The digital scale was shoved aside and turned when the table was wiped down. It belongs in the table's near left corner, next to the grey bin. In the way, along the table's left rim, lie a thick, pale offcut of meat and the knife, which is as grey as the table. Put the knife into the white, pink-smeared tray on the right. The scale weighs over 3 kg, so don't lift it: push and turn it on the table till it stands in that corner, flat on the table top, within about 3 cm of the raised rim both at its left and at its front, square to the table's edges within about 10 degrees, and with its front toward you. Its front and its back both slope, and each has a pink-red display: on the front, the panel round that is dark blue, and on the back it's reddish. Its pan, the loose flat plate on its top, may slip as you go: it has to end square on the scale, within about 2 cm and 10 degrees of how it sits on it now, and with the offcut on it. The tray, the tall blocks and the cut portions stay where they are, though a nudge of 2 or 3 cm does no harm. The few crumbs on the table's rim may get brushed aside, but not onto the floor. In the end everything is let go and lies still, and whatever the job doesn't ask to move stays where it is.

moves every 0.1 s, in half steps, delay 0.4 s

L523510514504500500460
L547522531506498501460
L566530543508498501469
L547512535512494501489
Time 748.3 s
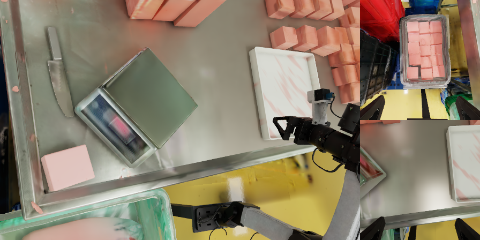C558 R672646297497586550600500507094 L431651282497589546600499508095

L537506536516488504494
L540506540518486504500
L554516546518488504500
L540508538516490502500
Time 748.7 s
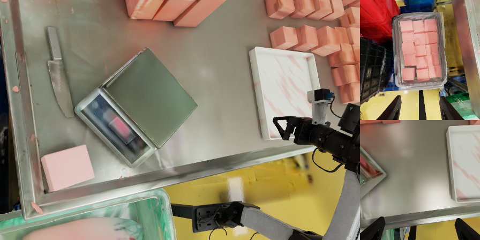C558 R672646297497586550600500507094 L441658286501589545600498503047

L536508542516488502500
L541512548516488504500
L555524554514490503500
L542522542510490503500
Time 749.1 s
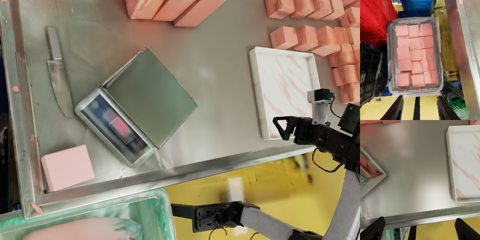C558 R672646297497586550600500507094 L449661291499587549600499504046

L538520544512488503500
L541516548514488503500
L557522554516490504500
L542520544512490503500
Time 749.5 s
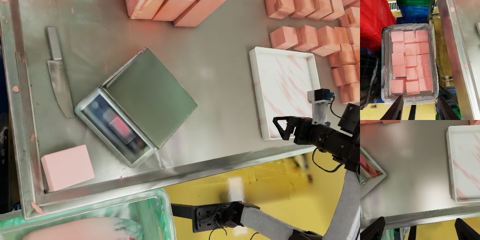C558 R672646297497586550600500507094 L459665297498585553600499505046

L540522544512488503500
L544518547514488503500
L559524552516490504500
L544518543514492503500
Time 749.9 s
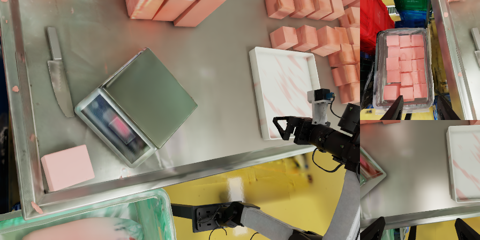C558 R672646297497586550600500507094 L466668303497582557600499506046

L542514544514490501500
L543512549516490502500
L559518554516492502500
L550508547516494502500
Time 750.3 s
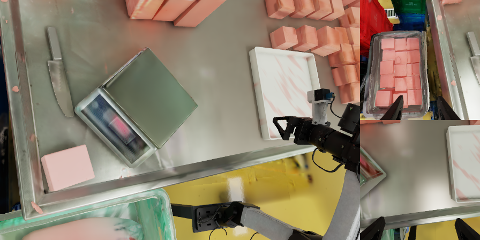C558 R672646297497586550600500507094 L475674308495580559600500507046

L549500551518492500500
L551494553520490500500
L564500561522490500500
L550502547516492502500
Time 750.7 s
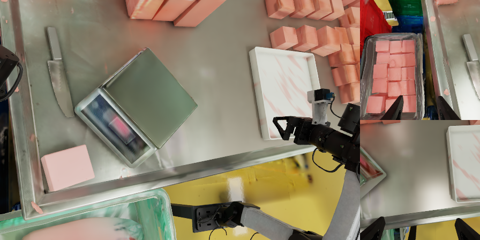C558 R672646297497586550600500507094 L485681314494579561600502508046

L548506547516492502500
L549504551518492502500
L564506559520492502500
L552506545516494502500
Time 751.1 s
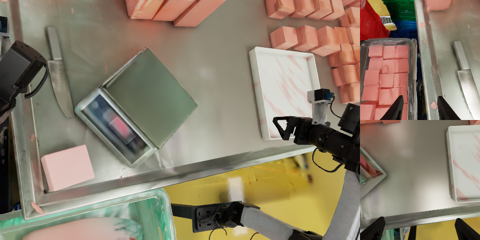C558 R672646297497586550600500507094 L493683320493576565600501509046

L550508543516492502500
L550506547516490502500
L561506556518492502500
L552508543514494501500
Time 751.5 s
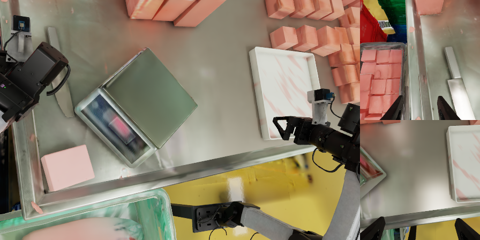C558 R672646297497586550600500507094 L503689327492572569600501510046

L541510534512494503500
L531504531512492503500
L531498533514492501500
L527502527512492503500
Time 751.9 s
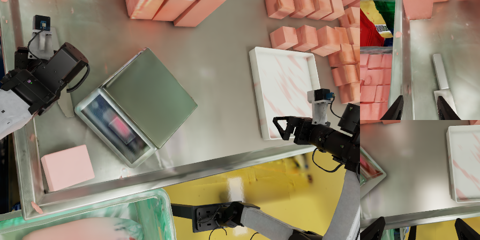C558 R672646297497586550600500507094 L512692334492569572599501511046

L524504520510494503500
L518502518508494503500
L514500518508494503500
L514498518508494503500
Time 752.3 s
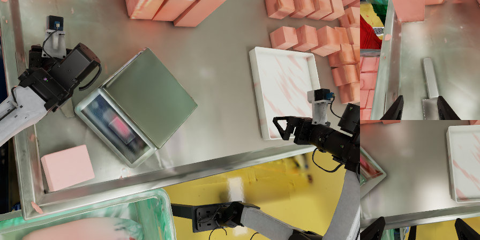C558 R672646297497586550600500507094 L517694338491566574599500512046

L515500516508494503500
L515502514506496503500
L511502509506496505500
L507500509504496504500
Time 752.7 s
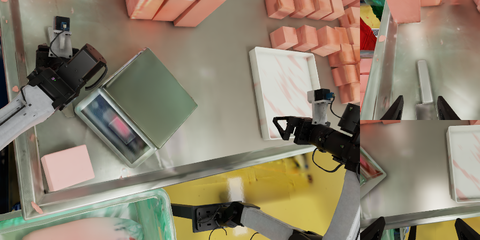C558 R672646297497586550600500507094 L520695339490565575599500513046

L503498506504496504500
L502498504504496504500
L498500502504496504500
L498502502504496504500
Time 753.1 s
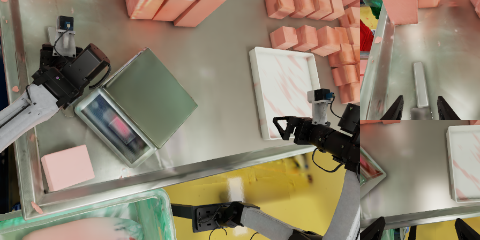C558 R672646297497586550600500507094 L522696341490564576599500513046

hold
hold
hold
L500496502
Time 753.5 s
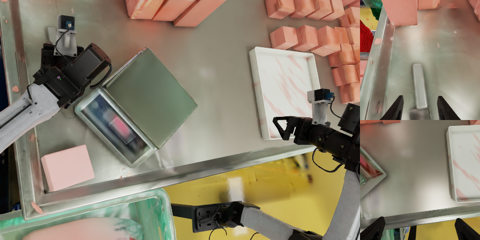C558 R672646297497587550600500507094 L522695341490563577599500513046

L500494502
L502496500
hold
hold
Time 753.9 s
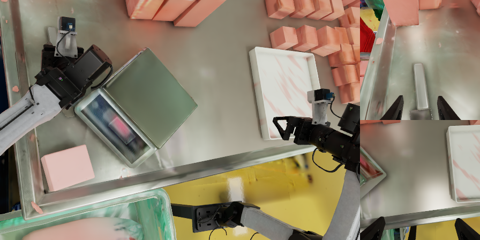C558 R672646297497587550600500507094 L522696341488563577599501515046

hold
L501528510500494500500
L500556520500488500500
L500556518498490500500
L496568516498488502500
L492564517500488500500
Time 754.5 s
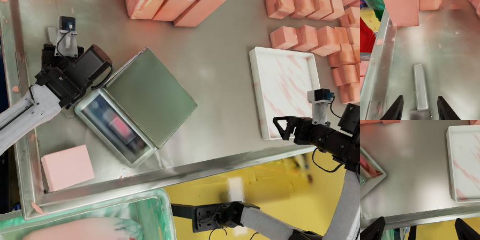C558 R672646297497587550600500507094 L522696342488562577599501515046

L494548518502490498500
L493542513502492498500
L493534507
L493530507
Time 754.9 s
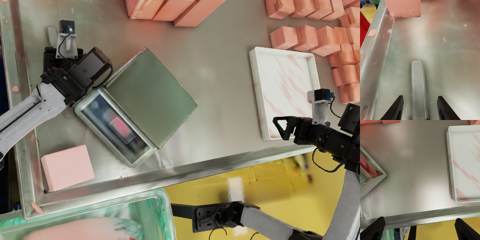C558 R672646297497587550600500507094 L522705344484563576598502520046

L491524505
L488526501
L486528499
L486526497496498504500
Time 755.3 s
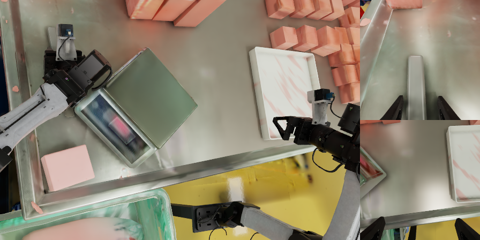C558 R672646297497587550600500507094 L523711345482563576597501522046

L484526496495498506460
L484524496495498506460
L488524497496500504475
L492522495496500504478
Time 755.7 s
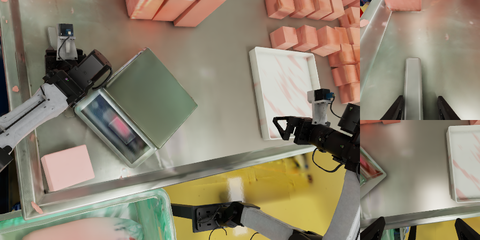C558 R672646297497587550600500507094 L523711346483562577597499523046

L495522491494502503478
L495522491494502503477
L495492491494502503490
L495462491492502503490
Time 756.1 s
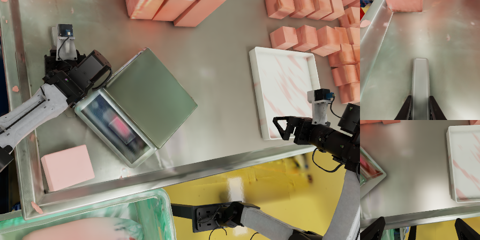C558 R672646297497587550600500507094 L523711346482561577597499524024

L497446492492502503490
L499418490494504501490
L507390493
L509382495505504494490
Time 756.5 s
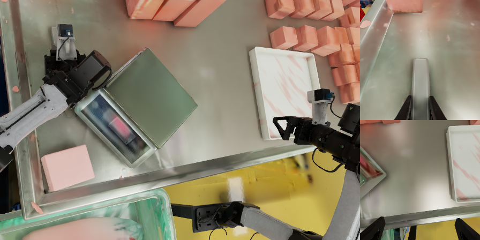C558 R672646297497587550600500507094 L523711346481561577597500524024

R470508497505486507461 L515368487507520491490
R440514494513474513461 L518356482509534489490
R446510495513476511480 L518360486509532487490
R432498499521468514500 L527344487516540483490
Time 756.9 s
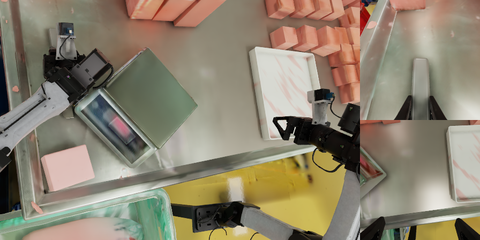C558 R672646297497587550600500507094 L521709344478564573597506523024

R423494504526464517500 L538344484518546482490
R405504503528456521500 L537354468514556485490
R400504500530452523500 L542350466514560483490
R427490509526464519500 L538364482516546483490
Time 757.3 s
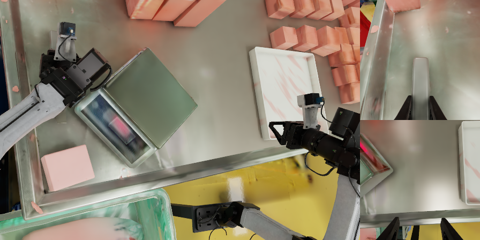C558 R666650294489586550599504514056 L521703340485568572599508512024

R427488509526464519500 L538366480518546482490
R419490510528462521500 L539372474516548483490
R401500500530454523500 L540378460514556483490
R396498498532452525500 L545370456516560483490
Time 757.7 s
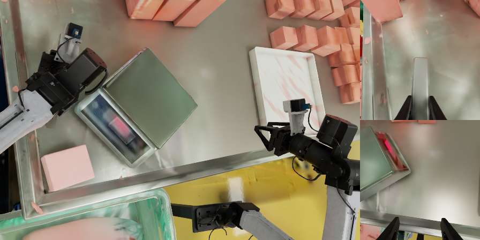C558 R653654292470580553593512534056 L525692333505569572599506487024

R396492500534452525500 L549372453516562481490
R397488502536452526500 L553376451518562480490
R397488502535452528500 L558388445516564479490
R398486500535452528500 L560398440516564481490
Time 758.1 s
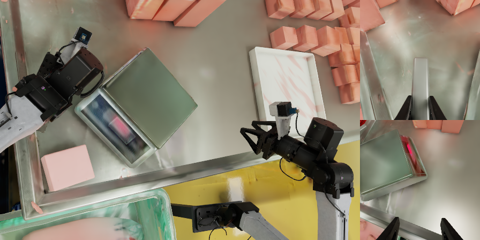C558 R643657291456573552586517549056 L528688328519571568595505468024

R396484500535452530500 L565402436516566479490
R396480498537452530500 L565404432516566479490
R396482498537452530500 L565402430516566478490
R396484496535452532500 L570400427516566478490
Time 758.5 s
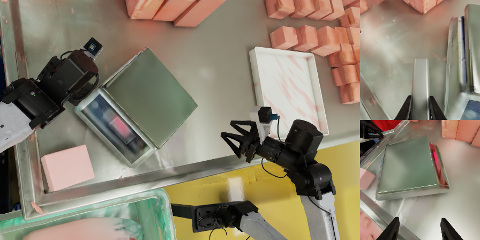C558 R627663290435562545568520570056 L535683320540572557581501442024

R398486496535452532500 L572400421516568478490
R398482494535452532500 L571402417516568478490
R398480492537452532500 L582402400511578475490
R426472493531464527500 L577400409509566473490
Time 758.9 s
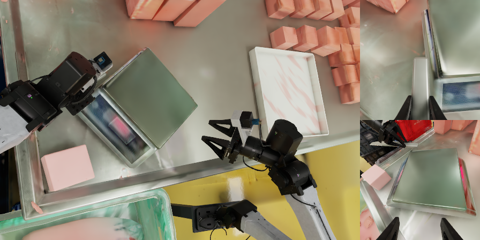C558 R614665288421550536551519584056 L540684313553572545566499425024

R458466496526478521500 L570400423509554473490
R454468493526476521500 L572406419507556473490
R459474492522478518500 L565406430507550473490
R447490487520472518500 L572408423507554473490
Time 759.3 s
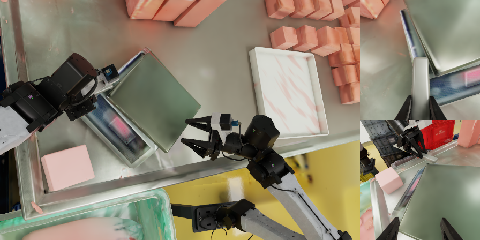C558 R600670287410538521529516594056 L543683308560572535551501414024

R447494487520472518500 L572416423507554475490
R445490486522470518500 L557428437506548479490
R455488487521474516500 L540438458506538482490
R471480489519482514500 L534440463506534482490
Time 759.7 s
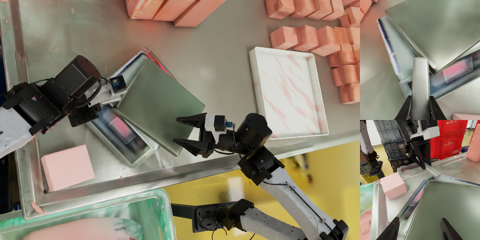C558 R594668287406530515520511597056 L548681301567571524536498407024

R483476490515488512500 L534440463506532482490
R489476491513492509500 L534436461508532483490
R493482491509494507500 L534434461508530481490
R493486491508494505500 L532434463506530480490
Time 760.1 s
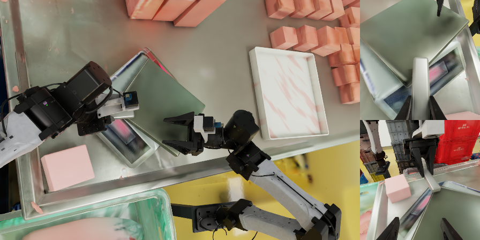C558 R587671286403525506509508599056 L555679294572569511519496402024

R495488491508494505500 L532436465506528482490
R495490493506494505500 L531436469506528482490
R496492496504496502500 L527438471506524482490
R498496498 L523438472506520482490
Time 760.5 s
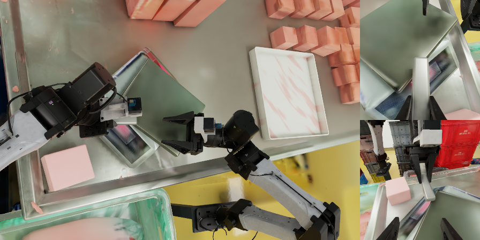C558 R586669286403522505507505600056 L557679291573569504510496401024

L518440478504516482490
L518438482504514480490
L518436482506514480490
L518438484506512480490
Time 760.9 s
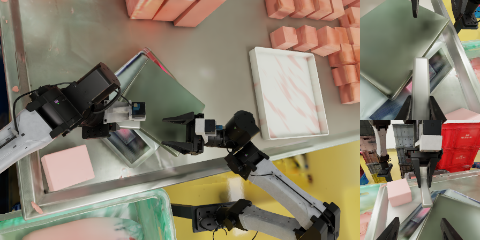C558 R585668285402521504504502600056 L559679289573569500503496400024

L518442486506510482490
L513450489505508486490
L509458493505506488490
L502468496505502492490
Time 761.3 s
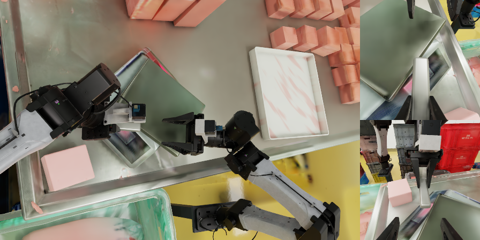C558 R585668285402520503504502600056 L559678288574568498501496400024

L498480500
L496486500
L496488500
L498494502
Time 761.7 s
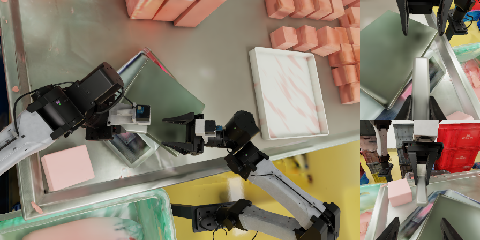C558 R585668285402520503504502600056 L562673286577564495496497400024

hold
L498508502
L498510502
L498510502
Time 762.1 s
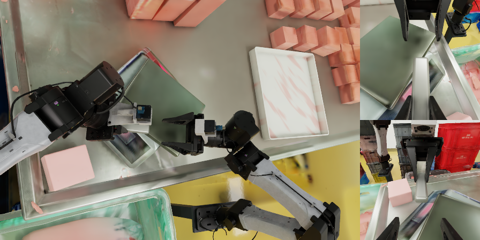C558 R585668285402521503504502600056 L562671286578562496496498400024

L498510502
L498510502
L498510502
L498510502
L498510502
L498508502
L500506502
L500504502
hold
R478502502500500500490
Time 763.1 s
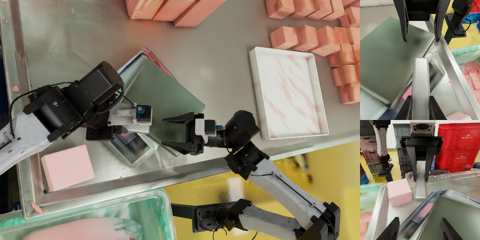C558 R585668285402521503504502600056 L562670286578562496496498400024

R453504503500500500490
R437504506502500502494
R441500508
R452492513504506504500
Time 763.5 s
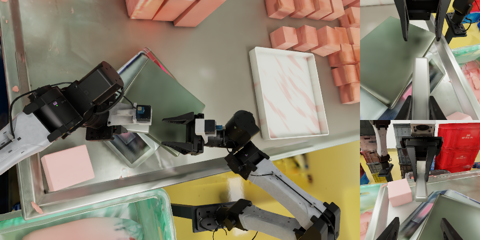C558 R585668285402521503504502600054 L561671286578562496496499400024

R471486513506506505500
R475484512506506505494
R477488508504506504494
R475490506
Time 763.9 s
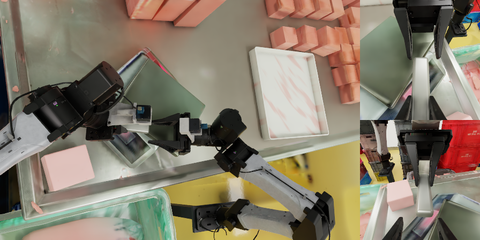C558 R576671285403523500501504600046 L561671286578562496497499400024

R481492506
R483490506
R481490506
R478490504
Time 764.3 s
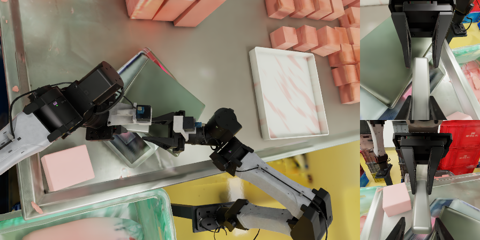C558 R572670285403522502502502600041 L561671286578562496497499400024

R478490504
R485490505
R491490505
R496490504
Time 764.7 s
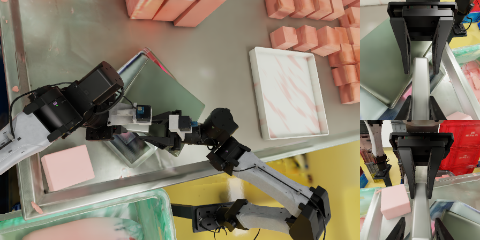C558 R569670286403522502503503600041 L561671286578562496497499400024

R496490504
R496490504502500504460
R496490504504500504460
R496492502502500504477
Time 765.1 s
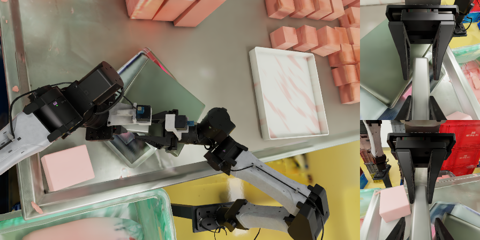C558 R568670286403523503503503600041 L561671286578563496497498400024

R498492502502500504477
R498492502502502502477
R498492502
R498490502
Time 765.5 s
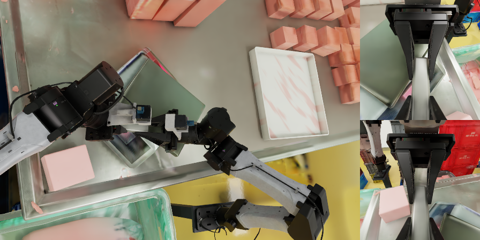C558 R568670286403522503503503600024 L561671286578563496497498400024

R498490500
R498492500
R498492500
R500492502
R500492502
R500492500
R500492500 L502500500500500498540
R500492502 L502500500500500498540
R500492500 L502502500500500500534
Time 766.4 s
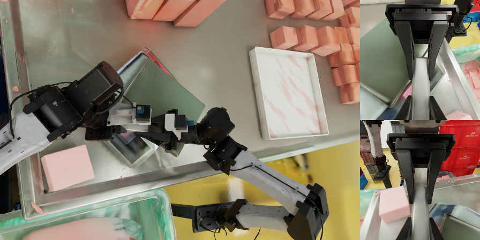C558 R567670286402522503503503600024 L561671286578563496497498400024

R502492500 L496508496
R502492498504496502490 L494510495
R502492498504496502490 L494510497
R502494498504496502490 L494508497
R502494496504496502490 L494508497
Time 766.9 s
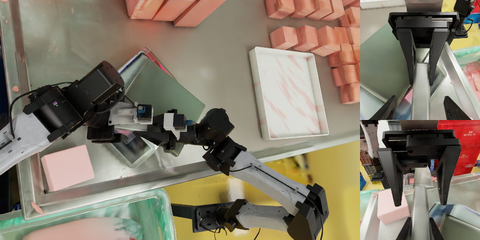C558 R567670287403522505506504600024 L562670287579561497497500400064

R503496494 L476486498498500504531
R502498496 L460460500498500502531
R532496497 L452446497500500500517
R563496496 L448434495502498496500
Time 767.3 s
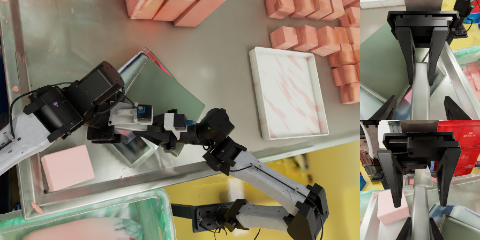C558 R567670286402522504505503600024 L562670287579562497497499400064

R589498495 L442428492505498494500
R571514491494500495490 L455432489505500492500
R567530489489496491490 L452452475505492490500
R571542489485496488490 L447476465505482490500
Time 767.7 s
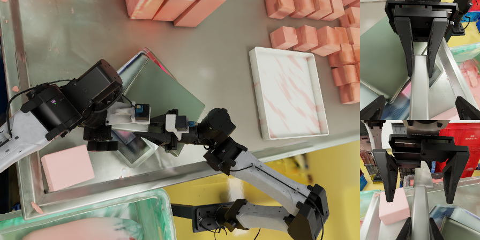C558 R570667287402519504504500600024 L558669286576564495497496400094

R590544489483496488490 L440488456503474490500
R571540489485498490490 L460472478509476489500
R571536511487516491490 L458470478510470485500
R574538525485532488490 L453484467510464485500
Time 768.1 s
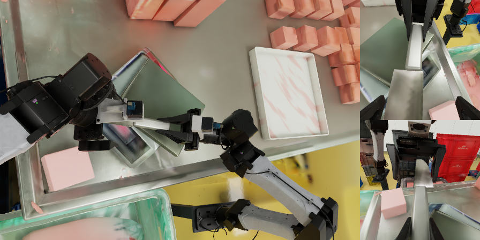C558 R581662287401516504503496600024 L551665283577563497500495400094

R567546529481536488490 L453498463505466488500
R573542554481550488490 L454498459505466486500
R581542576481560488490 L456504461508466485500
R561546550477546490490 L462506480507468487500
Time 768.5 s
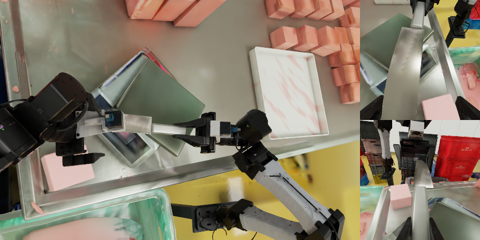C558 R590660284401514500499495600024 L544665279579560508512498401094

R558544540477542492490 L467514487509476489500
R561542538477542492490 L473518491511484487500
R561544536477538494490 L471528487511488491500
R566542543477542494490 L474536483511492493500
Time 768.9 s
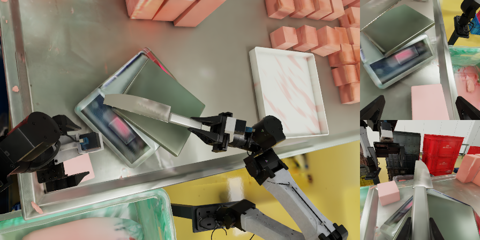C558 R603659292404515524523493597024 L535671268578559519527496404095

R566544543476544496490 L479534484513494489500
R561546538476540496490 L481530488511494489500
R564546539476542498490 L479536484511494491500
R570544541478544498490 L483534486513494489500
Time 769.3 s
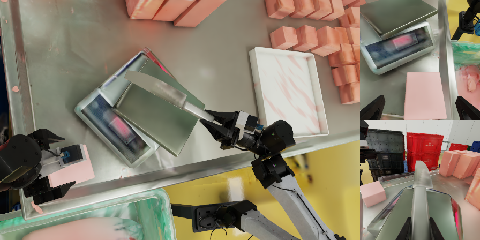C558 R611657297409515540539493592024 L530679264578559523531496405095

R564544539478540498490 L485530486513494489500
R572542541478546498490 L490508499511494489500
R580542544478550500490 L499484510513494489500
R567542535480542500490 L505470515513494487500
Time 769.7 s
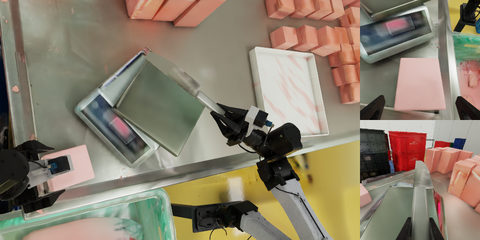C558 R619657302417516553553495585024 L527688260577559523531496405095

R573542535482544500490 L501474512511494489500
R581544536482548500490 L499480510509496493500
R567544529482540502490 L497484510509496493500
R578546528482540502490 L497488508507496495500
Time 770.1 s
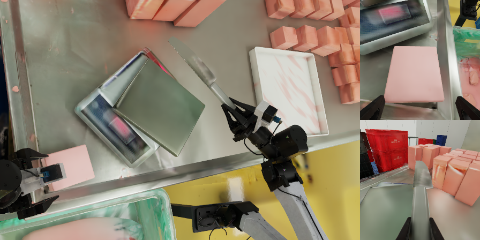C558 R630656309431517570571496571024 L525693257578558524531496405095

R584548526482540502490 L497494506504496496500
R590548527482542502490 L498498504
R594550525482542502490
R596554522482542502490
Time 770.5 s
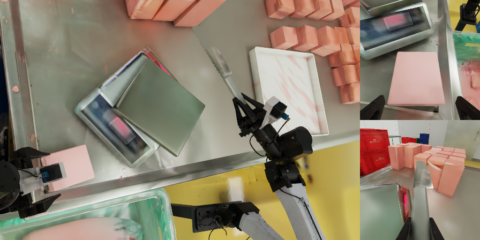C558 R638656313442517580581497559024 L526691258579555526532498405095

R601556520481542504490
R603560518481542504490
R603564518481542504490
R603564516483540504490
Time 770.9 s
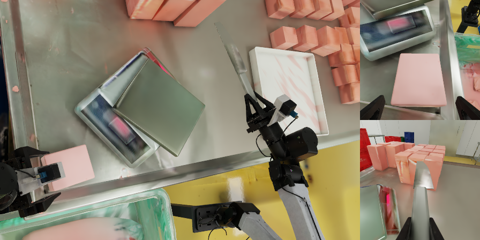C558 R650657316457518588590497544024 L525690259580554528534499406095

R573554511487530505490
R573548509489530505490
R579542512492532503490
R597542514492538503490
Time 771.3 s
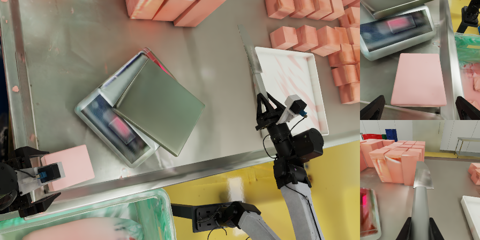C558 R665660319474521594596499527024 L525690259580554528534499406095

R575540512492532503490
R575536510494532503490
R581532512496534504490
R599534514496540504490
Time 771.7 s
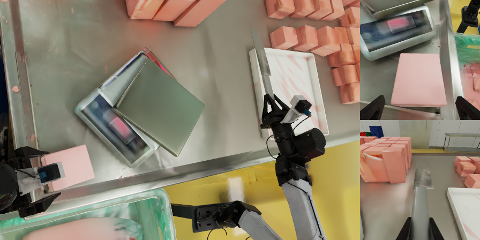C558 R676663320487523596599500514024 L525690259580554528534499406095

R609538517494542503490
R607534519496542502490
R606526521500542502490
R604522522502538500490
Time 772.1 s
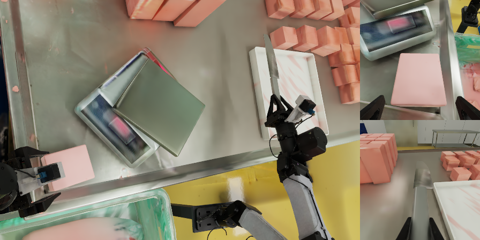C558 R686667322500526597600500500024 L525690259580554528534499406095

R606522523504536500490
R606524523504534500490
R579516516504526498490
R575518516504526498490
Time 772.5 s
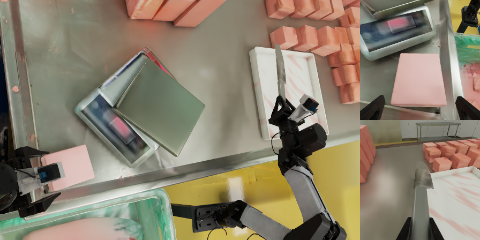C558 R702674325518530594598501481024 L525690259580554528534499406095

R579522518504526498490
R592532523502528500490
R577528514502526500490
R577530512502526500490
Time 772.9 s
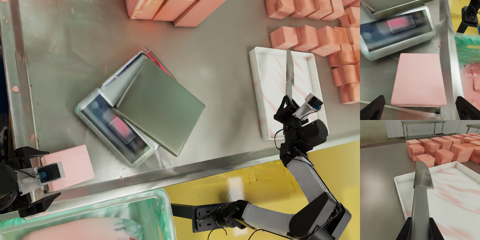C558 R714678328529531591595501470024 L525690259580554528534499406095

R579530516502526500490
R588536521502528500490
R575534512502526502490
R566532505500524502490
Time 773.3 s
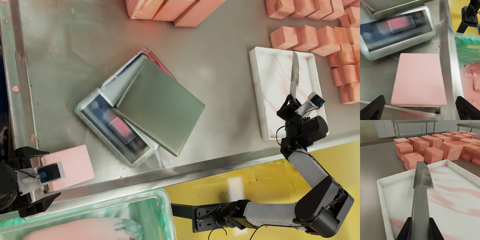C558 R723683331536531588592500462024 L525690259580554528534499406095

R558526504502522500490
R556524508502522500490
R552526503502520500490
R546526501500520502490
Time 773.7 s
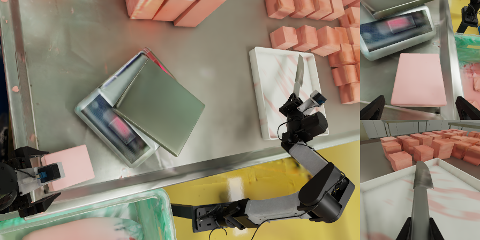C558 R733687334543532584589500454024 L525690259580554528534499406095

R540524498500518502490
R538522498500516502490
R535524495500516502490
R535526495500516502490
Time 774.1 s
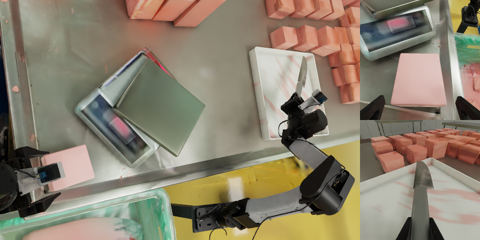C558 R738690336548531582586500450024 L525690259580554528534499406095

R535528495498516502490
R531524495500514502490
R525520492500512502490
R521518492500512502490
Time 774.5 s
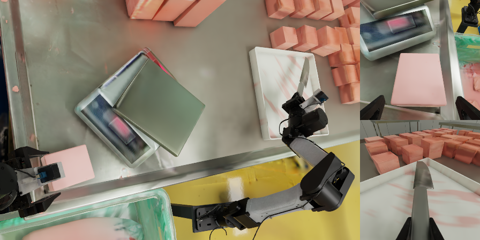C558 R742691337550531581585500447024 L525690259580554528534499406095

R519518492500510502490
R519518492500510502490
R517518492500510502490
R515516493498510502490
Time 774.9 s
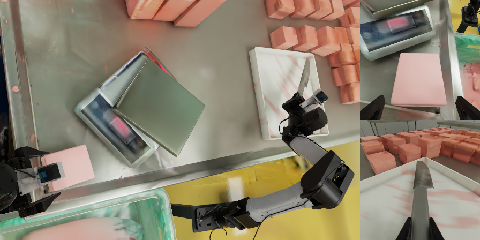C558 R743692338552531580584500445024 L525690258580554528534499406095

R511510495500506500490
R506502499
hold
hold
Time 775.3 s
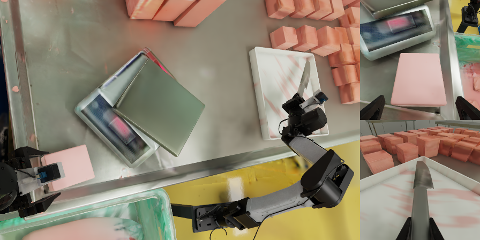C558 R745693337554532578582500443024 L525690258580554528534499406095

hold
hold
hold
hold
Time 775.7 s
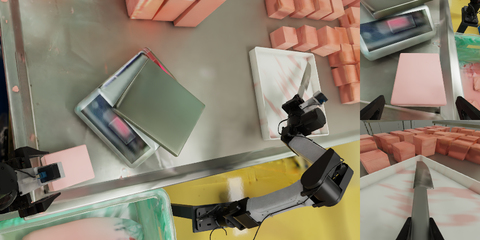C558 R746694337555531577581500442024 L525690258580554528534499406095

R498524500498500502490 L506504503506502503500
R498546500 L512510503512502505500
R498566500496500504490 L518514504518502506500
R496574496496500504490 L523518506521500508500
R495560493 L527526513520500506500
R493544493 L532528519518498504500
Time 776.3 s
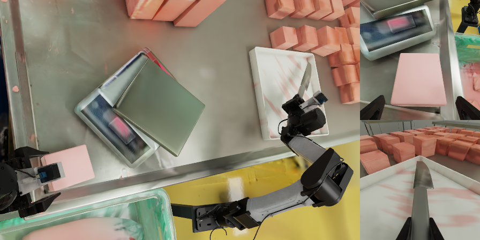C558 R746694337556531577581500442024 L525690258580554528534499406095

R491540491 L526524525512498501500
R491544489 L519514528510498499500
R489540487496500504490 L514508525506498497500
R489536487493500505490 L510510523502500498500
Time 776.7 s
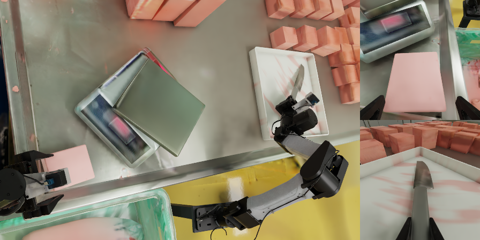C558 R747703338555532577581500441024 L528694258578555530532506405095

R487532485491500505490 L514518518494500497500
R487532485491500507490 L521526516488500497500
R487532485491500507532 L531524509485502490500
R487532485491500507532 L537516510483500486500
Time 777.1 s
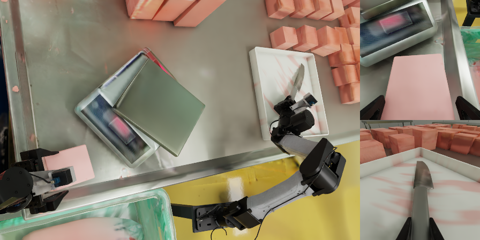C558 R747705339556529578581500441024 L531697260578554532532510406095

R489532487491500507526 L537500510489500485500
R491530489491500507500 L533490509495500487500
R491494489491500505500 L529480511501500488500
R489460487493500505500 L525478511503502490500
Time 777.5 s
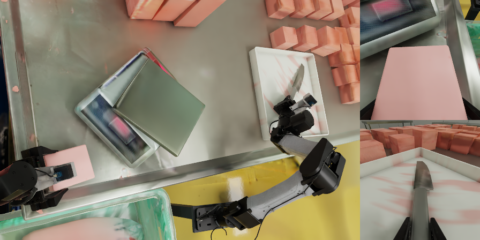C558 R747705338556529578581500441041 L532703261576558529532504405095

R489440487496500504500 L521482510503502490500
R489412487 L519484510501502492484
R485412486 L519486508501502492484
R485434484494500503500 L520488504501502494490
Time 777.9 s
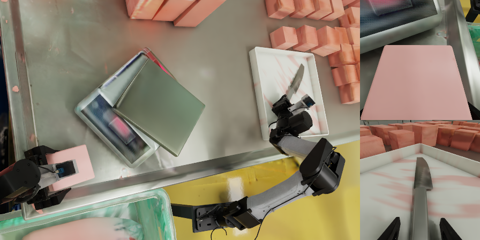C558 R746707337555532577581501441054 L534705261577557527533500406095

R464450478487492507540 L518488506501502494494
R444462472483484508540 L516488504501502494494
R435470471481480508521 L514488503501502494494
R421484468479474508500 L514488503501502494504
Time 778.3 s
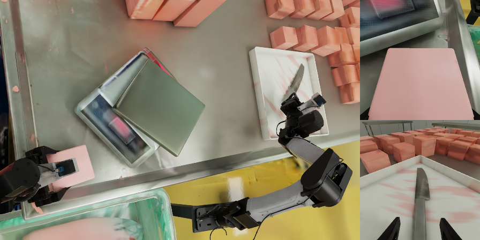C558 R745693335556529578581501441054 L534705262578556528534500406086

R408500471475470510500 L512488503
R397512468473466511500 L510488501
R416514480477470508500 L508488501
R414510475479470508500 L508462501
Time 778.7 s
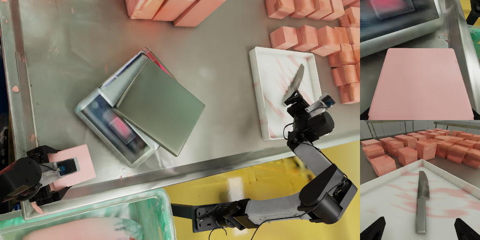C558 R739682330552533579583500445094 L535705263578556528534499406086

R410510473477468508500 L506438501
R395508465475466510500 L506416501
R414504475481470508500 L504416498505502492500
R412508471479470508500 L506396501509502489500
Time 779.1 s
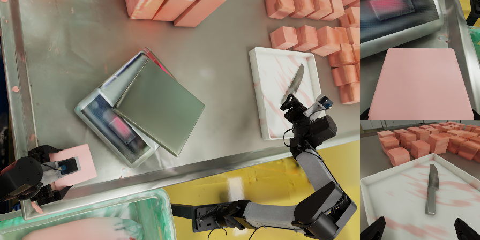C558 R729681326543540581589499454094 L535705263578556528534499406086

R409516467477468510500 L511376507514500485500
R396514459475466510500 L515354512516500481500
R413510467479470508500 L519360514518500478500
R413514463479470508500 L517360512518500478500
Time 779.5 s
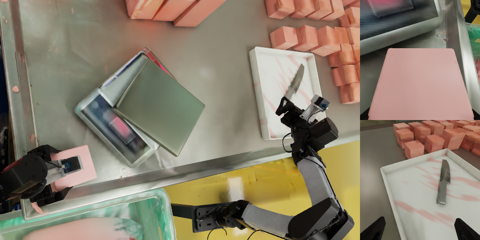C558 R718679322532546583593498465094 L534703261575562524534496406086

R410522459477468510500 L513364509516500479500
R396518453475466510500 L509360507516500483500
R415514461479472508500 L509370507518502482500
R420518460478470504500 L509356507518502478500
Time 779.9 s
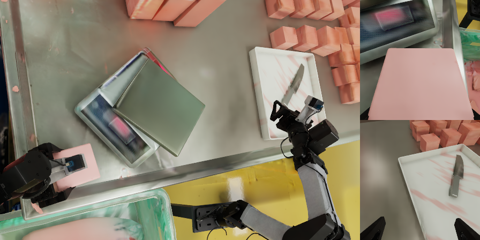C558 R706678318520554582597498477094 L535692262575562524534495406086

R422520458476466500500 L508348505518502480500
R422518458476464498500 L506348505518500480500
R414512453475460493500 L506366505518500478500
R409512449473458493500 L502394502520500478500
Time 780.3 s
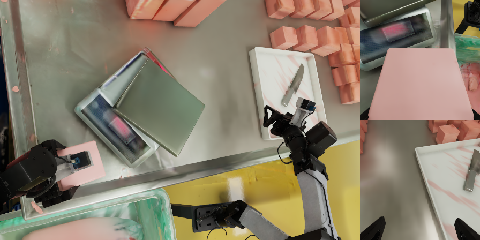C558 R696678314510559580599499488094 L535685262574564523534495406086

R424506458479464494500 L500418502518500482500
R426504454479464492500 L500428502516500481500
R425504450479462490500 L504422504518502480500
R434502455481466492500 L505418507520502478500
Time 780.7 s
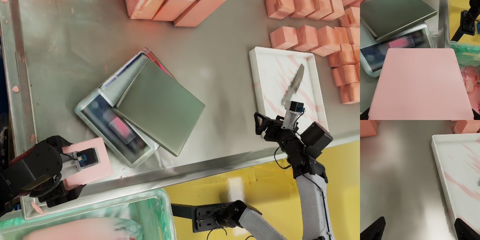C558 R686681308500568574600497503094 L536674263574563523534495406086

R433504451479466490500 L507420507518500478500
R431506449477464490500 L509430507516500481500
R438504454481468490500 L511450509514500485500
R437504449479466490500 L509474509509500491500
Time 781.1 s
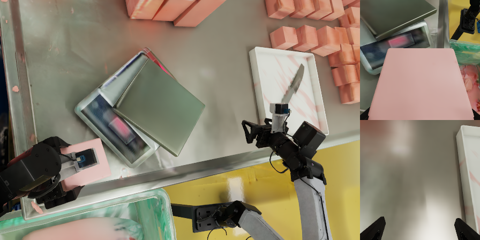C558 R675683303491575566598494521094 L535674262574564523534494406086

R433504445477466488500 L506498505
R442500452481470490500 L500510502
R441504448479468490500 L498512502
R439506444477468490500 L498512500
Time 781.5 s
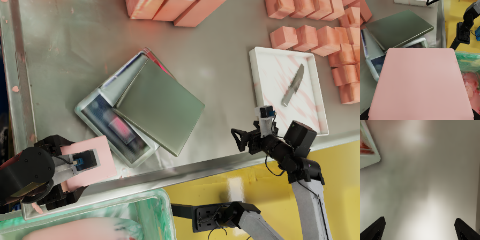C558 R665685298484581557593492537094 L536664263579555527533498406086

R445504450479470490500 L498512500
R443506450477468490500 L498512502
R441512448473468487500 L498510502
R448508455477472490500 L498512500
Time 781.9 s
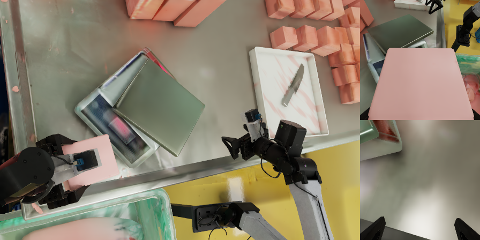C558 R655687293480586547585492552094 L537663263580554527533499406086

R442510458477472490500 L498512500
R443508464477476490500 L498510500
R437508468477474490500 L500510500
R460504474483484492500 L500506500
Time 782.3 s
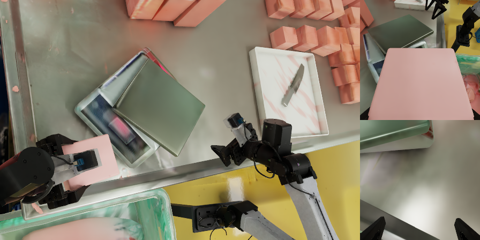C558 R645689287477591535574493567094 L537663263580553527533499406086

R470502477485488492500 L500504500
R474500479486490495500 L500504500
R468500481486486495500 L500504500
R472500481486488495500
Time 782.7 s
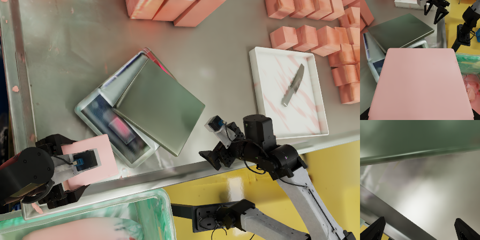C558 R634691284477594524563496577094 L536664263580554528533499406086

R478498482486490495500 L500504500
R482496482488490495500
R484498480488492495500
R484498480488490495500
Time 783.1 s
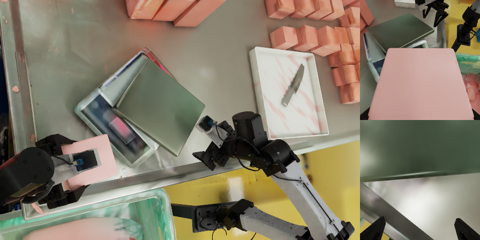C558 R630692284478596519559497581094 L536664263580554528533499406086

R484498480488492495500
R488496481488492495500
R494496479490494495500
R500494480490496495500
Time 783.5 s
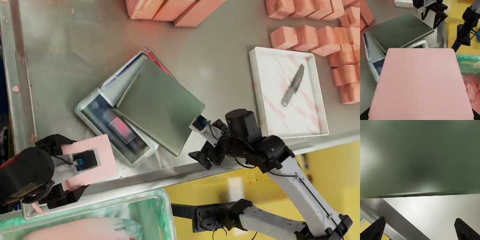C558 R626693284478596516555499583094 L536664263580554528533499406086

R502494480490496497500
R502494482492496497500
R502494482492496497500
R502496484492496497500
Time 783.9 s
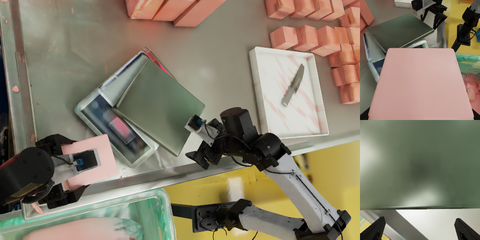C558 R624693284479597515554499584094 L536664263580554528533499406086

R501498486494498497500
R501502490
R501502492
hold
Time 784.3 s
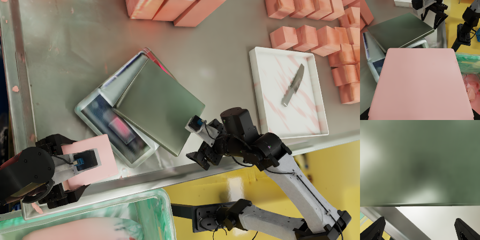C558 R624693283479597513553500585094 L536664263579554528533499406086

hold
hold
hold
R481498508
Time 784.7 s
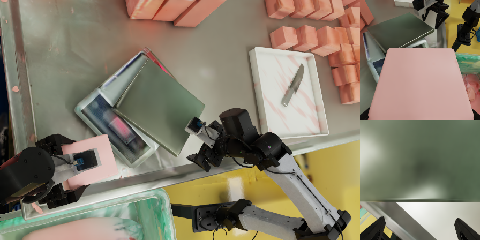C558 R624693282481598511553501585094 L536664263579554528533499406086

R466496517
R457496524
R461496528
R465496527502506502500
R465496527504508502500
R463496524504512500500
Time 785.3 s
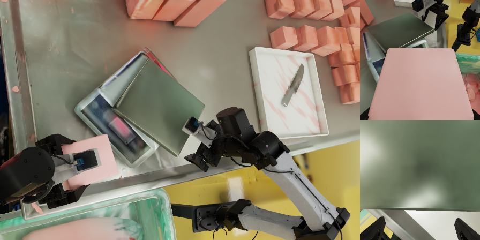C558 R621693282480598510551502586094 L536664263579554528533499406086

R462496522504514500500
R455494528508518503500
R450492533510520505500
R446492537511522507500
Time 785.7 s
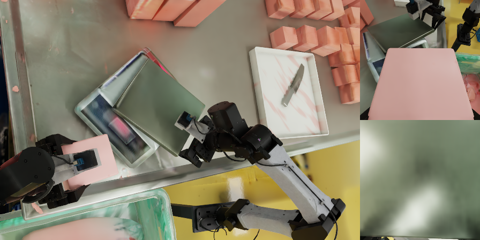C558 R616693284482598508552503585094 L536664263579554528533499406086

R444492539511524507500
R446492539513524507500
R448492541513522509500
R456492542515520510500
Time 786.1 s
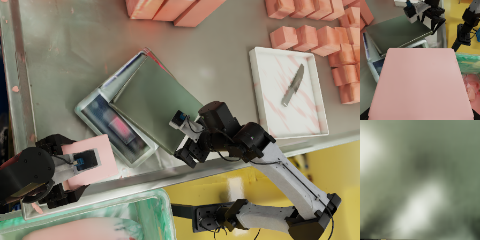C558 R613693283485599506557503582094 L536664263579554528533499406086

R460492542515518510500
R468492541515514510500
R472492541515512510500
R476492540515510508500
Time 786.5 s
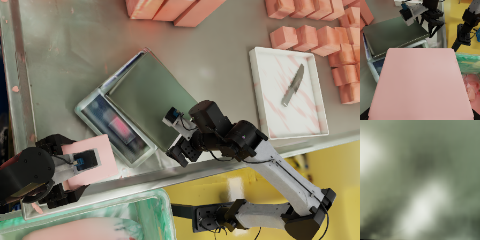C558 R608693283486599506563504578094 L536664263579554528533499406086

R476492540515508508500
R483492532515508508500
R489492527515506508500
R496492522515506508500
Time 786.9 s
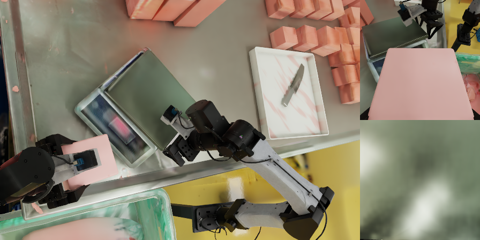C558 R606693284486599507565504576094 L536664263579554528533499406086

R500494516513504507500
R505494513513504507500
R509494507512504505500
R514494503510504503500
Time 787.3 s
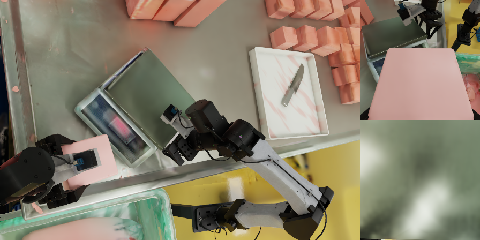C558 R606693284485599508566504575094 L536665263579554527533499406086

R514494501508504501500
R514496499506502501500
R514498499
R514500499
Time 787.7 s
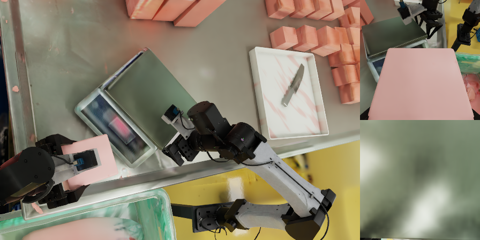C558 R606693284483598511567503574094 L536665263579554527533499406086

R514500499
R514500499
R510500499
R506500501
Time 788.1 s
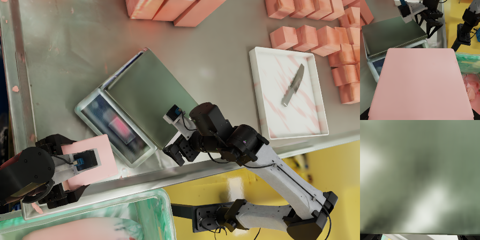C558 R606692284482597513567503574094 L536665263579554527533499406086

hold
hold
hold
hold
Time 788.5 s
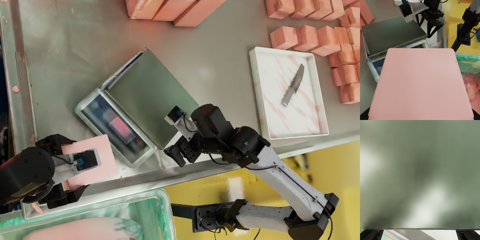C558 R607692284482597514567502574094 L536665263579554527533499406086

hold
R518500484500500500460 L522500522
R535500469500500500460 L542502542500498500500
R549498457500500500460 L562498562
R535496471500500500460 L551476551505498494500
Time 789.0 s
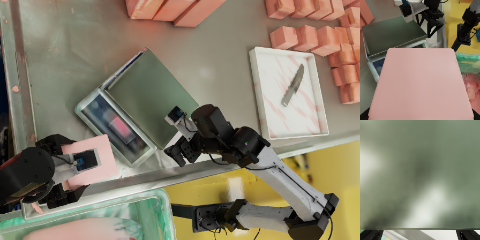C558 R607692284482597514567502574094 L536665263579554527533499406086

R527500487505498507460 L553452558509498487500
R526508499509496511474 L558440562512498485500
R530510503514494518491 L573442576512498485500
R513502507514492518500 L556452560511498487500
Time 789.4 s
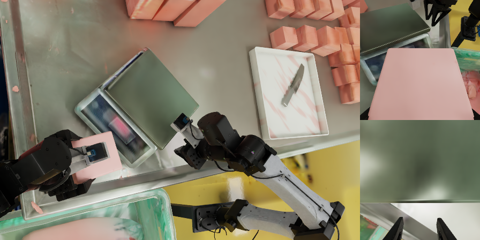C558 R612692279481597515567501574036 L542672267575561525534496406086

R500498516516490522500 L551462557509498489500
R496500522518488524500 L553464558509498491500
R502504522519488528500 L565460573509496491500
R496498518516488524500 L549462557509498491500
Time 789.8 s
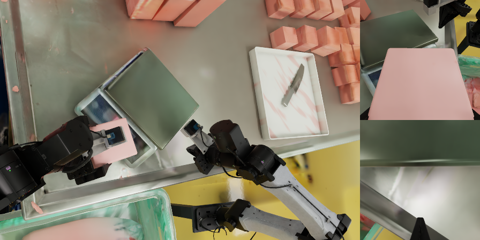C558 R619693278478595520567500574000 L550671276576559527535497407086

R487494525516486526500 L543466557507496493500
R482496534517484528500 L544466559507496493500
R488502537519484530500 L561464572507496493500
R485498527516486524500 L545466557507496493500
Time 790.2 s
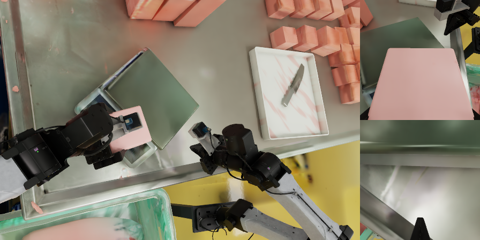C558 R623695280469591527566500575000 L559671284576558528536497407086

R481490530520484526500 L541470556505496494500
R480488536521482530500 L541474556504496496500
R488494541523484534500 L555470570504494496500
R483490528517484528500 L539472554504494496500
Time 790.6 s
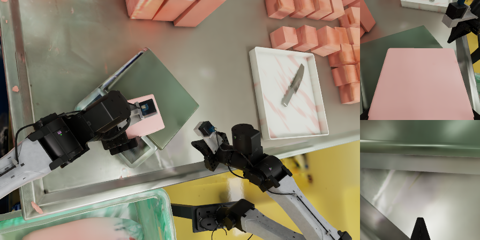C558 R624697284459585532563501577000 L567671292577557529537498407086

R483488532523480532500 L531484551502494498500
R488488539526478539500 L529494553502494500500
R500496544530478545500 L523500547502494498500
R498496544531474549500 L511508533504494498500
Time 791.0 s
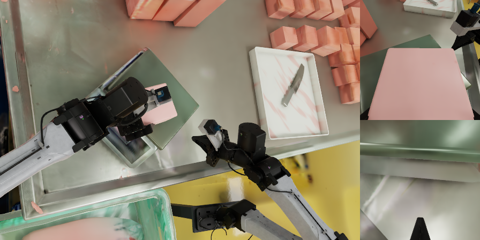C558 R626698288448577538560502580000 L578671302577555531538498408086

R489486547537470554500 L492514515
R487476551539470554500 L493510511504496496500
R487472551541470554500 L495500512504496496500
R489466549541472552500 L491494509
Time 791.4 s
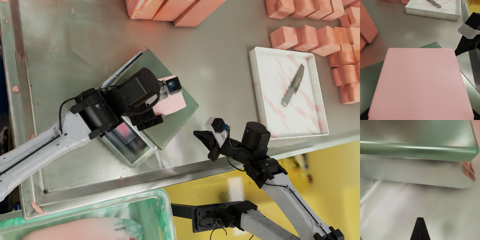C558 R629702294435563542557504582000 L582674307576557531539498408086

R490466539538474546500 L487494507
R493464529534476542500 L487494507
R494464521531478535500 L487494507500496502514
R496470516525482531500 L487494507500496502510
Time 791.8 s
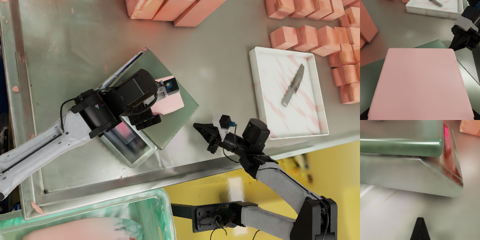C558 R631704302420541543550507586000 L583676308577555532539499408086

R497476510520484526500 L485496505500496502508
R499478508516486524500 L480514498495496508500
R491484509510488517500 L482528494491496511500
R485486513507490511500 L484540494491496513500
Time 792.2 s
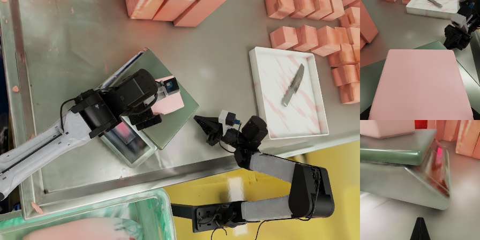C558 R631703307412522542544504590000 L584674309579551533539500408094

R481488514507490507500 L486548495489498513500
R480492516504492504500 L488546495491498513500
R481500508500492504500 L488518495493498511500
R486504503498494504500 L490482497495500508500
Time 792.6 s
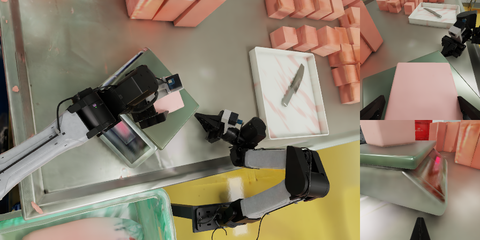C558 R631703309410513541542503591000 L583669309580548535539501408094

R490504503498496504500 L486448495
R490506501498496504500 L484424494
R492506501498496504500 L467434487
R492506501498496502500 L450438477
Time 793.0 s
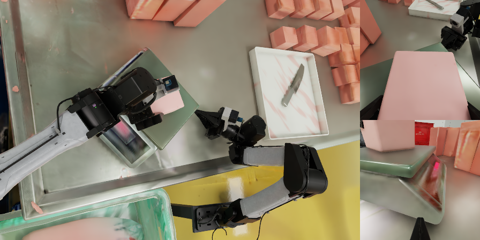C558 R630701311409511540540500592000 L581673308576555533540499409094

R494504501 L452440475
R494500501 L452456501507498491500
L455482530510496485500
L450510555510492481500
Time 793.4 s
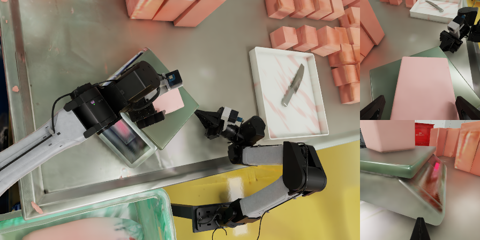C558 R629701311409510540540501592000 L578665308576556534541498409094

L477502550512496481500
L483492549514498477460
L485478545519498472460
L475482548521498470460
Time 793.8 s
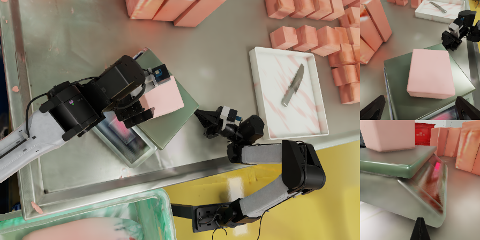C558 R629702311408510539539501592000 L567661309575555537545498411094

L480476540519498472460
L482480544521498474460
L486488541521500474473
L486500537521500474490
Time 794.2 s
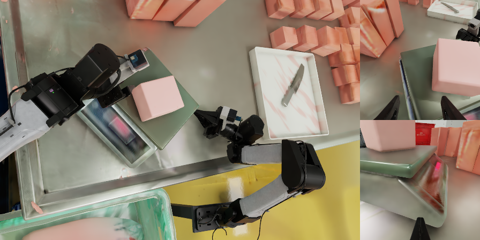C558 R629702311408510538539502592000 L558669318574551544552498414047

L484510541519500476500
L482514542520498476500
L483524545521498474500
L484542543520498476500
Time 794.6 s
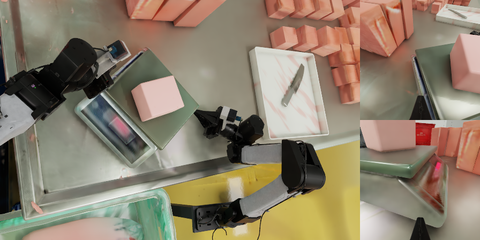C558 R629702311408510538539502592000 L552673325575544549556498417000

L495540534516500481500
L503558532514500483500
L507568529516498481500
L507570527516496481500
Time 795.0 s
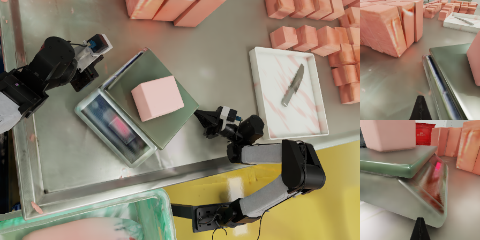C558 R629702311408510538539502592000 L545678332575533557560499420000

L514576519514494483500
L521560516514492485500
L527544511516492485500
L525538509515494487500
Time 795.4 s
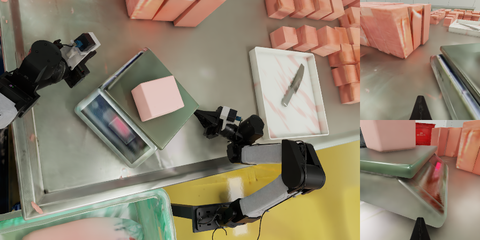C558 R629702311408510538539502592000 L543686336575526560563499422000

L526534501511496489500
L529530491509500493500
L530522485507500495500
L530520481
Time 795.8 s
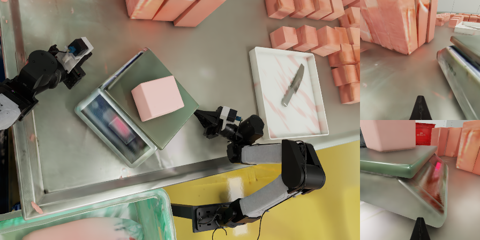C558 R629702311408510538539502592000 L543695340573520565567499425000

L530526479
L526530482
L524532482
L524534482
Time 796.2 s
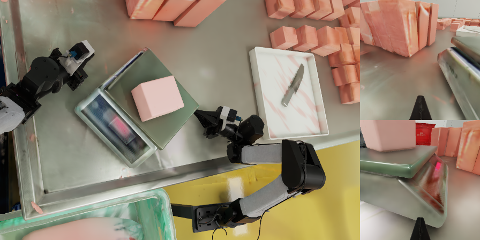C558 R629702311408510538539502592000 L545695339572514568568500427000

L522536484
L519534486
L517534488
L515536489
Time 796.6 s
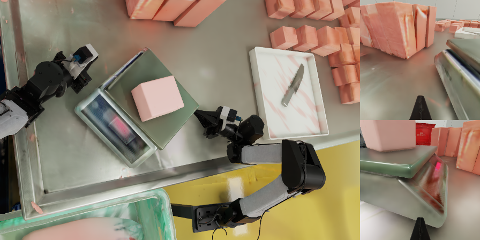C558 R629702311408510538539502592000 L547695338572513568568500427000

L515536489
L515536489
L513532489
L509518493
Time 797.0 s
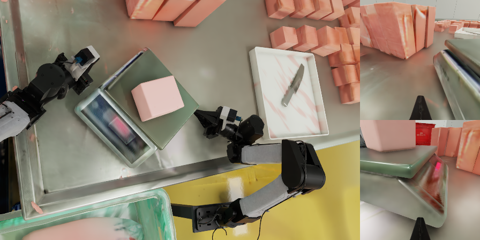C558 R629702311408510538539502592000 L548695337572513568569500427000

L504502498
L500492502
L500494502
hold
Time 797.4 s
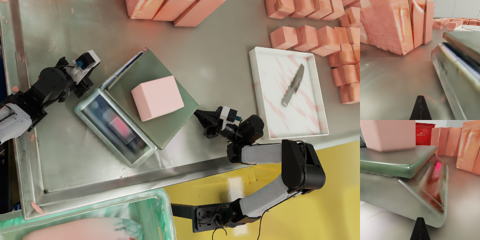C558 R629702311408510538539502592000 L550700336573515567568500426000

hold
hold
R497502506 L504502496
R493506509498498500500 L511502495498502500500
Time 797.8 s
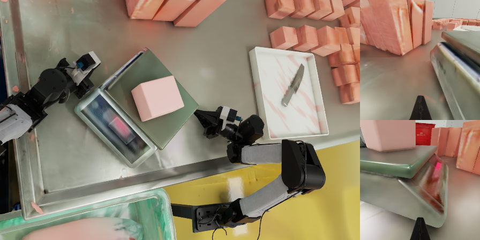C558 R629702311408510538539502592000 L550700336573513567568500426000

R491508513 L515504491
R493506511 L515504489
R495506510 L517504490
R495504510 L517504488
R495502510 L519504486
R495502510 L519504486
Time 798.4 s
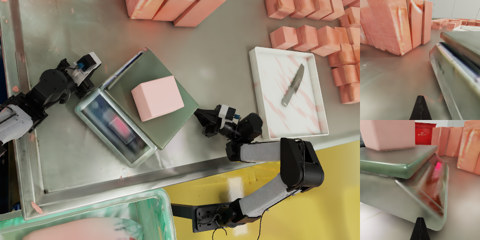C558 R627702312408510537537502593000 L551700335573514567567499426000

R495502510 L520504484
R495502510 L520504484
R495502508 L520504484
R495502508 L520504484
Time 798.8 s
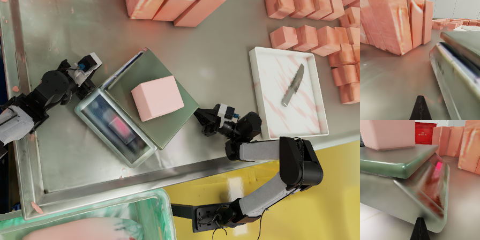C558 R627703313407510536537502593000 L551700335572514568568499427000

R495502508 L519504486
R495502508 L519502486
R495502508 L518504486
R493496507502502500500 L522506476496512500500
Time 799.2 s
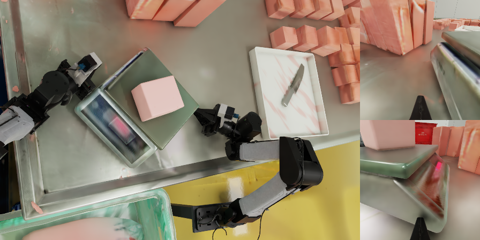C558 R627703313407510536537502593000 L551700335572514569569499428000

R489492509 L529508469494518499500
R485488511506502499500 L538510460494522499500
R481486514506500499500 L549512451492526499500
R474482516508500499500 L556512441492528499500
R470480519510500499500 L563514434492530499500
R466478523510500499500 L565514430490532499500
R461478524512500497500 L570516425490534499500
R457478526512498499500 L566516422490532499500
R455478528510496499500 L564516422490532499500
R453478529510496499500 L560516420490530499500
R451478531510494499500 L557516417490528499500
R451478531510494497500 L555518415490526499500
R439478532510492497500 L555520415488526501500
R436478534510492499500 L553520413488526503500
R437478530512492497500 L553522413485526505500
R431478525512490497500 L553522411485526505500
R431478527512490499500 L553524409485528505500
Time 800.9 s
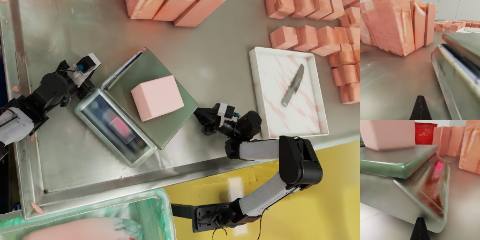C558 R627703314407510535535503594000 L550699335570511570571499429000

R408474535514488497500 L554524407485528507500
R406474539514488497500 L556524407485530507500
R500500500500500500500 L500500500500500500500
R500500500500500500500 L500500500500500500500
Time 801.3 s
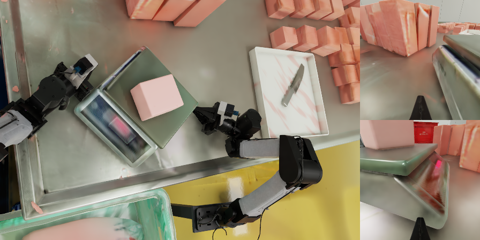C558 R627703314407510534535504594000 L548699335568510573574499432000

R508496481 L506498499
R508498481 L506500499
R508494485 L506500499
R505492490 L506498499
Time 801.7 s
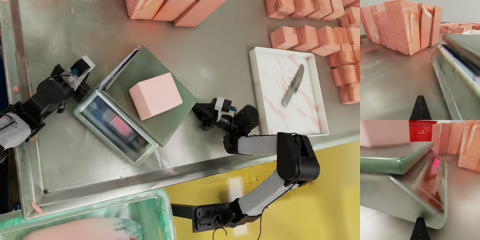C558 R625704317407511535535505593000 L546699334566510575575499434000

R505492492 L506498499
R505492494 L506498499
R526484479 L506500499
R546476464 L506500499
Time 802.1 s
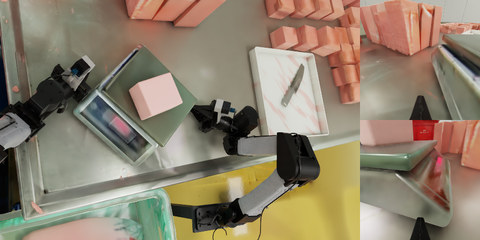C558 R625705316406511533534506594000 L546699334566510575575499434000

R547472477506514499500 L506498499
R533476495510526497500 L506500499
R519484510506538499500 L506500499
R519480528506548499500 L506498499
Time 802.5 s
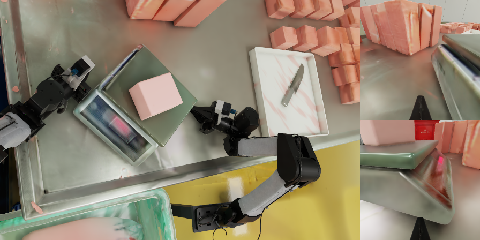C558 R628704313406511534534506594000 L546699334566510575575499434000

R522470538508556499500 L506500499
R526464545510560499500 L506500499
R530464545510562499500 L506498499
R533466548508564501500 L506500499
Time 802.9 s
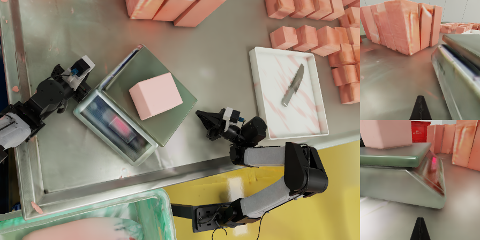C558 R632703311411512544545505589000 L546699334566510575575499434000

R536468546508566501500 L506498499
R538472544508566503500 L506498499
R542474542508568503500 L506498499
R546476543510570503500 L506498499
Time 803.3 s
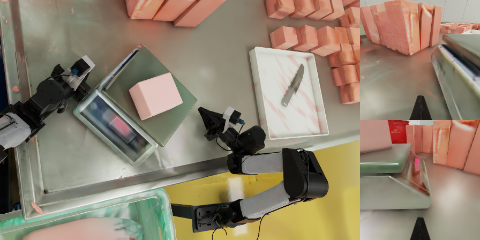C558 R634701314425513564565503576000 L546699334566510575575499434000

R548474541510570503500 L506500499
R550474539510570503500 L506500499
R553478537510570503500 L506498499
R553480535510572503500 L506498499
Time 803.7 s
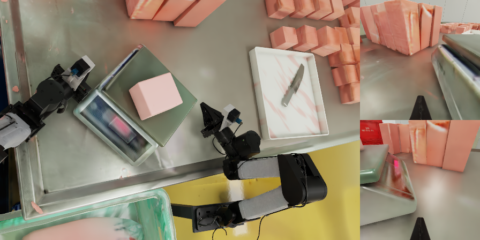C558 R636700318444515582583501556000 L546699334566510575575499434000

R553482537512572503500 L506498499
R553488537512572505500 L506500499
R555494534512572505500 L506498499
R555492530512572505500 L506498499
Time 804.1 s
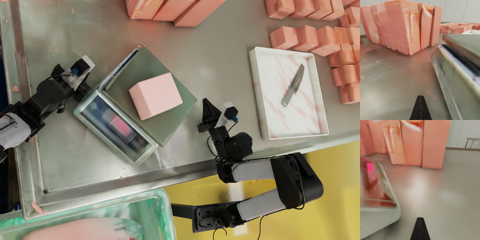C558 R639700322469515594595499532000 L546699334566510575575499434000

R554492525512570505500 L506498499
R550494519512568505500 L506500499
R543500510508554505500 L506500499
R530506505504538502500 L506500499
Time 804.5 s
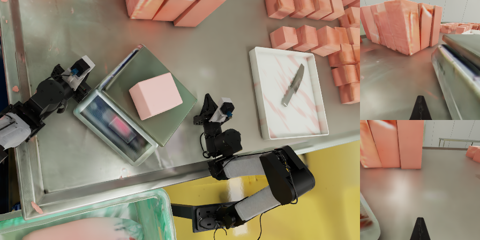C558 R643701327501514599600496500000 L546699334566510575575499434000

R518504504504524502500 L506498499
R505504507504516502500 L506498499
R499504506504510502500 L506498497
R497502508504508504500 L506498499
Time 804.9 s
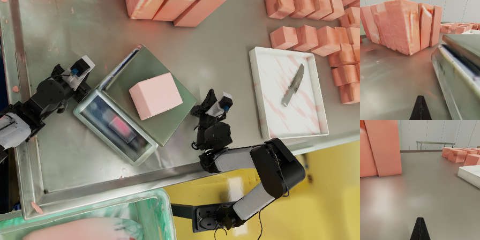C558 R647700330524510597597497476000 L546699334566510575575499434000

R495504510502508504500 L506498499
R495502508502506504500 L506500499
R495504506502506502500 L506500499
R500506500502506502500 L506498499
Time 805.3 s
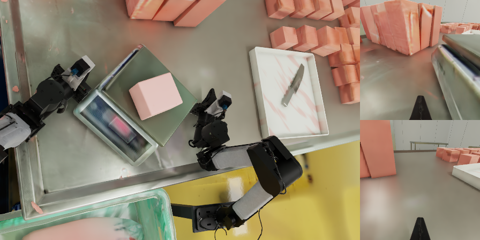C558 R647701331528509596596496472000 L546699334566510575575499434000

R502504500502506502500 L506498499
R502502500504506502500 L506498499
R502500502504506502500 L506498499
R502500502504506502500 L506500499
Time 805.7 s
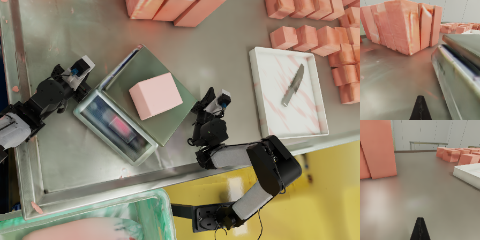C558 R646701332528509595596497472000 L546699334566510575575499434000

R502494500504504504500 L506500499
R502492500504502504500 L506500499
R500494500 L506498499
R500494500 L506498499
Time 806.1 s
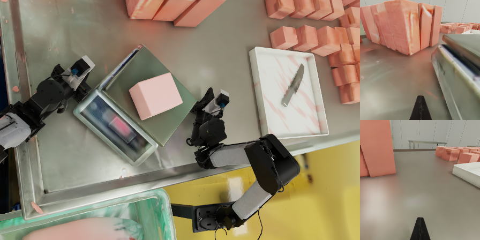C558 R646702332530510595595496470000 L546699334566510575575499434000

R500494500 L506498499
R500494500 L506500499
R500496500 L506498499
R498496500 L506498499
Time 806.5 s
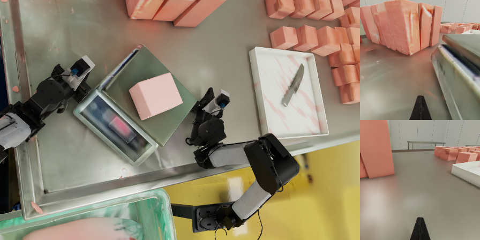C558 R646702332531509595595498469000 L546699334566510575575499434000

R498496500 L506498499
L506498499
L506500499
L506500499
L506500499
L506498499
L506498499
L506500499
L506500499
L506498499
R495506506 L508500503500504502500
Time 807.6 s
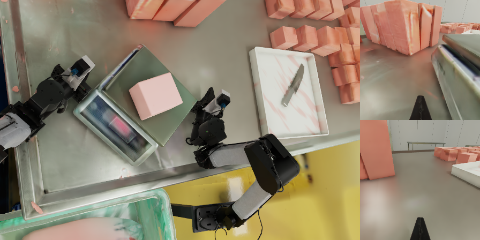C558 R646701332531509595595498469000 L546699334566510575575499434000

R491508509 L510500505498508502500
R487510513 L511500509498508504500
R484516515 L511502511498510504500
R487522513 L514502503498508504500
R489526513494500497500 L514502497498508504500
R489526513494500497500 L515502493498506502500
R489526513492500495500 L515502493498506502500
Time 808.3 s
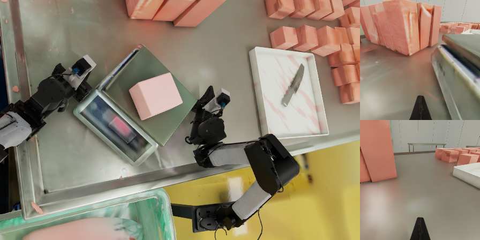C558 R644700334530507595595500470000 L547699335566510574575499433000

R489526513492500495500 L513502495498506502500
R488524515492498495500 L513502495498506502500
R488526515492496495500 L513502495498506502500
R488526515492496495500 L513502495498506502500
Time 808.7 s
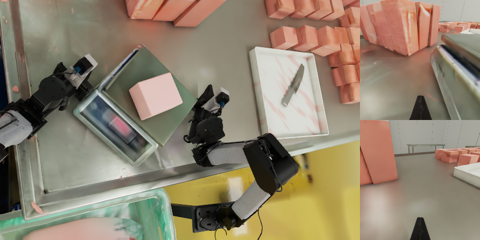C558 R644700334531507595595501469000 L548699335567511574574500433000

R486526515492496495500 L513502495498506502500
R486526515492496495500 L515502493498506502500
R486526515492496495500 L513502495498506502500
R472516517498488500500 L522504482496512502500
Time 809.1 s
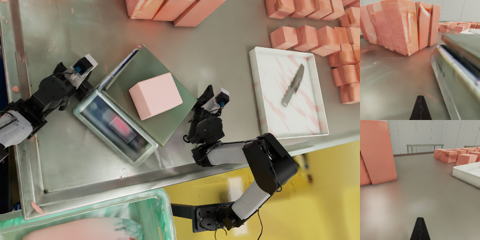C558 R644700334532506594595502468000 L548699335567511574574500433000

R456506520504480504500 L533508469494520501500
R441498522505476507500 L542508460494524501500
R427492523507472509500 L549510449492528501500
R417488524511468511500 L558512441492530501500
R407482525513464513500 L567514436492534501500
R399478526515462514500 L573514431490536501500
R393474527515460516500 L578514425490538501500
R388474533515456516500 L574514425490534501500
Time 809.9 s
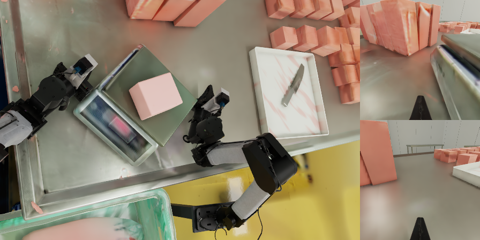C558 R644700334532506594595502468000 L548699335567511574574500433000

R384474539515454514500 L568514422490532499500
R377474544515450514500 L564514418490530499500
R373474548515448514500 L561514416490528499500
R366474549515446514500 L559514415490524499500
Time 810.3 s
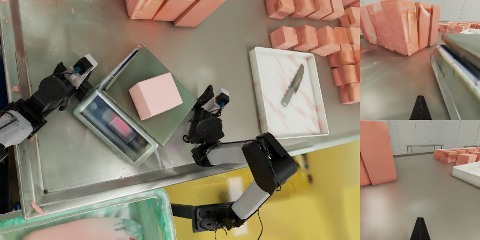C558 R644700334533506594594502467000 L548699335567511574574500433000

R359476542515442514500 L564516420490526501500
R361474546513442513500 L564518418490526503500
R363476545513444513500 L568518420490528503500
R363476539513444513500 L568518420488528503500
R357476540513440511500 L566518418488528503500
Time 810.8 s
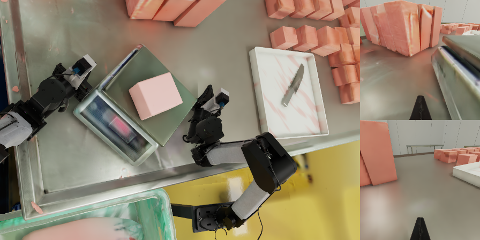C558 R644700334532506594595502468000 L547699335565509575576499435000

R358476534513440513500 L566518418488528503500
R356476530513440513500 L568518418487528505500
R357476524513440513500 L570518419487530505500
R357476520513440513500 L572518419487530505500
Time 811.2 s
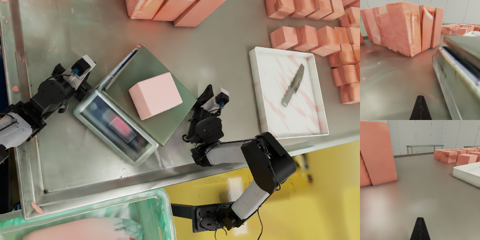C558 R644700334532505594595503468000 L547699335564508576576499436000

R358476516513440513500 L572518419487530505500
R358476512513440511500 L572518419487532505500
R352476515513438511500 L567518416489528505500
R352476513513438511500 L569518416489528505500
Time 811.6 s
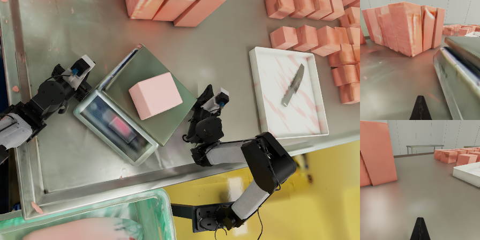C558 R644700334532505594595502468000 L546699335563508577577499437000

R352476511513438511500 L569518416487528505500
R352476509513438511500 L572520419487532505500
R353476507513438511500 L574520419487532505500
R353476507513438511500 L576520421487532505500
R353476505513438511500 L580520424487532505500
R353476505513438511500 L580520424487532505500
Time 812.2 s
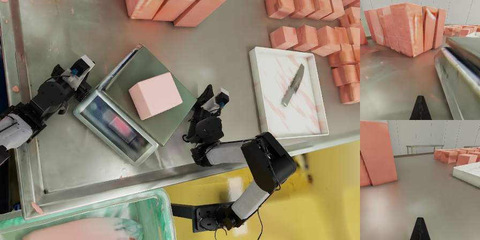C558 R644700334532505594595502468000 L546698335562508578578499438000

R353476505513438511500 L580520424487532505500
R353476505513438511500 L580520424487532505500
R353476505513438511500 L580520424487532505500
R353476507513438511500 L580520424487532505500
R353476507513438511500 L578520423487532505500
R352476509513438511500 L578520421487532505500
R500500500500500500500 L500500500500500500500
hold
R494500499 L502500496
R492500499 L505500494
R496504500496494498500 L508504499498510504500
R498508500490492495500 L512506501495516508500
R500510500490490495500 L514508501493518507500
R497512506490494495500 L518506498493516507500
R493516509492496495500 L517504494495512506500
R491516511492496495500 L517504492498508504500
R493516511492498495500 L515502493498508504500
R495516512492498495500 L515502493498508504500
R495516512492498495500 L515502491498508504500
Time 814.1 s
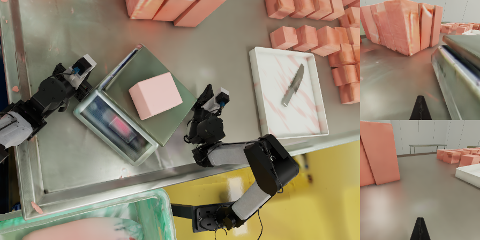C558 R643699334529506595596502471000 L547699335566510575575499434000

R495516512492498495500 L515502491498508504500
R495516512492498495500 L515502491498508504500
R495516512492498495500 L513502493498508502500
R495516512492498495500 L513500491498508502500
R495516512492498495500 L513500491498508502500
R484508515496492500500 L524504478498514502500
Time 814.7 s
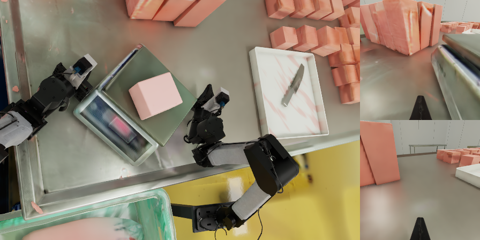C558 R643699334529506595596502471000 L547699335566511575575499434000

R472500515500486504500 L534506465496522502500
R462496520503482506500 L543508454494526501500
R451492523505480507500 L552510445492530501500
R445486529507476509500 L560512438492532501500
R437482532509474511500 L569514431492536501500
R430480535511472513500 L576516425490538501500
R426476537511470513500 L578516419490540501500
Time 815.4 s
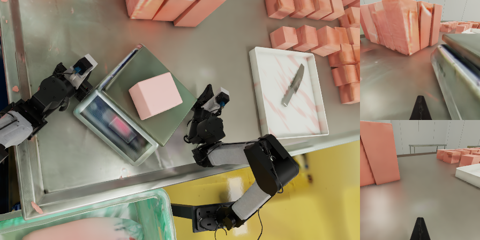C558 R643699334529506595596502471000 L548699335566511574575499434000

R420476540511468513500 L575516417490536501500
R415476546511464513500 L571516417490534499500
R411478547511462513500 L567516414490532499500
R404478551511458511500 L565516412490528499500
R398478552511456511500 L563516412490526499500
R392478554511452511500 L563518412490524501500
R388478553511450511500 L565518412490524501500
R376476556511444511500 L565518412488524503500
R377478562511446511500 L567520412488522503500
R375478562509444511500 L569520410488522503500
R367476563511440511500 L571520413488526503500
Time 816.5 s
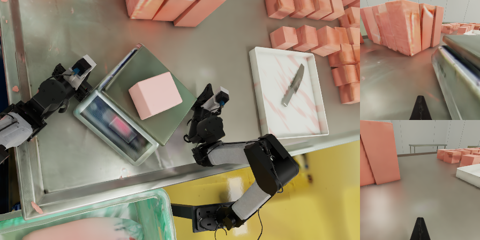C558 R642699334529507596596501471000 L547699335564509576577499436000

R373476562511444511500 L571520409488526503500
R363476559511440509500 L570518406488526503500
R365476563511440509500 L566518404488524503500
R353470566513436511500 L572518407488526503500
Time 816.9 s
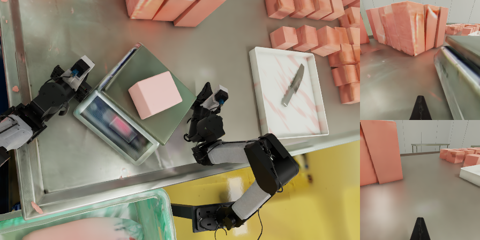C558 R641699336526507596596502474000 L545699335560509579580499439000

R367472563511444509500 L580520407488530503500
R375476544509446509500 L581516416490530503500
R373476548509444509500 L577516411490528501500
R366478549509442507500 L572514405490524501500
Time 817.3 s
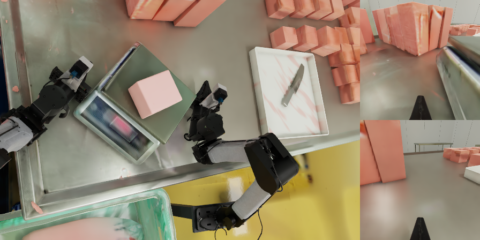C558 R639700338522508597597502477000 L544699334557509582582499443000

R358476550509438509500 L572514405490526501500
R364476555509442509500 L572516403490528503500
R364478549509442507500 L576514403490528503500
R354474552509440509500 L580516407490530503500
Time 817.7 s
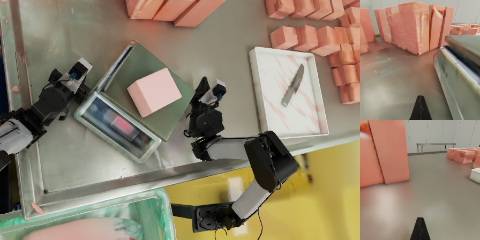C558 R638700340520508598598502480000 L543699334555509583584499445000

R362474557509442509500 L582516408490530503500
R363476547509442507500 L583516410490530501500
R363476541509442507500 L583514410490532501500
R364478531509444507500 L582514408490530501500
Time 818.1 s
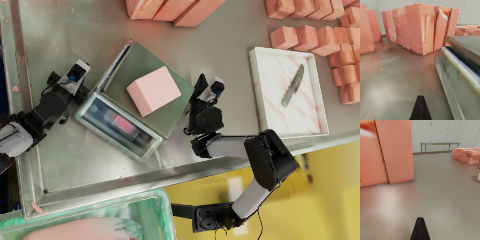C558 R636700344515508599599502485000 L541699332550508586587499450000

R354472534509440507500 L584514408490532501500
R361474538509444507500 L582514406490530501500
R350466537511440509500 L586514408490534501500
R357466544513444509500 L586514406488532501500
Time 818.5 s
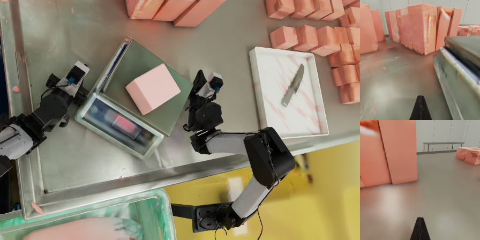C558 R634701346512509599599502488000 L541699332548508588588499452000

R365470527511444509500 L588514408490532501500
R358470530511442509500 L586512406490530501500
R351468527511440509500 L588512406490532501500
R356468532511442509500 L588512404490532501500
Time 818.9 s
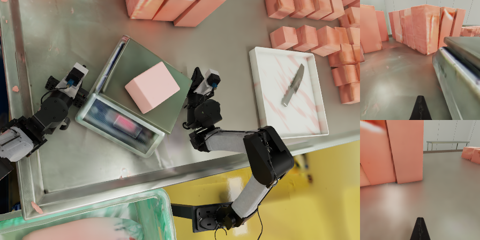C558 R632701348508510599600501491000 L540699331545507589589499455000

R353466520513442509500 L594512409490536501500
R357466524513444509500 L594512407490534501500
R352464515513442509500 L596512409490536501500
R355462522513444509500 L594512407490534499500
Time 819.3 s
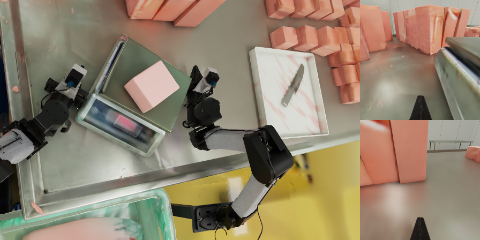C558 R630702349505511599600501495000 L538699331540507591592499460000

R339456520515438512500 L596512407490536499500
R362454516515446512500 L596510405490538499500
R500500500500500500500 L500500500500500500500
R500500500500500500500
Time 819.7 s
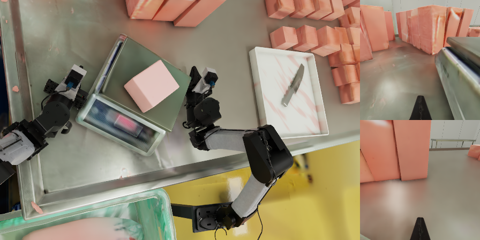C558 R630703349503513599600500497000 L538699331538507592592499462000

R511510489 L504498496
R505502494 L505498494
R504498496 L503498494
R504498496 L503498492
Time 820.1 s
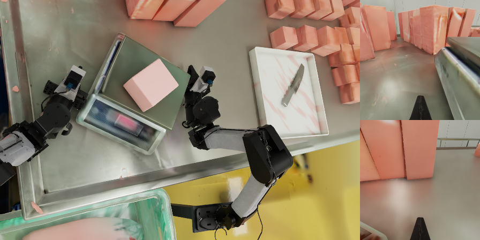C558 R628704349500514599600500500000 L537699330536507593593499464000

R504498496 L501496492
R502498498 L499496492
R502496498 L499496492
R502496500 L499496492
L499496492
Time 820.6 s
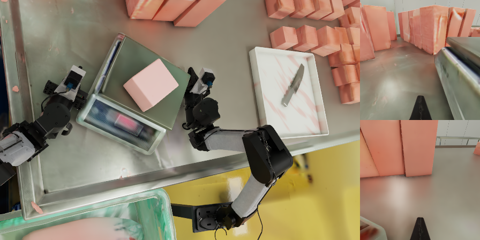C558 R628705348500515599600499500000 L537699330536507593593499464000

L499496492
L499496494
L498494496
L498492498
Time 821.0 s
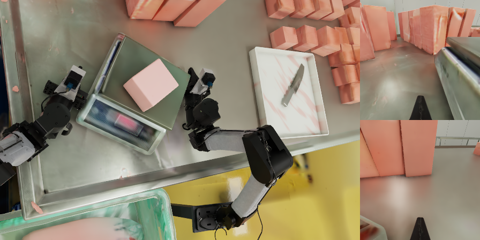C558 R628705348500515599600500500000 L537699330537507593593499463000

L498492498
L498490500
L498490500
L498490502
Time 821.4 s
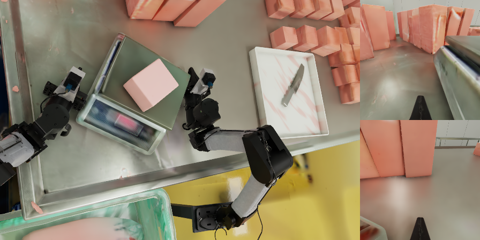C558 R628705348500514599600500500000 L537699329538507592593499462000

L498490502
L498490504
L498490504
L498488504
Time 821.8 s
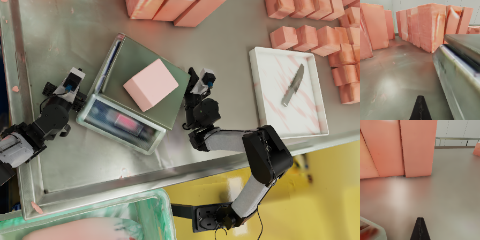C558 R628705348500514599600500500000 L537700329539508592592499461000

L498488504
R525492490 L498490504
R548486479 L498490504
R536482478500484500500 L498490504
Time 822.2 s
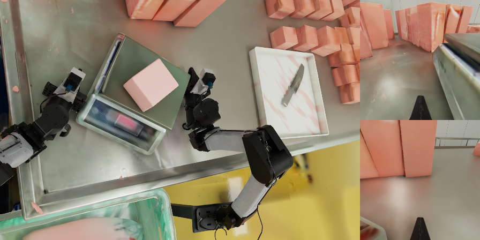C558 R628705348500514599600500500000 L537700329539509592592499461000

R517480488504468500500 L498490504
R489486493504452500500 L498490504
R473492489504442500500 L498490502
R465492486504436498500 L498490502
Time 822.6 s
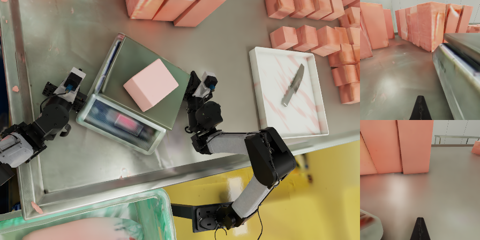C558 R632705345500517599600499500000 L537700329539509592592500461000

R463488484506434501500 L498490502
R462486482506434499500 L498490502
R460488478504432498500 L498490502
R460490474504432498500 L498492502
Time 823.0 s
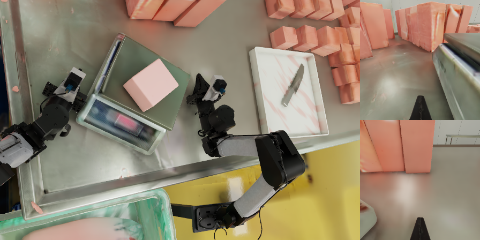C558 R635705343481517597598501519000 L537700329539509592592500461000

R463492472504432498500 L498494502
R464494474502432498500 L498506502
R464496476502432498500 L500514502
R467502473500432498500 L500514502
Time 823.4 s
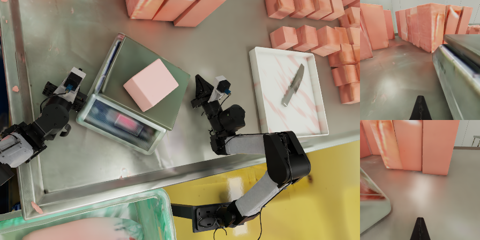C558 R633704342458515589591502542000 L537699329539508592592499461000

R469512469496432498500 L500514502
R471522465494432497500 L500514502
R473528465492434499500 L500514502
R478534464488434499500 L500514502
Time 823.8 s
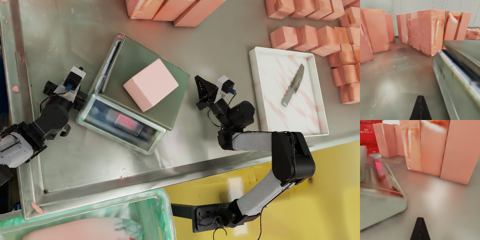C558 R631700340434512575575501566000 L538697329539506592592498461000

R480536462486436499500 L500514502
R484534462488442499500 L500512502
R488534463486450501500 L500512502
R487538469484464502500 L500512502
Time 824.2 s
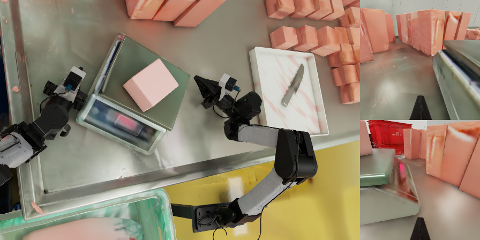C558 R627698338414511550550497586000 L538697329539506592592498461000

R486538477484476502500 L500512502
R485536484486486503500 L500512502
R489532489488490503500 L500510500
R486526495490492503500 L500510500
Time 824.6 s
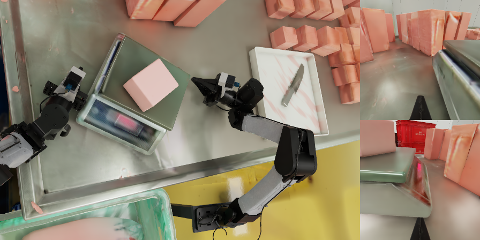C558 R625698336406512532531495595000 L537697329539506592592498461000

R482524496490492503500 L500510500
R482520496492492503500 L500510500
R486518499492492503500 L500510498
R492516499494494503500 L500508498
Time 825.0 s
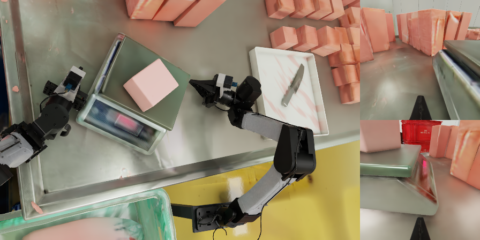C558 R625700335405513527527498596000 L537697329538506592592498462000

R494516499494494503500 L500506498
R494516497492494503500
R494518497492494501500
R494514495492494501500
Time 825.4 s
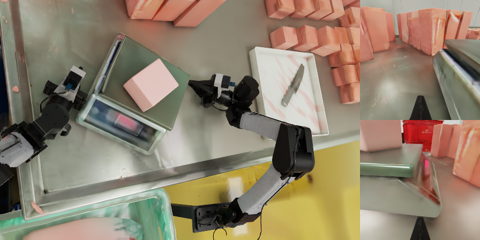C558 R623701335404513526526499597000 L537698329538507592592498462000

R497510494494496501500
R497506494
R498506496
R500504498
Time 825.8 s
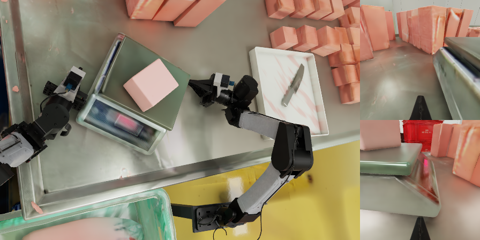C558 R623702335404513525526500597000 L537698329538507592592498462000

hold
hold
hold
hold
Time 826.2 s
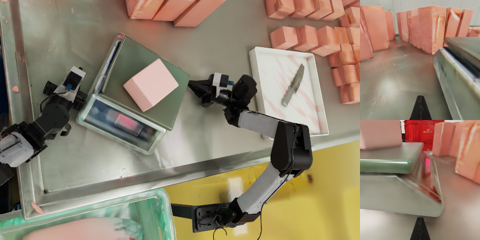C558 R622703335404512524524502597000 L537698329538507592592498462000

R489502505 L499502510498508504500
R479504508 L498502518493514507500
R479504510 L500504518493516507500
R482498514 L500498516495512506500
R488492519506504499500 L499484514
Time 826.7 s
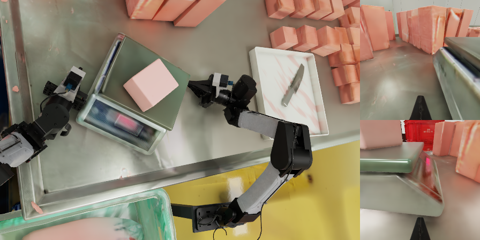C558 R622703335404512523524503597000 L538698329538507592592498462000

R494490518506506499500 L499478512
R496492516506504499500 L497474512
R501494514504506498500 L501474512
R503496512504506498500 L505474509
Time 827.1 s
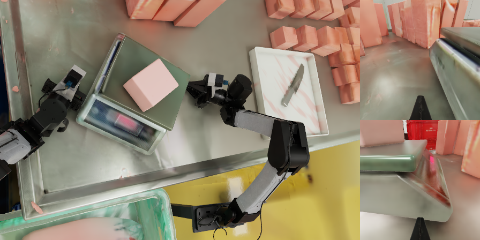C558 R619705334403513521521505598000 L538702330545513588589500455000

R503496512504506498500 L503478506
R503496512504504498500 L506484501
R501496510 L510488497
R501496508 L512488497
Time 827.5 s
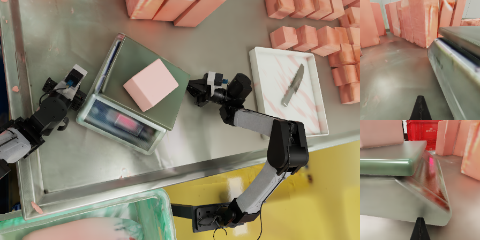C558 R618704335403513521522504598000 L539701330546513588588500453000

R502498504 L508488499
L506492499
L502494498
L502494498
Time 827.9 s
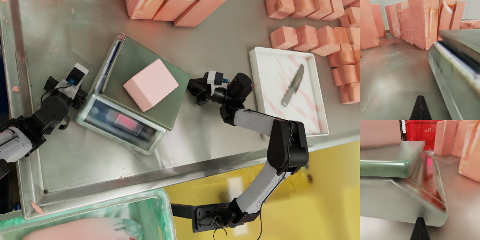C558 R618704336403513522523502597000 L540700331547513588588500453000

L502494498
L502494498
L504494498
L504494498
R484492494502496500500 L516492485500508498500
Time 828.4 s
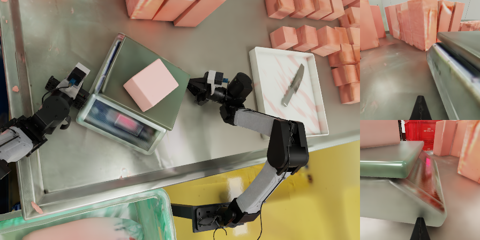C558 R618704336404513523523502597000 L540700331546512588588500453000

R465486488504492500500 L529492473498516496500
R453484485506488501500 L540492466498520496500
R443480484506486501500 L551492457499524494500
R431476483508484501500 L561490450499528494500
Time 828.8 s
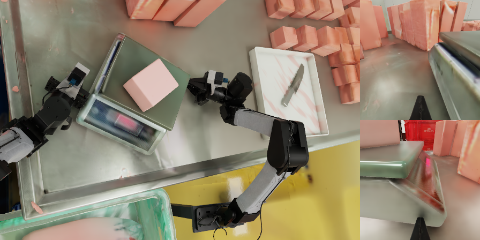C558 R618704336404513523523502597000 L540700331544512589589500455000

R422474480508482501500 L570490443499532494500
R416472480510482501500 L575490437499534492500
R410470477510480501500 L581490432497536492500
R406470479510478501500 L577488431499534492500
R403470482510478501500 L575488429499532492500
R401470482510476503500 L574488427499530492500
R397472484512476503500 L570488425499528492500
R383470480512472503500 L570488425499528492500
R385472485512474503500 L570488423499528492500
R376470478512472501500 L570486423499528492500
R377470484512472501500 L570486421499528490500
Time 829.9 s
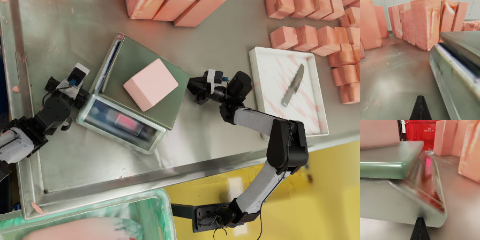C558 R618704337403513522523503597000 L540700331544512589590500456000

R368468475512470501500 L570486421499528490500
R371470481512472501500 L570486421499528490500
R364470470512470501500 L572486423499528490500
R368470477512472501500 L572486421499530490500
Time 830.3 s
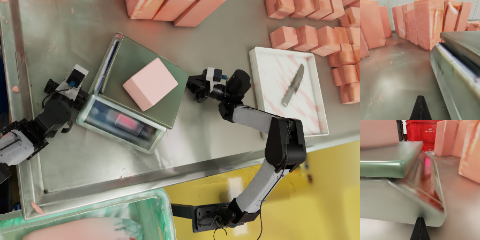C558 R617704338403512520521504598000 L538700330540512591592501460000

R351468467514468501500 L576486425499532490500
R362468470512470501500 L579486430499534490500
R380472458510468503500 L581486434501532490500
R360470448510464503500 L583486436501534490500
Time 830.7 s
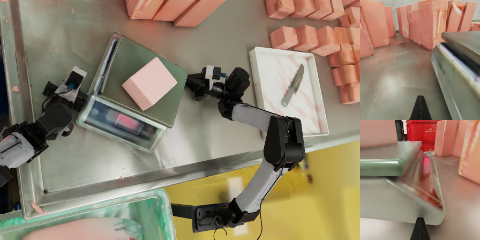C558 R616704340403512520521504598000 L537700329536512593593500464000

R368472455510466503500 L579484434501532490500
R372472455510466503500 L577484429501530490500
R353470447512462503500 L579484432501532490500
R368470455512466503500 L583486436501532490500
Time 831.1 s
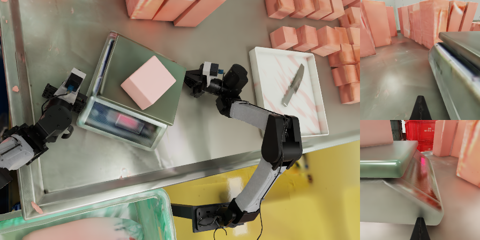C558 R614704342403513520521503598000 L537700328535512593593500464000

R372470453512468503500 L581486434499532490500
R370470451512466503500 L579484430501532490500
R376470451512466503500 L581484432499532490500
R372470451512466503500 L581484430501532490500
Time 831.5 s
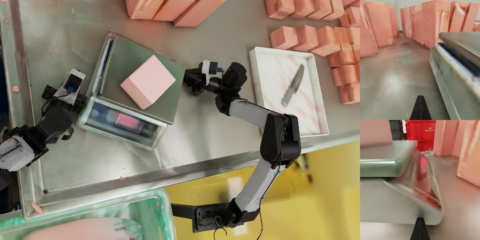C558 R613704344403513519520503598000 L536700327533512594594500466000

R361468442512462505500 L583484434501534490500
R364470448512464505500 L583484432499532490500
R375468447512464505500 L585484436499534490500
R375470447512464503500 L585484434499534490500
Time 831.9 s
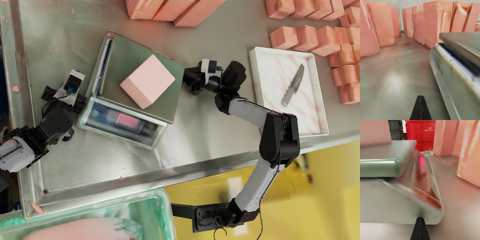C558 R613704344403513519520504598000 L536700327532511594595500468000

R367468441514462503500 L587486436499534490500
R371468447512462503500 L587484434501534490500
R369470447512464505500 L585484432501532488500
R377470447512464505500 L587484434501534488500
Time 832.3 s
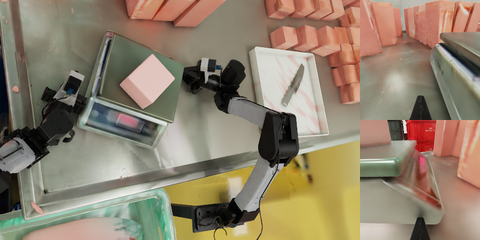C558 R612705345402513518519504598000 L535700327530511595595500470000

R377468445514464505500 L587484432501534488500
R365468446514462505500 L587484430499534488500
R375468445514464505500 L589484433499534488500
R373470445514464503500 L589484431501534488500
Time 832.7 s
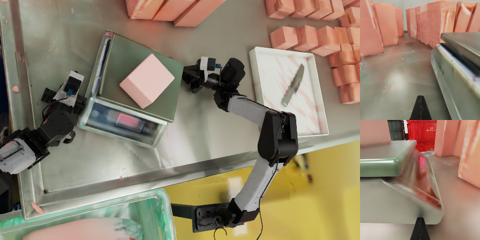C558 R612705345402513517517504598000 L535700326527511596596501472000

R348466435514458503500 L591484435501536488500
R361468442512462503500 L593484437499536488500
R374470437512464505500 L595484439499538488500
R356468429512460505500 L596484441499538488500
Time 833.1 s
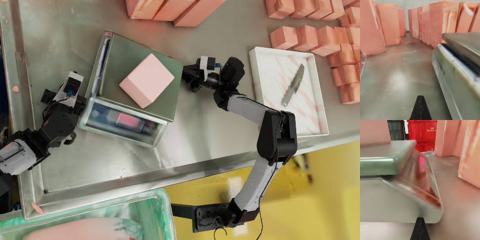C558 R611705346402512516516504599000 L534699326525511596597501475000

R368470437512462505500 L598486445499538488500
R376470437512464505500 L600486448499538488500
R382468438512464505500 L599486450499538488500
R380470438512462505500 L598484443499538488500
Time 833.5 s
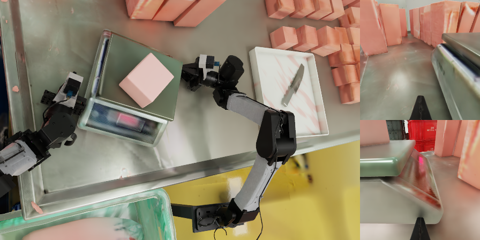C558 R611705347402513516516504599000 L534699326524511596597501476000

R375470439512462505500 L595484435499536486500
R381468440512462505500 L593484433499536486500
R377470440512462505500 L591484431499534486500
R375470439512460505500 L592482429499534486500
R371470441512460505500 L592484427499534486500
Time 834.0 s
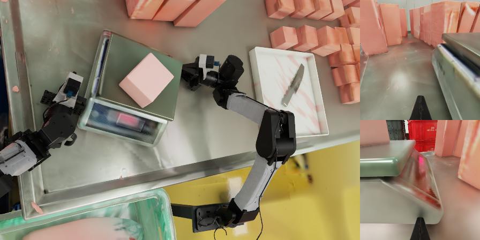C558 R611705347402513515516504599000 L534699326524511597597501476000

R377470440512462505500 L595484431499536486500
R380470438511462507500 L595484431500536484500
R360468430513458507500 L599484434500538484500
R372468437514462505500 L601484438500538484500
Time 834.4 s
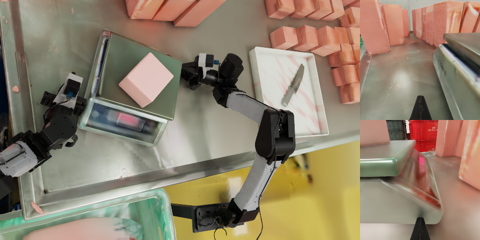C558 R610705348402513513514505599000 L533699325520511597598501479000

R380468436512462505500 L602484442500540484500
R380468438512462505500 L602484440500540484500
R379468440512460505500 L601484434500538484500
R375468441511460507500 L599482430500536484500
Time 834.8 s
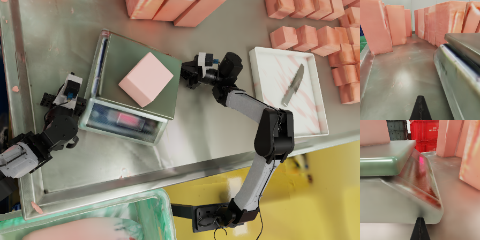C558 R610705348402512513513505599000 L532699325519511598598502481000

R373470439511460507500 L598482425500534482500
R378470438511462507500 L600482426500536482500
R376468437511462507500 L602482428500538482500
R376470437512462505500 L602482424500540482500
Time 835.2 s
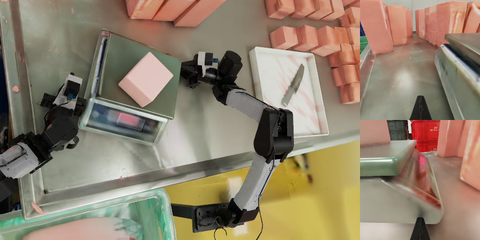C558 R610705348401513511512505599000 L532699325517511598598502482000

R372470437512462505500 L600482420500538482500
R378470438512462505500 L600482420500540482500
R378470436511462507500 L601480418500540482500
R372470435509460507500 L601480416500540482500
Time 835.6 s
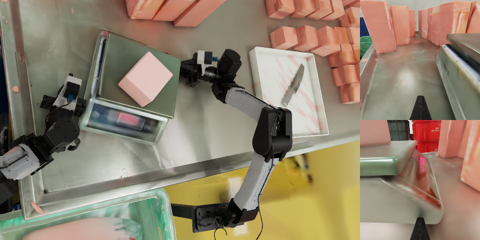C558 R609705349401512510510505599000 L531699324514510598599502486000

R374472433509460507500 L601480418500540482500
R376472431509462507500 L600482422500542482500
R365470422509458507500 L602482426500542482500
R377470427509462507500 L602482426500542482500
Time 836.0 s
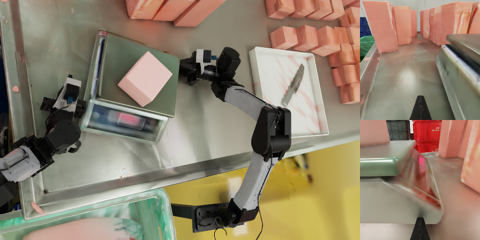C558 R608705350401512509509504599000 L531699323512510599599501488000

R381470428509462507500 L602482426500544482500
R374472429509462507500 L600480422500542482500
R374472429509462507500 L600480422500542482500
R376472429509462507500 L600480424500542482500
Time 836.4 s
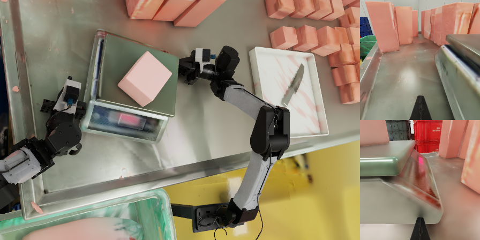C558 R607705350401512508509504600000 L531699322511510599599501489000

R379472428509462507500 L602482428502544484500
R381472426507462507500 L601482430502544484500
R381472426507462507500 L601482430502544484500
R381472426507462507500 L601482430502544484500
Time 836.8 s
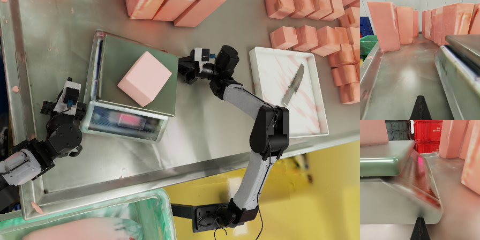C558 R606705351401512508509503600000 L531699321510510599599501490000

R381472426507462507500 L601482430502544484500
R381472426507462507500 L601482430502544484500
R381472426507462507500 L601482430502544484500
R381472426507462507500 L601482430502544484500
R381472426507462507500 L601480430502544484500
R381472426507462507500 L601482430502544484500
R381472426507462507500 L601482430502544484500
R500500500500500500500 L500500500500500500500
hold
R492500495 L506500497
R491500493 L509500495
R491498493 L484492498
R491498493 L458484500
R491498493 L463480492500520500500
R491500493 L477476488500536498500
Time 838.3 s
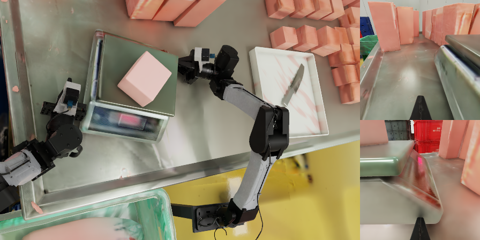C558 R606705351401512508509503600000 L531699321510510599600501490000

R491498493 L491474489500546498500
R490500495 L504480484500554498500
R492498495 L512484479500558498500
R492498495 L517486476500562498500
R492500495 L517486474498562498500
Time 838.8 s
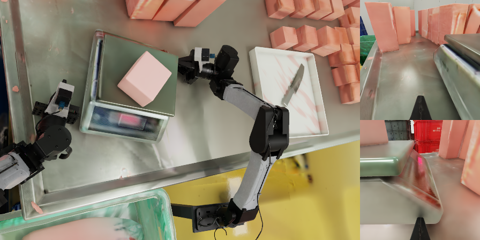C558 R606705351401512508509503600000 L527697319521512597598501478000

R492500495 L515486469500562498500
R492498495 L516488465500564500500
R492500495 L516494461500564500500
R492500495 L514498459500564502500
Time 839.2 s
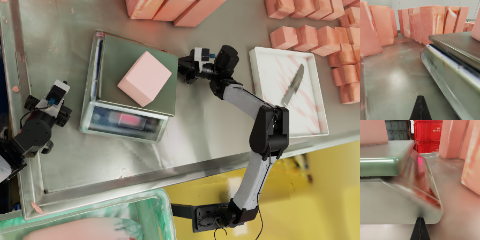C558 R606705351401512508508503600000 L528696317543513589590500457000

R492500495 L512502457498564502500
R492500495 L511506455498564504500
R492500495 L511506455498564504500
R492500495 L512504457498566502500
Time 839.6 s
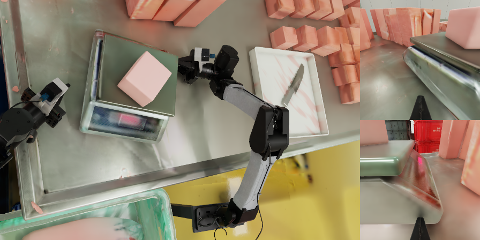C558 R606705351401512508508503600000 L531694314565513574575499434000

R492500495 L512502459500566502500
R494500495 L510512459498566502500
R492500495 L507530454495564506500
R492500495 L505546454491564507500
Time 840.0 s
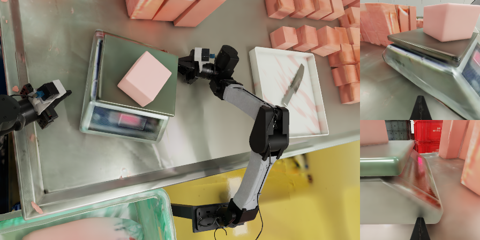C558 R606705351401512508508503600000 L533694310585515550551498414000

R494500495 L501554452491564507500
R492500495 L499552454491564507500
R492500495 L495552453491562507500
R492500495 L490550455489558507500
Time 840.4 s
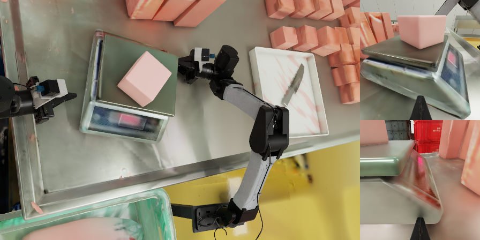C558 R606705351401512508508503600000 L535691307595513528528501404000

R492498495 L488552457489552505500
R492498495 L484554460487544505500
R494500495 L481556464485536505500
R492498495 L485550470483526504500
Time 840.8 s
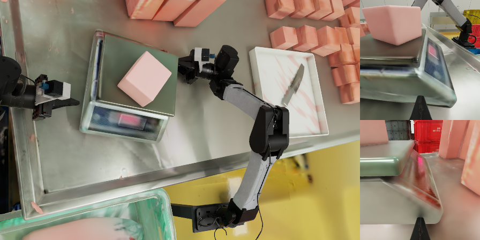C558 R606705351401512508508503600000 L538694303599516500500503400000

R492500495 L488542477484516502500
R492500495 L494534481486510501500
R492500495 L494528483486508501500
R492500495 L497526488488506499500
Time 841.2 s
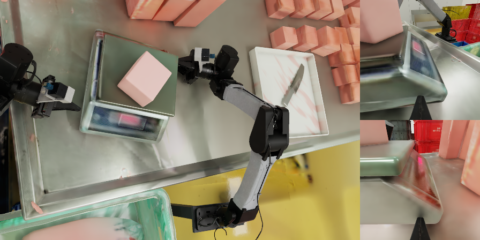C558 R606705351401512508508503600000 L539697299597518481480504402000

R492500495 L501524488488506499500
R492500495 L501524488488506499500
R494500495 L499522490488504499500
R494498495 L495518491490504499500
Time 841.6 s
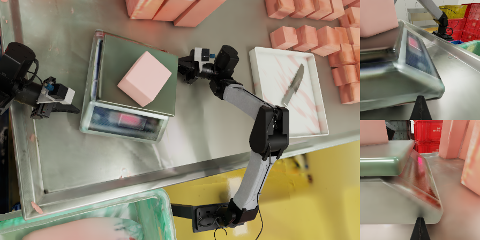C558 R606705351401512508508503600000 L539699299596519478478502403000

R492500495 L493518493490504499500
R492500495 L493520493490504501500
R492500495 L493520493490504501500
R492500495 L493518493490504499500
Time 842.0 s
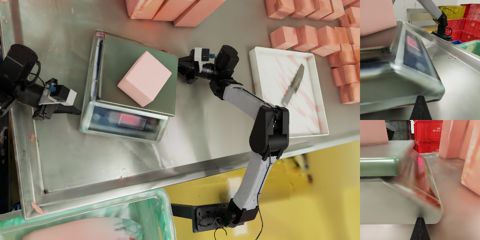C558 R606705351401512508508503600000 L540700298596518478477502403000

R494500495 L493512493492502499500
R492498495 L494506495
R492500495 L496500498
R492500495 L496502498
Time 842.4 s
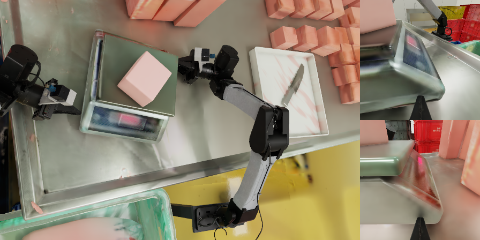C558 R606705351401512508508503600000 L540701298596518477476500403000

R492500495 L496504498
R492500495 L498504498
R492498495
R492498495
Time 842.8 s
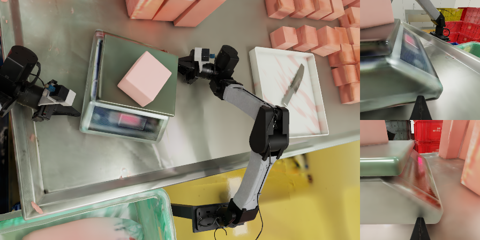C558 R606705351401512508508503600000 L540702297595517475475498403000

R494500495
R499498492 L502502500
R503496490500500498500 L506502503502496502500
R507494487 L510504503
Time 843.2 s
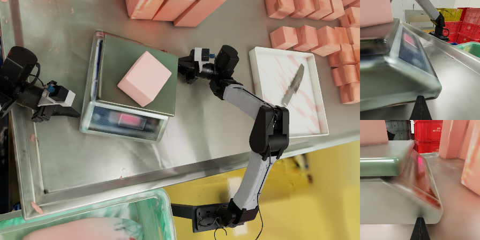C558 R606705351401512508508503600000 L540702296595517475475497403000

R507494487 L508504505
R503494488 L509504507502494502500
R497494490 L514504505502494502500
R497494490 L514506505
R499494490 L512506505
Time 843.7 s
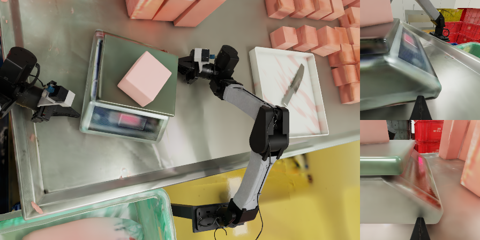C558 R606705351401512508508501600000 L540702296595517475475497403000

R499494490 L510506505
R497494490 L508508505
R499494490 L508508505
R499494490 L506510505
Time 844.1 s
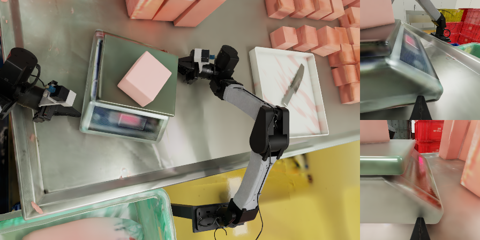C558 R606705351401513508508500600000 L541702297596516476476498403000

R499494490 L506508503
R499494490 L504506502
R499494492 L504506502
R499494492 L504506502
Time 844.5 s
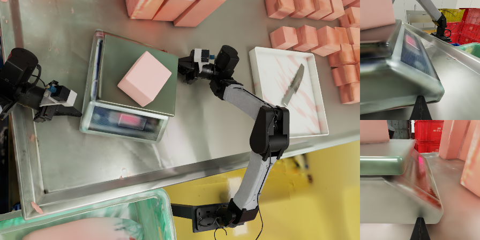C558 R606705351401513509509500600000 L541702297596517477477498403000

R499494494 L504504502
R483490486502492502500 L512498497504502500500
R464486478504488502500 L527492491510504499500
R452484473506486503500 L539490488512504497500
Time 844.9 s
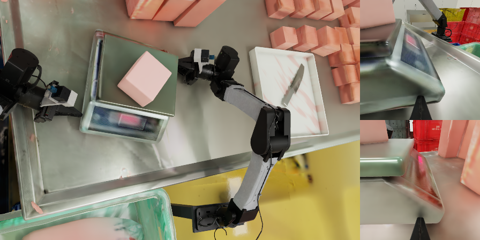C558 R606705350401514510510502599000 L541702297596517477477498403000

R441482470506484503500 L550486485514504497500
R431480465508480503500 L558484482517506496500
R423478462508478503500 L564480478519506496500
R418478460508478503500 L569478477520508496500
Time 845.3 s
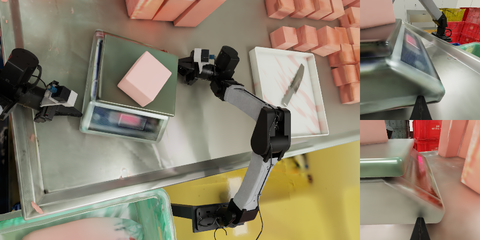C558 R606705350401514510510503599000 L541702297596517477477498403000

R412476457510476505500 L571476475523508494500
R410476457510476505500 L575476475523508494500
R410476459510474505500 L577476474521508494500
R409476461510474505500 L579476472523508494500
R409476463510474505500 L581474472523508494500
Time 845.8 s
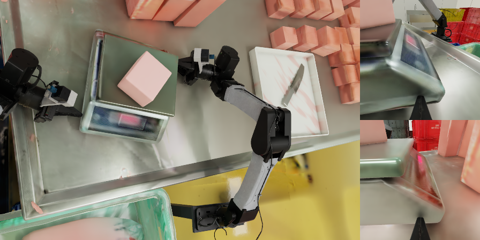C558 R606705350402515510511504599000 L541702297596517477477498403000

R411476463510474503500 L581474472523508494500
R413476465510474503500 L583474470523508494500
R415476467510474503500 L583474470523508494500
R417474468512474505500 L583474470523506494500
R419474470512476505500 L583472470525506494500
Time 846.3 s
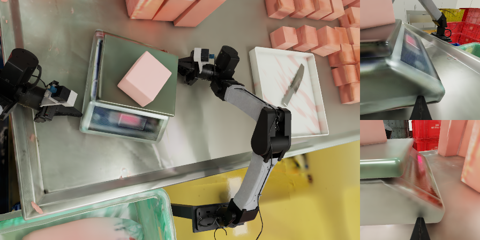C558 R606705350402515510511505599000 L541702297596516476476498403000

R418474472514476505500 L583472470525506494500
R420474472514476505500 L585472470525506494500
R422474474514476505500 L585470470525506494500
R424474476514476505500 L585470470525506494500
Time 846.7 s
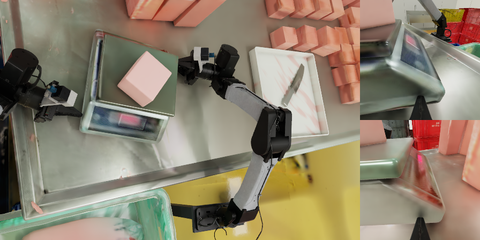C558 R606705350402516509510507599000 L541702297596516476476498403000

R426472479516476506500 L587468471525506494500
R428472479516476506500 L587468471525506494500
R428472481518476506500 L587468471527506495500
R427472483519478508500 L589466473527506495500
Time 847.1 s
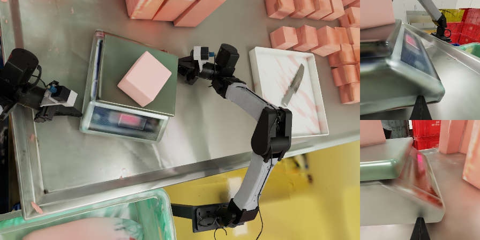C558 R606705350402517508510509599000 L541702297596516476476498403000

R427472485519478508500 L589466473527506495500
R427472487519478508500 L589466473527504493500
R427472489519478508500 L591464473527504493500
R431472489521478508500 L591464475527504493500
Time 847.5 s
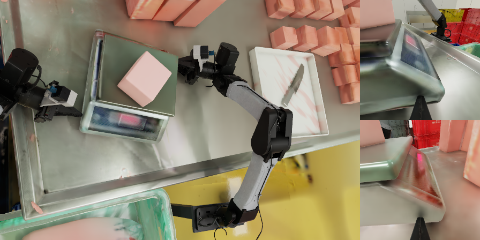C558 R606705350402518507510511599000 L541702297596516476476498403000

R431472489521478508500 L593464475529504493500
R435472489521480506500 L593462475529504493500
R437472492521480506500 L593462477529502493500
R438472494521480506500 L595460477531502493500
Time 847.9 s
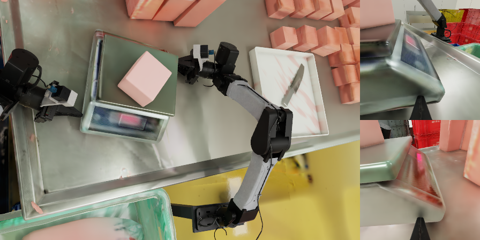C558 R606705350402519507509512599000 L542702297596516476476497403000

R438472496521482506500 L595460477531502493500
R440472496521482508500 L597460479531502493500
R442472498523482508500 L594458481531502493500
R442472500521482508500 L596458481531500493500
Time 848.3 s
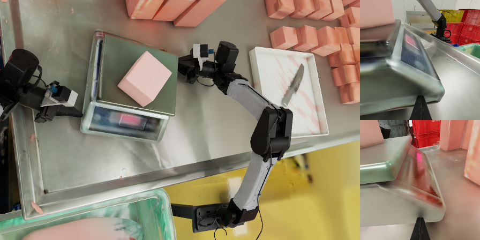C558 R606705351402520506509513599000 L542702297596516476476497403000

R444472500523484506500 L596456483533500493500
R447470503523484506500 L594456485533500491500
R447472503523484506500 L596454485533500491500
R449472505523486506500 L598454488533498491500
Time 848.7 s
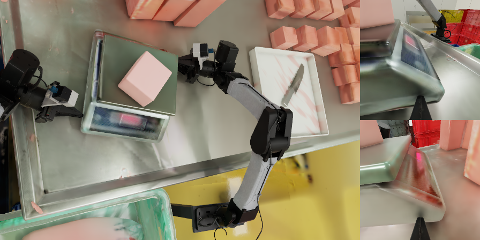C558 R606705351402520506509514599000 L542702297596516476476497403000

R453472507523486506500 L598454490533498491500
R455472508523486506500 L595452491535498491500
R457472508523486506500 L595452493535498491500
R459472510523488506500 L597452494535496491500
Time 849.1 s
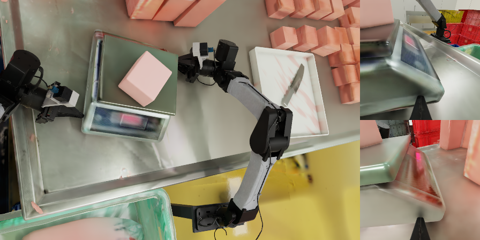C558 R606705351402521506509514599000 L543702296596516476476496403000

R461472512523488506500 L605452494535496491500
R462472514523490506500 L603450496535496491500
R462472514523490506500 L603450498537494492500
R463474512523490506500 L613448495539494492500
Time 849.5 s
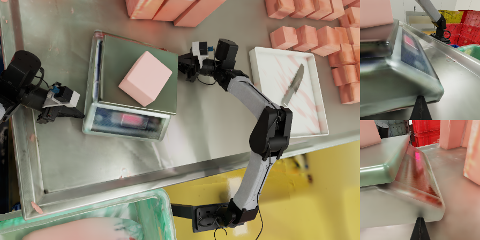C558 R606704352402521505509515599000 L543702296596515475476496403000

R464474517524490504500 L611448499537492492500
R466474517522490504500 L610446503537492492500
R468476515521490506500 L606446507537490492500
R473476513521490506500 L616444504539490492500
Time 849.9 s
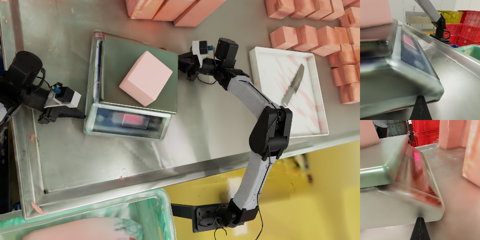C558 R606704352403522506509514599000 L544702296596515475475496403000

R474476518521492506500 L614440505539490490500
R476478518521492506500 L609440511539488490500
R478478518522492504500 L616438510539488490500
R482478518520492504500 L611438513539486490500
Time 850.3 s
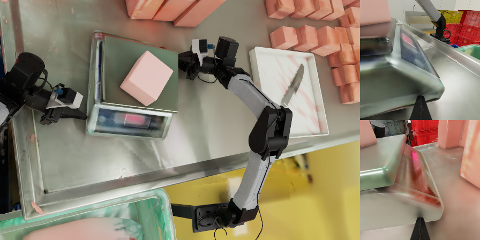C558 R606704353403523507510513599000 L545703296596515475475495403000

R482482516518492506500 L609438517539484490500
R482482516518494506500 L613438517541484490500
R486484517518494506500 L621436518543484490500
R482484518518494506500 L615434519541484488500
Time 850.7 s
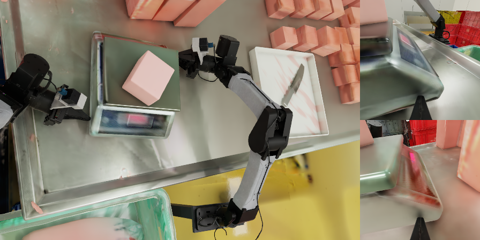C558 R606703355403525508511512599000 L547703295595515473474495404000

R500500500500500500500 L500500500500500500500
L500500500500500500500
L502500498
hold
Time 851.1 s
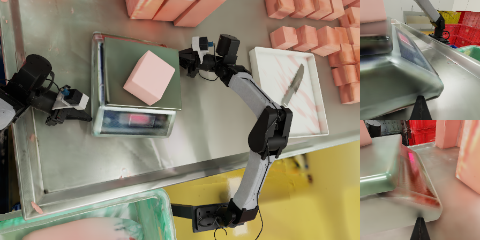C558 R606703356404525508511511599000 L548704295595515473474494404000

R491508491502494502500 L515490493508502499500
R478518482504490504500 L529482489516504500500
R466514475505486507500 L542478486520506498500
R459508470505484507500 L554476483522506498500
R451504465505482507500 L564474480522506498500
R446502460505480507500 L572472479526508497500
R440500458505478507500 L579470478529508495500
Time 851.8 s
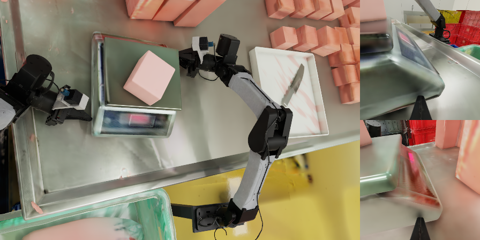C558 R606703356404525508511510599000 L548704295595515473473495404000

R436498453505476507500 L583468476531508495500
R438498456505476507500 L585466478531508493500
R440498458505476507500 L585466478531506491500
R442498458503476506500 L586464480533506491500
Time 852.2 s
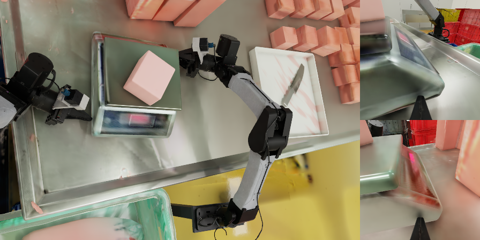C558 R606703356403524509511508599000 L548704295594516472472496404000

R442498460501476506500 L588464481533506491500
R442498460501478506500 L588462481533506489500
R441498462501478506500 L590462483535504489500
R441498462501478506500 L590460483535504489500
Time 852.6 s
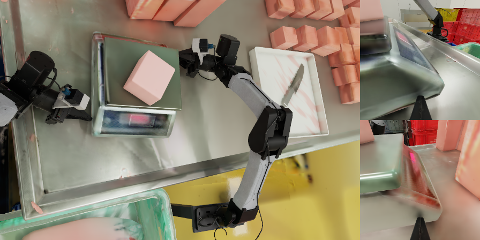C558 R606703356403525509510505599000 L548704295594517470470496405000

R441498464503476506500 L590460485535504489500
R441500464501478506500 L592460487535502489500
R441500466501478508500 L592458487537500490500
R441500466501478510500 L592456489537498490500
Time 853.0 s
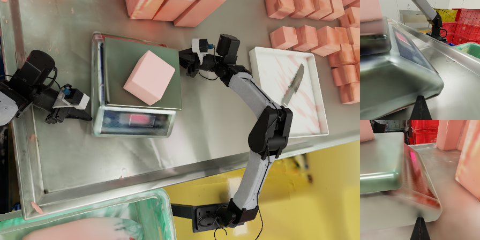C558 R606703356404526509510503599000 L548704295594516469469496405000

R441500468499478510500 L594456489537496490500
R441500468499478510500 L593456491537496490500
R441500470499478510500 L593454493537494490500
R441500470499478510500 L595454493537492490500
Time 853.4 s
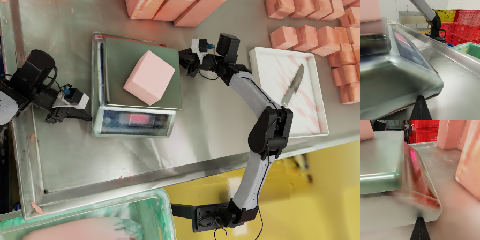C558 R606703356404527509510503600000 L548704295593515468468496405000

R440500472501478510500 L593452495539492490500
R440500472501478510500 L595452495539490490500
R442500472501478510500 L595450497539490490500
R442500474501478510500 L597450498539488490500
R444500474501478510500 L597450500541488490500
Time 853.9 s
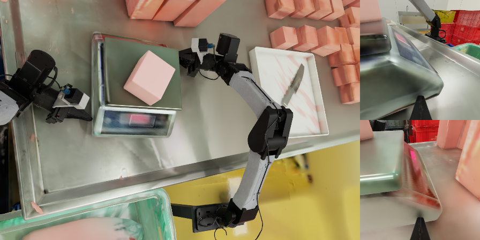C558 R606703356404528508510503599000 L549704295593515468468496405000

R444502474501478510500 L594448503541486490500
R446502473501480512500 L594448505543486488500
R446500473501480512500 L604446500543486488500
R446502475501480512500 L604448504543484488500
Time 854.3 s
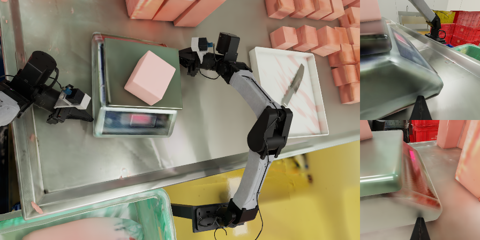C558 R606703356404528508509504600000 L549704295593514467468495405000

R446502475501480512500 L604448504543482488500
R446502475501480512500 L606446507543482488500
R448502475499480512500 L601446510543480488500
R448502475499480512500 L614444507545480488500
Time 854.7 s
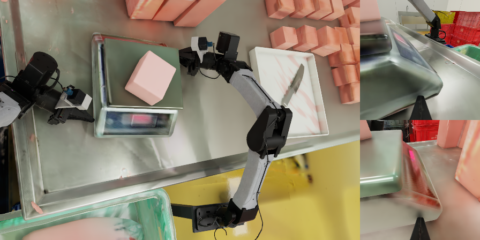C558 R606703356405529508509504600000 L550704294593514467468495406000

R450502475499478512500 L614444509543480488500
R450502475499480512500 L624440504545480488500
R450502475499480512500 L622434508544480486500
R454502473499480512500 L615432512546480484500
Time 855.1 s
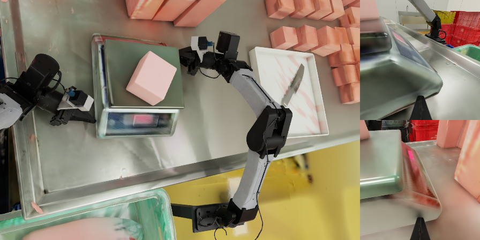C558 R606703357405529508509503600000 L551705294593514467468494405000

R452502473499480512500 L628428507548480485500
R448502473499480512500 L622424510546482484500
R450504473499480512500 L617424512546482482500
R500500500500500500500 L500500500500500500500
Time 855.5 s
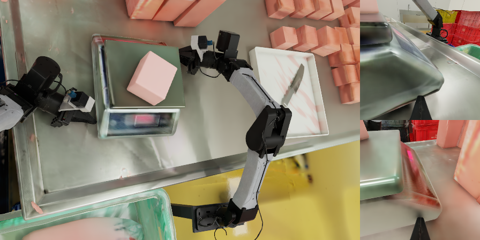C558 R606703357405530507509503600000 L552707294594515469470493405000

L500500500
R496502498 L502500498
R496500498 L504500496
R522494502 L504500496
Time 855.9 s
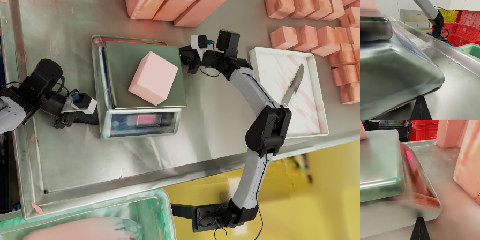C558 R606702358405530508509503600000 L554707293594516469470493405000

R548484505 L502498498
R554454499500516502500 L502500498
R559426496502534502500 L504498496
R563402496506550503500 L504498496
R566372525518562500500 L504498498
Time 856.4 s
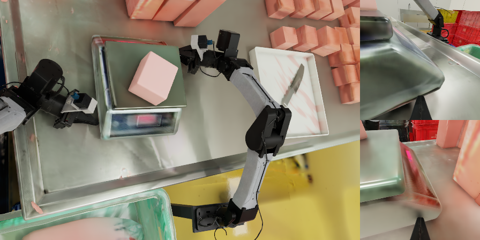C558 R606702357405530507508503600000 L554707293594516469470492405000

R562366540524568498500 L502500498
R560380540520574500500 L502500498
R551396533516576500540 L502500498
R538404526514576499540 L504498496
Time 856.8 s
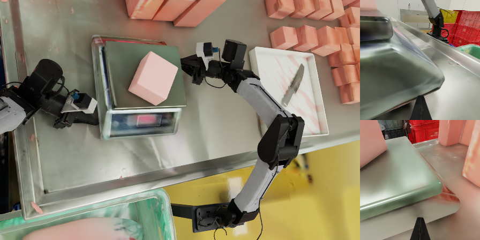C558 R609693347406531515519511597000 L554707293594516469470492405000

R524404517514576501540 L504500498
R519402512516578502540 L502500498
R516406506516582502540 L502498498
R512410503516584504529 L502498498
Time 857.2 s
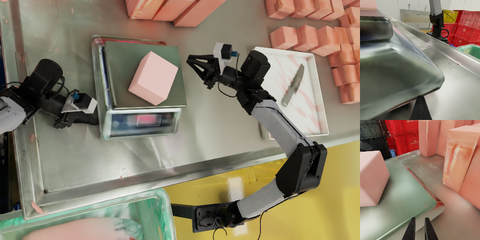C558 R611679344413532538542507590026 L554707293594516469470492405000

R512422503514584503513 L502500498
R516432506512586503505 L502500498
R534452523510574503500
R536466522506576503500
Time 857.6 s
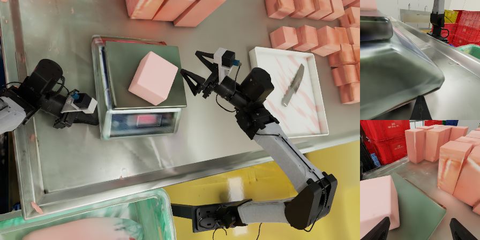C558 R604666335426532559563504577085 L554707293594516469470492405000

R530470517506580501500 L502500498
R514468505506584501500 L502500498
R500460498510586503500 L502498498
R503468508510590503500 L502500498
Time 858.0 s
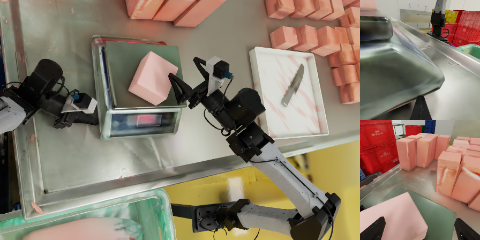C558 R594659327442530576580501561094 L554707293594516469470492405000

R511488511506592503500 L502500498
R532496523506576501500 L502500498
R536494522508572501500 L502500498
R534490519508566501500
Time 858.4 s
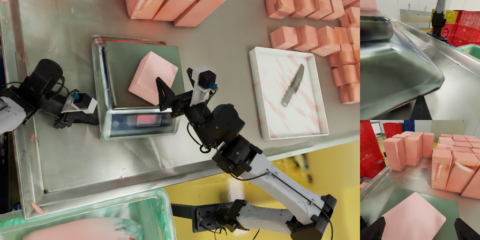C558 R584656318466531589593500536094 L554707293594516469470492405000

R522486518510562503500
R519492512508554501500
R532502519508552499500
R541508530508554497500
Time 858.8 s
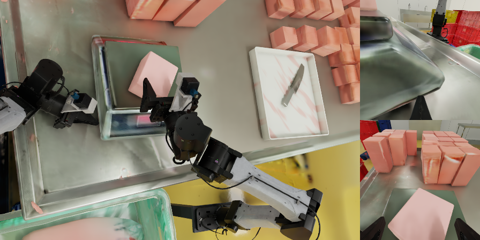C558 R580658315486533594599498515094 L554707293594516469470492405000

R543512534508554497500
R539512534508550497500 L502498498
R539510530509546495500 L502500498
R539508528509544495500
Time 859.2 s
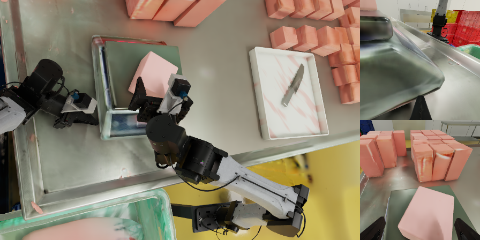C558 R576658313501533594600500499094 L554707293594516469470492405000

R539506528511540493500
R540506526511538493500
R542504524511530491500
R540496526513524489500
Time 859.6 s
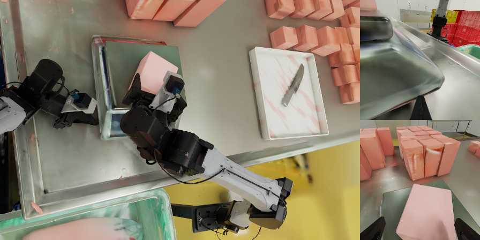C558 R576661314516535592599500483094 L554707293594516469470492405000

R538494526513520489500 L502500498
R531488529515518491500 L502498498
R525488533515516491500 L502500498
R523492528515512491500
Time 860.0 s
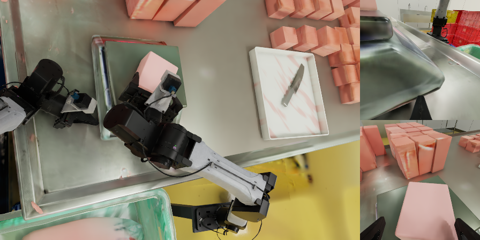C558 R576663314525537589596501473094 L554707293594516469470492405000

R522492524511510493500 L502498498
R516490518509508495500 L502500498
R507494511506504497500
R500498502 L502500498
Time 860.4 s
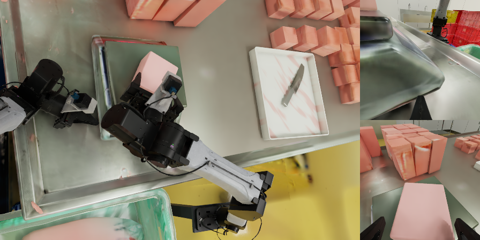C558 R578663314529535589595499470094 L554707293594516469470492405000

L502500498
hold
hold
L502498498
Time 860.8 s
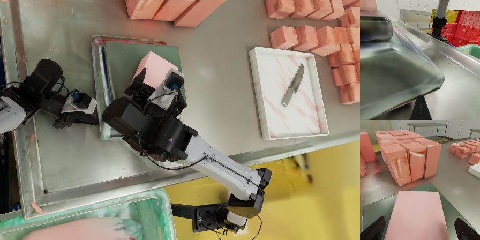C558 R580662317534530589594498465094 L554707293594516469470492405000

R498510500501500512500 L502498498
R500516502504500524500 L502500498
R501522506504500524500 L502500498
R503514510505500527500
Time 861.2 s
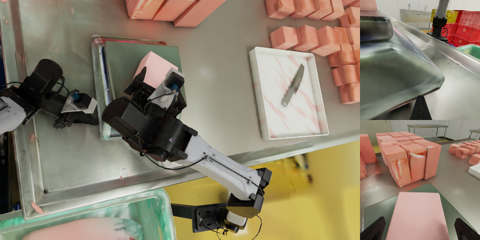C558 R580661317534529590594499465094 L554707293594516469470492405000

R497496514505500527500
R490490515504500522500
R487486513502498516500
R487490511499498510500
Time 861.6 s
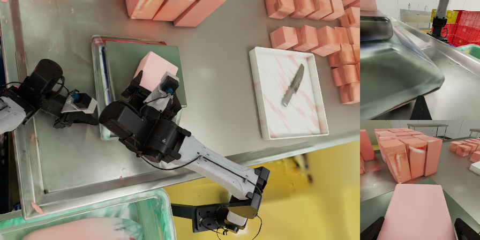C558 R581669317533529590594500465094 L554707293594516469470492405000

R493500513496498504500
R496510516492498497500 L502500498
R502526516489498491500 L502498498
R504534517489498487500 L502500498
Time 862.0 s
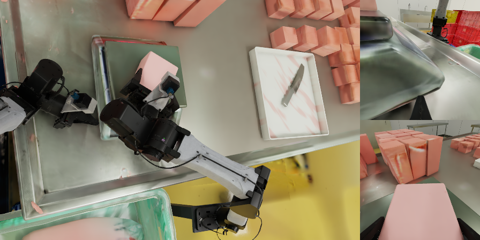C558 R580669319532529590593506465094 L554707293594516469470492405000

R503532512491498491500
R503528508492498495500
R499524506492498499500
R498520504494498501500 L502500498
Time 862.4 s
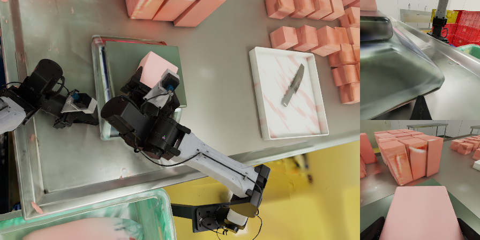C558 R581670320533529590593503464094 L554707293594516469470492405000

R498516504494500501484 L502498498
R498516504494500501484
R498516504494498501491
R498514504494498501493
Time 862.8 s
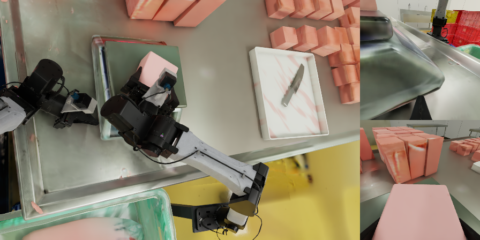C558 R581672321534529589594499465094 L554707293594516469470492405000

R498516504494500501493
R498514504494500501493
R498514504 L502500498
R500514504
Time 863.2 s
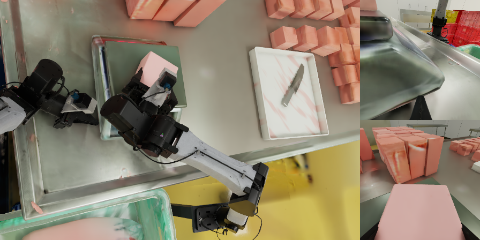C558 R581672321534529589594499465085 L554707293594516469470492405000

R498514502
R500512502
R500492502
R500472502
R500452502
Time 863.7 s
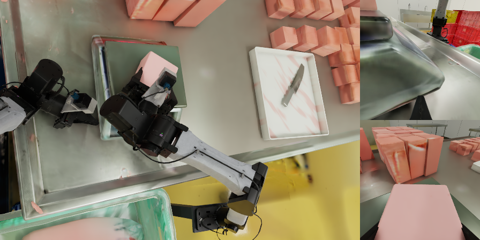C558 R581672321535529589593499464085 L554707293594516469470492405000

R498436500 L502498498
R500420496 L502500498
R501404494510500501490
R507386493514496501490 L502498498
R513368495520492502504 L502498498
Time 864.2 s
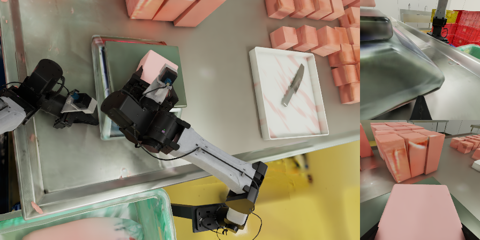C558 R581671322534534588593497465085 L554707293594516469470492405000

R522348500524482502500 L502500498
R522350498525486509500 L502500498
R520354496529492513490
R515358495535500516490 L502500498
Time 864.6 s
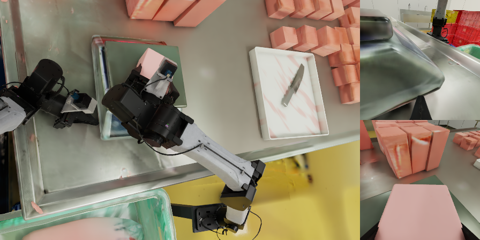C558 R580669323532540586594492468085 L554707293594516469470492405000

R522344500536494518504 L502498498
R528342497536496518500 L502498498
R528336497538500522500
R524340498540506522490
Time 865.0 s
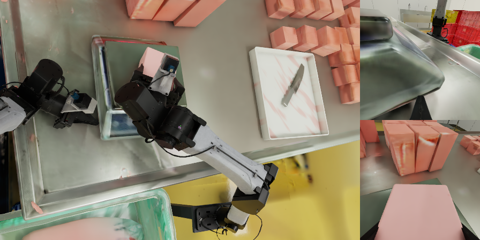C558 R580668324525544586597487479085 L554707293594516469470492405000

R520352496540510524490
R523358494538512524504 L502498498
R525358494540512524500 L502500498
R525360494538514524500
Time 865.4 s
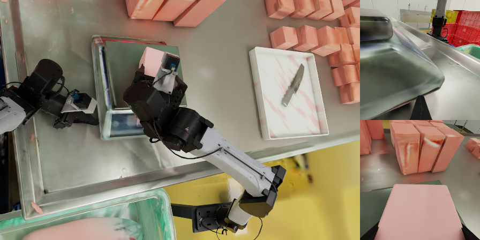C558 R581666324520545587598485485085 L554707293594516469470492405000

R527368495536514522490
R528392497533516515490 L502500498
R522422498527514511504 L502498498
R516452500518512504500
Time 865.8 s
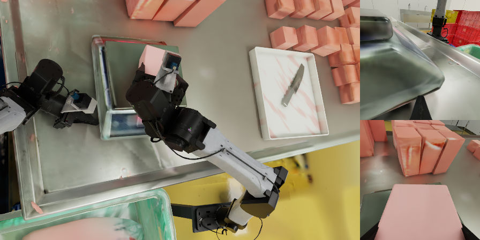C558 R580662324517544588598489486085 L554707293594516469470492405000

R508480501510508499500
R504496500504504496490
R500508500
R498512500498500496504
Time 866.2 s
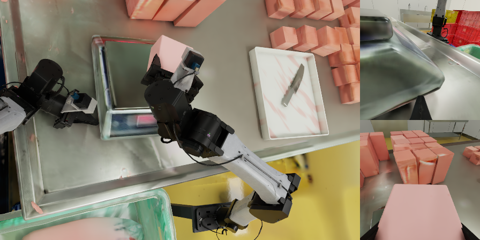C558 R583650324518535592598498481085 L554707293594516469470492405000

R498514500 L502500498
R498514500
R498514502496500498490 L502500498
R527520513 L502498498
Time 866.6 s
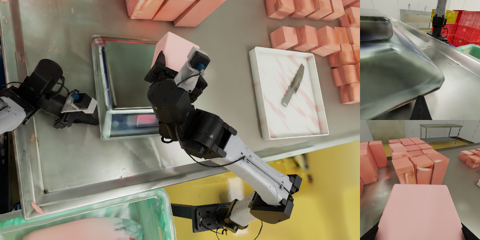C558 R584646324521531593598500479085 L554707293594516469470492405000

R554524523496498498504 L502500498
R577526532496494498500 L502498498
R565504531500494504500 L502500498
R563482534505494511490
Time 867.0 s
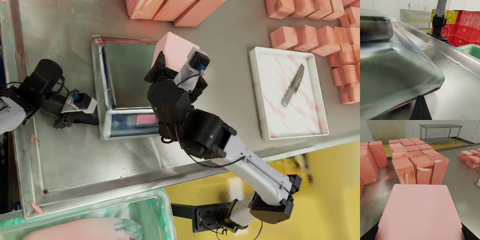C558 R584646324521531593598499479085 L554707293594516469470492405000

R553478533507490515490
R559492534503486514504
R539498530501486512500
R545500537501486512500
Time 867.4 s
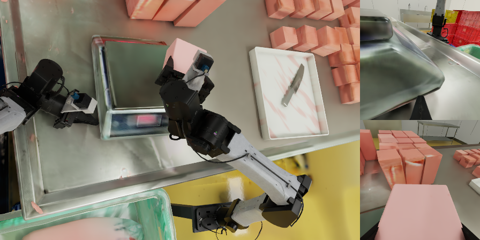C558 R596654328525532591597491477085 L554707293594516469470492405000

R543502536503484512490
R553504537503480512490
R537496532503482512504
R536490538505482515500
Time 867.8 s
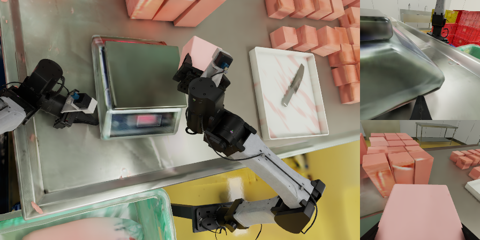C558 R607653331525532591597493476085 L554707293594516469470492405000

R534490540508480517500
R542498542508478517490
R529494535507480515490
R528494541509480515504
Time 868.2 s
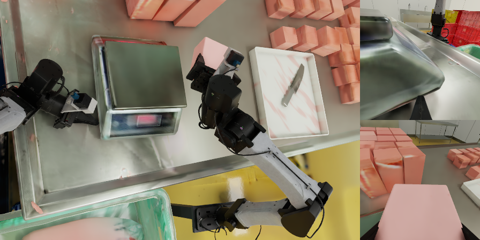C558 R619657335525534591597491477085 L554707293594516469470492405000

R524492545511476515500 L502498498
R531498549512474517500 L502498498
R520490542513478515490
R522490544515478516490
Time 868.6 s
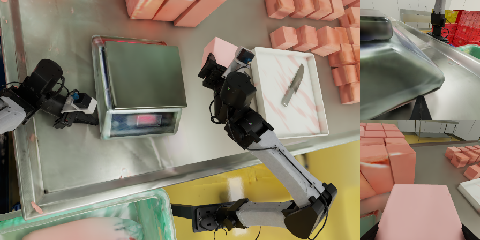C558 R630661340525536590597490477085 L554707293594516469470492405000

R519488552517476516504
R522498559517474516500
R513498552517476516500
R512510558515478514490
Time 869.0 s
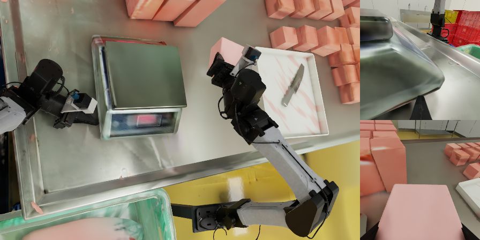C558 R640666344524538589597490478085 L554707293594516469470492405000

R508522563513476513490
R513532570513474511504
R504520559513474511500
R510516559515476512500
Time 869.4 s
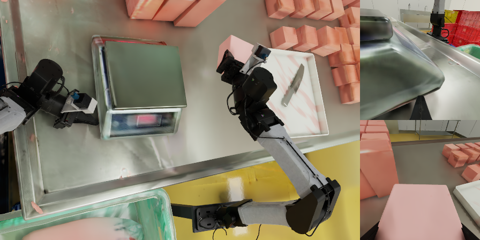C558 R649667349522537590597493479085 L554707293594516469470492405000

R510512563519474512500 L502500498
R515514574521474512490
R506506563521476512490
R508500565521476512504 L502498498
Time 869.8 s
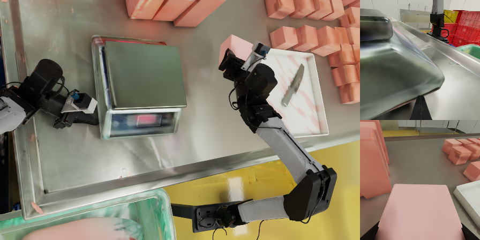C558 R656675355521540589598492480085 L554707293594516469470492405000

R507490571525474513500 L502500498
R514486584527472513500
R507474575529474511500
R511472575529476511500
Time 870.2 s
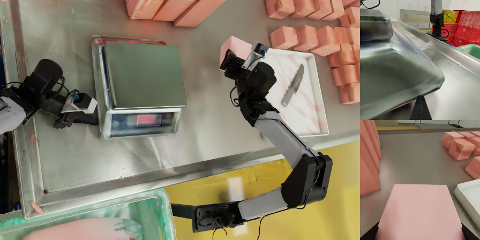C558 R664685360521543588598493481085 L554707293594516469470492405000

R512474578529474509490
R515478588531474509490 L502500498
R509472575529474509504 L502498498
R506478563527476509500
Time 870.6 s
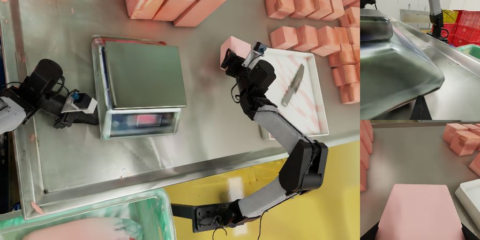C558 R671693366519545587598494482085 L554707293594516469470492405000

R496476558527474509500
R494486558527474509490
R489486549523476506490
R484494537520476506504 L502500498
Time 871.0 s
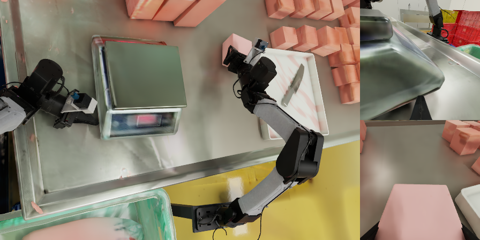C558 R677698373518544588598495483085 L554707293594516469470492405000

R481502530518478506500
R479508526515478508500
R478508524513478507490
R478512520511478507490 L502498498
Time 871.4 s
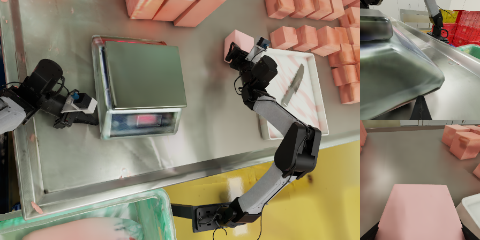C558 R680699377516539591599496484085 L554707293594516469470492405000

R478518518509478507504 L502500498
R478522518507478507500
R478528516507478507500 L502500498
R479530514505478507490 L502500498
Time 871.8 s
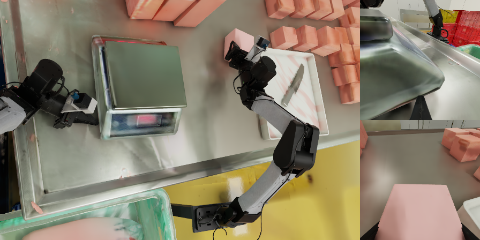C558 R680699379516536592599497484085 L554707293594516469470492405000

R479530512503478506490
R477528510503478506504 L502500498
R477528510501478506500 L502500498
R477528510501478506500
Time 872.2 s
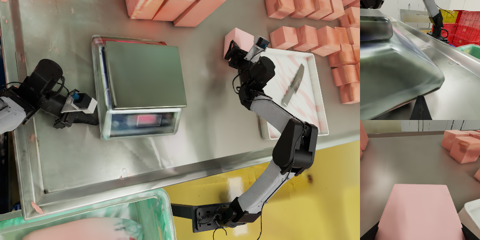C558 R680700379516534593599497484085 L554707293594516469470492405000

R477528510501478506490 L502498498
R477526508499480506490 L502500498
R476524504497482506504
R474524501495482506500
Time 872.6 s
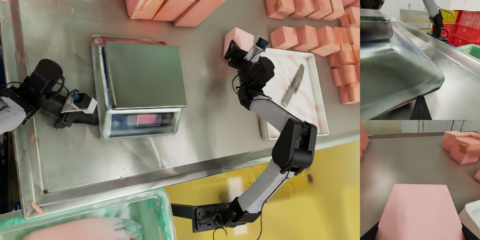C558 R681700380515533593599497485085 L554707293594516469470492405000

R476524502495484506500
R476522500494486503500 L502500498
R476522500494488503490 L502498498
R482522496492492503490 L502500498
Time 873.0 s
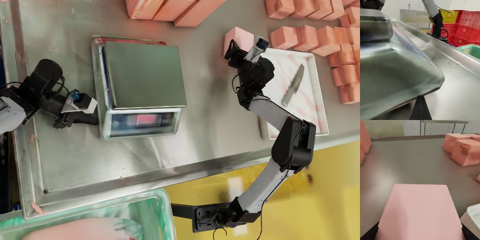C558 R681700381513530594599498487085 L554707293594516469470492405000

R482520496492492503504 L502500498
R482520496492494503500 L502500498
R482520496494494503500 L502500498
R484520496494494503490 L502498498
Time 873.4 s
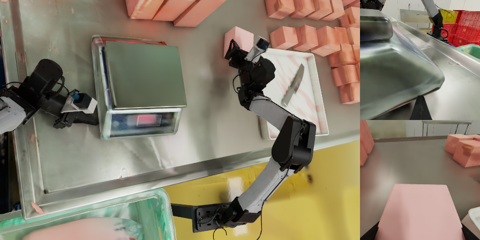C558 R681700381511530595599499489085 L554707293594516469470492405000

R484520494494494503490 L502498498
R484520494494494503504 L502500498
R484518494494494503500 L502500498
R486518495494494503500
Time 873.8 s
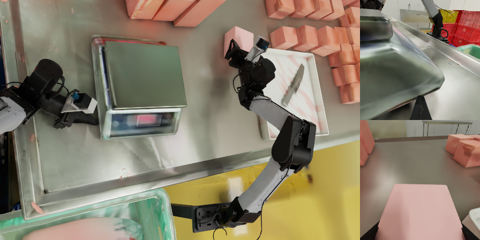C558 R681700381510530595599499490085 L554707293594516469470492405000

R486518495494494503500
R486518495494494503490
R486518495494496501490
R490516495494498501504
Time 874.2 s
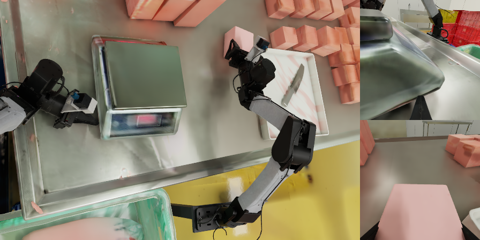C558 R681700381510530595599499490085 L554707293594516469470492405000

R490516495494498501500 L502500498
R494512497494498501514 L502500498
R498508498494498501510
R498506498494498501507
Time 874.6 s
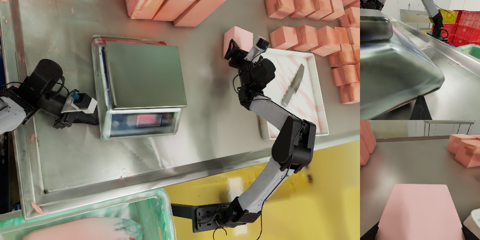C558 R681701381509530595600499491085 L554707293594516469470492405000

R506502499 L502500498
R506502499 L502500498
R506500499 L502498498
R507476495 L502500498
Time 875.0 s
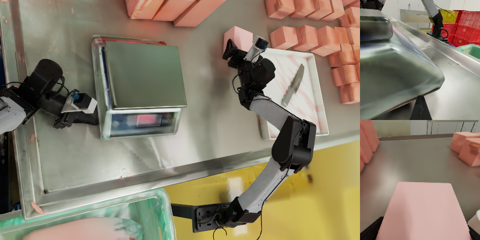C558 R679701381506532595600500494094 L554707293594516469470492405000

R505452492 L502498498
R504428480 L502500498
R505404470
R507388450508508497500 L502500498
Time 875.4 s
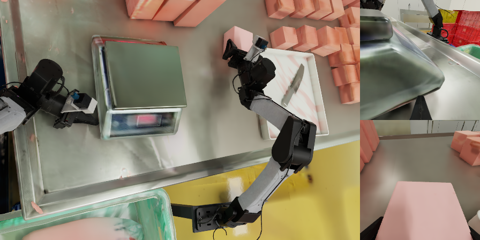C558 R679702381505532594600500494094 L554707293594516469470492405000

R510380437515510495500 L502500498
R514384437517512496500 L502498498
R502410458517502494460 L502500498
R494440477515494493460
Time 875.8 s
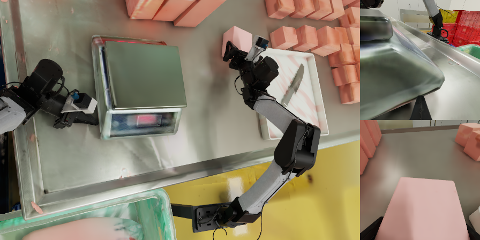C558 R678700378502539592600502497094 L554707293594516469470492405000

R489470485513484493460
R485482486511478493460
R479478490515472491460
R475476493517470492473
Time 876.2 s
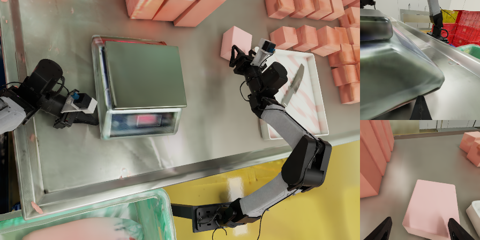C558 R671690370494538592600504505066 L554707293594516469470492405000

R473484493517468490490
R472492495515468489500
R470500497513466489500
R466500501515466489500
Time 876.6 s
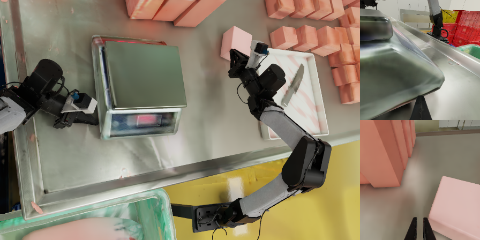C558 R662692367473538589596507526005 L554707293594516469470492405000

R465494505515466489500 L502498498
R465492509517466490500 L502500498
R465492509515466489500
R465500509515466489500
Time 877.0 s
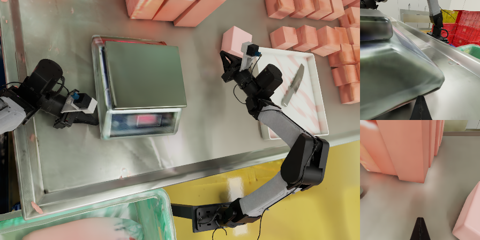C558 R651694364450536579586509550000 L554707293594516469470492405000

R463504506513464489500
R463510506511464489500
R463512504511464489500 L502500496
R461516504511464489500 L502498498
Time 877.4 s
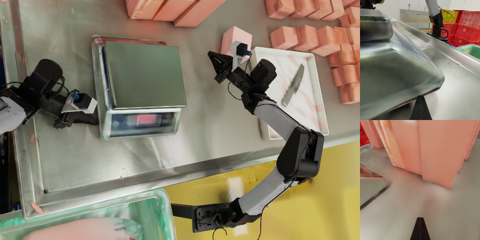C558 R640696362430534563569509571000 L554707293594516469470492405000

R462520502509464489500
R460524500509464489500 L502500498
R462526498507464489500 L490496495
R464530496507466489500 L479490494
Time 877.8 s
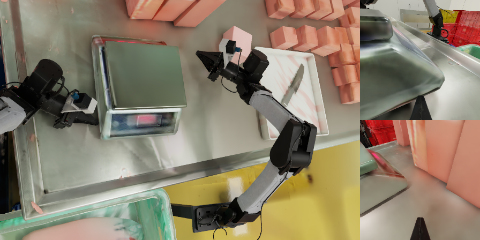C558 R629698360415531543548507588000 L554707293594516469470493405000

R474530497505470488500 L473476485506502499500
R484530494503478486500 L470464479508504497500
R500528496501488486500 L472460481509504495500
R504526496501490486500 L485460492507504495500
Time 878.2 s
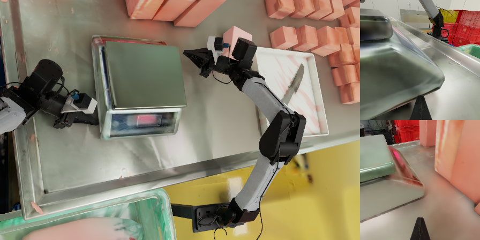C558 R616700359406529518520505598000 L554708293594516470471494405000

R506524503503492486500 L496460502507504493500
R509524507504494484500 L498460504507504493500
R510524503502500484500 L497460506505504492500
R510524503502504484500 L495460508505504492500
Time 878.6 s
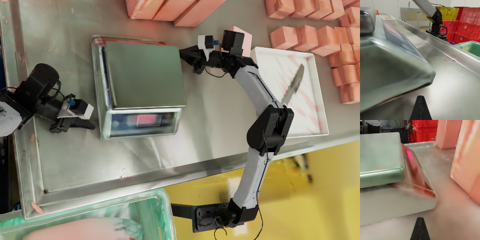C558 R610702357404528504506504600000 L551708290594518470471495405000

R510522505503508486500 L493460509505504492500
R513520509503508486500 L493460511505502492500
R511516513506510484500 L493460509505502492500
R510502521512510485500 L493460509505502492500
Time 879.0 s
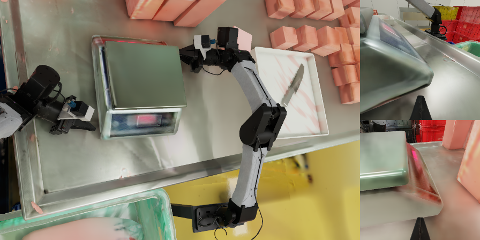C558 R608702357404528499500504600000 L552708289594518470470495405000

R510502521512510485500 L495462508505504492500
R512502523512510485500 L496468504505504494500
R512502521514510483500 L496482502
R512500521514510481500 L494498499
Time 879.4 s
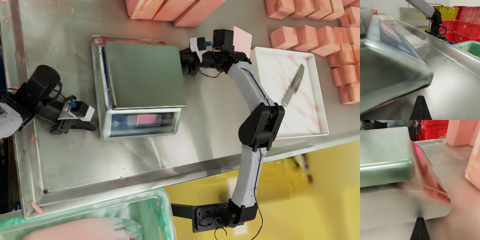C558 R606705355404528497499508600000 L552707289594518470470496405000

R512502521514510481500 L494506499
R512502521514510481500 L496508500
R512502521514510481500 L498508500
R512500521512510481500 L498508498
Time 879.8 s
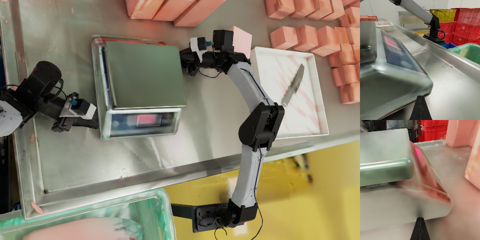C558 R606705355404526497499508600000 L552702290594515468468499405000

R512500519510508483500 L500506498
R512498519510508485500 L500506498
R510496517509506489500 L500506498
R511492513507506491500 L500506498
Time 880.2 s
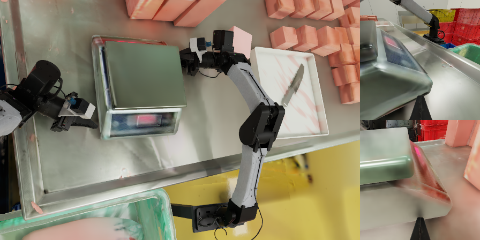C558 R606706355404527498500507600000 L552702290594515468468499405000

R509494511505504494500 L500506498
R507496507 L500506498
R508500505 L500506500
R506500503 L500506500
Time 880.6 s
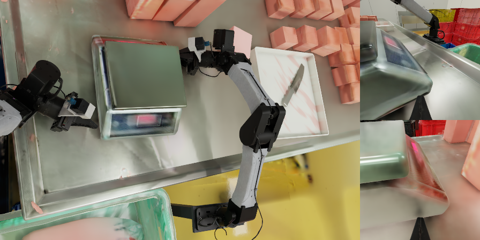C558 R606706356405533501502504600000 L552702290594515468468499405000

R504500500 L500506500
L500506500
R500504498 L500506500
R500504498 L500504500
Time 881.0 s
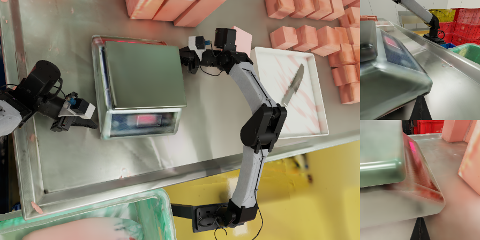C558 R607705357406535502503502600000 L552702290594516468468499405000

R500504498 L500504500
L500504500
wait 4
R492504495 L512506505
R479508492498498504500 L527508509502498500500
R467504485497494506500 L539504512508496499500
R462502480497492506500 L547498517512494497500
R456498474497490508500 L553488511516494498500
R451496471497488508500 L555482510517494496500
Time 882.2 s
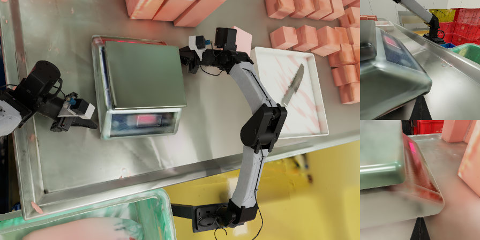C558 R607705358406535503503502600000 L552703290594516468468499405000

R445494466497486510500 L563480510519494496500
R441492464497486508500 L569476511521492494500
R438492462497484510500 L573474511525490494500
R434490457497482510500 L577472514527488495500
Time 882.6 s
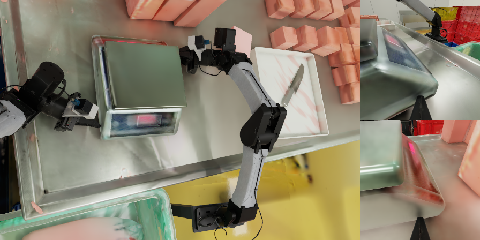C558 R606705358406534502503502600000 L554704291594516470469500405000

R432488455497482510500 L581470514527488495500
R428488455497482510500 L585468515529486493500
R428488455497482512500 L587466517529484493500
R430488457497482510500 L589464517531482493500
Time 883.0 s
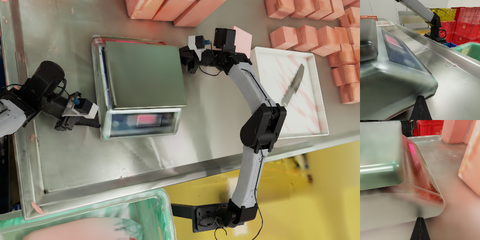C558 R606705358406533502503503600000 L554704291594516468468500405000

R432488457497482510500 L593462519529480491500
R432488459497482510500 L595462519529478491500
R434488459497482510500 L594460523531478491500
R436488461495482512500 L598458524531476491500
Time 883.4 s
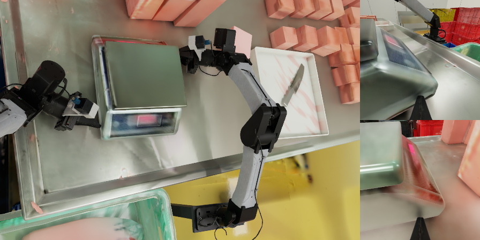C558 R606705358405533503504503600000 L554704291593516468467499405000

R434488461495482512500 L600456526533474489500
R434490461495482512500 L602456528533472489500
R434490461495482512500 L608454529535470489500
R433490463495482512500 L607452531533470487500
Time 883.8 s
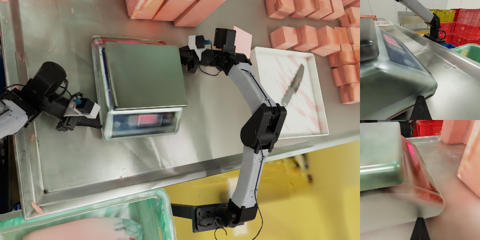C558 R606705358405532503504503600000 L555704290593515468468498405000

R433490463495482512500 L605450535533468487500
R433492463495482512500 L613448533533468487500
R431492463495482512500 L609448537533466487500
R434494461493482513500 L600446542533464487500
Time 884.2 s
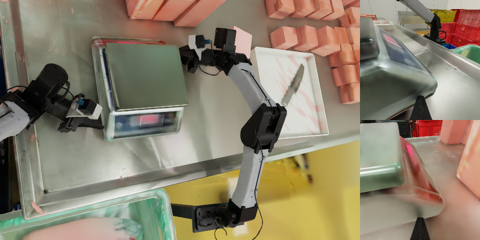C558 R606705358405532503504503600000 L557704290594515468468497405000

R434494461493482513500 L621440540536464485500
R433494463493482513500 L617434540534466483500
R432496461495480514500 L623432538538466484500
R431494463495480514500 L621422538536470481500
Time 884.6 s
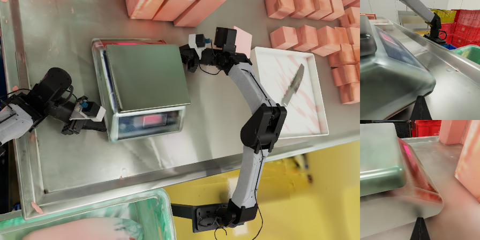C558 R606705359406533504505502600000 L559705289594516469469496405000

R430498459493480513500 L613420539538466482500
R430498459493480513500 L610416543536468479500
R428502455491480513500 L617412540538466480500
R428502457493480513500 L614414542532468479500
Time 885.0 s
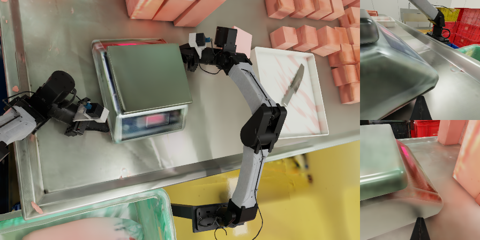C558 R606704360406532505506502600000 L561707289594517471471495404000

R430504453491480513500 L606416545534466479500
R433506451489478513500 L598414550534466477500
R431506449487478513500 L593416552534464477500
R431508449487478513500 L589414555534464477500
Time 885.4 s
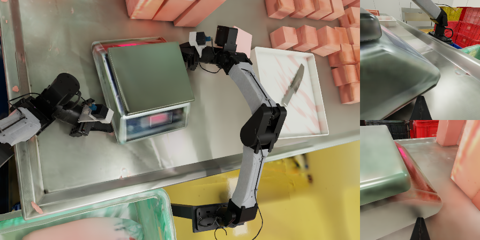C558 R606704361405532506507501600000 L565708289594518472472495404000

R431508449486478515500 L597412556537464476500
R429510449484478515500 L593412557537462476500
R427510448484478515500 L582410560535460475500
R425512446484478515500 L582406564537456476500
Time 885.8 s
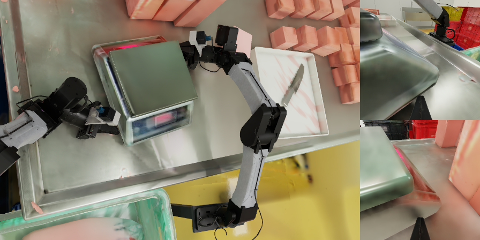C558 R605703362405532507507499600000 L570708288594518472472494404000

R425512448484476515500 L584408565533458475500
R425512446486476515500 L584408565535458475500
R425512446486476515500 L588406565535456475500
R425514446487476513500 L588406565533458475500
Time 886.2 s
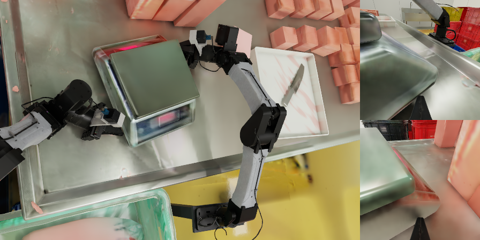C558 R605703362405531508508500600000 L572708287594517472472494404000

R423514446487476513500 L592404563532456477500
R423514446487476513500 L590406565530458477500
R421516444487476513500 L584406567530456477500
R419516444487476513500 L598404568530452477500
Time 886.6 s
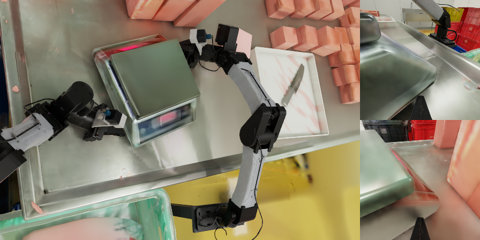C558 R605702363405531508508501600000 L573708287595517473473496404000

R417516443486476515500 L596408566526456479500
R417518442485476513500 L604402569528452479500
R415518441487476513500 L596410566524456480500
R416520439487474513500 L594404570526452479500
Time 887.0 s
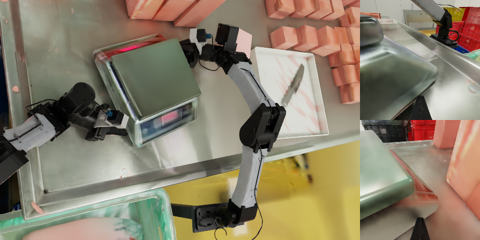C558 R605702363405530508508500600000 L575708287595516473473498404000

R416520439487474513500 L592410567520456480500
R414522435485474513500 L570412567524456478500
R414522435483474512500 L565410571526454479500
R414522435482472514500 L569408569524458476500
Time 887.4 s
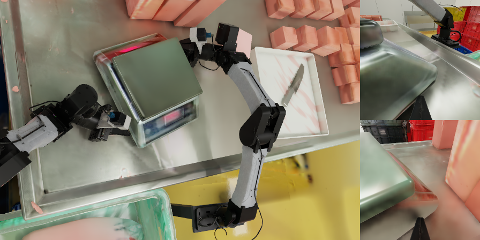C558 R605702364405530509509501600000 L578707288595516474474499403000

R410524435482472514500 L571408569526458477500
R410524433484472515500 L586406567527456475500
R410524433484472515500 L586408569524456476500
R408524431485472513500 L584406567524454476500
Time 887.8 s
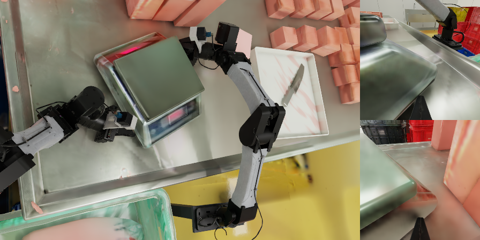C558 R604702364405529509510500600000 L581708287596517476476497403000

R410524431485470513500 L584408569522456476500
R413524429483470512500 L584406569524452476500
R411524429483470512500 L584410569520454476500
R409526425481470514500 L575412570522452476500
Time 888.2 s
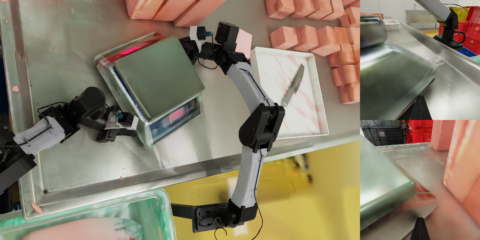C558 R604701365405528510510501599000 L583708288596516476476498403000

R409528423479470514500 L571408573524452476500
R409526423479468514500 L573412572522452476500
R407528420479468514500 L569412571522452476500
R406530418477468514500 L563410575522452476500
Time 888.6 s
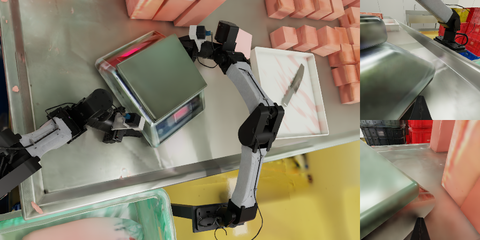C558 R603701366405528510510499599000 L587708287596516476476497403000

R406530418477468514500 L559412574520454476500
R408530418479468514500 L559410574522452476500
R406530418479466514500 L559414570518454478500
R406530416479466512500 L561410570520452478500
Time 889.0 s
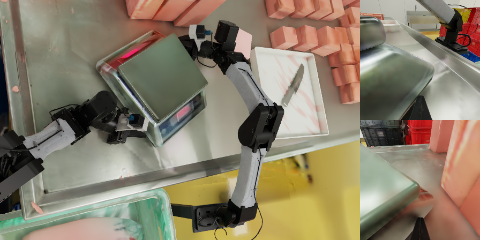C558 R603701366404527511511499599000 L590708287596515477477497403000

R500500500500500500500 L500500500500500500500
R500500500 L500500500500500500500
R492502495 L498498500
R492502495
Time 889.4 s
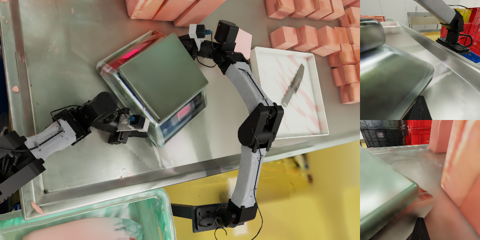C558 R603701366404527511511499599000 L592707287596514478478498402000

R492502495
R490502495
R490502495
R492502495
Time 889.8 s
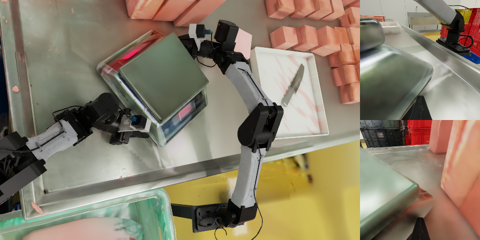C558 R603701366404527511511499599000 L592707287597514478478499402000

R492502495
R492502495
R492502495
R492502495
R492502495
R492502495
R494502495
R494502495
R494502495
R494502495
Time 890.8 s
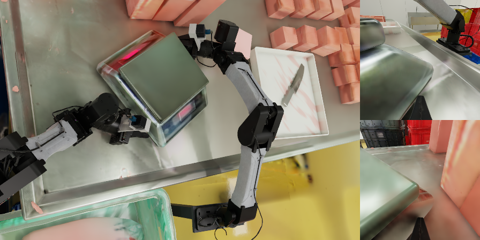C558 R603700366404527511511500599000 L592707287597514479478499402000

R494502495
R494502495
R494502495
R494502495
R518494504498502502500 L479480490
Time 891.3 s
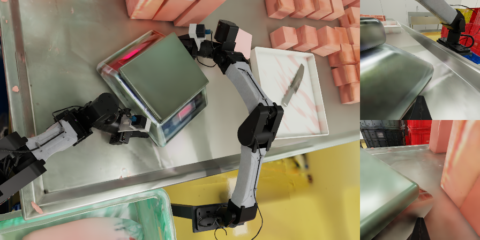C558 R603700366404527511511500599000 L592707287597514479479499402000

R539486512496506502500 L458462480
R541486512496506502500 L460458478
R558474506494512501500 L454446495507498495500
R576460500494520501500 L444438515509492493500
R591448495496526500500 L427436525509488495500
R580444504502522498500 L445440529511490491500
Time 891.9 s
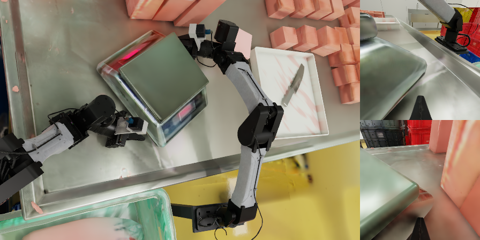C558 R603700366404527511511500599000 L587707283596518479479494402000

R581438514510524497500 L448438533515488491500
R589440517512528497500 L444446533515488493500
R601444510509532495500 L432448533513486495500
R597446520511532495500 L444448537513488495500
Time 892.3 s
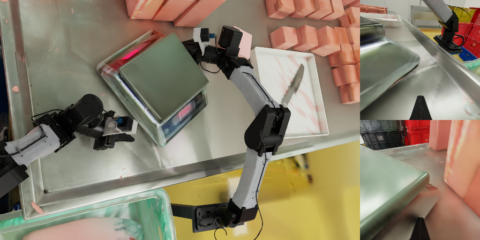C558 R607699361405527512515508599000 L576702285597520483485491402000

R597450516513528493500 L445448543515488495500
R596460506513526493500 L443454545514488497500
R601468494511524491500 L435460548512486499500
R590472501511522491500 L450466539510488499500
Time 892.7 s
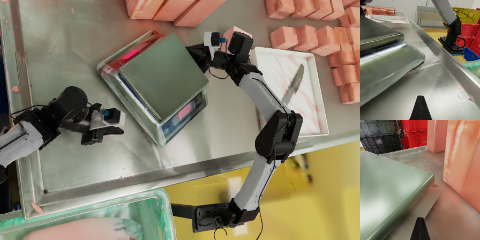C558 R613694358405527517520509598000 L568697288597521489491492401000

R589476495513518491500 L453466546510488499500
R586484480511512493500 L453468550510488501500
R592494465509510493500 L444468559510486501500
R592498461509508495500 L439468572510484501500
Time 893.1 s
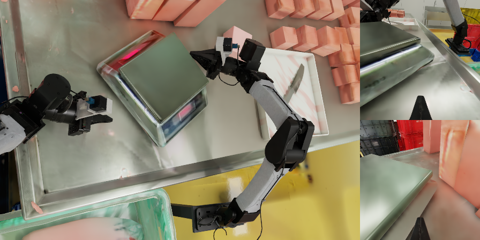C558 R621690355406527522525508596000 L558692295598522498499493400000

R587502456509508495500 L442466579512482501500
R579506454507506495500 L450466579512484503500
R563500470507506495500 L472464558514490499500
R557502478507502495500 L476464564514490499500
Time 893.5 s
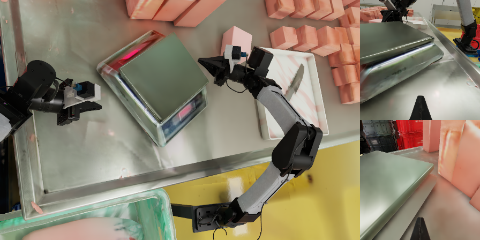C558 R628690350407527524527506596000 L549690302597524505507493401000

R552506479507500495500 L475470572514490501500
R553512475507498495500 L469472589514486501500
R552508485507500495500 L474482576512488501500
R550516487505500494500 L474508576506488503500
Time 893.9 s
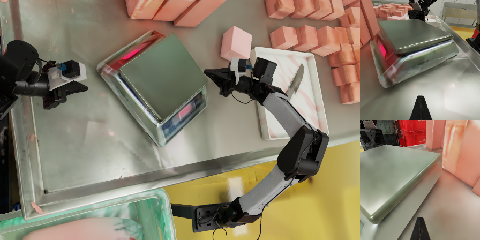C558 R634692342406527523526506596000 L541689313595528514517492402000

R546528484500500496500 L478526578501488506500
R546540480498498496500 L477526594501488506500
R546536484 L476518584504488504500
R546532486498500496500 L476516580506488505500
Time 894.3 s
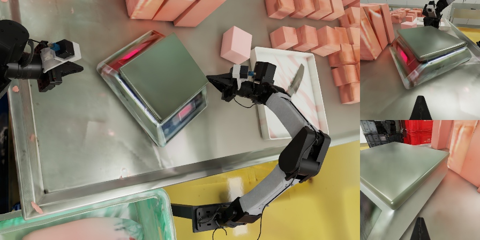C558 R636693338405526519520502598000 L535683324593527523525496403000

R544526484498500496500 L481518570506490505500
R544524486 L487518571506492505500
R544524486498502498500 L485520565506492503500
R541522488 L486520557504494502500
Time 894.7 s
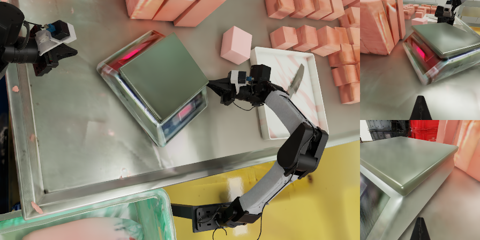C558 R637697335405527516516501599000 L532685334591530528531495405000

R541522492496504498500 L489518549504494502500
R539516496494504497500 L494514540506496503500
R535514495494502497500 L497514530506498501500
R531512493494502497500 L498514522506500501500
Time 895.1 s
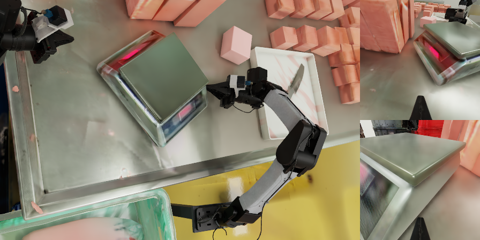C558 R638700332404527513513500599000 L529686343589531533536496407000

R525512488494500497500 L500512522508500501500
R525510490494502497500 L500512522508500501500
R523510492492502497500 L500510522508500499500
R523512492492502497500 L500510520508502499500
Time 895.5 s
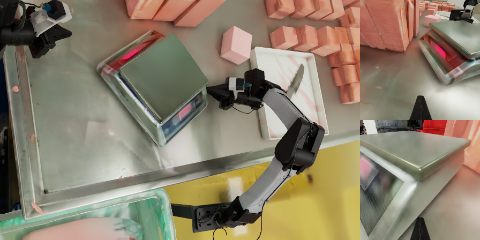C558 R638701331404526510510499599000 L528686346588533535538495408000

R523512492492502497500 L500508516508502499500
R525512494492502497500 L501500510508502499500
R524510498492504495500 L501490506506502499500
R526508501492504495500 L504486502506502499500
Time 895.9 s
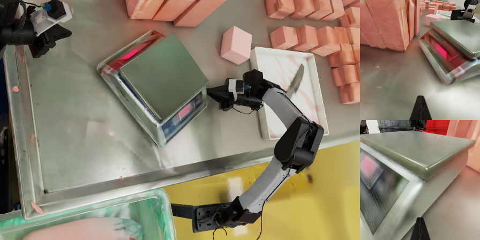C558 R638701330404526509509498600000 L528687347588533535539495408000

R526508501492504495500 L504490500
R526508501492504495500
R524510498494504495500 L500502496
R520512498494504495500 L500502496
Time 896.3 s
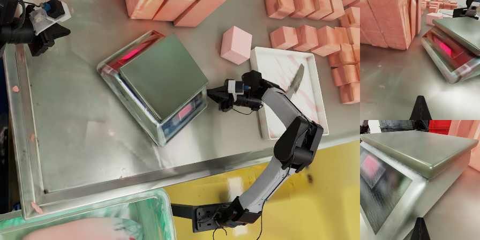C558 R638702329404526508508498600000 L528688349588532536539498408000

R516510498496504496500 L500502496
R508508499 L500502496
R502506496 L500502496
R498504498 L500502496
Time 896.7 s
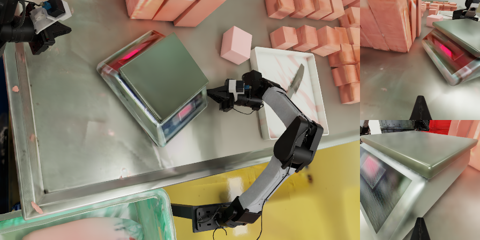C558 R639702329404526508508500600000 L528688349588532536538499408000

R498502498 L500504496
L500504498
L500504498
hold
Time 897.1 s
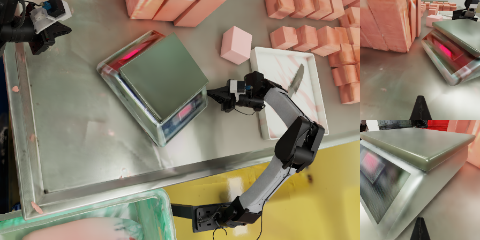C558 R640702329404528509509500600000 L528687349588532536538499408000

hold
hold
hold
hold
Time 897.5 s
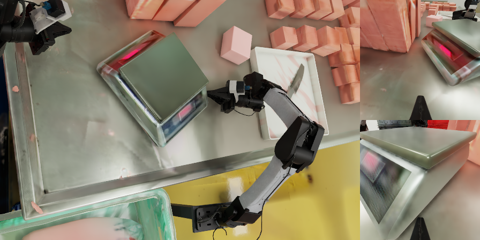C558 R640703329404528509510502600000 L528687349588531536538499408000

L500504498
hold
hold
hold
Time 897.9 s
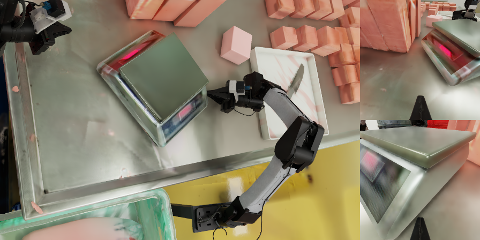C558 R640703329404528509510501600000 L528688349588532536538499408000

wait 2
R494496495
R491496491
R489494491
R488488495
R484488494
R482488494
R486490499
R486490499
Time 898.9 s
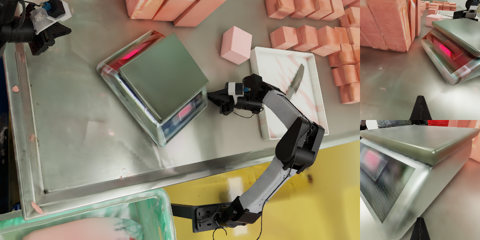C558 R640704327404528509510503599000 L528688348588532536538498408000

R486490499
R486490497
R486490497
R488490497
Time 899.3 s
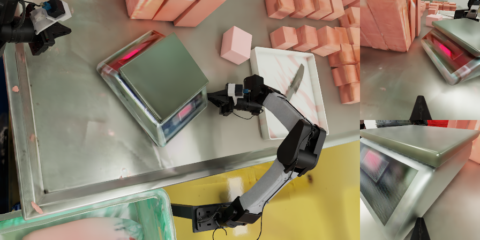C558 R640704326405529511512502599000 L528688348588532536538498408000

R488492497
R488492497
R479488488489494505500
R466488477481492506500
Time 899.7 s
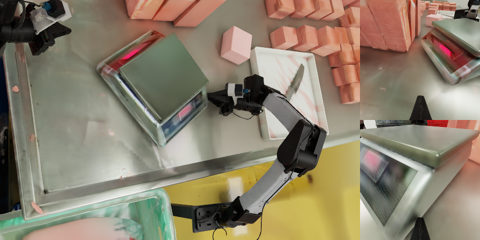C558 R640704327405529511512501599000 L528688348588532536538498408000

R457486470475490508500
R447484463471488511500
R440482458467486511500
R433480451463486512500
R429480447460486516500
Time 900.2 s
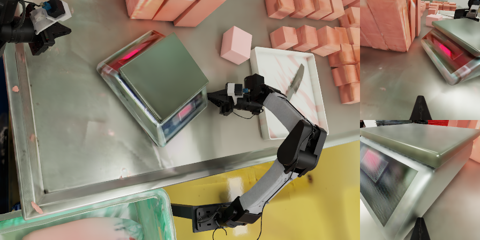C558 R640704327405530510511501599000 L528688348588532536538498408000

R427478444460486518500
R428478441462484518500
R428476439464484519500
R428476435464486519500
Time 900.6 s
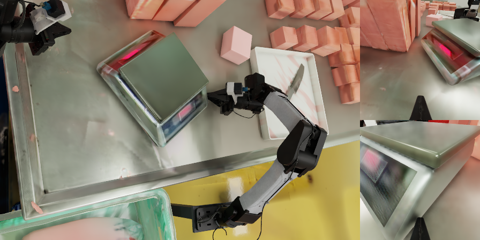C558 R640704327406533509511503599000 L528688348588532536538498408000

R429476431464486521500
R429476427464486521500
R429474425464486521500
R435472425466486521500
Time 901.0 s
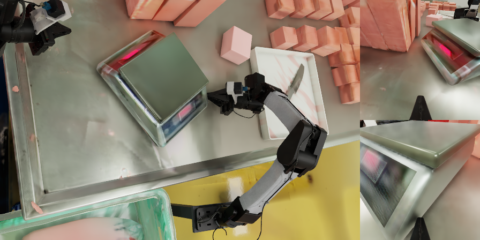C558 R640704327406533509511504599000 L528688348588532536538498408000

R434472421466486523500
R435472423466486523500
R435472425466486523500
R435472425464488522500
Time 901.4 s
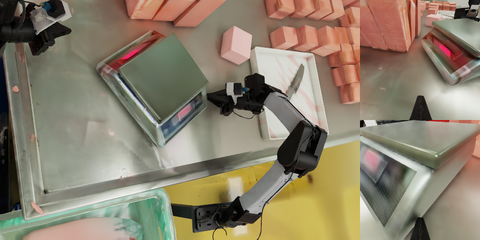C558 R639704325406533509511504599000 L528688348588532536538498408000

R435472425464488521500
R437472425466488521500
R431470425466488523500
R433472425466488521500
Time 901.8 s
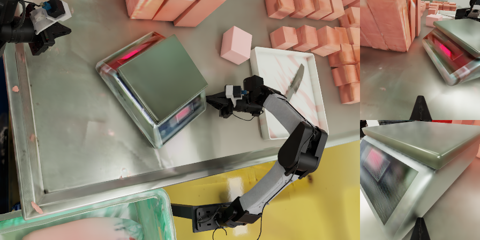C558 R638704323406532508509503599000 L528688348588532536538498408000

R433474429466488521500
R431470431468488523500
R433472431468490523500
R434472433468490523500
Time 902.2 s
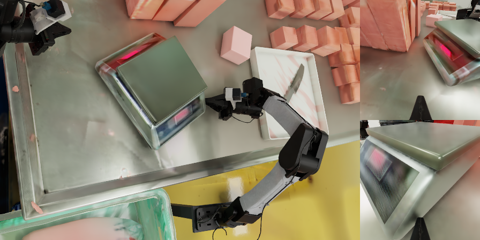C558 R637703321406532507509504600000 L528688348588532536538498408000

R435470431468488523500
R437472431470488523500
R438472436470488523500
R440472438470490523500
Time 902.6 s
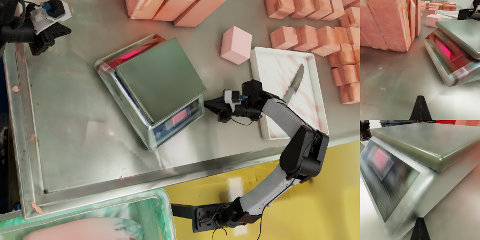C558 R636703319405532507509504600000 L528688348588532536538498408000

R438472436472490523500
R438472438472490523500
R440472440472490523500
R432470439471488525500
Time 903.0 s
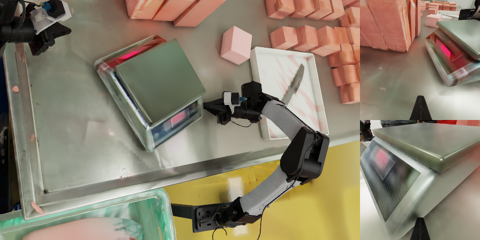C558 R635703317405531507509505599000 L528688348588532536538498408000

R434470437474488523500
R442470440473488525500
R430468435473486525500
R432470435473488525500
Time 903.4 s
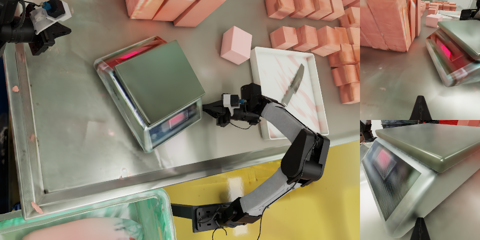C558 R635703315405531507509505599000 L528688348588532536538498408000

R436470435473488525500
R426468432473488527500
R428470433473488527500
R427468430471486529500
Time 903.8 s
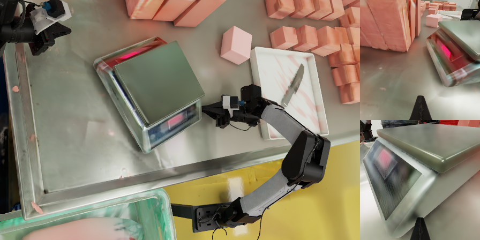C558 R634703314405531507509504600000 L528688348588532536538498408000

R430470433473488529500
R434470437473486529500
R439472444475486528500
R434470441477486528500
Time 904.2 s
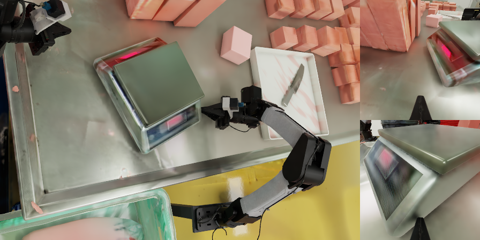C558 R633703313405531508510503599000 L528688348588532536538498408000

R436470439477486528500
R426468434477484530500
R428470435477486530500
R430470439477484530500
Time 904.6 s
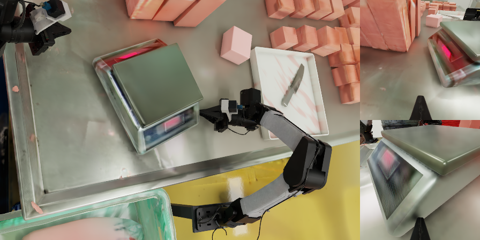C558 R632703311405530508510504599000 L528688348588532536538498408000

R441470446479484528500
R441470446479484528500
R445470450481484528500
R449470451481484528500
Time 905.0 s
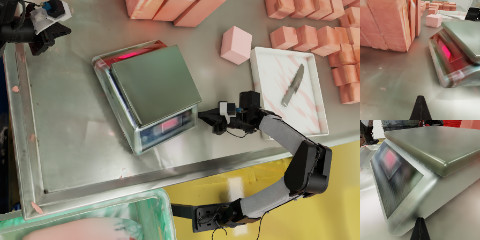C558 R630702308405530509511505599000 L528688348588532536538498408000

R451470451481484528500
R500500500500500500500
hold
R498498498
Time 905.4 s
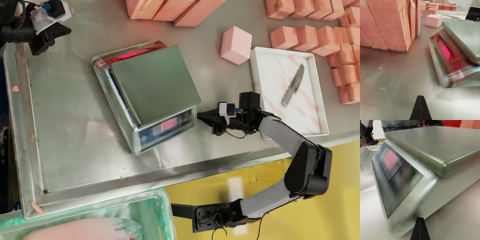C558 R630702308405529509511506599000 L528688348588532536538498408000

hold
hold
hold
hold
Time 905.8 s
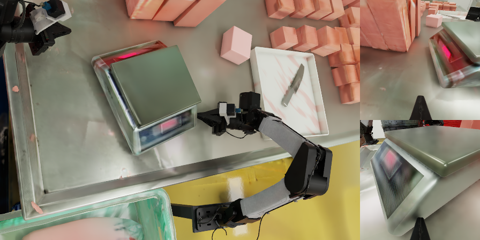C558 R630702308405530509511505599000 L528688348588532536538498408000

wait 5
R503500514
R503504530500500504500
R501504530
R502508524
R499514510497504506500
R490514503497502508500
R479510490493500511500
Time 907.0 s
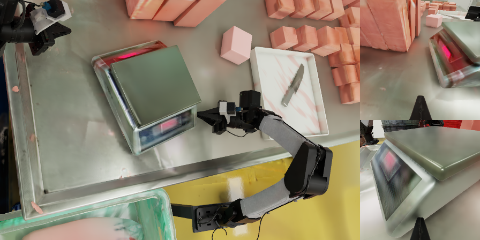C558 R629701309405530508510505599000 L528688348588532536538498408000

R470506477491496511500
R465502468487492513500
R462498460484488517500
R458496454482486518500
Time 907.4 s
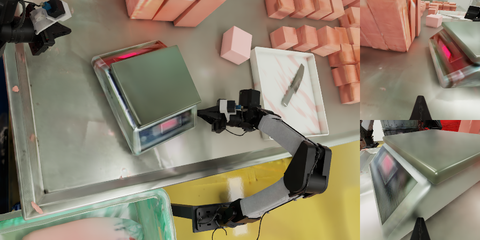C558 R629701310404527509511506599000 L528688348588532536538498408000

R457492445480484520500
R456490441478484522500
R454488437476482524500
R452486433475482526500
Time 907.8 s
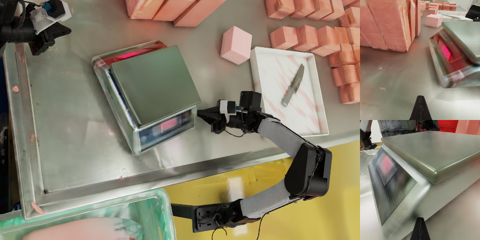C558 R629701310404526511513506599000 L528688348588532536538498408000

R451484429473482527500
R449484427473482527500
R449484427471480527500
R449484429473480527500
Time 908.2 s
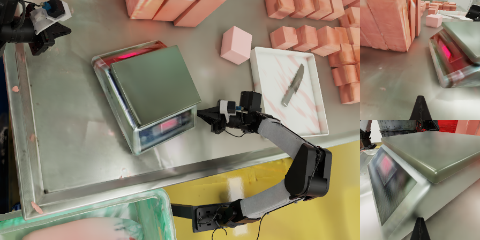C558 R629701310404526511513505599000 L528688348588532536538498408000

R449482429473480525500
R449482427473480527500
R449482425473480527500
R447482426473480527500
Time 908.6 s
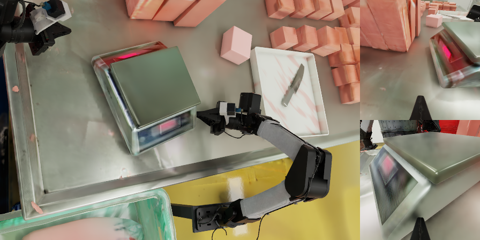C558 R628701308404525511513505599000 L528688348588532536538498408000

R447482428475482526500
R443482424475480526500
R445482426475478526500
R448482433477478526500
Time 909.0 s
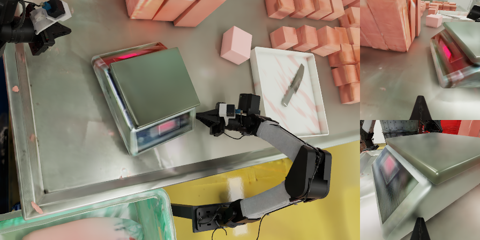C558 R628701307404525510512505599000 L528688348588532536538498408000

R454482437479480526500
R454482435481480526500
R454482433481478526500
R454480433481478526500
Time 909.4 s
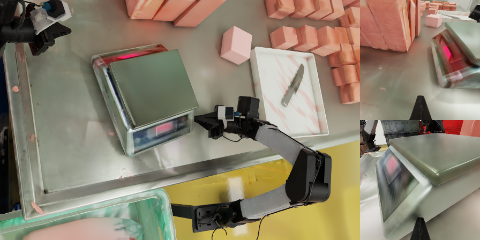C558 R626701305403524510512506599000 L528688348588532536538498408000

R453480431481478526500
R451480429479478526500
R449480427479478526500
R453480431479478526500
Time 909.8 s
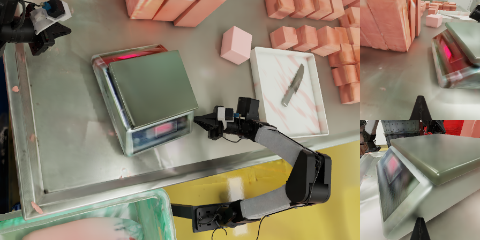C558 R626701304403523510511505599000 L528688348588532536538498408000

R454480437481478524500
R460480440483478524500
R450478435483476524500
R448480435483476524500
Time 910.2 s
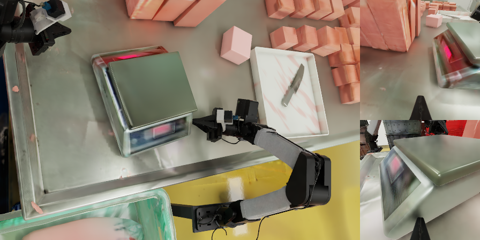C558 R624701302403522509510506599000 L528688348588532536538498408000

R446480434483476524500
R450480437485476525500
R451480443488476523500
R453480445490478523500
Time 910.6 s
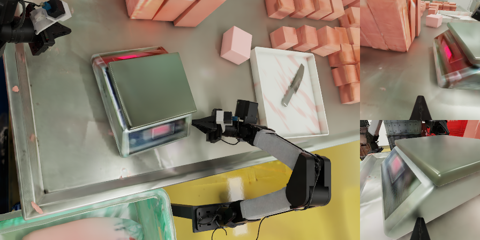C558 R624700301403522509510506599000 L528688348588532536538498408000

R455480445492476521500
R453480445494476521500
R447480442494472521500
R447480442494472520500
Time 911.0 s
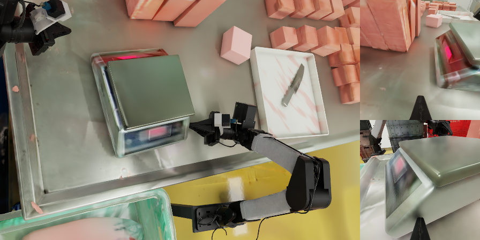C558 R622700298402520507509508599000 L528688348588532536538498408000

R440480440496470520500
R439482442496470520500
R440480440498468520500
R441482442498470518500
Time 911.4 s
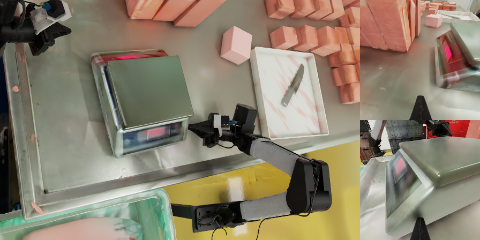C558 R621700297402519508510509599000 L528688348588532536538498408000

R432480439502466518500
R433480443504468519500
R500500500500500500500
R500500500500500500500
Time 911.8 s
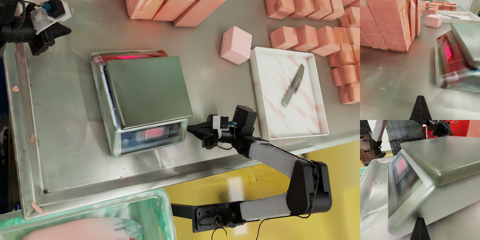C558 R620701296402519508511512599000 L528688348588532536538498408000

R505498507
R505500507
R505500507
R505500507
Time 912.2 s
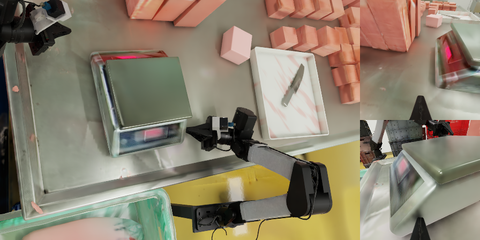C558 R619701295402518509511514598000 L528688348588532536538498408000

R505500507
R505500507
R505500507
R514508519504500504500
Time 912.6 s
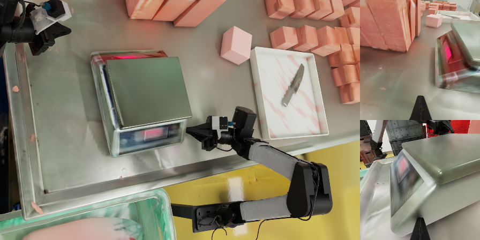C558 R619701295402519508510515598000 L528688348588532536538498408000

R517518534506502505500
R513518531508504503500
R512514525510506499500
R503504514512506499500
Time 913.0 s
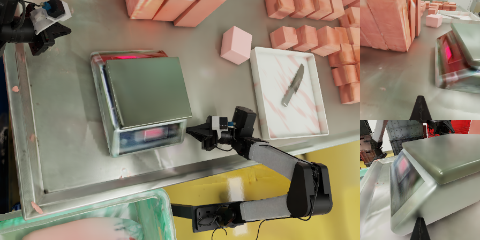C558 R619701295402519507510514599000 L528688348588532536538498408000

R495506506510506501500
R491504491506502503500
R489496485505496507500
R482492478503492508500
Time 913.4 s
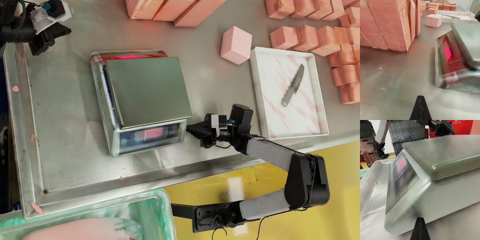C558 R619702297401516505507513599000 L528688348588532536538498408000

R475490467503486510500
R470488463503484510500
R464486456503480512500
R461484452503478514500
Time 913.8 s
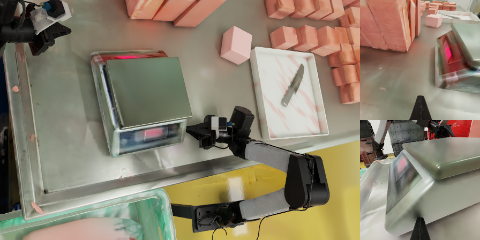C558 R619702296401514507508510599000 L528688348588532536538498408000

R459482446505474515500
R457480443507472515500
R456478439507470515500
R456478439507470513500
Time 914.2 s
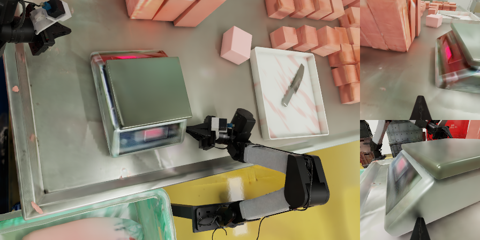C558 R619702296401513510511509599000 L528688348588532536538498408000

R455478443507470511500
R455480443509470509500
R459480448509470509500
R459482452511472509500
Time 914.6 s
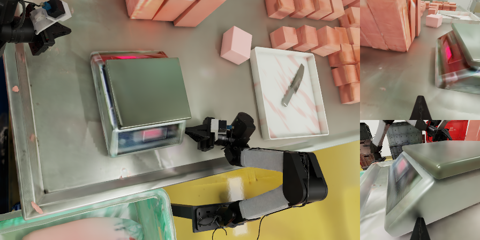C558 R618702295401511510511510599000 L528688348588532536538498408000

R458482454511474507500
R454484453511474507500
R454484453512476505500
R460484458514478505500
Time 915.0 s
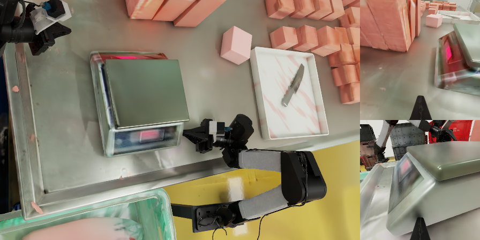C558 R616702292401510507508510599000 L528688348588532536538498408000

R456484457514478505500
R453484463516480504500
R459484466516482504500
R453484467518482504500
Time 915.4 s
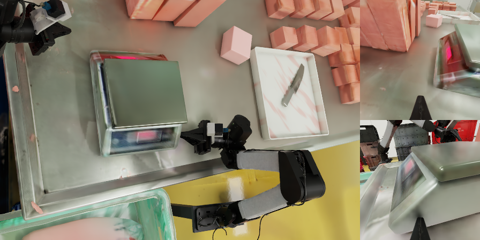C558 R614702291401509504505511599000 L528688348588532536538498408000

R447484465518482504500
R444484472522486502500
R456486478518488502500
R444482480524488502500
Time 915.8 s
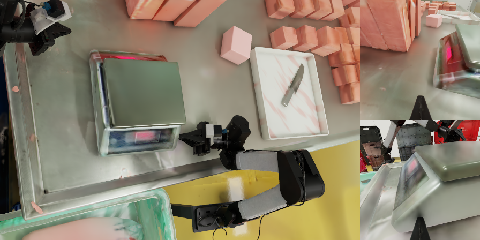C558 R613702289400509501502511599000 L528688348588532536538498408000

R443482488526494501500
R443482490526494501500
R442482498528498501500
R453486503524502500500
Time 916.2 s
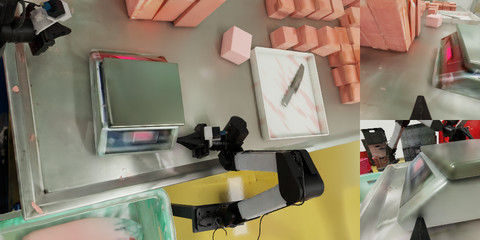C558 R611702285400508496497512599000 L528688348588532536538498408000

R500500500500500500500
R500500500500500500500
R502500500
hold
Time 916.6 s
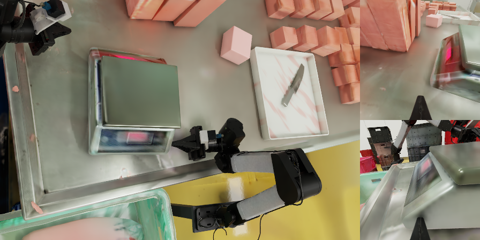C558 R608702282401508492492511599000 L528688348588532536538498408000

hold
hold
hold
R511504515502504498500
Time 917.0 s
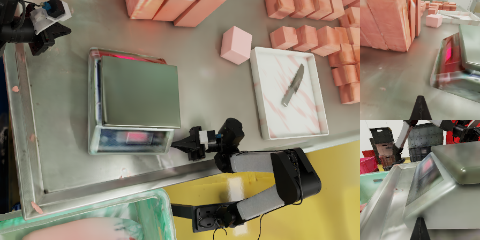C558 R608702282401507490491512599000 L528688348588532536538498408000

R517506530502506498500
R515506530504510496500
R509504527509516495500
R506506519509518495500
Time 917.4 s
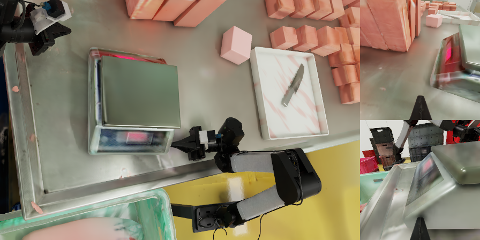C558 R608702282401507489490512599000 L528688348588532536538498408000

R504504519511520493500
R498502522513520493500
R492500523513522493500
R490494517515518495500
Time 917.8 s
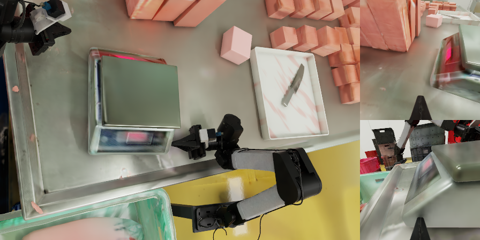C558 R608702283401507488489512599000 L528688348588532536538498408000

R491490511515516495500
R489488507514512497500
R483486504516510498500
R480484500516508498500
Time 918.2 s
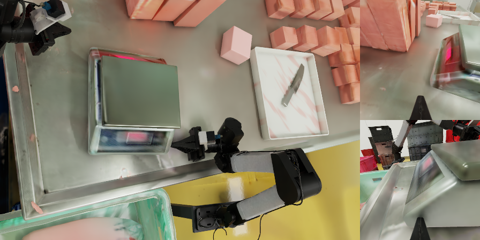C558 R608703282401509492493511599000 L528688348588532536538498408000

R476484498518506498500
R474482495518506498500
R473480493520504500500
R473480493520500502500
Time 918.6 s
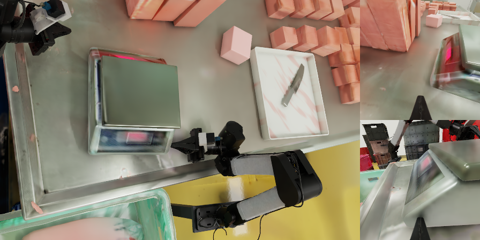C558 R608703282401510496497510599000 L528688348588532536538498408000

R471478491520496502500
R473478491518494502500
R469480493518494502500
R458478496522496502500
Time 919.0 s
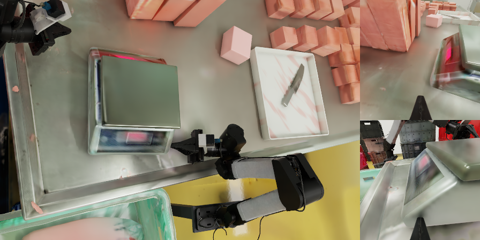C558 R607703282401512500501509600000 L528688348588532536538498408000

R456478502522498502500
R455478506522498502500
R455478508522500502500
R452478517526504503500
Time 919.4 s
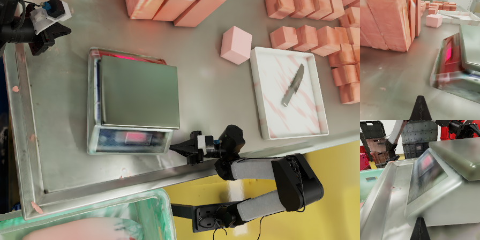C558 R606703280401512497499509600000 L528688348588532536538498408000

R442474518530504501500
R441474528530508501500
R434474536534510503500
R450476539530512503500
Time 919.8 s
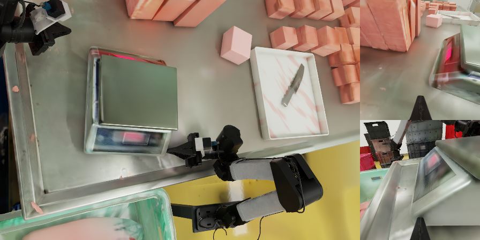C558 R605703277401512493494512599000 L528688348588532536538498408000

R461476546528514503500
R457474552532518503500
R459474552530516503500
R460474554530516503500
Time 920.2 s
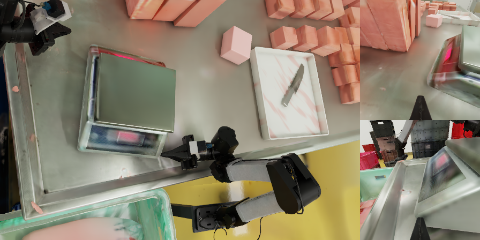C558 R601703274402513487489512599000 L528688348588532536538498408000

R458474556530518503500
R456476556528518503500
R454476558530518503500
R458474560530520503500
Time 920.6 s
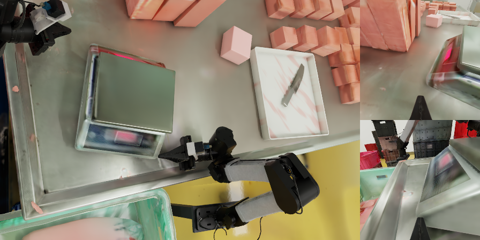C558 R599703273402513486487510599000 L528688348588532536538498408000

R451474563532522503500
R451474567532524503500
R459474568532524505500
R457474570532524505500
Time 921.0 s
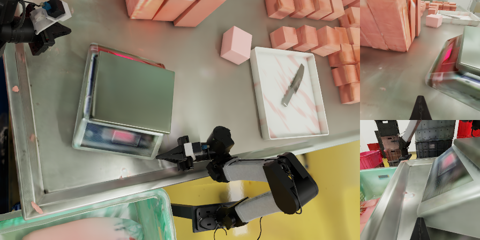C558 R597703272402513483484511598000 L528688348588532536538498408000

R457474570532526503500
R455474572532526503500
R452472576534528503500
R456472578534530503500
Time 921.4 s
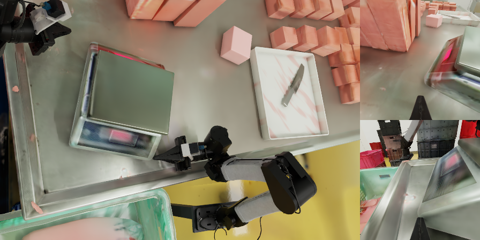C558 R595703271403513481482509598000 L528688348588532536538498408000

R443470593542536504500
R444468597542538504500
R457474584534536505500
R500500500500500500500
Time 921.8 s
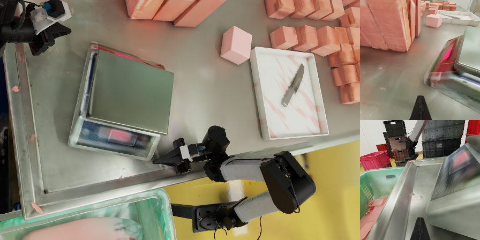C558 R595704269404513476478513597000 L528688348588532536538498408000

hold
hold
R501498510
R500498516506508501500
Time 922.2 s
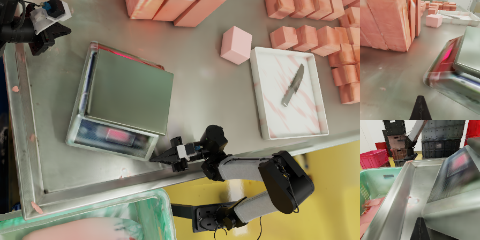C558 R592703270404513476478510597000 L528688348588532536538498408000

R500496516506508501500
R500496516506508501500
R499496514506506501500
R499496512506506501500
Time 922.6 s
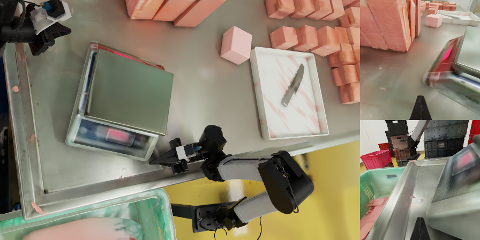C558 R592703268404513473475513596000 L528688348588532536538498408000

R499496508
R499496506
R500498504
R500498504
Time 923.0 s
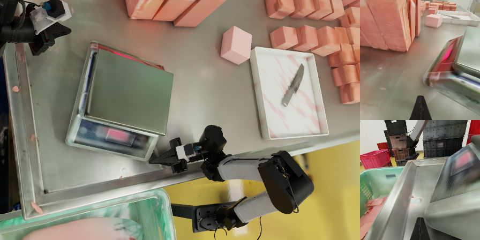C558 R592704269404514475476512596000 L528688348588532536538498408000

R500496504
R500498504
hold
hold
hold
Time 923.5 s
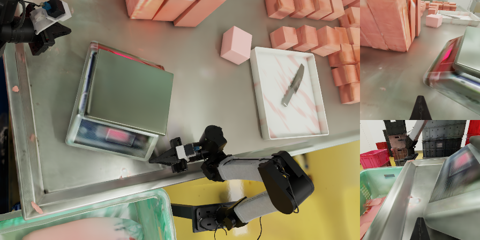C558 R592703269404514476477511597000 L528688348588532536538498408000

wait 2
R526484499 L503500508
R551470497500504500500 L508502519498500498500
R560470506506508501500 L521510532498498496500
R554492503504506498500 L532524543
R547518517492506495500 L534538540496498498500
R545522533484508494500 L533540535
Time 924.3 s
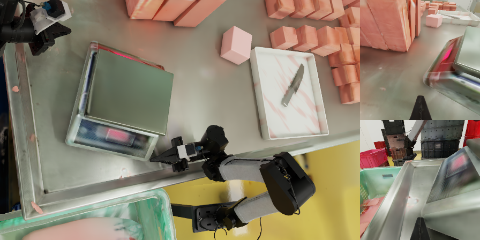C558 R593701271403513479480506598000 L528688349588532536538499408000

R542514544484508496500 L533536527496496500500
R535508554484506498500 L535530528
R531510553482506500500 L537530528498496498500
R527518549478504500500 L535534528
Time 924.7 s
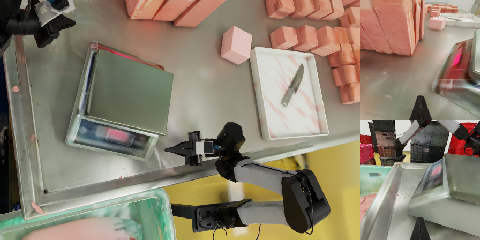C558 R602695278401513492491495599000 L531690355588529537539499408000

R523522553476502500500 L534542523498496498500
R518522558478498500500 L534546521498494498500
R514522558478498502500 L534542519
R509528555478498502500 L536536520
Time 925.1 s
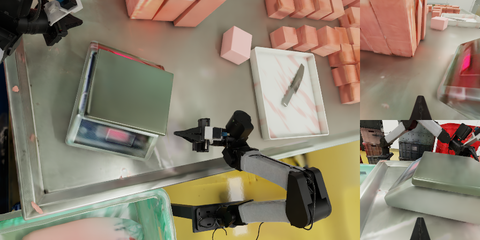C558 R608694291401514502501492600000 L536693359588528537539499408000

R505534553476498504500 L538532520
R501534554478496504500 L536532520502496498500
R496534562478496504500 L535536516
R492534563480496502500 L533542511498494498500
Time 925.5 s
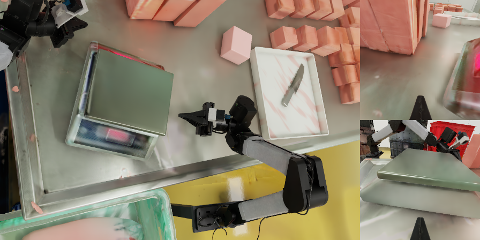C558 R611694305401515508507491599000 L540700362588528538540497408000

R490536563478496502500 L533544509498494498500
R488540555476496502500 L528536503
R487544545474496501500 L520524498
R489546533474496501500 L514512497
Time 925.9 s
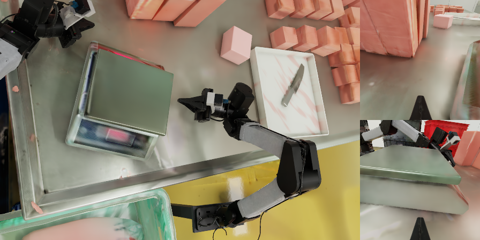C558 R611696320402514510509491599000 L546703365588526539541499409000

R490544523474496501500 L510508497
R488542515474496499500 L508506497
R489540509476496500500 L508504497
R486538501476496500500 L511500495
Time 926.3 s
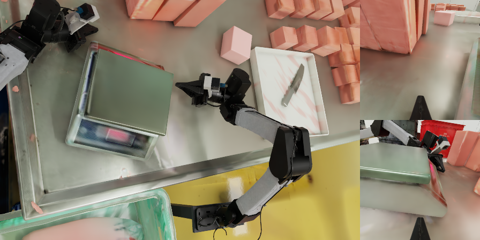C558 R610697331401513511509491599000 L549708364588526539541497409000

R481540492476496500500 L513496493
R479542490476496500500 L513498491
R479538488480494500500 L511500491
R475536487480494500500 L511500491
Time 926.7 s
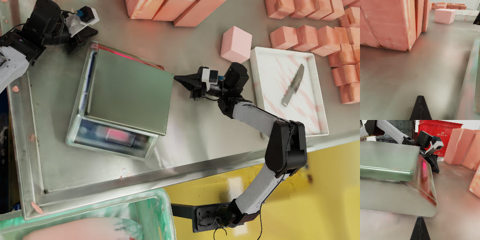C558 R609698335402513511510491599000 L550710364588526540542497409000

R473534487482494500500 L509500491494498503500
R475532487482494500500 L509502491494500503500
R481532488484494500500 L509500491494500503500
R485532488484494500500 L509502491494500503500
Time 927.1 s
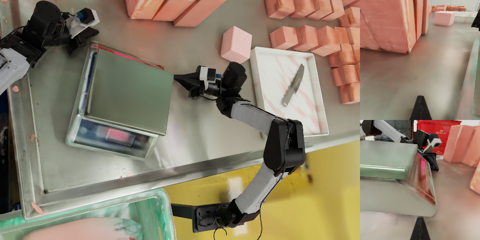C558 R609700336402514512511494599000 L550709364588524541542499409000

R489532489484494500500 L509500491494500503500
R489532487482494500500 L507500493
R489532487482494500500 L502500496
R489528485484494500500
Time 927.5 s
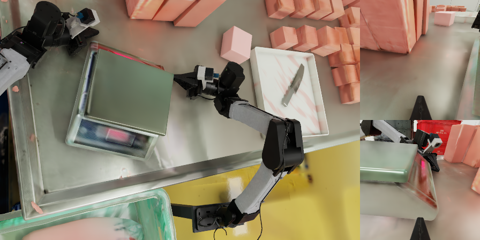C558 R607700336402514512511494599000 L550709364588524541542499409000

R491520485488494501500 L496498502
R495508489492494501500 L496498504
R499500494496496502500 L496498504
R500498496 L496498504
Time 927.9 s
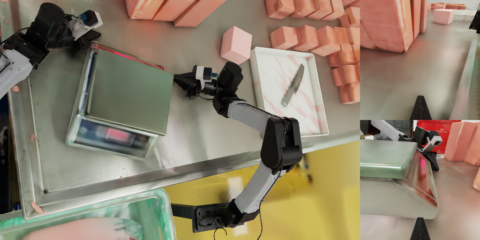C558 R606702336402514511511497599000 L552710362588526540542498409000

L496498502
L496498502
L496498502
L498498504
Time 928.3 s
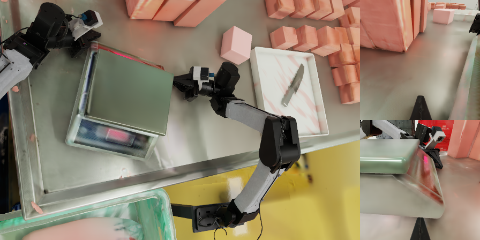C558 R605704335401515509509502600000 L552710362588527540542497409000

L498498502
R494504501 L502496498502498498500
R488506501 L504496496504498498500
R482508502 L507494495
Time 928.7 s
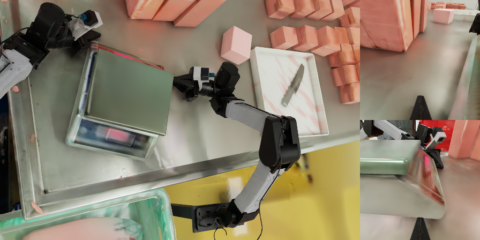C558 R605704335401514508508502600000 L552710362588527540542497409000

R482506502502502498500 L508494497
R483502506 L513494491
R487498511504504498500 L515494487
R491498513504506498500 L518494484
R493498513504506498500 L517494488
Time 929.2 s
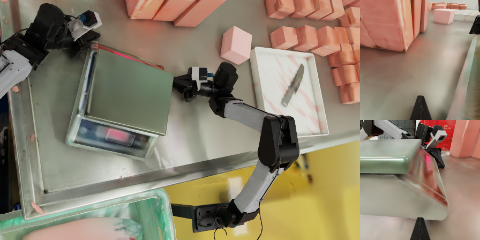C558 R603705334401514506507504600000 L551710362587526541543497410000

R493498513506506499500 L517494488504504498500
R493498513508506499500 L518494486504506498500
R493500513508504497500 L518494486504506498500
R493500513508506497500 L518494486504506498500
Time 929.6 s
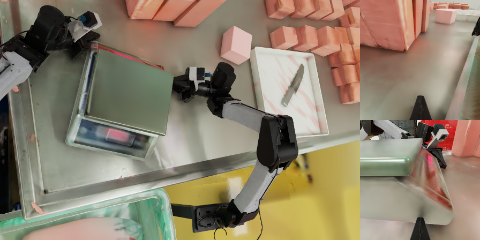C558 R602705334401514506507505600000 L551710362586527543545497411000

R493498513508506497500 L519494486504506498500
R493500513508506497500 L518494486502506500500
R495498512508504497500 L517494488502506500500
R495498512508504497500 L515494487502506500500
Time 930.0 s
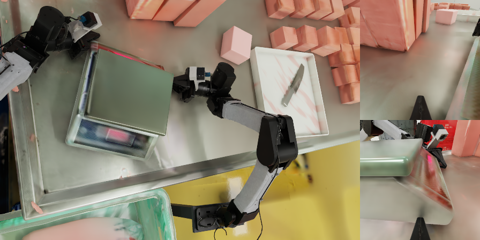C558 R602705334401514506506506600000 L551710362586526543545498411000

R493498511508504499500 L515494487502506500500
R493498511506504499500 L515494487502506500500
R495498512506504499500 L515494487
R493498511506504497500 L513496489
R493498511506504497500 L509498491
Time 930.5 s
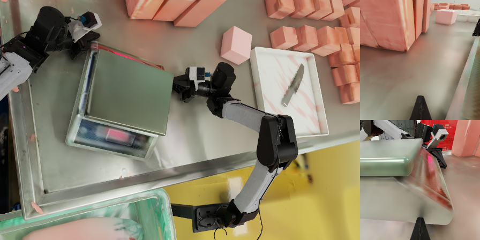C558 R602705334401514506506506600000 L551710362586526543545498411000

R482494502508500499500 L518496480500512498500
R466488495510496499500 L531492469498518496500
R455486489512494499500 L540492460498522496500
R443482486514490499500 L549490449498526496500
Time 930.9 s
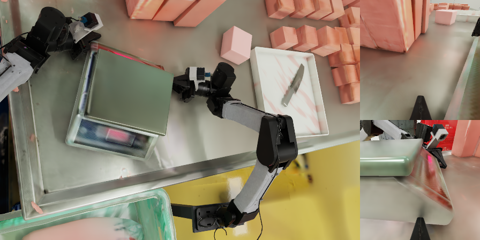C558 R602705334401514506506505600000 L552709361586526543545499411000

R433480483514488499500 L558488441497530494500
R424478478516486500500 L565488432497532494500
R418476476516486500500 L569488429497534492500
R412476473518484502500 L574486423497536492500
R408476475518484500500 L568488420495538491500
R406476475518482500500 L562488418495538493500
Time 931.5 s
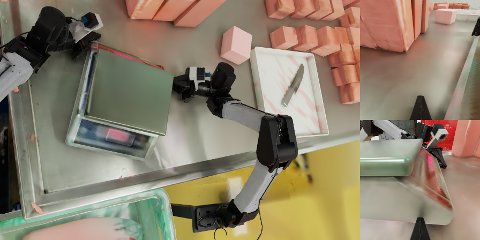C558 R602705334401514506506505600000 L552709361586527543545499411000

R404476476518482500500 L558490417494538495500
R402476476516482500500 L555492415492538495500
R400476476516482500500 L553492413492538497500
R400474476516480500500 L549492410492538497500
R400476474516480500500 L551492411492538497500
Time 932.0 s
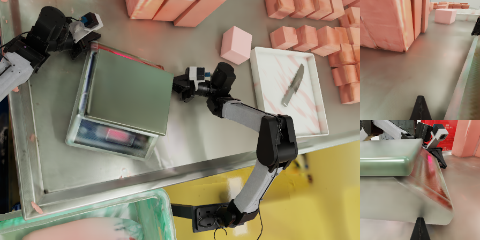C558 R602705334401514505506505600000 L552710361586527543545499411000

R392476473516480500500 L549494410490538497500
R392476471516480500500 L551492411490540497500
R395476469518480500500 L551492411490540497500
R395476469518480500500 L549494408490540497500
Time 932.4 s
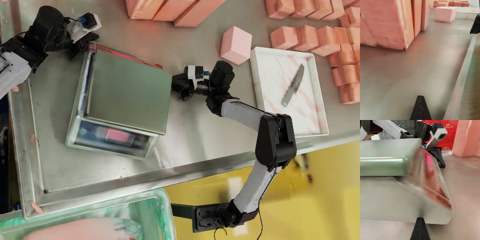C558 R601705334401514504505506600000 L550710360586529543545499411000

R383474462518476500500 L549494408488540497500
R385474466518478500500 L546496406486540497500
R393474465516478500500 L550494406486540495500
R383474464516476500500 L546496404486540497500
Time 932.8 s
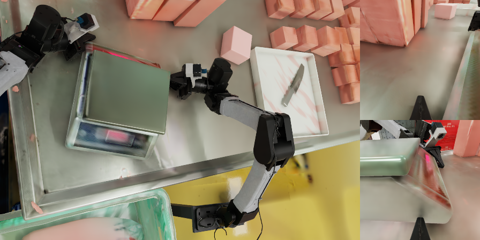C558 R599705335401515503504506600000 L548710359585531542544500410000

R389474463516476502500 L548496404486540497500
R394474459516476502500 L550496404486542495500
R394476459516476502500 L550496404486542495500
R396474457518476502500 L550494404486542495500
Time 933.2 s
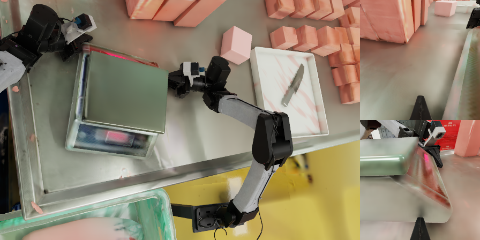C558 R597705336401515502503506600000 L545710358585533542544500410000

R396476457516476502500 L548496402484542494500
R384474450518474502500 L546496400484542494500
R388474455516474502500 L544496398482542496500
R394474455516474502500 L548496400482542494500
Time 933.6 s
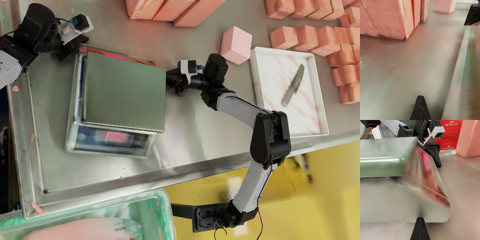C558 R595705337401516500501506600000 L543711357584536541544500410000

R396474453516474504500 L550496400483542492500
R386474450516474504500 L546496398482542494500
R373472441516470504500 L552498403482540494500
R381470448516472504500 L548498400480542494500
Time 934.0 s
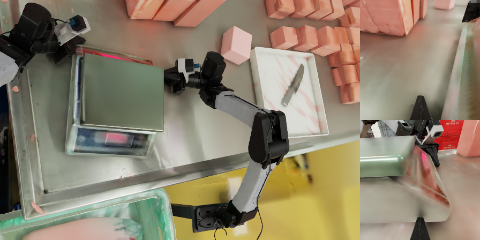C558 R593706337401517500501506600000 L541711355583538540543500410000

R389470449516474504500 L552498403481540492500
R367468441516470504500 L550498400481540492500
R371468445516470504500 L547500396480540494500
R366466434516468504500 L554500401481540492500
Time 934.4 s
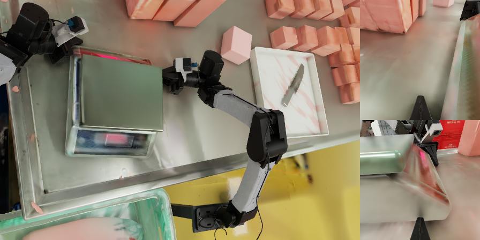C558 R592706338402518499500506600000 L539711354583540539543500410000

R375466443516470504500 L552500399479540494500
R368464433518468504500 L562500404481540492500
R375464441516472506500 L556502401479540492500
R381464440518472506500 L556502401481540492500
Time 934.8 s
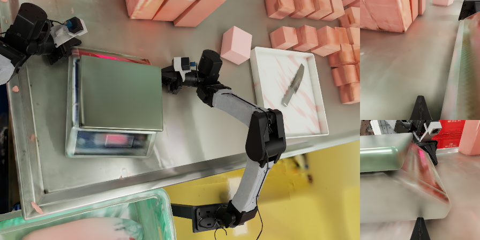C558 R591707338402518498499507600000 L538711353582541539543501410000

R383464440518472506500 L554500399481540492500
R374462433518468506500 L560502401481540492500
R378464438516470506500 L556502397479540492500
R380466436516470506500 L556502397479540492500
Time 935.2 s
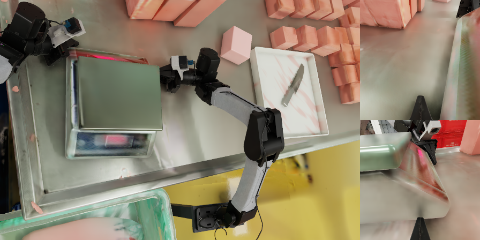C558 R589707339402519497499507600000 L536711352582544538542500409000

R380466436518470506500 L553500395479540492500
R366462428517466508500 L556502397479540492500
R376464433515470508500 L560502399479538492500
R382466432515470508500 L564504400479538492500
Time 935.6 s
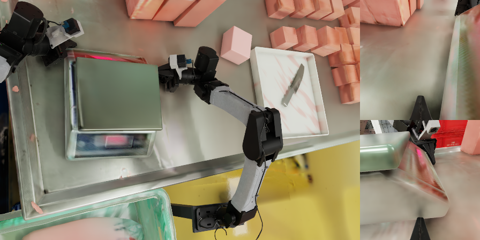C558 R588707339402519497498508600000 L535712351581545537541500409000

R377462425517468508500 L568502402481538490500
R380464430516468506500 L564504400479538492500
R388464433515470508500 L566504400481538490500
R388464433515470508500 L564504398479538492500
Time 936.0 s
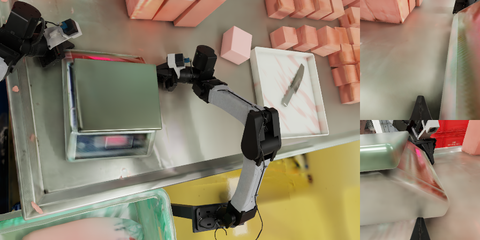C558 R587707339402520496497508600000 L534712350581547536541499409000

R388464433515470508500 L560502397479538492500
R390464433515468508500 L560502397479538492500
R390464431515468508500 L559502395479538492500
R392464431515468508500 L559502395479538492500
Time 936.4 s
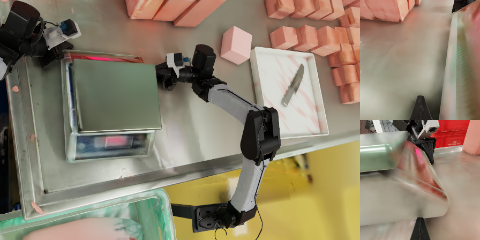C558 R586707339402520495497508600000 L533712349580548536541499409000

R396464431515468508500 L560502397479536492500
R400464430515468510500 L562500400479536490500
R404464430515470510500 L566500402479536490500
R410464431513470509500 L568500404479536488500
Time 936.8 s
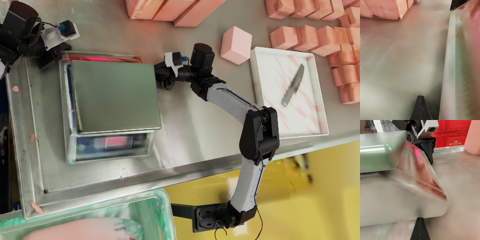C558 R585707339402521494496508600000 L531712348580549535540499408000

R416462431513470509500 L571500409479534488500
R500500500500500500500 L500500500500500500500
hold
R496498496 L502500496
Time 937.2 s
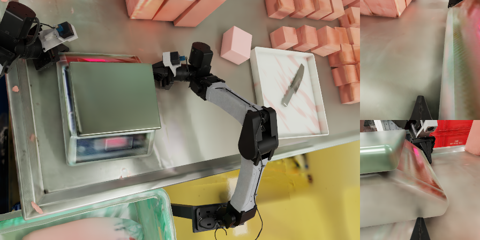C558 R583707339403522494495507600000 L530712346580551533539500408000

R495498493 L505500494
R495498493 L505500494
R495498493 L505500494
R495498493 L505500494
R494498495 L504500496
R494498495 L504500496
R494498495 L504500496
R494498495 L505500494
R494498495 L505500494
R494498495 L505500494
R496498496 L504500496
R496498496 L505500494
R485486486502492502500 L511496475492510497500
R474472475504488504500 L519494454486518497500
R465470468504484504500 L524496442480524496500
R458466462505482507500 L529496431476528496500
R450464455505478507500 L536496423473532493500
R445460450505476509500 L543498416471534493500
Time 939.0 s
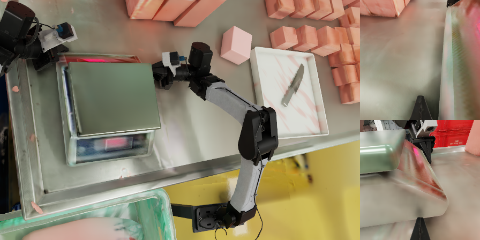C558 R583707339403522494495507600000 L530712346580551533538500407000

R443460446505474509500 L547496414469536493500
R441458442507474511500 L549494412469536491500
R441460442507472511500 L545494414469536491500
R441462442505472511500 L545496414471534493500
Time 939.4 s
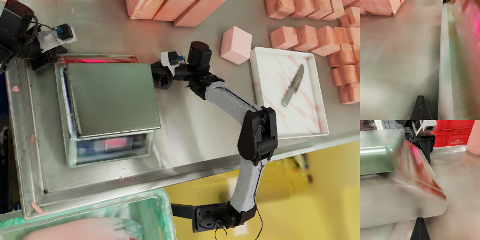C558 R582707339403523493495506600000 L529712344580553529535500406000

R441462442505470511500 L541494416471532493500
R441464442503470510500 L540494420473530493500
R441466442503470512500 L538492421473530493500
R439466442503468512500 L536490423474528495500
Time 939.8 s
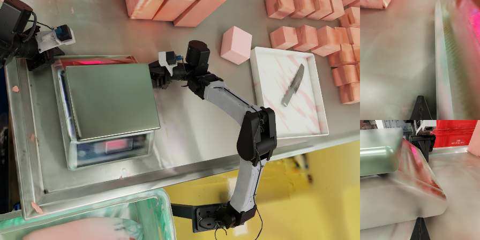C558 R580706339403524493494504600000 L527712341579558521529496404000

R439468442503468512500 L536490425474526495500
R443468442503468512500 L533490429476526496500
R443470442503470512500 L531488433478522496500
R443472442503472512500 L531486435480518494500
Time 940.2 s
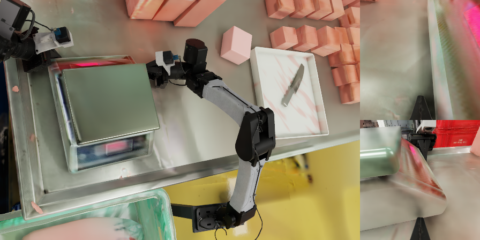C558 R578706338404525491492504600000 L525712338577562515525493403000

R445472442501472512500 L530486437480514494500
R443472442501472512500 L526486436480512494500
R441472442501470512500 L522484436478510496500
R441468444501470514500 L520486436478508496500
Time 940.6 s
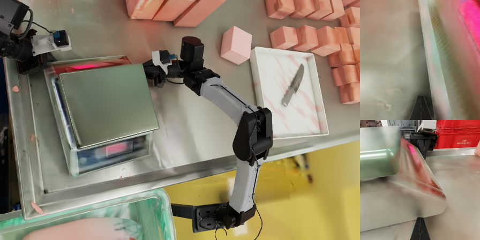C558 R575706338404526488489503599000 L523712335575565509520491402000

R439468442501470514500 L515486431476508498500
R437470442503472512500 L515486429476506498500
R439470442503472512500 L515488429474506499500
R437470442503472512500 L515490429474506499500
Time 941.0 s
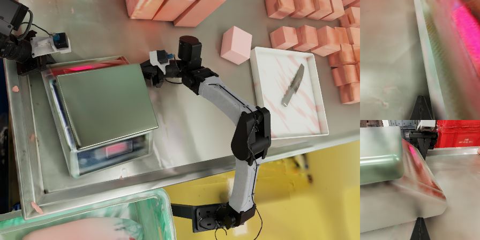C558 R574706337404526487487504599000 L522712333574566509519493402000

R438470440501472512500 L515492429474506499500
R438472440501472512500 L515492427474506499500
R438472440501472512500 L515494427472506499500
R436472439501472512500 L515494427472506499500
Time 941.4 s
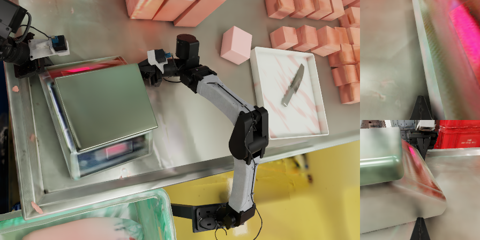C558 R572706337405526484485504599000 L521712332572568510520493402000

R434474437501472510500 L515496427472506499500
R436474437501472510500 L514496425472506499500
R434474437503474510500 L514498423472506499500
R438474438503474510500 L512496423472506499500
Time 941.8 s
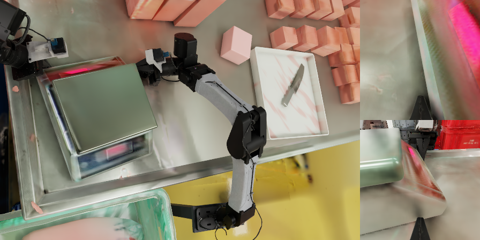C558 R570706337405526482483505598000 L519712330570571511521494403000

R438474438501474510500 L512498423470506501500
R438476438501472510500 L512498423470506501500
R436476435499472512500 L512502423470506501500
R436478435501472512500 L510502421470506501500
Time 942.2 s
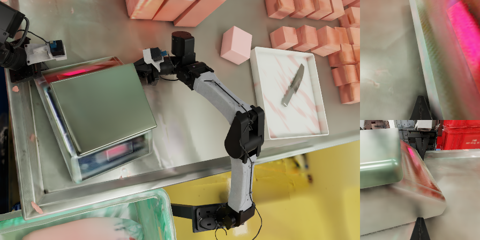C558 R569705337405526481481505598000 L518712328568572511523494403000

R438478436501474510500 L508502418470506501500
R438476434501474510500 L508504416468508501500
R436478433501474510500 L508504416468508501500
R436478433499472510500 L507506414468508501500
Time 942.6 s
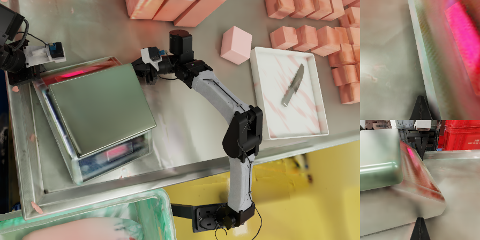C558 R567705336406527479479505598000 L517711326566574512524494403000

R435478431499472510500 L505506412468508501500
R437478431499472510500 L505508410466508503500
R438480432499474510500 L507512410466508503500
R427480422499470510500 L507514408464508502500
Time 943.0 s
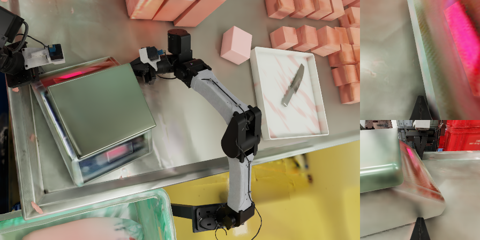C558 R566705336406527478478504598000 L515711325563576513526495404000

R429480427499472510500 L506516404464506502500
R431482427499472510500 L506518402462506502500
R439482430499474510500 L511522407462508500500
R441482430497474510500 L511522407462508502500
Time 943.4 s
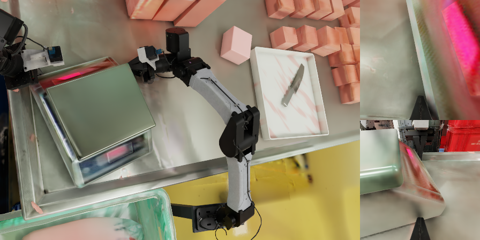C558 R565705336407527476477505597000 L514710323561578515527497404000

R441484428497474510500 L512522405462508502500
R445482430497474510500 L514524405462510502500
R443482428497474510500 L512524401460510502500
R445482428497474510500 L512526399458510502500
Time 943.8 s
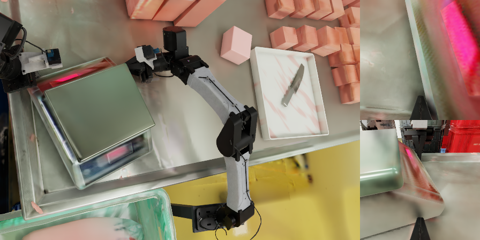C558 R563704336407527475475504597000 L513710322559579516529497404000

R447482430497474510500 L512526399458510502500
R447482430497474510500 L512526399458510500500
R451482431495474510500 L514528401458510500500
R452482433495476512500 L518530401458510500500
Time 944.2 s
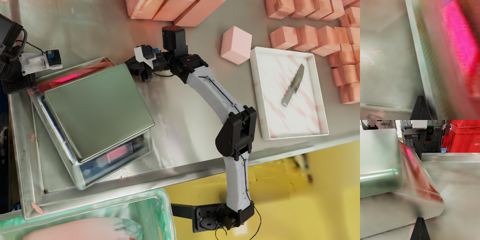C558 R563704336408528474474504597000 L513710321557580517530499405000

R454482433495476512500 L518532403458512500500
R500500500500500500500 L500500500500500500500
hold
R498500496 L502502496
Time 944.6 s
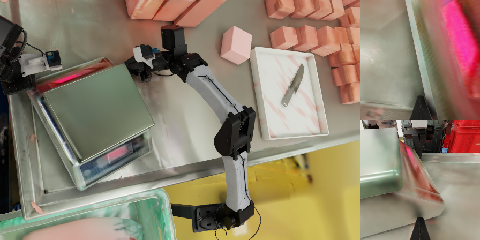C558 R562704335408529473473503596000 L512710321557581517531499405000

R500498496 L503502494
R500498496 L503502494
R502498496 L503502494
R502498496 L503502494
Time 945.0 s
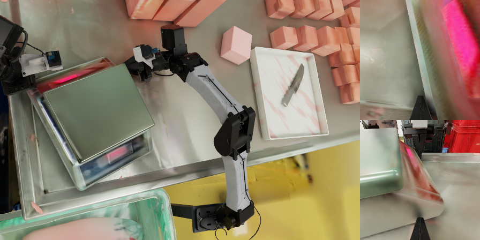C558 R562704335408529473473503596000 L512710321556581518531500405000

R503498494 L503502494
R503498494 L503502494
R503498494 L503502494
R503498494 L501502494
R503498494 L501502494
R503498494 L503502494
R503498494 L503502494
R503498494 L503502494
R525490509500506500500 L493490509
R548482521500512500500 L484476522
R563478508500516502500 L469452529499496492500
R576470500500520504500 L452440533501488486500
R583454496505522507500 L428442535501480486500
R567446515511520509500 L428448539503478492500
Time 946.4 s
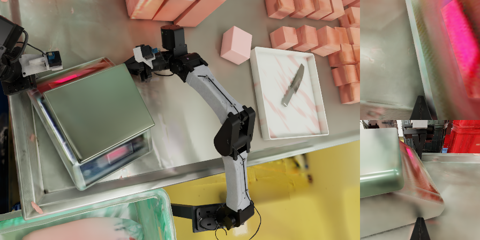C558 R563705335408529473473503596000 L512708321556581517530499405000

R571444513515520512500 L420442540509472489500
R580450502513520511500 L420444534509470487500
R596458481507520509500 L416444532512468485500
R579456498509518509500 L426454541511470489500
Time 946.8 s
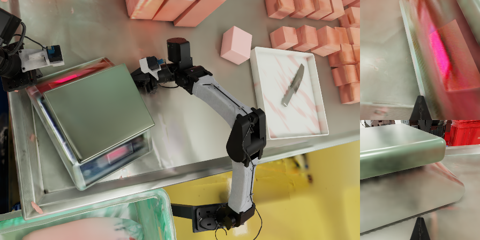C558 R570706327407528477478509597000 L512699321563576515528495404000

R573456491511514511500 L430460541515470487500
R569460477511512513500 L432468535518468484500
R577468455507512513500 L425472529518464482500
R565464472507510513500 L430468537519468486500
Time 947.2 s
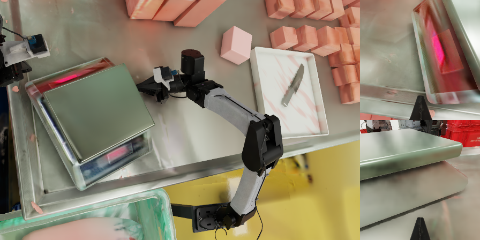C558 R578704322405526482483508598000 L506692320567571520534494406000

R557464472509508513500 L427456545524466482540
R552468461509506515500 L426454541526462480540
R551476449507504513500 L420460534524462480540
R546480444507500513500 L414450534526458477540
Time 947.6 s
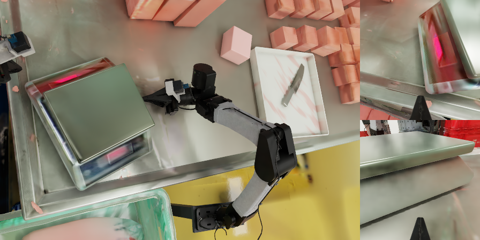C558 R585703314404524486487507599000 L501689318571565527542493409000

R539480452509498513500 L414442538531456475540
R536482463509498513500 L420448536526460477530
R529484467507496511500 L435456544524468484514
R525486472507496509500 L449466549519476492506
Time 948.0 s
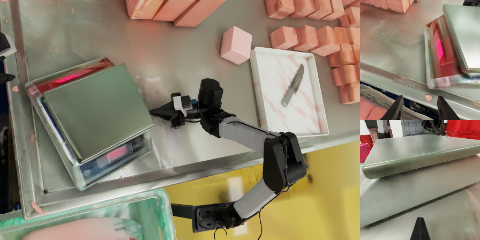C558 R590702303403520486487506599000 L495684316574554540551493414065

R523486472505496509500 L453480544514478497500
R522488476505498509500 L454488540510480501500
R520488482505498507500 L452492537508480501500
R513486489505500507500 L452494537508480503500
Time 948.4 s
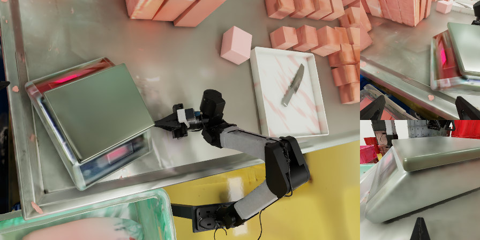C558 R592703296403516483484505599000 L491679316575545549558493419094

R507484495506502505500 L459494532508482503500
R504486496506502505500 L474498523506486503500
R506488501504504502500 L486502515504492502500
R508490505504506502500 L493506507
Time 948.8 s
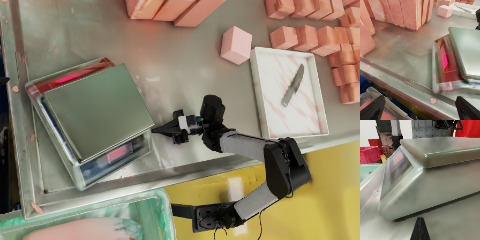C558 R593704291403515480481505598000 L488678318574542553560494420094

R506494505502506502500 L496508504
R507496507500508500500 L496508500
R511498509500508500500 L498506500
R517502514498510498500 L500506498
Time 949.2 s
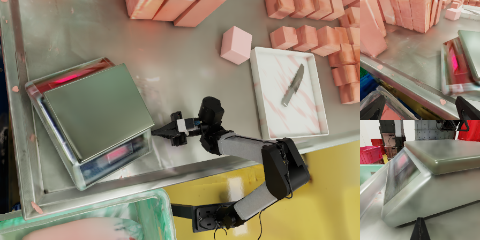C558 R591703289403513478479502598000 L486676321571541558564497423094

R517502514498510498500 L502506498
R517502514498510498500 L502506498
R517502514500508498500 L502504498
R515502512500508498500
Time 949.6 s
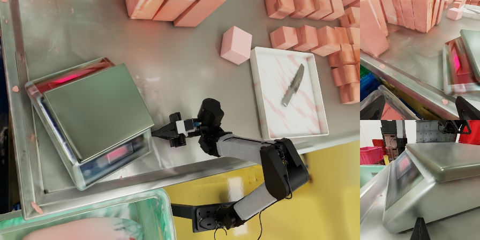C558 R590702288403512478478501597000 L485677321570541559565498424094

R513498511
R511498509
R506496505
R502496500
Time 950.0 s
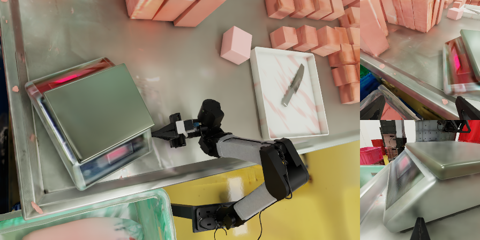C558 R590703288403513479479502598000 L485677321570541559565498424094

hold
hold
hold
hold
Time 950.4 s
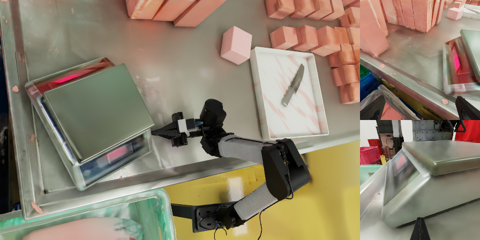C558 R592702290403513481481502598000 L485677321570541559565498424094

hold
hold
R489500491500498502500
R474502479500496502500
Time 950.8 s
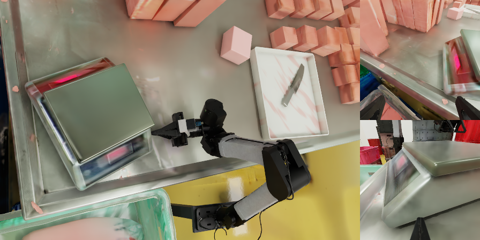C558 R592702290403513481481502598000 L485677321570541558565498424094

R471498471498490504500
R469496465498484504500
R477496466496482504500
R474496459493478505500
R470494455493476505500
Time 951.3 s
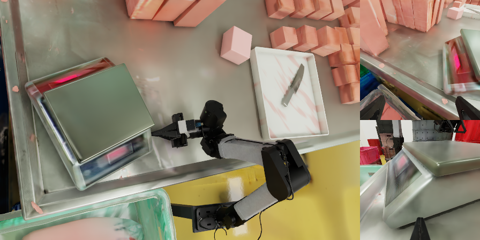C558 R590702288403513480480502598000 L485677321570541558565497424094

R469492449493472507500
R465490444493470507500
R464490440495468508500
R464488436495466510500
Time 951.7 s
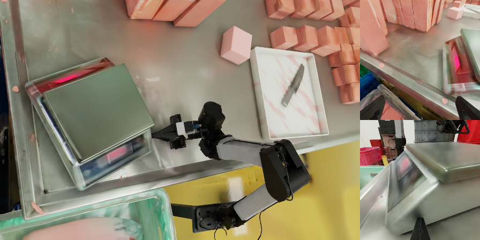C558 R590702287403513480480503598000 L485677321570541558565497424094

R461488432495464510500
R459488430497464510500
R459488430499464510500
R459488428499464510500
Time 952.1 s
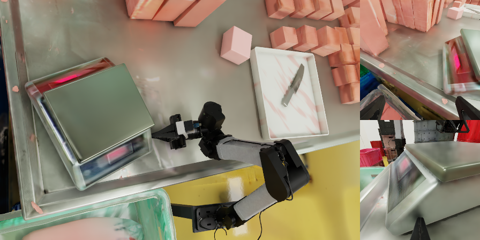C558 R590702287403513479480505598000 L485677321570541558565497424094

R459488428499464510500
R457488425501464510500
R457486425501464508500
R455486425501464508500
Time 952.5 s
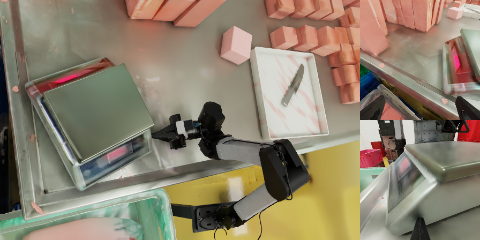C558 R590702287403512479480506598000 L485677321570541558565497424094

R455488423503464508500
R454488421503464508500
R452486421503464508500
R450486421503464508500
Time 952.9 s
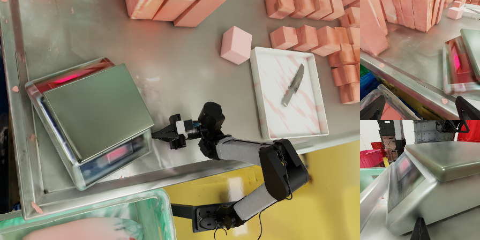C558 R590702287403512479480506598000 L485677321570541558565497424094

R450486419503464508500
R450486419503464508500
R448486416505464509500
R448488418505464509500
R451486423505464509500
R440486412507460509500
R440484418507464511500
R442484420507466511500
R441484422509466509500
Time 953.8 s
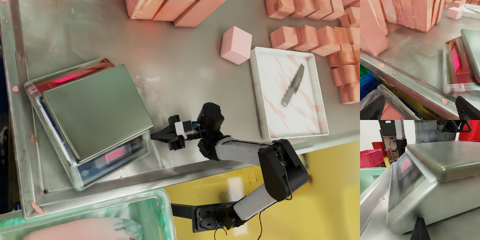C558 R589702286403512478479507598000 L485677321570541558565497424094

R436486419507466509500
R433486423509468509500
R433486425509470509500
R431486425509468509500
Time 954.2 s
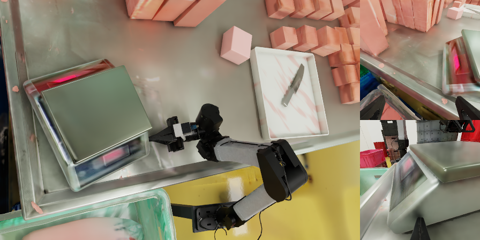C558 R588702285404512477477506597000 L485677321570541558565497424094

R433486431509472509500
R440486438511474509500
R432486437511474511500
R436484441513476509500
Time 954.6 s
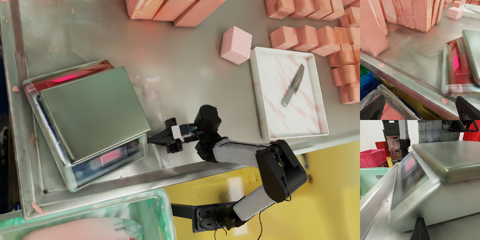C558 R586702282404512474475506597000 L485677321570541558565497424094

R422484434513474511500
R419482442515476512500
R427482450517480512500
R422480452517482512500
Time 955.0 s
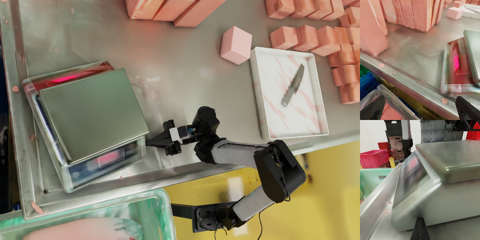C558 R586702281405512473474507596000 L485677321570541558565497424094

R407478443521478512500
R405476444521478514500
R421476462519484512500
R421476466519486514500
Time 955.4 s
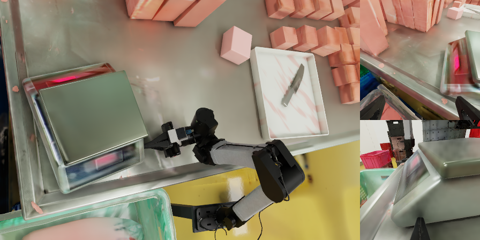C558 R585703279405512472473509596000 L485677321570541558565497424094

R432478481519492512500
R420476478521492512500
R419474482521494512500
R398468474525490515500
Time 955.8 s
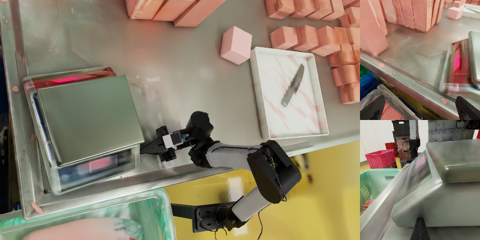C558 R581703274407511466467509594000 L485677321570541558565497424094

R396466474524490517500
R413470487522496516500
R413470487521496516500
R409468487522496516500
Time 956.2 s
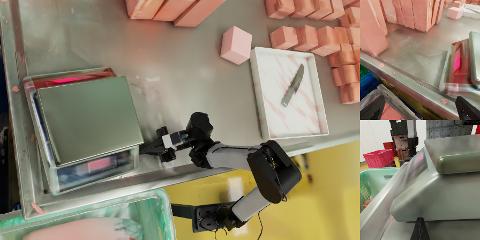C558 R579704272407512464465509593000 L485677321570541558565497424094

R405466486524494519500
R500500500500500500500
R500500500
R510502503
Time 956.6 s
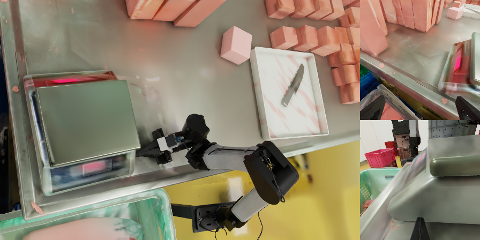C558 R578704272407513465466510594000 L485677321570541558565497424094

hold
hold
hold
R523492506
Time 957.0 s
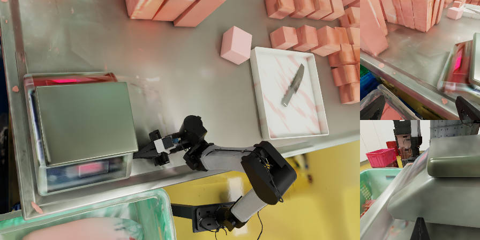C558 R577704271407513465466510593000 L485677321570541558565497424094

R549484511
R566470527502516496500
R567464535503528494500
R562464538503538492540
R560472548501544490540
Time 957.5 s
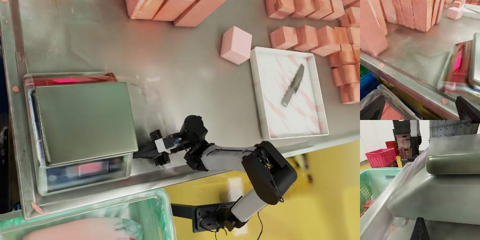C558 R579704272407513466467510594000 L485677321570541558565497424094

R559476558499550488540
R558476562499552488540
R560478562497554486540
R562480564495554487529
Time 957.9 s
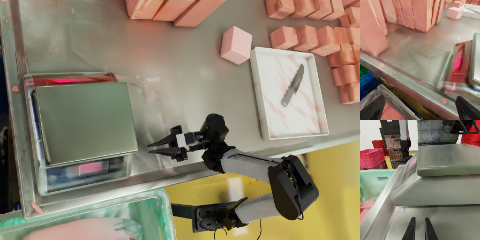C558 R591696279402515484485505599039 L485677321570541558565497424094

R562486566493556487513
R564492567493556487505
R565496569489552487500
R567496571485548486500
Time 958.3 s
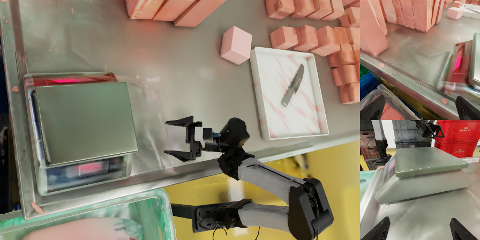C558 R599689287402519508508501600085 L485677321570541558565497424094

R560498566485540488500
R557492570485538490500
R557486572487536493500
R557486570487536493500
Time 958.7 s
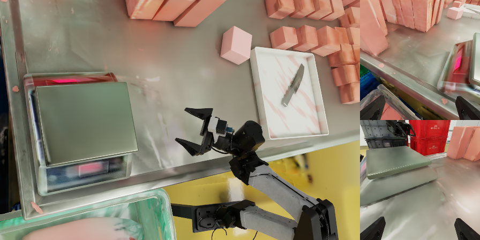C558 R611686297410525536537500593094 L485677321570541558565497424094

R559486572489536493500
R561488574487536493500
R559492574487534493500
R561496576487536493500
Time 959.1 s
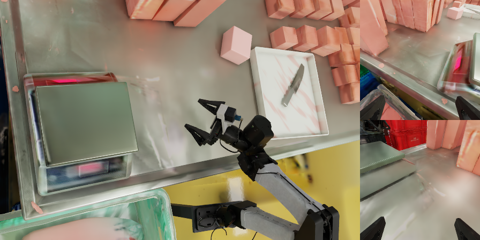C558 R619685306419531549552503585094 L485677321570541558565497424094

R561500574485536490500
R561498572485536492500
R563494575487538493500
R567496577487538493500
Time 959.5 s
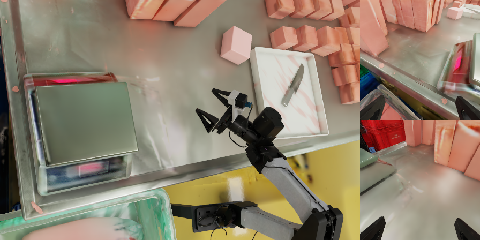C558 R628682316429536561566504575094 L485677321570541558565497424094

R565498573487538493500
R567498575487538491500
R567496575487538491500
R565496573489538493500
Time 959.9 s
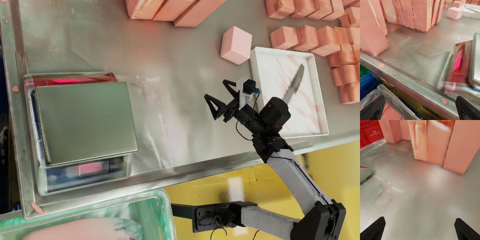C558 R637681327442543570578505562094 L485677321570541558565497424094

R569498573489540493500
R571504573487540493500
R569504573487538493500
R569508573488540495500
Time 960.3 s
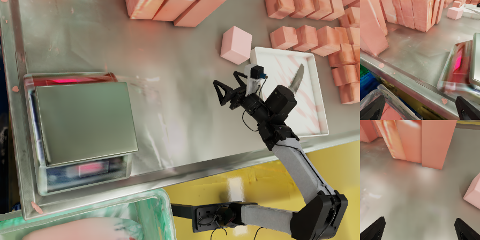C558 R647680339459550576589503545094 L485677321570541558565497424094

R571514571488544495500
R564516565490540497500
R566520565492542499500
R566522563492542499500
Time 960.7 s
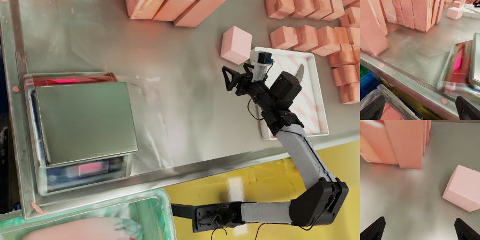C558 R656680348473555579595502531094 L485677321570541558565497424094

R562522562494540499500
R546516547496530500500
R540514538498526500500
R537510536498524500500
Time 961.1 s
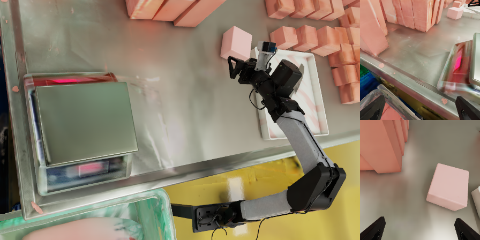C558 R664682357489560579599501513094 L485677321570541558565497424094

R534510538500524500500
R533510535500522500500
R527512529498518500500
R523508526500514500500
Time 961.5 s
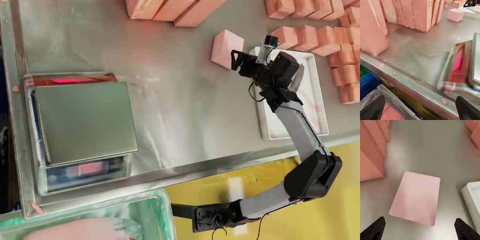C558 R670685363500562578600501500094 L485677321570541558565497424094

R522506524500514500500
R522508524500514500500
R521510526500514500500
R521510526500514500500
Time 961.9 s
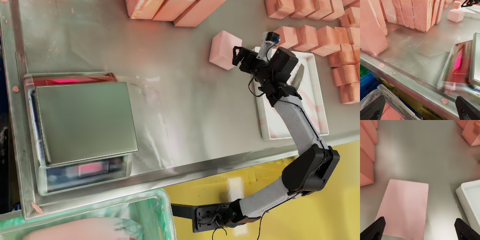C558 R673687366506563577600501492094 L485677321570541558565497424094

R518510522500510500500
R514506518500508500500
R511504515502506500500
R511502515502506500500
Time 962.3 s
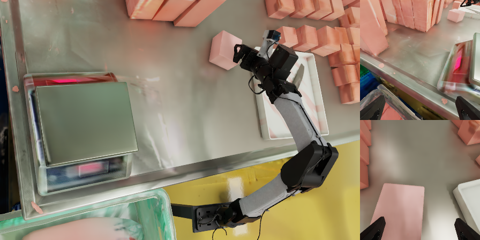C558 R675687368509564576599500487094 L485677321570541558565497424094

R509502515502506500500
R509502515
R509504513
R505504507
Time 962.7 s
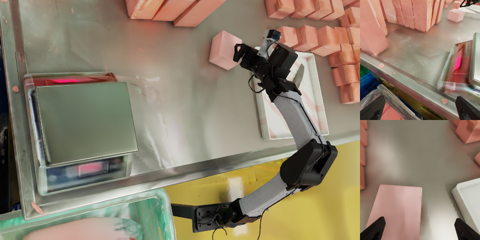C558 R676688369511564576599500486094 L485677321570541558565497424094

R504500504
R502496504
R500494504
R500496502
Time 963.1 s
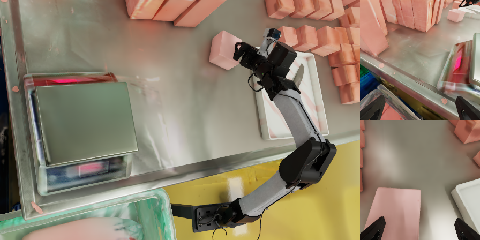C558 R677689370512564575599501484094 L485677321570541558565497424094

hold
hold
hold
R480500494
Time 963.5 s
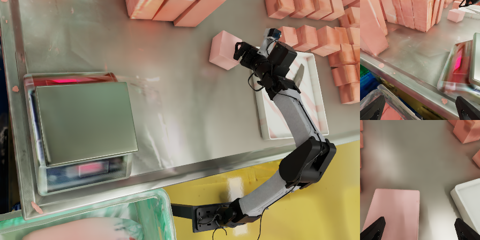C558 R677688370513564576599501483094 L485677321570541558565497424094

R463498486502502500500
R448500477502504500500
R435500469
R429486467502504498500
R435468467506506499500
R462470478510506505500
R485486486509506511500
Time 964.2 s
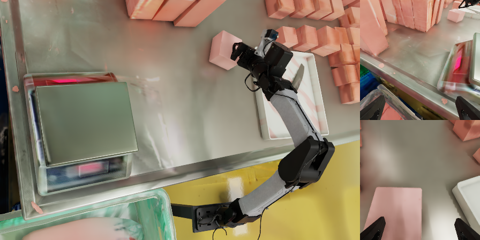C558 R673692369514566574598500481094 L485677321570541558565497424094

R501502494508504517500
R504512496508502519500
R504518504508500517500
R501524514507498515500
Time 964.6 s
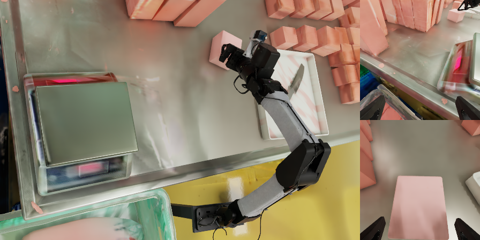C558 R664691366514565575598501480094 L485677321570541558565497424094

R488524517505496511500
R481530514499496508500
R477522510498496502500
R477512510
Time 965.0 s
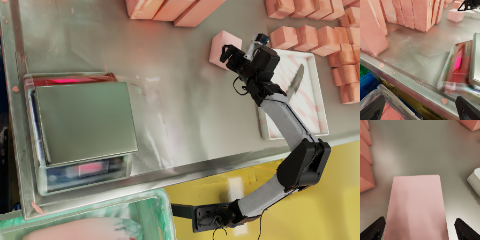C558 R666693367512563577597508478094 L485677321570541558565497424094

R485522511497496492500
R489530513495496487500
R492538515492496481500
R497546512490496477500
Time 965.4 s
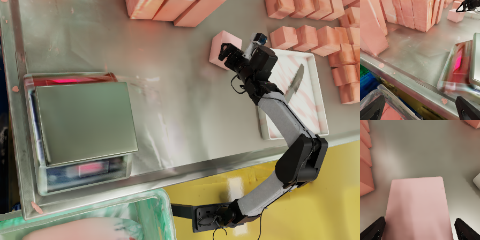C558 R666696369511562578597511477094 L485677321570541558565497424094

R499532508494498481500
R501516506497498488500
R500502504499498492500
R500498504499498494500
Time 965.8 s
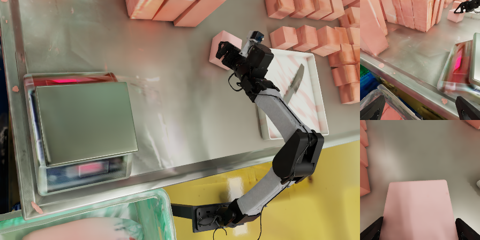C558 R666699372513562577597507477094 L485677321570541558565497424094

R498498502501498494484
R496498502498498496484
R498500500498498496491
R498502500498498496493
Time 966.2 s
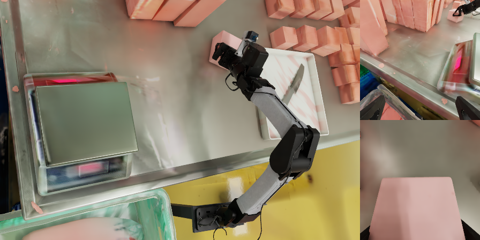C558 R666703373515563576598502478094 L485677321570541558565497424094

R498500500498500496493
R500500500498500496493
hold
hold
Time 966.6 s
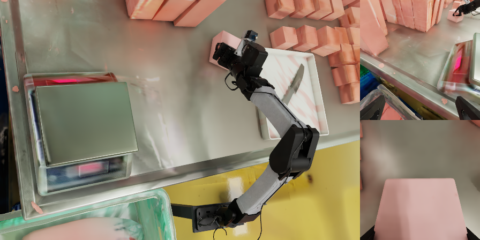C558 R666703373515563576598502479085 L485677321570541558565497424094

hold
hold
R504470498
R504436498
R502406498
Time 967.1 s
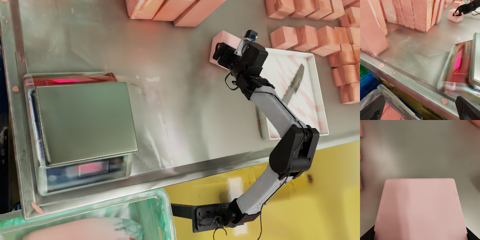C558 R666702373515563576598501479085 L485677321570541558565497424094

R502378500
R500382504512500501490
R499388512520500504490
R496390520528500505490
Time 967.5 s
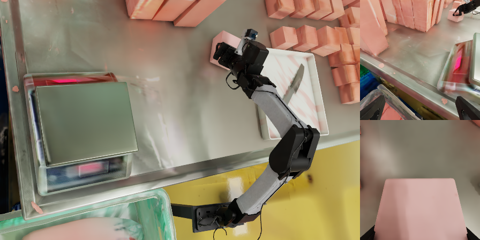C558 R666702373516566573598499479085 L485677321570541558565497424094

R494390521529500507490
R494392521529500507490
R496392522529500507490
R494392521529500507504
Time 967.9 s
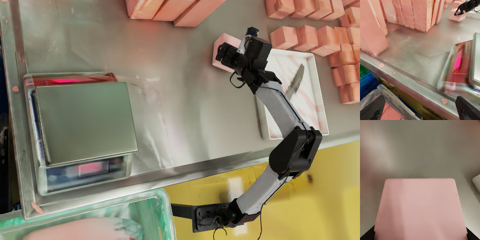C558 R667701370518572567598495479085 L485677321570541558565497424094

R494396521529500507500
R494404523528500505490
R494430521524500504490
R494464518516500504490
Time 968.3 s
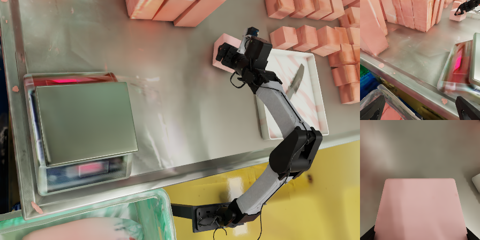C558 R667700370518572567598495479085 L485677321570541558565497424094

R497498510506500503490
R498518502498500502504
R498522500
R498520500496498500490
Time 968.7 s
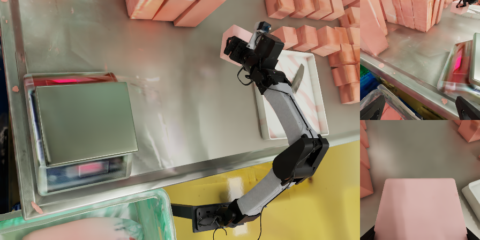C558 R666685373517563576598499479085 L485677321570541558565497424094

R500520500
R480504482496492500490
R461490464496484500490
R447474446496478500504
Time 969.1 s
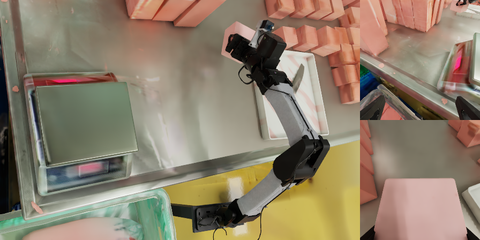C558 R666685373517563576598500479085 L485677321570541558565497424094

R449466449498478498500
R443444448502476498490
R441440444502474498490
R440448434498472498490
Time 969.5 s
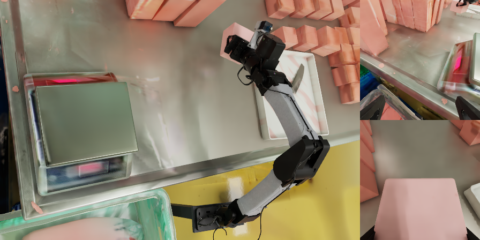C558 R664686370513564575598501482085 L485677321570541558565497424094

R451468443494478497490
R448478441492476497504
R444484436490474495500
R437484425488472495490
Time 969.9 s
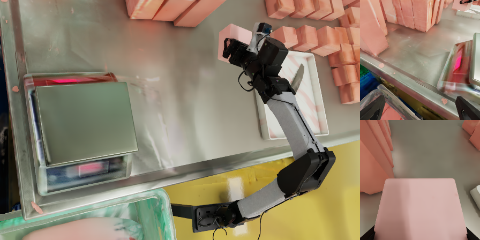C558 R655676364504561579600502493085 L485677321570541558565497424094

R448488437490476495490
R442484438492476497490
R440484438494476497490
R433488431492474495504
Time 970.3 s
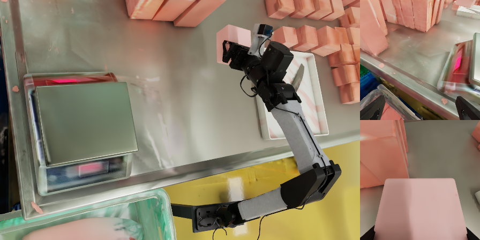C558 R648671359497561579600502502085 L485677321570541558565497424094

R446496440490478495500
R442498440492476497490
R440500440492478497490
R432500435492476495490
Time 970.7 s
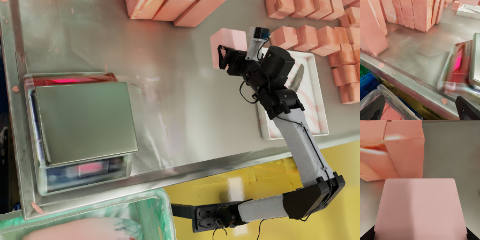C558 R639666352489560579599501513085 L485677321570541558565497424094

R441502444492480495504
R439502446492480495500
R441506446492480495490
R434506441492478495490
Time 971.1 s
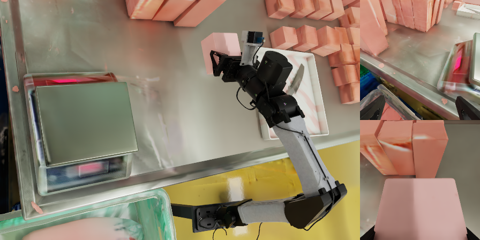C558 R630663346481561577597501523085 L485677321570541558565497424094

R447504448494482495490
R445498448494482495504
R443496448496482496500
R433496443496480496490
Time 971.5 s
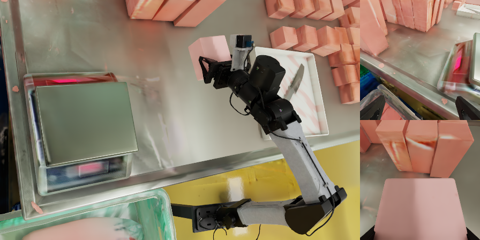C558 R619662339473561574594501533085 L485677321570541558565497424094

R447494450496484498490
R446488452498484498490
R446482454498484498490
R437478451498482498504
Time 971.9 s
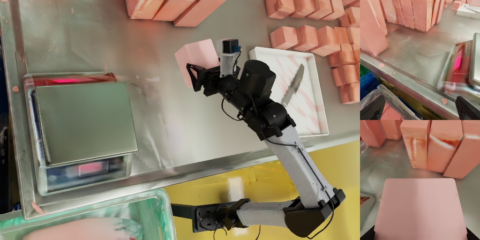C558 R608661333466562571591501542085 L485677321570541558565497424094

R446478458500486498500
R442482460500484500490
R442496460498486498490
R432498455496484496490
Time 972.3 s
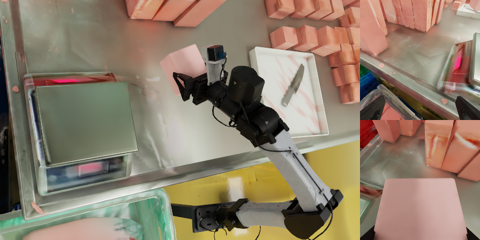C558 R598661326461563566586501551085 L485677321570541558565497424094

R443502464496486496504
R439508464496486496500
R439520464495486493490
R432526461495486493490
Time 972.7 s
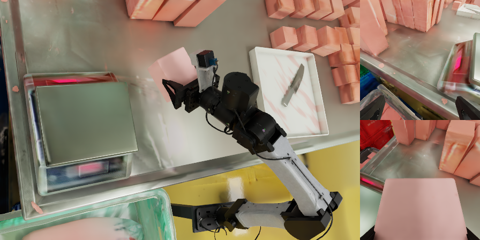C558 R588658320454562564581501559085 L485677321570541558565497424094

R422526456495484493490
R420526452495484493490
R426522456496486496504
R428520457496486496500
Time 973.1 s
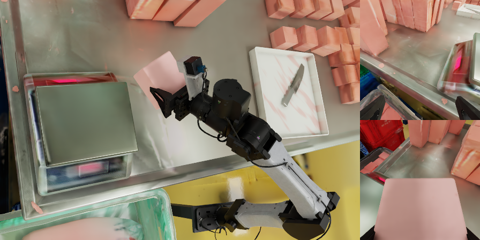C558 R578656314448561560576500565085 L485677321570541558565497424094

R428522459496486496490
R428520461498486496490
R426522458499486494490
R424524454499486494490
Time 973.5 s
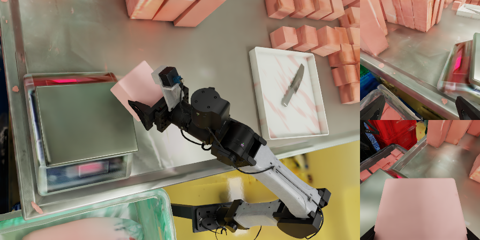C558 R564658304442562553568501574085 L485677321570541558565497424094

R426522456499486494504
R445528466499490494500
R466536479499494494490
R481538490499496494490
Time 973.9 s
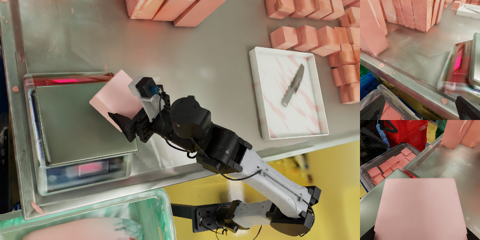C558 R552659297437562547561501580085 L485677321570541558565497424094

R482536494
R484546496498498496504
R486558497
R488568497499498494490
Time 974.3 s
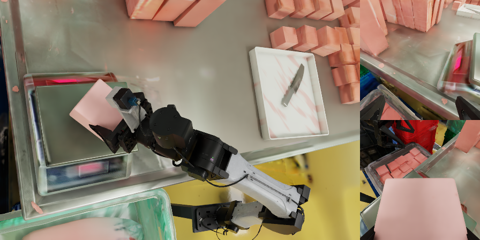C558 R545661292435562543556501583085 L485677321570541558565497424094

R492570495499500494490
R492560495499500494490
R490546497500500496504
R490538499
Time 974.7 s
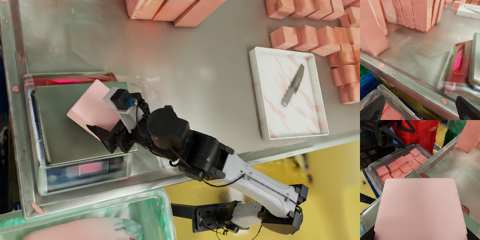C558 R544664292434562543556501583085 L485677321570541558565497424094

R492540499500500498490
R494548499
R496552498499500494490
R496546498499500494504
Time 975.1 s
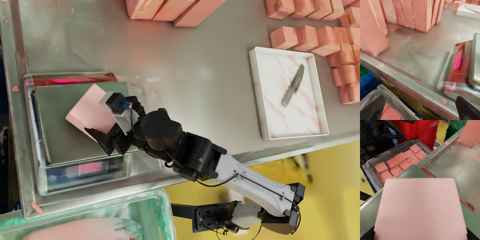C558 R544668292435563543556501583085 L485677321570541558565497424094

R496538498
R496534500498500496490
R496534498
R496536498499500494490
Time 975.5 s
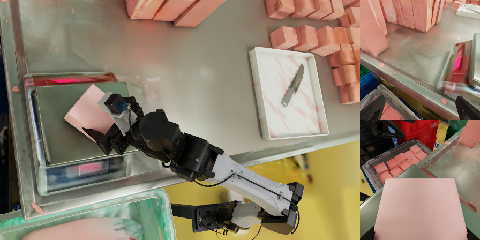C558 R544670292435562543556501583085 L485677321570541558565497424094

R498536498499500494504
R498534498499500494500
R500526498499500494490
R500512498
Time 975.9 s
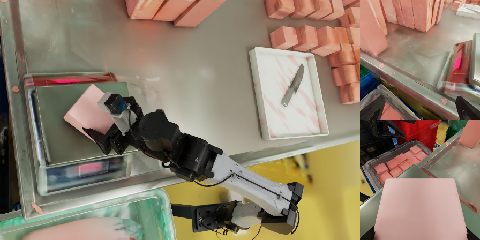C558 R543670292434561543556501583085 L485677321570541558565497424094

R500510498
R500506500498500496514
R498504500498500498510
R498504500498498498508
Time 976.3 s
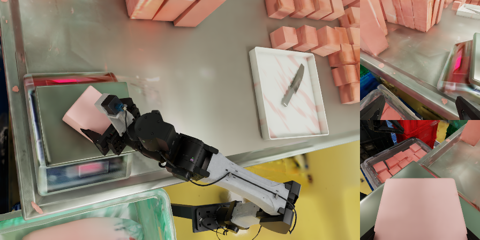C558 R543673292435563543556501583085 L485677321570541558565497424094

R511528493493498487500
R521550488490498479500
R525556486488498475500
R528536485486498475500
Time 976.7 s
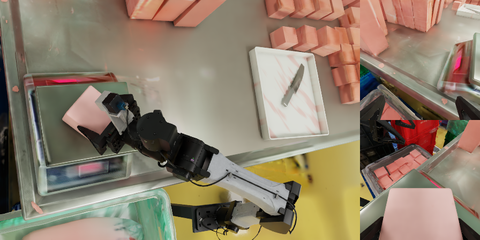C558 R541669293431557546556501583094 L485677321570541558565497424094

R532514483486498475500
R541494476486498475500
R551490469487498473500
R579492454485498470500
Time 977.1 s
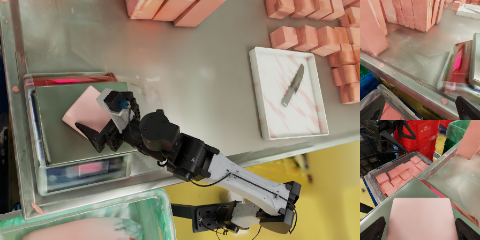C558 R539666294429553547556502583094 L485677321570541558565497424094

R600482442485498470500
R617492453486502475500
R628516471488504475500
R628552485487508473500
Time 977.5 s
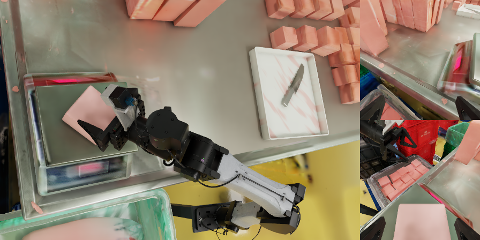C558 R540658293429552547556502583094 L485677321570541558565497424094

R627578501485508470500
R624582510487510473500
R618574510486508477500
R588560501488502479500
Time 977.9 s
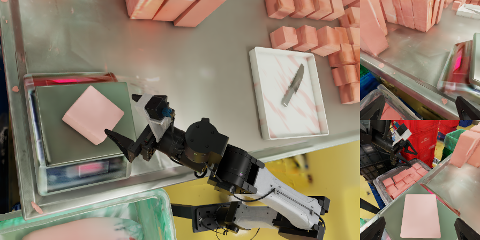C558 R554644287427549548556502583094 L485677321570541558565497424094

R575550495490500483500
R565554494488500483500
R565562492486500481500
R561560494486500481500
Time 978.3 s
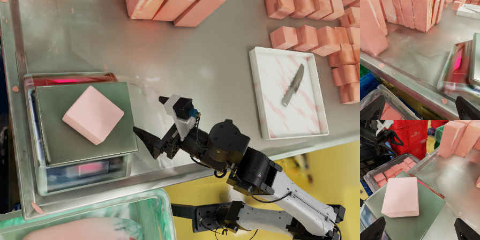C558 R568648291432551553562501578094 L485677321570541558565497424094

R553560491486498481500
R549562489486498481500
R544562486484498480500
R544562486484498480500
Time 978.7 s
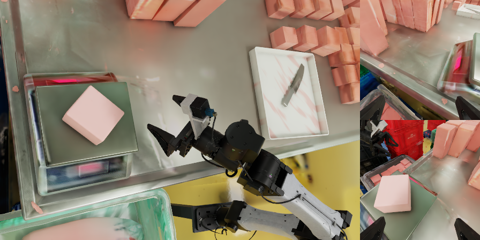C558 R575647292433549555564501577094 L485677321570541558565497424094

R543560488484498480500
R543562488484498480500
R538562486484498480500
R532564483484496480500
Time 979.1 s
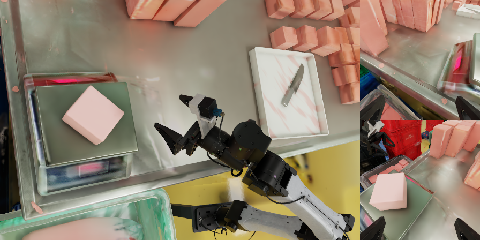C558 R579647293433548556564500576094 L485677321570541558565497424094

R528564485482496480500
R526564484482496480500
R526562484482498480500
R524562484482498480500
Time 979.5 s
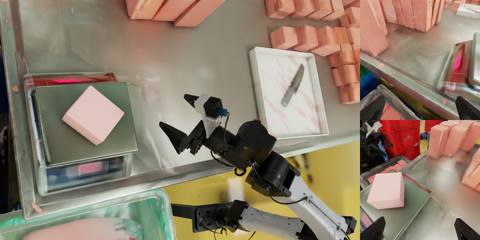C558 R581646294433548557565500576094 L485677321570541558565497424094

R524560484484498480500
R522552484486498482500
R518540486487498485500
R513526489491500489500
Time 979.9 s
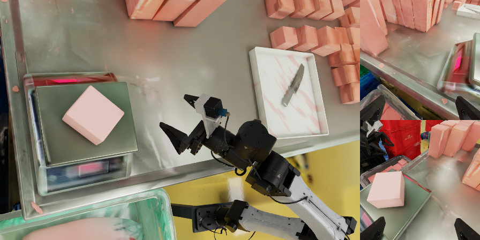C558 R582647294433548556564500576094 L485677321570541558565497424094

R511516493495500493500
R506508497
R504502498
hold
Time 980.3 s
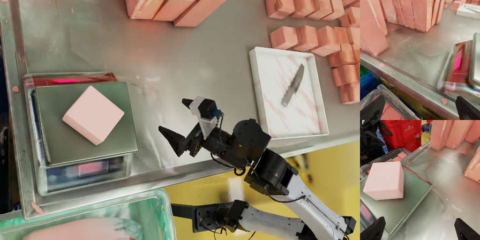C558 R584653292435555553564501577094 L485677321570541558565497424094

hold
hold
hold
hold
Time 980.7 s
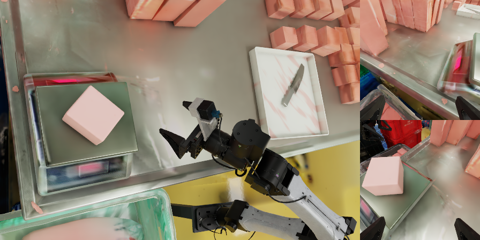C558 R585654292436557552564501577094 L485677321570541558565497424094

hold
hold
hold
hold
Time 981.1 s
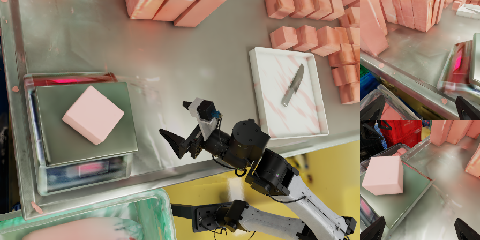C558 R585654292437557552564501577094 L485677321570541558565497424094

hold
hold
hold
hold
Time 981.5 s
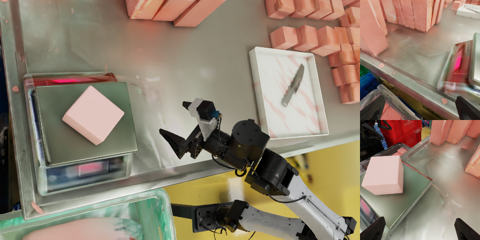C558 R585654292437557552564501577094 L485677321570541558565497424094

done
